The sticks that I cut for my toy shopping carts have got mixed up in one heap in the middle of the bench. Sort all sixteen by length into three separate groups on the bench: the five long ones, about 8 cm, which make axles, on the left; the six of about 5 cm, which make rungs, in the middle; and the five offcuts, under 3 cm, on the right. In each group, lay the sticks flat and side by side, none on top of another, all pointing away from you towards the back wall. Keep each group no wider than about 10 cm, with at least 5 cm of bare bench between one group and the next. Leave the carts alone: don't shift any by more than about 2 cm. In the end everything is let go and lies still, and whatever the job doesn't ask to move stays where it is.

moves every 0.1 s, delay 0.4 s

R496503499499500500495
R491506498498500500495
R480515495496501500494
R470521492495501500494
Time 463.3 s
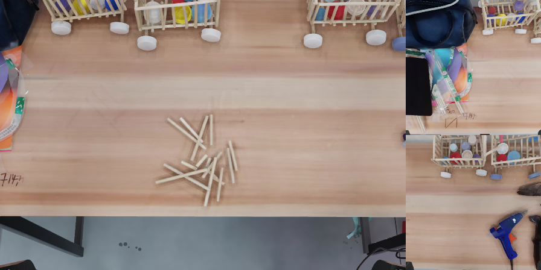C571 R571603317498589545600502501094 L434603317499589545600501499094

R466523490495502500494
R467519489496503499494
R469517490497505499494
R480510494499505499494
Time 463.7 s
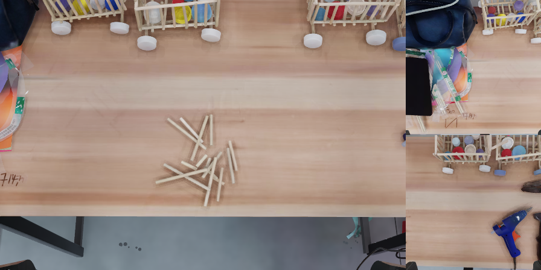C571 R567607317497591541600502502087 L434603317499589545600501499094

R480512494499506499494
R477514494498506499494
R468520491496504499494
R479514493498504500494
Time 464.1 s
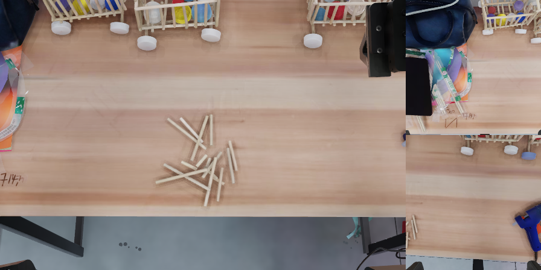C571 R554616314497594533600502505078 L434603317499589545600501499094

R480516495497505500494
R476520495496506499494
R467525493494504499494
R476521495495504499494
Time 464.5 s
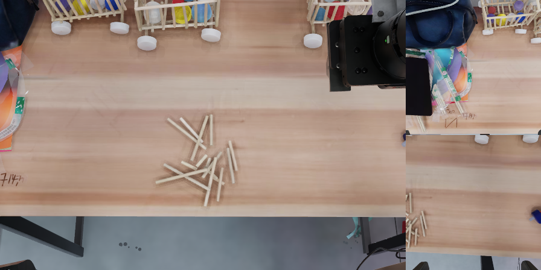C571 R545621311498596529600501505069 L434603317499589545600501499094

R478520495495505499494
R476521494495505498494
R468526491493503498494
R477522494494503498494
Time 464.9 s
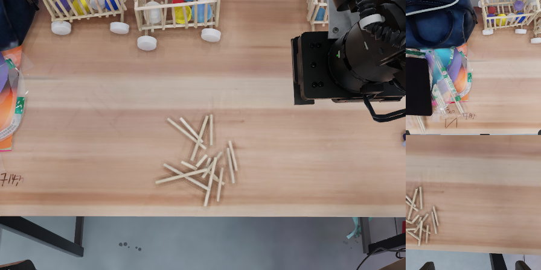C571 R536627309498597524600501504060 L434603317499589545600501499094

R478521494495504498494
R475521493495504499494
R468527489493503499494
R477522491494503498494
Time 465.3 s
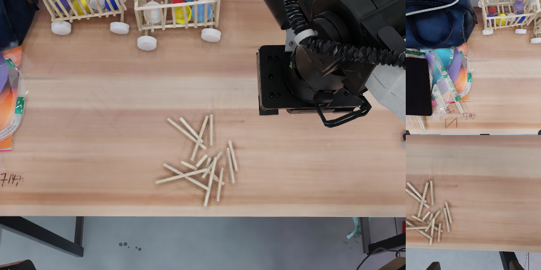C571 R527633308499598518600501503051 L434603317499589545600501499094

R476523491493504499494
R473522489493504500494
R469524488492503500494
R473520489493502500494
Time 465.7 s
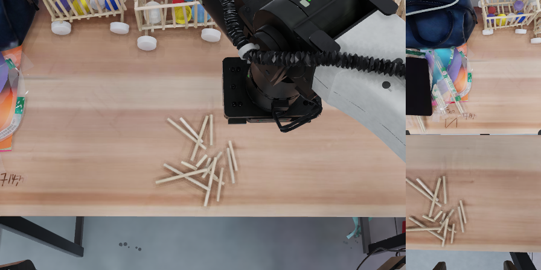C571 R519639307500599514600500502043 L434603317499589545600501499094

R477515491494502501494
R479511493495502501494
R480509493495502501494
R481507494495502501494
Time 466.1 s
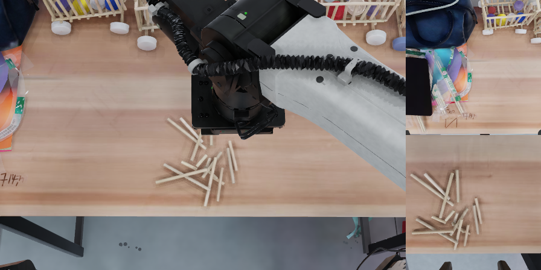C571 R511646305502600508600498501034 L434603317499589545600501499094

R484504494496501501494
R487502495496501501494
R488502494496501501500
R488503494496501501500
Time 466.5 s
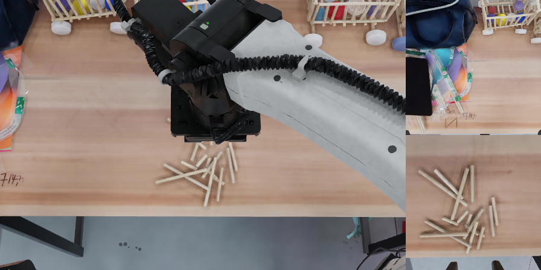C571 R506651304502600505600498500025 L434603317499589545600501499094

R488504494496501501500
R488503494497500501500
R490501495497500501500
R492499495
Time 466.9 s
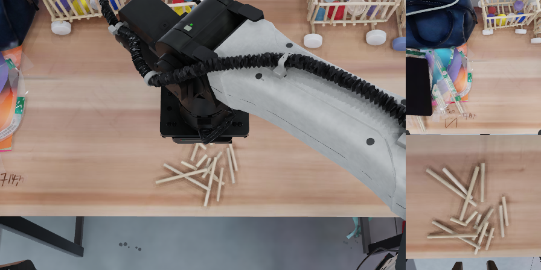C571 R503653303502600503600498499019 L434603317499589545600501499094

R494499496
R495499496
R496499496
R496499496
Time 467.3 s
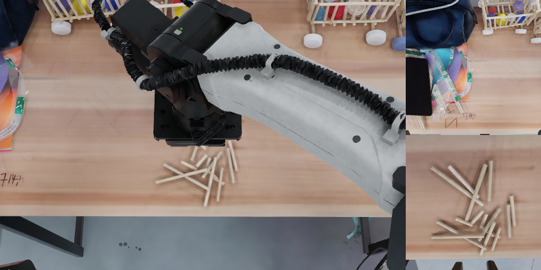C571 R501654303501600502600499499019 L434603317499589545600501499094

R496499496
R496499496
R496499496
R497499495
R499500495
R501500496
R502500497
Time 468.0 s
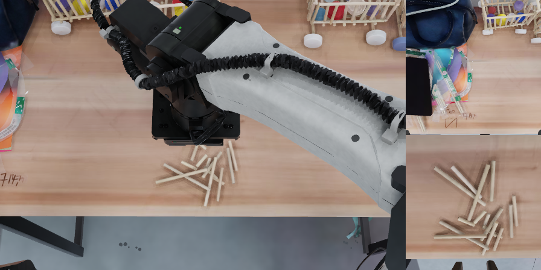C571 R500654303500600502600500499019 L434603317499589545600501499094

R503500497
R503500497
R503500497
R503500497
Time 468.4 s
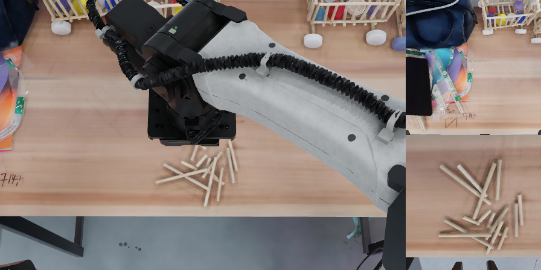C571 R499654303499600501600501499019 L434603317499589545600501499094

R503500497
R503500497
R503500497
R503500497
R503500497
R502500498
R502500498
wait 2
R511505504498495498500
R520509508497491497500
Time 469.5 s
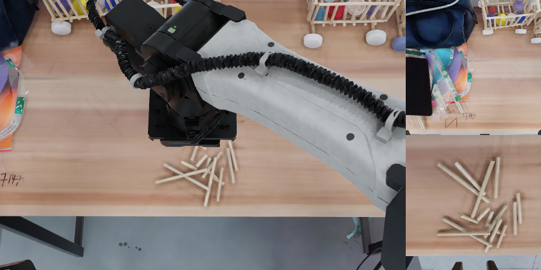C571 R499654302500600500600500499019 L434603317499589545600501499094

R526512510496489497500
R523511508496491497500
R522513504496490497500
R519513501496489497500
R519513501496490497500
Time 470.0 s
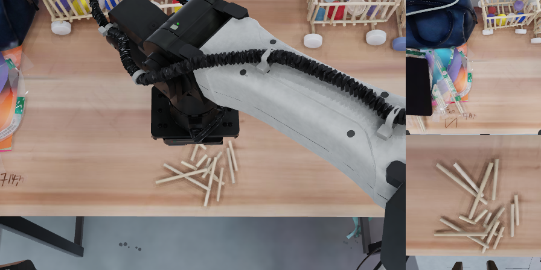C571 R501654304501600499600499502019 L434603317499589545600501499094

R518512502497492497500
R517512502497493497500
R516512501497493497500
R516512502497493497500
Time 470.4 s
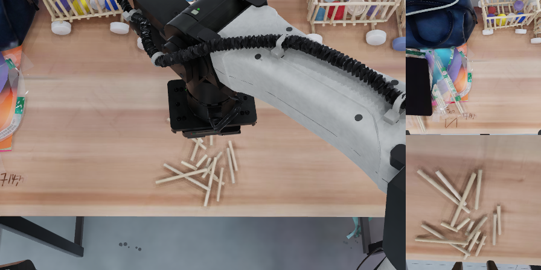C571 R506656306502600497599498510019 L434603317499589545600501499094

R516511502497494497500
R514510502498495498500
R512509500498496498500
R510508499498497498500
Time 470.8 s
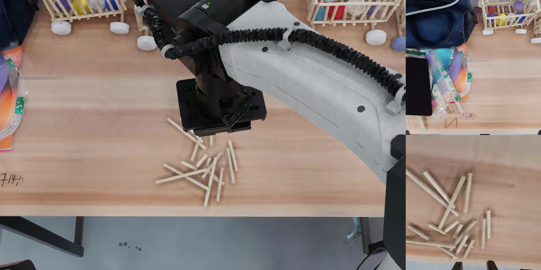C571 R509657307504600495599497515019 L434603317499589545600501499094

R508508499499497498500
R508507499
R508507499
R508507499
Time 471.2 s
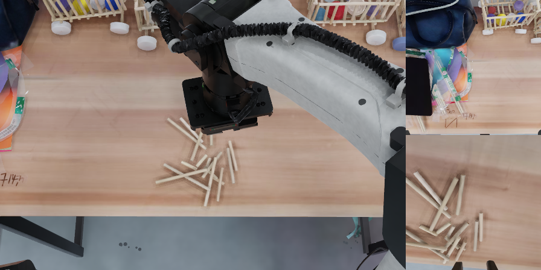C571 R511658308504600494598497519019 L434603317499589545600501499094

R508507499
R508507499
R506506499
R503504501
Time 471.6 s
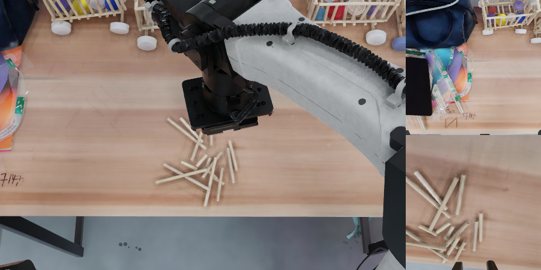C571 R511658308504600494598497520019 L434603317499589545600501499094

R501502502
R500501503
R500501502
R500501502
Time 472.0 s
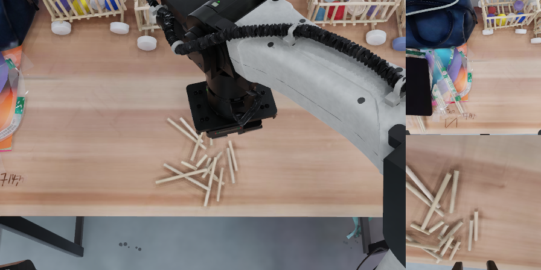C571 R512660307506600492598496521019 L434603317499589545600501499094

R500501503
R500501503
R500501503
R500501503
R500501502
R500501502
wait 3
R499501500500492500500
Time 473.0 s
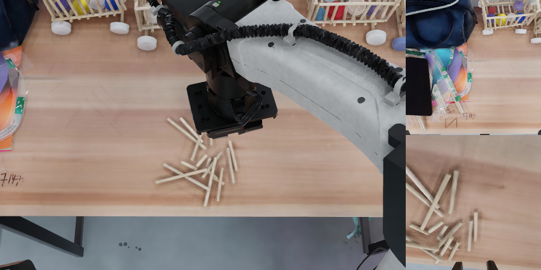C571 R512660307506600492598496521019 L434603317499589545600501499094

R497501499499484500500
R493502496498478500500
R490502494498474501500
R485501492499472501500
R481500490499470501500
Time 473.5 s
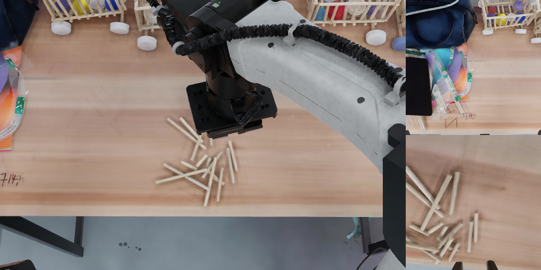C571 R512660307506600493597496524019 L434603317499589545600501499094

R480501490499470501500
R479500492499470502500
R478498493499471502500
R477497494500471503500
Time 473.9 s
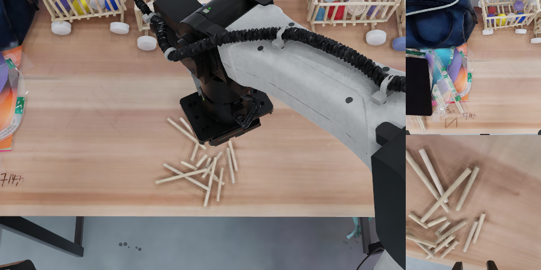C571 R510662305507599491589498545019 L434603317499589545600501499094

R476497494500471503500
R477497493500470503500
R476498494501470504500
R476498494501470505500
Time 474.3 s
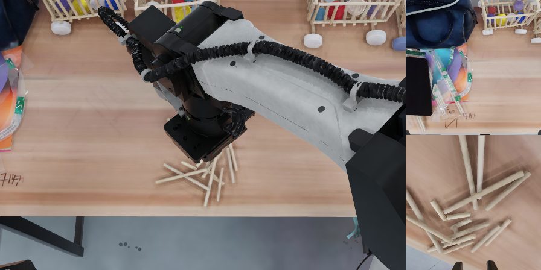C571 R506664301510599490573500569019 L434603317499589545600501499094

R476498494502471506500
R475498494502471506500
R475499493502471506500
R475500492502470506500
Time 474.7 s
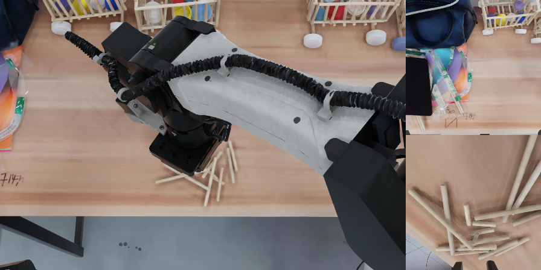C571 R500665298511599491551503586019 L434603317499589545600501499094

R476501493502470506500
R477501493502470505500
R482502495501470504500
R485502496501470503500
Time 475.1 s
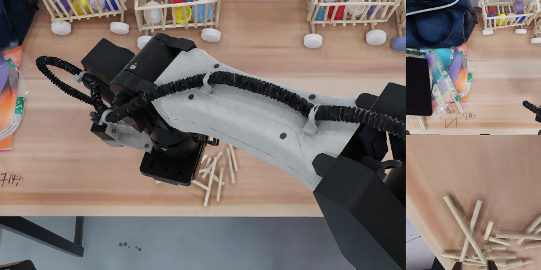C571 R495666295509599494525504597019 L434603317499589545600501499094

R489505498501478504500
R491508499501486504500
R493510498501492503500
R494509498501495502500
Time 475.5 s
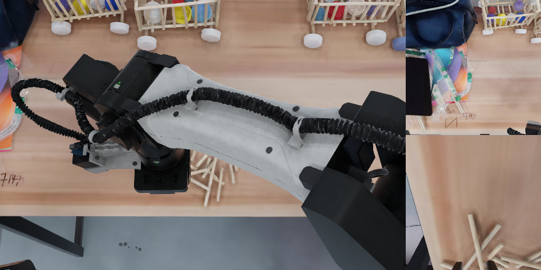C571 R490667293506600496494504600019 L434603317499589545600501499094

R494509499502497503500
R494507498501498502500
R495507497
R494505498501498502500
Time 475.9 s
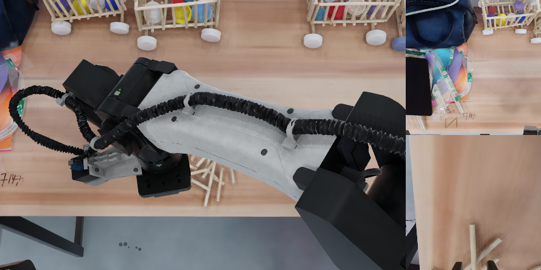C571 R489669293505600498484503599019 L434603317499589545600501499094

R495505498501498502500
R496505497
R495502497
R495501497
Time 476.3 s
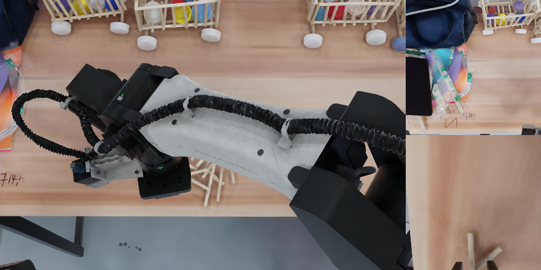C571 R489671294503600498483502599019 L434603317499589545600501499094

R496501497
R496501497
R497501497
R497500497
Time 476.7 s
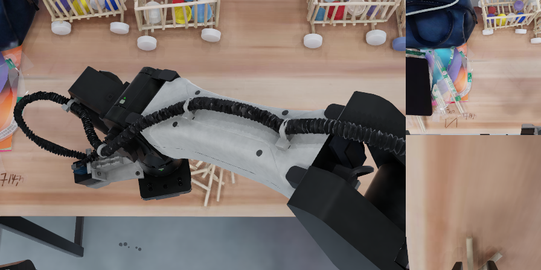C571 R489673294502600499483501599019 L434603317499589545600501499094

R497500496
R497500496
R497500496
R497500496
R497500496
R497500496
R497500496
R497500497
R498500498
hold
R499503500
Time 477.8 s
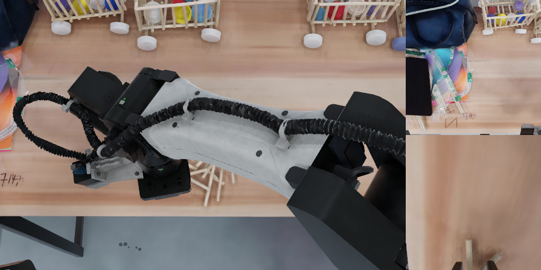C571 R489673294502600499482501598019 L434603317499589545600501499094

R499505500
R499507500
R499508500
R499508500
R499507500
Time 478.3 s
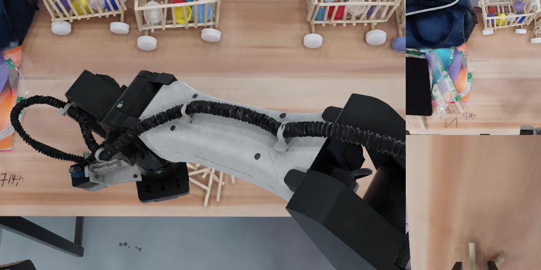C571 R488673293502600499481501598019 L434603317499589545600501499094

R498506500
R498505501
R498503501
R499503500
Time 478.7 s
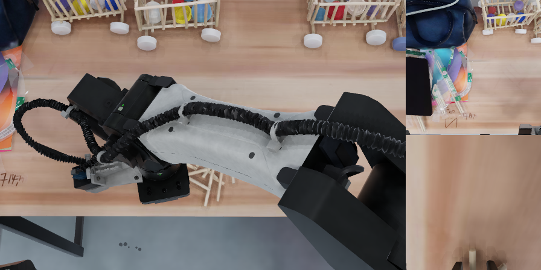C571 R488675293502600499481501598019 L434603317499589545600501499094

R499503500
R498503500
R499503500
R499503501
R499503501
R499503501
R499503500
R499503501
R499503500500500501495
R499503500500500500495
R500503499500500500494
R499503498499500501495
R499503498499500501495
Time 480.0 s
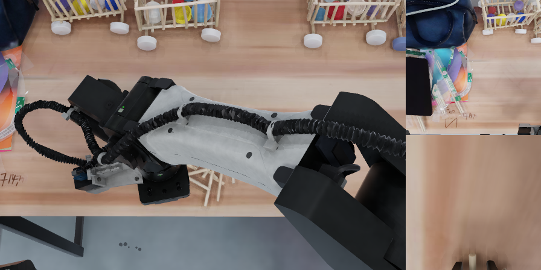C571 R488676293502600500481501598017 L434603317499589545600501499094

R500503498499500500495
R500503498499500500495
R500503498
R500503499
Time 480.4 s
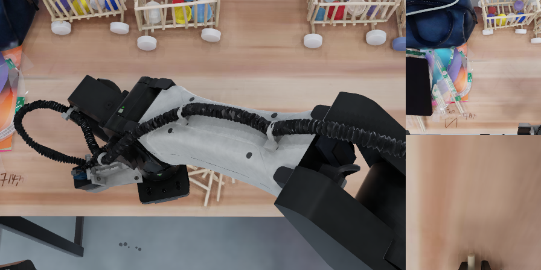C571 R488676294502600500481500598007 L434603317499589545600501499094

R500503499
R500503499
R500503498499500500507
R500503499
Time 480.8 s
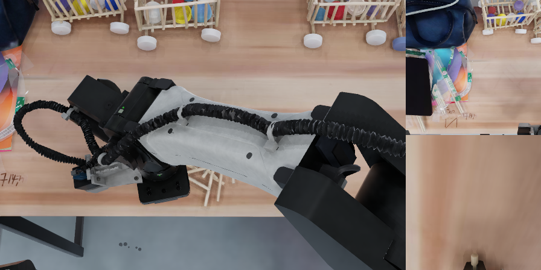C571 R488676293502600500481500598003 L434603317499589545600501499094

R500503499
R500503499
R500503499
R500503499
R500503499
R500503499
R500493499
R500484499
R500470499
R500455499
R496451502500506501500
R496452503500512502500
R496459505500520502500
R496465507500525501500
R496471508500526501500
R497478507500525501500
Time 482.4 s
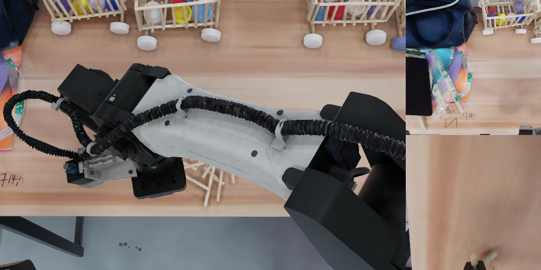C571 R487669294503600500482501598003 L434603317499589545600501499094

R501486505499520500500
R503491503498514499500
R503492503498510499500
R502492503499507499500
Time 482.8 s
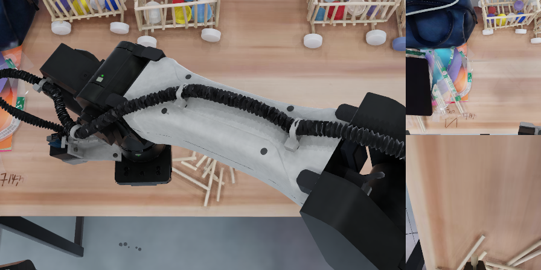C571 R484662296501600501500499600003 L434603317499589545600501499094

R502492502499505500500
R501492503499505500500
R501492503499504500500
R501492503499504500500
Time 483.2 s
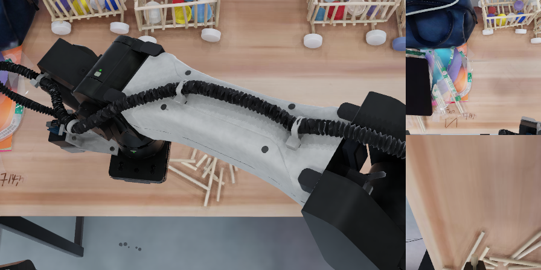C571 R484661297502600501511499599003 L434603317499589545600501499094

R501492503499504500500
R501492503499504500500
R501492503499504500500
R501492503499504500500
R501492503499504500500
R501493502499503500500
R501496500
R501498499
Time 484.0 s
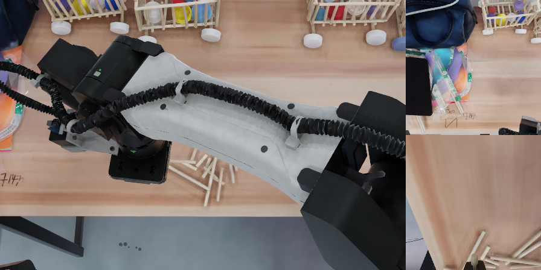C571 R484661297502600500512499599003 L434603317499589545600501499094

hold
hold
hold
hold
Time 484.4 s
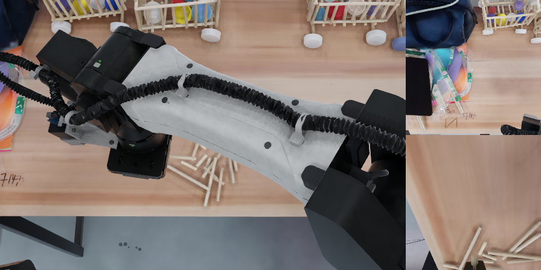C571 R484659298502600500515499599003 L434603317499589545600501499094

R498500501500508501500
R497500502500517501500
R494500506500523501500
R491500509500526501500
R488500514500528501500
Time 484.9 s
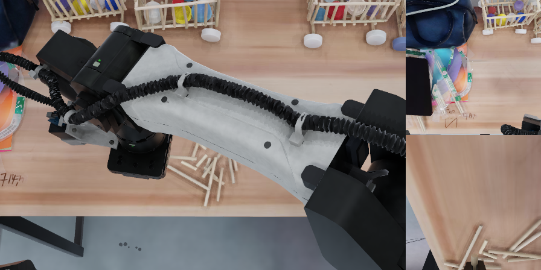C571 R484659298502600500516500599003 L434603317499589545600501499094

R486500516500529501500
R485501518499529500500
R484501519499529500500
R484504519499529500500
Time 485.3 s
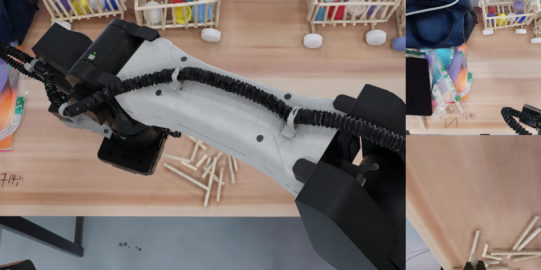C571 R482659300502600500536499593003 L434603317499589545600501499094

R485507519499529500500
R485509518498529499500
R485510519498529499500
R485512518498529499500
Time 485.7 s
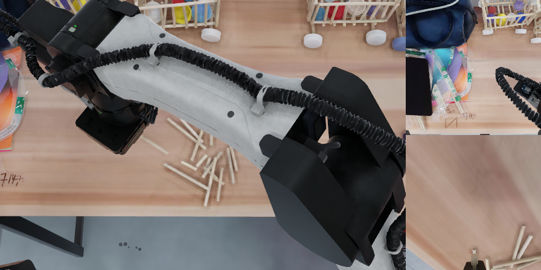C571 R477659308501600501560499580003 L434603317499589545600501499094

R488514516498529499500
R490517512498529499500
R493519509498528498500
R496515504498521499500
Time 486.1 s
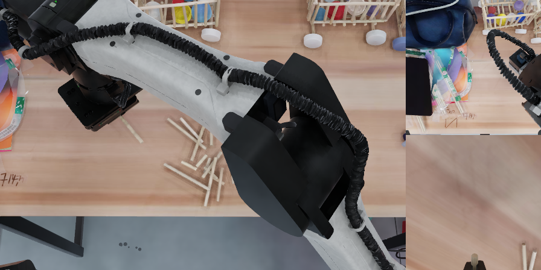C571 R471662316500600501580499560003 L434603317499589545600501499094

R497514502499520499500
R498512501499518500500
R497513502500518500500
R497513502500513500500
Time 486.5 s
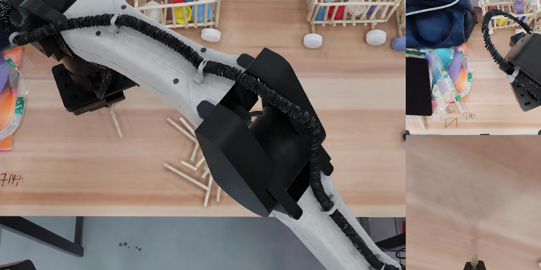C571 R467667321501600500593499536003 L434603317499589545600501499094

R497513503501514501500
R496513503501515501500
R497514503501518501500
R499516501500513501500
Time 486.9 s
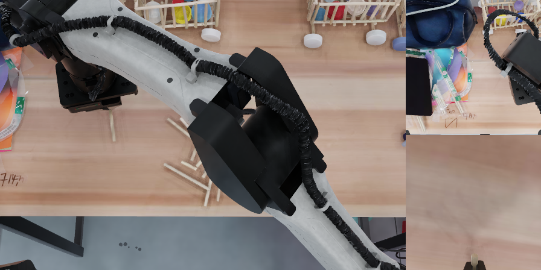C571 R467670321503600499598498519003 L434603317499589545600501499094

R500518500500508500500
R500515500500504500500
R498511501
R498510501
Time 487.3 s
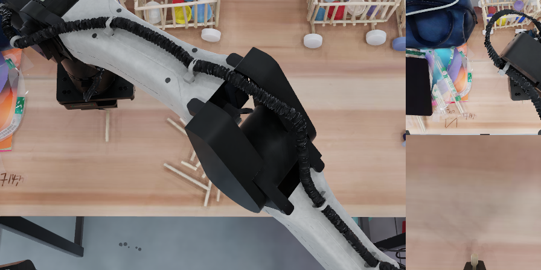C571 R467671321502600500600498505003 L434603317499589545600501499094

R499510500
R500510500
R500510499
R500510499
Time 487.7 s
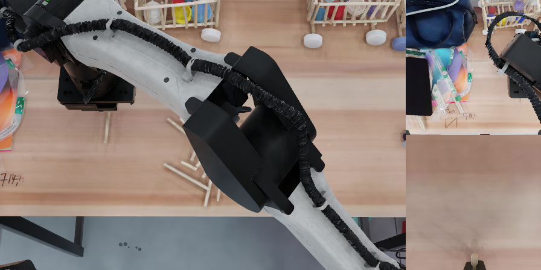C571 R467672321501600500600499500003 L434603317499589545600501499094

R500510499
R500509499
R500510499
R500510499
R500509499
R500509499
R500509499
R500510499
R500510499
R500509499
R500508499
R500508499
R500506499
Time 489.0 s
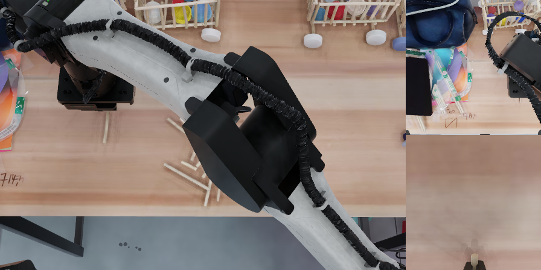C571 R467673322501600500600499499003 L434603317499589545600501499094

R500503500
hold
hold
R500503500
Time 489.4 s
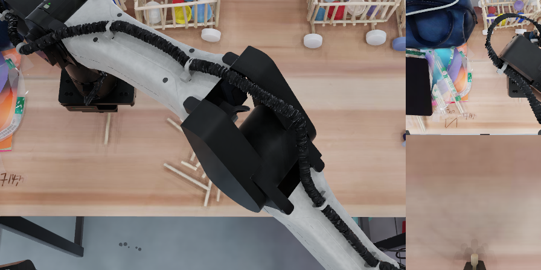C571 R467674321501600500600499499003 L434603317499589545600501499094

R500505499
R500505500
R499504500
R499503500501500501514
R499502500501500501507
R500502500
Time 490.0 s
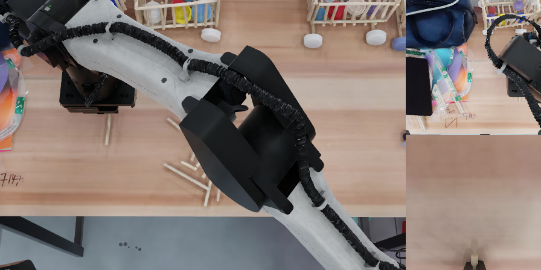C571 R467675321502600499600498499003 L434603317499589545600501499094

R500502499
R500502499
R500502499
R500502499
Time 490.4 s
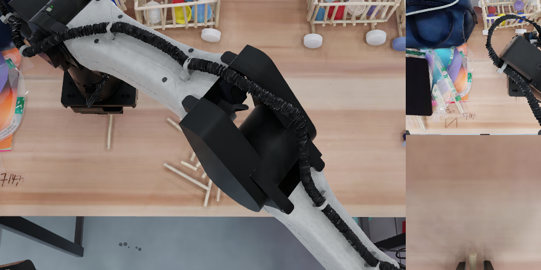C571 R467676321501600499600499499010 L434603317499589545600501499094

R500494499
R500486499500500499500
R499473499
R499461500
R507459496499503499510
R517464490498506497510
R533474481496508495505
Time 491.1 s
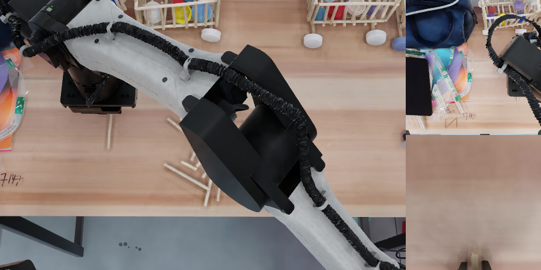C571 R466674322501600500600499499010 L434603317499589545600501499094

R542473478497510496500
R538468482500509499500
R532466488504508503500
R529471490505508505500
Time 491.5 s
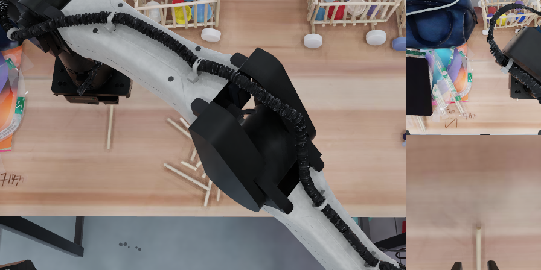C571 R467668321501600499600498496020 L434603317499589545600501499094

R533478487504508504500
R522480493504506505500
R517481496505505505500
R514482497505505505500
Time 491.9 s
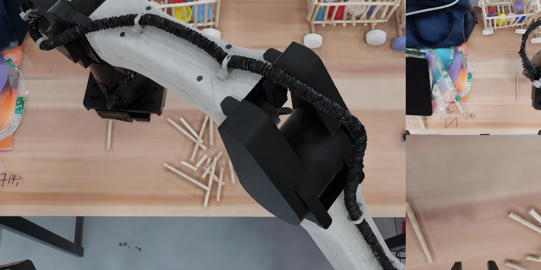C571 R481666313509599493599491488020 L434603317499589545600501499094

R517483494504505504500
R515482496504505504500
R511482498504504505500
R508482498504503504500
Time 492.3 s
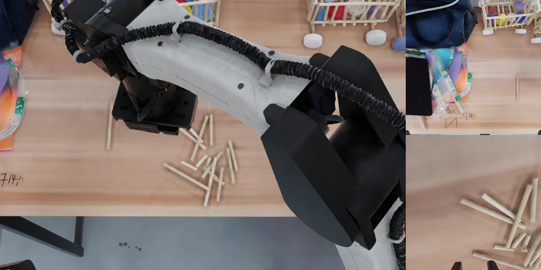C571 R490665309509599492598490481020 L434603317499589545600501499094

R507483498504503504500
R507484498504504503500
R507484498504505503500
R508484499503506503500
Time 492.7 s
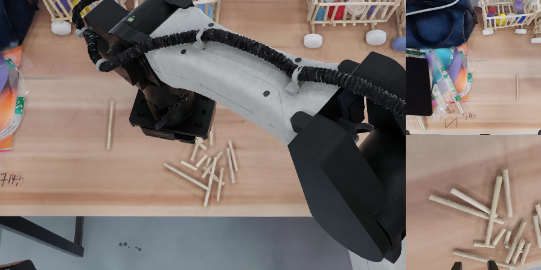C571 R496664306509599492597489477020 L434603317499589545600501499094

R507484499503505503500
R504484500503504503500
R502484500504502503500
R500484501504501504500
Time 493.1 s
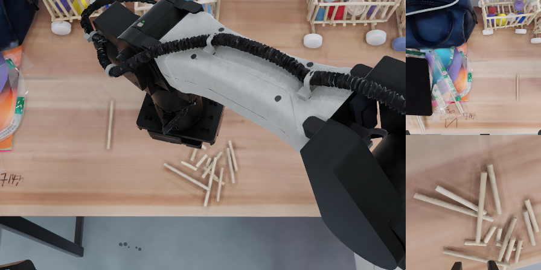C571 R498665305509599491596489474020 L434603317499589545600501499094

R500484501504500504500
R500484501503500504500
R500484501503500503500
R500484500503500503500
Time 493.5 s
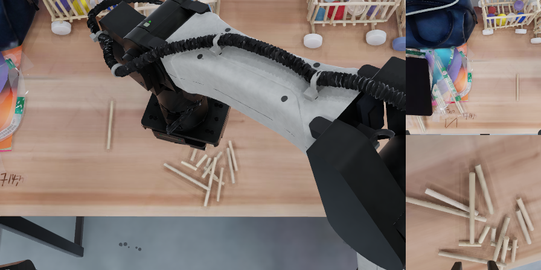C571 R499665304510599491595488470020 L434603317499589545600501499094

R500484501503500503500
R500484501503500503500
R500484500503500503500
R500484500503500503500
R500484500503500503500
R500484500503500503500
R500484501503500503500
R500485500503500503500
R501490499
R501495499
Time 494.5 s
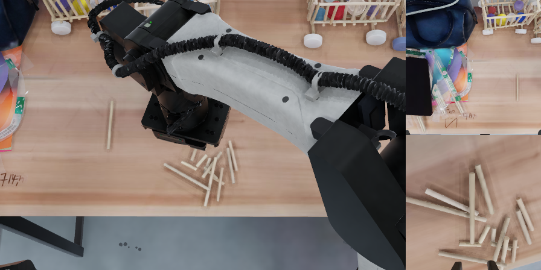C571 R499664305509599492595489470020 L434603317499589545600501499094

R502497499
R502497499
R502497499
R502497499
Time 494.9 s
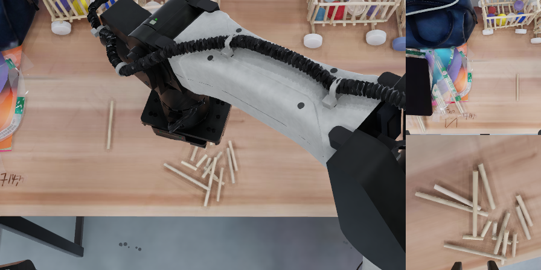C571 R499661305506600494595492470020 L434603317499589545600501499094

R502497499
R502497499
R502497499
R501498499
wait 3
R502506498500500500495
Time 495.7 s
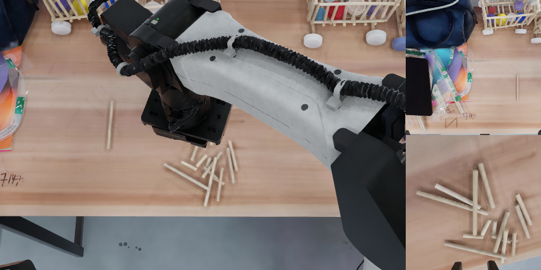C571 R499661305506600495595493470020 L434603317499589545600501499094

R502511498501500501495
R501517499502500502500
R496518503504501504500
R492515506505501505500
R491513507505501506500
R490511508505500506500
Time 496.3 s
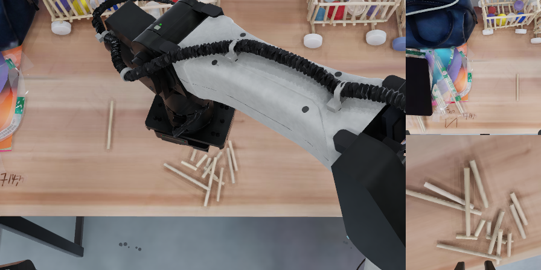C571 R501663303507600493595491470015 L434603317499589545600501499094

R491510507504500505500
R491507507504500505500
R492507506504500504500
R493508505503500504500
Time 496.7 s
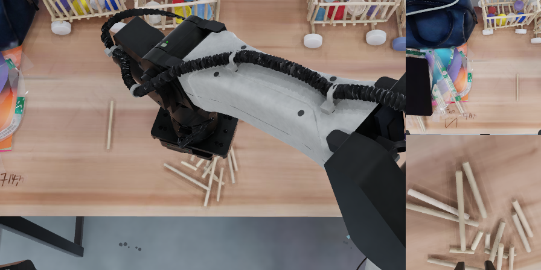C571 R501668302506600494595493469015 L434603317499589545600501499094

R493505505503500504500
R493504505503500504500
R493504505503500504500
R494503505503500503500
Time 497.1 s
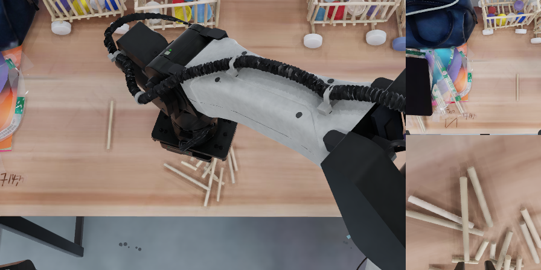C571 R501671303504600496595495469015 L434603317499589545600501499094

R494502505502500503500
R494500505502500503500
R494500504502500503500
R494500504502500502500
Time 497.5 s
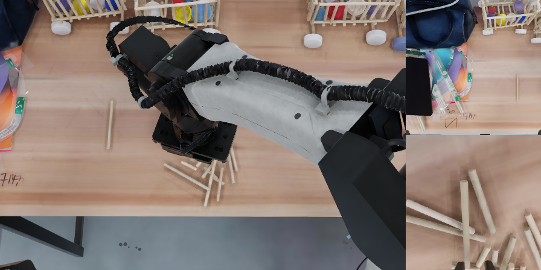C571 R501672303503600497595496469015 L434603317499589545600501499094

R494500504502500502500
R495500504502500502500
R494500504502500502500
R495500504502500502500
R494500504502500502500
R495500504502500502500
R494500504502500502500
R495500504502500502500
R495500504502500502500
R495500504502500502500
R495500504502500502500
R494500504502500502500
R495500504
R496500503
R497500502
R497500502
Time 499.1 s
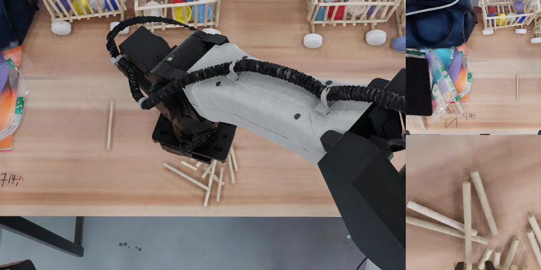C571 R500672303502600498595497469015 L434603317499589545600501499094

R497500502
R497500502
R497500502
R498500502
R498500502
R498500502
R498500501
R498500501
R498500501
R498500501
R498500502
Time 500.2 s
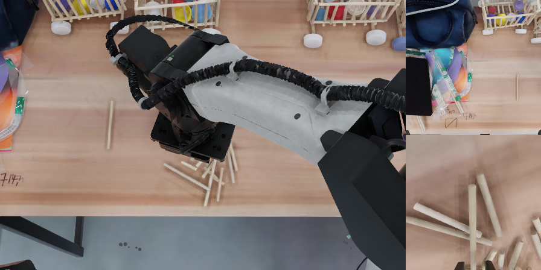C571 R500672304501600499595498468015 L434603317499589545600501499094

R499500502
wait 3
R499503501
R499505501
R499507501
R500509500
R502510499
R503511498
R503510498
R502509498
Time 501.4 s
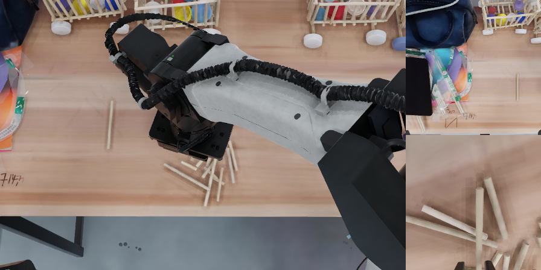C571 R499672305500600500595500468015 L434603317499589545600501499094

R502508498
R503508498
R503508498
R503508498
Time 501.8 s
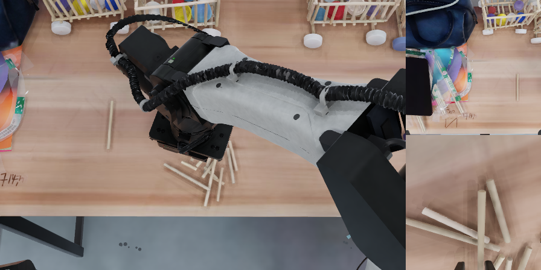C571 R499673305499600501595501468015 L434603317499589545600501499094

R503508497
R503508497
R503508497
R503508498
R503509498
R503508498
R503508498
R503508497
R503508497
R503508498
R503508498
R503508498
R503508498
R503508498
R503508498
R503507498
R503507498
R502504498
R501502499
hold
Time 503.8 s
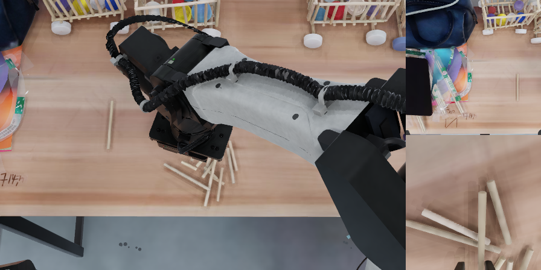C571 R499674305500600501595501468015 L434603317499589545600501499094

R500502500500500500495
R500502500500500500495
R501502500499500500495
R501501500499500500495
R500501499499499500495
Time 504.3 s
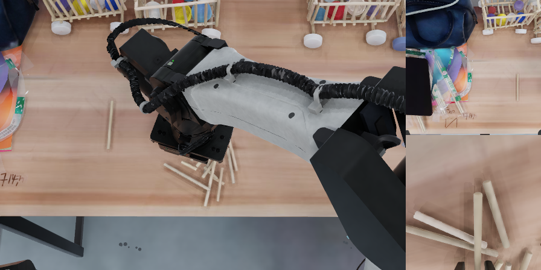C571 R499675304500600500595500468014 L434603317499589545600501499094

hold
hold
hold
hold
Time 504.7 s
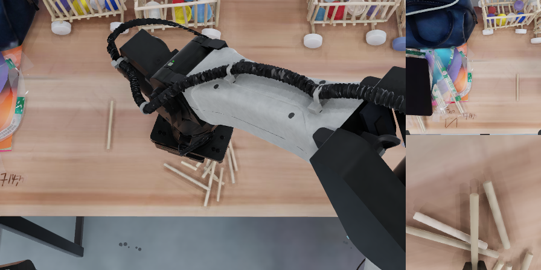C571 R499675305500600500595500468003 L434603317499589545600501499094

hold
R500501499500500499507
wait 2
R501492500
R501483500
R501470500
R500457501
R496455501501494501500
R496457500501489501500
R494463498501483501500
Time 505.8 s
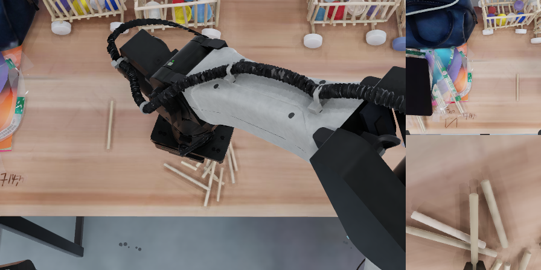C571 R500674304501600499595499468003 L434603317499589545600501499094

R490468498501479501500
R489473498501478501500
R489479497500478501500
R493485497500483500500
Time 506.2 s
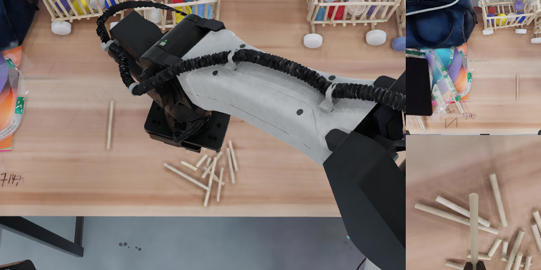C571 R498667306502600499596498473003 L434603317499589545600501499094

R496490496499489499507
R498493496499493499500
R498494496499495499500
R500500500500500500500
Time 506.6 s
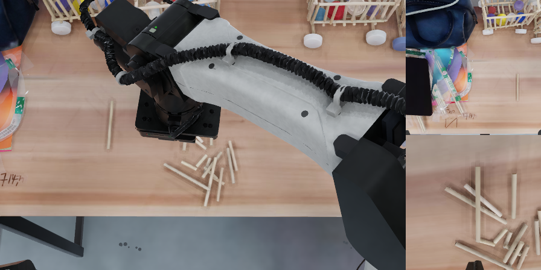C571 R495661307500600500600500490000 L434603317499589545600501499094

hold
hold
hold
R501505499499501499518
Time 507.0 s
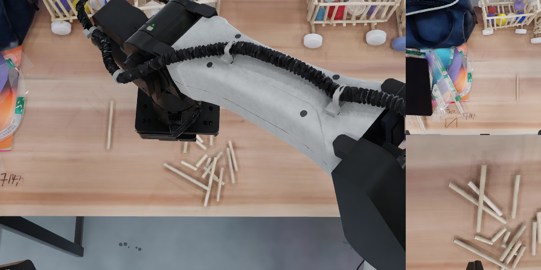C571 R495661306501600499600499496000 L434603317499589545600501499094

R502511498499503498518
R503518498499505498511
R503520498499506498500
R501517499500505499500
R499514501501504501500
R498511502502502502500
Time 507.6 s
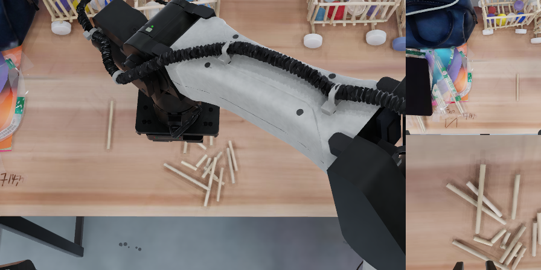C571 R495662306502600498600498495017 L434603317499589545600501499094

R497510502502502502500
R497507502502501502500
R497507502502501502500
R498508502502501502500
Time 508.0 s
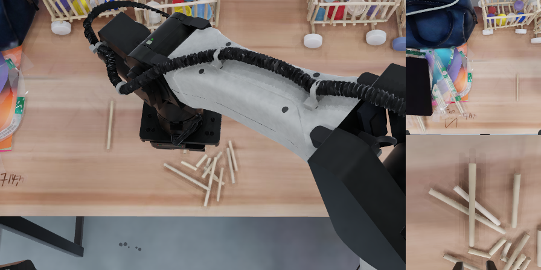C571 R496668305504600497600496492018 L434603317499589545600501499094

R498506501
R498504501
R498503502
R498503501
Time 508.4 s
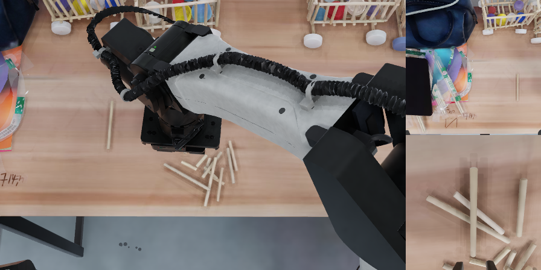C571 R496671305502600498600497491018 L434603317499589545600501499094

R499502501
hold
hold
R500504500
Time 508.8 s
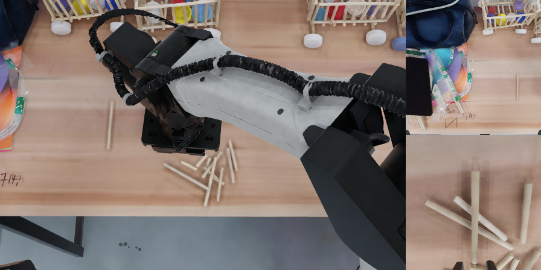C571 R496672305501600499600498491018 L434603317499589545600501499094

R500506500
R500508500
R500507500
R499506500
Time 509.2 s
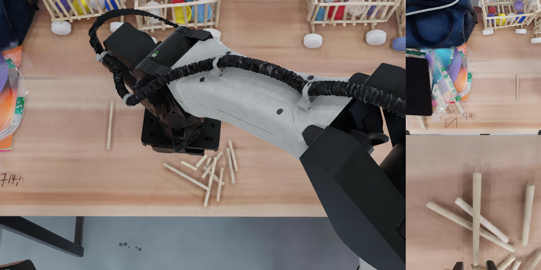C571 R496672305501600499600499491018 L434603317499589545600501499094

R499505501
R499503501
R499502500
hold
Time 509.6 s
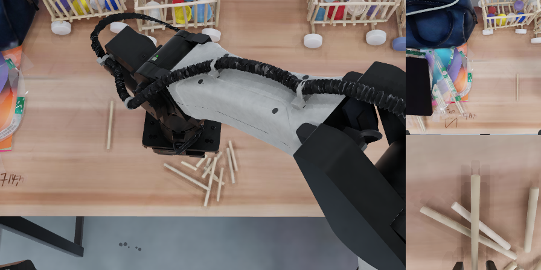C571 R496674305501600499600498491018 L434603317499589545600501499094

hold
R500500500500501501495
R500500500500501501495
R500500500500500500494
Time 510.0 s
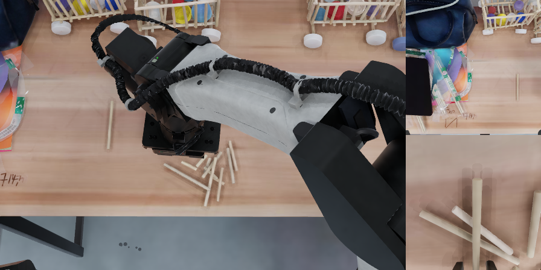C571 R496675305501600499600499491018 L434603317499589545600501499094

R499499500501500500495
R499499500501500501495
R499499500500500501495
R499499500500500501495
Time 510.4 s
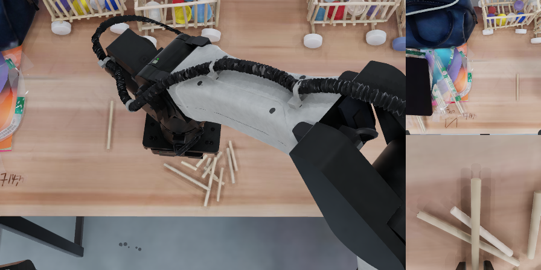C571 R496676305501600499600499491013 L434603317499589545600501499094

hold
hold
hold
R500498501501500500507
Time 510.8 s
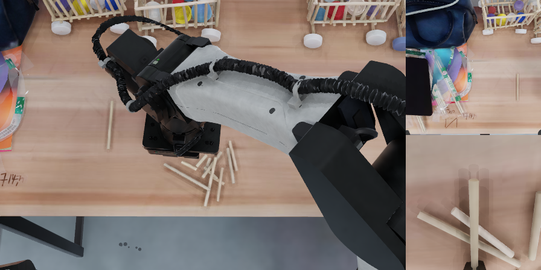C571 R496676305501600499600499491003 L434603317499589545600501499094

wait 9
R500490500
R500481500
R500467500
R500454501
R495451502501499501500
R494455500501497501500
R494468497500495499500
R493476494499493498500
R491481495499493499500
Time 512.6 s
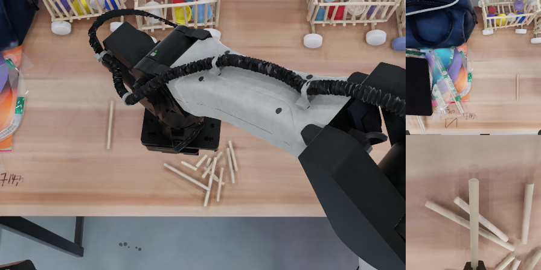C571 R495670306501600499600499490003 L434603317499589545600501499094

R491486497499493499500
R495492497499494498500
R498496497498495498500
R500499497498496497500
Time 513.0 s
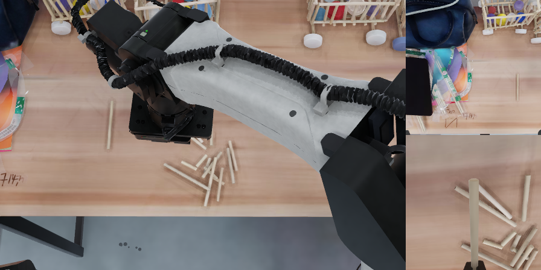C571 R492662306499600500600501493003 L434603317499589545600501499094

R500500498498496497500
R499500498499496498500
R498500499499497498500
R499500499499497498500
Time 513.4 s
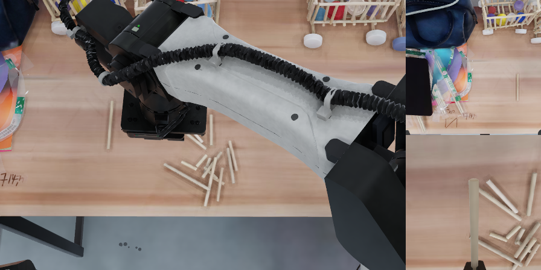C571 R490659306499600501600501496003 L434603317499589545600501499094

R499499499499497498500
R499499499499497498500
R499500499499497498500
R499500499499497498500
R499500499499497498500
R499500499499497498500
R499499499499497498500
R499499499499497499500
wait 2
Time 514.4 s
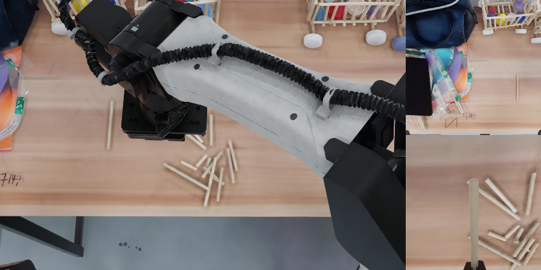C571 R490659306499600500600501496003 L434603317499589545600501499094

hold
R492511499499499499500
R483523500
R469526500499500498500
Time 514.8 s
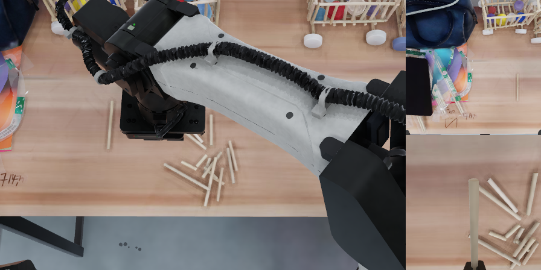C571 R490659306500600500600500498003 L434603317499589545600501499094

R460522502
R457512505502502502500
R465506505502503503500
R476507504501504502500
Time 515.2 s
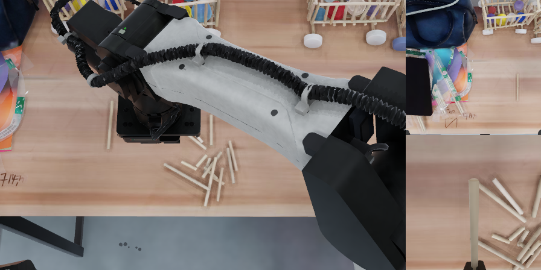C571 R488663305503600498600497500003 L434603317499589545600501499094

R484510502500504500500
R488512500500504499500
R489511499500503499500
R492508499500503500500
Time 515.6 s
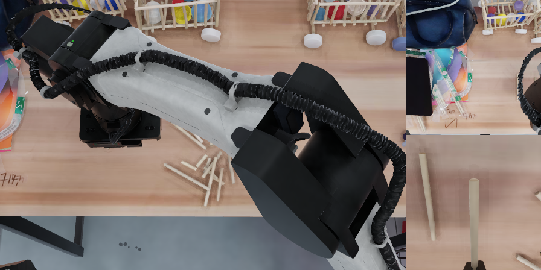C571 R475667306502600499600499503003 L434603317499589545600501499094

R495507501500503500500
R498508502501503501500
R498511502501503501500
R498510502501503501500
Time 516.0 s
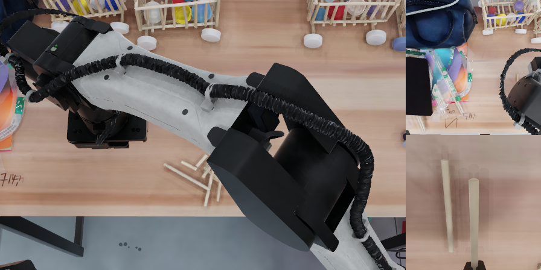C571 R471671306502600498600498502003 L434603317499589545600501499094

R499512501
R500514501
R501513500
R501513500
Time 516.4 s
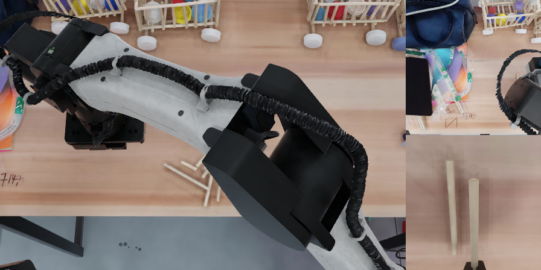C571 R471671307502600499600498501003 L434603317499589545600501499094

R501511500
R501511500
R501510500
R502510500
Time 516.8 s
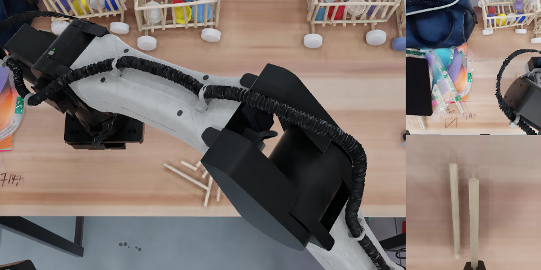C571 R470672307501600499600499501003 L434603317499589545600501499094

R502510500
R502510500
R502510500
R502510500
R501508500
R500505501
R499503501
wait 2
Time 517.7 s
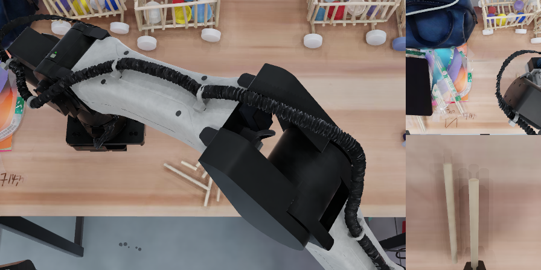C571 R471674307501600499600499500003 L434603317499589545600501499094

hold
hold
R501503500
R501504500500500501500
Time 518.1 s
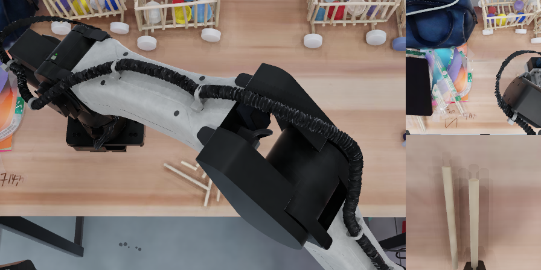C571 R470674307501600499600499499003 L434603317499589545600501499094

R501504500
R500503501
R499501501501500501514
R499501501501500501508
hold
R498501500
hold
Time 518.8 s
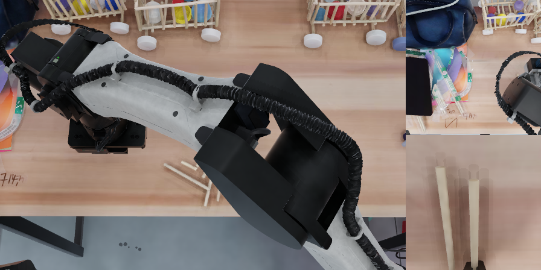C571 R471676307502600499600498499005 L434603317499589545600501499094

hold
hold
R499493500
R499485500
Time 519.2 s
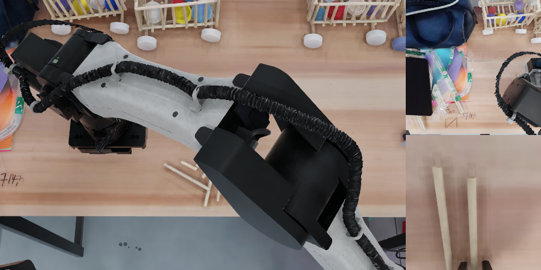C571 R471676307502600499600498499011 L434603317499589545600501499094

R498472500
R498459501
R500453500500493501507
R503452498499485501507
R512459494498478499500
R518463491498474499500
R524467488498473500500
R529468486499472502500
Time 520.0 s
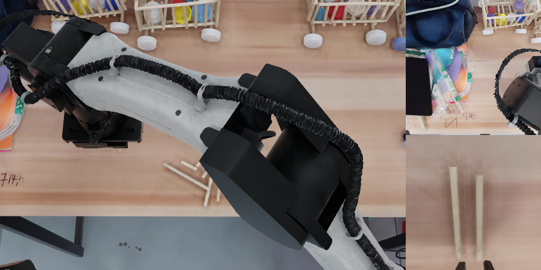C571 R470670307502600500600498501016 L434603317499589545600501499094

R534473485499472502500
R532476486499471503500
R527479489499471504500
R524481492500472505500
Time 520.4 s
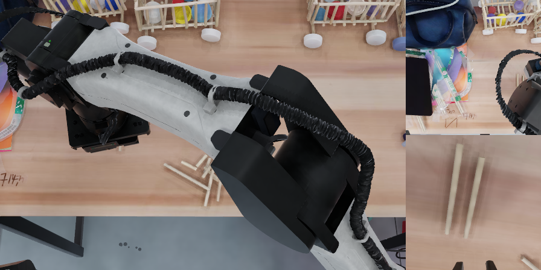C571 R474667305506600497597495523017 L434603317499589545600501499094

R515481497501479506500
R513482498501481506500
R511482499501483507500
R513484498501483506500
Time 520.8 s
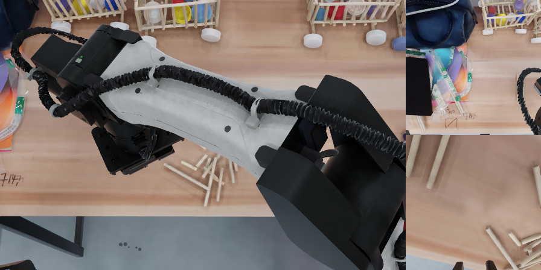C571 R485665298510599494588494547017 L434603317499589545600501499094

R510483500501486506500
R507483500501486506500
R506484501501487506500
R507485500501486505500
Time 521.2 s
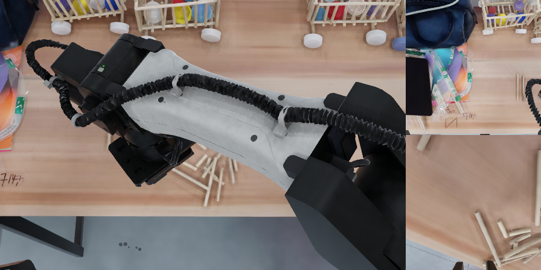C571 R490664295511599494578496562017 L434603317499589545600501499094

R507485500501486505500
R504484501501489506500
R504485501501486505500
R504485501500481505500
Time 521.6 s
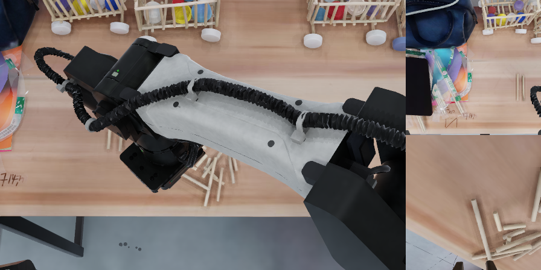C571 R494664294511599493570497571017 L434603317499589545600501499094

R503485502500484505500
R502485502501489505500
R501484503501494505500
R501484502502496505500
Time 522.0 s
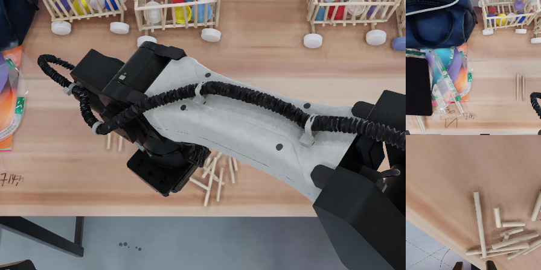C571 R495664293511599493561499579017 L434603317499589545600501499094

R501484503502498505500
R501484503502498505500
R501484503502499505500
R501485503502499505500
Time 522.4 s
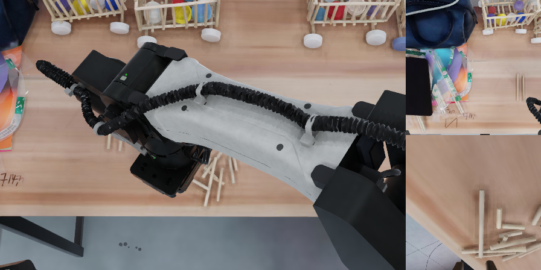C571 R496664292512599493553500585017 L434603317499589545600501499094

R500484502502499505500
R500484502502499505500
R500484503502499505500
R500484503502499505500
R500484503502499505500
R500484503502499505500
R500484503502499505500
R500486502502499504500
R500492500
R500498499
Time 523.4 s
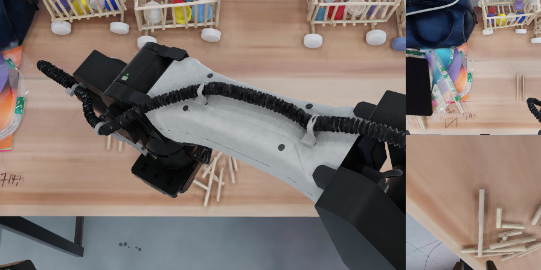C571 R496664292512599493552500585017 L434603317499589545600501499094

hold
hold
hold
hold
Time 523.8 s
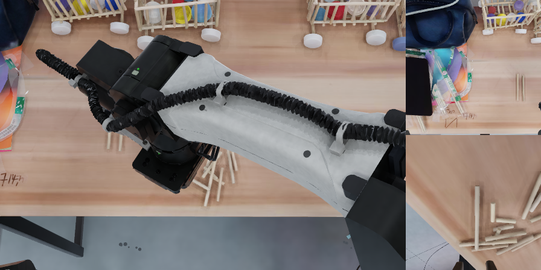C571 R496660293507600496552500586017 L434603317499589545600501499094

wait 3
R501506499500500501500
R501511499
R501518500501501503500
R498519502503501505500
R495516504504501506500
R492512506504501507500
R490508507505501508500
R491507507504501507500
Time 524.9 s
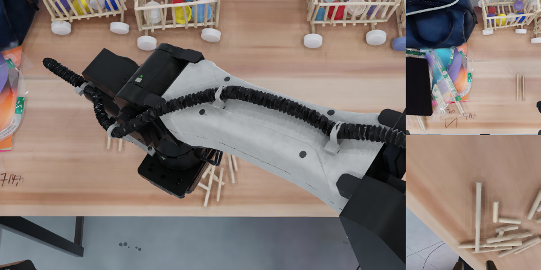C571 R498664292509599494551500586017 L434603317499589545600501499094

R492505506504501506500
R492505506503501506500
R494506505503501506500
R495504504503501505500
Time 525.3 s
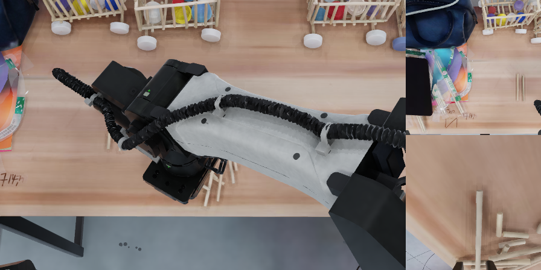C571 R498669292507600496551500586017 L434603317499589545600501499094

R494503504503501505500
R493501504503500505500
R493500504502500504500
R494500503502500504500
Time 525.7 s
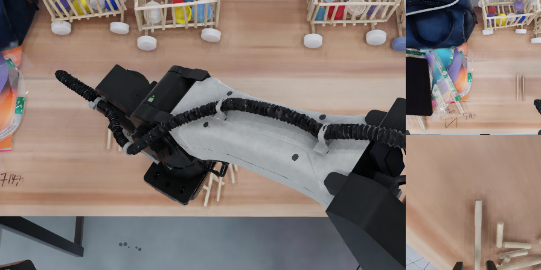C571 R498671292505600497552500586017 L434603317499589545600501499094

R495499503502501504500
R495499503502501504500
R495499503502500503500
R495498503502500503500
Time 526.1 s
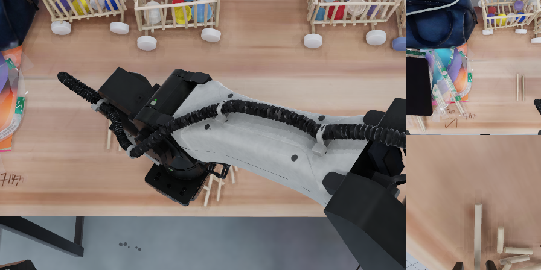C571 R497672293504600498552500586017 L434603317499589545600501499094

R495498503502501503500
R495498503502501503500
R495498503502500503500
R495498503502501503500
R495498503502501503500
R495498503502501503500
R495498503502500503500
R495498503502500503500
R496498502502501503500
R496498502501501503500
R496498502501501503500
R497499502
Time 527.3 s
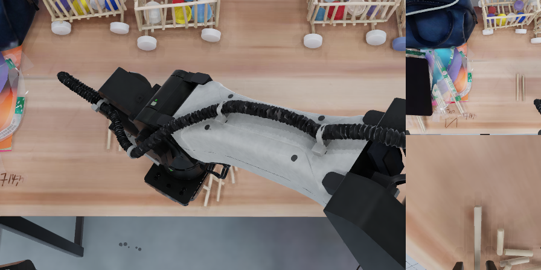C571 R497672293504600498552500586017 L434603317499589545600501499094

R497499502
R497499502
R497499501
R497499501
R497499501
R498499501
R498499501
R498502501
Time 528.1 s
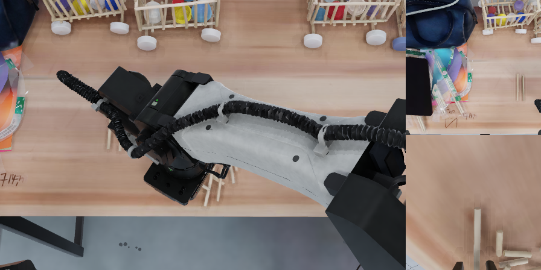C571 R497672293502600499552499586017 L434603317499589545600501499094

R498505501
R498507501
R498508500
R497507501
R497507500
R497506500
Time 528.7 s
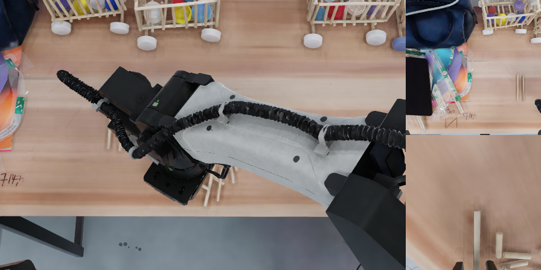C571 R497673293502600500552499586017 L434603317499589545600501499094

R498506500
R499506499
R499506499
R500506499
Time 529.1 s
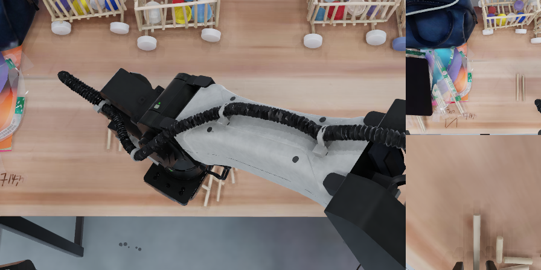C571 R496673294501600500552499586017 L434603317499589545600501499094

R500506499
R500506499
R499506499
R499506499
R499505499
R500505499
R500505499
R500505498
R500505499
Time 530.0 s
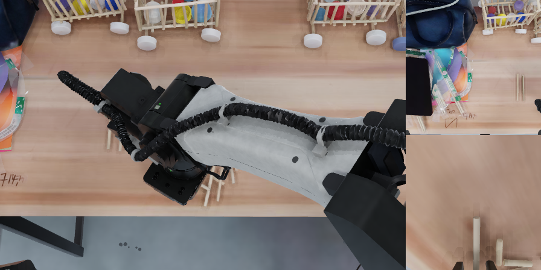C571 R496674294500600501552499586017 L434603317499589545600501499094

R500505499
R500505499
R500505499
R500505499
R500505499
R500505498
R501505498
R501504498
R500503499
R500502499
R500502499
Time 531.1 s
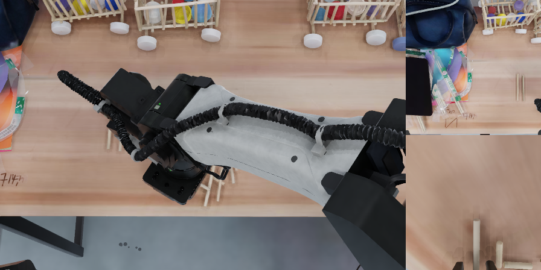C571 R496674294500600501552499586017 L434603317499589545600501499094

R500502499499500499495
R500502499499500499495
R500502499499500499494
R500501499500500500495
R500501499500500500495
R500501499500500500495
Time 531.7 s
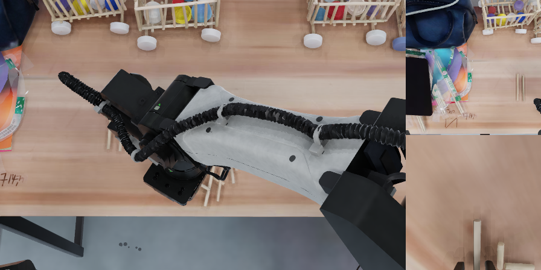C571 R496675294500600500552500586015 L434603317499589545600501499094

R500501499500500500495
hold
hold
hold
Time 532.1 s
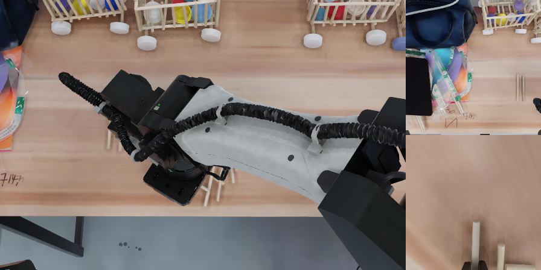C571 R496675294500600500552500586004 L434603317499589545600501499094

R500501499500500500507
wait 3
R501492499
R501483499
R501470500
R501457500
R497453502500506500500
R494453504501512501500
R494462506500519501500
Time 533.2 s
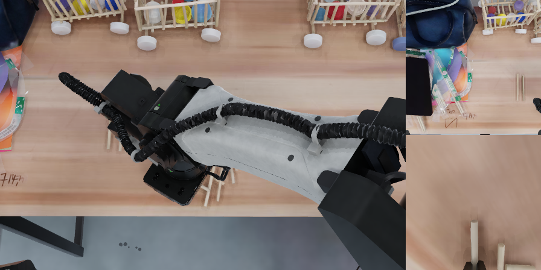C571 R496675293501600500552500586003 L434603317499589545600501499094

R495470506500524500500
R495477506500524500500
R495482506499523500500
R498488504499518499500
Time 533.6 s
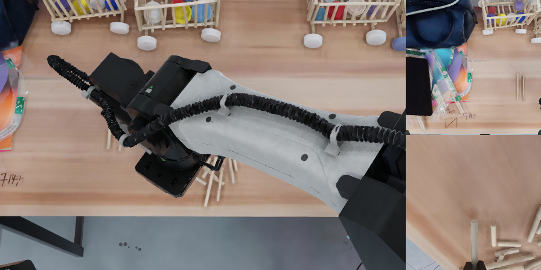C571 R494666295501600500557500582003 L434603317499589545600501499094

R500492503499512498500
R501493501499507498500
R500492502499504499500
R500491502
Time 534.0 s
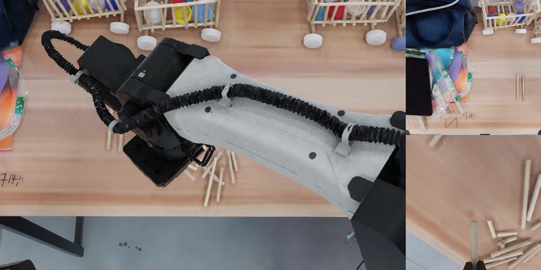C571 R492661297499600501573500569003 L434603317499589545600501499094

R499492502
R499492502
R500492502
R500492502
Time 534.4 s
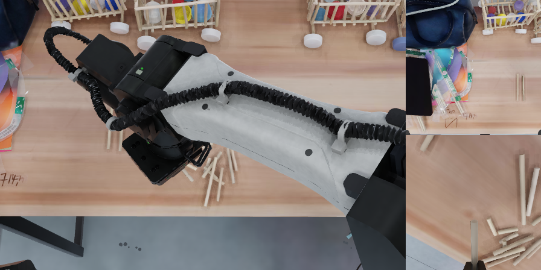C571 R492661297500600500577500563003 L434603317499589545600501499094

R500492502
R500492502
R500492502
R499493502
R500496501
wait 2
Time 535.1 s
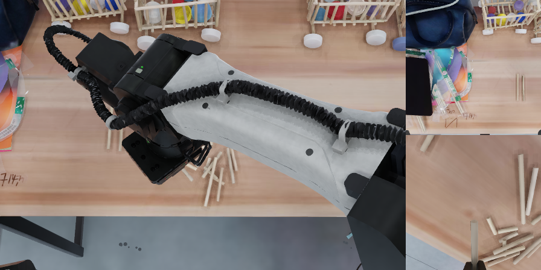C571 R492660297500600500578500563003 L434603317499589545600501499094

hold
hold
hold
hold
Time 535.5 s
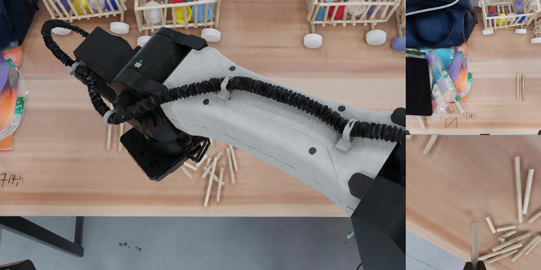C571 R492659297500600500578500562003 L434603317499589545600501499094

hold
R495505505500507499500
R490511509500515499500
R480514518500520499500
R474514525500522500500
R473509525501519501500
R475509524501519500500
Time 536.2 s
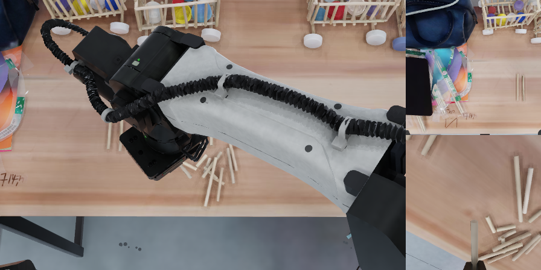C571 R491660298501600499580500560003 L434603317499589545600501499094

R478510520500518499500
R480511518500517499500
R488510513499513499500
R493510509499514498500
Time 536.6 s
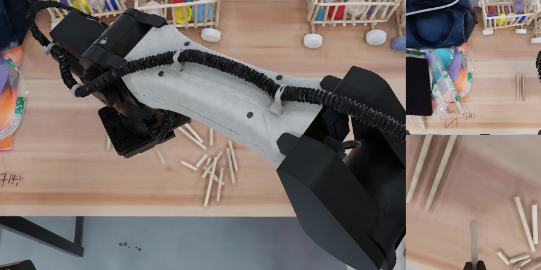C571 R483664306501600499590499543003 L434603317499589545600501499094

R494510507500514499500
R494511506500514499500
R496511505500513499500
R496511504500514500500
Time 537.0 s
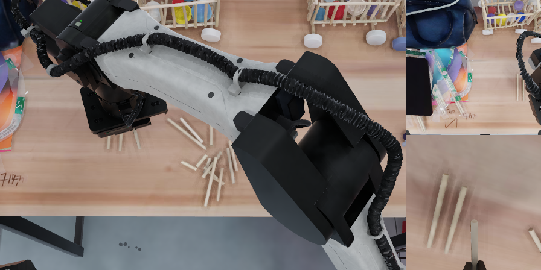C571 R476667312500600500596500529003 L434603317499589545600501499094

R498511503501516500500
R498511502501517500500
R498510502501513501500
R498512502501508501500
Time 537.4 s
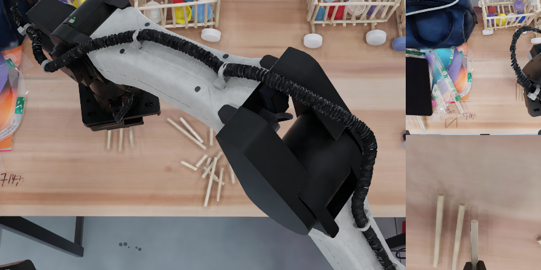C571 R475670314501600499599499516003 L434603317499589545600501499094

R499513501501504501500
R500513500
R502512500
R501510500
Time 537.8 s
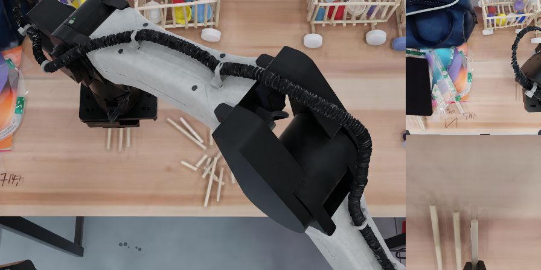C571 R474671315501600499600499501003 L434603317499589545600501499094

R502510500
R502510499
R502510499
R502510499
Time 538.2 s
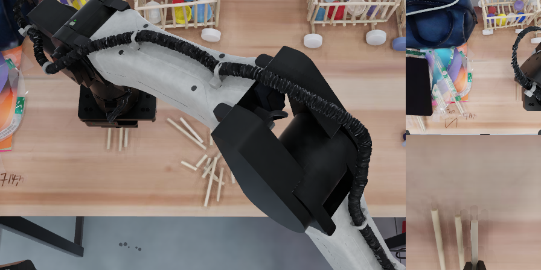C571 R474672315500600500600500499003 L434603317499589545600501499094

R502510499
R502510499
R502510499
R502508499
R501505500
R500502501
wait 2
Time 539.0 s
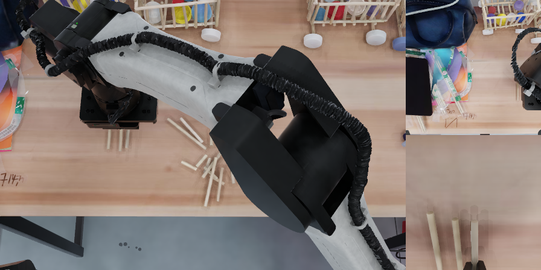C571 R474673315500600499600500499003 L434603317499589545600501499094

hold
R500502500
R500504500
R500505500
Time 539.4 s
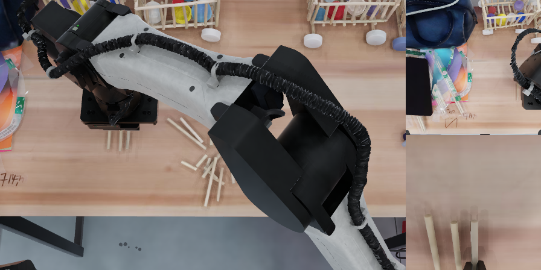C571 R474674315500600499600500499003 L434603317499589545600501499094

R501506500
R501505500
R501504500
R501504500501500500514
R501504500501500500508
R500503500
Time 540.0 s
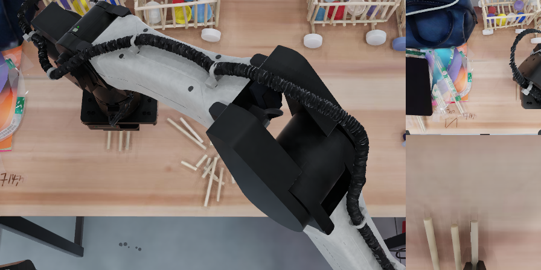C571 R474675315500600499600500499003 L434603317499589545600501499094

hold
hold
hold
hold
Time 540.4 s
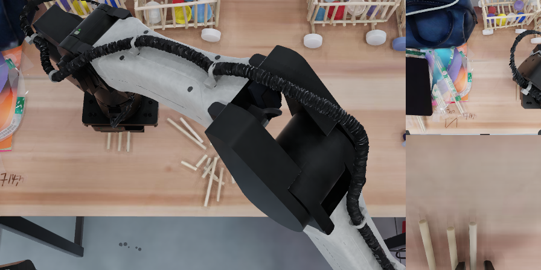C571 R474676314500600499600500499013 L434603317499589545600501499094

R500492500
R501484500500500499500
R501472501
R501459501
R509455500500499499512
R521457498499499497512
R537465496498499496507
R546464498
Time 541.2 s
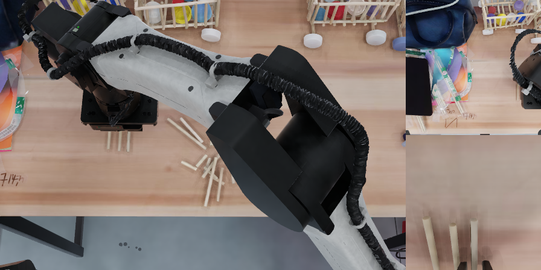C571 R474673315500600499600500499012 L434603317499589545600501499094

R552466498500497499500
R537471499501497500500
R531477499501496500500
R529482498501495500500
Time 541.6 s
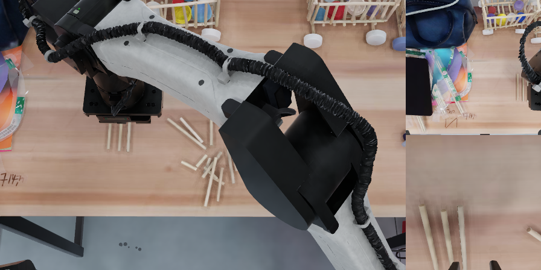C571 R479668315503600497600497497023 L434603317499589545600501499094

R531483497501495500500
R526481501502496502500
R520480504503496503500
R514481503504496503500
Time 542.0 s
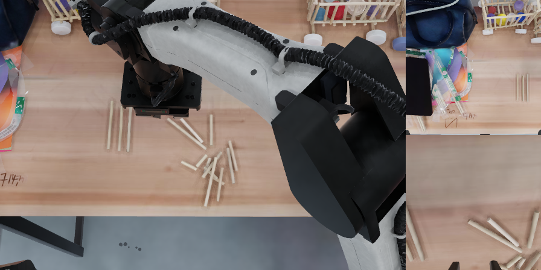C571 R491665315504600494600495496023 L434603317499589545600501499094

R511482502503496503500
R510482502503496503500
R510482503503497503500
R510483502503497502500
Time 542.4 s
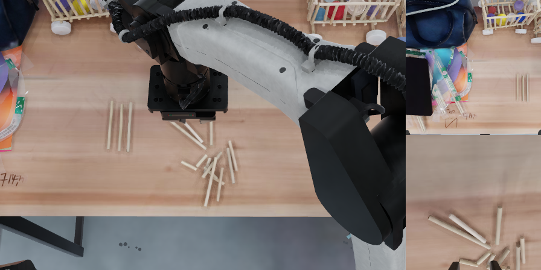C571 R500665313506599492600494497023 L434603317499589545600501499094

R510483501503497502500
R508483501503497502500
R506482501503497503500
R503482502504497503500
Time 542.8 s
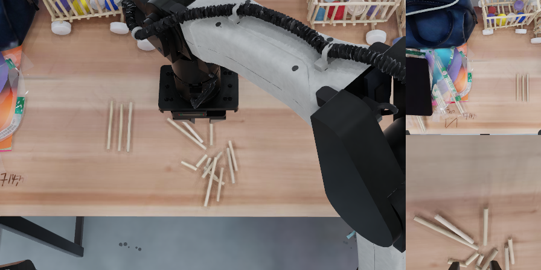C571 R503665314506599491600493498023 L434603317499589545600501499094

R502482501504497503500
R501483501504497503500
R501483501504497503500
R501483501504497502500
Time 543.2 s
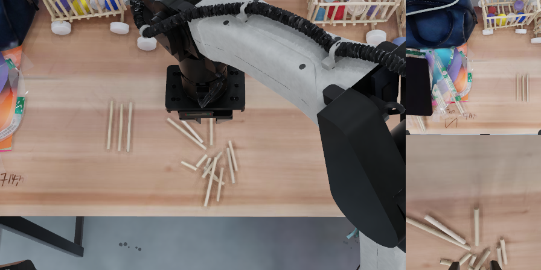C571 R505665313507599490600493499023 L434603317499589545600501499094

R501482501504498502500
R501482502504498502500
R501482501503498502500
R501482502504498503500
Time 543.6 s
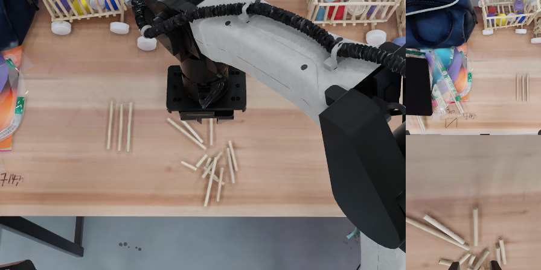C571 R505665313507599491600493499023 L434603317499589545600501499094

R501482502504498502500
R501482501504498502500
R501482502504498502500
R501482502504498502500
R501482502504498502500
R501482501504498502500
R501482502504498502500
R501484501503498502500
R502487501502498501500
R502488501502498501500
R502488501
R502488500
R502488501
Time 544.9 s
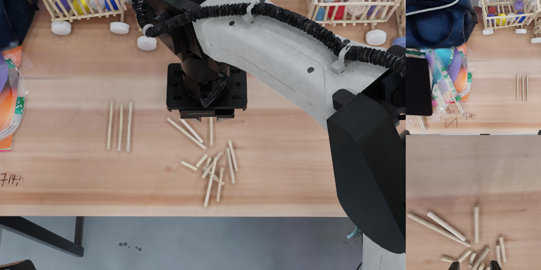C571 R505663314505600492600495499023 L434603317499589545600501499094

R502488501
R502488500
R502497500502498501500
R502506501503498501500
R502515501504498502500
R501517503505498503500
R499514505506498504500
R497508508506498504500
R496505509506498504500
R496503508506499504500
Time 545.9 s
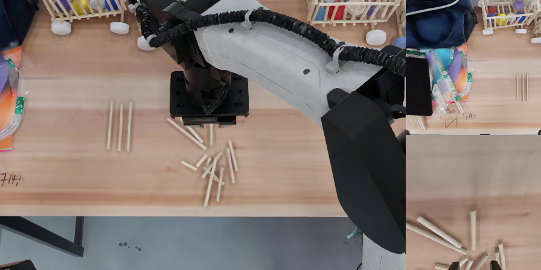C571 R506668312506599491600494500023 L434603317499589545600501499094

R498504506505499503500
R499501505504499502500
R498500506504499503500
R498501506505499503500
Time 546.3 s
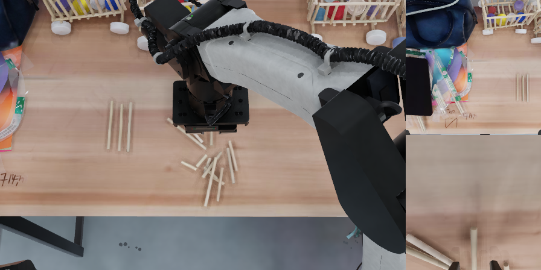C571 R506673312504600494600496500023 L434603317499589545600501499094

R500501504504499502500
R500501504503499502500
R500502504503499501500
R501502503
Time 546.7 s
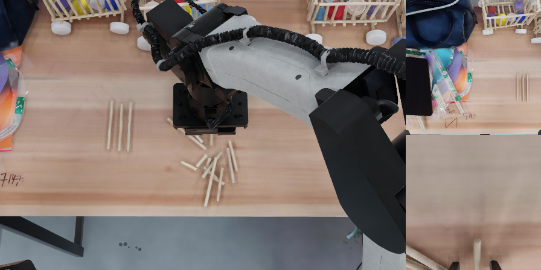C571 R506676313502600496600498500023 L434603317499589545600501499094

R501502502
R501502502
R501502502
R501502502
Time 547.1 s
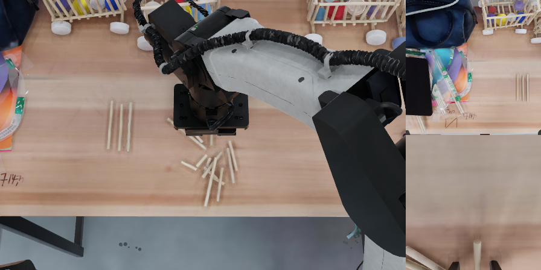C571 R506676313501600497600499500023 L434603317499589545600501499094

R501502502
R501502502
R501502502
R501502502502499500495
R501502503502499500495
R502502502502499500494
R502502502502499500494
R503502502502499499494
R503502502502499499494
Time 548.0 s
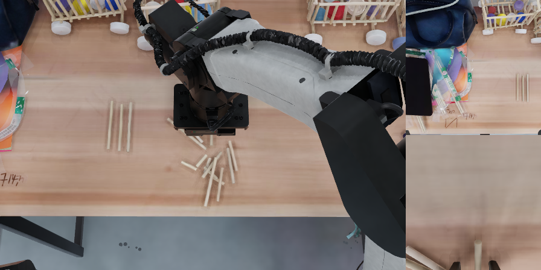C571 R505676313501600497600499500020 L434603317499589545600501499094

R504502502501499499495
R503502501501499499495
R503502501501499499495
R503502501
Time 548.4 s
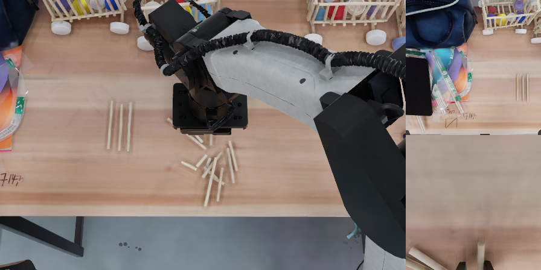C571 R505676313500600498600500500012 L434603317499589545600501499094

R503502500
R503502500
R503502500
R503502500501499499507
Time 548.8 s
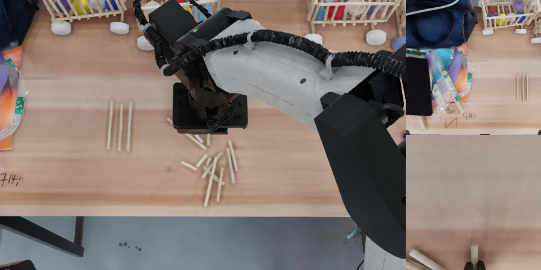C571 R505676314500600499600500500003 L434603317499589545600501499094

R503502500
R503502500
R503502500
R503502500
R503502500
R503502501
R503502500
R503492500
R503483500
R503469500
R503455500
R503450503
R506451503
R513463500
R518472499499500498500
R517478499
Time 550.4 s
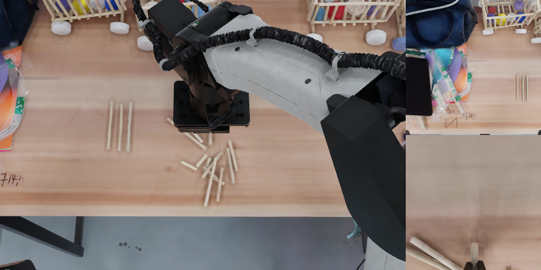C571 R505671313501600498600499500003 L434603317499589545600501499094

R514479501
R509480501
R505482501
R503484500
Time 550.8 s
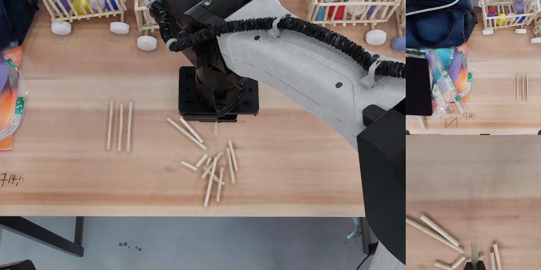C571 R508664314501600498600499499003 L434603317499589545600501499094

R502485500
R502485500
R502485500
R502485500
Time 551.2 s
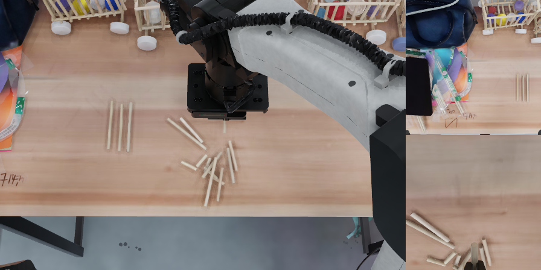C571 R510663314501600497600499499003 L434603317499589545600501499094

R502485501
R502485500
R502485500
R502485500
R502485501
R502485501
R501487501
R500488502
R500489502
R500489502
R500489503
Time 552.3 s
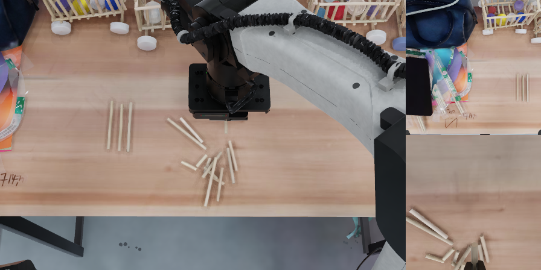C571 R511662313501600497600499499003 L434603317499589545600501499094

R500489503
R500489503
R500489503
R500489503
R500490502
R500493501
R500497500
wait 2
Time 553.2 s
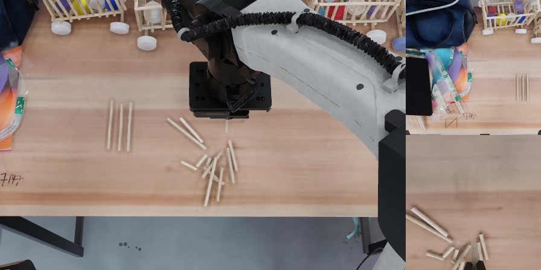C571 R511660314501600498600499500003 L434603317499589545600501499094

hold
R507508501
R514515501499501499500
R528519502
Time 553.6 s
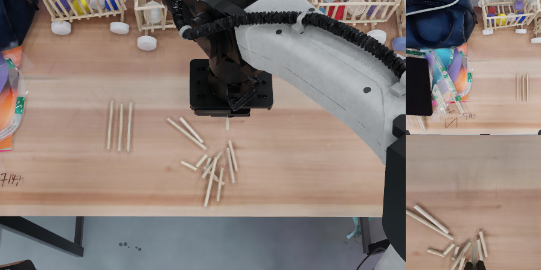C571 R511659314501600499600499500003 L434603317499589545600501499094

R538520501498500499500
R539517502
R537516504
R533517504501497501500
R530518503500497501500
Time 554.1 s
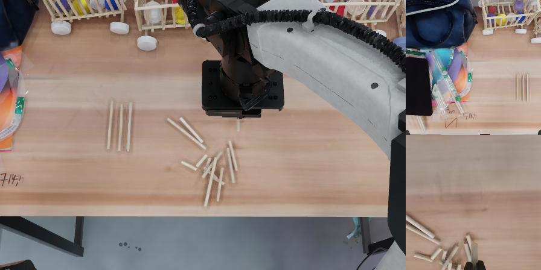C571 R517661314502600497600498498003 L434603317499589545600501499094

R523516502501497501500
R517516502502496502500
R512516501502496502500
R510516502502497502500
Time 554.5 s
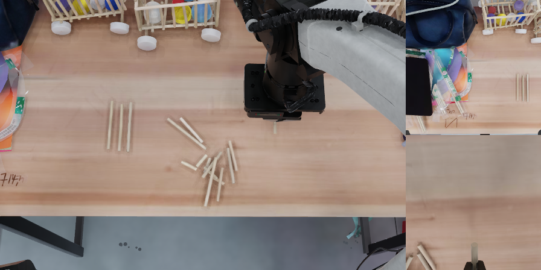C571 R530665314502600495600497496003 L434603317499589545600501499094

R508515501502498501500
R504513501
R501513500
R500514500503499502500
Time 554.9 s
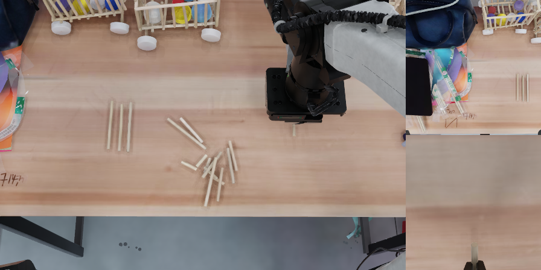C571 R538668314502600495600498498003 L434603317499589545600501499094

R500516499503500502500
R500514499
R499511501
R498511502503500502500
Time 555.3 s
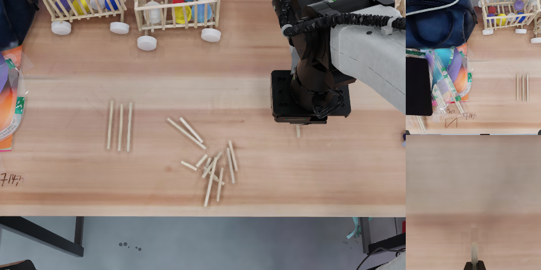C571 R539670315502600496600498499003 L434603317499589545600501499094

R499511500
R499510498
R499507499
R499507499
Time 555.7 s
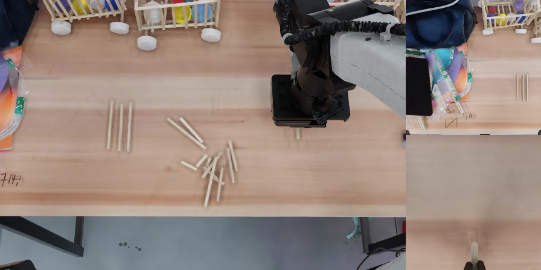C571 R539672315501600498600499499003 L434603317499589545600501499094

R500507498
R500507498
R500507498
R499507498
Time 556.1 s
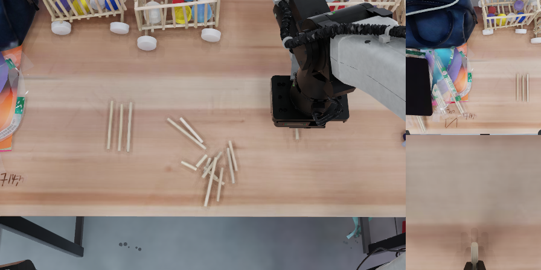C571 R539673315501600499600499499003 L434603317499589545600501499094

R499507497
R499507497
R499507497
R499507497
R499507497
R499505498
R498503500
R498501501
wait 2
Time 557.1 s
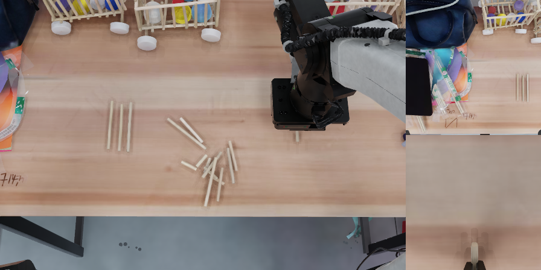C571 R539674314501600499600499499003 L434603317499589545600501499094

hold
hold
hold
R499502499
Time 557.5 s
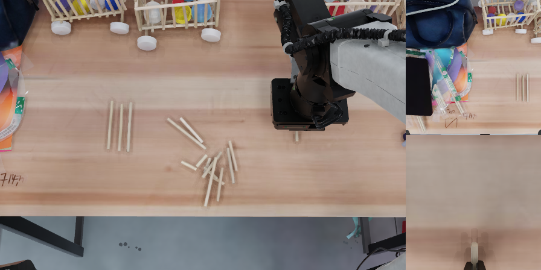C571 R539675314501600500600499499003 L434603317499589545600501499094

R499503499
R499503500
R499503500
R499503500500500500514
R499503500500500500508
R500502499
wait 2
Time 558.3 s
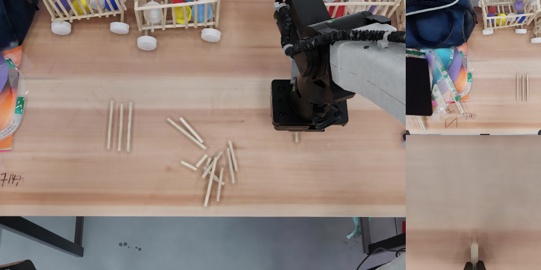C571 R539675315500600500600500499005 L434603317499589545600501499094

hold
hold
R499493500
R500485500
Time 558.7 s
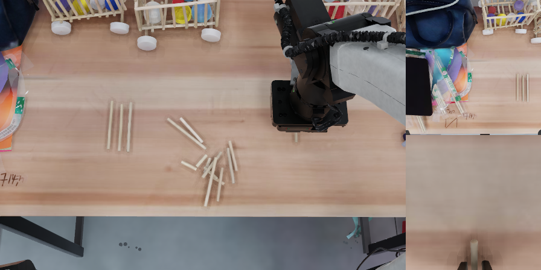C571 R539675314500600500600500499011 L434603317499589545600501499094

R500472500
R500461500
R496459500498492500507
R494463495497484499507
R487474488494478498500
R479480482494474497500
R469486480495472498500
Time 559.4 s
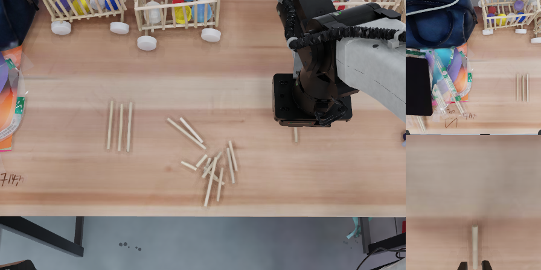C571 R539669315500600502600500499012 L434603317499589545600501499094

R464491480496473498500
R473494485496481498500
R472495486496482498500
R469497486496481497500
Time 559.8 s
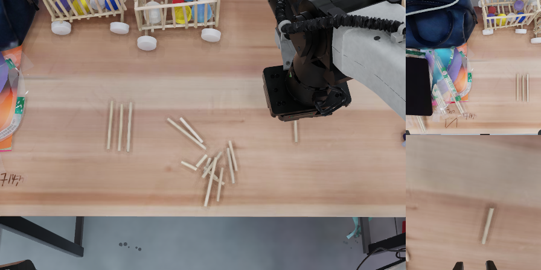C571 R534662314500600501598500519017 L434603317499589545600501499094

R473500487496483497500
R470502485495482497500
R469503485495481496500
R473502488496484496500
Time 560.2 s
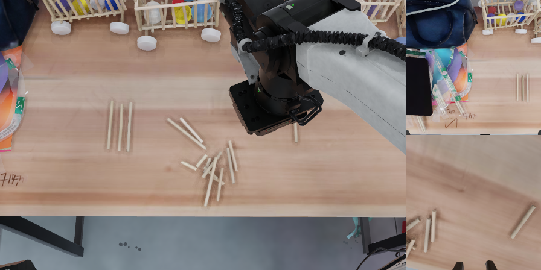C571 R523659310500600500592500540017 L434603317499589545600501499094

R472502487496484497500
R477502488496485496500
R477503489496485496500
R481503490496488496500
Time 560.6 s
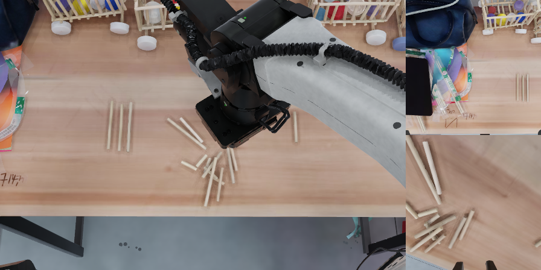C571 R513659306501600499582499557017 L434603317499589545600501499094

R486504491496488496500
R489504492496488496500
R489504492496488496500
R489504493496489496500
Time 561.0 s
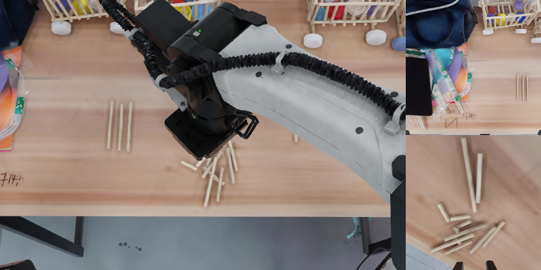C571 R504659303502600499573500569017 L434603317499589545600501499094

R490503493496489496500
R494503494497492496500
R494504494496488496500
R494504494496484496500
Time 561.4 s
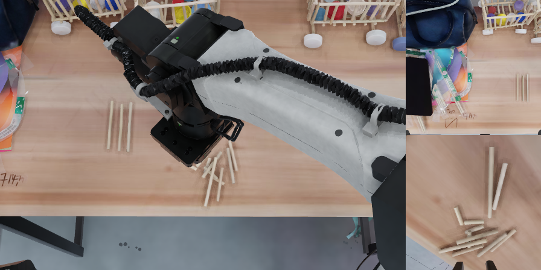C571 R500659302502600499565500576017 L434603317499589545600501499094

R493505494496483495500
R495504495496487496500
R498504496496492496500
R501504497497495496500
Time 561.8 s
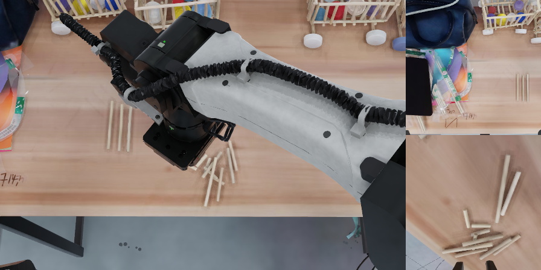C571 R498659301503600498558500581017 L434603317499589545600501499094

R500504497497497496500
R500504497497498496500
R500504497497498496500
R500504497497498496500
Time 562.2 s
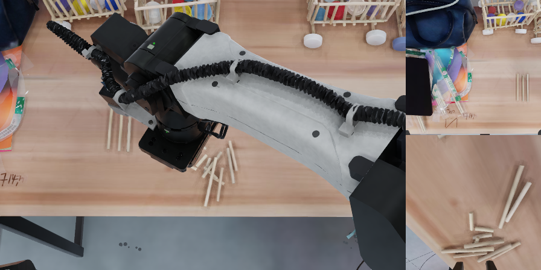C571 R496660300503600498549500587017 L434603317499589545600501499094

R500504497497498496500
R500504497497498496500
R500504497497498496500
R500503497497499497500
R501502497498499498500
R501500498
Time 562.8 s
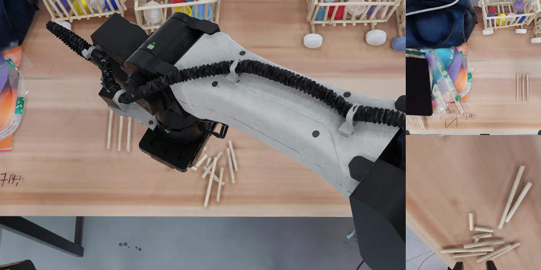C571 R496660300504600498548500588017 L434603317499589545600501499094

hold
hold
R500507499
R499513499501500501500
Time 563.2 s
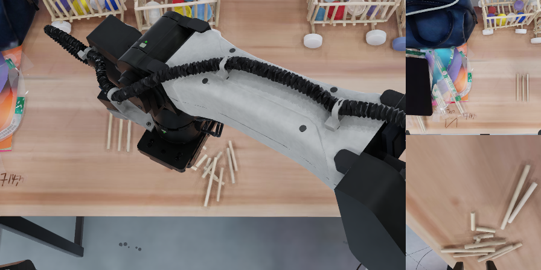C571 R496661300506600495547501588017 L434603317499589545600501499094

R499521499501500502500
R499527498502500503500
R498526499503500503500
R495518502503500504500
R494514504503501505500
R495513504503501504500
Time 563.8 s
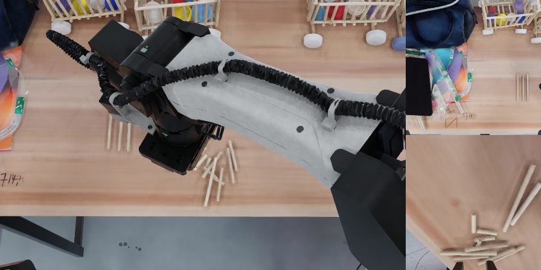C571 R497663299507600495547501588017 L434603317499589545600501499094

R498515502502501503500
R498513502502501503500
R498513502502501503500
R498514501502501503500
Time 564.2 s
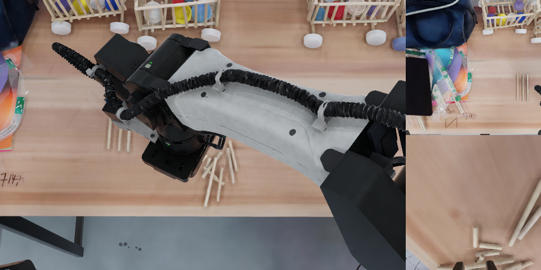C571 R497668299505600497546501589017 L434603317499589545600501499094

R499512501502501503500
R499511501502501503500
R498509502502501503500
R498507502502501502500
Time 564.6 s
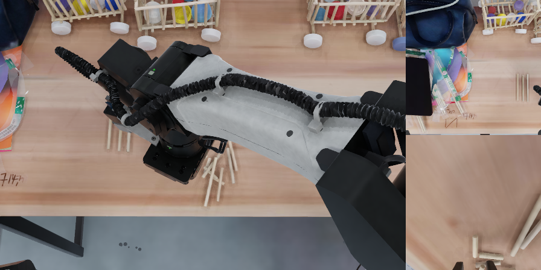C571 R496670299503600498546500589017 L434603317499589545600501499094

R498506501
R499505501
R500505501
R500505501
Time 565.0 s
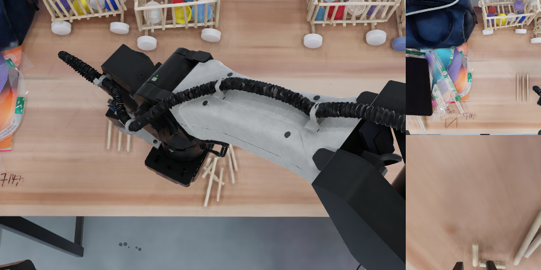C571 R496672299502600499546500589017 L434603317499589545600501499094

R500505500
R500505501
R500505501
R500505501
R500505500
R500505500
R500504500
R500504501
R500503501
R500503500
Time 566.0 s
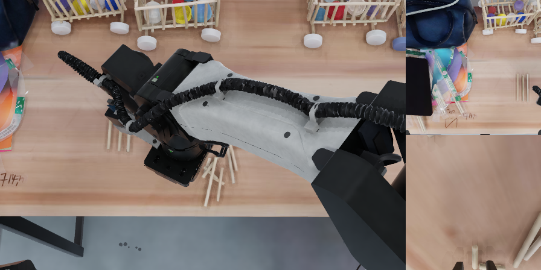C571 R496673299502600499546500589017 L434603317499589545600501499094

R500503500
R500504500
R500503500
R500503500
R500503500
R501504500
R500503500
R500503500
R501503500
R501503500
R500506500
R500508500
R501510500
R501511500
R501510500
R500510500
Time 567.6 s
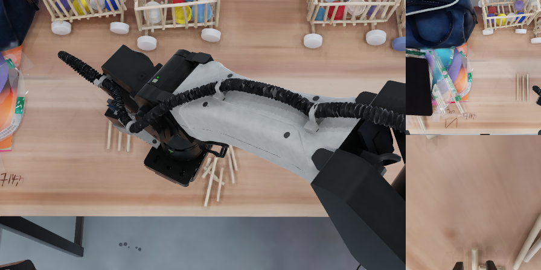C571 R496673299501600500546500589017 L434603317499589545600501499094

R500508500
R501507500
R501506500
R501506499
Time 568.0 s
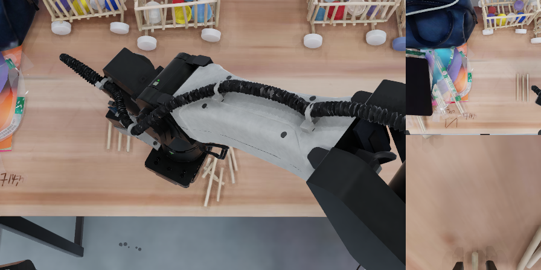C571 R496674299501600500546500589017 L434603317499589545600501499094

R501506499
R501506499
R501506499
R501505499
R501504500
R501502500
R500502501
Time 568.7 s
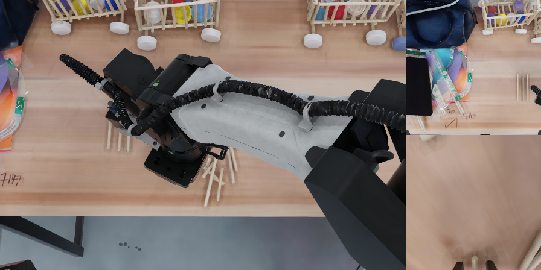C571 R496675299501600500546500589017 L434603317499589545600501499094

hold
hold
hold
hold
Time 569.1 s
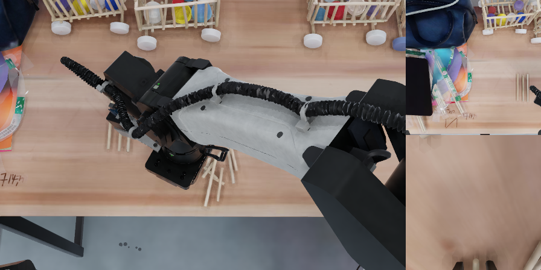C571 R496676299501600500546500589017 L434603317499589545600501499094

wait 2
R501501500500501500495
R502502499499501500495
R502501499499500500494
R502502500500500500495
R502501500500500499495
R503501500500500499495
R503501500500500499495
R502501500
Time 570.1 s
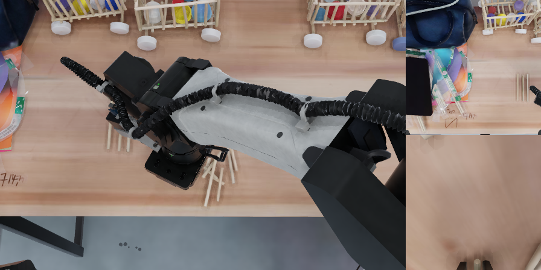C571 R496676299501600499546500589011 L434603317499589545600501499094

R502502500
R502501500
R502501500500500499507
R502501500
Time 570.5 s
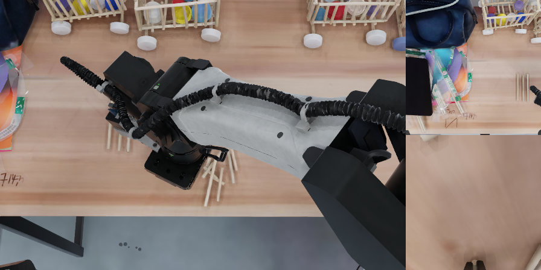C571 R496676299500600500546500589003 L434603317499589545600501499094

R502502500
R502501500
R502501500
R502501500
R502501500
R502502500
R502492500
R502483500
R502469500
R502455500
R502450502501506501500
R505450503501512502500
R513458502501520501500
R517466503501524501500
R517472504501525501500
R515475504501523501500
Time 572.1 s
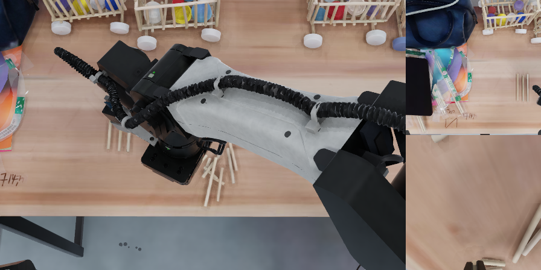C571 R495668299501600499549500587003 L434603317499589545600501499094

R512479502501518501500
R509481501501512501500
R507482501501507502500
R506482500501504502500
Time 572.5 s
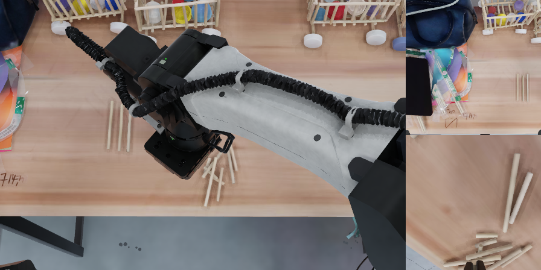C571 R498664300502600499564500577003 L434603317499589545600501499094

R506482500501503502500
R506482500
R506483500
R505483500
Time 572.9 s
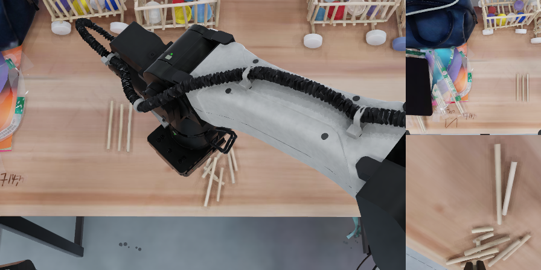C571 R500664300502600498572500569003 L434603317499589545600501499094

R506483500
R505483500
R505483500
R506483500
R506483500
R505483500
R505483500
R505483500
R506483500
R506483500
R504485500
R503488500
R503490500
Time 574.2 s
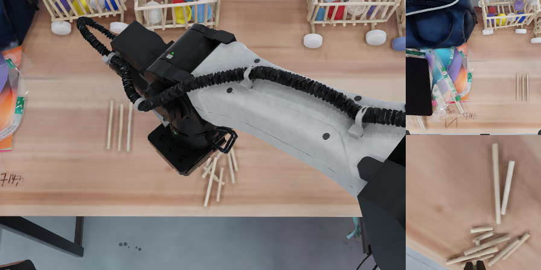C571 R500663300502600498573500568003 L434603317499589545600501499094

R503490501
R502490501
R502490501
R502490501
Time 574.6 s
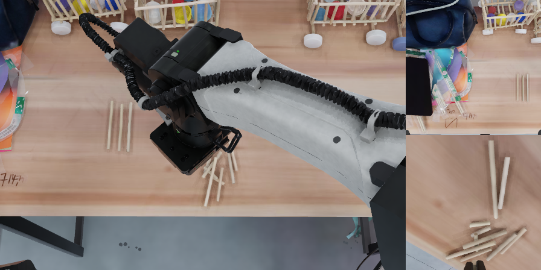C571 R501662300501600499573500568003 L434603317499589545600501499094

R502490501
R509490502501506500500
R516490504500511500500
R528492508500514500500
R539496509499515499500
R539500505498512498500
R539500504498510498500
R539501505498509498500
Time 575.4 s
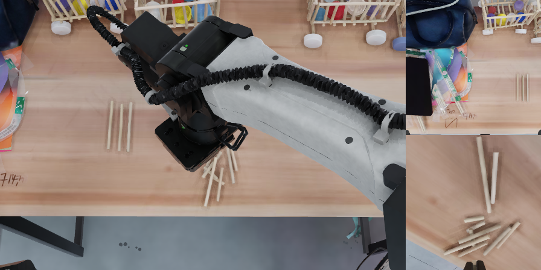C571 R503660301501600499577500563003 L434603317499589545600501499094

R543500506498509499500
R532500504498506499500
R532503503498504499500
R533506503498503499500
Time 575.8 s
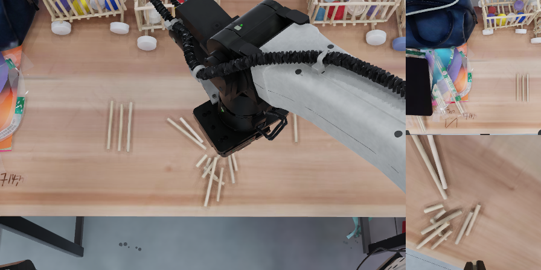C571 R515659304501600498586500550003 L434603317499589545600501499094

R541509504498505499500
R532507505499504500500
R530505507500503501500
R531505510501503501500
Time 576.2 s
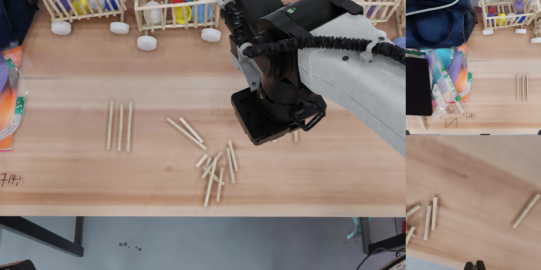C571 R527659307502600497592500540003 L434603317499589545600501499094

R538506512501505501500
R529505510502503501500
R528507510502502501500
R530509511502502501500
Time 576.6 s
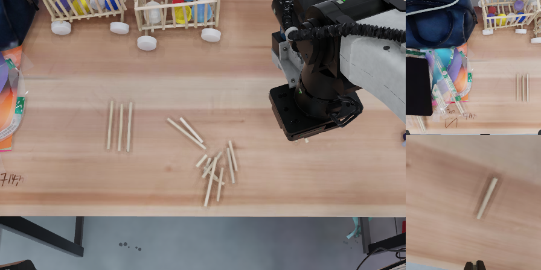C571 R541661308502600493596500529003 L434603317499589545600501499094

R537511513502504501500
R530511511501503501500
R528515510501503501500
R527519509500503500500
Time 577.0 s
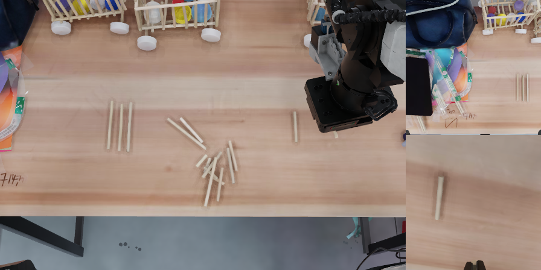C571 R551662310501600493598501521003 L434603317499589545600501499094

R528521509500504500500
R523519508500503500500
R516519507500503500500
R512520507501504500500
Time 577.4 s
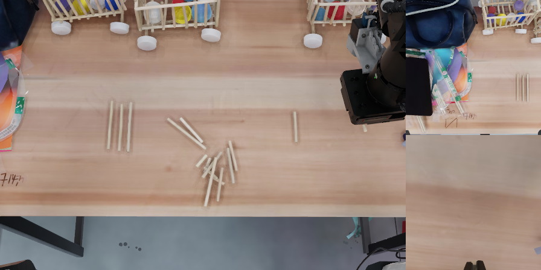C571 R563663313500600495599501511003 L434603317499589545600501499094

R511520505500505500500
R510519504500505500500
R506516504500504500500
R503516504
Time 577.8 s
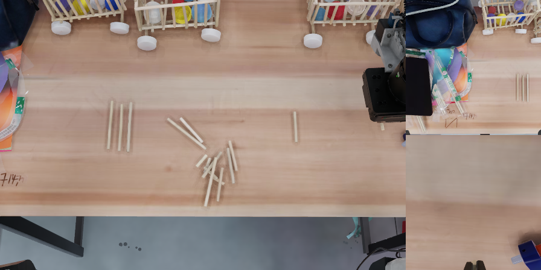C571 R569666314499600496600501505003 L434603317499589545600501499094

R501517502501501500500
R501519502
R500517501
R501514503501500500500
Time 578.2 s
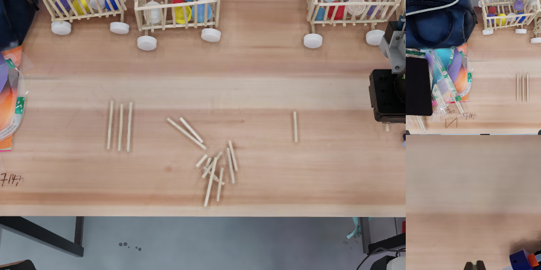C571 R572669315499600497600501500003 L434603317499589545600501499094

R501514503
R501514502
R500512501
R500511501
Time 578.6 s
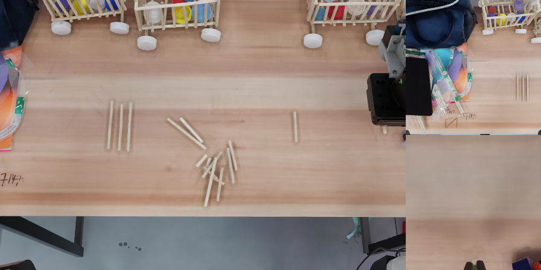C571 R572671315500600498600500500003 L434603317499589545600501499094

R500511500
R500510500
R500510500
R500510500
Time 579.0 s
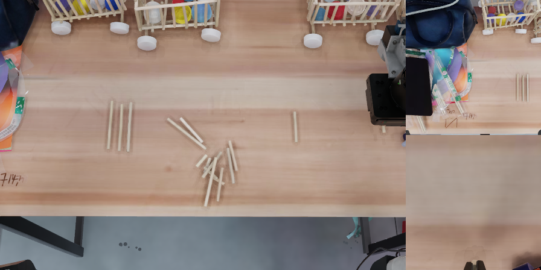C571 R572672315500600499600500500003 L434603317499589545600501499094

R500510500
R500510500
R500509500
R500505500
R500502501
hold
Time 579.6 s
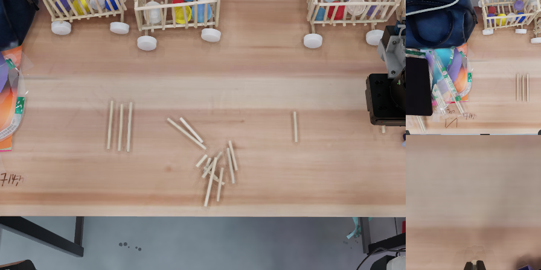C571 R572673315500600499600500500003 L434603317499589545600501499094

hold
hold
hold
R500502500501500500500
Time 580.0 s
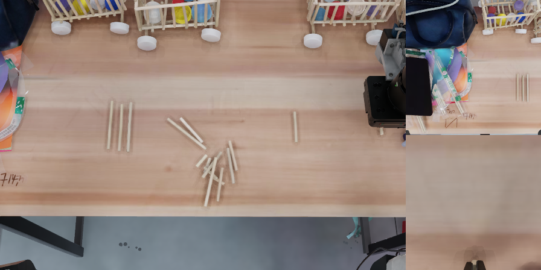C571 R572675315500600498600500500003 L434603317499589545600501499094

R500503500
R500503500
R500502501
R501501502501500500514
R500500501501500500508
hold
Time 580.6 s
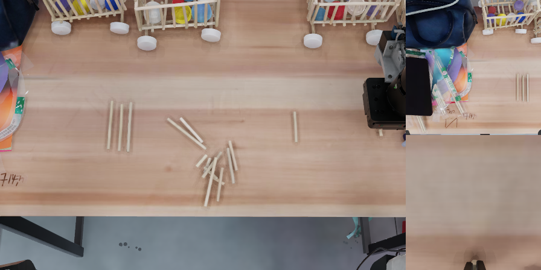C571 R572675315500600498600500500003 L434603317499589545600501499094

hold
hold
hold
hold
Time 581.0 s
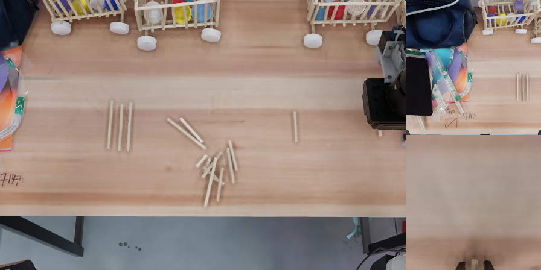C571 R572676315500600499600500500012 L434603317499589545600501499094

R500491501
R500483501
R500471501
R501458501
R494453501501504500507
R487455496500508500507
R474466487497511500500
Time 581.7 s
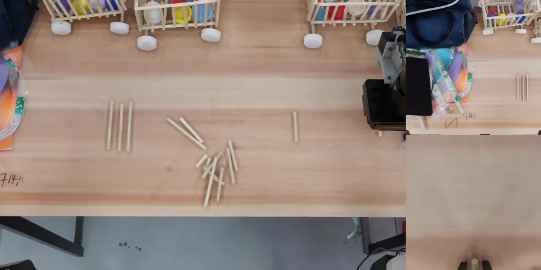C571 R572676315500600498600500500011 L434603317499589545600501499094

R462475482496511500500
R463480483497510500500
R464483484499511499500
R463486483499512499500
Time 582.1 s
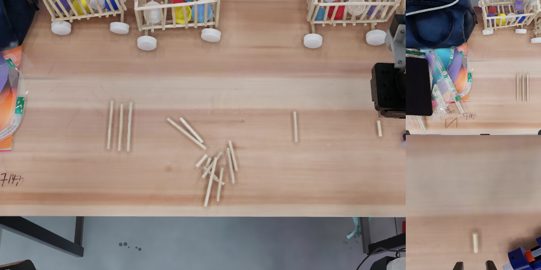C571 R571666316500600500600500495017 L434603317499589545600501499094

R459489480499512499500
R471492482498510499500
R472493481498511499500
R469493481498511499500
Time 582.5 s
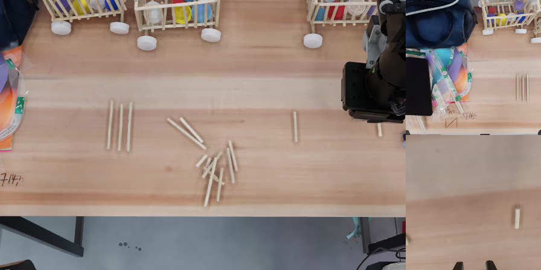C571 R559662313500600498599500488017 L434603317499589545600501499094

R461493478498511498500
R472493481498509498500
R474493482499510498500
R471493482499511498500
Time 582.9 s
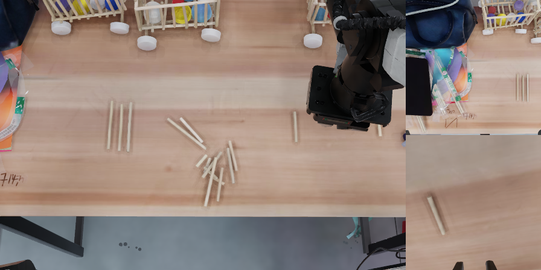C571 R547661310501600497598499480017 L434603317499589545600501499094

R462493480499511498500
R471493484498509498500
R472493487498511498500
R468494488499511498500
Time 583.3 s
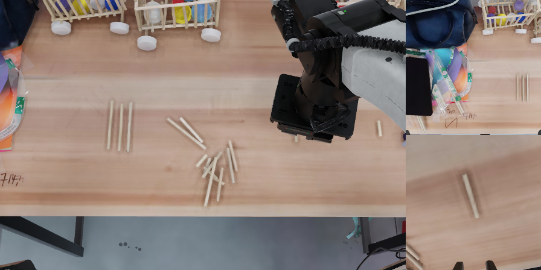C571 R536661306501600496596498474017 L434603317499589545600501499094

R462494485499511497500
R470494488499508498500
R475494490499510498500
R479494491498510497500
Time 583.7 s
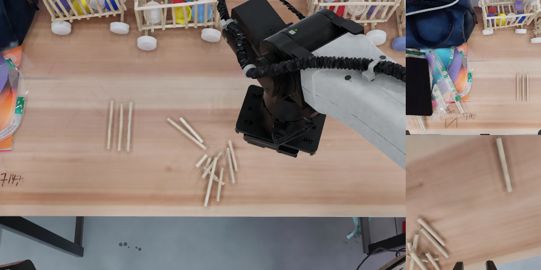C571 R526661302502600496594497467017 L434603317499589545600501499094

R478495490498508497500
R480495490498506497500
R486495491498506497500
R489494492498505497500
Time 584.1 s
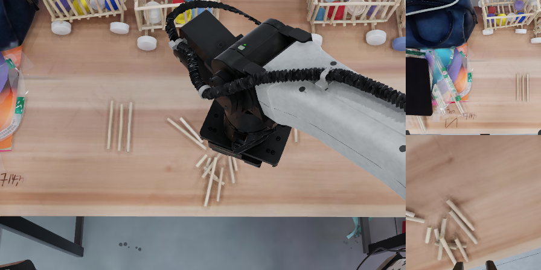C571 R515661299503600497592496460017 L434603317499589545600501499094

R491494493498505497500
R492495492498505497500
R492495492498506497500
R492495492498506497500
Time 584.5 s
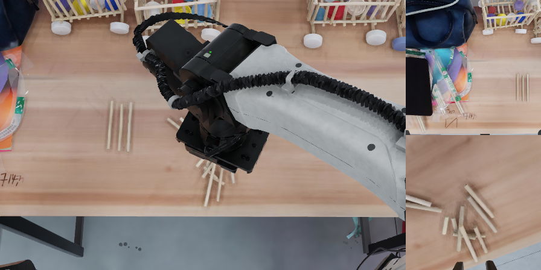C571 R509662298504600496589495455017 L434603317499589545600501499094

R492495493498505497500
R495495494498503497500
R498495494498502498500
R500495495
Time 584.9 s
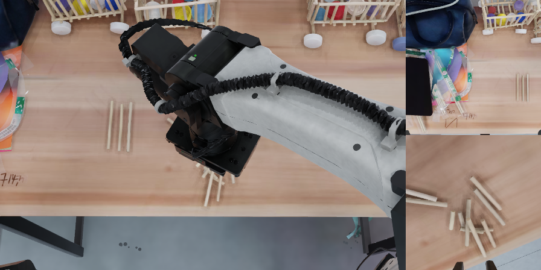C571 R506662297504600496587494450017 L434603317499589545600501499094

R500495495
R500495495
R500495495
R500495495
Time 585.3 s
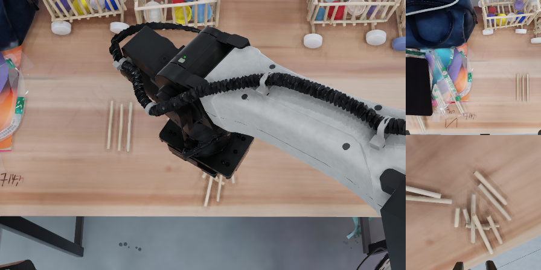C571 R505662297505600496584494447017 L434603317499589545600501499094

R500495495
R500497496
R501499497
R501500498
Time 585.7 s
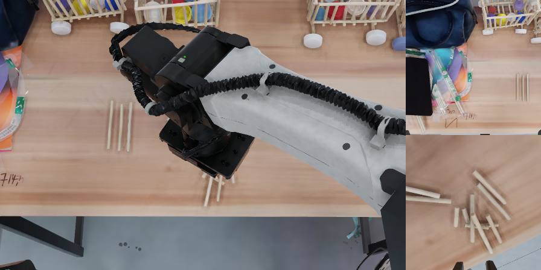C571 R505661296505600496584493446017 L434603317499589545600501499094

hold
hold
R501504498500493500514
R501508497500487500514
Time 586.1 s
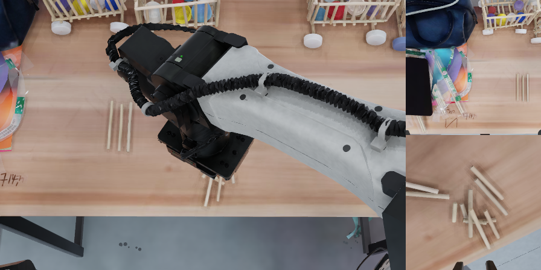C571 R505661296506600495584492447017 L434603317499589545600501499094

R501514494500481501508
R502519492500478501500
R502523493501476503500
R499522498502477505500
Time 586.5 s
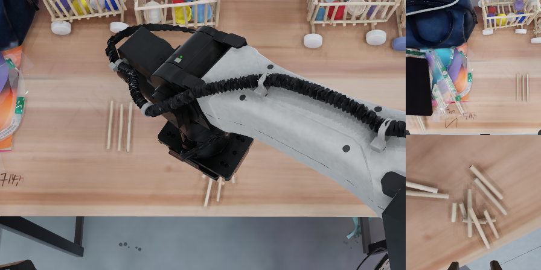C571 R504661295506600495585492448027 L434603317499589545600501499094

R497516502503482506500
R495513504504488507500
R494512505505492507500
R495511504504495506500
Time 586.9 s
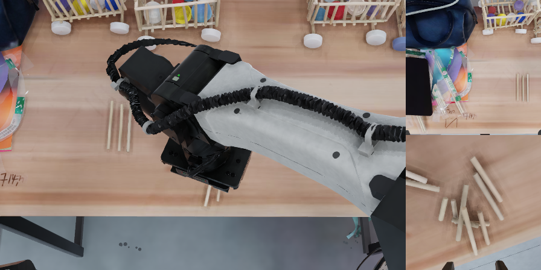C571 R506666292508599493593490465032 L434603317499589545600501499094

R495510504505496506500
R495509504505497506500
R496508503504497505500
R496506504504497505500
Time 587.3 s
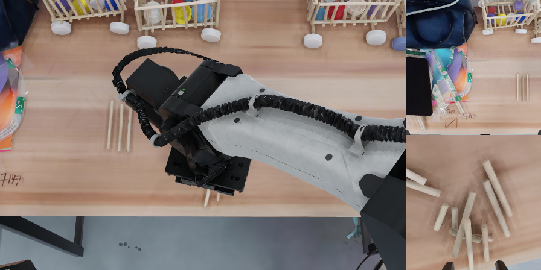C571 R506670292507600494596492474032 L434603317499589545600501499094

R495505504504497505500
R497505503504497504500
R497505503503497504500
R497503503503497504500
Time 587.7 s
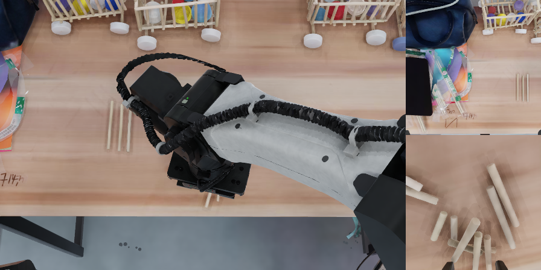C571 R506673292504600496597495475032 L434603317499589545600501499094

R497502503503498504500
R498502502503498503500
R499501502503498503500
R499501502502498503500
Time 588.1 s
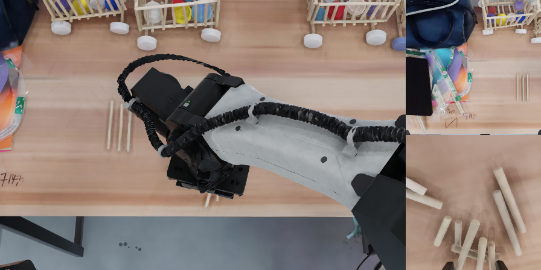C571 R505674292503600497597496475032 L434603317499589545600501499094

R499501502502498503500
R499501502502498503500
R499501502503498503500
R499501502503498503500
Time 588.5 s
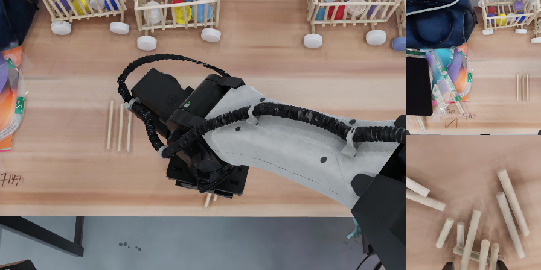C571 R505675292503600498597497475032 L434603317499589545600501499094

R499499502502498502500
R499499502502498502500
R499499502502498502500
R499499502502498502500
R499499502502498502500
R498499502502498502500
R498499502502499502500
R499499502
R499499502
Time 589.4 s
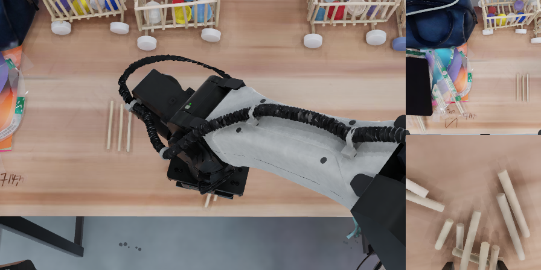C571 R505675292503600498597497476032 L434603317499589545600501499094

R498499502
R499499502
R499499502
R499499502
R499499502
R499499502
R499499502
R499499502501500501495
R499500502501500501495
R499500502501500501494
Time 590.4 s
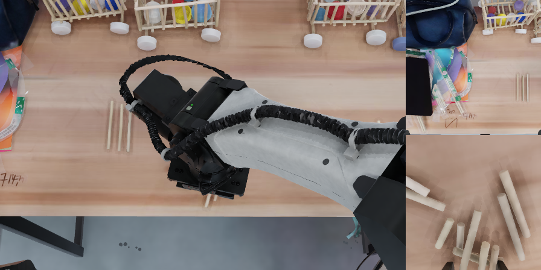C571 R505675292502600498597498477032 L434603317499589545600501499094

R499500501501500501494
R499500501501500501494
R499500502501500500494
R498500502500500500494
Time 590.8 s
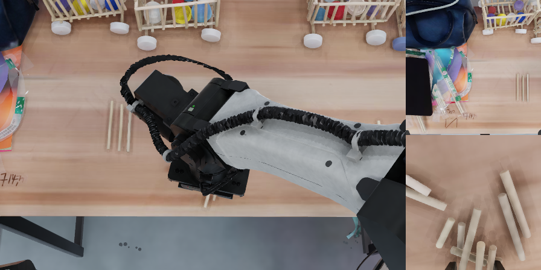C571 R505675292501600499597499477027 L434603317499589545600501499094

R498500502500500500494
R498499502501500500494
R498500502501500500494
R498500502501500500495
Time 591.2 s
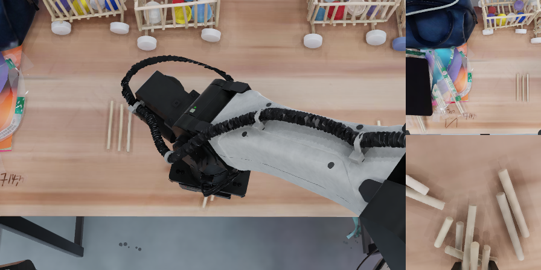C571 R505675292501600499597499477018 L434603317499589545600501499094

R498500502501500500495
R498500502501500500495
R498500502501500500495
R498500502500500500495
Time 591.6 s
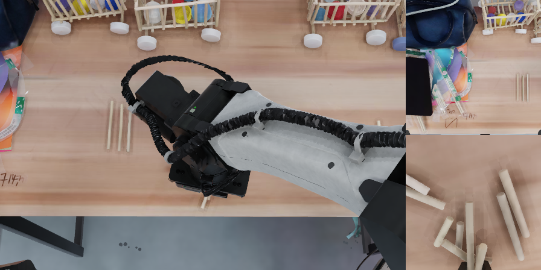C571 R505675292501600499597499478010 L434603317499589545600501499094

R498500502500500500507
R498500502
R498500502
R498500502
R498500502
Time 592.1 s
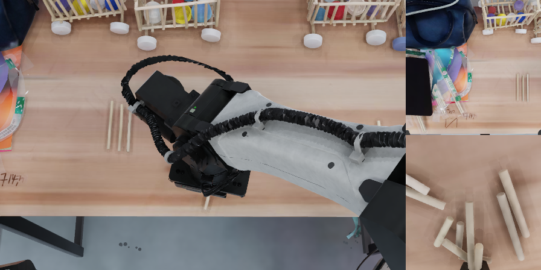C571 R505675292501600499597499478008 L434603317499589545600501499094

R498500502
R498500502
R498499502
R498499502
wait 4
R502501499499501499514
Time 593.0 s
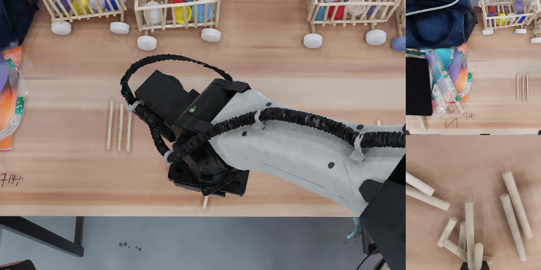C571 R505675292500600500597500478008 L434603317499589545600501499094

R503502498499501499507
R503502498
R503502498
R503502498
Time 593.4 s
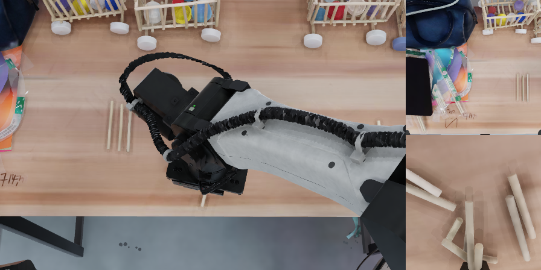C571 R504674293499600500597501478010 L434603317499589545600501499094

R503502498
R503502498
R503494498
R503485498
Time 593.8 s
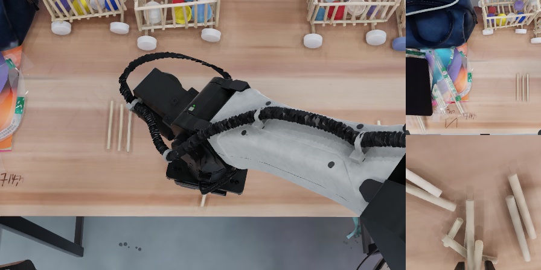C571 R504674293500600500597501478015 L434603317499589545600501499094

R503473498
R502461499
R502458499499500499517
R504459497498500498517
R507471495497500496509
R509481493496500495500
R510489493496500494500
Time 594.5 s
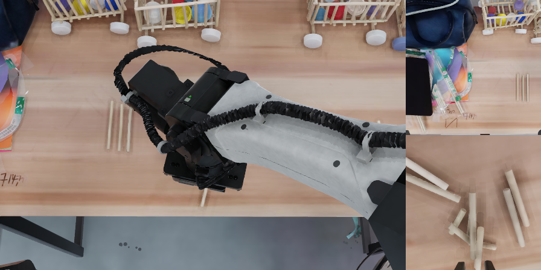C571 R503668294500600500597500478023 L434603317499589545600501499094

R508493494496501494500
R506495495496501495500
R506497496497500496500
R506498496498500497500
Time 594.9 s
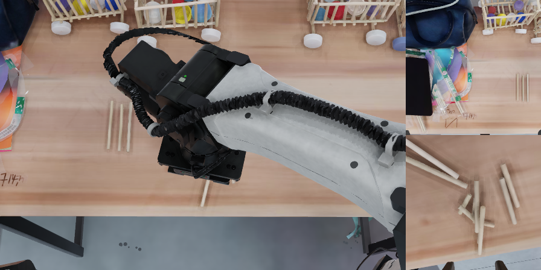C571 R503662294502600498597497478031 L434603317499589545600501499094

R505497496498500498500
R504497497
R504497497
R504497497
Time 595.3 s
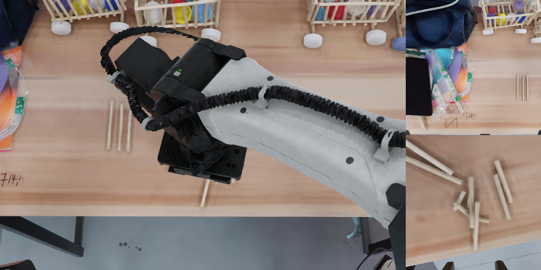C571 R504661293505600496597494478031 L434603317499589545600501499094

R504497497
R504497497
R503497498
R502497498
R502497498
R502498498
R502498499
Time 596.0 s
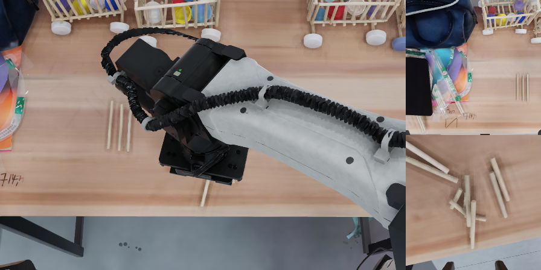C571 R504661293506600495597493478031 L434603317499589545600501499094

R502498499
R502498498
R501498498
R501498498
R502498499
R502498499
R502498499
R501498498
R501498498
R501498498
R501498499
R505501500500493500495
R509505500500486502495
R519510501499480502494
R527513502499478501494
R520508504500483503494
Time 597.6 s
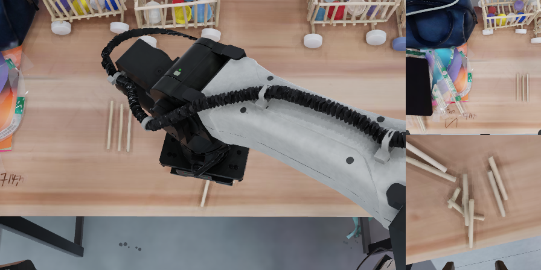C571 R505661293506600495597493478030 L434603317499589545600501499094

R512507505503481506495
R507509506505479508500
R505508504505482507500
R501508506505488507500
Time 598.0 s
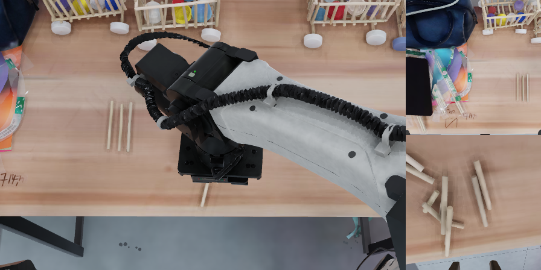C571 R511665292510599491599490494022 L434603317499589545600501499094

R497508507506493507500
R497508506506496506500
R498507505506498506500
R497506505506499506500
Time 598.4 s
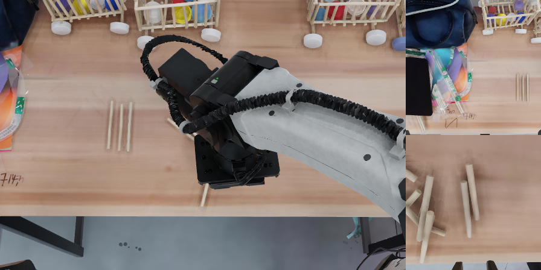C571 R515668292508599492599493510018 L434603317499589545600501499094

R497504505506499505500
R497503505505499505500
R497503505505499505500
R498503504505499505500
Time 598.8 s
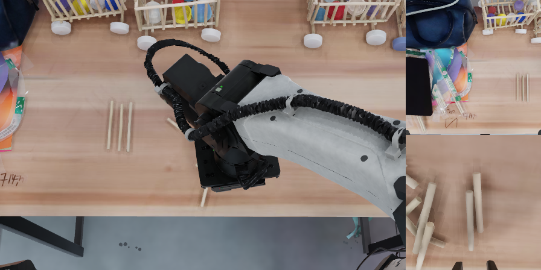C571 R515671292506600494599495514018 L434603317499589545600501499094

R499502503505500504500
R498500504504500504500
R498498504504500504500
R498498504504500504500
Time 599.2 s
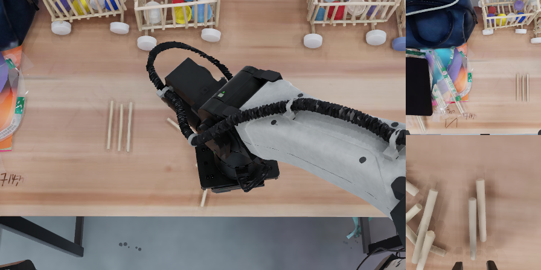C571 R514673292505600495599496514018 L434603317499589545600501499094

R499498503504500504500
R499498503504500503500
R499498503504500503500
R499497503504500503500
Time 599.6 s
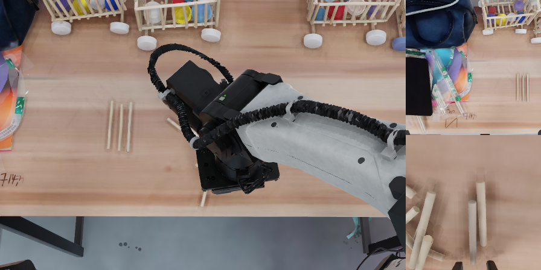C571 R514674292504600496599497514018 L434603317499589545600501499094

R499497503504500503500
R499497503504500503500
R499497503504500503500
R499497503504500503500
R499498503503500503500
R500499502
hold
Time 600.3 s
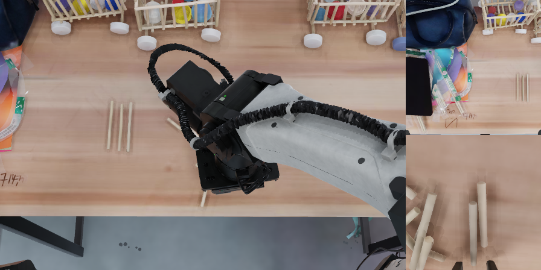C571 R514674292504600496599497514018 L434603317499589545600501499094

hold
R501503501
R501505502
R500506502
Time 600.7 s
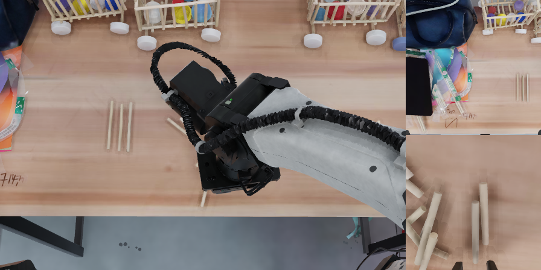C571 R514673293501600499599499514018 L434603317499589545600501499094

R500507502
R500507501
R501508500
R501506501
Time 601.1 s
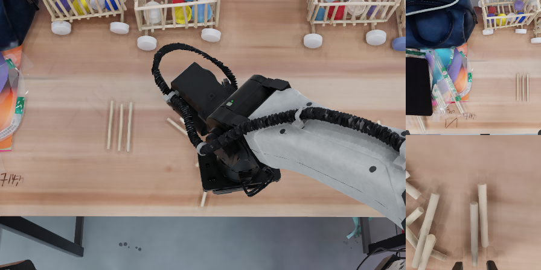C571 R514674293501600499599499514018 L434603317499589545600501499094

R501506500
R501505500
R502505500
R502505499
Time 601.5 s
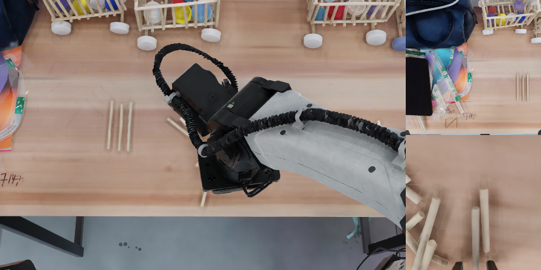C571 R514675293500600500599500514018 L434603317499589545600501499094

R502505499
R502505499
R502505499
R502505499
R502505499
R502505499
R501504500
R501503500
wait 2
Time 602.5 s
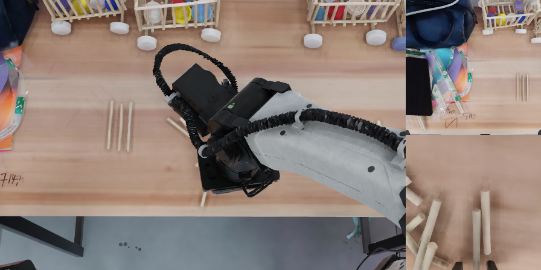C571 R514675293500600500599500514018 L434603317499589545600501499094

R501501500500500499495
R501501500500500499495
R501501500500500499494
R501501500500500499495
R501501500500500499495
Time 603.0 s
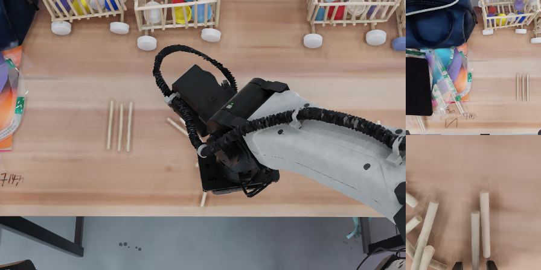C571 R514676293500600500599500514017 L434603317499589545600501499094

R500501500500500499495
R501501500500500499495
hold
hold
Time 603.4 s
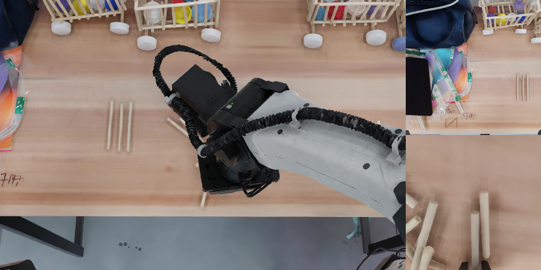C571 R514676293500600500599500514008 L434603317499589545600501499094

hold
R501501500499500499507
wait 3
R501491500
R501482500
R501468500
R499455501
R501453502501502501500
R505456502501505502500
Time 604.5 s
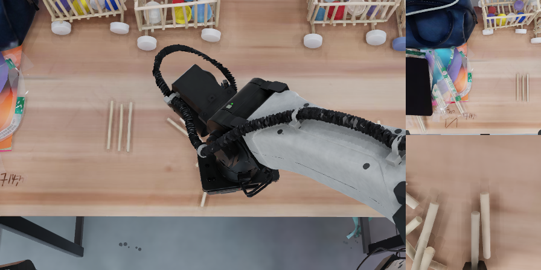C571 R514676293501600500599499514005 L434603317499589545600501499094

R511466502500508501500
R514473504500511500500
R511478505500511501500
R508479505501510502500
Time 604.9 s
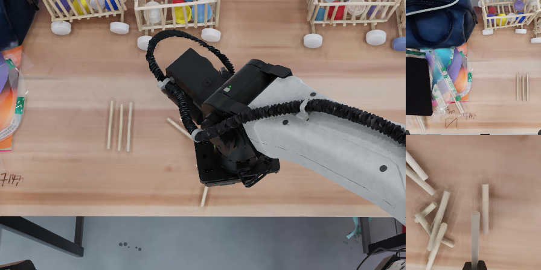C571 R513667295501600499599499514005 L434603317499589545600501499094

R504480504502508503500
R501481502502506503500
R499482501502504503500
R498483502502503503500
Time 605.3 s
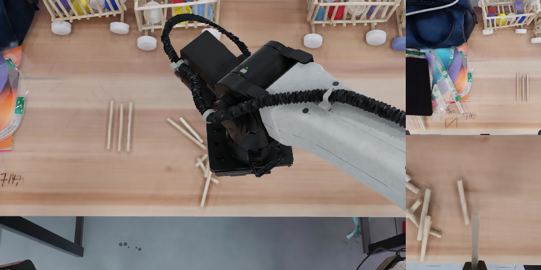C571 R518664296503600497600497506005 L434603317499589545600501499094

R497483502503503503500
R497484502503503503500
R497484502503503503500
R497484501502502504500
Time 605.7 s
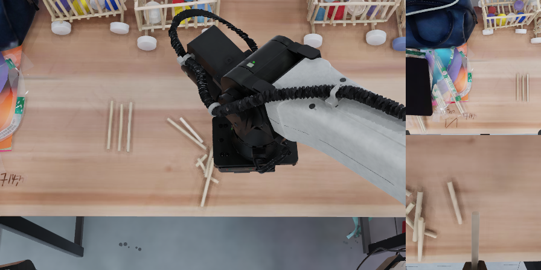C571 R519663296504600497600496502005 L434603317499589545600501499094

R497484501502502504500
R497484501502502504500
R497484501502502504500
R497484501502502504500
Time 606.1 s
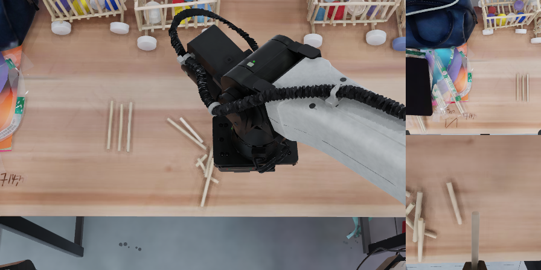C571 R519663296504600497600496501005 L434603317499589545600501499094

R497484501502502504500
R497486501502502503500
R498491500
R499497498
R499500498
R499500498
R498500499
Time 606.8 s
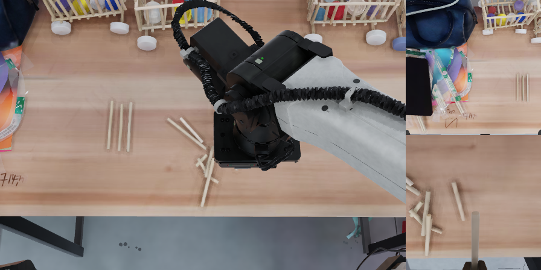C571 R518659297501600500600499500005 L434603317499589545600501499094

R498500499
R498500499
R498500499
R498500499
R498500499
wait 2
R506512504499500500500
R514524510498500499500
R524528518497499499500
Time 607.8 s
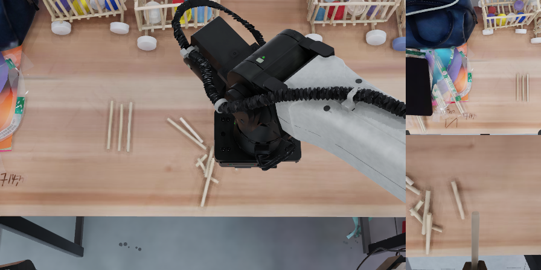C571 R519659297502600500600498499005 L434603317499589545600501499094

R530530521497498498500
R528526521497496499500
R523522518498494500500
R514518510498493500500
R511520507498494500500
R509522505498494500500
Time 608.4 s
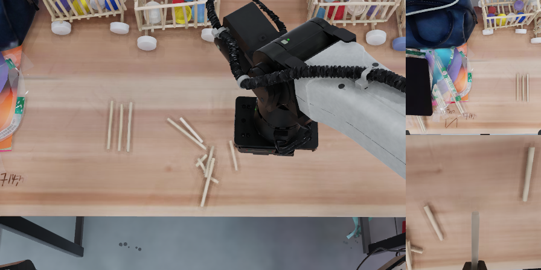C571 R527663303502600498600498494005 L434603317499589545600501499094

R510524505498495500500
R510523504498496500500
R507520502499496500500
R504520500499497500500
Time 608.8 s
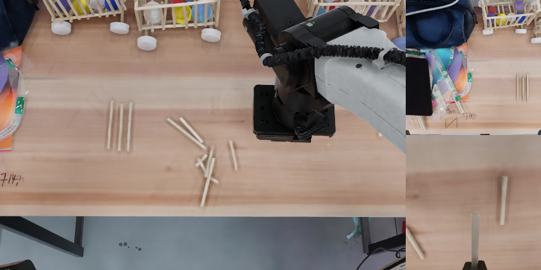C571 R532665307502600498600498495005 L434603317499589545600501499094

R502521498500497500500
R502523498
R502520498
R501518499
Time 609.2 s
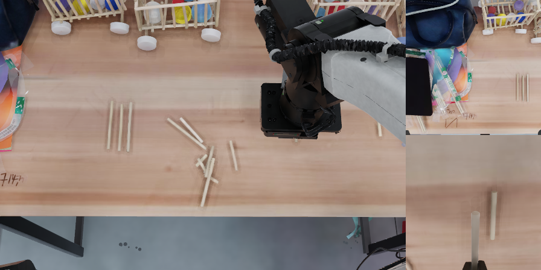C571 R534668309502600499600498497005 L434603317499589545600501499094

R501518499500498500500
R502518497
R503517496
R502514497
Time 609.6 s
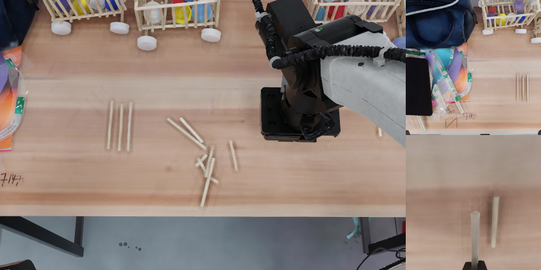C571 R534670309501600500600499497005 L434603317499589545600501499094

R502513498
R502513497
R502513497498498499500
R502513497498498499500
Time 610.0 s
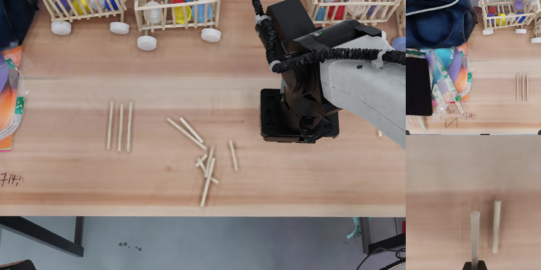C571 R534671309501600501600499497005 L434603317499589545600501499094

R502513497498498499500
R502513497498498499500
R502513496498498499500
R502511496
R502507498
R501504500
R501504499
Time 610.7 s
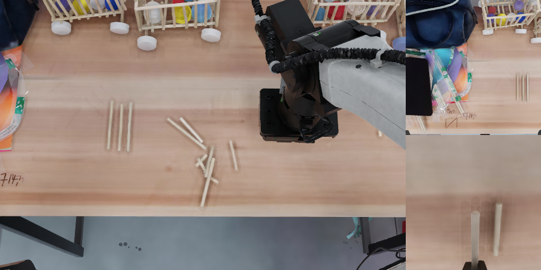C571 R534672309501600500600499497005 L434603317499589545600501499094

R501504499
R501504499
R501504499
R501504499
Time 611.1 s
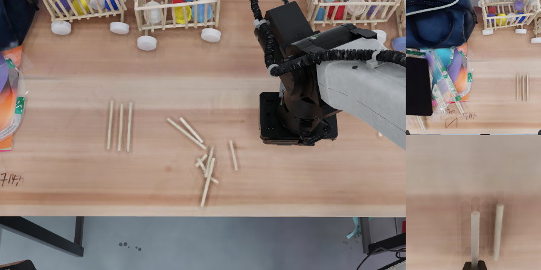C571 R535673309501600500600499498005 L434603317499589545600501499094

R501504498
R501504498
R501502499
R501502500
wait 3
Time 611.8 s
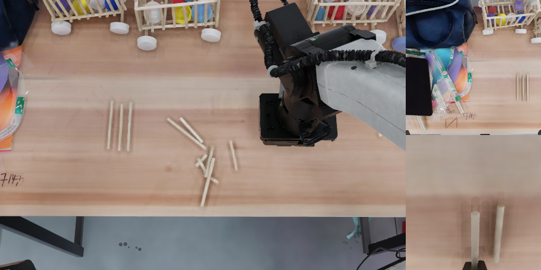C571 R535674309501600499600499498005 L434603317499589545600501499094

R501503499
R501505499500500500500
R501505499
R501504500
R500502501501500501514
R500501500501500501508
hold
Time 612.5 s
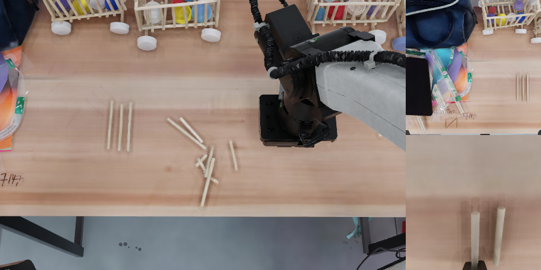C571 R535675308501600499600499499005 L434603317499589545600501499094

hold
hold
hold
hold
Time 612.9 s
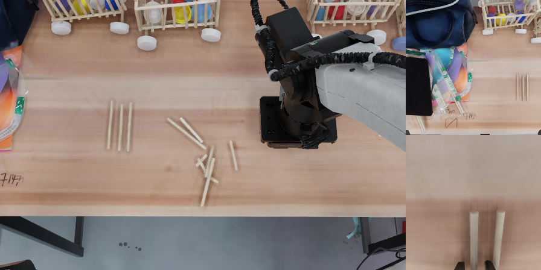C571 R535676308501600500600499499013 L434603317499589545600501499094

R500491500
R500484500500500500500
R500471500
R500458501
R493453501500497500505
R488455497499494499505
R477467487496492498500
R470475481495491497500
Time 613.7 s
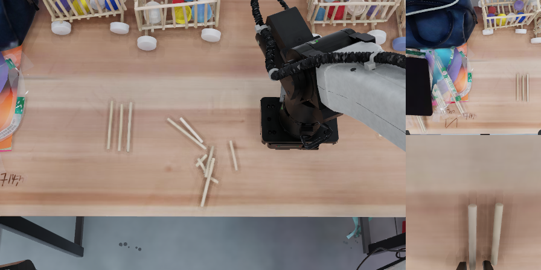C571 R535674308501600498600499499013 L434603317499589545600501499094

R473482483495493497500
R477488486496497497500
R481494488495499496500
R481496489496499497500
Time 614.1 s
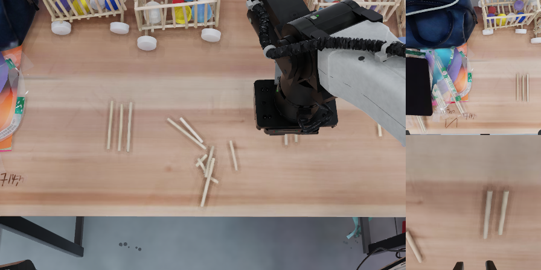C571 R530664309501600500600499505017 L434603317499589545600501499094

R483495491497499497500
R486494493497500498500
R488494494498500498500
R489495495497499498500
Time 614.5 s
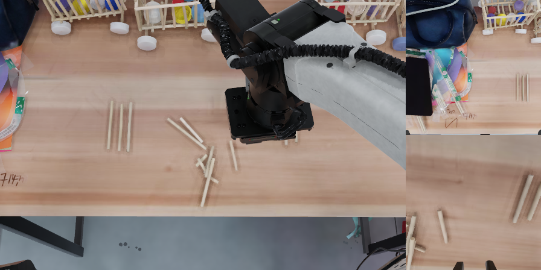C571 R521661305503600497599498513017 L434603317499589545600501499094

R489495494497498497500
R489495494497498497500
R489495494497497497500
R493495495497498497500
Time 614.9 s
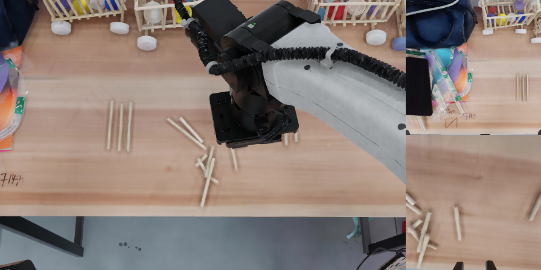C571 R518661304504600496599497515017 L434603317499589545600501499094

R496495496497500498500
R498495496498500498500
R498494496
R498494496
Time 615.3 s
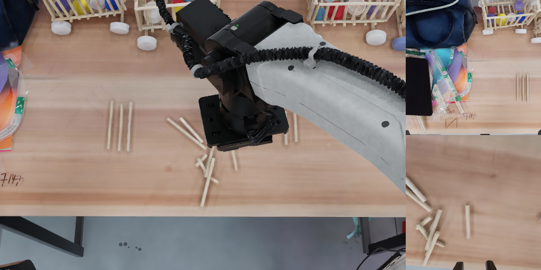C571 R515662303505600495598496518017 L434603317499589545600501499094

R498495496
R498495497
R498495497
R498495497
R498494497
R498495496
R498496497
R498497497
R498497497
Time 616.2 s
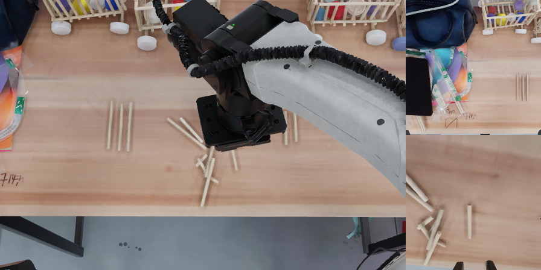C571 R515661303505600495598496519017 L434603317499589545600501499094

R498497497
R498497498
R498496498
R499497498
R500498498
R500498498
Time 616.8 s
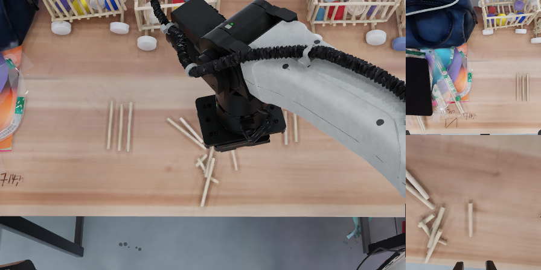C571 R515661303506600494598496519017 L434603317499589545600501499094

R499498498
R499498498
R499498498
R500498499
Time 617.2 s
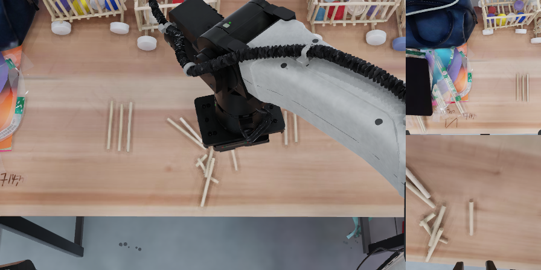C571 R515661303506600494598495519017 L434603317499589545600501499094

R500498499
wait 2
R499508499500501500507
R498517499500501501507
R498526499501500502500
R498531499502500502500
R497530500503500503500
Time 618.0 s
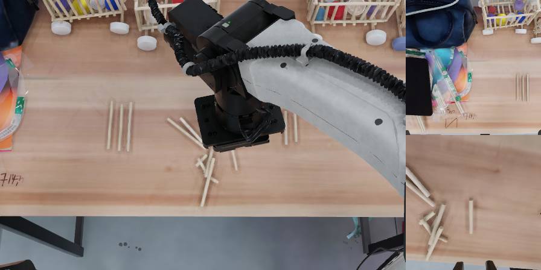C571 R515660303506600494598495519019 L434603317499589545600501499094

R495523502504500504500
R495520504504500504500
R495517504504500504500
R496516503504500504500
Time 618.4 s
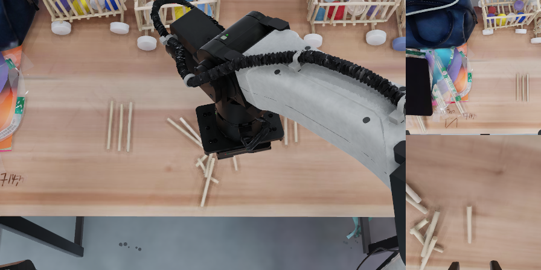C571 R515666302507600493598495519024 L434603317499589545600501499094

R498514501503500503500
R498513501503500503500
R497513502503500503500
R498511501502500503500
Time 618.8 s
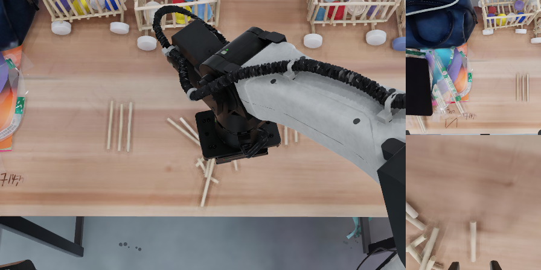C571 R515671302505600496598496519024 L434603317499589545600501499094

R498510501502500503500
R498510500502500502500
R499509500
R499508499
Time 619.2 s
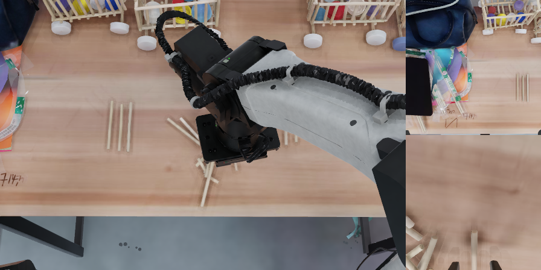C571 R514673302503600497598497519024 L434603317499589545600501499094

R500507500
R500507499
R500507499
R501507499
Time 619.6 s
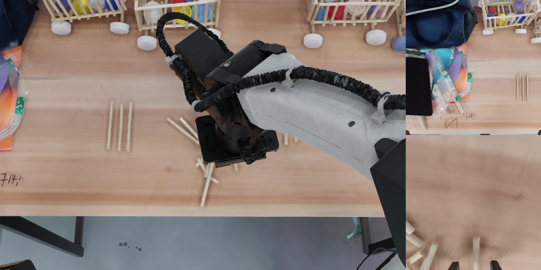C571 R514674302502600498598498519024 L434603317499589545600501499094

R501507498
R501507498
R501507498
R500506499
R500506499
R500505499
R500504500
R500504499
R500504499
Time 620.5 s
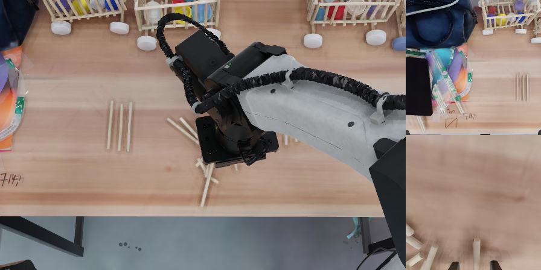C571 R514675302502600499598498519024 L434603317499589545600501499094

R500504499
R500504499
R500504499
R500503499
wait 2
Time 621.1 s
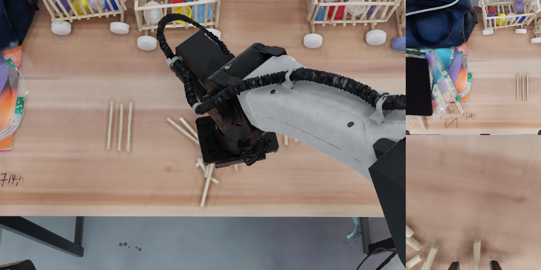C571 R514675302502600499598499519024 L434603317499589545600501499094

R499501500500500501495
R499501500500500501495
R500501500500500501494
R501501500500500500494
R501501500500500500494
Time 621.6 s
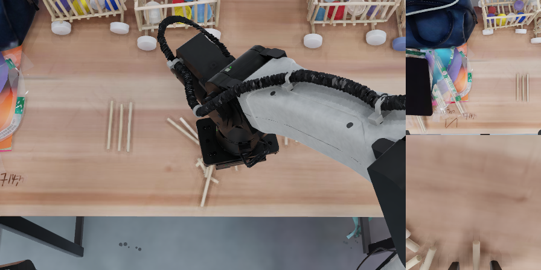C571 R514676302501600499598499519022 L434603317499589545600501499094

R502501500500500499494
R502501500500500499495
R503501500500500499495
R503501500500500499495
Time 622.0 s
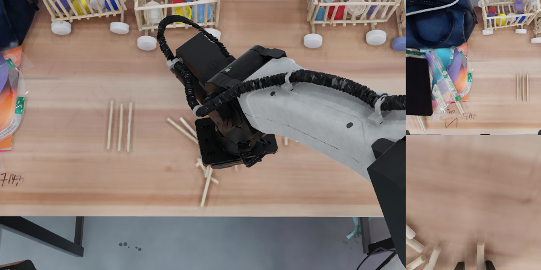C571 R513676302500600499598500519014 L434603317499589545600501499094

R503501500500500499495
R503501500
R503501500
R503501500
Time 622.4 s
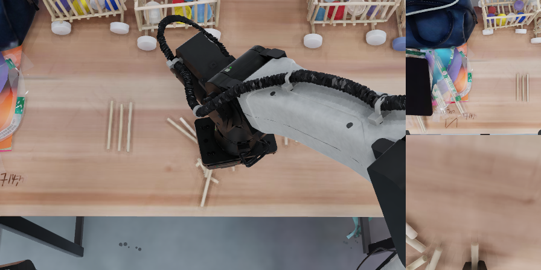C571 R513676302500600499598500519004 L434603317499589545600501499094

R503501500500500499507
R503501500
R503501500
R503501500
R502501500
R503501500
R502501500
R502501500
R502492500
R502482500
R502468500
R502454500
R501450505502504501500
R503452507503507502500
R509463506502511501500
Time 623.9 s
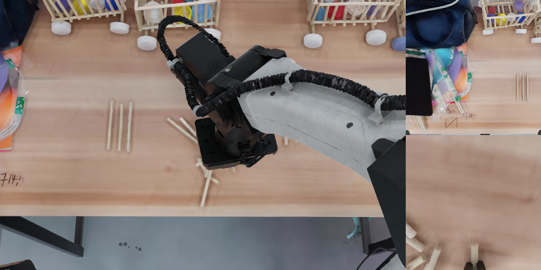C571 R514676302501600498598500519003 L434603317499589545600501499094

R513471507501514500500
R513475508501514500500
R509476509502513501500
R505478508503510502500
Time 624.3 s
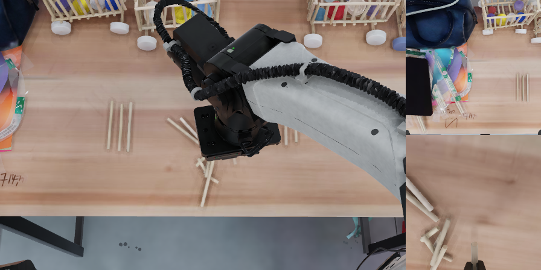C571 R514665303501600498599500515003 L434603317499589545600501499094

R502479506504507502500
R500480505504504502500
R499480505504503502500
R499481505504502502500
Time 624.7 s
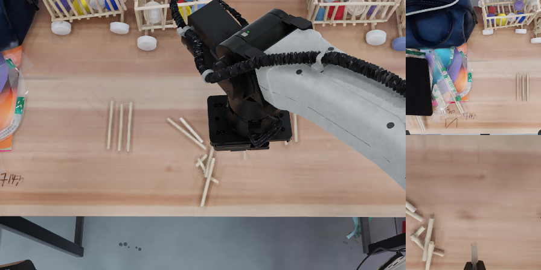C571 R517664304502600495600498504003 L434603317499589545600501499094

R499481505504502502500
R499481506504501502500
R499481506504501502500
R499481506504501502500
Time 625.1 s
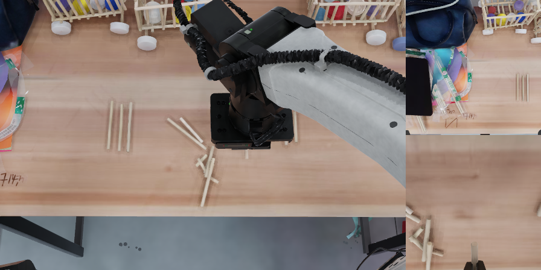C571 R518664304502600495600498501003 L434603317499589545600501499094

R499481506504501502500
R499481506504501502500
R499484505504501502500
R501488503503501501500
R501489503503501501500
R501489503503501501500
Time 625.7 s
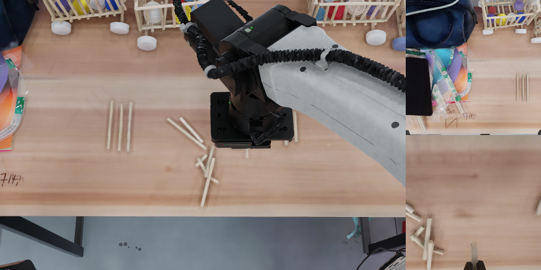C571 R518662304502600496600498500003 L434603317499589545600501499094

R501489503503501501500
R501489503503501501500
R501490503
R501491503
R501494503
R500496503
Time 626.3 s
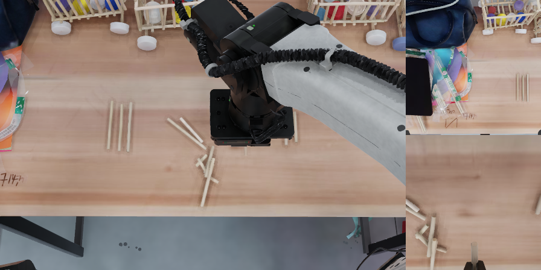C571 R518661304501600497600499500003 L434603317499589545600501499094

R500496503
R500497503
R500497502
R500497502
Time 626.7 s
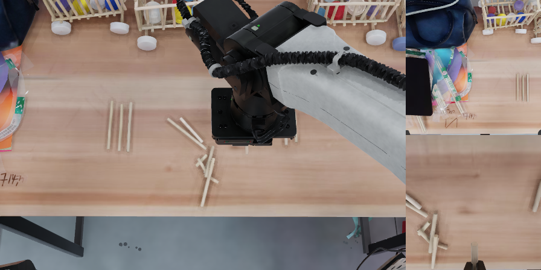C571 R518660304501600498600499500003 L434603317499589545600501499094

R500498502
R505509506500500500500
R511521510499500499500
R520526516
R524529518498498499500
R524527518497497498500
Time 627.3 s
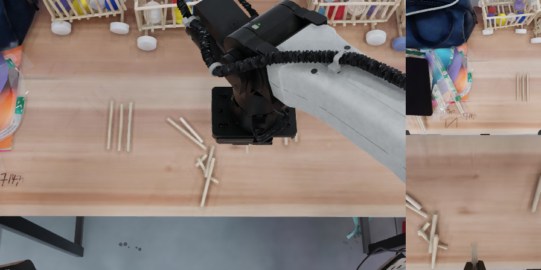C571 R518660304501600498600499500003 L434603317499589545600501499094

R517523514497496499500
R512523510498495499500
R508524507499494500500
R507525506499495500500
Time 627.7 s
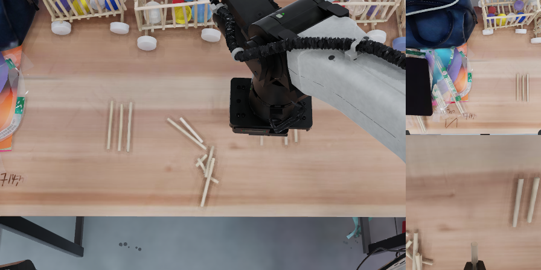C571 R526663310501600498600499494003 L434603317499589545600501499094

R507524504498496499500
R504523503499496500500
R502523501500497500500
R501524499500497500500
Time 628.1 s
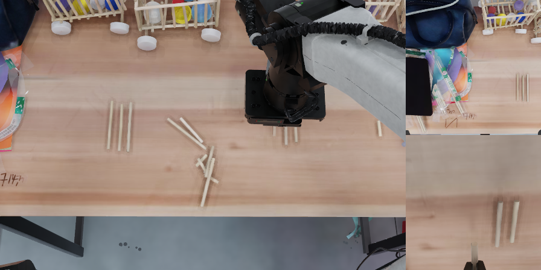C571 R529666313501600498600499496003 L434603317499589545600501499094

R500521500
R500519501
R500519500
R501518499
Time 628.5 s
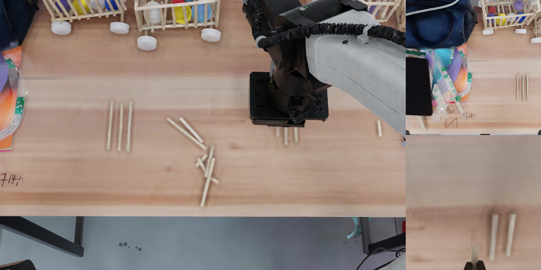C571 R531669313500600499600500497003 L434603317499589545600501499094

R501517498498497499500
R501516498499497499500
R501515498
R501515497498498499500
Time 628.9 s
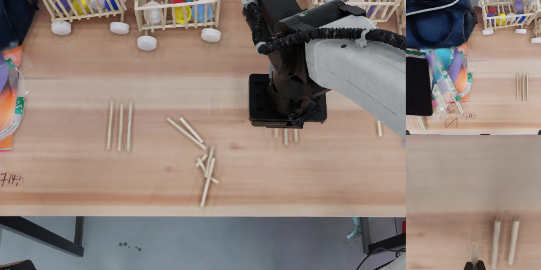C571 R530670314500600500600500497003 L434603317499589545600501499094

R501514498
R501513498
R501513498498498499500
R501513498498498499500
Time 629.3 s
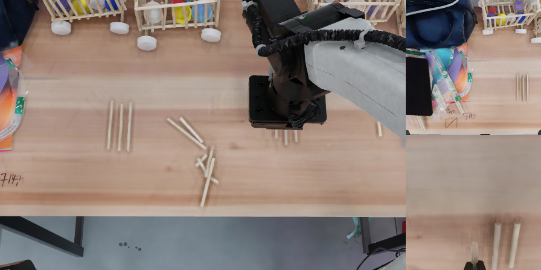C571 R531671314500600500600500497003 L434603317499589545600501499094

R501513498498498499500
R501513498
R501512497
R501509498
R500504500
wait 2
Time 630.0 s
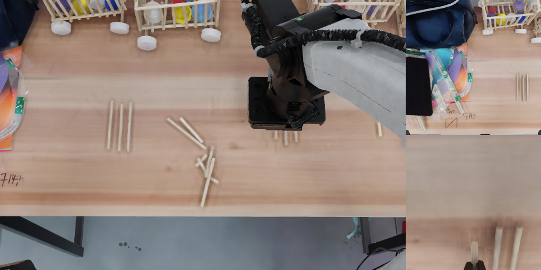C571 R531673314500600499600500498003 L434603317499589545600501499094

hold
hold
hold
hold
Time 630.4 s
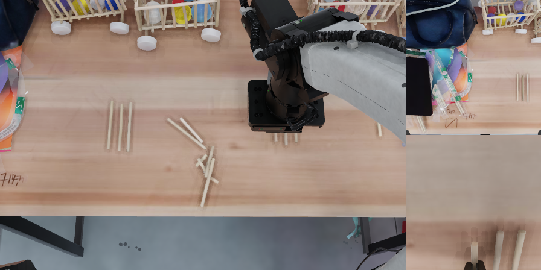C571 R531674314500600499600500499003 L434603317499589545600501499094

hold
hold
R500502499
R500504499
R500504499
R500504500
R499502501501500501514
R499501501501500501508
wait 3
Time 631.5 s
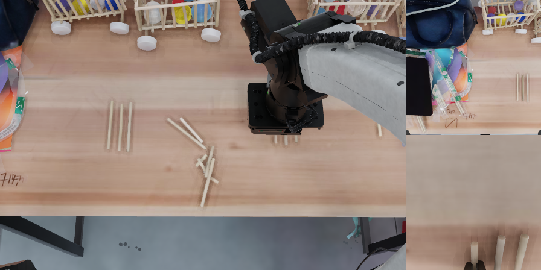C571 R531676313501600498600499499005 L434603317499589545600501499094

hold
hold
R499492499
R499484499
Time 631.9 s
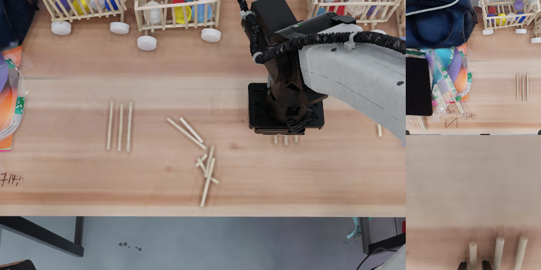C571 R531676313501600499600499499011 L434603317499589545600501499094

R499471499
R499458500
R494452501500493500507
R490451502499485500507
R483461497497479499500
R476469492495476498500
R466479489494474498500
R461487490493475497500
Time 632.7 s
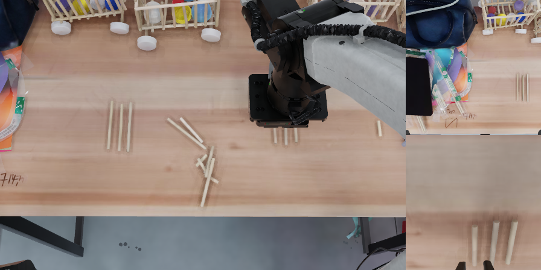C571 R530669315501600499600499501015 L434603317499589545600501499094

R473493491494482497500
R472494491494483497500
R468492492495482497500
R472492494496485498500
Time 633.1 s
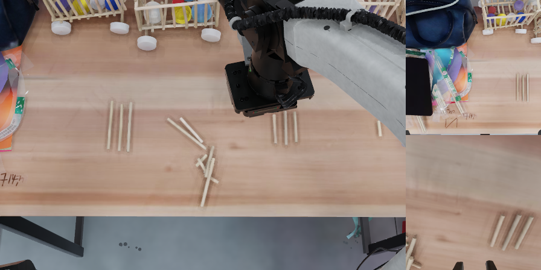C571 R520661316501600498596499527017 L434603317499589545600501499094

R472493493496484498500
R477493493495486497500
R475493495495486497500
R481493493496488498500
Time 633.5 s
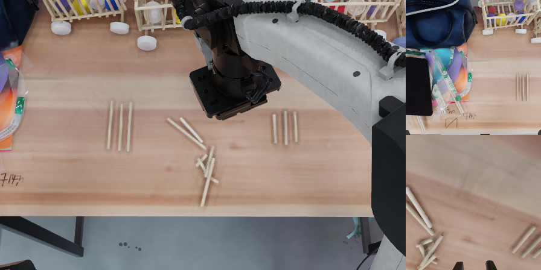C571 R511661315504600495591499542017 L434603317499589545600501499094

R486493491496489498500
R489493492496489498500
R487494494496489498500
R487495494496489498500
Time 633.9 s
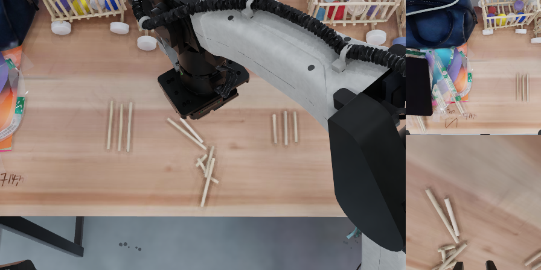C571 R503662316505600494584499554017 L434603317499589545600501499094

R489494493496491498500
R492494494496493498500
R493493493496490498500
R492494493495486497500
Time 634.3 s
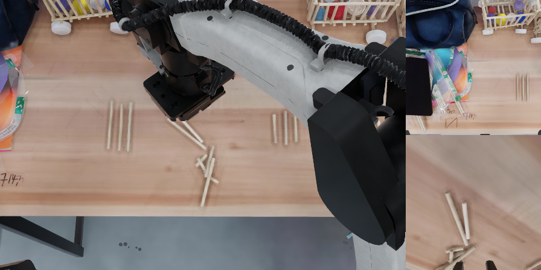C571 R499662315506600493578499562017 L434603317499589545600501499094

R492495493495484497500
R494495493496488498500
R498494493496492498500
R500493493497496498500
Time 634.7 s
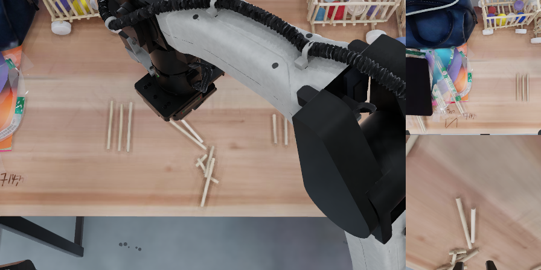C571 R496662315508599492573500568017 L434603317499589545600501499094

R500494494497497498500
R500494494498498498500
R500494494498498498500
R500494495498499498500
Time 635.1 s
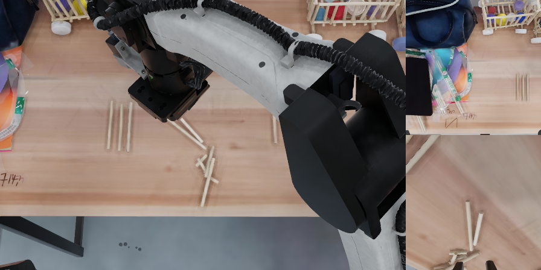C571 R494662315509599491566501575017 L434603317499589545600501499094

R499494494498499498500
R499494494498499498500
R499494494498499498500
R499494494498499498500
R499494494498499498500
R499495495
R500497496
R501499498
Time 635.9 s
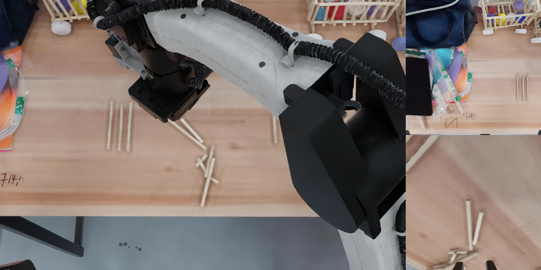C571 R494662315509599491565501576017 L434603317499589545600501499094

hold
hold
hold
hold
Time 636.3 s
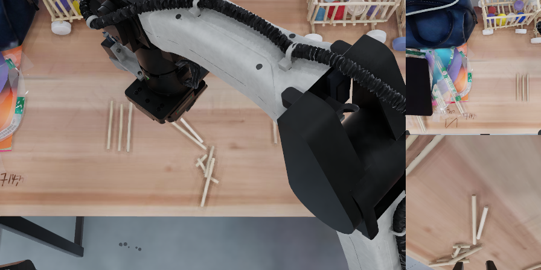C571 R494660314511599490564501577017 L434603317499589545600501499094

hold
R495506504502500503500
R490512508504500505500
R486519510506500507500
R486525511507500508500
R487524509506500507500
R488521508506500506500
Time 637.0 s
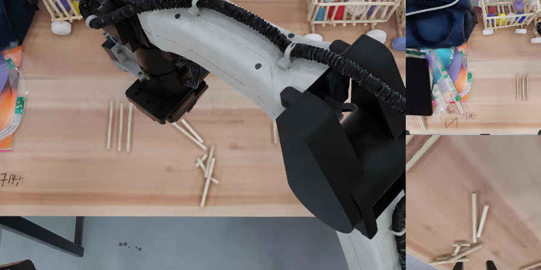C571 R494660314510599490564501577017 L434603317499589545600501499094

R489517507505500506500
R493516504504500504500
R496515504503500504500
R496515503503500504500
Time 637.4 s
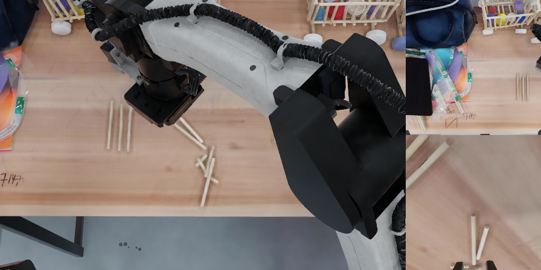C571 R492666316507600494564501577017 L434603317499589545600501499094

R496513503503500503500
R496511503503500503500
R496510503503500503500
R497510502502500503500
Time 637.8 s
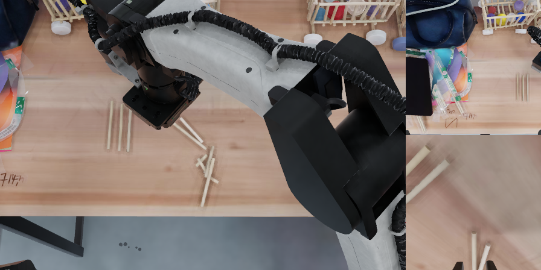C571 R491669316504600496564500577017 L434603317499589545600501499094

R498510501
R498507502502500502500
R498507501
R498506501
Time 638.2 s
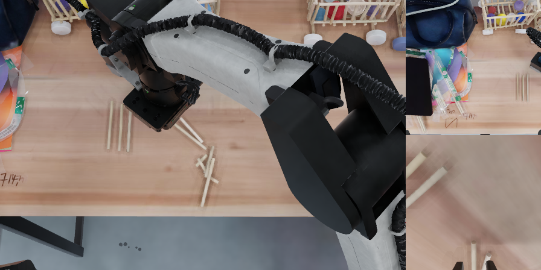C571 R490672317503600497564500577017 L434603317499589545600501499094

R499506501
R499506500
R499506500
R499506500
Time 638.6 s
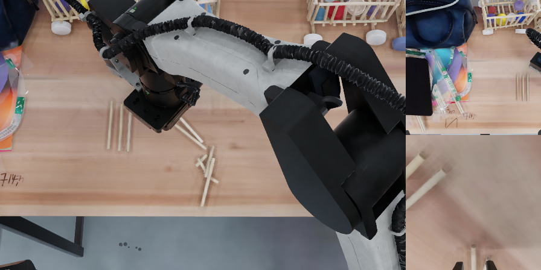C571 R490672317503600498564500577017 L434603317499589545600501499094

R499506500
R499506501
R499504501
R497501502
R498500501
hold
R499502501
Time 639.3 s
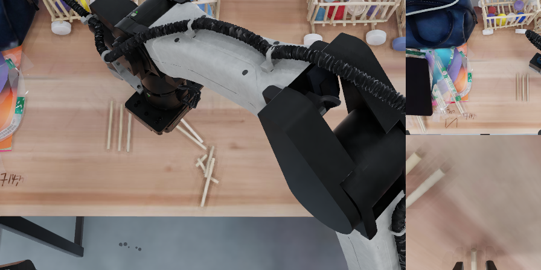C571 R490673317502600498564500577017 L434603317499589545600501499094

R499505501
R499507501
R499508501
R499507501
R499507501
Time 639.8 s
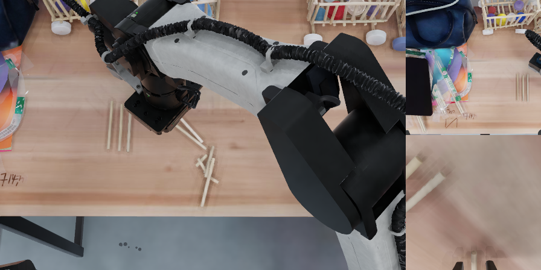C571 R490674317502600499564500577017 L434603317499589545600501499094

R499506500
R499505500
R500505500
R500504500
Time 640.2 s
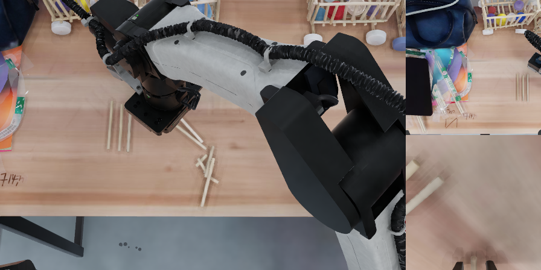C571 R490675317501600499564500577017 L434603317499589545600501499094

R500504500
R500504500
R500504500
R500504500
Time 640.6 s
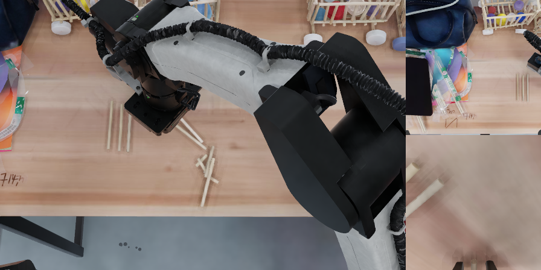C571 R490675317501600499564500577017 L434603317499589545600501499094

R500503500
R500502500
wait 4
R500502500500500500495
R500502499500500500495
R501502499500500500494
R502502500500501500495
R502502500500501500495
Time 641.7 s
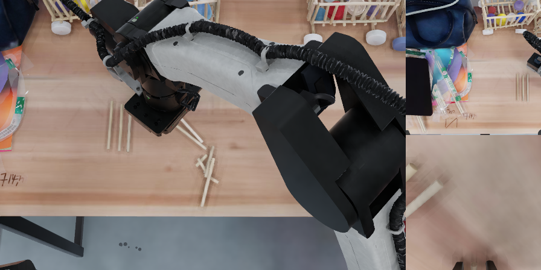C571 R490676317501600499564500577017 L434603317499589545600501499094

R503502500500501500495
R503502500499501499495
R503502499
R503502500
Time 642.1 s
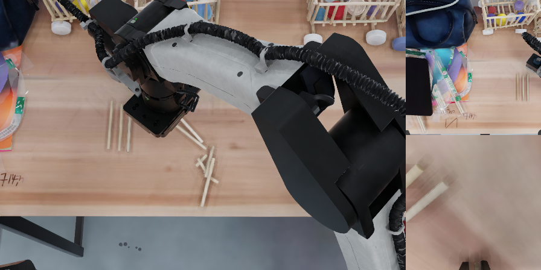C571 R489676317501600499563500577007 L434603317499589545600501499094

R502502501
R502502501500501500507
R502502501
R502502500
R503502500
R503502500
R503502500
R503502499
R503502500
R503492500
R503483500
R502469501
R502455501
R499450502501507501500
R499451502501513501500
R499458500500520500500
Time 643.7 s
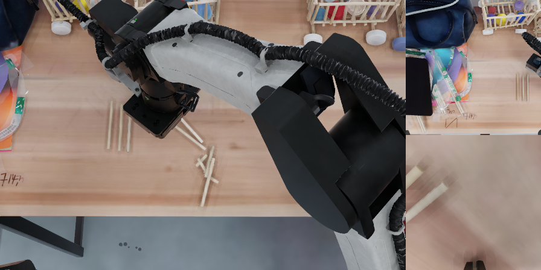C571 R489676317501600499563500577003 L434603317499589545600501499094

R498462500500524500500
R498469500501525501500
R498477498500524500500
R501483497499517500500
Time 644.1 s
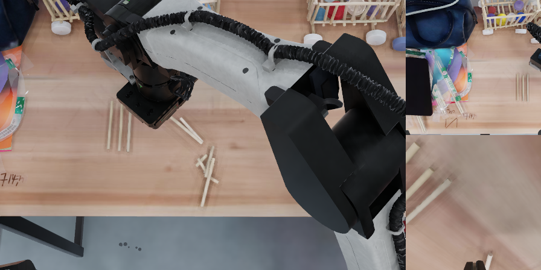C571 R488668318502600498568500573003 L434603317499589545600501499094

R500483498500511500500
R501486499500506500500
R501486499500504500500
R500486499
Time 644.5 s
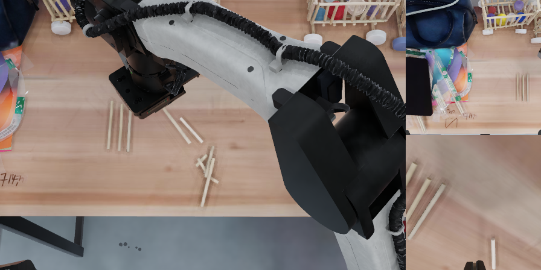C571 R487663319501600499582500557003 L434603317499589545600501499094

R500487500
R500487500
R500487500
R500487500
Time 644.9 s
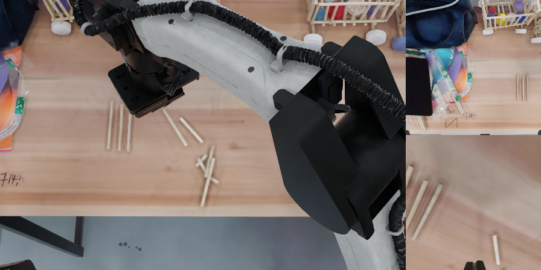C571 R487662318501600498586500551003 L434603317499589545600501499094

R500487500
R500487500
R500489500
R501493499
R501495499
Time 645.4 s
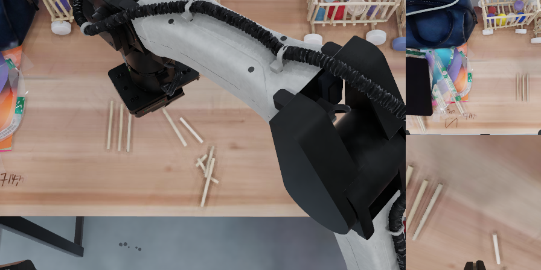C571 R487662318501600498586500550003 L434603317499589545600501499094

R500496499
R500496500
R499496500
R499496500
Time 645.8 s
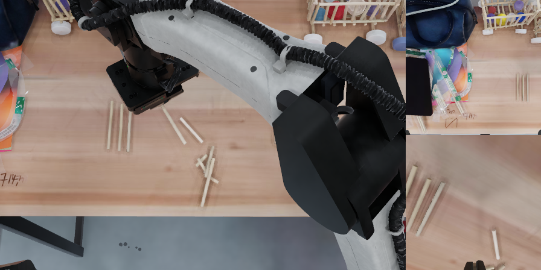C571 R487660318502600498587499550003 L434603317499589545600501499094

R499496500
R499496500
R499496500
R499496500
R499496500
R500496500
R500496500
R496508502501507501500
R493520503501515501500
R485525505500520500500
R480529507500521500500
R479529508499519499500
R481523508501519501500
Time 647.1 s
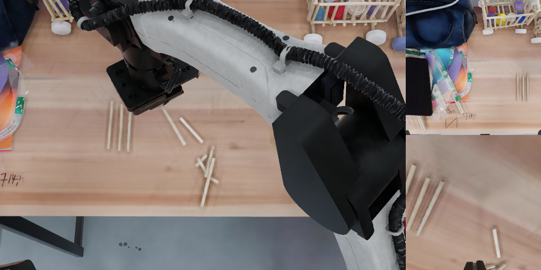C571 R487660318502600498588499547003 L434603317499589545600501499094

R485517508502519502500
R489516507502518502500
R490515507501514501500
R492517506501514501500
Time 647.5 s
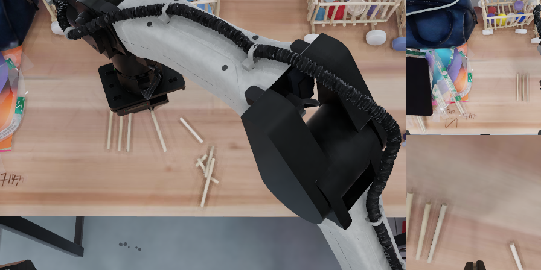C571 R482667319503600497595498530003 L434603317499589545600501499094

R493517505501515501500
R495517503501517501500
R497517502501512501500
R498519501500508501500
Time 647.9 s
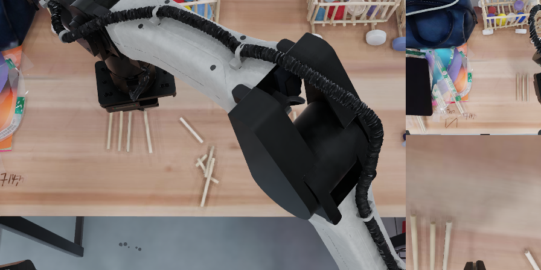C571 R480669320502600498599498515003 L434603317499589545600501499094

R500520500500504500500
R500518500
R501516500
R501515499
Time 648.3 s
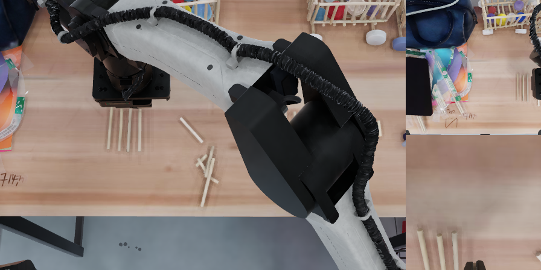C571 R479670321501600499600499501003 L434603317499589545600501499094

R502515499
R502514499
R502514499
R502514499
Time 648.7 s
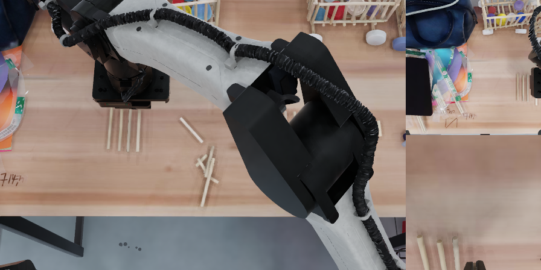C571 R478671322500600500600500499003 L434603317499589545600501499094

R502514499
R501512499
R501509499
R500505500
R500503500
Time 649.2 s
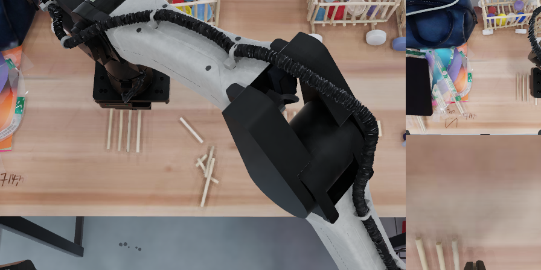C571 R479672321500600500600500499003 L434603317499589545600501499094

hold
hold
R501502500
R501502499
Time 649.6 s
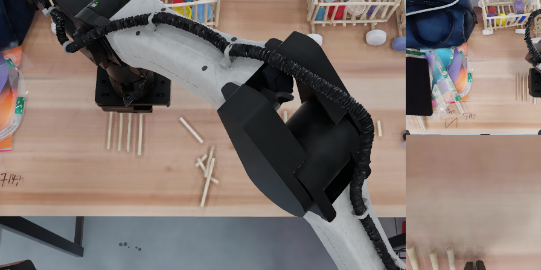C571 R479674321501600499600499499003 L434603317499589545600501499094

R501502499
R501502499
hold
hold
R501503500
R500505500
R500506500
R501506499
R501505499500500500514
R501503500500500500508
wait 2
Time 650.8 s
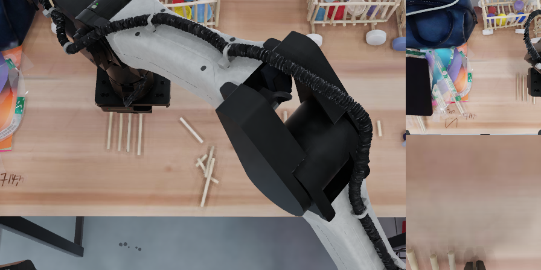C571 R479675321500600500600500499003 L434603317499589545600501499094

hold
hold
hold
R500493500
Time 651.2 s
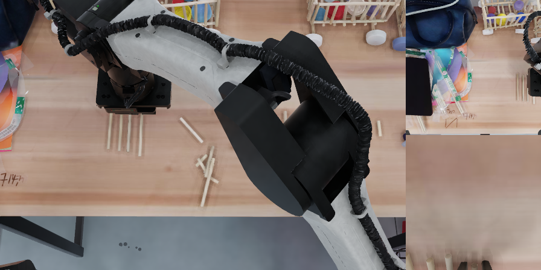C571 R479676321501600500600499499011 L434603317499589545600501499094

R500485500
R500472500
R500460500
R503454499499492500507
R509454496499483499507
R521460490498476498500
R530462487498472498500
R535464486498472500500
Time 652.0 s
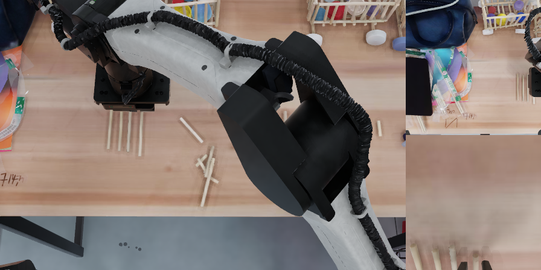C571 R478672322501600500600499499012 L434603317499589545600501499094

R537469487499474500500
R533475491499477501500
R527479493500479501500
R520481496501481503500
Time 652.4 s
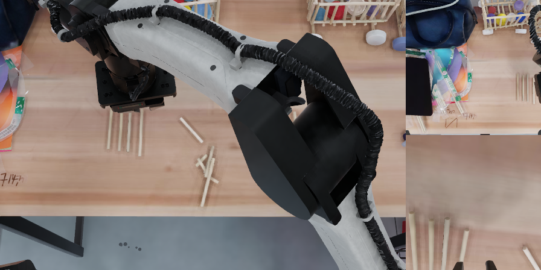C571 R482667319504600497598497519017 L434603317499589545600501499094

R515480498502484504500
R511479501502487504500
R509479503503488505500
R507480503503491504500
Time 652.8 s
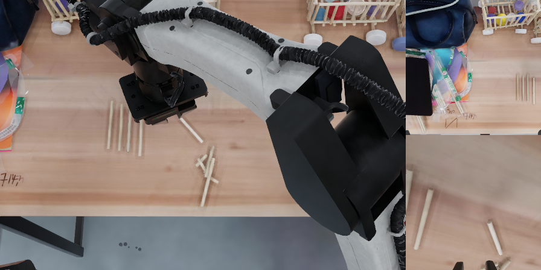C571 R492665314507599493592496539017 L434603317499589545600501499094

R508481502502488504500
R508481502502484504500
R509481501502482504500
R507480502502486504500
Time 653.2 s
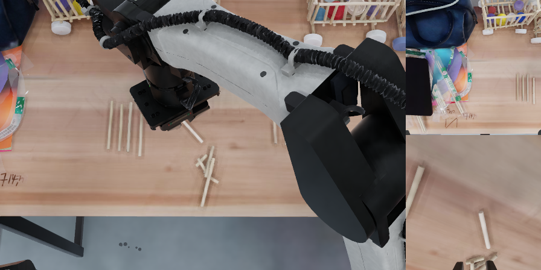C571 R496665312508599492586497551017 L434603317499589545600501499094

R504479504503491504500
R502480505503495504500
R502480505503497504500
R502480504503498504500
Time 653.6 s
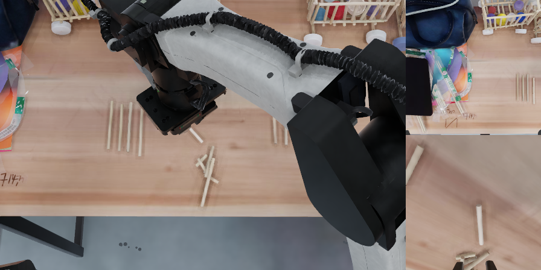C571 R497666311509599491579498561017 L434603317499589545600501499094

R502480504503499504500
R501480504503499504500
R501480504503499504500
R501480504503499504500
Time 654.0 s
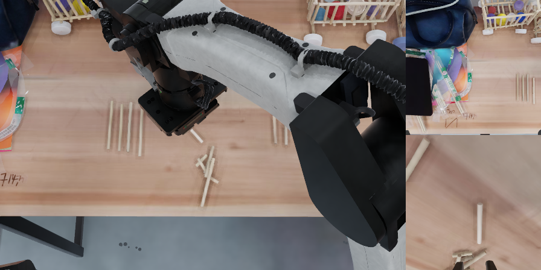C571 R498665311509599491576499565017 L434603317499589545600501499094

R501480504503499504500
R501480504503500504500
R501480504504500504500
R501482503503500503500
R501485502502499502500
R501488502
R501488502
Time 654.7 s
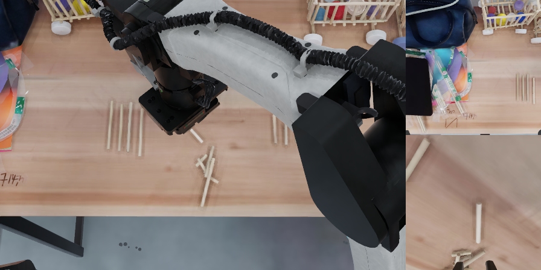C571 R498665312508599492576499565017 L434603317499589545600501499094

R501488502
R501488502
R501488502
R501488502
R501489501
R501492501
R500496501
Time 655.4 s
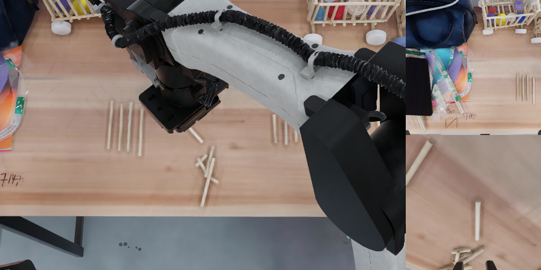C571 R498663312507600493576499566017 L434603317499589545600501499094

hold
hold
hold
hold
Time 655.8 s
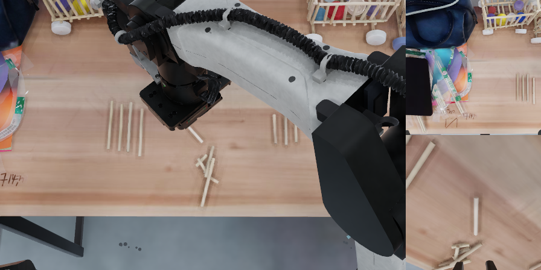C571 R498661312506600494575500566017 L434603317499589545600501499094

hold
hold
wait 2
R501510500
R500519500501500501500
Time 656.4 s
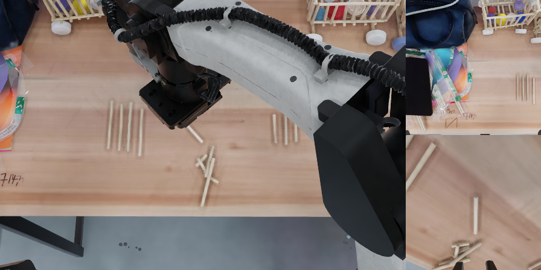C571 R498660313505600495575500566017 L434603317499589545600501499094

R500528501
R500533501502500502500
R498531503503500503500
R497527504503500503500
R496523504503500503500
R496521504503500503500
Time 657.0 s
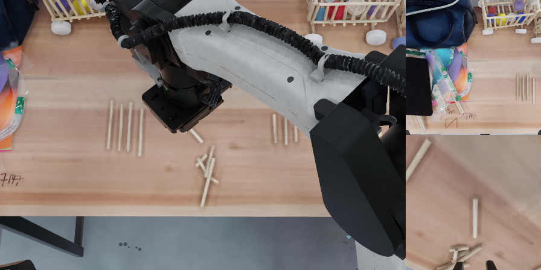C571 R499665312506600494575500566017 L434603317499589545600501499094

R498521502502500502500
R499518501
R499518501502500502500
R499519501
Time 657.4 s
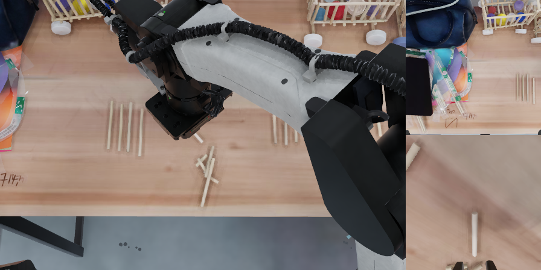C571 R499669312504600496576500566017 L434603317499589545600501499094

R500517500
R499515501
R499515501
R501515499
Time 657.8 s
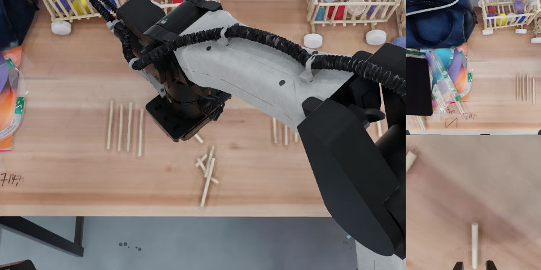C571 R498672313502600498576500566017 L434603317499589545600501499094

R502514499
R502514498
R501513498
R501513498
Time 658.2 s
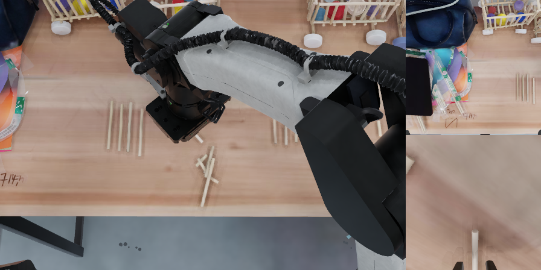C571 R498673313501600499576500566017 L434603317499589545600501499094

R502513498
R502513498
R502513498
R502513498
R502513498
R501511498
R500508499
R500506500
R500506499
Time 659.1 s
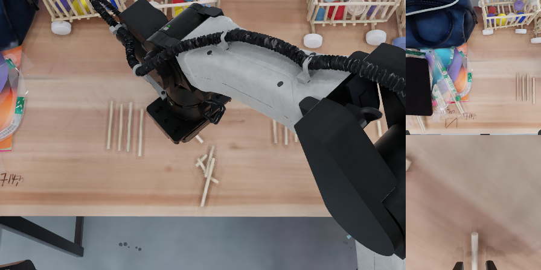C571 R498674313501600499576500565017 L434603317499589545600501499094

R501506499
R501506498
R501506498
R501506498
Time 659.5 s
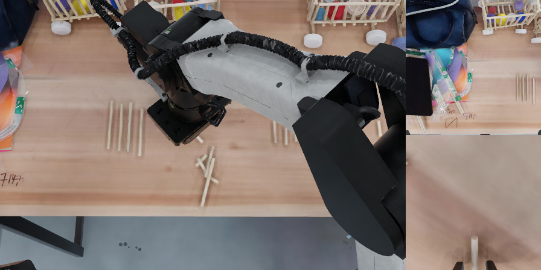C571 R498675313501600500576500565017 L434603317499589545600501499094

R501506498
R501506498
R501506498
R501506498
R501504498
R500502499
R500501499500500500495
R500501499500500500495
R500501499500500500494
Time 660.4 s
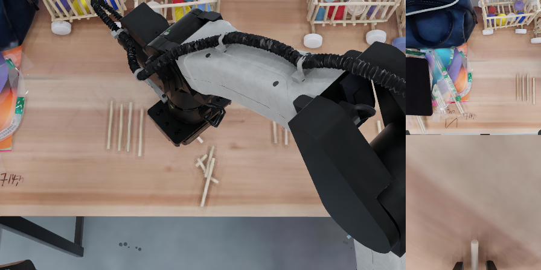C571 R498676313501600499576500565017 L434603317499589545600501499094

R501501499500500500495
R501501499500500500495
R501501499500500500495
R501501499500500500495
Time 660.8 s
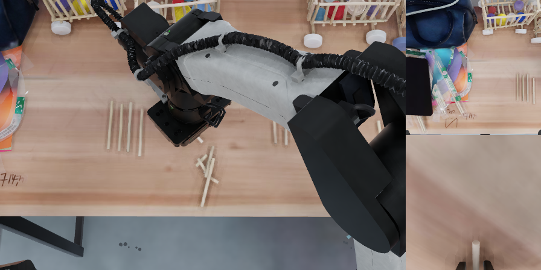C571 R498676313501600499576500565013 L434603317499589545600501499094

R501501499
R501501499
R501501499
R501501499500500500507
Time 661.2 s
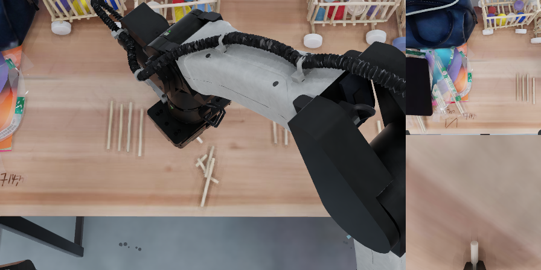C571 R498676313501600499576500565003 L434603317499589545600501499094

R501501499
R502501499
R502501499
R502501499
R502501499
R502501499
R502501499
R502501499
R502492499
R502482499
R502469499
R501455499
R503449501501506500500
R504448503502512501500
R511456501502519501500
R516463500501525501500
R515470500501526501500
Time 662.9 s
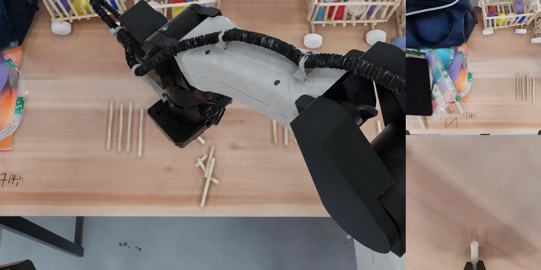C571 R498673313502600497576500565003 L434603317499589545600501499094

R513474499502524501500
R509478498502518501500
R506481497501512501500
R506483496501508501500
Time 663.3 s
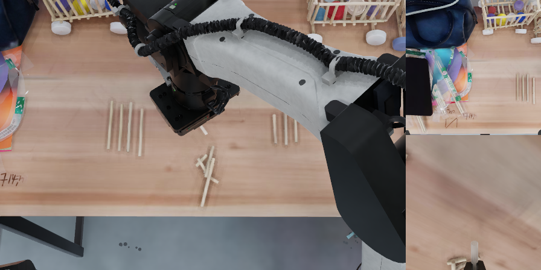C571 R501665314502600498585500553003 L434603317499589545600501499094

R506484496501506500500
R505484496501504501500
R504484497501503501500
R504484497501503501500
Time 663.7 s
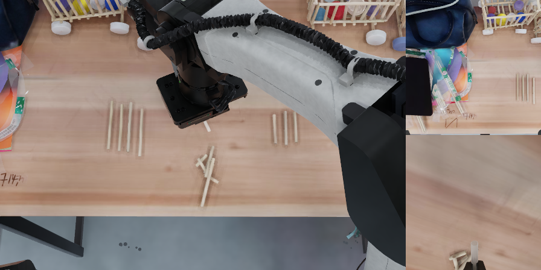C571 R502663314501600498592500540003 L434603317499589545600501499094

R504484497501503501500
R504484497
R504484497
R504484497
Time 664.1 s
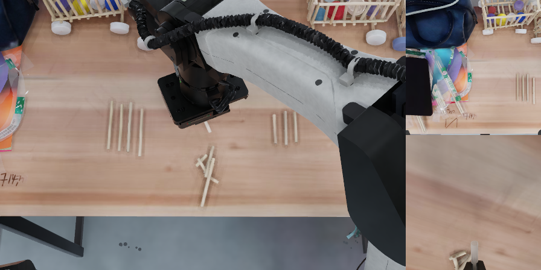C571 R502663314501600498593500538003 L434603317499589545600501499094

R503485498
R502490498
R500495500
R499498501
R499498501
R498498502
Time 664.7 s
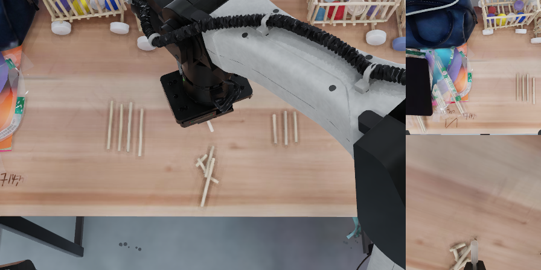C571 R503660313501600499593500536003 L434603317499589545600501499094

R498498502
R498498502
R498498502
R498498502
R498498502
R498498502
R498498502
R498498502
R498498502
R505505502500505500500
R511513503499510499500
R525517503499514498500
R536521502498515498500
R532517502499512499500
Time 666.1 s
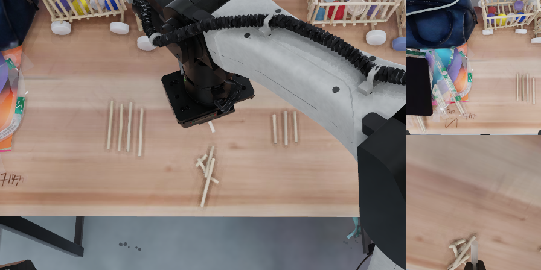C571 R504659313501600498594500535003 L434603317499589545600501499094

R529514505501511501500
R524513505503509502500
R524515503502509501500
R518513503502507501500
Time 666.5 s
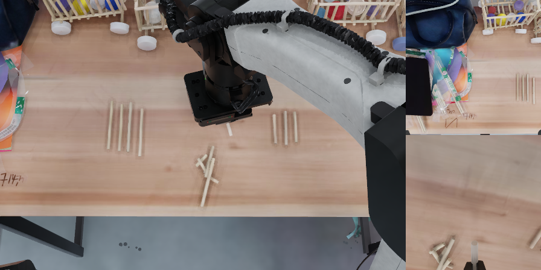C571 R513663313504600494598498522003 L434603317499589545600501499094

R513514504503507501500
R509514503503507501500
R509514502503508501500
R507513503503507501500
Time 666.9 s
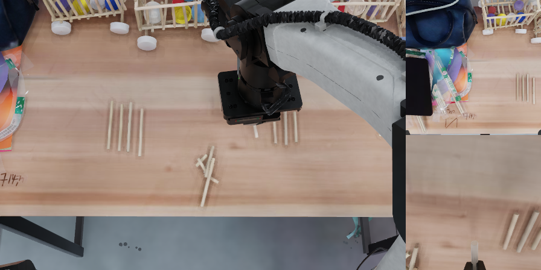C571 R522666313503600494599497511003 L434603317499589545600501499094

R504513502503505502500
R501513502504503502500
R500514502504501502500
R499511502503500502500
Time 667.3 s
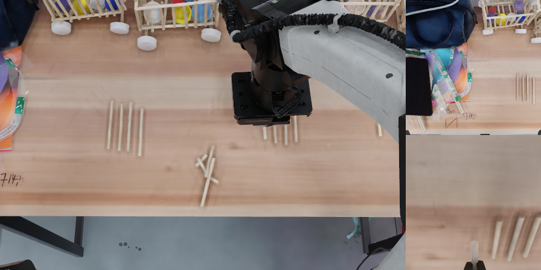C571 R526669314503600494600498503003 L434603317499589545600501499094

R498509502503500502500
R499510501503500501500
R500509500
R500508499
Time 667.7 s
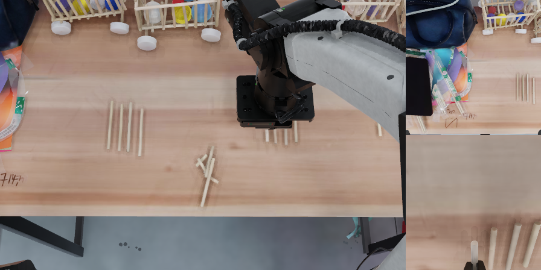C571 R527672314502600496600498499003 L434603317499589545600501499094

R499506500
R500506500
R500506499
R500506499
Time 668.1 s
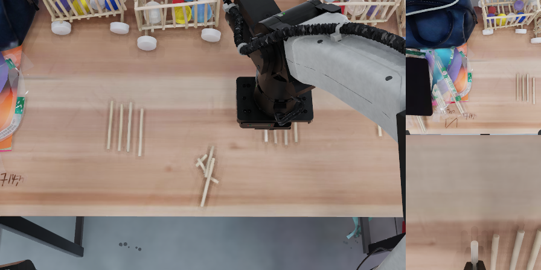C571 R527673314501600497600499499003 L434603317499589545600501499094

R500506498
R500506498
R500506498
R500506498
R500506498
R501504499
R500502501
hold
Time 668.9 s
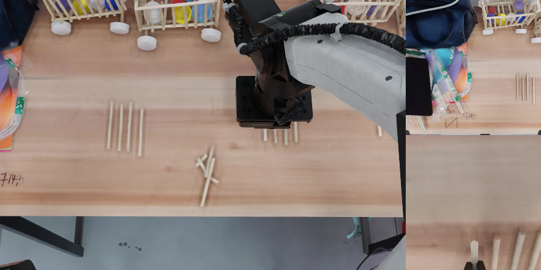C571 R527673314501600498600499499003 L434603317499589545600501499094

hold
hold
hold
hold
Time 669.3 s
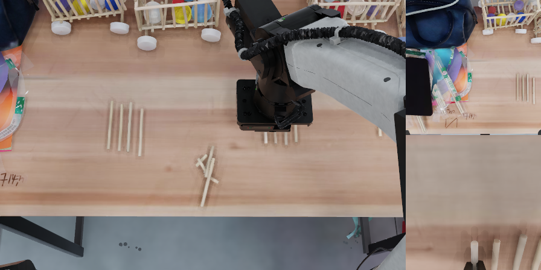C571 R527675314501600498600499499003 L434603317499589545600501499094

R501501500
R501502500
R500503501
R500503501501500500500
R500502501501500500514
R501502500501500500508
hold
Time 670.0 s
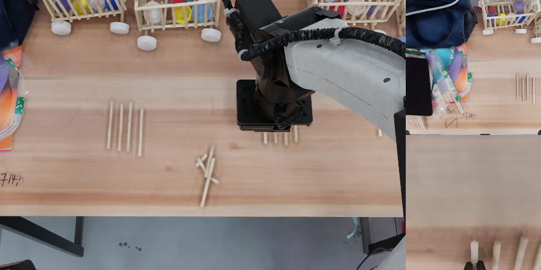C571 R527675314500600498600500499003 L434603317499589545600501499094

hold
hold
hold
hold
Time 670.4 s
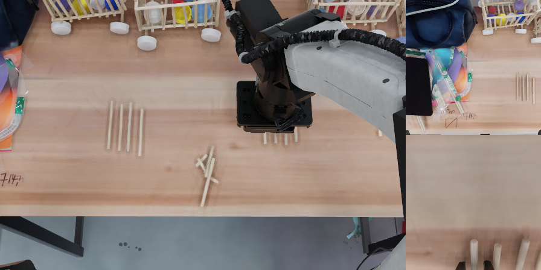C571 R527676314500600499600500499012 L434603317499589545600501499094

R500492501
R500484500499500500500
R500472500
R500461500
R494460497498502499507
R490464492496505498507
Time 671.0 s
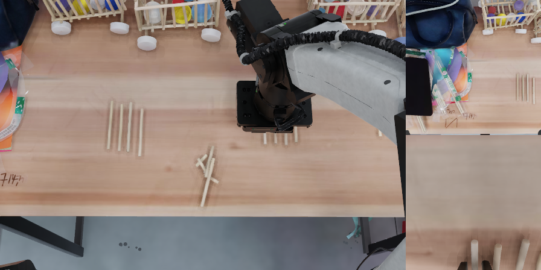C571 R527675314500600500600500499011 L434603317499589545600501499094

R480476482494508496500
R472484476493508495500
R475491477493508495500
R479496480494509495500
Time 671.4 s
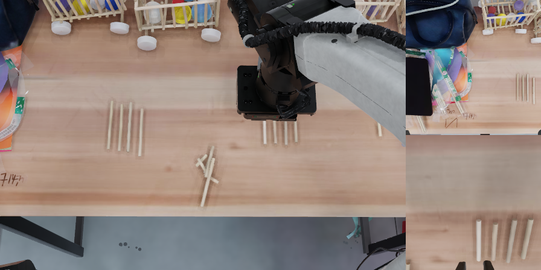C571 R526665316499600502600501497015 L434603317499589545600501499094

R484502484494509495500
R484505485494507495500
R485506488494506495500
R488505490495505495500
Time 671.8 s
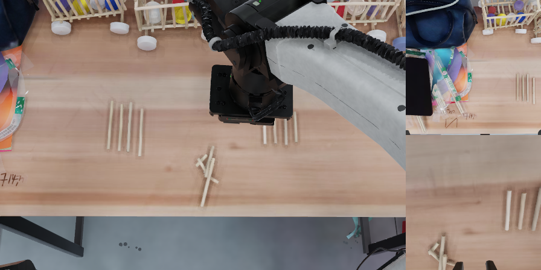C571 R516659311499600501600501491017 L434603317499589545600501499094

R490504492495504496500
R492504492495505495500
R492505493495505495500
R492505492495505495500
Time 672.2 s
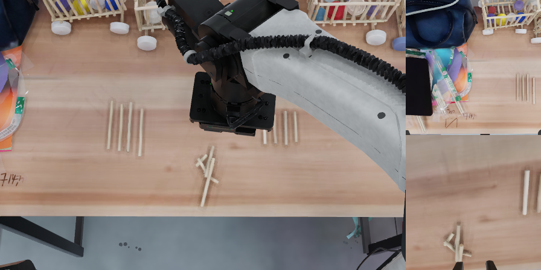C571 R511659308501600499599499486017 L434603317499589545600501499094

R492506492495505494500
R495505493495504495500
R497505494495503495500
R500505495495502495500
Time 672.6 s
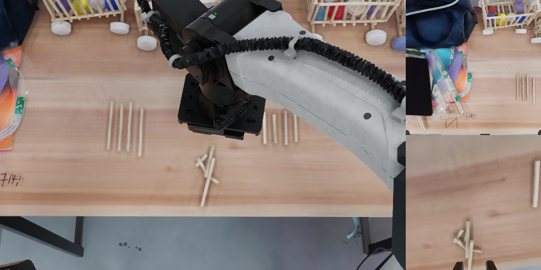C571 R508659307501600498598498482017 L434603317499589545600501499094

R500505496495501495500
R500505496495500496500
R500505496496499496500
R501505495496499496500
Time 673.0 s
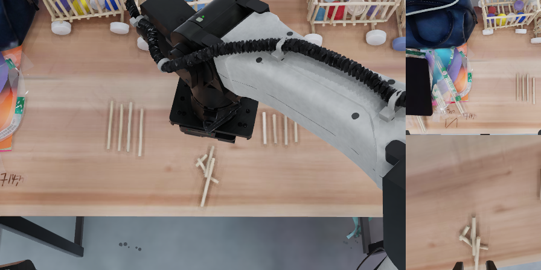C571 R506659306502600498598497478017 L434603317499589545600501499094

R501505495496499496500
R501505495496499496500
R501505495496499496500
R501505495496499496500
R500504496496499496500
R500503498497500497500
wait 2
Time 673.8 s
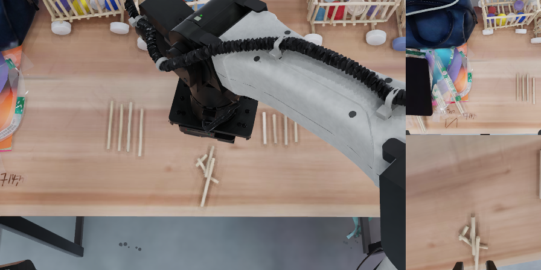C571 R506660305504600496597496478017 L434603317499589545600501499094

hold
hold
hold
hold
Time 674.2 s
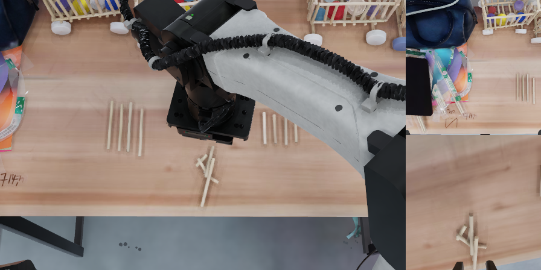C571 R506660305505600494597493478017 L434603317499589545600501499094

hold
hold
hold
R500505500501501501500
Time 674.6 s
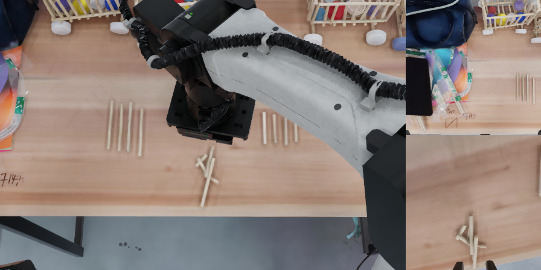C571 R506660305506600493597493478017 L434603317499589545600501499094

R500511500502502502500
R500518500503502503500
R500523500504503504500
R498520502504503505500
R496515505505502506500
R494511506506501506500
R496511505505501505500
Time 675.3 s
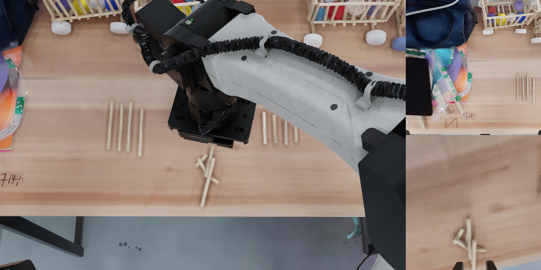C571 R507663304506600493597492477017 L434603317499589545600501499094

R497508504504501505500
R497507504504500505500
R497508503504500504500
R498506503504500504500
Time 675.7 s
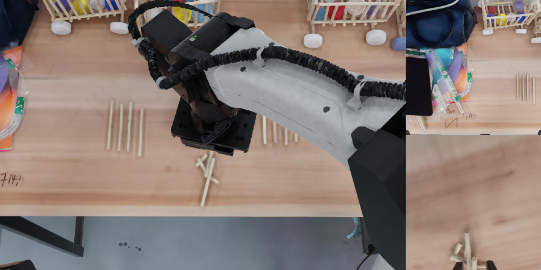C571 R507668304505600495597494475017 L434603317499589545600501499094

R498506503503500504500
R498505502503500504500
R498504502503500503500
R499503502503500503500
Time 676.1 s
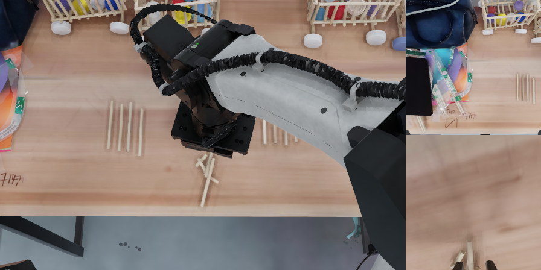C571 R507671304503600496597496475017 L434603317499589545600501499094

R499502502503500503500
R500502501502500503500
R500502501502500503500
R500504501502500503500
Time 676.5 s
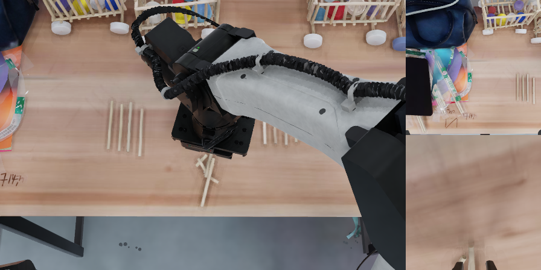C571 R507672305503600497597497475017 L434603317499589545600501499094

R500506501502500503500
R500508501502500502500
R499509501502500502500
R499509502502500502500
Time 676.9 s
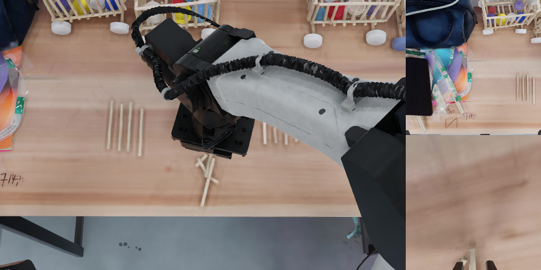C571 R507672305502600497597497475017 L434603317499589545600501499094

R500511501
R500511500
R501511500
R501510500
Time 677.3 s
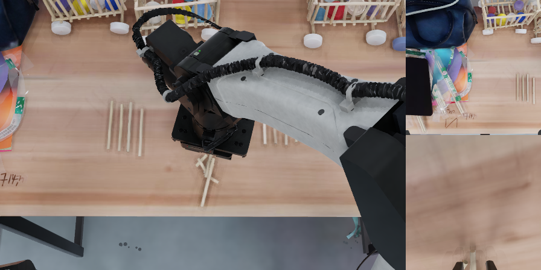C571 R507673305502600498597498475017 L434603317499589545600501499094

R500508500
R501508500
R501507500
R501507500
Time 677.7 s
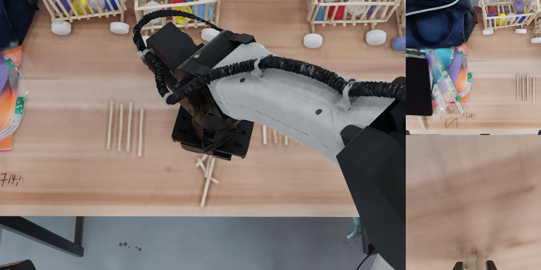C571 R506674305501600498597498475017 L434603317499589545600501499094

R501507499
R501507499
R501507499
R501507499
R501507499
R501505500
R499503501
R499501502
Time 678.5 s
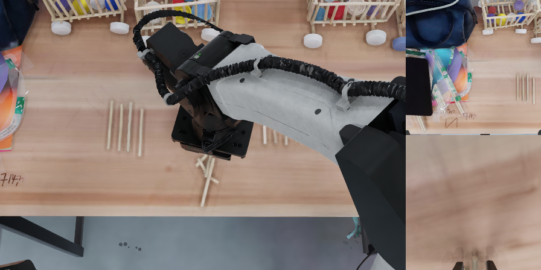C571 R506674305501600499597499475017 L434603317499589545600501499094

R499501502
R499501502501500501495
R499501502501500501495
R499501501501500501494
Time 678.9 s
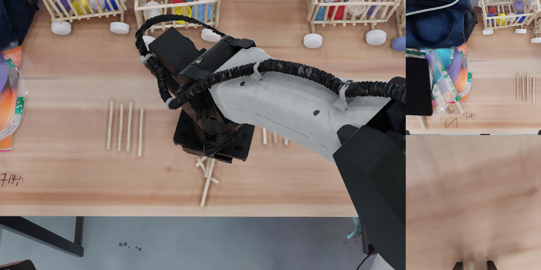C571 R507676305501600499597498474017 L434603317499589545600501499094

R500501500500500501495
R501501500500500500495
R502501500500500500495
R503501499500500500495
R503501499
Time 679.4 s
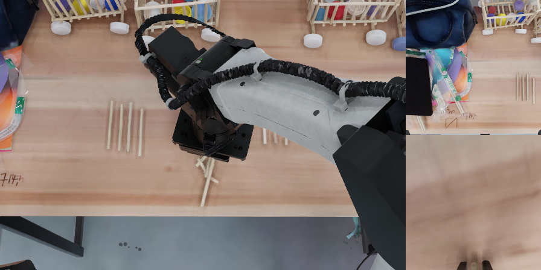C571 R506676305500600499597500475010 L434603317499589545600501499094

R503501499
R503501499
R503501499500500499507
R503501499
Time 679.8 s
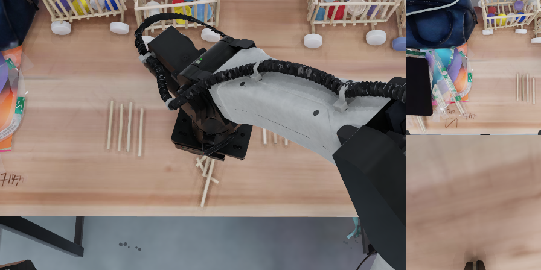C571 R506676305500600500597500475003 L434603317499589545600501499094

R503501499
R503501499
R503501499
R503501499
R503501499
R503501499
R503491499
R503482499
R503468499
R503454499
R502449504501496501500
R504451506502492502500
R510462506501486501500
R515471506500482500500
R515476508500482500500
R511477508501483501500
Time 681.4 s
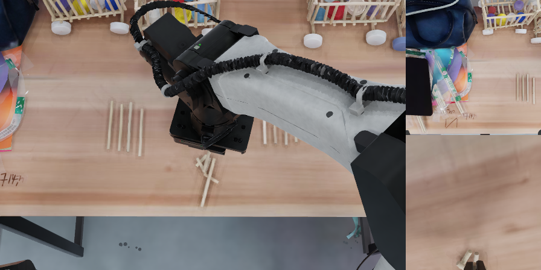C571 R506668306500600499597499476003 L434603317499589545600501499094

R506478507502486502500
R503479506503490502500
R502480505503494502500
R501480505503496503500
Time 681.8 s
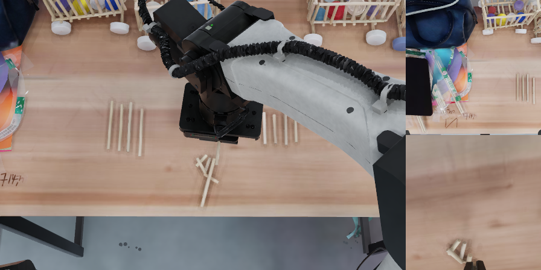C571 R509664307502600497599498489003 L434603317499589545600501499094

R501481505503497503500
R501481505503498503500
R500481505503498503500
R500481505503499503500
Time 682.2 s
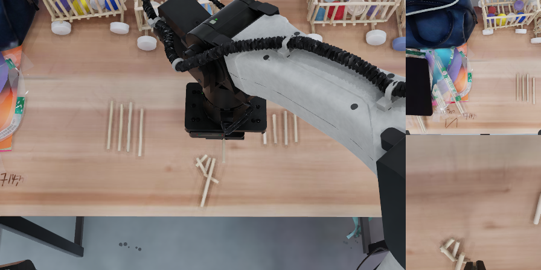C571 R510664307502600496600497497003 L434603317499589545600501499094

R500481505503499503500
R500481505503499503500
R500481505503499503500
R500481505503499503500
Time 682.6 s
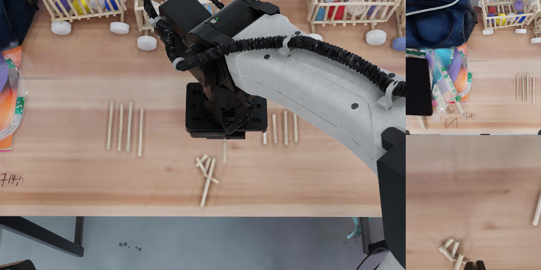C571 R510664307502600496600497498003 L434603317499589545600501499094

R500481505503499503500
R500481505503499503500
R500483504503499502500
R500489501
R501496499
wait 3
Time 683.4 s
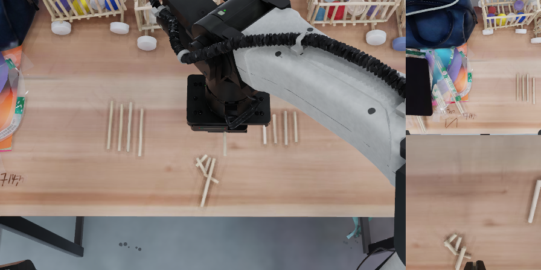C571 R510659309500600499600500499003 L434603317499589545600501499094

hold
R505512505499500499500
R510525510
R519529519498500499500
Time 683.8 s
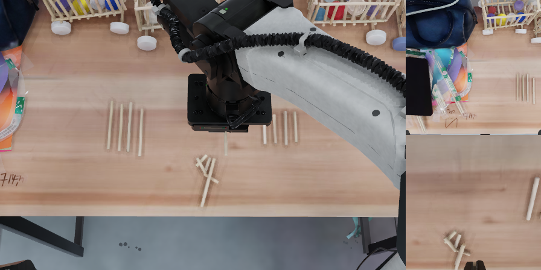C571 R510659308500600499600500499003 L434603317499589545600501499094

R524532523498500498500
R523530522497499498500
R517527516497497498500
R512527511498497499500
R509527509498497499500
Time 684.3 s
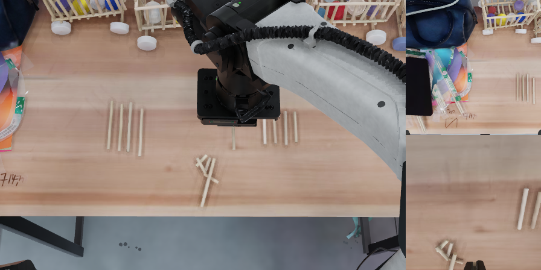C571 R514661312500600499600500498003 L434603317499589545600501499094

R508527507
R507527505
R505524502
R503524500498499499500
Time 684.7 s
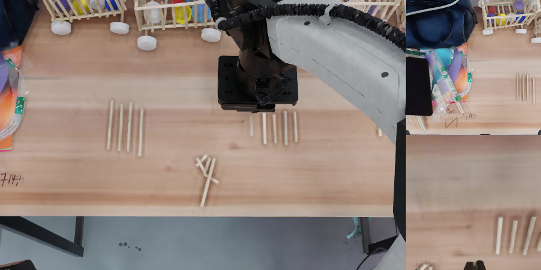C571 R521664318500600499600500498003 L434603317499589545600501499094

R502526498499500499500
R502528498
R502524498
R501522500499500500500
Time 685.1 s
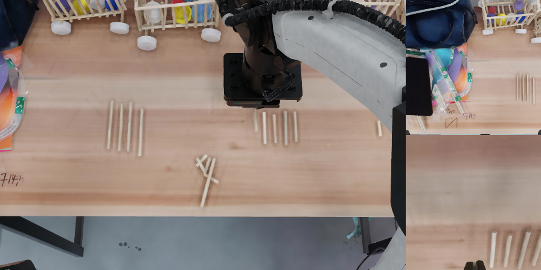C571 R522667320500600499600500499003 L434603317499589545600501499094

R501523499
R502522498
R502520498
R502519498
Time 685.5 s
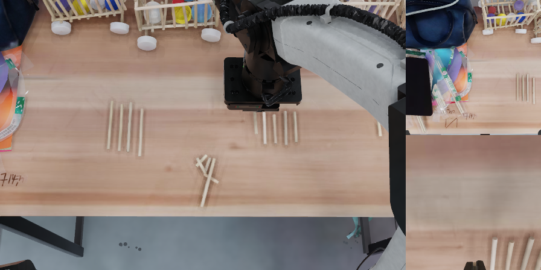C571 R522669320500600500600500499003 L434603317499589545600501499094

R502519497
R502519496
R502519496
R503519496
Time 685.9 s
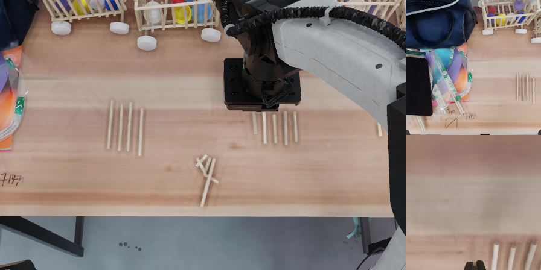C571 R522670320499600501600501500003 L434603317499589545600501499094

R502516496
R501509499
R499504501
R499504500
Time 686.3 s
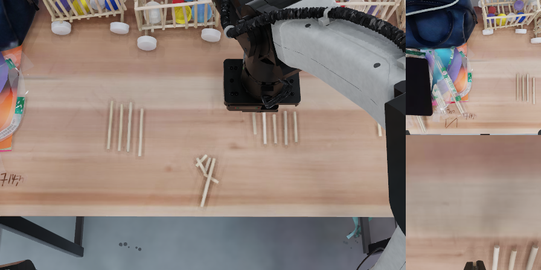C571 R522671320500600500600500500003 L434603317499589545600501499094

R500503500
R500503500
R500503499
R500503499
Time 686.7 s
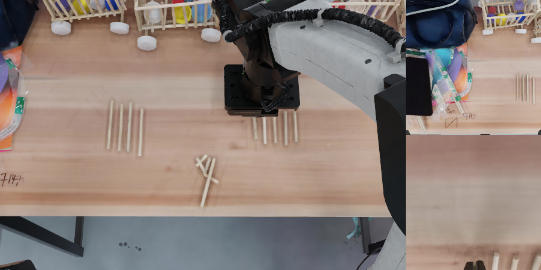C571 R523674319500600499600500500003 L434603317499589545600501499094

R500503499
R500504499
R500504499
R500503499
R500503499
R500503499
R500503499
R500503499
R500503499
R500503499
R500503499
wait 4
R500502500
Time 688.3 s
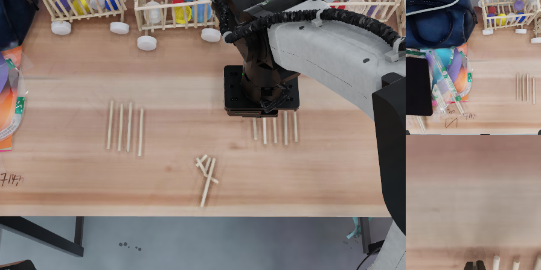C571 R523674319500600499600500500003 L434603317499589545600501499094

R500503500501500501500
R500504500
R499504500
R498501502
R498501501
R498501501501500501514
R498501501501500501508
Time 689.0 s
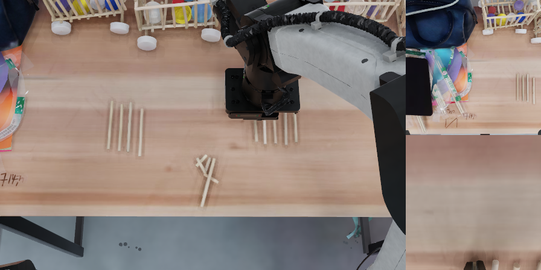C571 R523676319500600499600499499003 L434603317499589545600501499094

R498502501
R497501500
R497501500
R497501500
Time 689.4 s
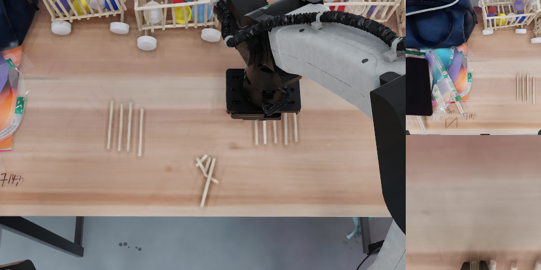C571 R524676319501600498600499499010 L434603317499589545600501499094

R497501500
R497493500
R497485500500500500500
R497473500
R497460502
R492455497500503500507
R489454489500507500507
R482460475499509499500
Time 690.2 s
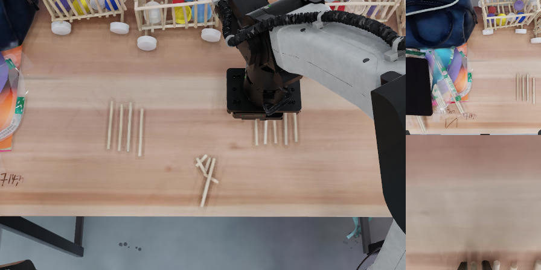C571 R524676319501600498600499499011 L434603317499589545600501499094

R476465464499510499500
R476471465499509499500
R479476468500510499500
R483480473500511499500
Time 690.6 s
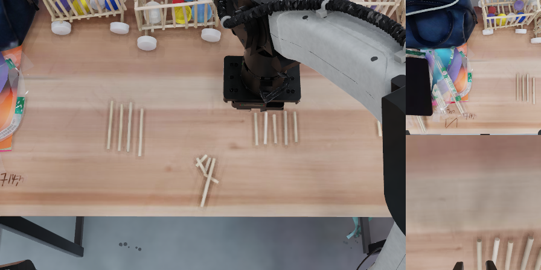C571 R522668319501600497600498496017 L434603317499589545600501499094

R485482476500510499500
R487483479501509499500
R490483482501507500500
R492483485501506500500
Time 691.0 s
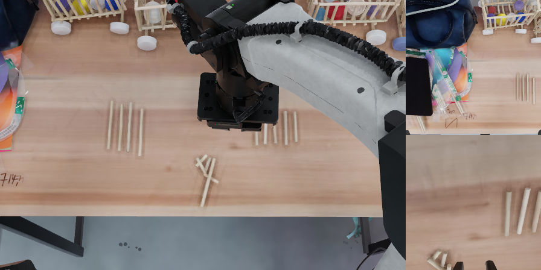C571 R514664310504600495600496491017 L434603317499589545600501499094

R494484487501506500500
R495484488501506500500
R494484488501507500500
R494484487501507500500
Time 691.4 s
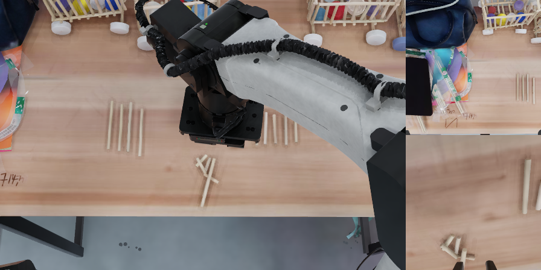C571 R509664304505600494599494485017 L434603317499589545600501499094

R494484488500506500500
R496484490500505500500
R498484493501503500500
R498484495
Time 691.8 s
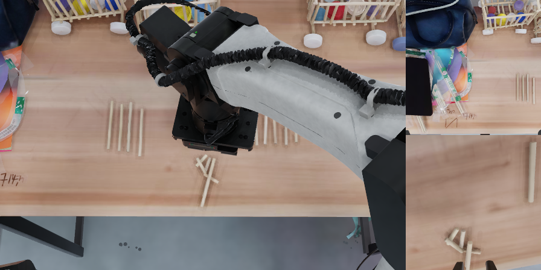C571 R507664302506600493598493480017 L434603317499589545600501499094

R498484495
R498484496
R498485496
R498485495
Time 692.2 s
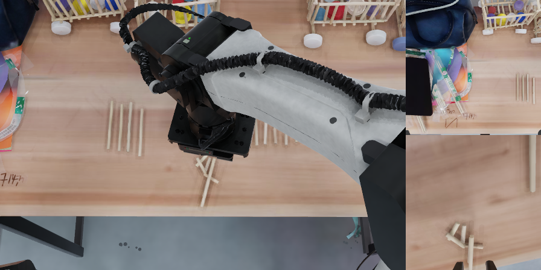C571 R507664301507599493597492477017 L434603317499589545600501499094

R498484496
R498484496
R498485496
R498484496
R498484496
R498485496
R498484496
R498484496
R498484496
R498484496
R498484496
R498486497
R499488499
R500494499
R500498500
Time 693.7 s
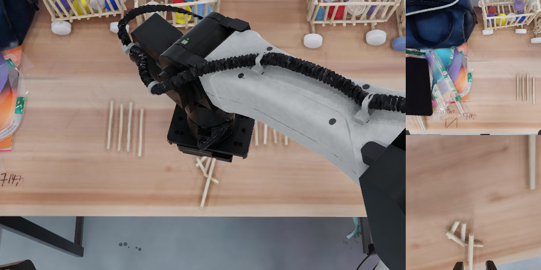C571 R507663300507599492597491477017 L434603317499589545600501499094

hold
hold
hold
R500503501501501501500
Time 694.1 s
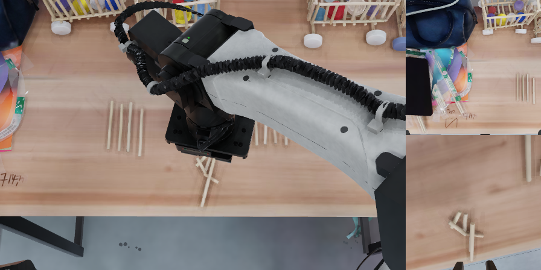C571 R506661299506600494597492476017 L434603317499589545600501499094

R500507501502501502500
R500513502503501504500
R500518502504501504500
R499517503503501504500
R497516505504501504500
R497514505504500504500
R498515504503500504500
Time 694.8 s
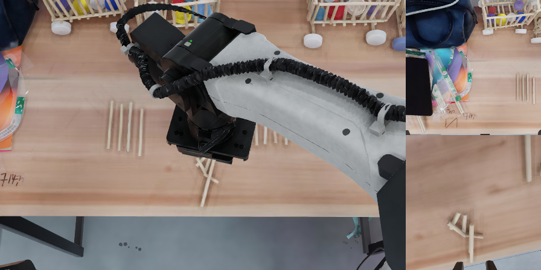C571 R507662299506600494597493476017 L434603317499589545600501499094

R498512504503500503500
R498512504503500504500
R498512504503500504500
R499511503502500503500
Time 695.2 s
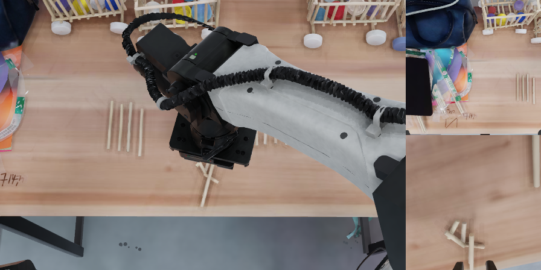C571 R507666299504600496597495475017 L434603317499589545600501499094

R498509504502500503500
R498509504502500503500
R500509503502500502500
R501508501
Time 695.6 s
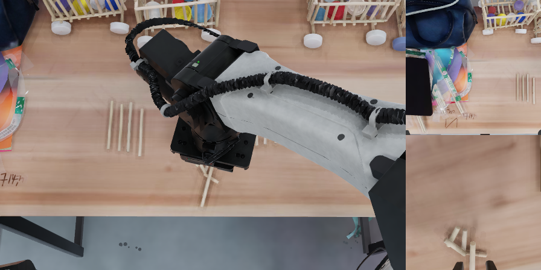C571 R507668299503600497597497475017 L434603317499589545600501499094

R501507502
R500506502
R500506502
R501506502
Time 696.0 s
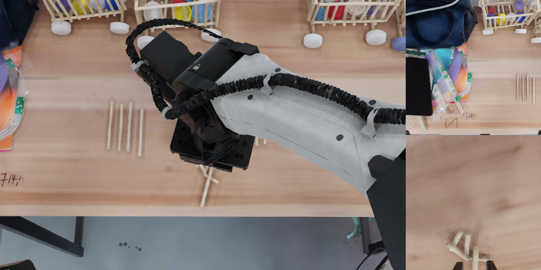C571 R506669299502600498597498475017 L434603317499589545600501499094

R501506502
R501506502
R501506502
R501506501
R501505502
R500502502
R499501503
hold
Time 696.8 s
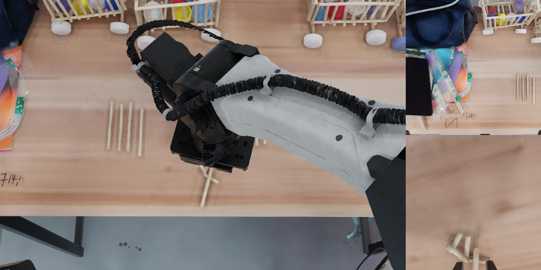C571 R506670299501600498597498475017 L434603317499589545600501499094

hold
hold
hold
R501503501
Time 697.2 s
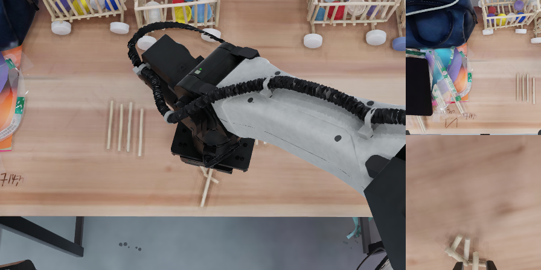C571 R506670299501600499597499475017 L434603317499589545600501499094

R501506500
R501507500
R500507501
R500506501
R500507501
R501506500
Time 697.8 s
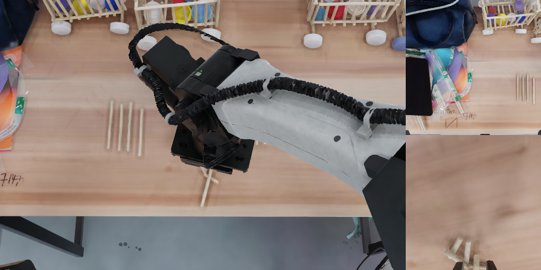C571 R506671299501600499597499475017 L434603317499589545600501499094

R501505500
R501505500
R502505499
R502504499
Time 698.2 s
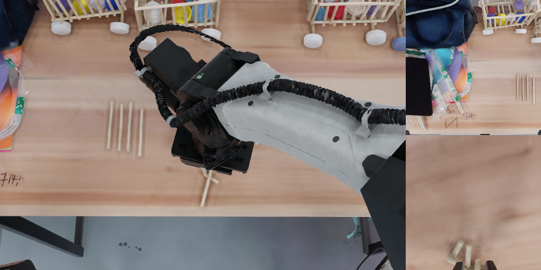C571 R506672300500600500597500475017 L434603317499589545600501499094

R502504499
R501504500
R501504500
R501504499
R501504500
R502504499
R502504500
R501504499
R501504499
R501504500
R502504500
R502504500
R501504499
R501504499
R501504499
R502504500
R502504500
R501504500
R501504499
R501504499
R502505499
R502505500
R501505500
R501505500
R501505499
R502505499
R502505499
R502505499
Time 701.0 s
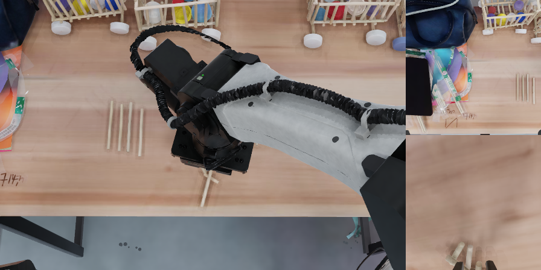C571 R506673300500600500597501475017 L434603317499589545600501499094

R502504499
R502504499
R502504499
R502504499
R502504499
R501504499
R501504500
R501504500
R501503500
R501503500
R501503500
R501503500
R501503500
R501503500
R501502500
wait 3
R500500500500500500495
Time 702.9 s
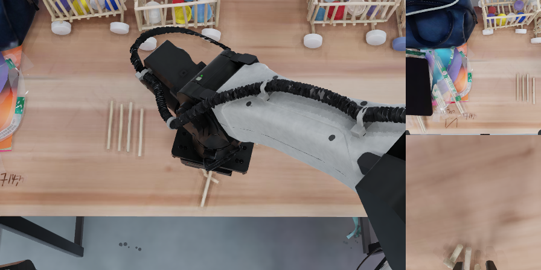C571 R506673300500600500597500475017 L434603317499589545600501499094

R500500500500500500495
R500500500500500500494
R500500500500500500495
R500500500500500500495
R500500500500500500495
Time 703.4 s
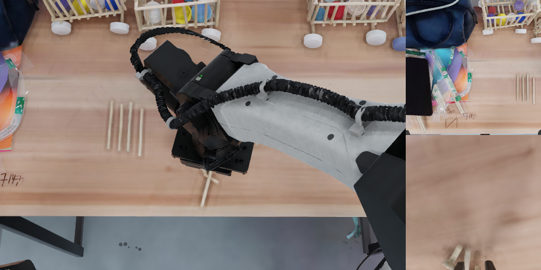C571 R506673300500600500597500476015 L434603317499589545600501499094

R500500500500500500495
hold
hold
hold
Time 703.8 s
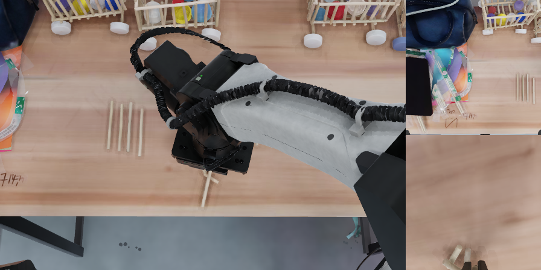C571 R506673300500600500597500476004 L434603317499589545600501499094

R500500500500500500507
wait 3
R500492500
R500484500
R500472500
R500461500
R497458503501496501500
R496459504501492502500
R496467504501489501500
R496474503500489501500
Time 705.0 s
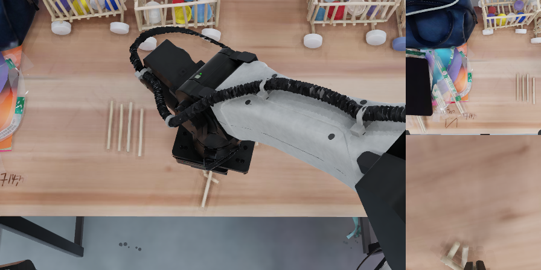C571 R506671300502600498597498476003 L434603317499589545600501499094

R496479502500489500500
R496482502500490500500
R495485503500490500500
R495488503500489500500
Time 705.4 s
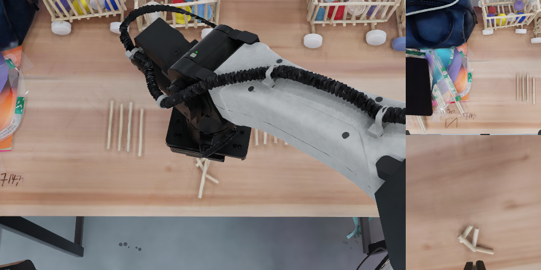C571 R504664302501600499598499482003 L434603317499589545600501499094

R495491502499490499500
R497493501499493499500
R498493500499496499500
R499493499
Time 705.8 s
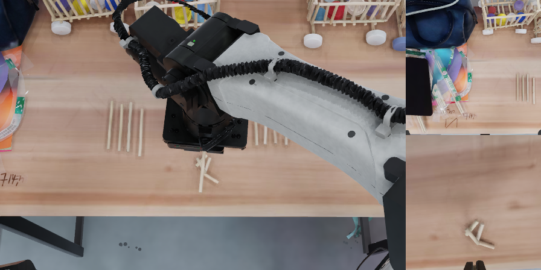C571 R503661303500600500600500492003 L434603317499589545600501499094

R499492499
R498492500
R498493500
R498493500
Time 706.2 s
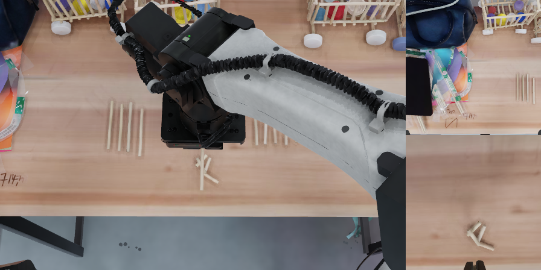C571 R502661304500600500600500498003 L434603317499589545600501499094

R498493500
R498493500
R498493500
R498493500
R498493500
R498494500
R500497499
R501499499
R501499499
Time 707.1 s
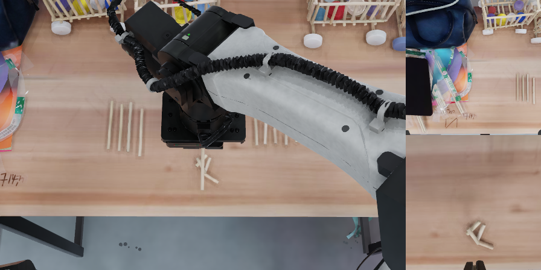C571 R502660304500600499600500498003 L434603317499589545600501499094

hold
hold
hold
hold
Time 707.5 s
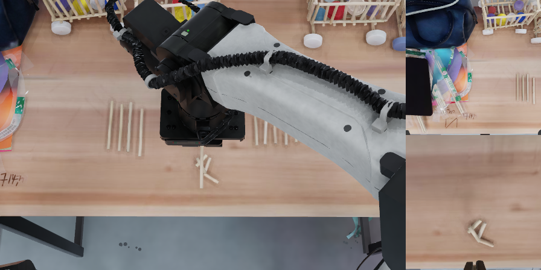C571 R502659304500600499600500498003 L434603317499589545600501499094

R494502504
R488505509
R478509518
R472511523
R471510523
R471511523500500500500
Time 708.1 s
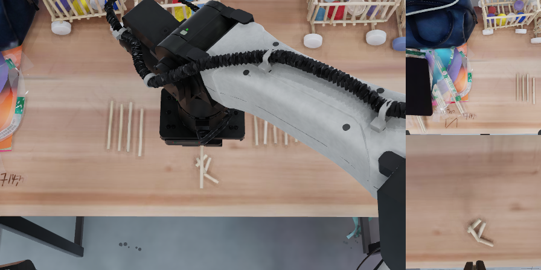C571 R502659304501600499600499499003 L434603317499589545600501499094

R473511520
R475511517
R482510511
R487510506
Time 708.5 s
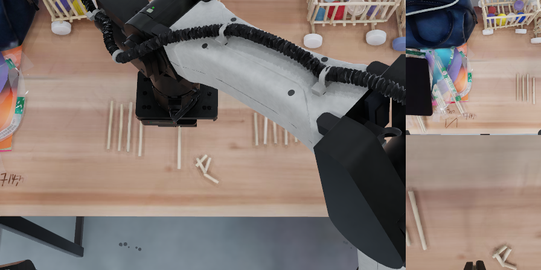C571 R493663313500600499600500499003 L434603317499589545600501499094

R490511504
R491511503
R491511502
R493507500
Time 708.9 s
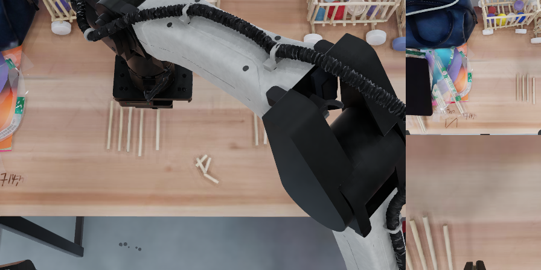C571 R486666320500600500600500499003 L434603317499589545600501499094

R495508498
R497509497
R497511497
R497511497
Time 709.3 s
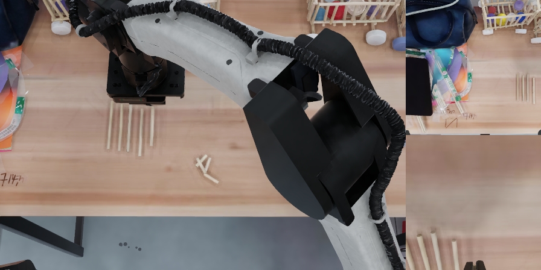C571 R484669322501600499600499499003 L434603317499589545600501499094

R497512497
R497513497
R497513497
R497513497
R498512496
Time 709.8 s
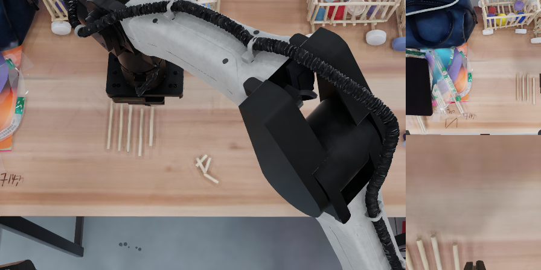C571 R483669322501600499600499499003 L434603317499589545600501499094

R498512496
R498511496
R498511496
R498511496
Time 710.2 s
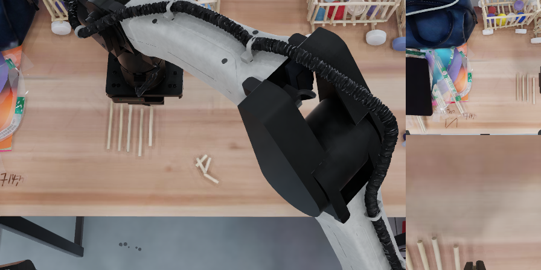C571 R483670323501600499600499499003 L434603317499589545600501499094

R498511496
R498511496
R498511496
R498511496
R498509497
R498505498
R499502500
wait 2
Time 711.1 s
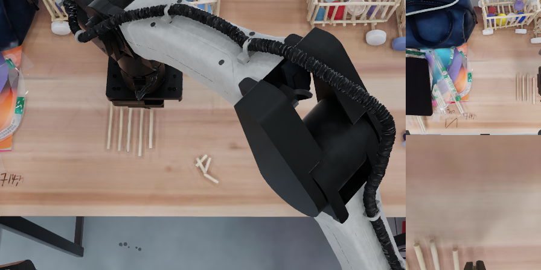C571 R483672322501600499600499499003 L434603317499589545600501499094

hold
hold
R500491500
R500483500
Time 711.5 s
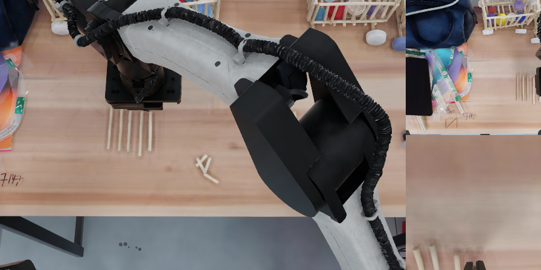C571 R483673322501600499600499500003 L434603317499589545600501499094

R500476500
R500470500
R506472501
R514478500
R530481500
R542481500
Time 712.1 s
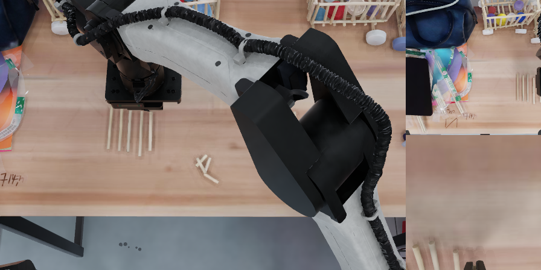C571 R483672322501600498600498499003 L434603317499589545600501499094

R539478505501500502500
R536476511503499504500
R534478510504498505500
R541482506503497504500
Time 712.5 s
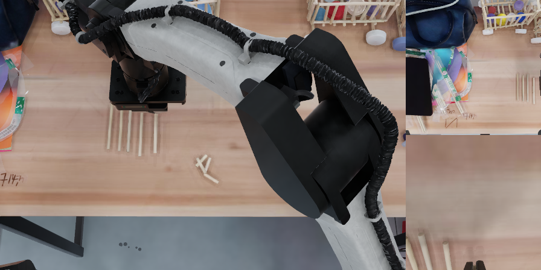C571 R487671319504600495600495499003 L434603317499589545600501499094

R528481507504497504500
R526483509505497505500
R525486508505497505500
R528488505504497504500
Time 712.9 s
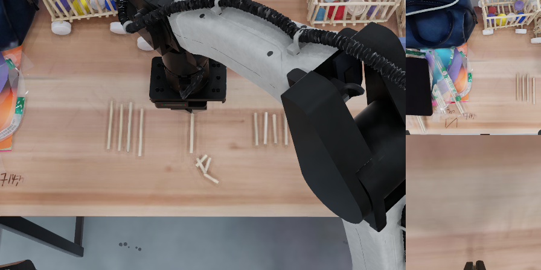C571 R501670319506600493600494497003 L434603317499589545600501499094

R522486508504498504500
R515489509505497504500
R511492507506497504500
R510494506505497504500
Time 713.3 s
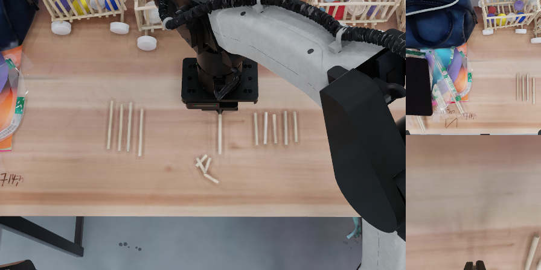C571 R512670319505600492600495497003 L434603317499589545600501499094

R509493507506498504500
R505489510506499504500
R502489509506499504500
R500490509507499505500
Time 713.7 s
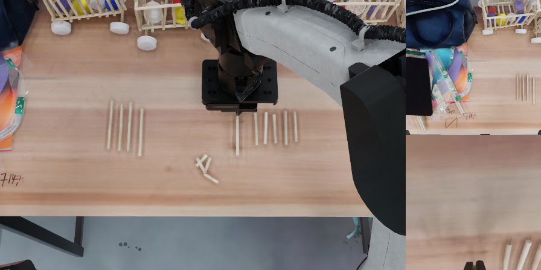C571 R517672319505600492600495498003 L434603317499589545600501499094

R500493507507499504500
R501491507506499504500
R501492507505499504500
R501494507505499503500
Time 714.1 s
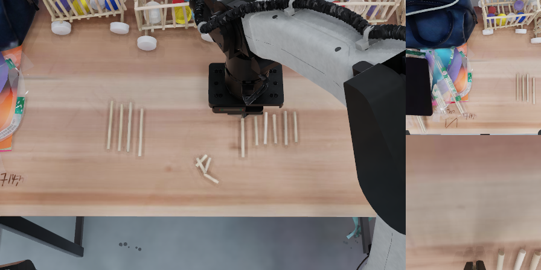C571 R518674319504600493600496498003 L434603317499589545600501499094

R501494507505499503500
R501493507504499503500
R501492507504499503500
R501492507504499503500
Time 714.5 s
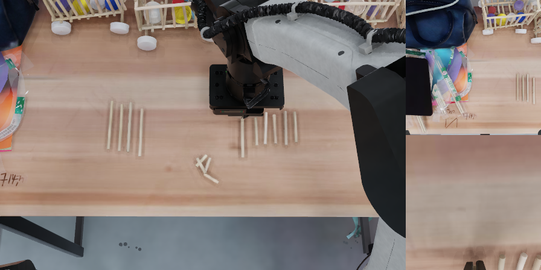C571 R518674319503600495600497498003 L434603317499589545600501499094

R501492506504499503500
R501492506504499503500
R501491506504499503500
R501491506504499503500
R501491506504499503500
R501491506504499503500
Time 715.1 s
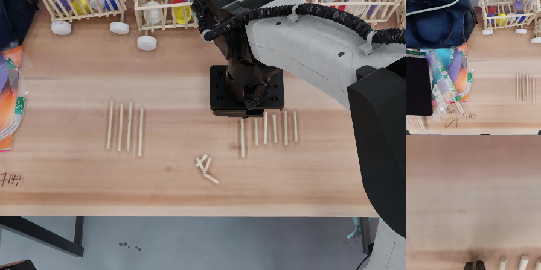C571 R518675319502600496600498499003 L434603317499589545600501499094

R501491506504499502500
R501491506503499502500
R501491506503499502500
R501491507504499503500
R501491506504499503500
R501491506504499502500
R501491506503499502500
R501491506503499502500
R501491507504499503500
R501491507504499503500
R501491506504499502500
R501491506503500502500
R501491506503500502500
R501491506504500502500
R501491506504500502500
R501491506503500503500
R501491507503500502500
R501491506504500502500
R501491506504500502500
R501491506503500502500
R501491507504500502500
R501491506504500502500
R501491506503500502500
R501491506503500502500
R501491507504500502500
R501491506504500502500
R501491506503500502500
R501491506503500502500
R501490507504500502500
R501491506504500502500
R501491506503500502500
R501491506503500502500
R501491506503500502500
R501490507504500502500
R501490506504499502500
R501491506503499502500
R501491506503500502500
R501491506503500502500
R500491506503500502500
R500491506503499502500
R500491506503499502500
R500491506503500502500
R500491506503500502500
R500491506503500502500
R500491506503500502500
R500491506503500502500
R500491505503499502500
R499491504503499502500
R498493503503499502500
R499496502
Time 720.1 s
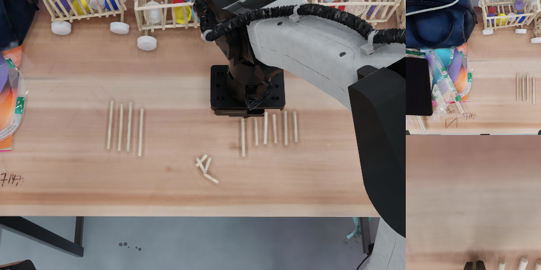C571 R519675320502600496600498499003 L434603317499589545600501499094

R499497501
R500498500
R500498499
R500498499
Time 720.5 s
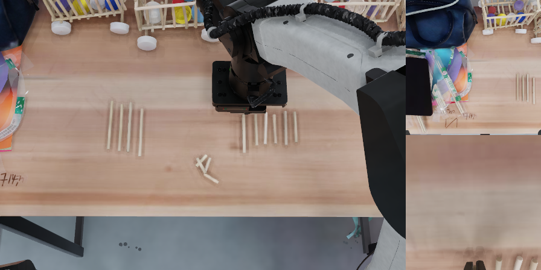C571 R519674321501600498600499499003 L434603317499589545600501499094

R500498499
R500498499
R500498499
R500498499
R500498499
R500498499
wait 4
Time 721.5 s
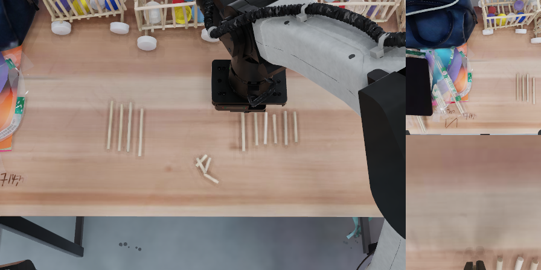C571 R518673321500600499600500499003 L434603317499589545600501499094

R500503499
R500505499
R500506500
R499506501
R499506501
R499506501
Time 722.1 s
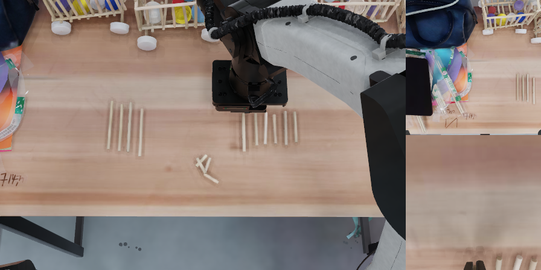C571 R519673321500600499600500499003 L434603317499589545600501499094

R500505500500500500514
R499504500500500500508
R500504500
R499503500
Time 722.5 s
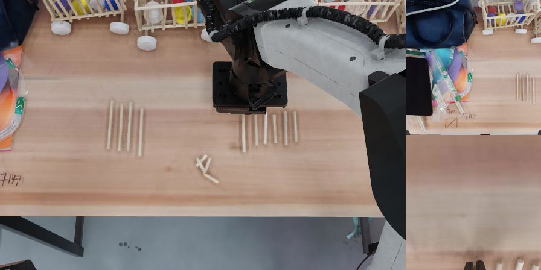C571 R519674321500600500600500499003 L434603317499589545600501499094

R499503500
R500503500
R500503500
R500495500
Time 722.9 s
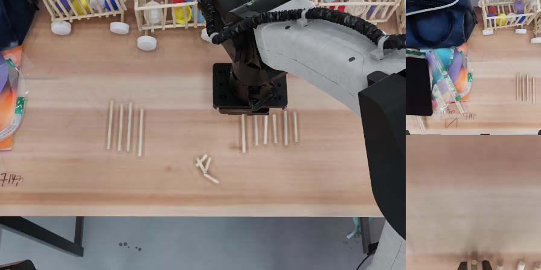C571 R519675321500600500600500499011 L434603317499589545600501499094

R500487500498500499500
R500474500
R499461501
R500459494498500499507
R502462484496500498507
R504476472494500496500
R503487468493501496500
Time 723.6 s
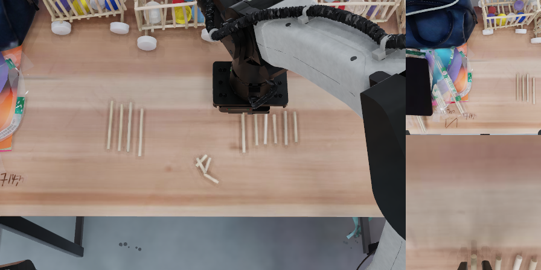C571 R518672321500600500600500499011 L434603317499589545600501499094

R501493469494501496500
R502498470494501496500
R504500473494502496500
R503500478495502497500
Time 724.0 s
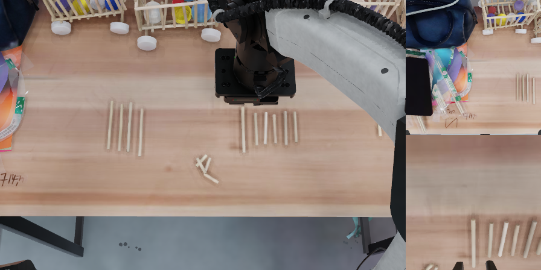C571 R519662319500600500600500500017 L434603317499589545600501499094

R503500481496502497500
R502500482496502497500
R502500482495502496500
R502501482495502496500
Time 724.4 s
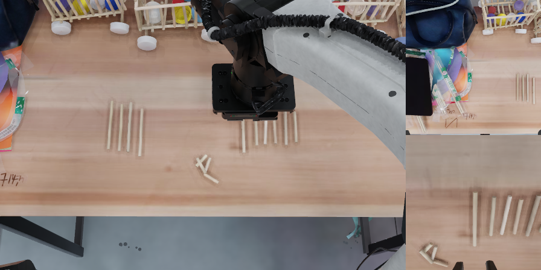C571 R518660312501600498600499501017 L434603317499589545600501499094

R503501483495502496500
R503501486495502496500
R503500489496502497500
R503500490497502497500
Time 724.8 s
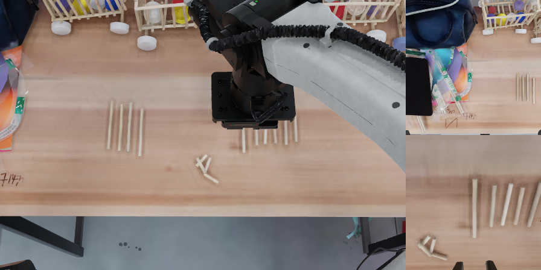C571 R518660309502600497600498501017 L434603317499589545600501499094

R502500491497501497500
R502500491497501497500
R502500491497501498500
R503500492497501498500
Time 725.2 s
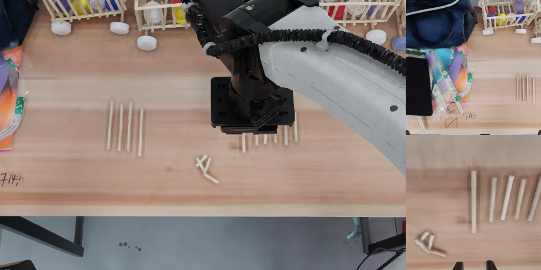C571 R518660308503600495600497500017 L434603317499589545600501499094

R503500492497501497500
R502499492497501498500
R502500492497501498500
R502500492497501498500
R502500492497501498500
R502500492497501498500
R502500492497501498500
R502500493497501498500
R502500494497501498500
R501500496
R500500498
hold
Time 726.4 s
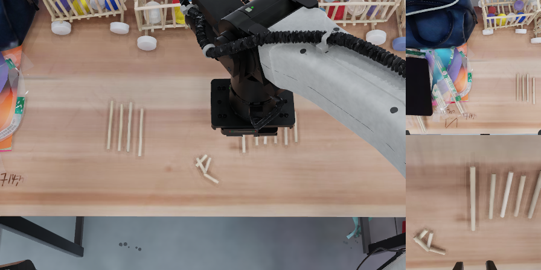C571 R518660307504600494600496500017 L434603317499589545600501499094

hold
hold
R499506499500500500500
R498512498502500501500
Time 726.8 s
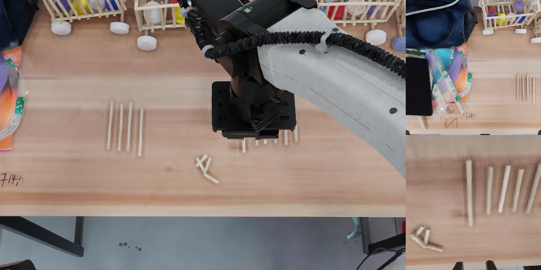C571 R519660306505600493600495499017 L434603317499589545600501499094

R498519498503500502500
R497521501504500503500
R494517507506500505500
R492513510507500506500
R492511510507500506500
R492510509507500505500
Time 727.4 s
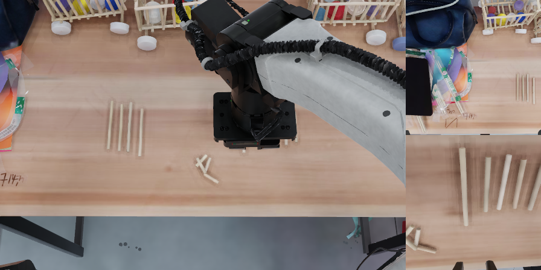C571 R520664303507599490600493500017 L434603317499589545600501499094

R492507509506500504500
R492507509506500504500
R493507509506500504500
R495506508505500504500
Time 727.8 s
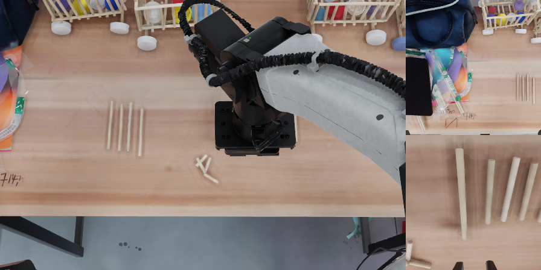C571 R520669302505600493600495499017 L434603317499589545600501499094

R495505507504500503500
R495504508505500504500
R495503508504500503500
R496502507504500503500
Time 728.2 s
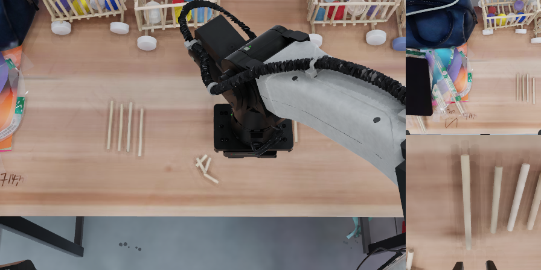C571 R520671303503600495600497499017 L434603317499589545600501499094

R495501508504500503500
R495501507504500503500
R496501507503500502500
R496500506503500502500
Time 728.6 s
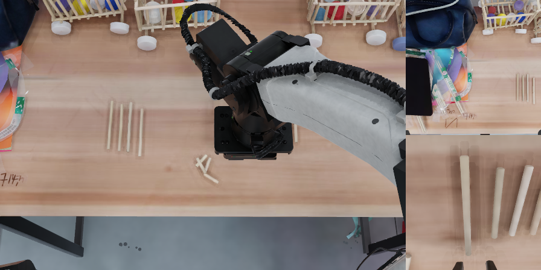C571 R519672303503600496600497499017 L434603317499589545600501499094

R496500506503500502500
R496500506503500502500
R496500506503500502500
R496500506503500502500
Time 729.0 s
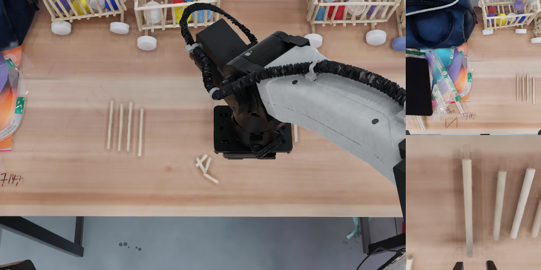C571 R519672303502600497600498499017 L434603317499589545600501499094

R496500506503500502500
R498500504
R499500503
hold
R500503501
R500505501
R500507501
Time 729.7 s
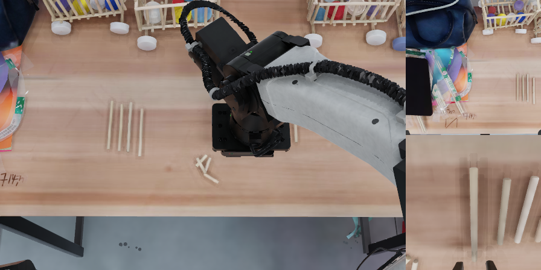C571 R518672304501600498600499499017 L434603317499589545600501499094

R500508501
R500508501
R501508500
R501507500
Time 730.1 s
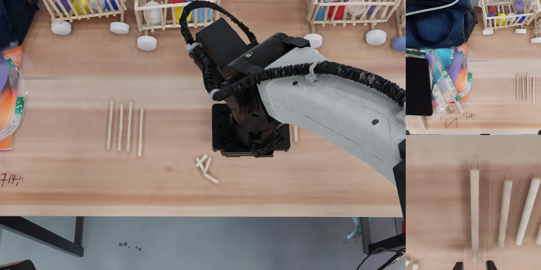C571 R518673304500600499600500499017 L434603317499589545600501499094

R501507500
R501506500
R501505500
R501505499
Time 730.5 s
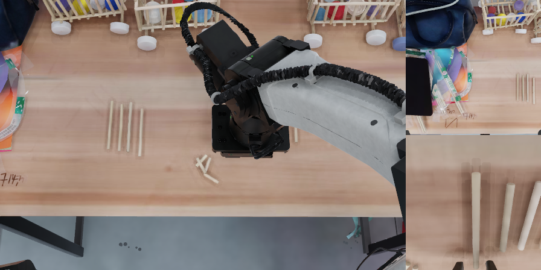C571 R518674305500600500600500499017 L434603317499589545600501499094

R501505499
R502506499
R502506499
R502506499
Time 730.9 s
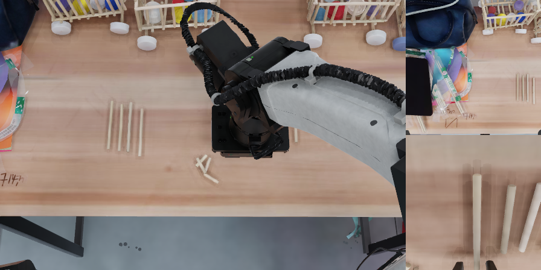C571 R518674305499600500600501499017 L434603317499589545600501499094

R501505499
R501505499
R501505499
R501505499
R501505499
R502505499
R502505499
R502504499
R501503500
R501503500
R501502500
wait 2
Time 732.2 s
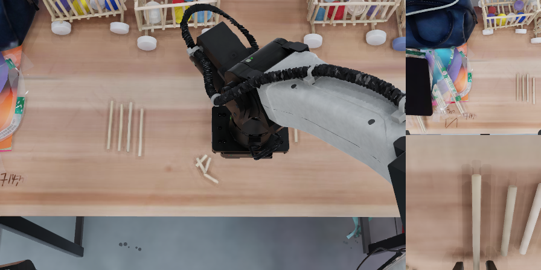C571 R518675305500600500600500499017 L434603317499589545600501499094

R501501500500500500495
R501501500499500500495
R501501500499500500494
R501501500499500500495
R501501500499500500495
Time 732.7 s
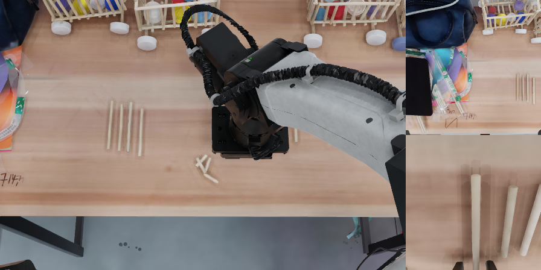C571 R518675305500600500600500499017 L434603317499589545600501499094

R501500500500500500495
R500500500500500500495
hold
hold
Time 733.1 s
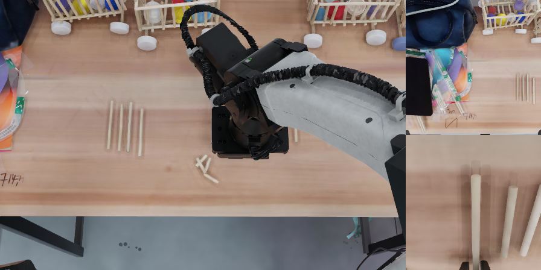C571 R518675304500600500600500499007 L434603317499589545600501499094

hold
R501500500500500500507
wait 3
R500491500
R500482500
R500469500
R500456501
R496453502
R495456500
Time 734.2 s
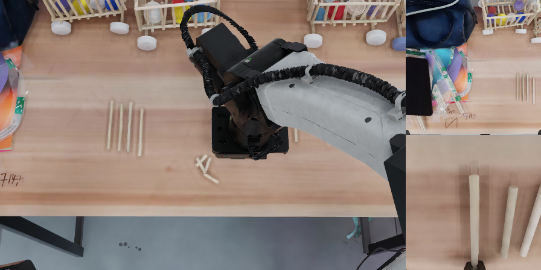C571 R518675304500600499600500499003 L434603317499589545600501499094

R493466497
R490473495
R489478495
R489483496
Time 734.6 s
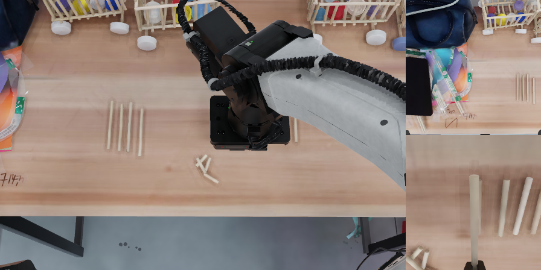C571 R517667306500600500600500499003 L434603317499589545600501499094

R493487497
R496490498
R497491499
R498492498
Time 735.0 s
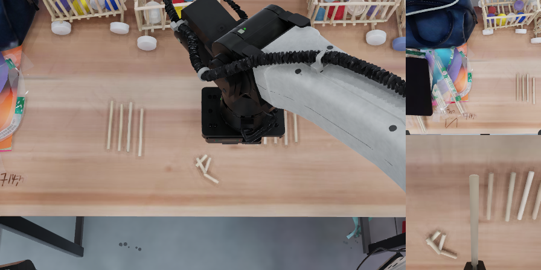C571 R514662306500600500600500500003 L434603317499589545600501499094

R498492499
R497492499
R497492499
R497492499
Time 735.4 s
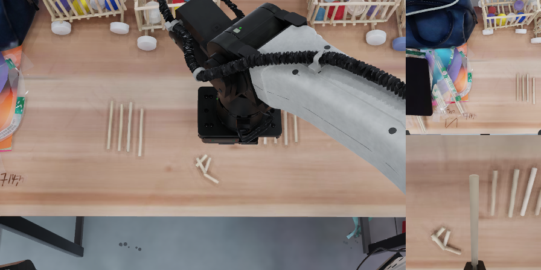C571 R513661305500600500600500500003 L434603317499589545600501499094

R497492499
R497492499
R498494500
R500496499
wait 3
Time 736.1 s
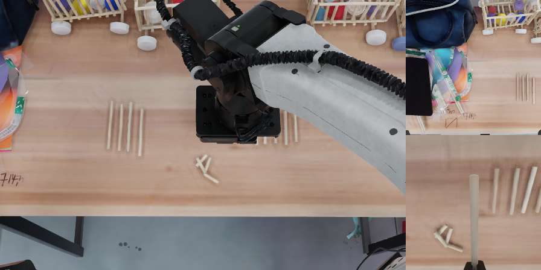C571 R513659305500600500600500500003 L434603317499589545600501499094

hold
hold
R491505501500501500500
R483512501499501499500
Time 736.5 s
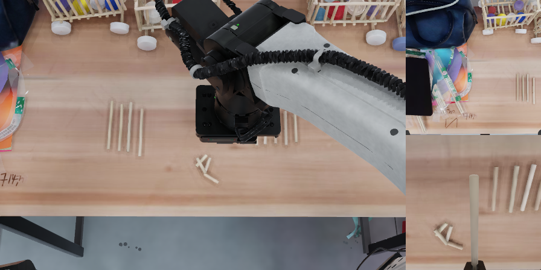C571 R513659305500600499600500499003 L434603317499589545600501499094

R470515501
R461517502
R456514503
R468509504
R469510505501502501500
R468512505
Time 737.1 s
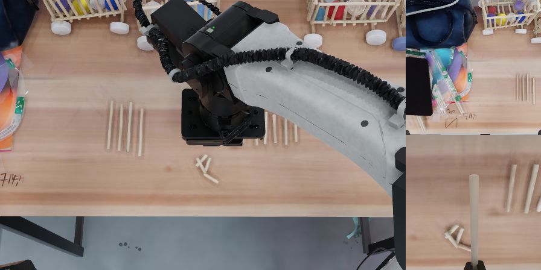C571 R507662304502600497600498500003 L434603317499589545600501499094

R464514504
R469514501
R477514501
R483514502
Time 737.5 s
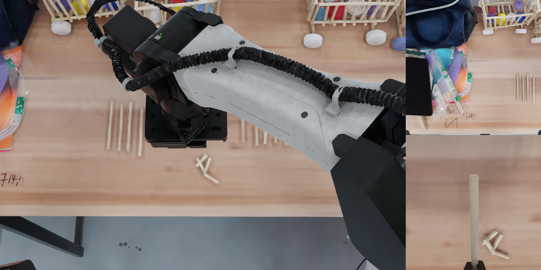C571 R496664305502600498600498500003 L434603317499589545600501499094

R487514501
R488514501
R489511502
R492511503501501502500
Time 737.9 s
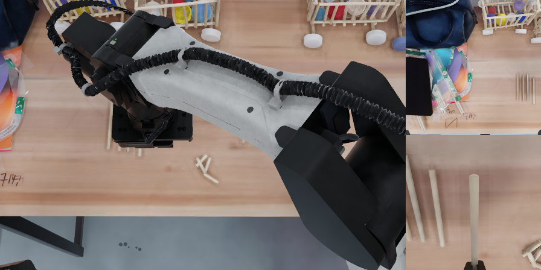C571 R486667306502600498600498500003 L434603317499589545600501499094

R494512503502501503500
R495515503502501503500
R498515502
R500515500
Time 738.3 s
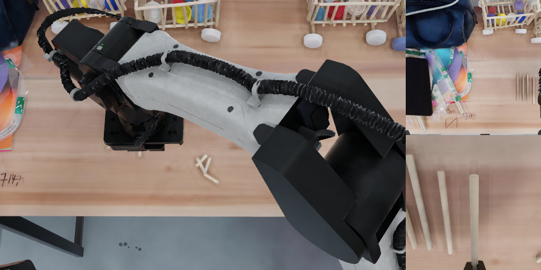C571 R484670305503600497600497500003 L434603317499589545600501499094

R500515500
R501514499
R501514499
R502513498
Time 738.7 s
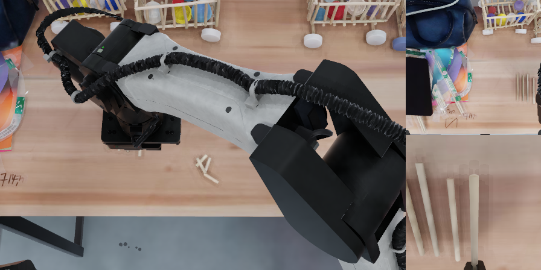C571 R482671306501600499600499499003 L434603317499589545600501499094

R502513498
R503513498
R503513498
R503513498
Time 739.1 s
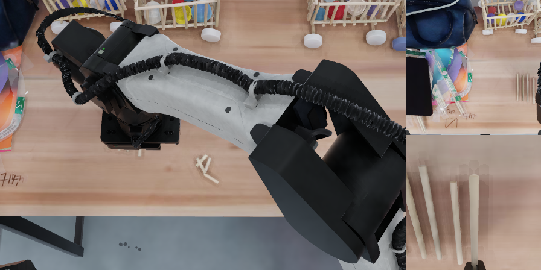C571 R482671307500600500600500499003 L434603317499589545600501499094

R503513498
R503513498
R503513498
R503513498
R503512498
R503512498
R502511498
R501509499
R501509499
R502509499
R502509499
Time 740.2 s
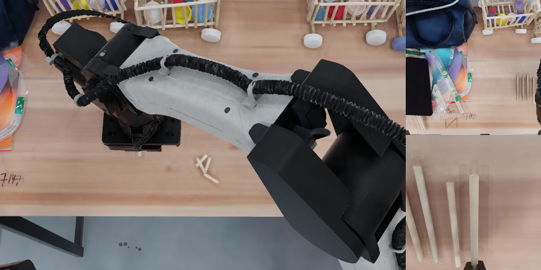C571 R482672306500600500600500498003 L434603317499589545600501499094

R502509499
R502509499
R502509499
R501508499
R501504499
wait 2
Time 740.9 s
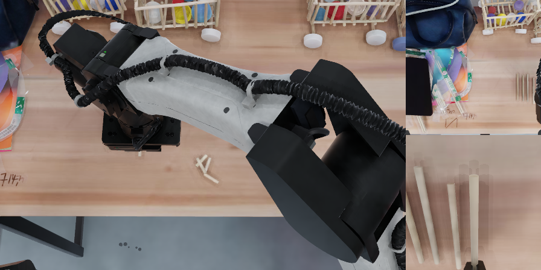C571 R482673306500600500600500498003 L434603317499589545600501499094

hold
hold
R500501500
R499502500
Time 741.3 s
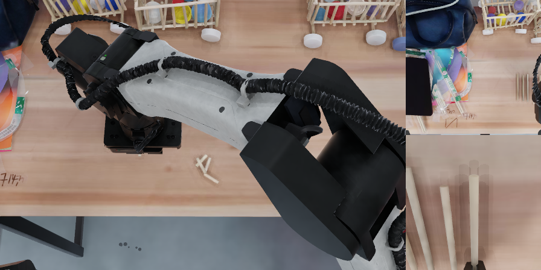C571 R483675306501600499600499498003 L434603317499589545600501499094

hold
R499502500501500501500
R500501500501500501514
R500501500500500501508
hold
R498499500
hold
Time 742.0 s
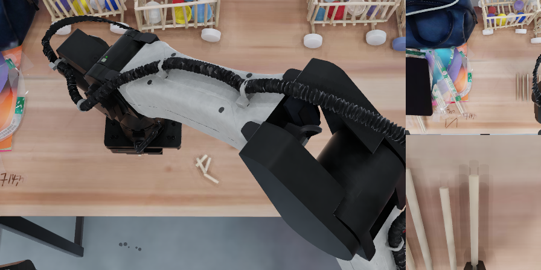C571 R483676306501600499600499498007 L434603317499589545600501499094

hold
hold
R499491500
R499483500
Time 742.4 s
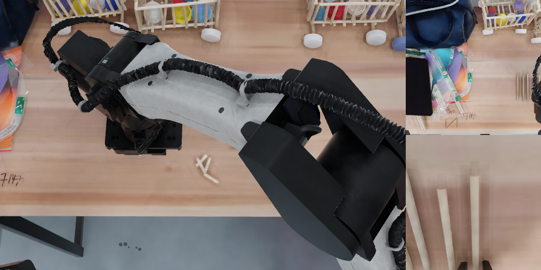C571 R483676306501600499600499498011 L434603317499589545600501499094

R499470500
R500458500
R504451499500492500507
R511451496499485499507
R526458490499479498500
R535465488498478498500
R535473489498481499500
R534481490498483498500
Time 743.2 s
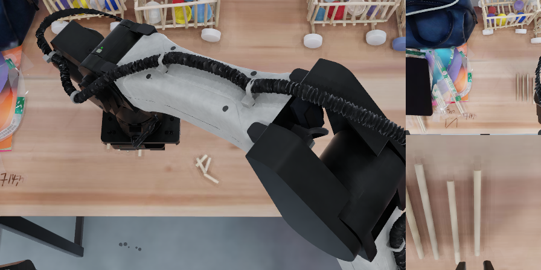C571 R483670306502600498600498501015 L434603317499589545600501499094

R530487492498485499500
R527488492498487499500
R522487494499488500500
R518486496500490501500
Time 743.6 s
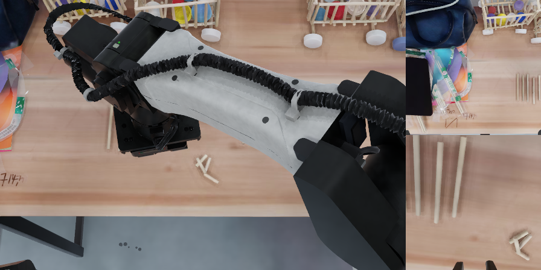C571 R491663302504600497598497521017 L434603317499589545600501499094

R515486497500492501500
R514487498500491501500
R513487499500489501500
R514488498499487501500
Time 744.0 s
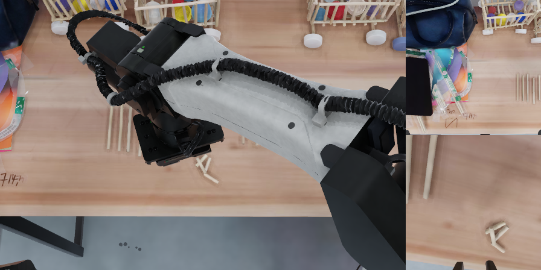C571 R496664300506600495595496531017 L434603317499589545600501499094

R514488498499487501500
R512488499499490501500
R509487499500494501500
R507487500501496501500
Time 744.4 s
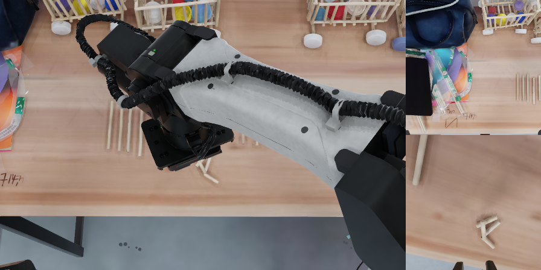C571 R499663298507600494592496539017 L434603317499589545600501499094

R507487499
R507487499
R506487500
R505487500
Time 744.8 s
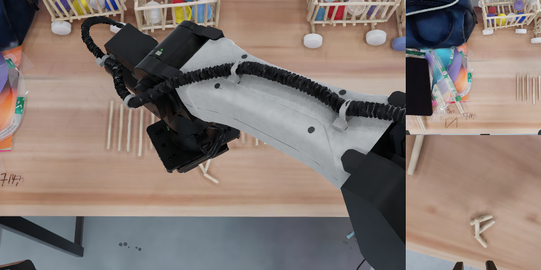C571 R501664298507600493589497546017 L434603317499589545600501499094

R505487500
R505487500
R505487500
R505487500
R505489500
R504493500
R503497500
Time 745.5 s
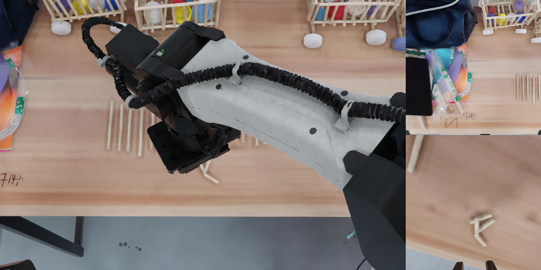C571 R501663298507600494588497547017 L434603317499589545600501499094

R502499500
hold
hold
R501505501
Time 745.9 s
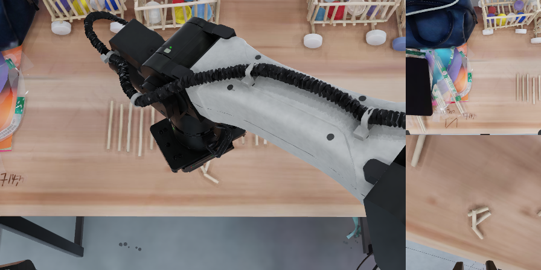C571 R502661298506600495588497548017 L434603317499589545600501499094

R500510501501501501500
R500518502502502502500
R498521503503502504500
R494518507504502505500
R491514509505502506500
R489511509505501506500
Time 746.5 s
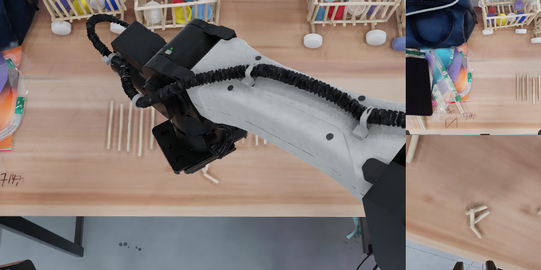C571 R503662297507600493588497548017 L434603317499589545600501499094

R491511508505501506500
R492509507504501505500
R492508507504501505500
R492508507504501505500
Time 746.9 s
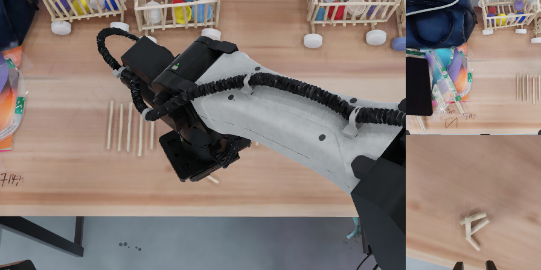C571 R504668296507600494588497548017 L434603317499589545600501499094

R493506506504501504500
R493506506504501504500
R492505506504501504500
R493504506503501504500
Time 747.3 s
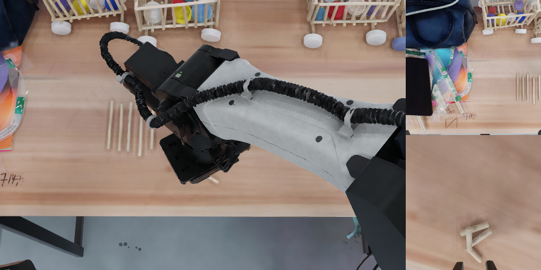C571 R504670297505600496588498547017 L434603317499589545600501499094

R493502505503501504500
R493501505503501503500
R494501505502501503500
R494501505502501503500
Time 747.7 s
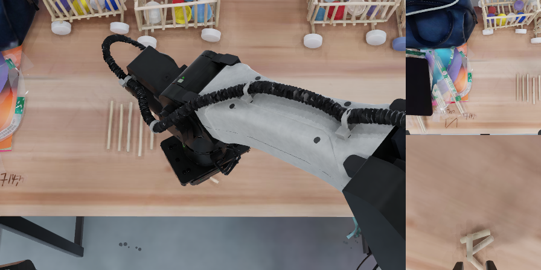C571 R504672297504600497588498547017 L434603317499589545600501499094

R494501505502501503500
R494500505502501503500
R494501505502501503500
R494501505503501503500
R495501505503501503500
R495501505502501503500
R495500505502501502500
R494500505502501502500
R494500505502501502500
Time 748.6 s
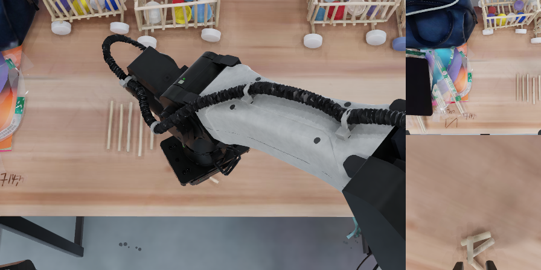C571 R504672297503600497588499547017 L434603317499589545600501499094

R494500505502501503500
R494500505502501503500
R494500505502501502500
R494500505502501502500
R494500505502501502500
R494500505502501502500
R494500505502501503500
R494500505502501503500
R494500505502501503500
R494500505502501502500
R494500505502501502500
R495500505502501502500
R494500505502501502500
R494500504502501502500
R495500504502501502500
R495500504502501502500
R494500504502501502500
R494500504502501502500
R494500504502501502500
R495500504502501502500
R495500504502501502500
R495500503
R496500503
R496500503
R496500503
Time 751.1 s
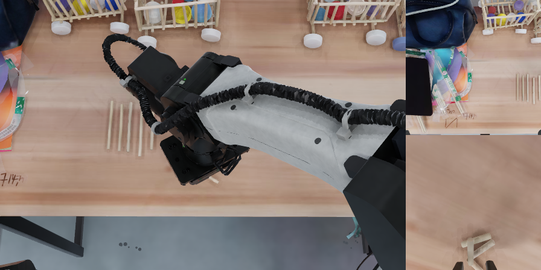C571 R503672297502600498588499547017 L434603317499589545600501499094

R496500502
R496500503
R496500503
R497500503
R496500503
R496500502
R496500502
R497500503
R497500503
R496500503
R496500502
R496500502
R497500502
R497500503
R497500503
R496500502
R496500502
R497500502
R496502503
R496504503
R496506503
R496508502
R497509502
R499510501
R500509500
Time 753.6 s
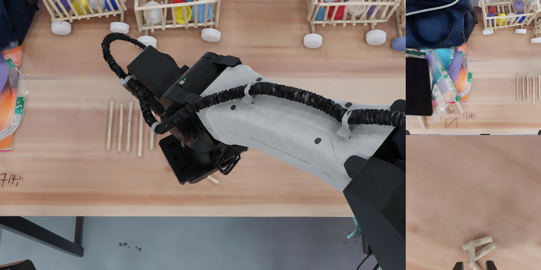C571 R503672298501600499588500547017 L434603317499589545600501499094

R500509499
R500508500
R500508499
R500508499
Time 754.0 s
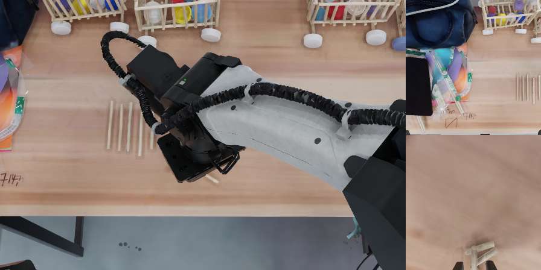C571 R502673299500600500588500547017 L434603317499589545600501499094

R500508499
R500508499
R500508499
R501508500
R501507500
R501506499
R501504499
R501504499
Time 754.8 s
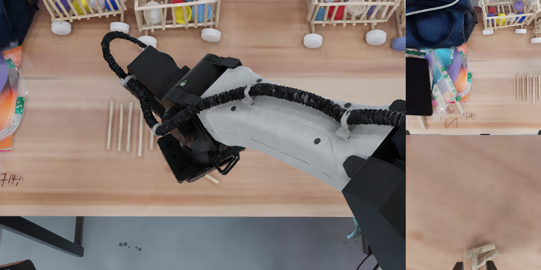C571 R502673299499600500588500547017 L434603317499589545600501499094

R502504500
R502504500
R501504499
R501504499
R501504499
R502504499
R501504499
R501504499
R501504499
R501504500
R501504500
R501504500
R501504499
R501504499
R501503500
R501502500
R501502500
R501502499
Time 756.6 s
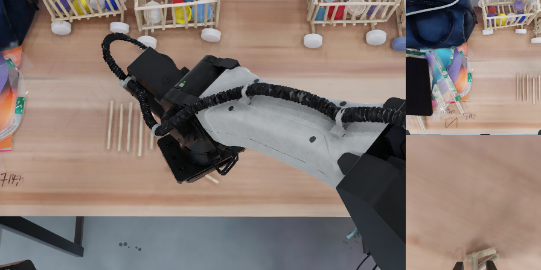C571 R502674299500600500589500546017 L434603317499589545600501499094

R501502500
R501502500
R501502500
R501502499
R501502499
R501502499
R501502500
R501502500
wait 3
R501501500500500500495
R500500500500500500495
R500500500500500500494
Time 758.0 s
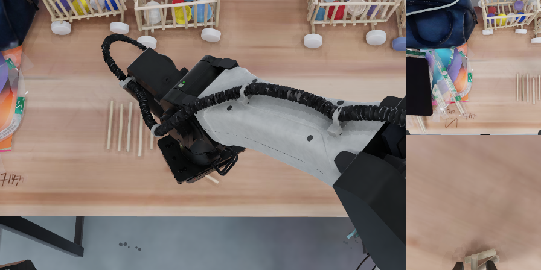C571 R502675299500600499589500546017 L434603317499589545600501499094

R500500500500500500495
R500500500500500500495
R500500500500500500495
R500500500500500500495
hold
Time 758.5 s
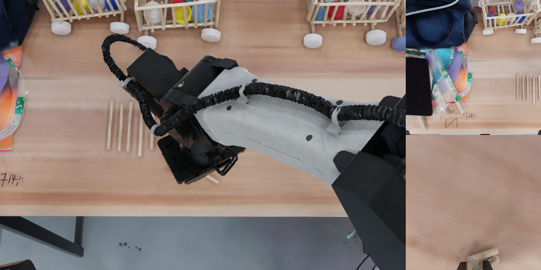C571 R502675299500600499589500546010 L434603317499589545600501499094

hold
hold
R500500499500500500507
hold
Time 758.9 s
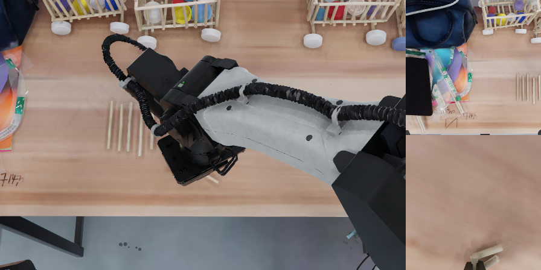C571 R502675299501600499589500546003 L434603317499589545600501499094

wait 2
R501491500
R501482500
R500469500
R500457500
R501453502501506501500
R505455502501512502500
R512463501501519501500
R516470502500523500500
R515475502501523501500
R512477502501522501500
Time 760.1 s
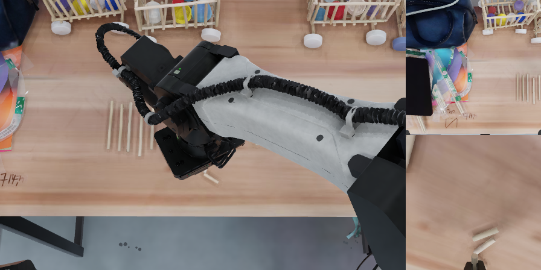C571 R501668299501600499590499544003 L434603317499589545600501499094

R507479502502517502500
R505482500501511502500
R503484500501506502500
R502484500502503502500
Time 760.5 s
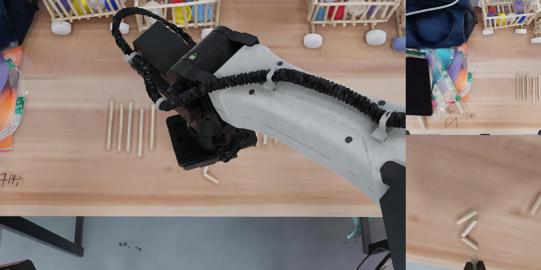C571 R506663300502600498597499523003 L434603317499589545600501499094

R502484500502502502500
R501484500
R501484500
R501484500
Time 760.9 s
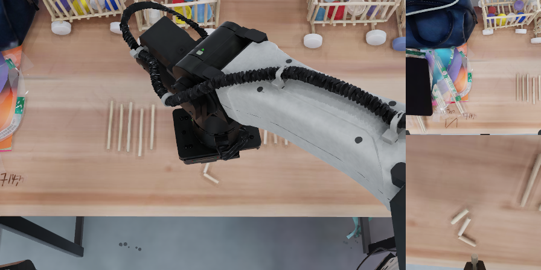C571 R507663300502600498599498514003 L434603317499589545600501499094

R502484500
R502484500
R501486500
R501489500
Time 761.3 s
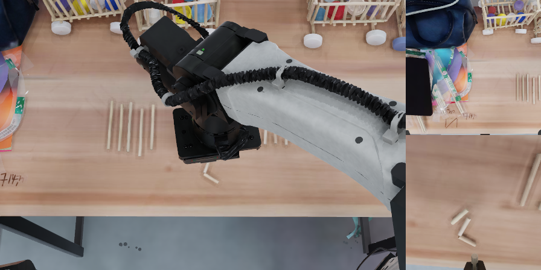C571 R507663300502600498599498514003 L434603317499589545600501499094

R500490501
R500490501
R500490501
R500490501
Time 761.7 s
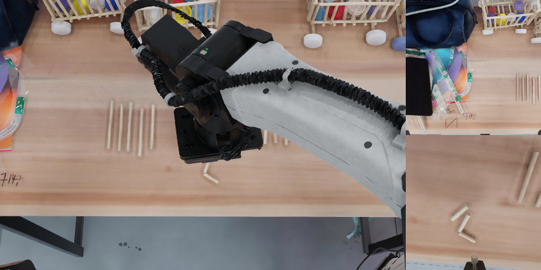C571 R507661300501600498599499513003 L434603317499589545600501499094

R500490501
R500490501
R499492502
R500496501
R500499501
hold
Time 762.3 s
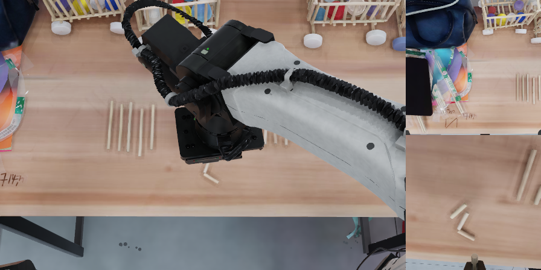C571 R507660299501600498599499513003 L434603317499589545600501499094

hold
R506499503499501500500
R512499504499502499500
R525499507
R535499508498501499500
R531501504
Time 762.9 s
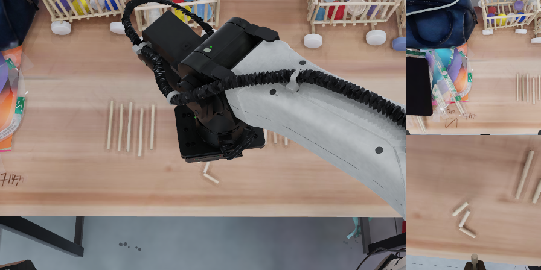C571 R507659300501600499599499513003 L434603317499589545600501499094

R535505501496498498500
R537508500496497497500
R539508500496497498500
R542509503496497498500
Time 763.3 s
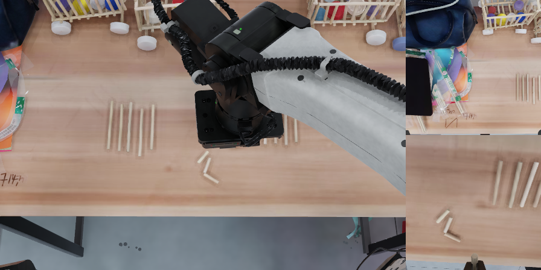C571 R515657304500600500600500506003 L434603317499589545600501499094

R542512503496496499500
R540514502496496499500
R540514503497496500500
R538513505498495500500
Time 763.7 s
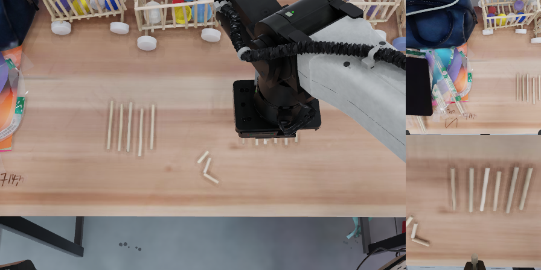C571 R526657306501600498600499503003 L434603317499589545600501499094

R536512507499495501500
R536514509500495501500
R537516510500495501500
R535517510500495501500
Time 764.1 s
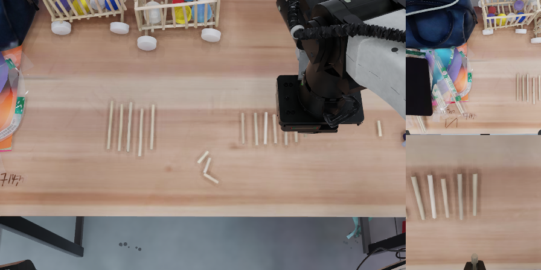C571 R542660308502600494600498499003 L434603317499589545600501499094

R534521510500495501500
R530524508499495501500
R526527507499495501500
R517524504498494501500
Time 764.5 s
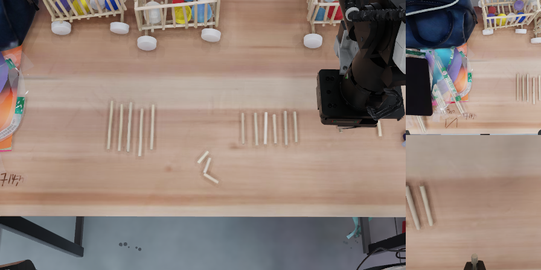C571 R555661311500600495600500496003 L434603317499589545600501499094

R512524504499495500500
R509524503500496500500
R509525502
R508524501
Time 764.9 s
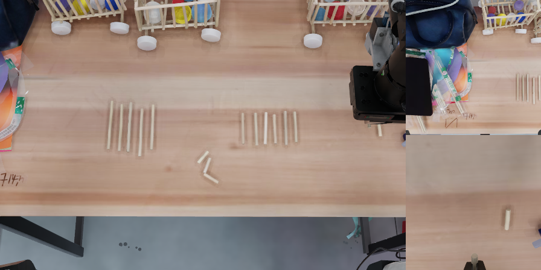C571 R564663313500600496600500496003 L434603317499589545600501499094

R504524502500497500500
R502524500
R501524499500497500500
R500521500
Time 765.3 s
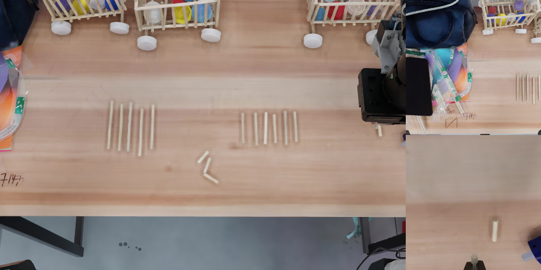C571 R567666313500600497600500496003 L434603317499589545600501499094

R500520500
R500520500500498500500
R500519498
R500517497
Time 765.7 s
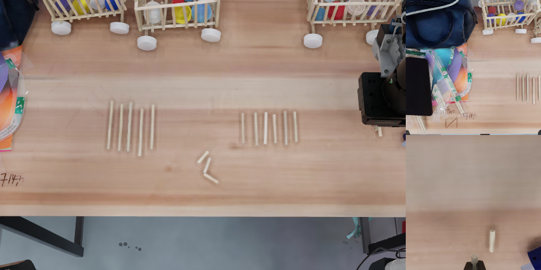C571 R568669314500600499600500497003 L434603317499589545600501499094

R500514498
R500514499
R500514498498498500500
R500514498498498500500
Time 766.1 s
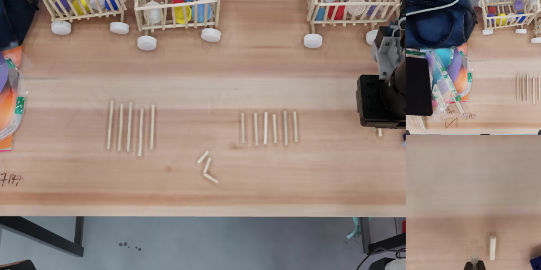C571 R568671314500600500600500497003 L434603317499589545600501499094

R500514497498498500500
R500514497498498500500
R500514497498498500500
R500514497497498500500
R500514497497498500500
R500512497498498500500
R500509498
R500509498
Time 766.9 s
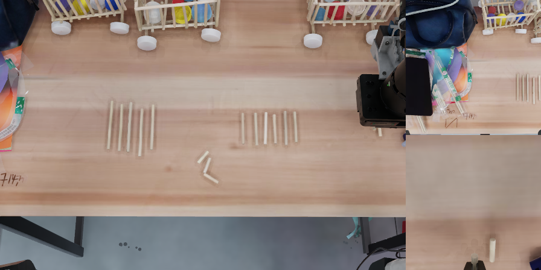C571 R568671314500600501600500497003 L434603317499589545600501499094

R500508498
R500508498
R500508498
R500508498
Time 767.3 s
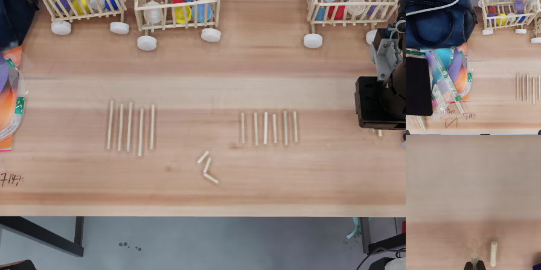C571 R568672314500600500600500497003 L434603317499589545600501499094

R500508498
R500508498
R500508498
R500507498
R500505499
R500503500
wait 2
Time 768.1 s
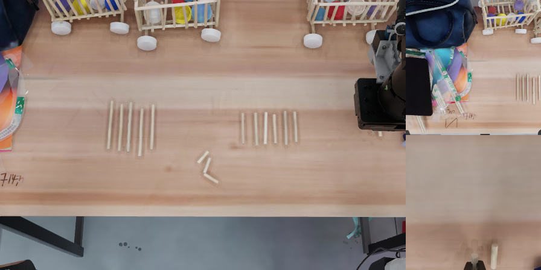C571 R568674314500600500600500498003 L434603317499589545600501499094

hold
hold
R500502499
R500503499
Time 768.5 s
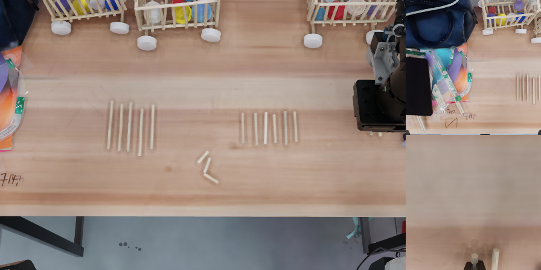C571 R568674314500600500600500499003 L434603317499589545600501499094

R500503499
R500503500
R500502500500500500514
R500501500500500500508
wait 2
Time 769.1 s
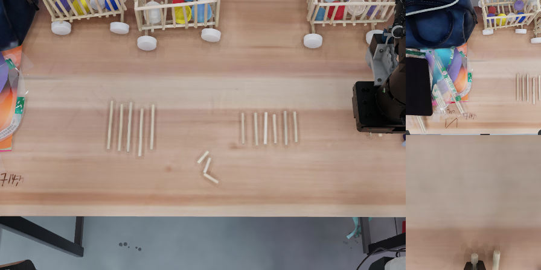C571 R568675314500600499600500499003 L434603317499589545600501499094

hold
hold
hold
R500492500
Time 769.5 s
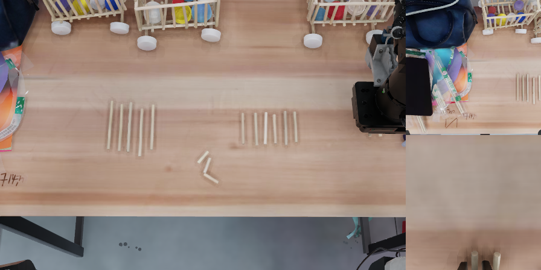C571 R568676314500600499600500499011 L434603317499589545600501499094

R500484500
R500471500
R500458501
R495453501501492500507
R489454497501485500507
R476465487499480500500
R463472482497477500500
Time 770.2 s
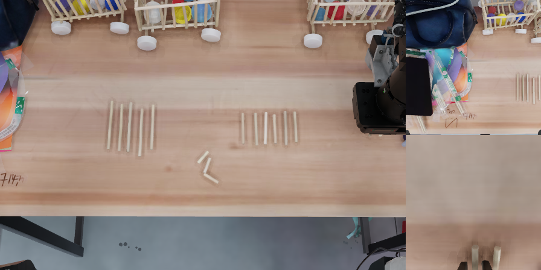C571 R568674313500600497600500499011 L434603317499589545600501499094

R467478483498481500500
R467482484499483500500
R466484484500485500500
R462486483500485500500
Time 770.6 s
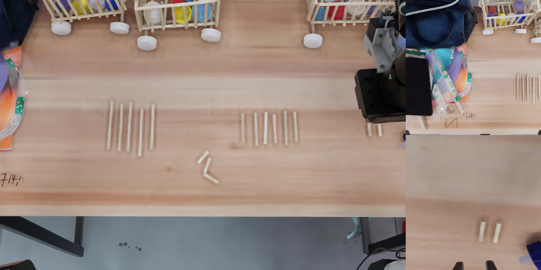C571 R564664313500600498599500512017 L434603317499589545600501499094

R459488480499484500500
R461490478499486500500
R463491478499487500500
R463491478499488500500
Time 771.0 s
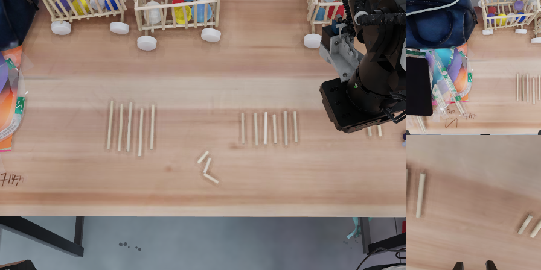C571 R552662310501600496595501532017 L434603317499589545600501499094

R462491478499488500500
R463491480498489500500
R462491481498488499500
R461491483498488499500
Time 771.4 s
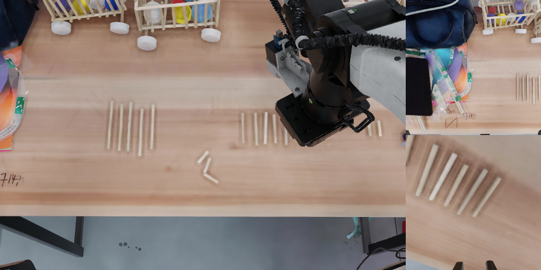C571 R537662305502600495585501552017 L434603317499589545600501499094

R461492485499488499500
R474493489499494500500
R479493491499495500500
R481493492499494499500
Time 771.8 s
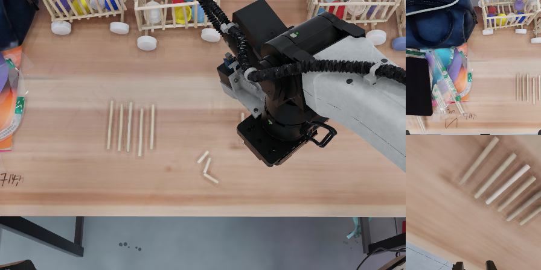C571 R526661300504600495576500565017 L434603317499589545600501499094

R478492491498493499500
R480492491498493499500
R485492493499495499500
R488493493499496500500
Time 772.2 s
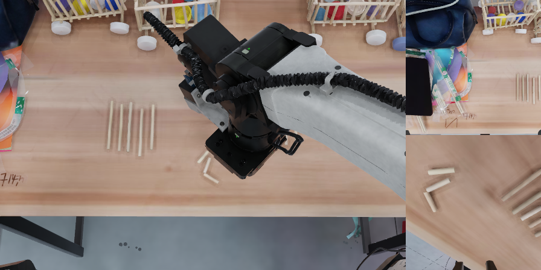C571 R517662297505600495569500573017 L434603317499589545600501499094

R490493493498494499500
R490493494498491499500
R489493495498489499500
R489493494498488500500
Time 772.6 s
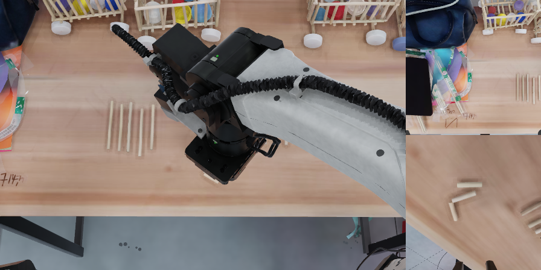C571 R511662296505600495563500578017 L434603317499589545600501499094

R492493494498490500500
R495493495498493500500
R496493496498496499500
R496492496499497499500
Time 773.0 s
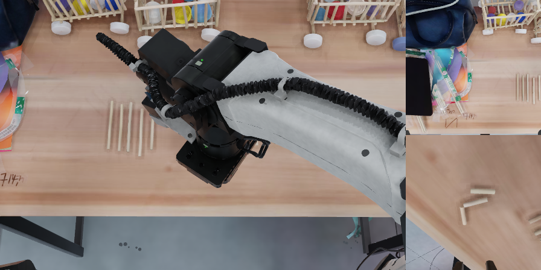C571 R508662295506600495557501582017 L434603317499589545600501499094

R497492496
R498492496
R498492497
R498492497
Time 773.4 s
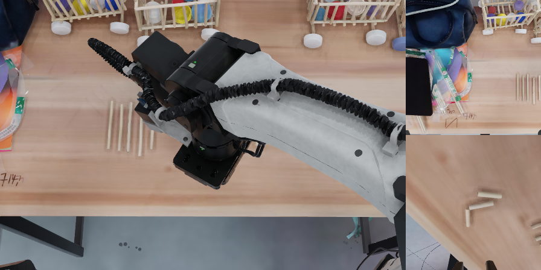C571 R507662295507600494552501586017 L434603317499589545600501499094

R498492497
R498492497
R498492497
R499494497
R500496497
R501498498
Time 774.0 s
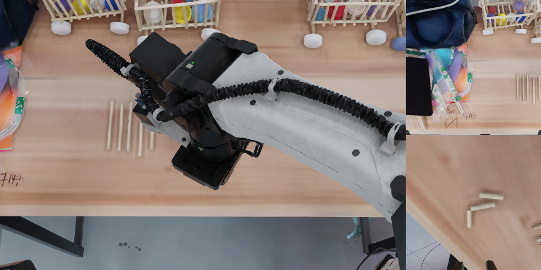C571 R507662295507600494551501586017 L434603317499589545600501499094

hold
hold
hold
hold
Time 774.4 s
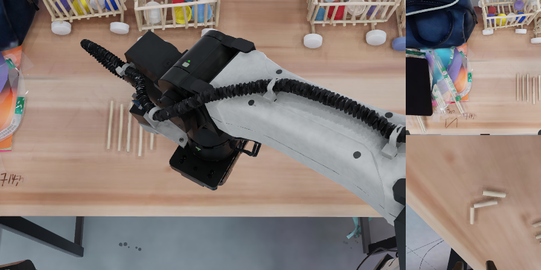C571 R507660294507600494550502586017 L434603317499589545600501499094

hold
hold
R500509499500501501500
R499518499
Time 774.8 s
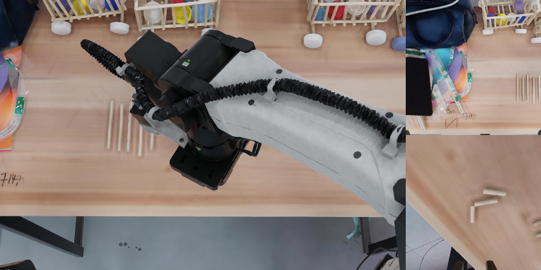C571 R507660294508600494550502587017 L434603317499589545600501499094

R499527499501502503500
R499532499502502503500
R498532499502502504500
R495525502503502504500
R494522503503503505500
R495520503503503504500
R497519501503503504500
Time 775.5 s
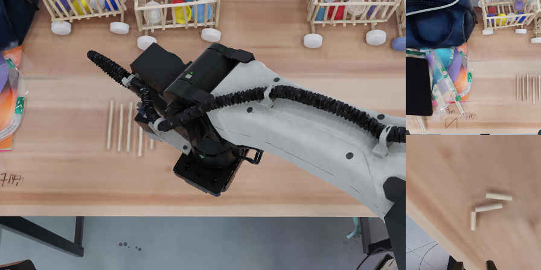C571 R508666293508600494550502587017 L434603317499589545600501499094

R497516501502502503500
R498515501502502503500
R497515501502502504500
R499514500501502503500
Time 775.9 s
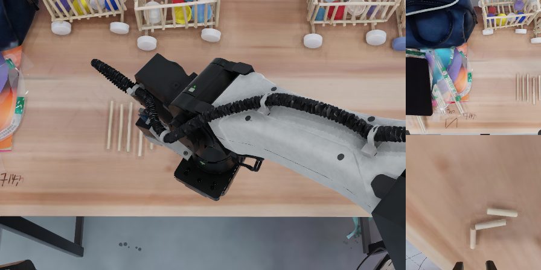C571 R507670293505600496550501587017 L434603317499589545600501499094

R499513500501502502500
R498511501501502503500
R499511500501502502500
R501511499
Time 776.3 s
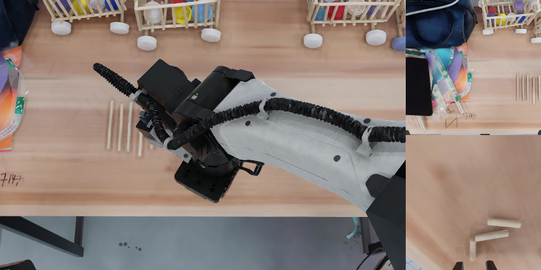C571 R507673293503600498550500587017 L434603317499589545600501499094

R501509499
R501509499
R501508499
R501508498
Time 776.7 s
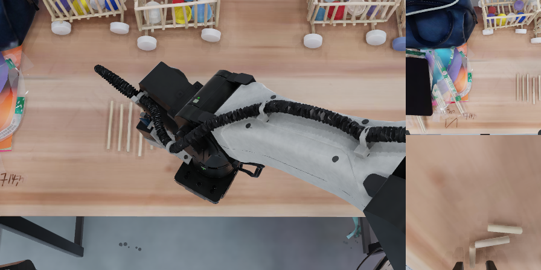C571 R506674294502600499550500587017 L434603317499589545600501499094

R501508498
R501508498
R501508498
R501508498
R501507499
R499504500
R499502501
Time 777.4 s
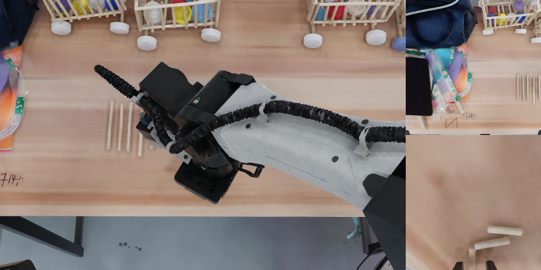C571 R506674294502600499550500587017 L434603317499589545600501499094

hold
R500501500500501500495
R500501500500501500495
R500501500500501500494
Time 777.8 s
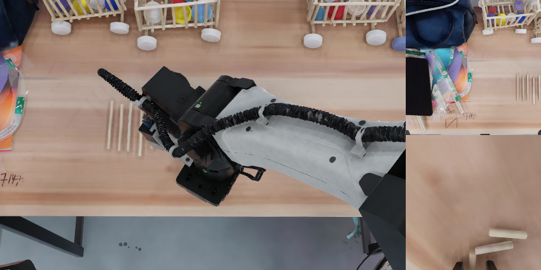C571 R507676293501600499551500586017 L434603317499589545600501499094

R500501500500501500495
R500501500500501500495
R500501500500500500495
R500501500500500500495
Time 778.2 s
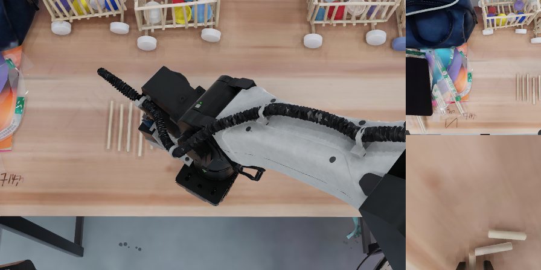C571 R506676294501600499551500586012 L434603317499589545600501499094

hold
hold
hold
R500501500500500500507
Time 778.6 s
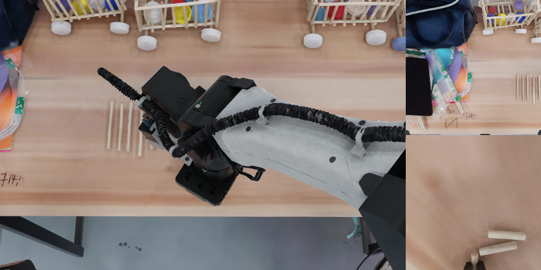C571 R506676294501600500552500586003 L434603317499589545600501499094

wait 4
R501492499
R501482499
R501468499
R500455500
R501450503501506502500
R504453503501512502500
R513463501500519500500
R517471501499524500500
R517476503500525500500
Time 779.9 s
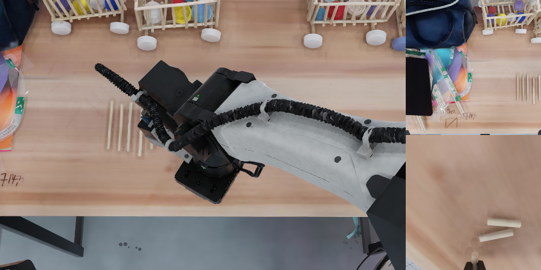C571 R506671294502600499552500585003 L434603317499589545600501499094

R514477505501524501500
R510480504501518502500
R507482503501512502500
R504483502502507502500
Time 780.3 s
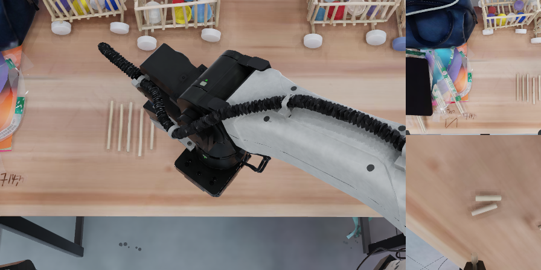C571 R508664294502600498564500577003 L434603317499589545600501499094

R503483501502504502500
R502483501502503502500
R502483501502502502500
R502484501501502502500
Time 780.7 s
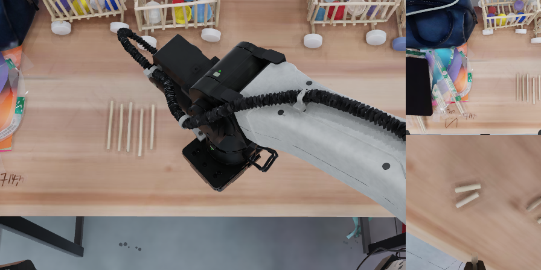C571 R511663295503600498576499565003 L434603317499589545600501499094

R502484502501502502500
R502484502502502503500
R502484502502501503500
R501484502502501503500
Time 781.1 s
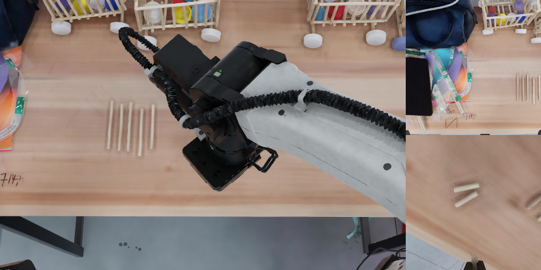C571 R511663295503600498577499564003 L434603317499589545600501499094

R502484502502501502500
R502484502502501502500
R502484502502501502500
R501484502502501502500
R501484501502501503500
R501486502501501503500
R500488502
R501489502
R500489502
R500489502
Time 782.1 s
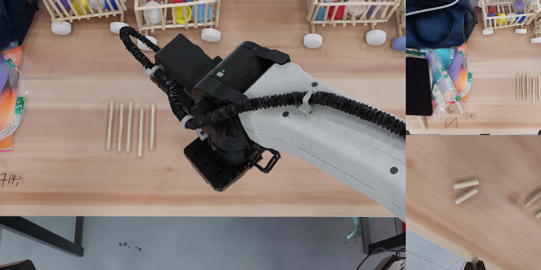C571 R511662294502600498577499564003 L434603317499589545600501499094

R500489503
R500489503
R500489503
R500489503
R499489502
R499490502
R499493500
R500496500
R500497500
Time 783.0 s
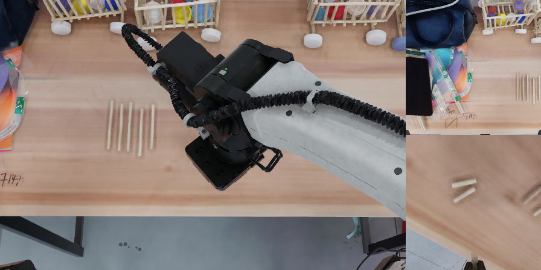C571 R512661295502600498577499563003 L434603317499589545600501499094

R499497500
R499497500
R499497500
R505497502500506500500
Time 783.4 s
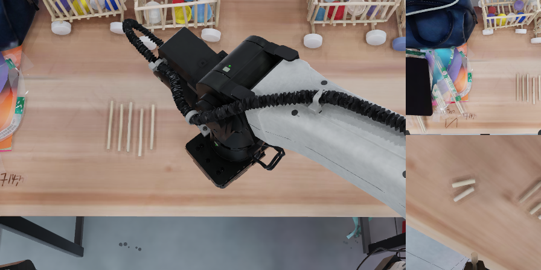C571 R512660295502600499578499563003 L434603317499589545600501499094

R511497504499512500500
R524497509499516499500
R535498512498517499500
R532500508498513499500
R535505505497511498500
R537510502496509498500
R541513504496509498500
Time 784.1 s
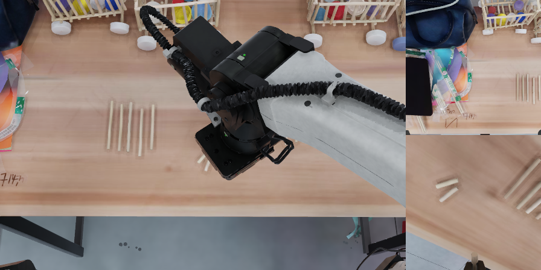C571 R516658298501600499584499554003 L434603317499589545600501499094

R543513507496509498500
R541511508497508499500
R539511509498507500500
R539513509498507500500
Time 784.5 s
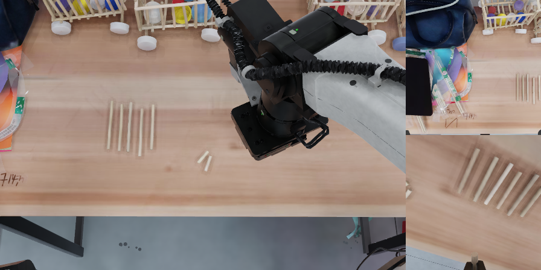C571 R527658303502600498592499540003 L434603317499589545600501499094

R539515511499507500500
R537517512499507500500
R536521512499507500500
R532524511499507500500
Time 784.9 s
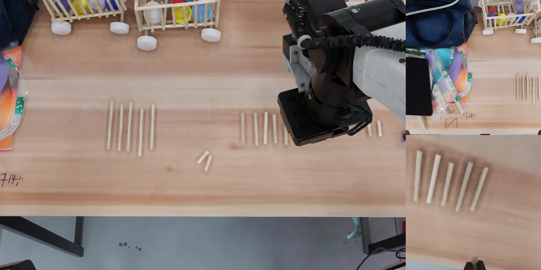C571 R542660306502600495597499526003 L434603317499589545600501499094

R527525509499506500500
R519521507499504500500
R513522505499504500500
R510523504499505500500
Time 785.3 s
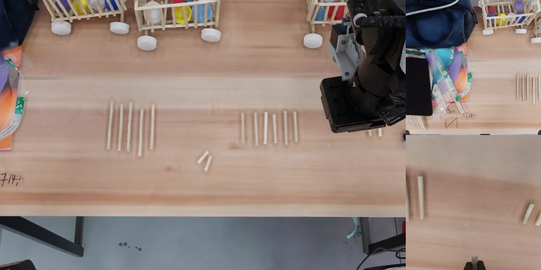C571 R555662310501600496599500513003 L434603317499589545600501499094

R509523502499506500500
R508522501499507500500
R505522500500505500500
R502522500500503500500
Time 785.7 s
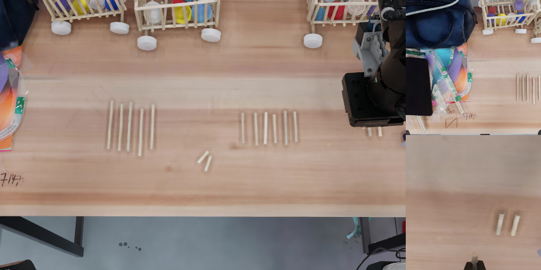C571 R562665312500600497600500506003 L434603317499589545600501499094

R500523499
R500519499
R500518499500502500500
R500518498
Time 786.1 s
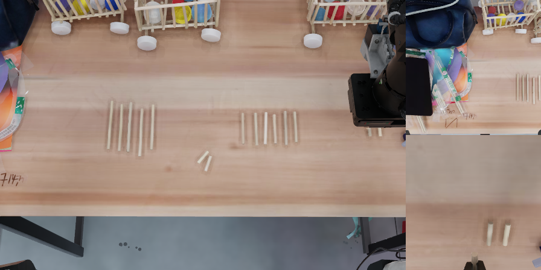C571 R564668313500600498600500501003 L434603317499589545600501499094

R500517497
R500514498
R500512498
R500512497
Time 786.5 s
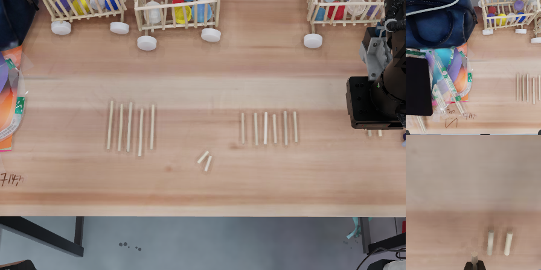C571 R564670313500600499600500500003 L434603317499589545600501499094

R500512497
R500512497
R500512497
R500512497
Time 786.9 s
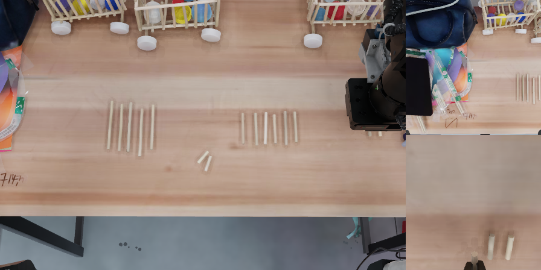C571 R564671313500600500600500500003 L434603317499589545600501499094

R500512496
R500512496
R500512497
R500512497
R500512496
R500512497
R500512496
R500512497
R500512496
R500512496
R500512496
R500512496
R500512496
R500511497
R500507499
R500503500
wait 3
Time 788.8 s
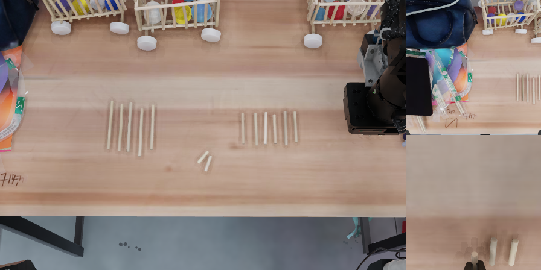C571 R564674312500600498600500499003 L434603317499589545600501499094

R500503500
R500505499
R500506499501500500500
R500505499
R500503501501500500514
R500500503501500500508
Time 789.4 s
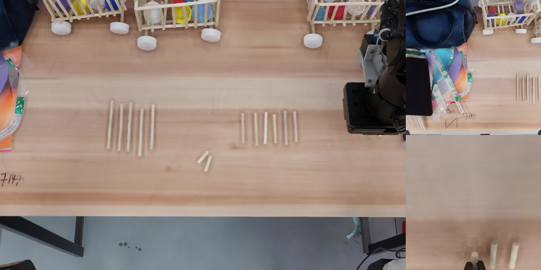C571 R564674313500600499600500499003 L434603317499589545600501499094

R500500502
hold
hold
hold
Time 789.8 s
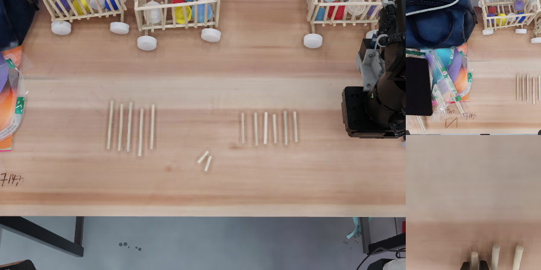C571 R564676312500600499600500499010 L434603317499589545600501499094

hold
R500492501
R500484501
R500471501
R500459502
R494454501500502500507
R488456496499504500507
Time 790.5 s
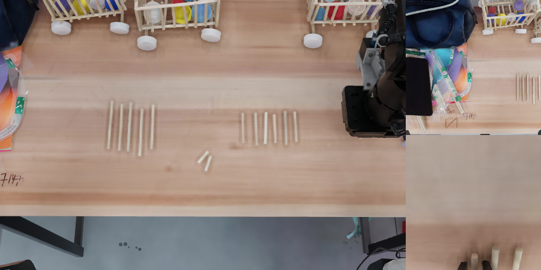C571 R564676312500600499600500499011 L434603317499589545600501499094

R475466487497506500500
R463473481496506500500
R468478483498505500500
R467481486499507499500
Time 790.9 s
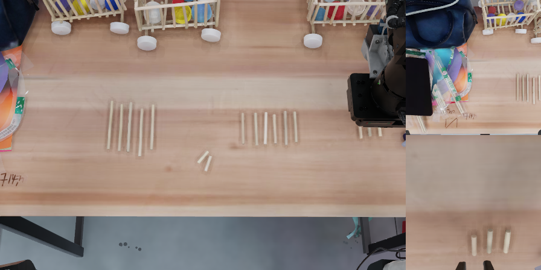C571 R564668314500600500600500497015 L434603317499589545600501499094

R465483487500508499500
R462485487500507499500
R460486487501507499500
R460486488501509499500
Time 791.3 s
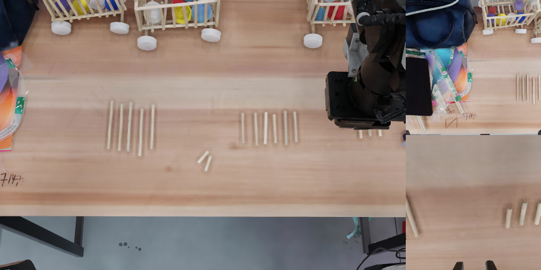C571 R555663310501600496600499494017 L434603317499589545600501499094

R461486489502509499500
R460486489501509499500
R461489487500509499500
R463491487499509498500
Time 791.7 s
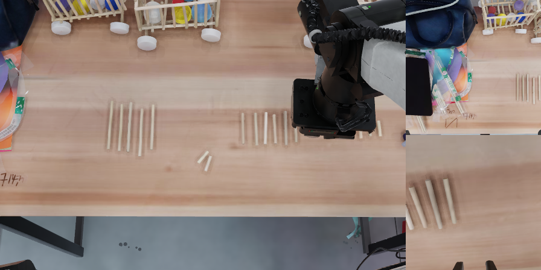C571 R541663306502600494599497490017 L434603317499589545600501499094

R462494485498509498500
R461494485498509497500
R462494486499508497500
R475494490499507498500
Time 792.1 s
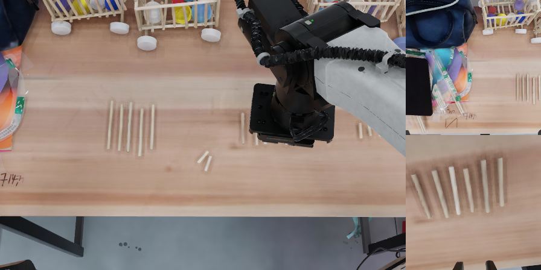C571 R527661304502600497599497485017 L434603317499589545600501499094

R481494490499507498500
R484494491498506498500
R481494491498505498500
R482495491498503498500
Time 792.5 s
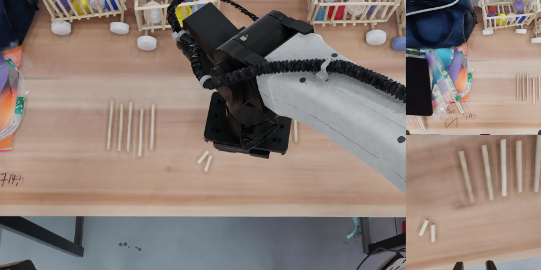C571 R516661301504600496598496480017 L434603317499589545600501499094

R486495491498503498500
R490494492498502497500
R491494492498503497500
R491494492498503497500
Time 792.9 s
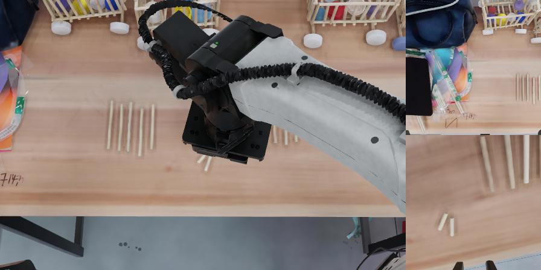C571 R510661300504600496597495475017 L434603317499589545600501499094

R492495492498503497500
R492495492498503497500
R494495493498502497500
R497494494498501498500
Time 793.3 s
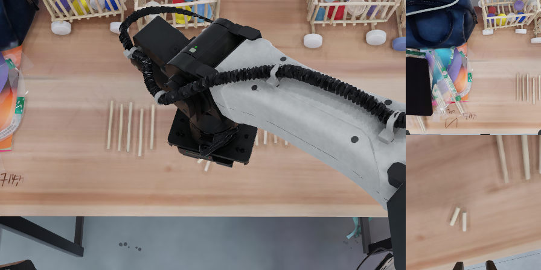C571 R506661299505600496596494472017 L434603317499589545600501499094

R499494494
R500494495
R500494495
R500494495
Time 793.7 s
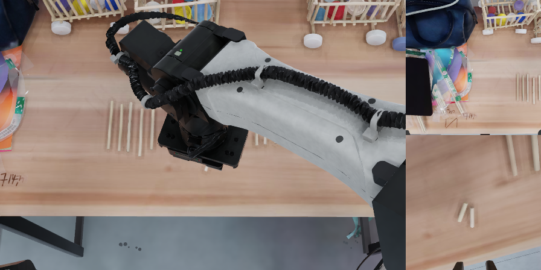C571 R504662298505600496595494469017 L434603317499589545600501499094

R500494495
R500494495
R500495495
R501498496
R501499497
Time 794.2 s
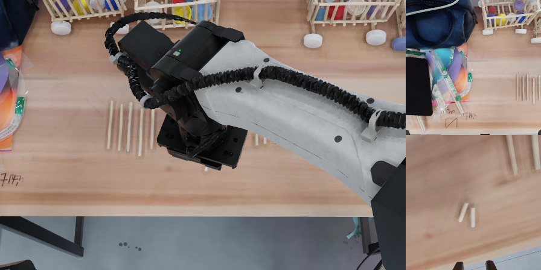C571 R504661298505600495594493468017 L434603317499589545600501499094

R501500498
hold
hold
hold
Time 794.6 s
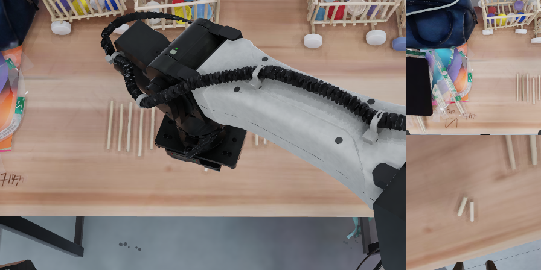C571 R504660297506600494595492469017 L434603317499589545600501499094

R500507500501500500500
R500514500501500501500
R500522501502500502500
R500527501503500503500
R499526503503500504500
R496518505504500504500
R495515506504500504500
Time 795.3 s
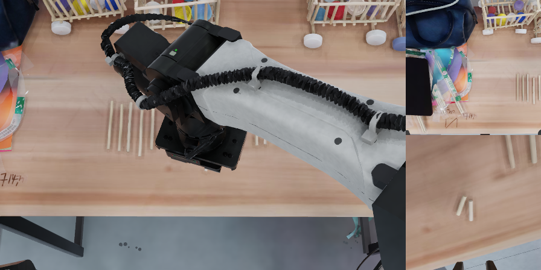C571 R504661297506600494595492469017 L434603317499589545600501499094

R496514505504500504500
R498516503503500503500
R499514502503500503500
R498513503503500503500
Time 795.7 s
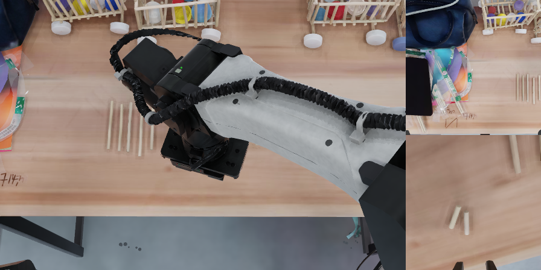C571 R504667296505600495595493469017 L434603317499589545600501499094

R498513503503500503500
R498511503503500503500
R498510503502500503500
R498509502502500503500
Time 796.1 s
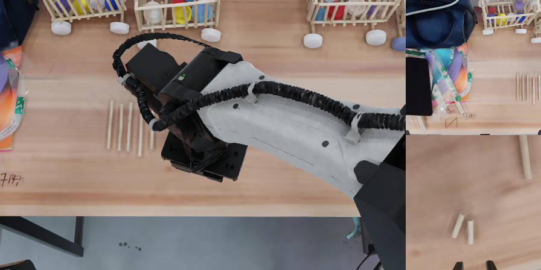C571 R504670296504600497595495469017 L434603317499589545600501499094

R499508502502500502500
R500508501
R500506502
R500506501
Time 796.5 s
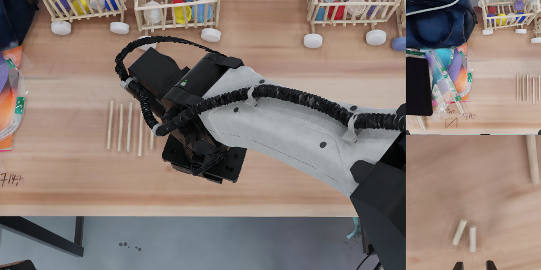C571 R504672297502600498595497469017 L434603317499589545600501499094

R500506501
R501506501
R500506501
R501506501
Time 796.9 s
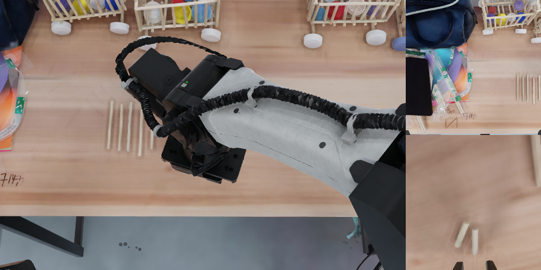C571 R504672297502600498595498469017 L434603317499589545600501499094

R501506501
R501506501
R501506501
R501506501
R500505501
R499502502
R499501502
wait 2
R500503500
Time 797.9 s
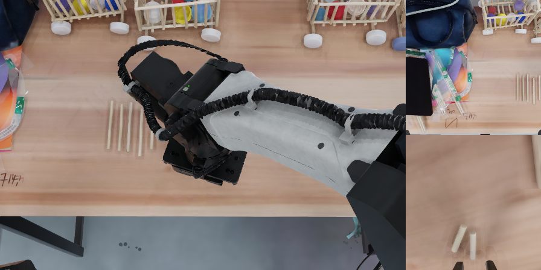C571 R504673297501600499595498469017 L434603317499589545600501499094

R501505500
R501506500
R500507500
R500506501
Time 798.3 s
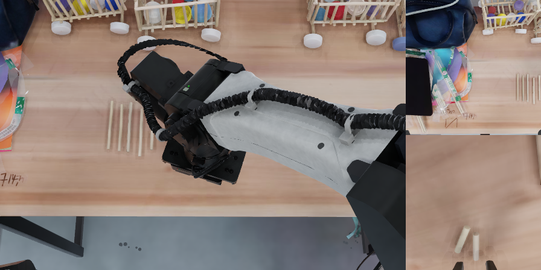C571 R503673297501600499595499469017 L434603317499589545600501499094

R500505501
R500504501
R500502500
hold
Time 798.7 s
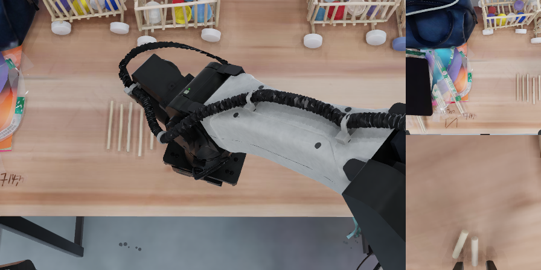C571 R504675297501600499595499469017 L434603317499589545600501499094

hold
hold
hold
R501501500500500500495
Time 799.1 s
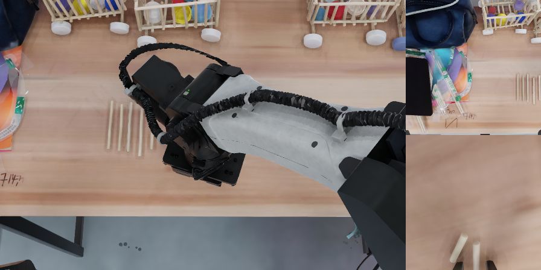C571 R504676297500600499595499469017 L434603317499589545600501499094

R500501500500500500495
R501501500500500500494
R501501500500500499495
R502501499500500499495
R502501499499500499495
R503501499499500499495
R503501499
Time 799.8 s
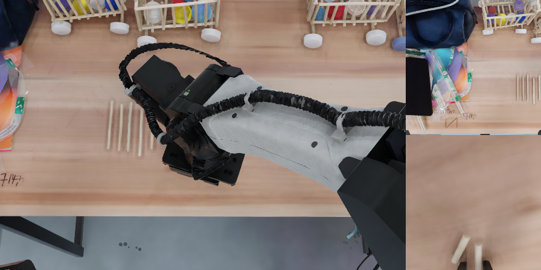C571 R503676297500600500595500469009 L434603317499589545600501499094

R503501499
R503501499
R503501499499500499507
R503501499
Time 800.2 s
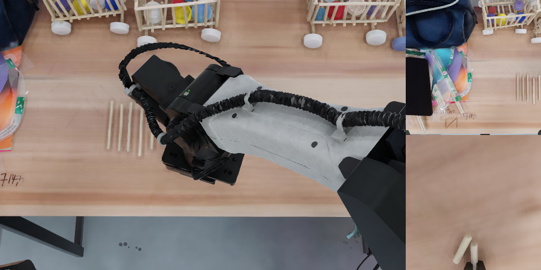C571 R503676297499600500595501469003 L434603317499589545600501499094

R503501499
R503501499
R502501498
R502501498
R502501498
R503501499
R503491499
R503482499
R502468498
R500454500
R500451503502495501500
R504453504502490502500
R511462502501483501500
R515469503501478501500
R514474505502478502500
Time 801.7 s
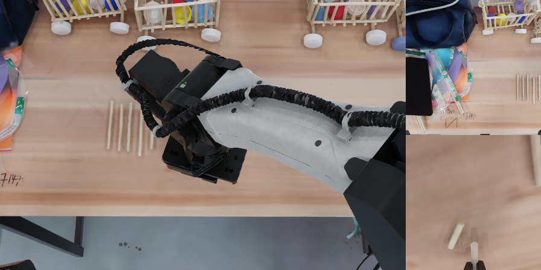C571 R504671297502600497595497469003 L434603317499589545600501499094

R511477505502479503500
R507480504502483503500
R504483503502488502500
R502484502502493502500
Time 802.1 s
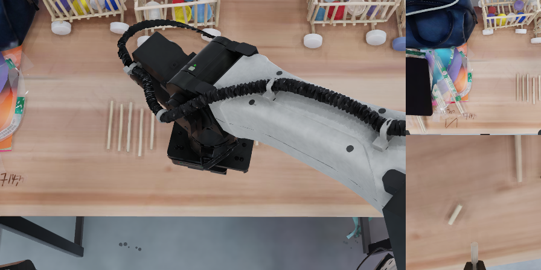C571 R506664297503600497598497482003 L434603317499589545600501499094

R500485502503496502500
R500485503503498503500
R499485503503498503500
R499485503503498503500
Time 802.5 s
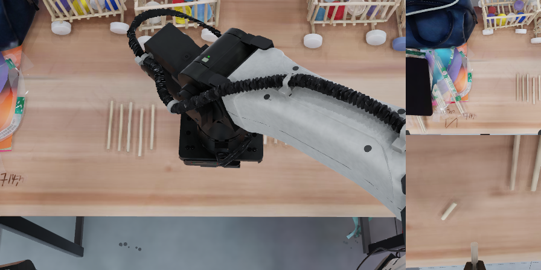C571 R509663298503600497600497496003 L434603317499589545600501499094

R500485503503499503500
R500485503503499503500
R499485503503499503500
R499485503503499503500
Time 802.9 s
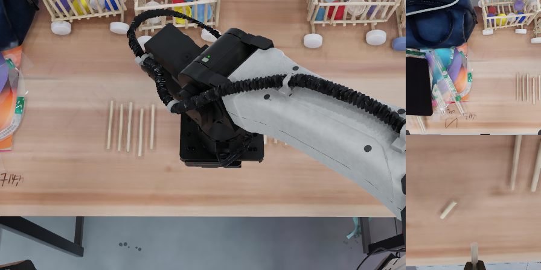C571 R509663297503600496600497498003 L434603317499589545600501499094

R499485503503499503500
R499485503503499503500
R499485503503499503500
R499486503503499503500
R499489503502500502500
R499494503
R499497502
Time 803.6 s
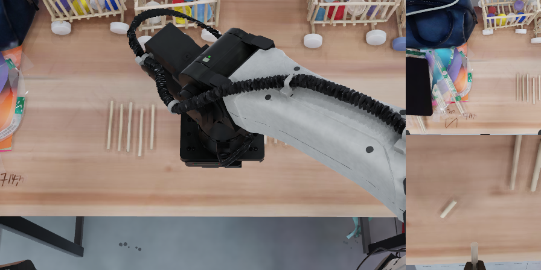C571 R509662297502600497600498499003 L434603317499589545600501499094

R499497502
R498497502
R498497502
R498497503
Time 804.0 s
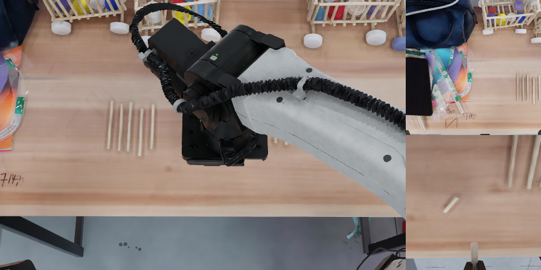C571 R509660298501600498600499499003 L434603317499589545600501499094

R498497503
R498497503
R498497503
R498497503
R498498502
R499499501
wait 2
R505500502
R511499504499500499500
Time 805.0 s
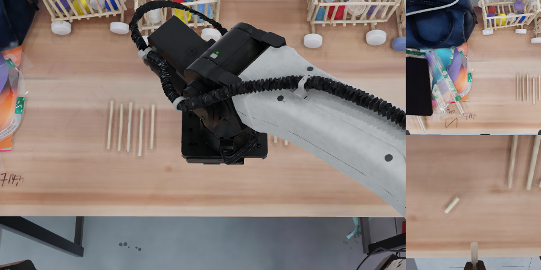C571 R509659298501600499600499499003 L434603317499589545600501499094

R525500508
R536501509498499498500
R532502505498498498500
R536508501497497497500
R539513500496496497500
R541515501496496497500
R543514505497497498500
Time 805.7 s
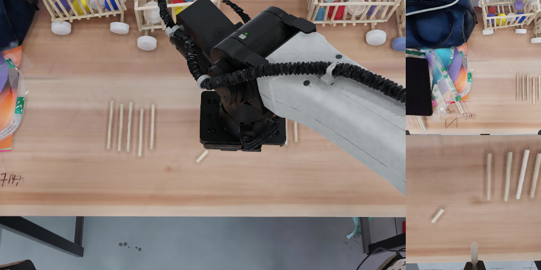C571 R516657303500600500600500496003 L434603317499589545600501499094

R541513506498496499500
R539513507498495500500
R538514508499495500500
R538515510500495501500
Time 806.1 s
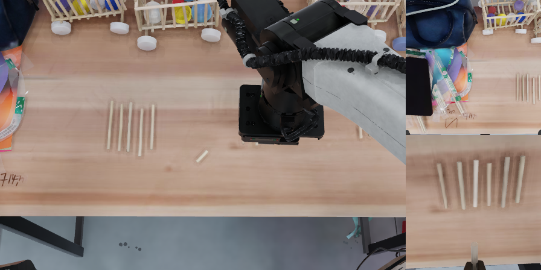C571 R528659304501600496600498495003 L434603317499589545600501499094

R537517509500495501500
R535519510501495501500
R530520509501494501500
R526521508501494501500
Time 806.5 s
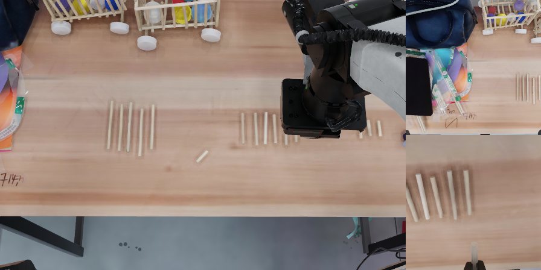C571 R542661307501600494600498494003 L434603317499589545600501499094

R518520506500495500500
R513523504499495500500
R510525502499496500500
R510526500499497500500
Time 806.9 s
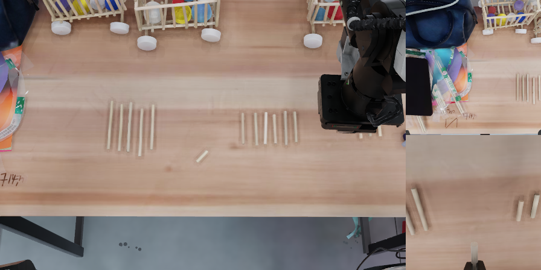C571 R554663309500600495600500495003 L434603317499589545600501499094

R509523500
R505522500
R502523500500499499500
R500524498
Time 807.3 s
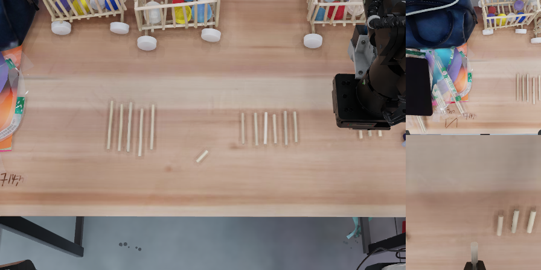C571 R559666311500600497600500498003 L434603317499589545600501499094

R500521498
R500520499500499499500
R500520499
R500519497
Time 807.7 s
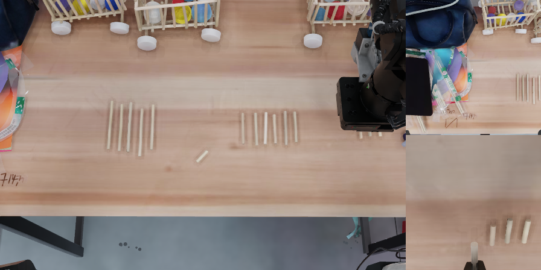C571 R560669311499600498600500498003 L434603317499589545600501499094

R500516497
R500515497
R500515496
R500514496
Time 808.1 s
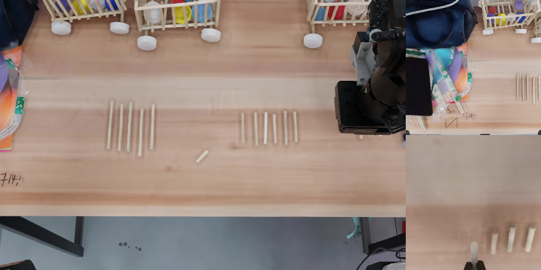C571 R560671312499600500600500499003 L434603317499589545600501499094

R500514496
R501512496
R501509497
R500509497
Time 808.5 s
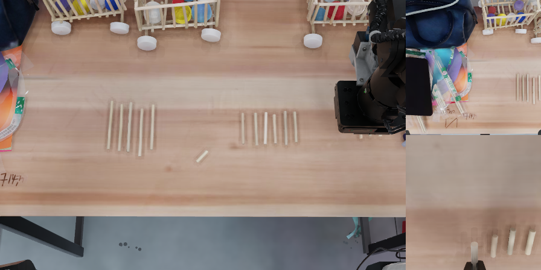C571 R560672312500600501600501499003 L434603317499589545600501499094

R500509497
R500509497
R501509497
R501509497
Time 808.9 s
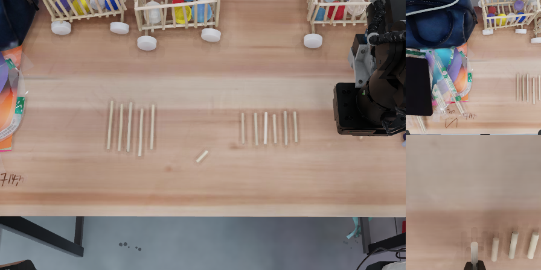C571 R560672312500600500600500499003 L434603317499589545600501499094

R501509497
R500509496
R500509496
R501507497
R501505499
R501505499
R500505499
R500505499
R501505499
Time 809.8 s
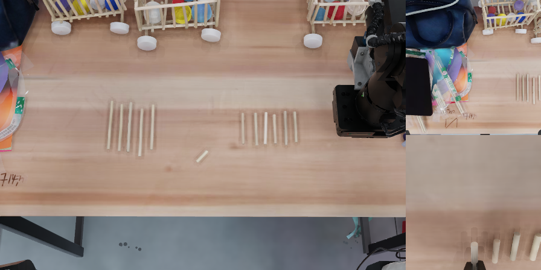C571 R560673311499600499600500499003 L434603317499589545600501499094

R501505499
R501505499
R500505499
R500507499
R501509498500500500500
R501510498
R501509498
R500507501
R500506501
R499505500501500500514
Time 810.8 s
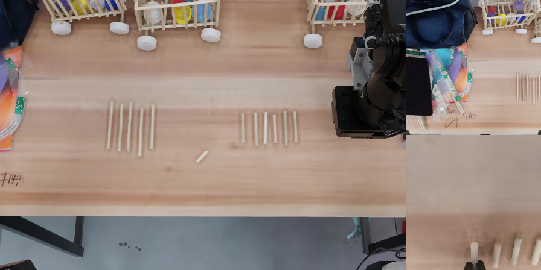C571 R560674311499600499600500499003 L434603317499589545600501499094

R500504499500500500508
R500504498
R500503498
R500503498
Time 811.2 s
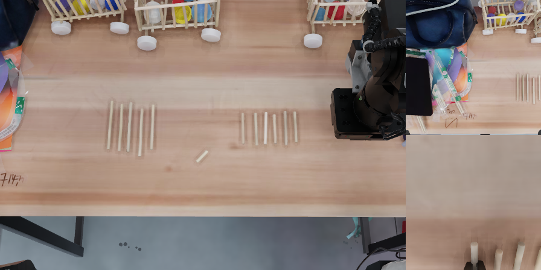C571 R560676311500600500600500499005 L434603317499589545600501499094

R500503498
R500503498
R500495498
R500487498
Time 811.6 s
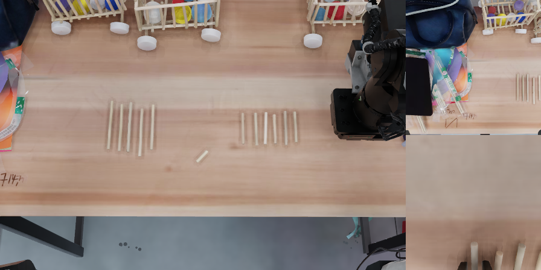C571 R560676311500600500600500499011 L434603317499589545600501499094

R500475498
R500462499
R493456500500506500521
R486457498499511499521
R474466491497516499511
R463474486496517499500
R466478486497517499500
R465481488499518499500
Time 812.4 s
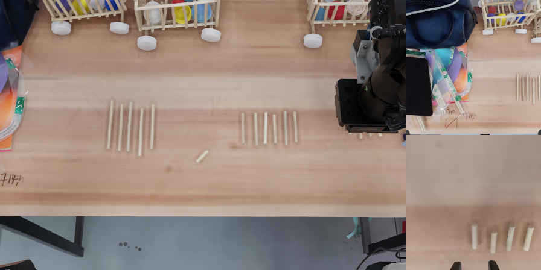C571 R560668312500600500600500497026 L434603317499589545600501499094

R463482491500519499500
R458484491501519499500
R470486494501515499500
R471489494500516498500
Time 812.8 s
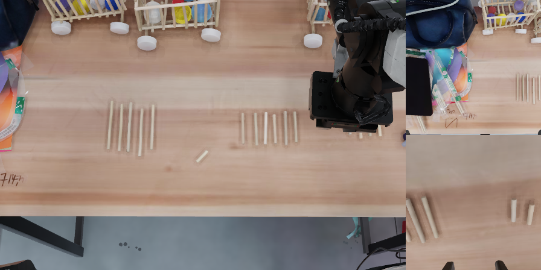C571 R548663310500600495599499486031 L434603317499589545600501499094

R468492493499517498500
R459493491498517498500
R470495493498514498500
R471496492498516497500
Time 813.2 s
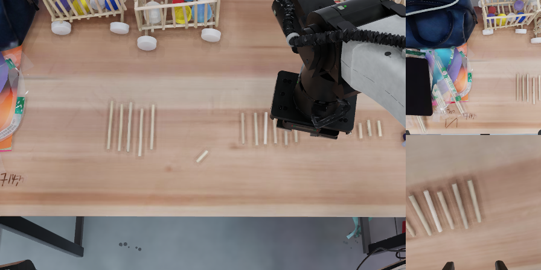C571 R537661308501600497597499476031 L434603317499589545600501499094

R468495492498517497500
R461496490498516497500
R470496492499513497500
R477496492499514497500
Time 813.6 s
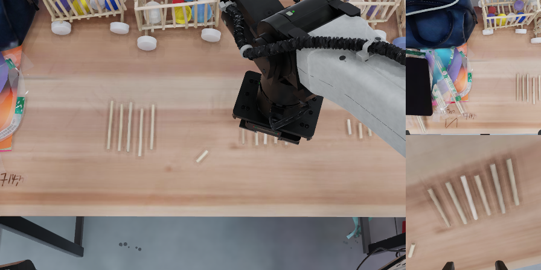C571 R525661307501600497594498466031 L434603317499589545600501499094

R481496493498514497500
R479496493498513497500
R481496493498511497500
R485496493498510497500
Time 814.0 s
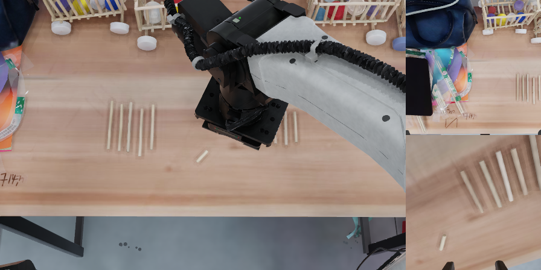C571 R514661306502600497590497457031 L434603317499589545600501499094

R490496493498509497500
R492496494498509497500
R492497493498510497500
R492497494498510496500
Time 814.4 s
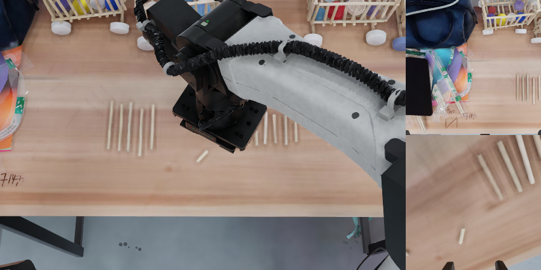C571 R507661305503600496585496448031 L434603317499589545600501499094

R492497493498511496500
R493497494498510496500
R497496494498507497500
R500496495498505497500
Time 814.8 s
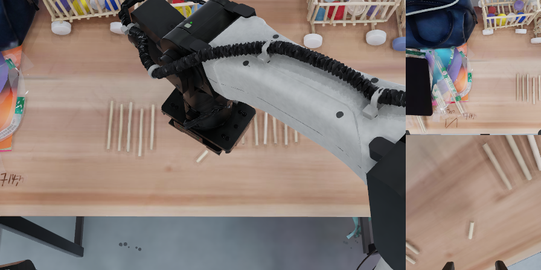C571 R504661305503600496582495443031 L434603317499589545600501499094

R501496495498504497500
R501496495498503497500
R501496495498502497500
R501497495498502497500
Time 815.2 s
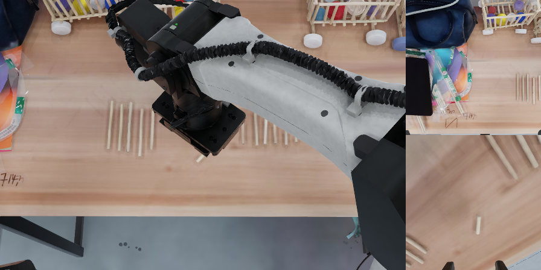C571 R502661304504600496578495437031 L434603317499589545600501499094

R501497495498501497500
R501497496498501498500
R501497496498501498500
R501497496498501498500
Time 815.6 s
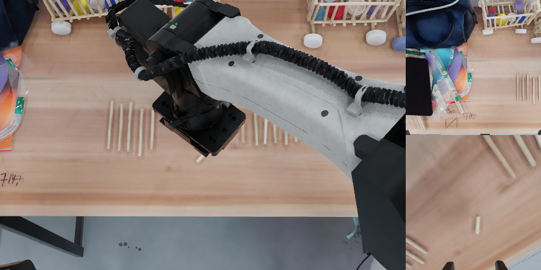C571 R502661304504600496577494436031 L434603317499589545600501499094

R501497495498501498500
R501497495498501498500
R500497496
R500497496
R500497496
R500498496
R500498496
R500498496
R500498496
R500498496
R500498497
R500498498
hold
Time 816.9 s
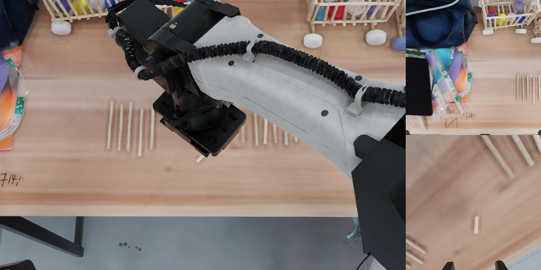C571 R502661304504600495577493436031 L434603317499589545600501499094

hold
hold
hold
R500509499
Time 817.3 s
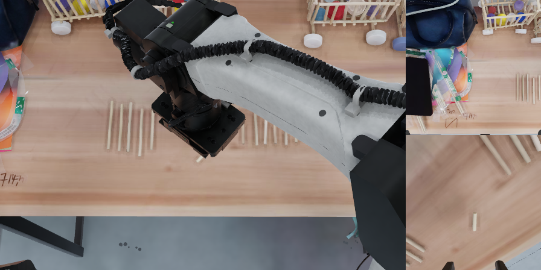C571 R502660304505600494576492436031 L434603317499589545600501499094

R499518499501501500500
R499527499502501501500
R499532499503501502500
R499530502503501503500
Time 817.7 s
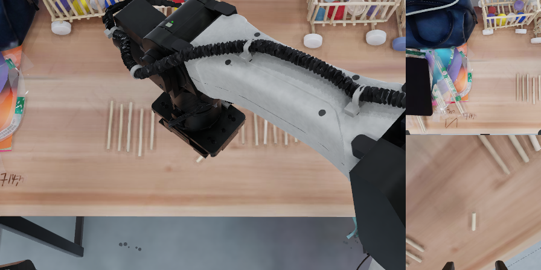C571 R502660303506600494576492436031 L434603317499589545600501499094

R496523505504501504500
R495520506505501505500
R497518505504501504500
R498517503504501504500
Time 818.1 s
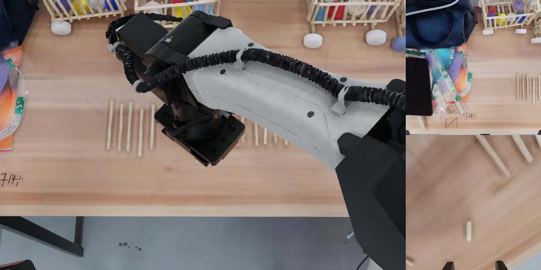C571 R503666302507600493576491435031 L434603317499589545600501499094

R498513504503501503500
R498512504503500503500
R498512503503500503500
R500512502503500503500
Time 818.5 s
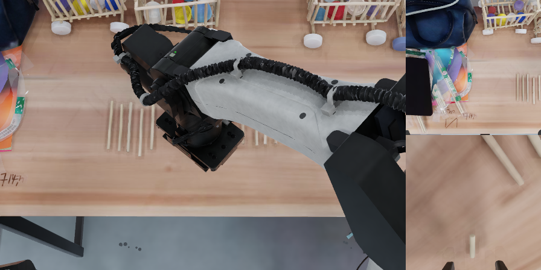C571 R502671302504600495575494434031 L434603317499589545600501499094

R500512501502500502500
R499510502503500502500
R499508503503500502500
R500507502
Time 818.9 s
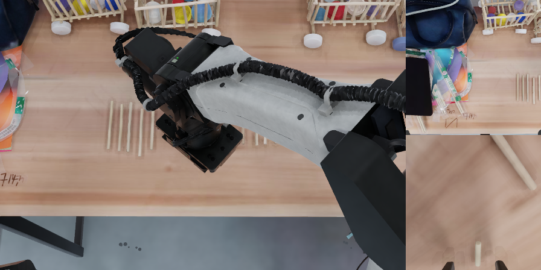C571 R502673303502600497575496434031 L434603317499589545600501499094

R501506501
R501506501
R501506501
R501506501
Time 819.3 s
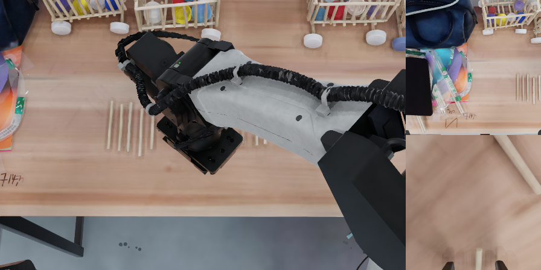C571 R502675303501600498575498434031 L434603317499589545600501499094

R501506501
R501506501
R501506501
R501506501
R501504501
R501502501
R500502501501500501495
R500502501501500501495
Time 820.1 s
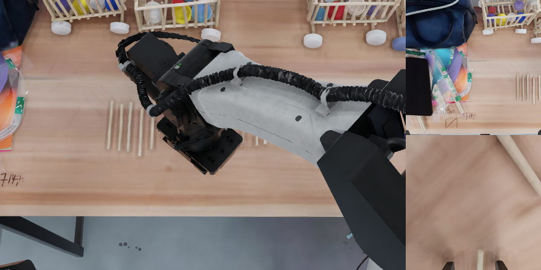C571 R502676303501600498575498434031 L434603317499589545600501499094

R501502501501500500494
R502502500500500500494
R502502500500500500494
R503501499500500499494
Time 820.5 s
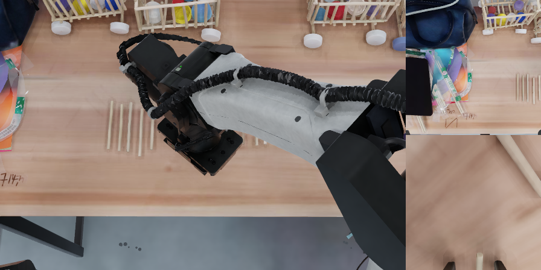C571 R502676303501600499575499434028 L434603317499589545600501499094

R504501498500500499494
R505501498499500499494
R505501498499500499494
R505501498499500499495
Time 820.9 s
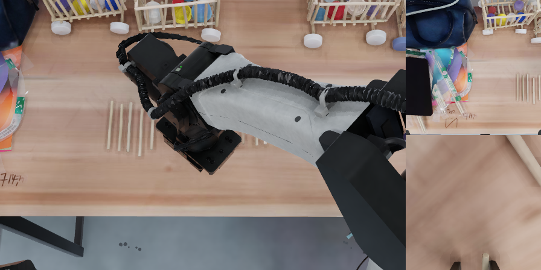C571 R501676303499600500575500434020 L434603317499589545600501499094

R505501498499500499495
R505501498499500499495
R504501498499500499495
R504501498
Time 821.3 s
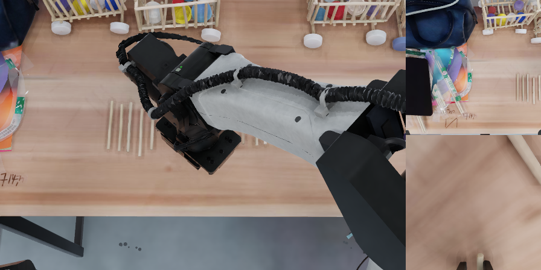C571 R501676304499600500575501434011 L434603317499589545600501499094

R504501498
R504501498
R504501498
R504501498499500499507
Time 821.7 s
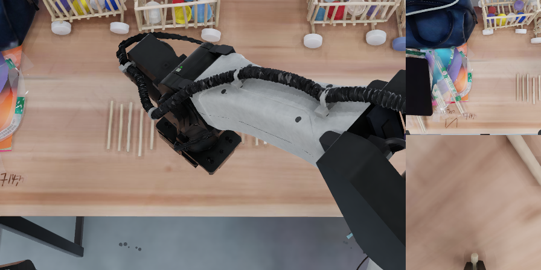C571 R501676303499600500575501434003 L434603317499589545600501499094

R504501498
R504501498
R503501498
R503501497
R503501497
R504501497
R504501498
R504492498
R504482498
R503469497
R502455498
R500449504502494502500
R501450506503488503500
R508460504502481502500
R513469504501476501500
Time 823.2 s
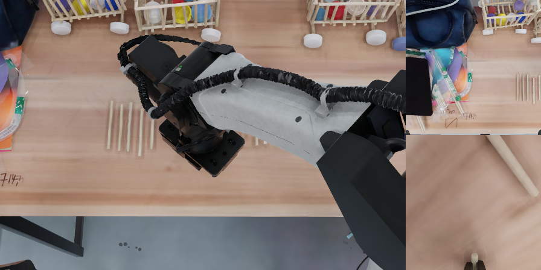C571 R503675302503600497575496434003 L434603317499589545600501499094

R513475506502476502500
R510477507502476503500
R506479506503481503500
R503482504503487502500
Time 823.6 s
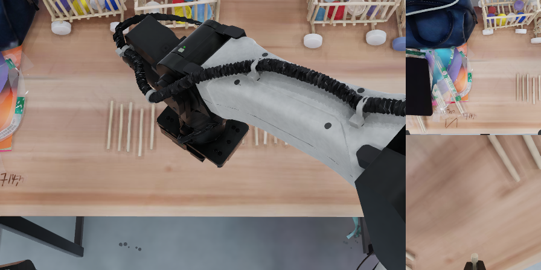C571 R503665302502600497582497442003 L434603317499589545600501499094

R500484503503492502500
R500484503503496503500
R499484504503497503500
R499484504503498503500
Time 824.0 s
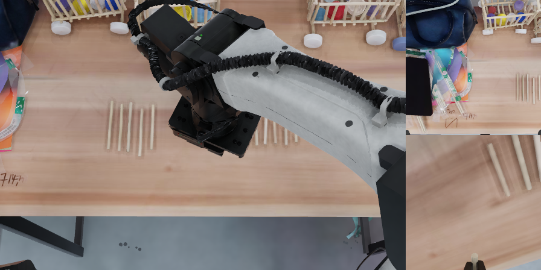C571 R507663303502600497591496459003 L434603317499589545600501499094

R499484504503498503500
R499484504503499503500
R499485504503499503500
R499484504503499503500
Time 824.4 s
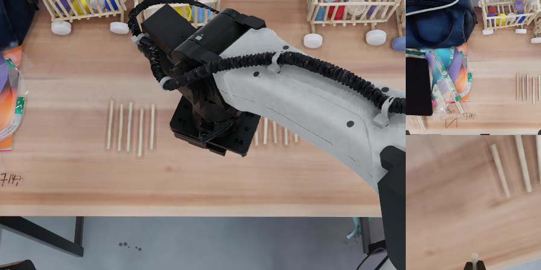C571 R507663303503600497593496463003 L434603317499589545600501499094

R499484504503499503500
R499484504503499503500
R499484504503499503500
R499484504503499503500
R499486504503500503500
R498490504502500502500
R497494504
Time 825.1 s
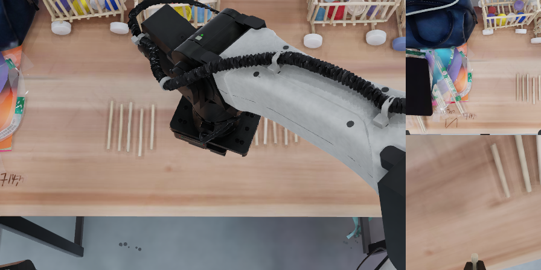C571 R507663303503600497593496463003 L434603317499589545600501499094

R497497503
R497498503
R497498503
R497498503
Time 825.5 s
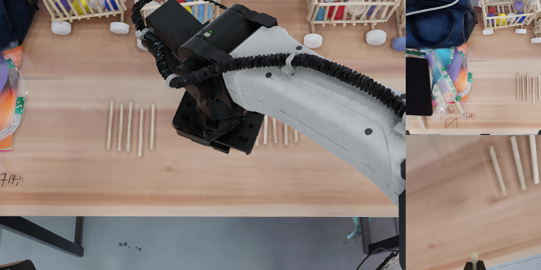C571 R508660303501600498593498464003 L434603317499589545600501499094

R497498503
R497498503
R497498503
R497499503
R498499502
R498499502
R503499504500497500500
R509499505500494499500
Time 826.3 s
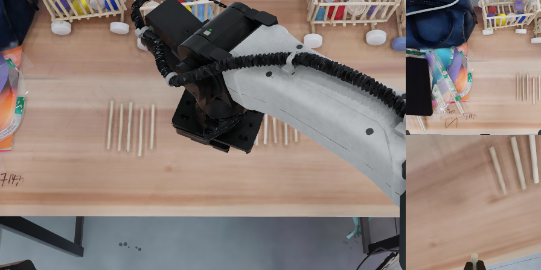C571 R507659303501600498593499464003 L434603317499589545600501499094

R523499508499492499500
R534499509499490499500
R530500505499492499500
R533506502498491498500
R535512502497490498500
R537514502497490498500
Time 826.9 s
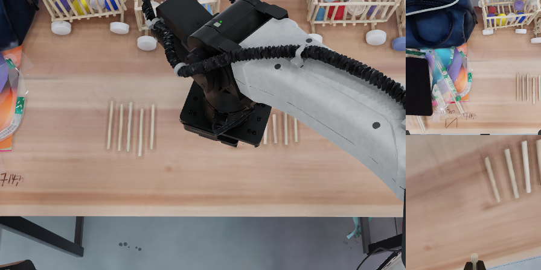C571 R511659306501600498594499467003 L434603317499589545600501499094

R540512506498490499500
R538510508499489501500
R534510509500489501500
R535512509501489502500
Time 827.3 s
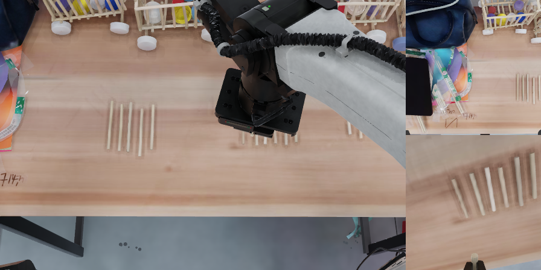C571 R522659307502600496596497473003 L434603317499589545600501499094

R535514510501488502500
R533514510502489502500
R531516512503488502500
R527517511503488502500
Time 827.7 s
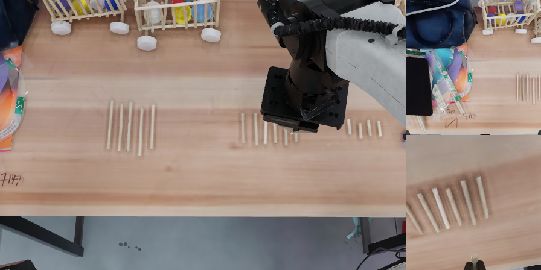C571 R536661309502600493598496478003 L434603317499589545600501499094

R524517510503489502500
R517514509503491501500
R511517507503491501500
R508518506503491501500
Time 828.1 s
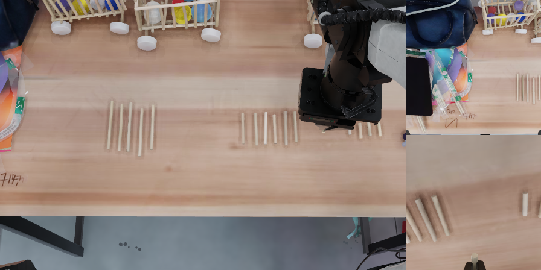C571 R548664311501600492599498485003 L434603317499589545600501499094

R508520505502492500500
R507518506502494500500
R504518505502495500500
R502520504502497500500
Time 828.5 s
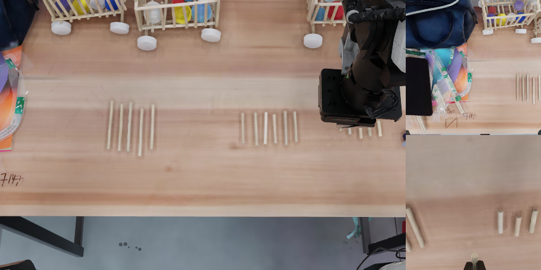C571 R554666312500600494600500492003 L434603317499589545600501499094

R501521502
R501518502
R501517503502500500500
R500518502
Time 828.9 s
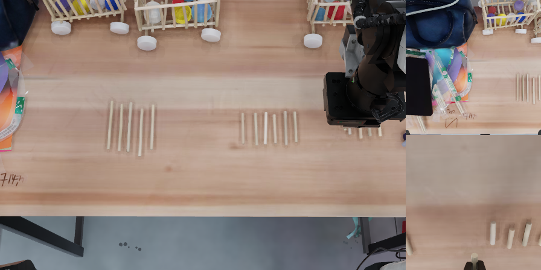C571 R556669313500600497600500498003 L434603317499589545600501499094

R500517501
R500514502
R500512502
R500512501
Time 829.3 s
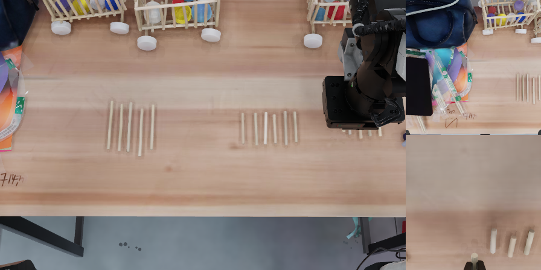C571 R556671313500600498600500499003 L434603317499589545600501499094

R500510500
R500509500
R500509500
R500509499
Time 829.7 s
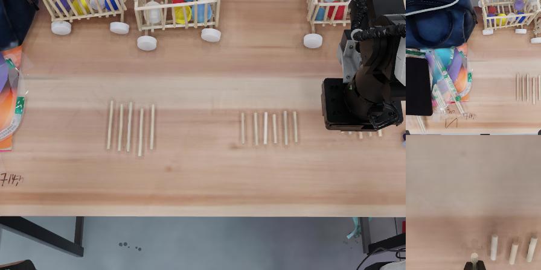C571 R556672313500600500600500499003 L434603317499589545600501499094

R500509499
R500509499
R500509499
R500508499
R500508499
R500507498
R500506499
R500505499
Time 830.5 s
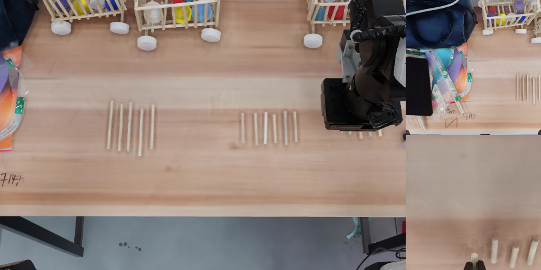C571 R556673314500600500600500499003 L434603317499589545600501499094

R500505499
R500505499
R500505499
R500505499
R500505499
R500504499
R500503500
hold
R500502500
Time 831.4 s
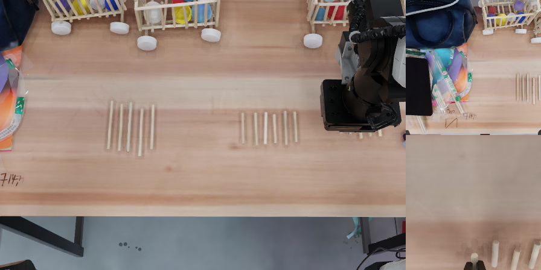C571 R556674313500600499600500499003 L434603317499589545600501499094

R500504500
R500504500
R500504500
R500502500501500500514
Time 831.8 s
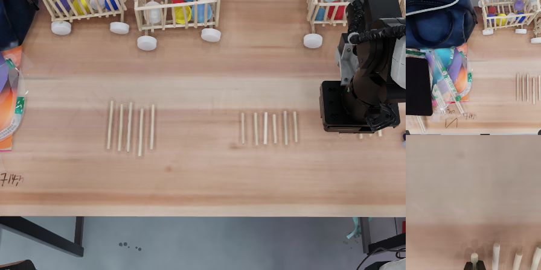C571 R556674313500600499600500499003 L434603317499589545600501499094

R500501500501500500508
hold
hold
hold
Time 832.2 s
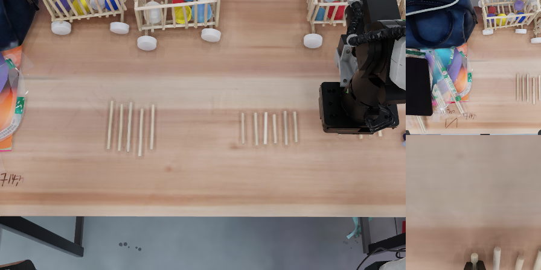C571 R556675313500600499600500499005 L434603317499589545600501499094

hold
hold
R500495501
R500491500
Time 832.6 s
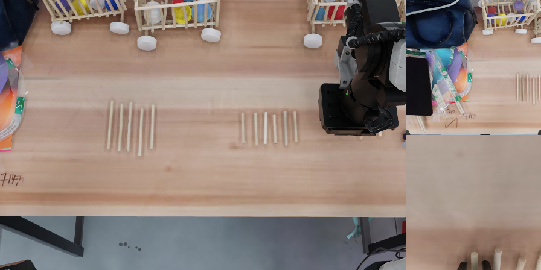C571 R556676313500600499600500499011 L434603317499589545600501499094

R500482501
R500473501
R497453500502500500540
R494435501504500500540
R487426496507500500540
R481426489509500500540
R475432481509501500534
R474436480510502500514
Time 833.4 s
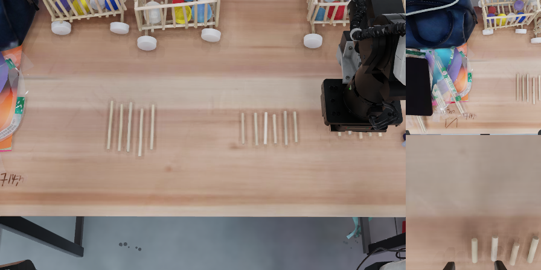C571 R556670314500600500600500499040 L434603317499589545600501499094

R473440482512503500500
R474443484514504500500
R475448485515505500500
R476452486516506500500
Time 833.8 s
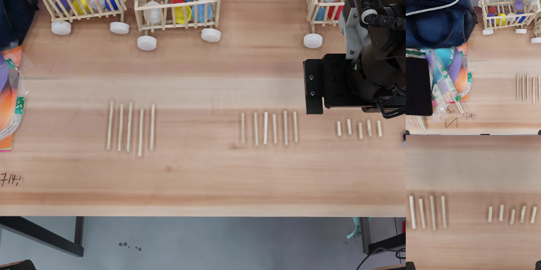C571 R549649314499599512600501502092 L434603317499589545600501499094

R478458489516506500500
R481463491515507501500
R488470495513507501500
R493474498511507501500
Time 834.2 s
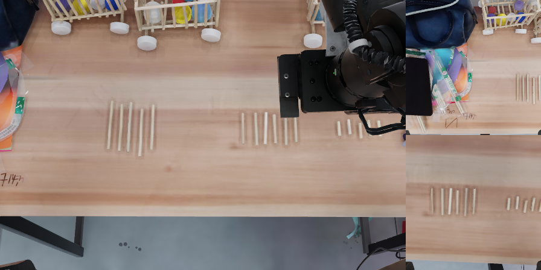C571 R538634309499597526600500504093 L434603317499589545600501499094

R499479500509506501500
R501482501507505502500
R503484501506504502500
R502484500505503502500
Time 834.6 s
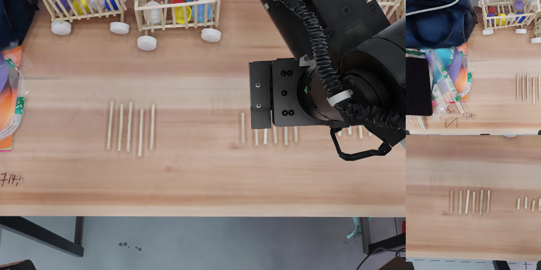C571 R531626306500593537600498503093 L434603317499589545600501499094

R501484500505502502500
R501485500505502502500
R501485500505501502500
R500485500505501502500
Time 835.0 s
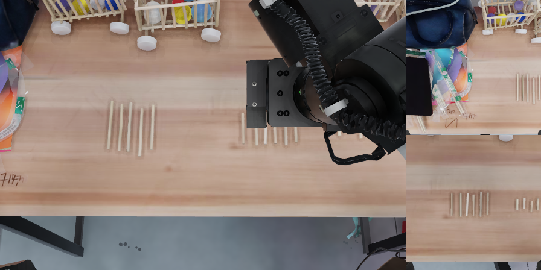C571 R531626306502592538600498500093 L434603317499589545600501499094

R500485500505501502500
R500485500505501502500
R500485500505501502500
R501485500505501502500
R501487500504501502500
R501489501503501502500
R500490501503501501500
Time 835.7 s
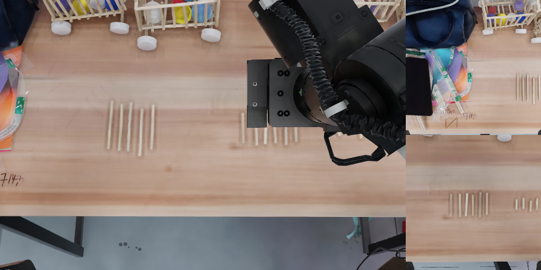C571 R531625306502592539600498500093 L434603317499589545600501499094

R500490501503501501500
R500490501503501501500
R500491501503501501500
R500491501
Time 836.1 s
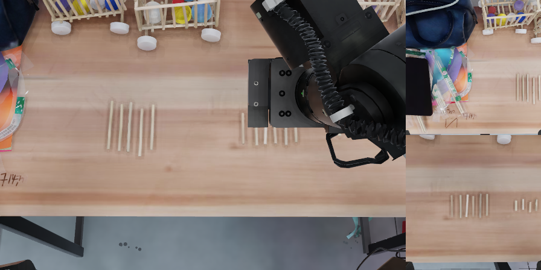C571 R531624306502591540600498499093 L434603317499589545600501499094

R500491500
R500491500
R500491500
R500491500
R500491500
R500492501
R500494501
R500497500
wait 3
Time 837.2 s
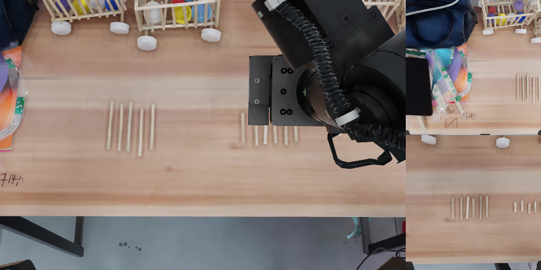C571 R531622306502591542600499499093 L434603317499589545600501499094

hold
hold
hold
hold
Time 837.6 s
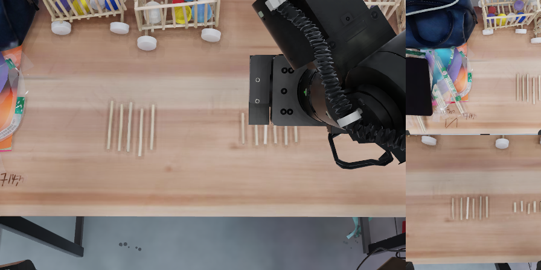C571 R531622306502590543600499499093 L434603317499589545600501499094

hold
hold
hold
hold
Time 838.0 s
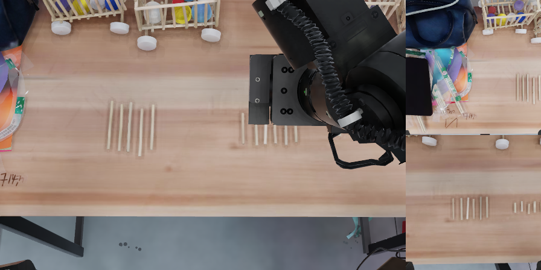C571 R531622306502590543600499499093 L434603317499589545600501499094

hold
hold
hold
hold
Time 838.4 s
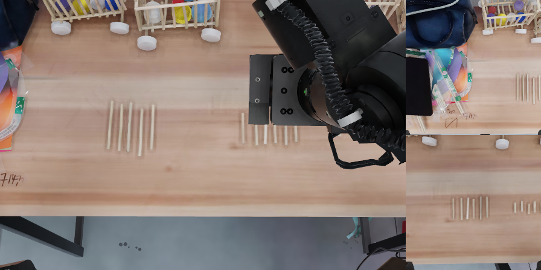C571 R531622306502590543600499499093 L434603317499589545600501499094

done
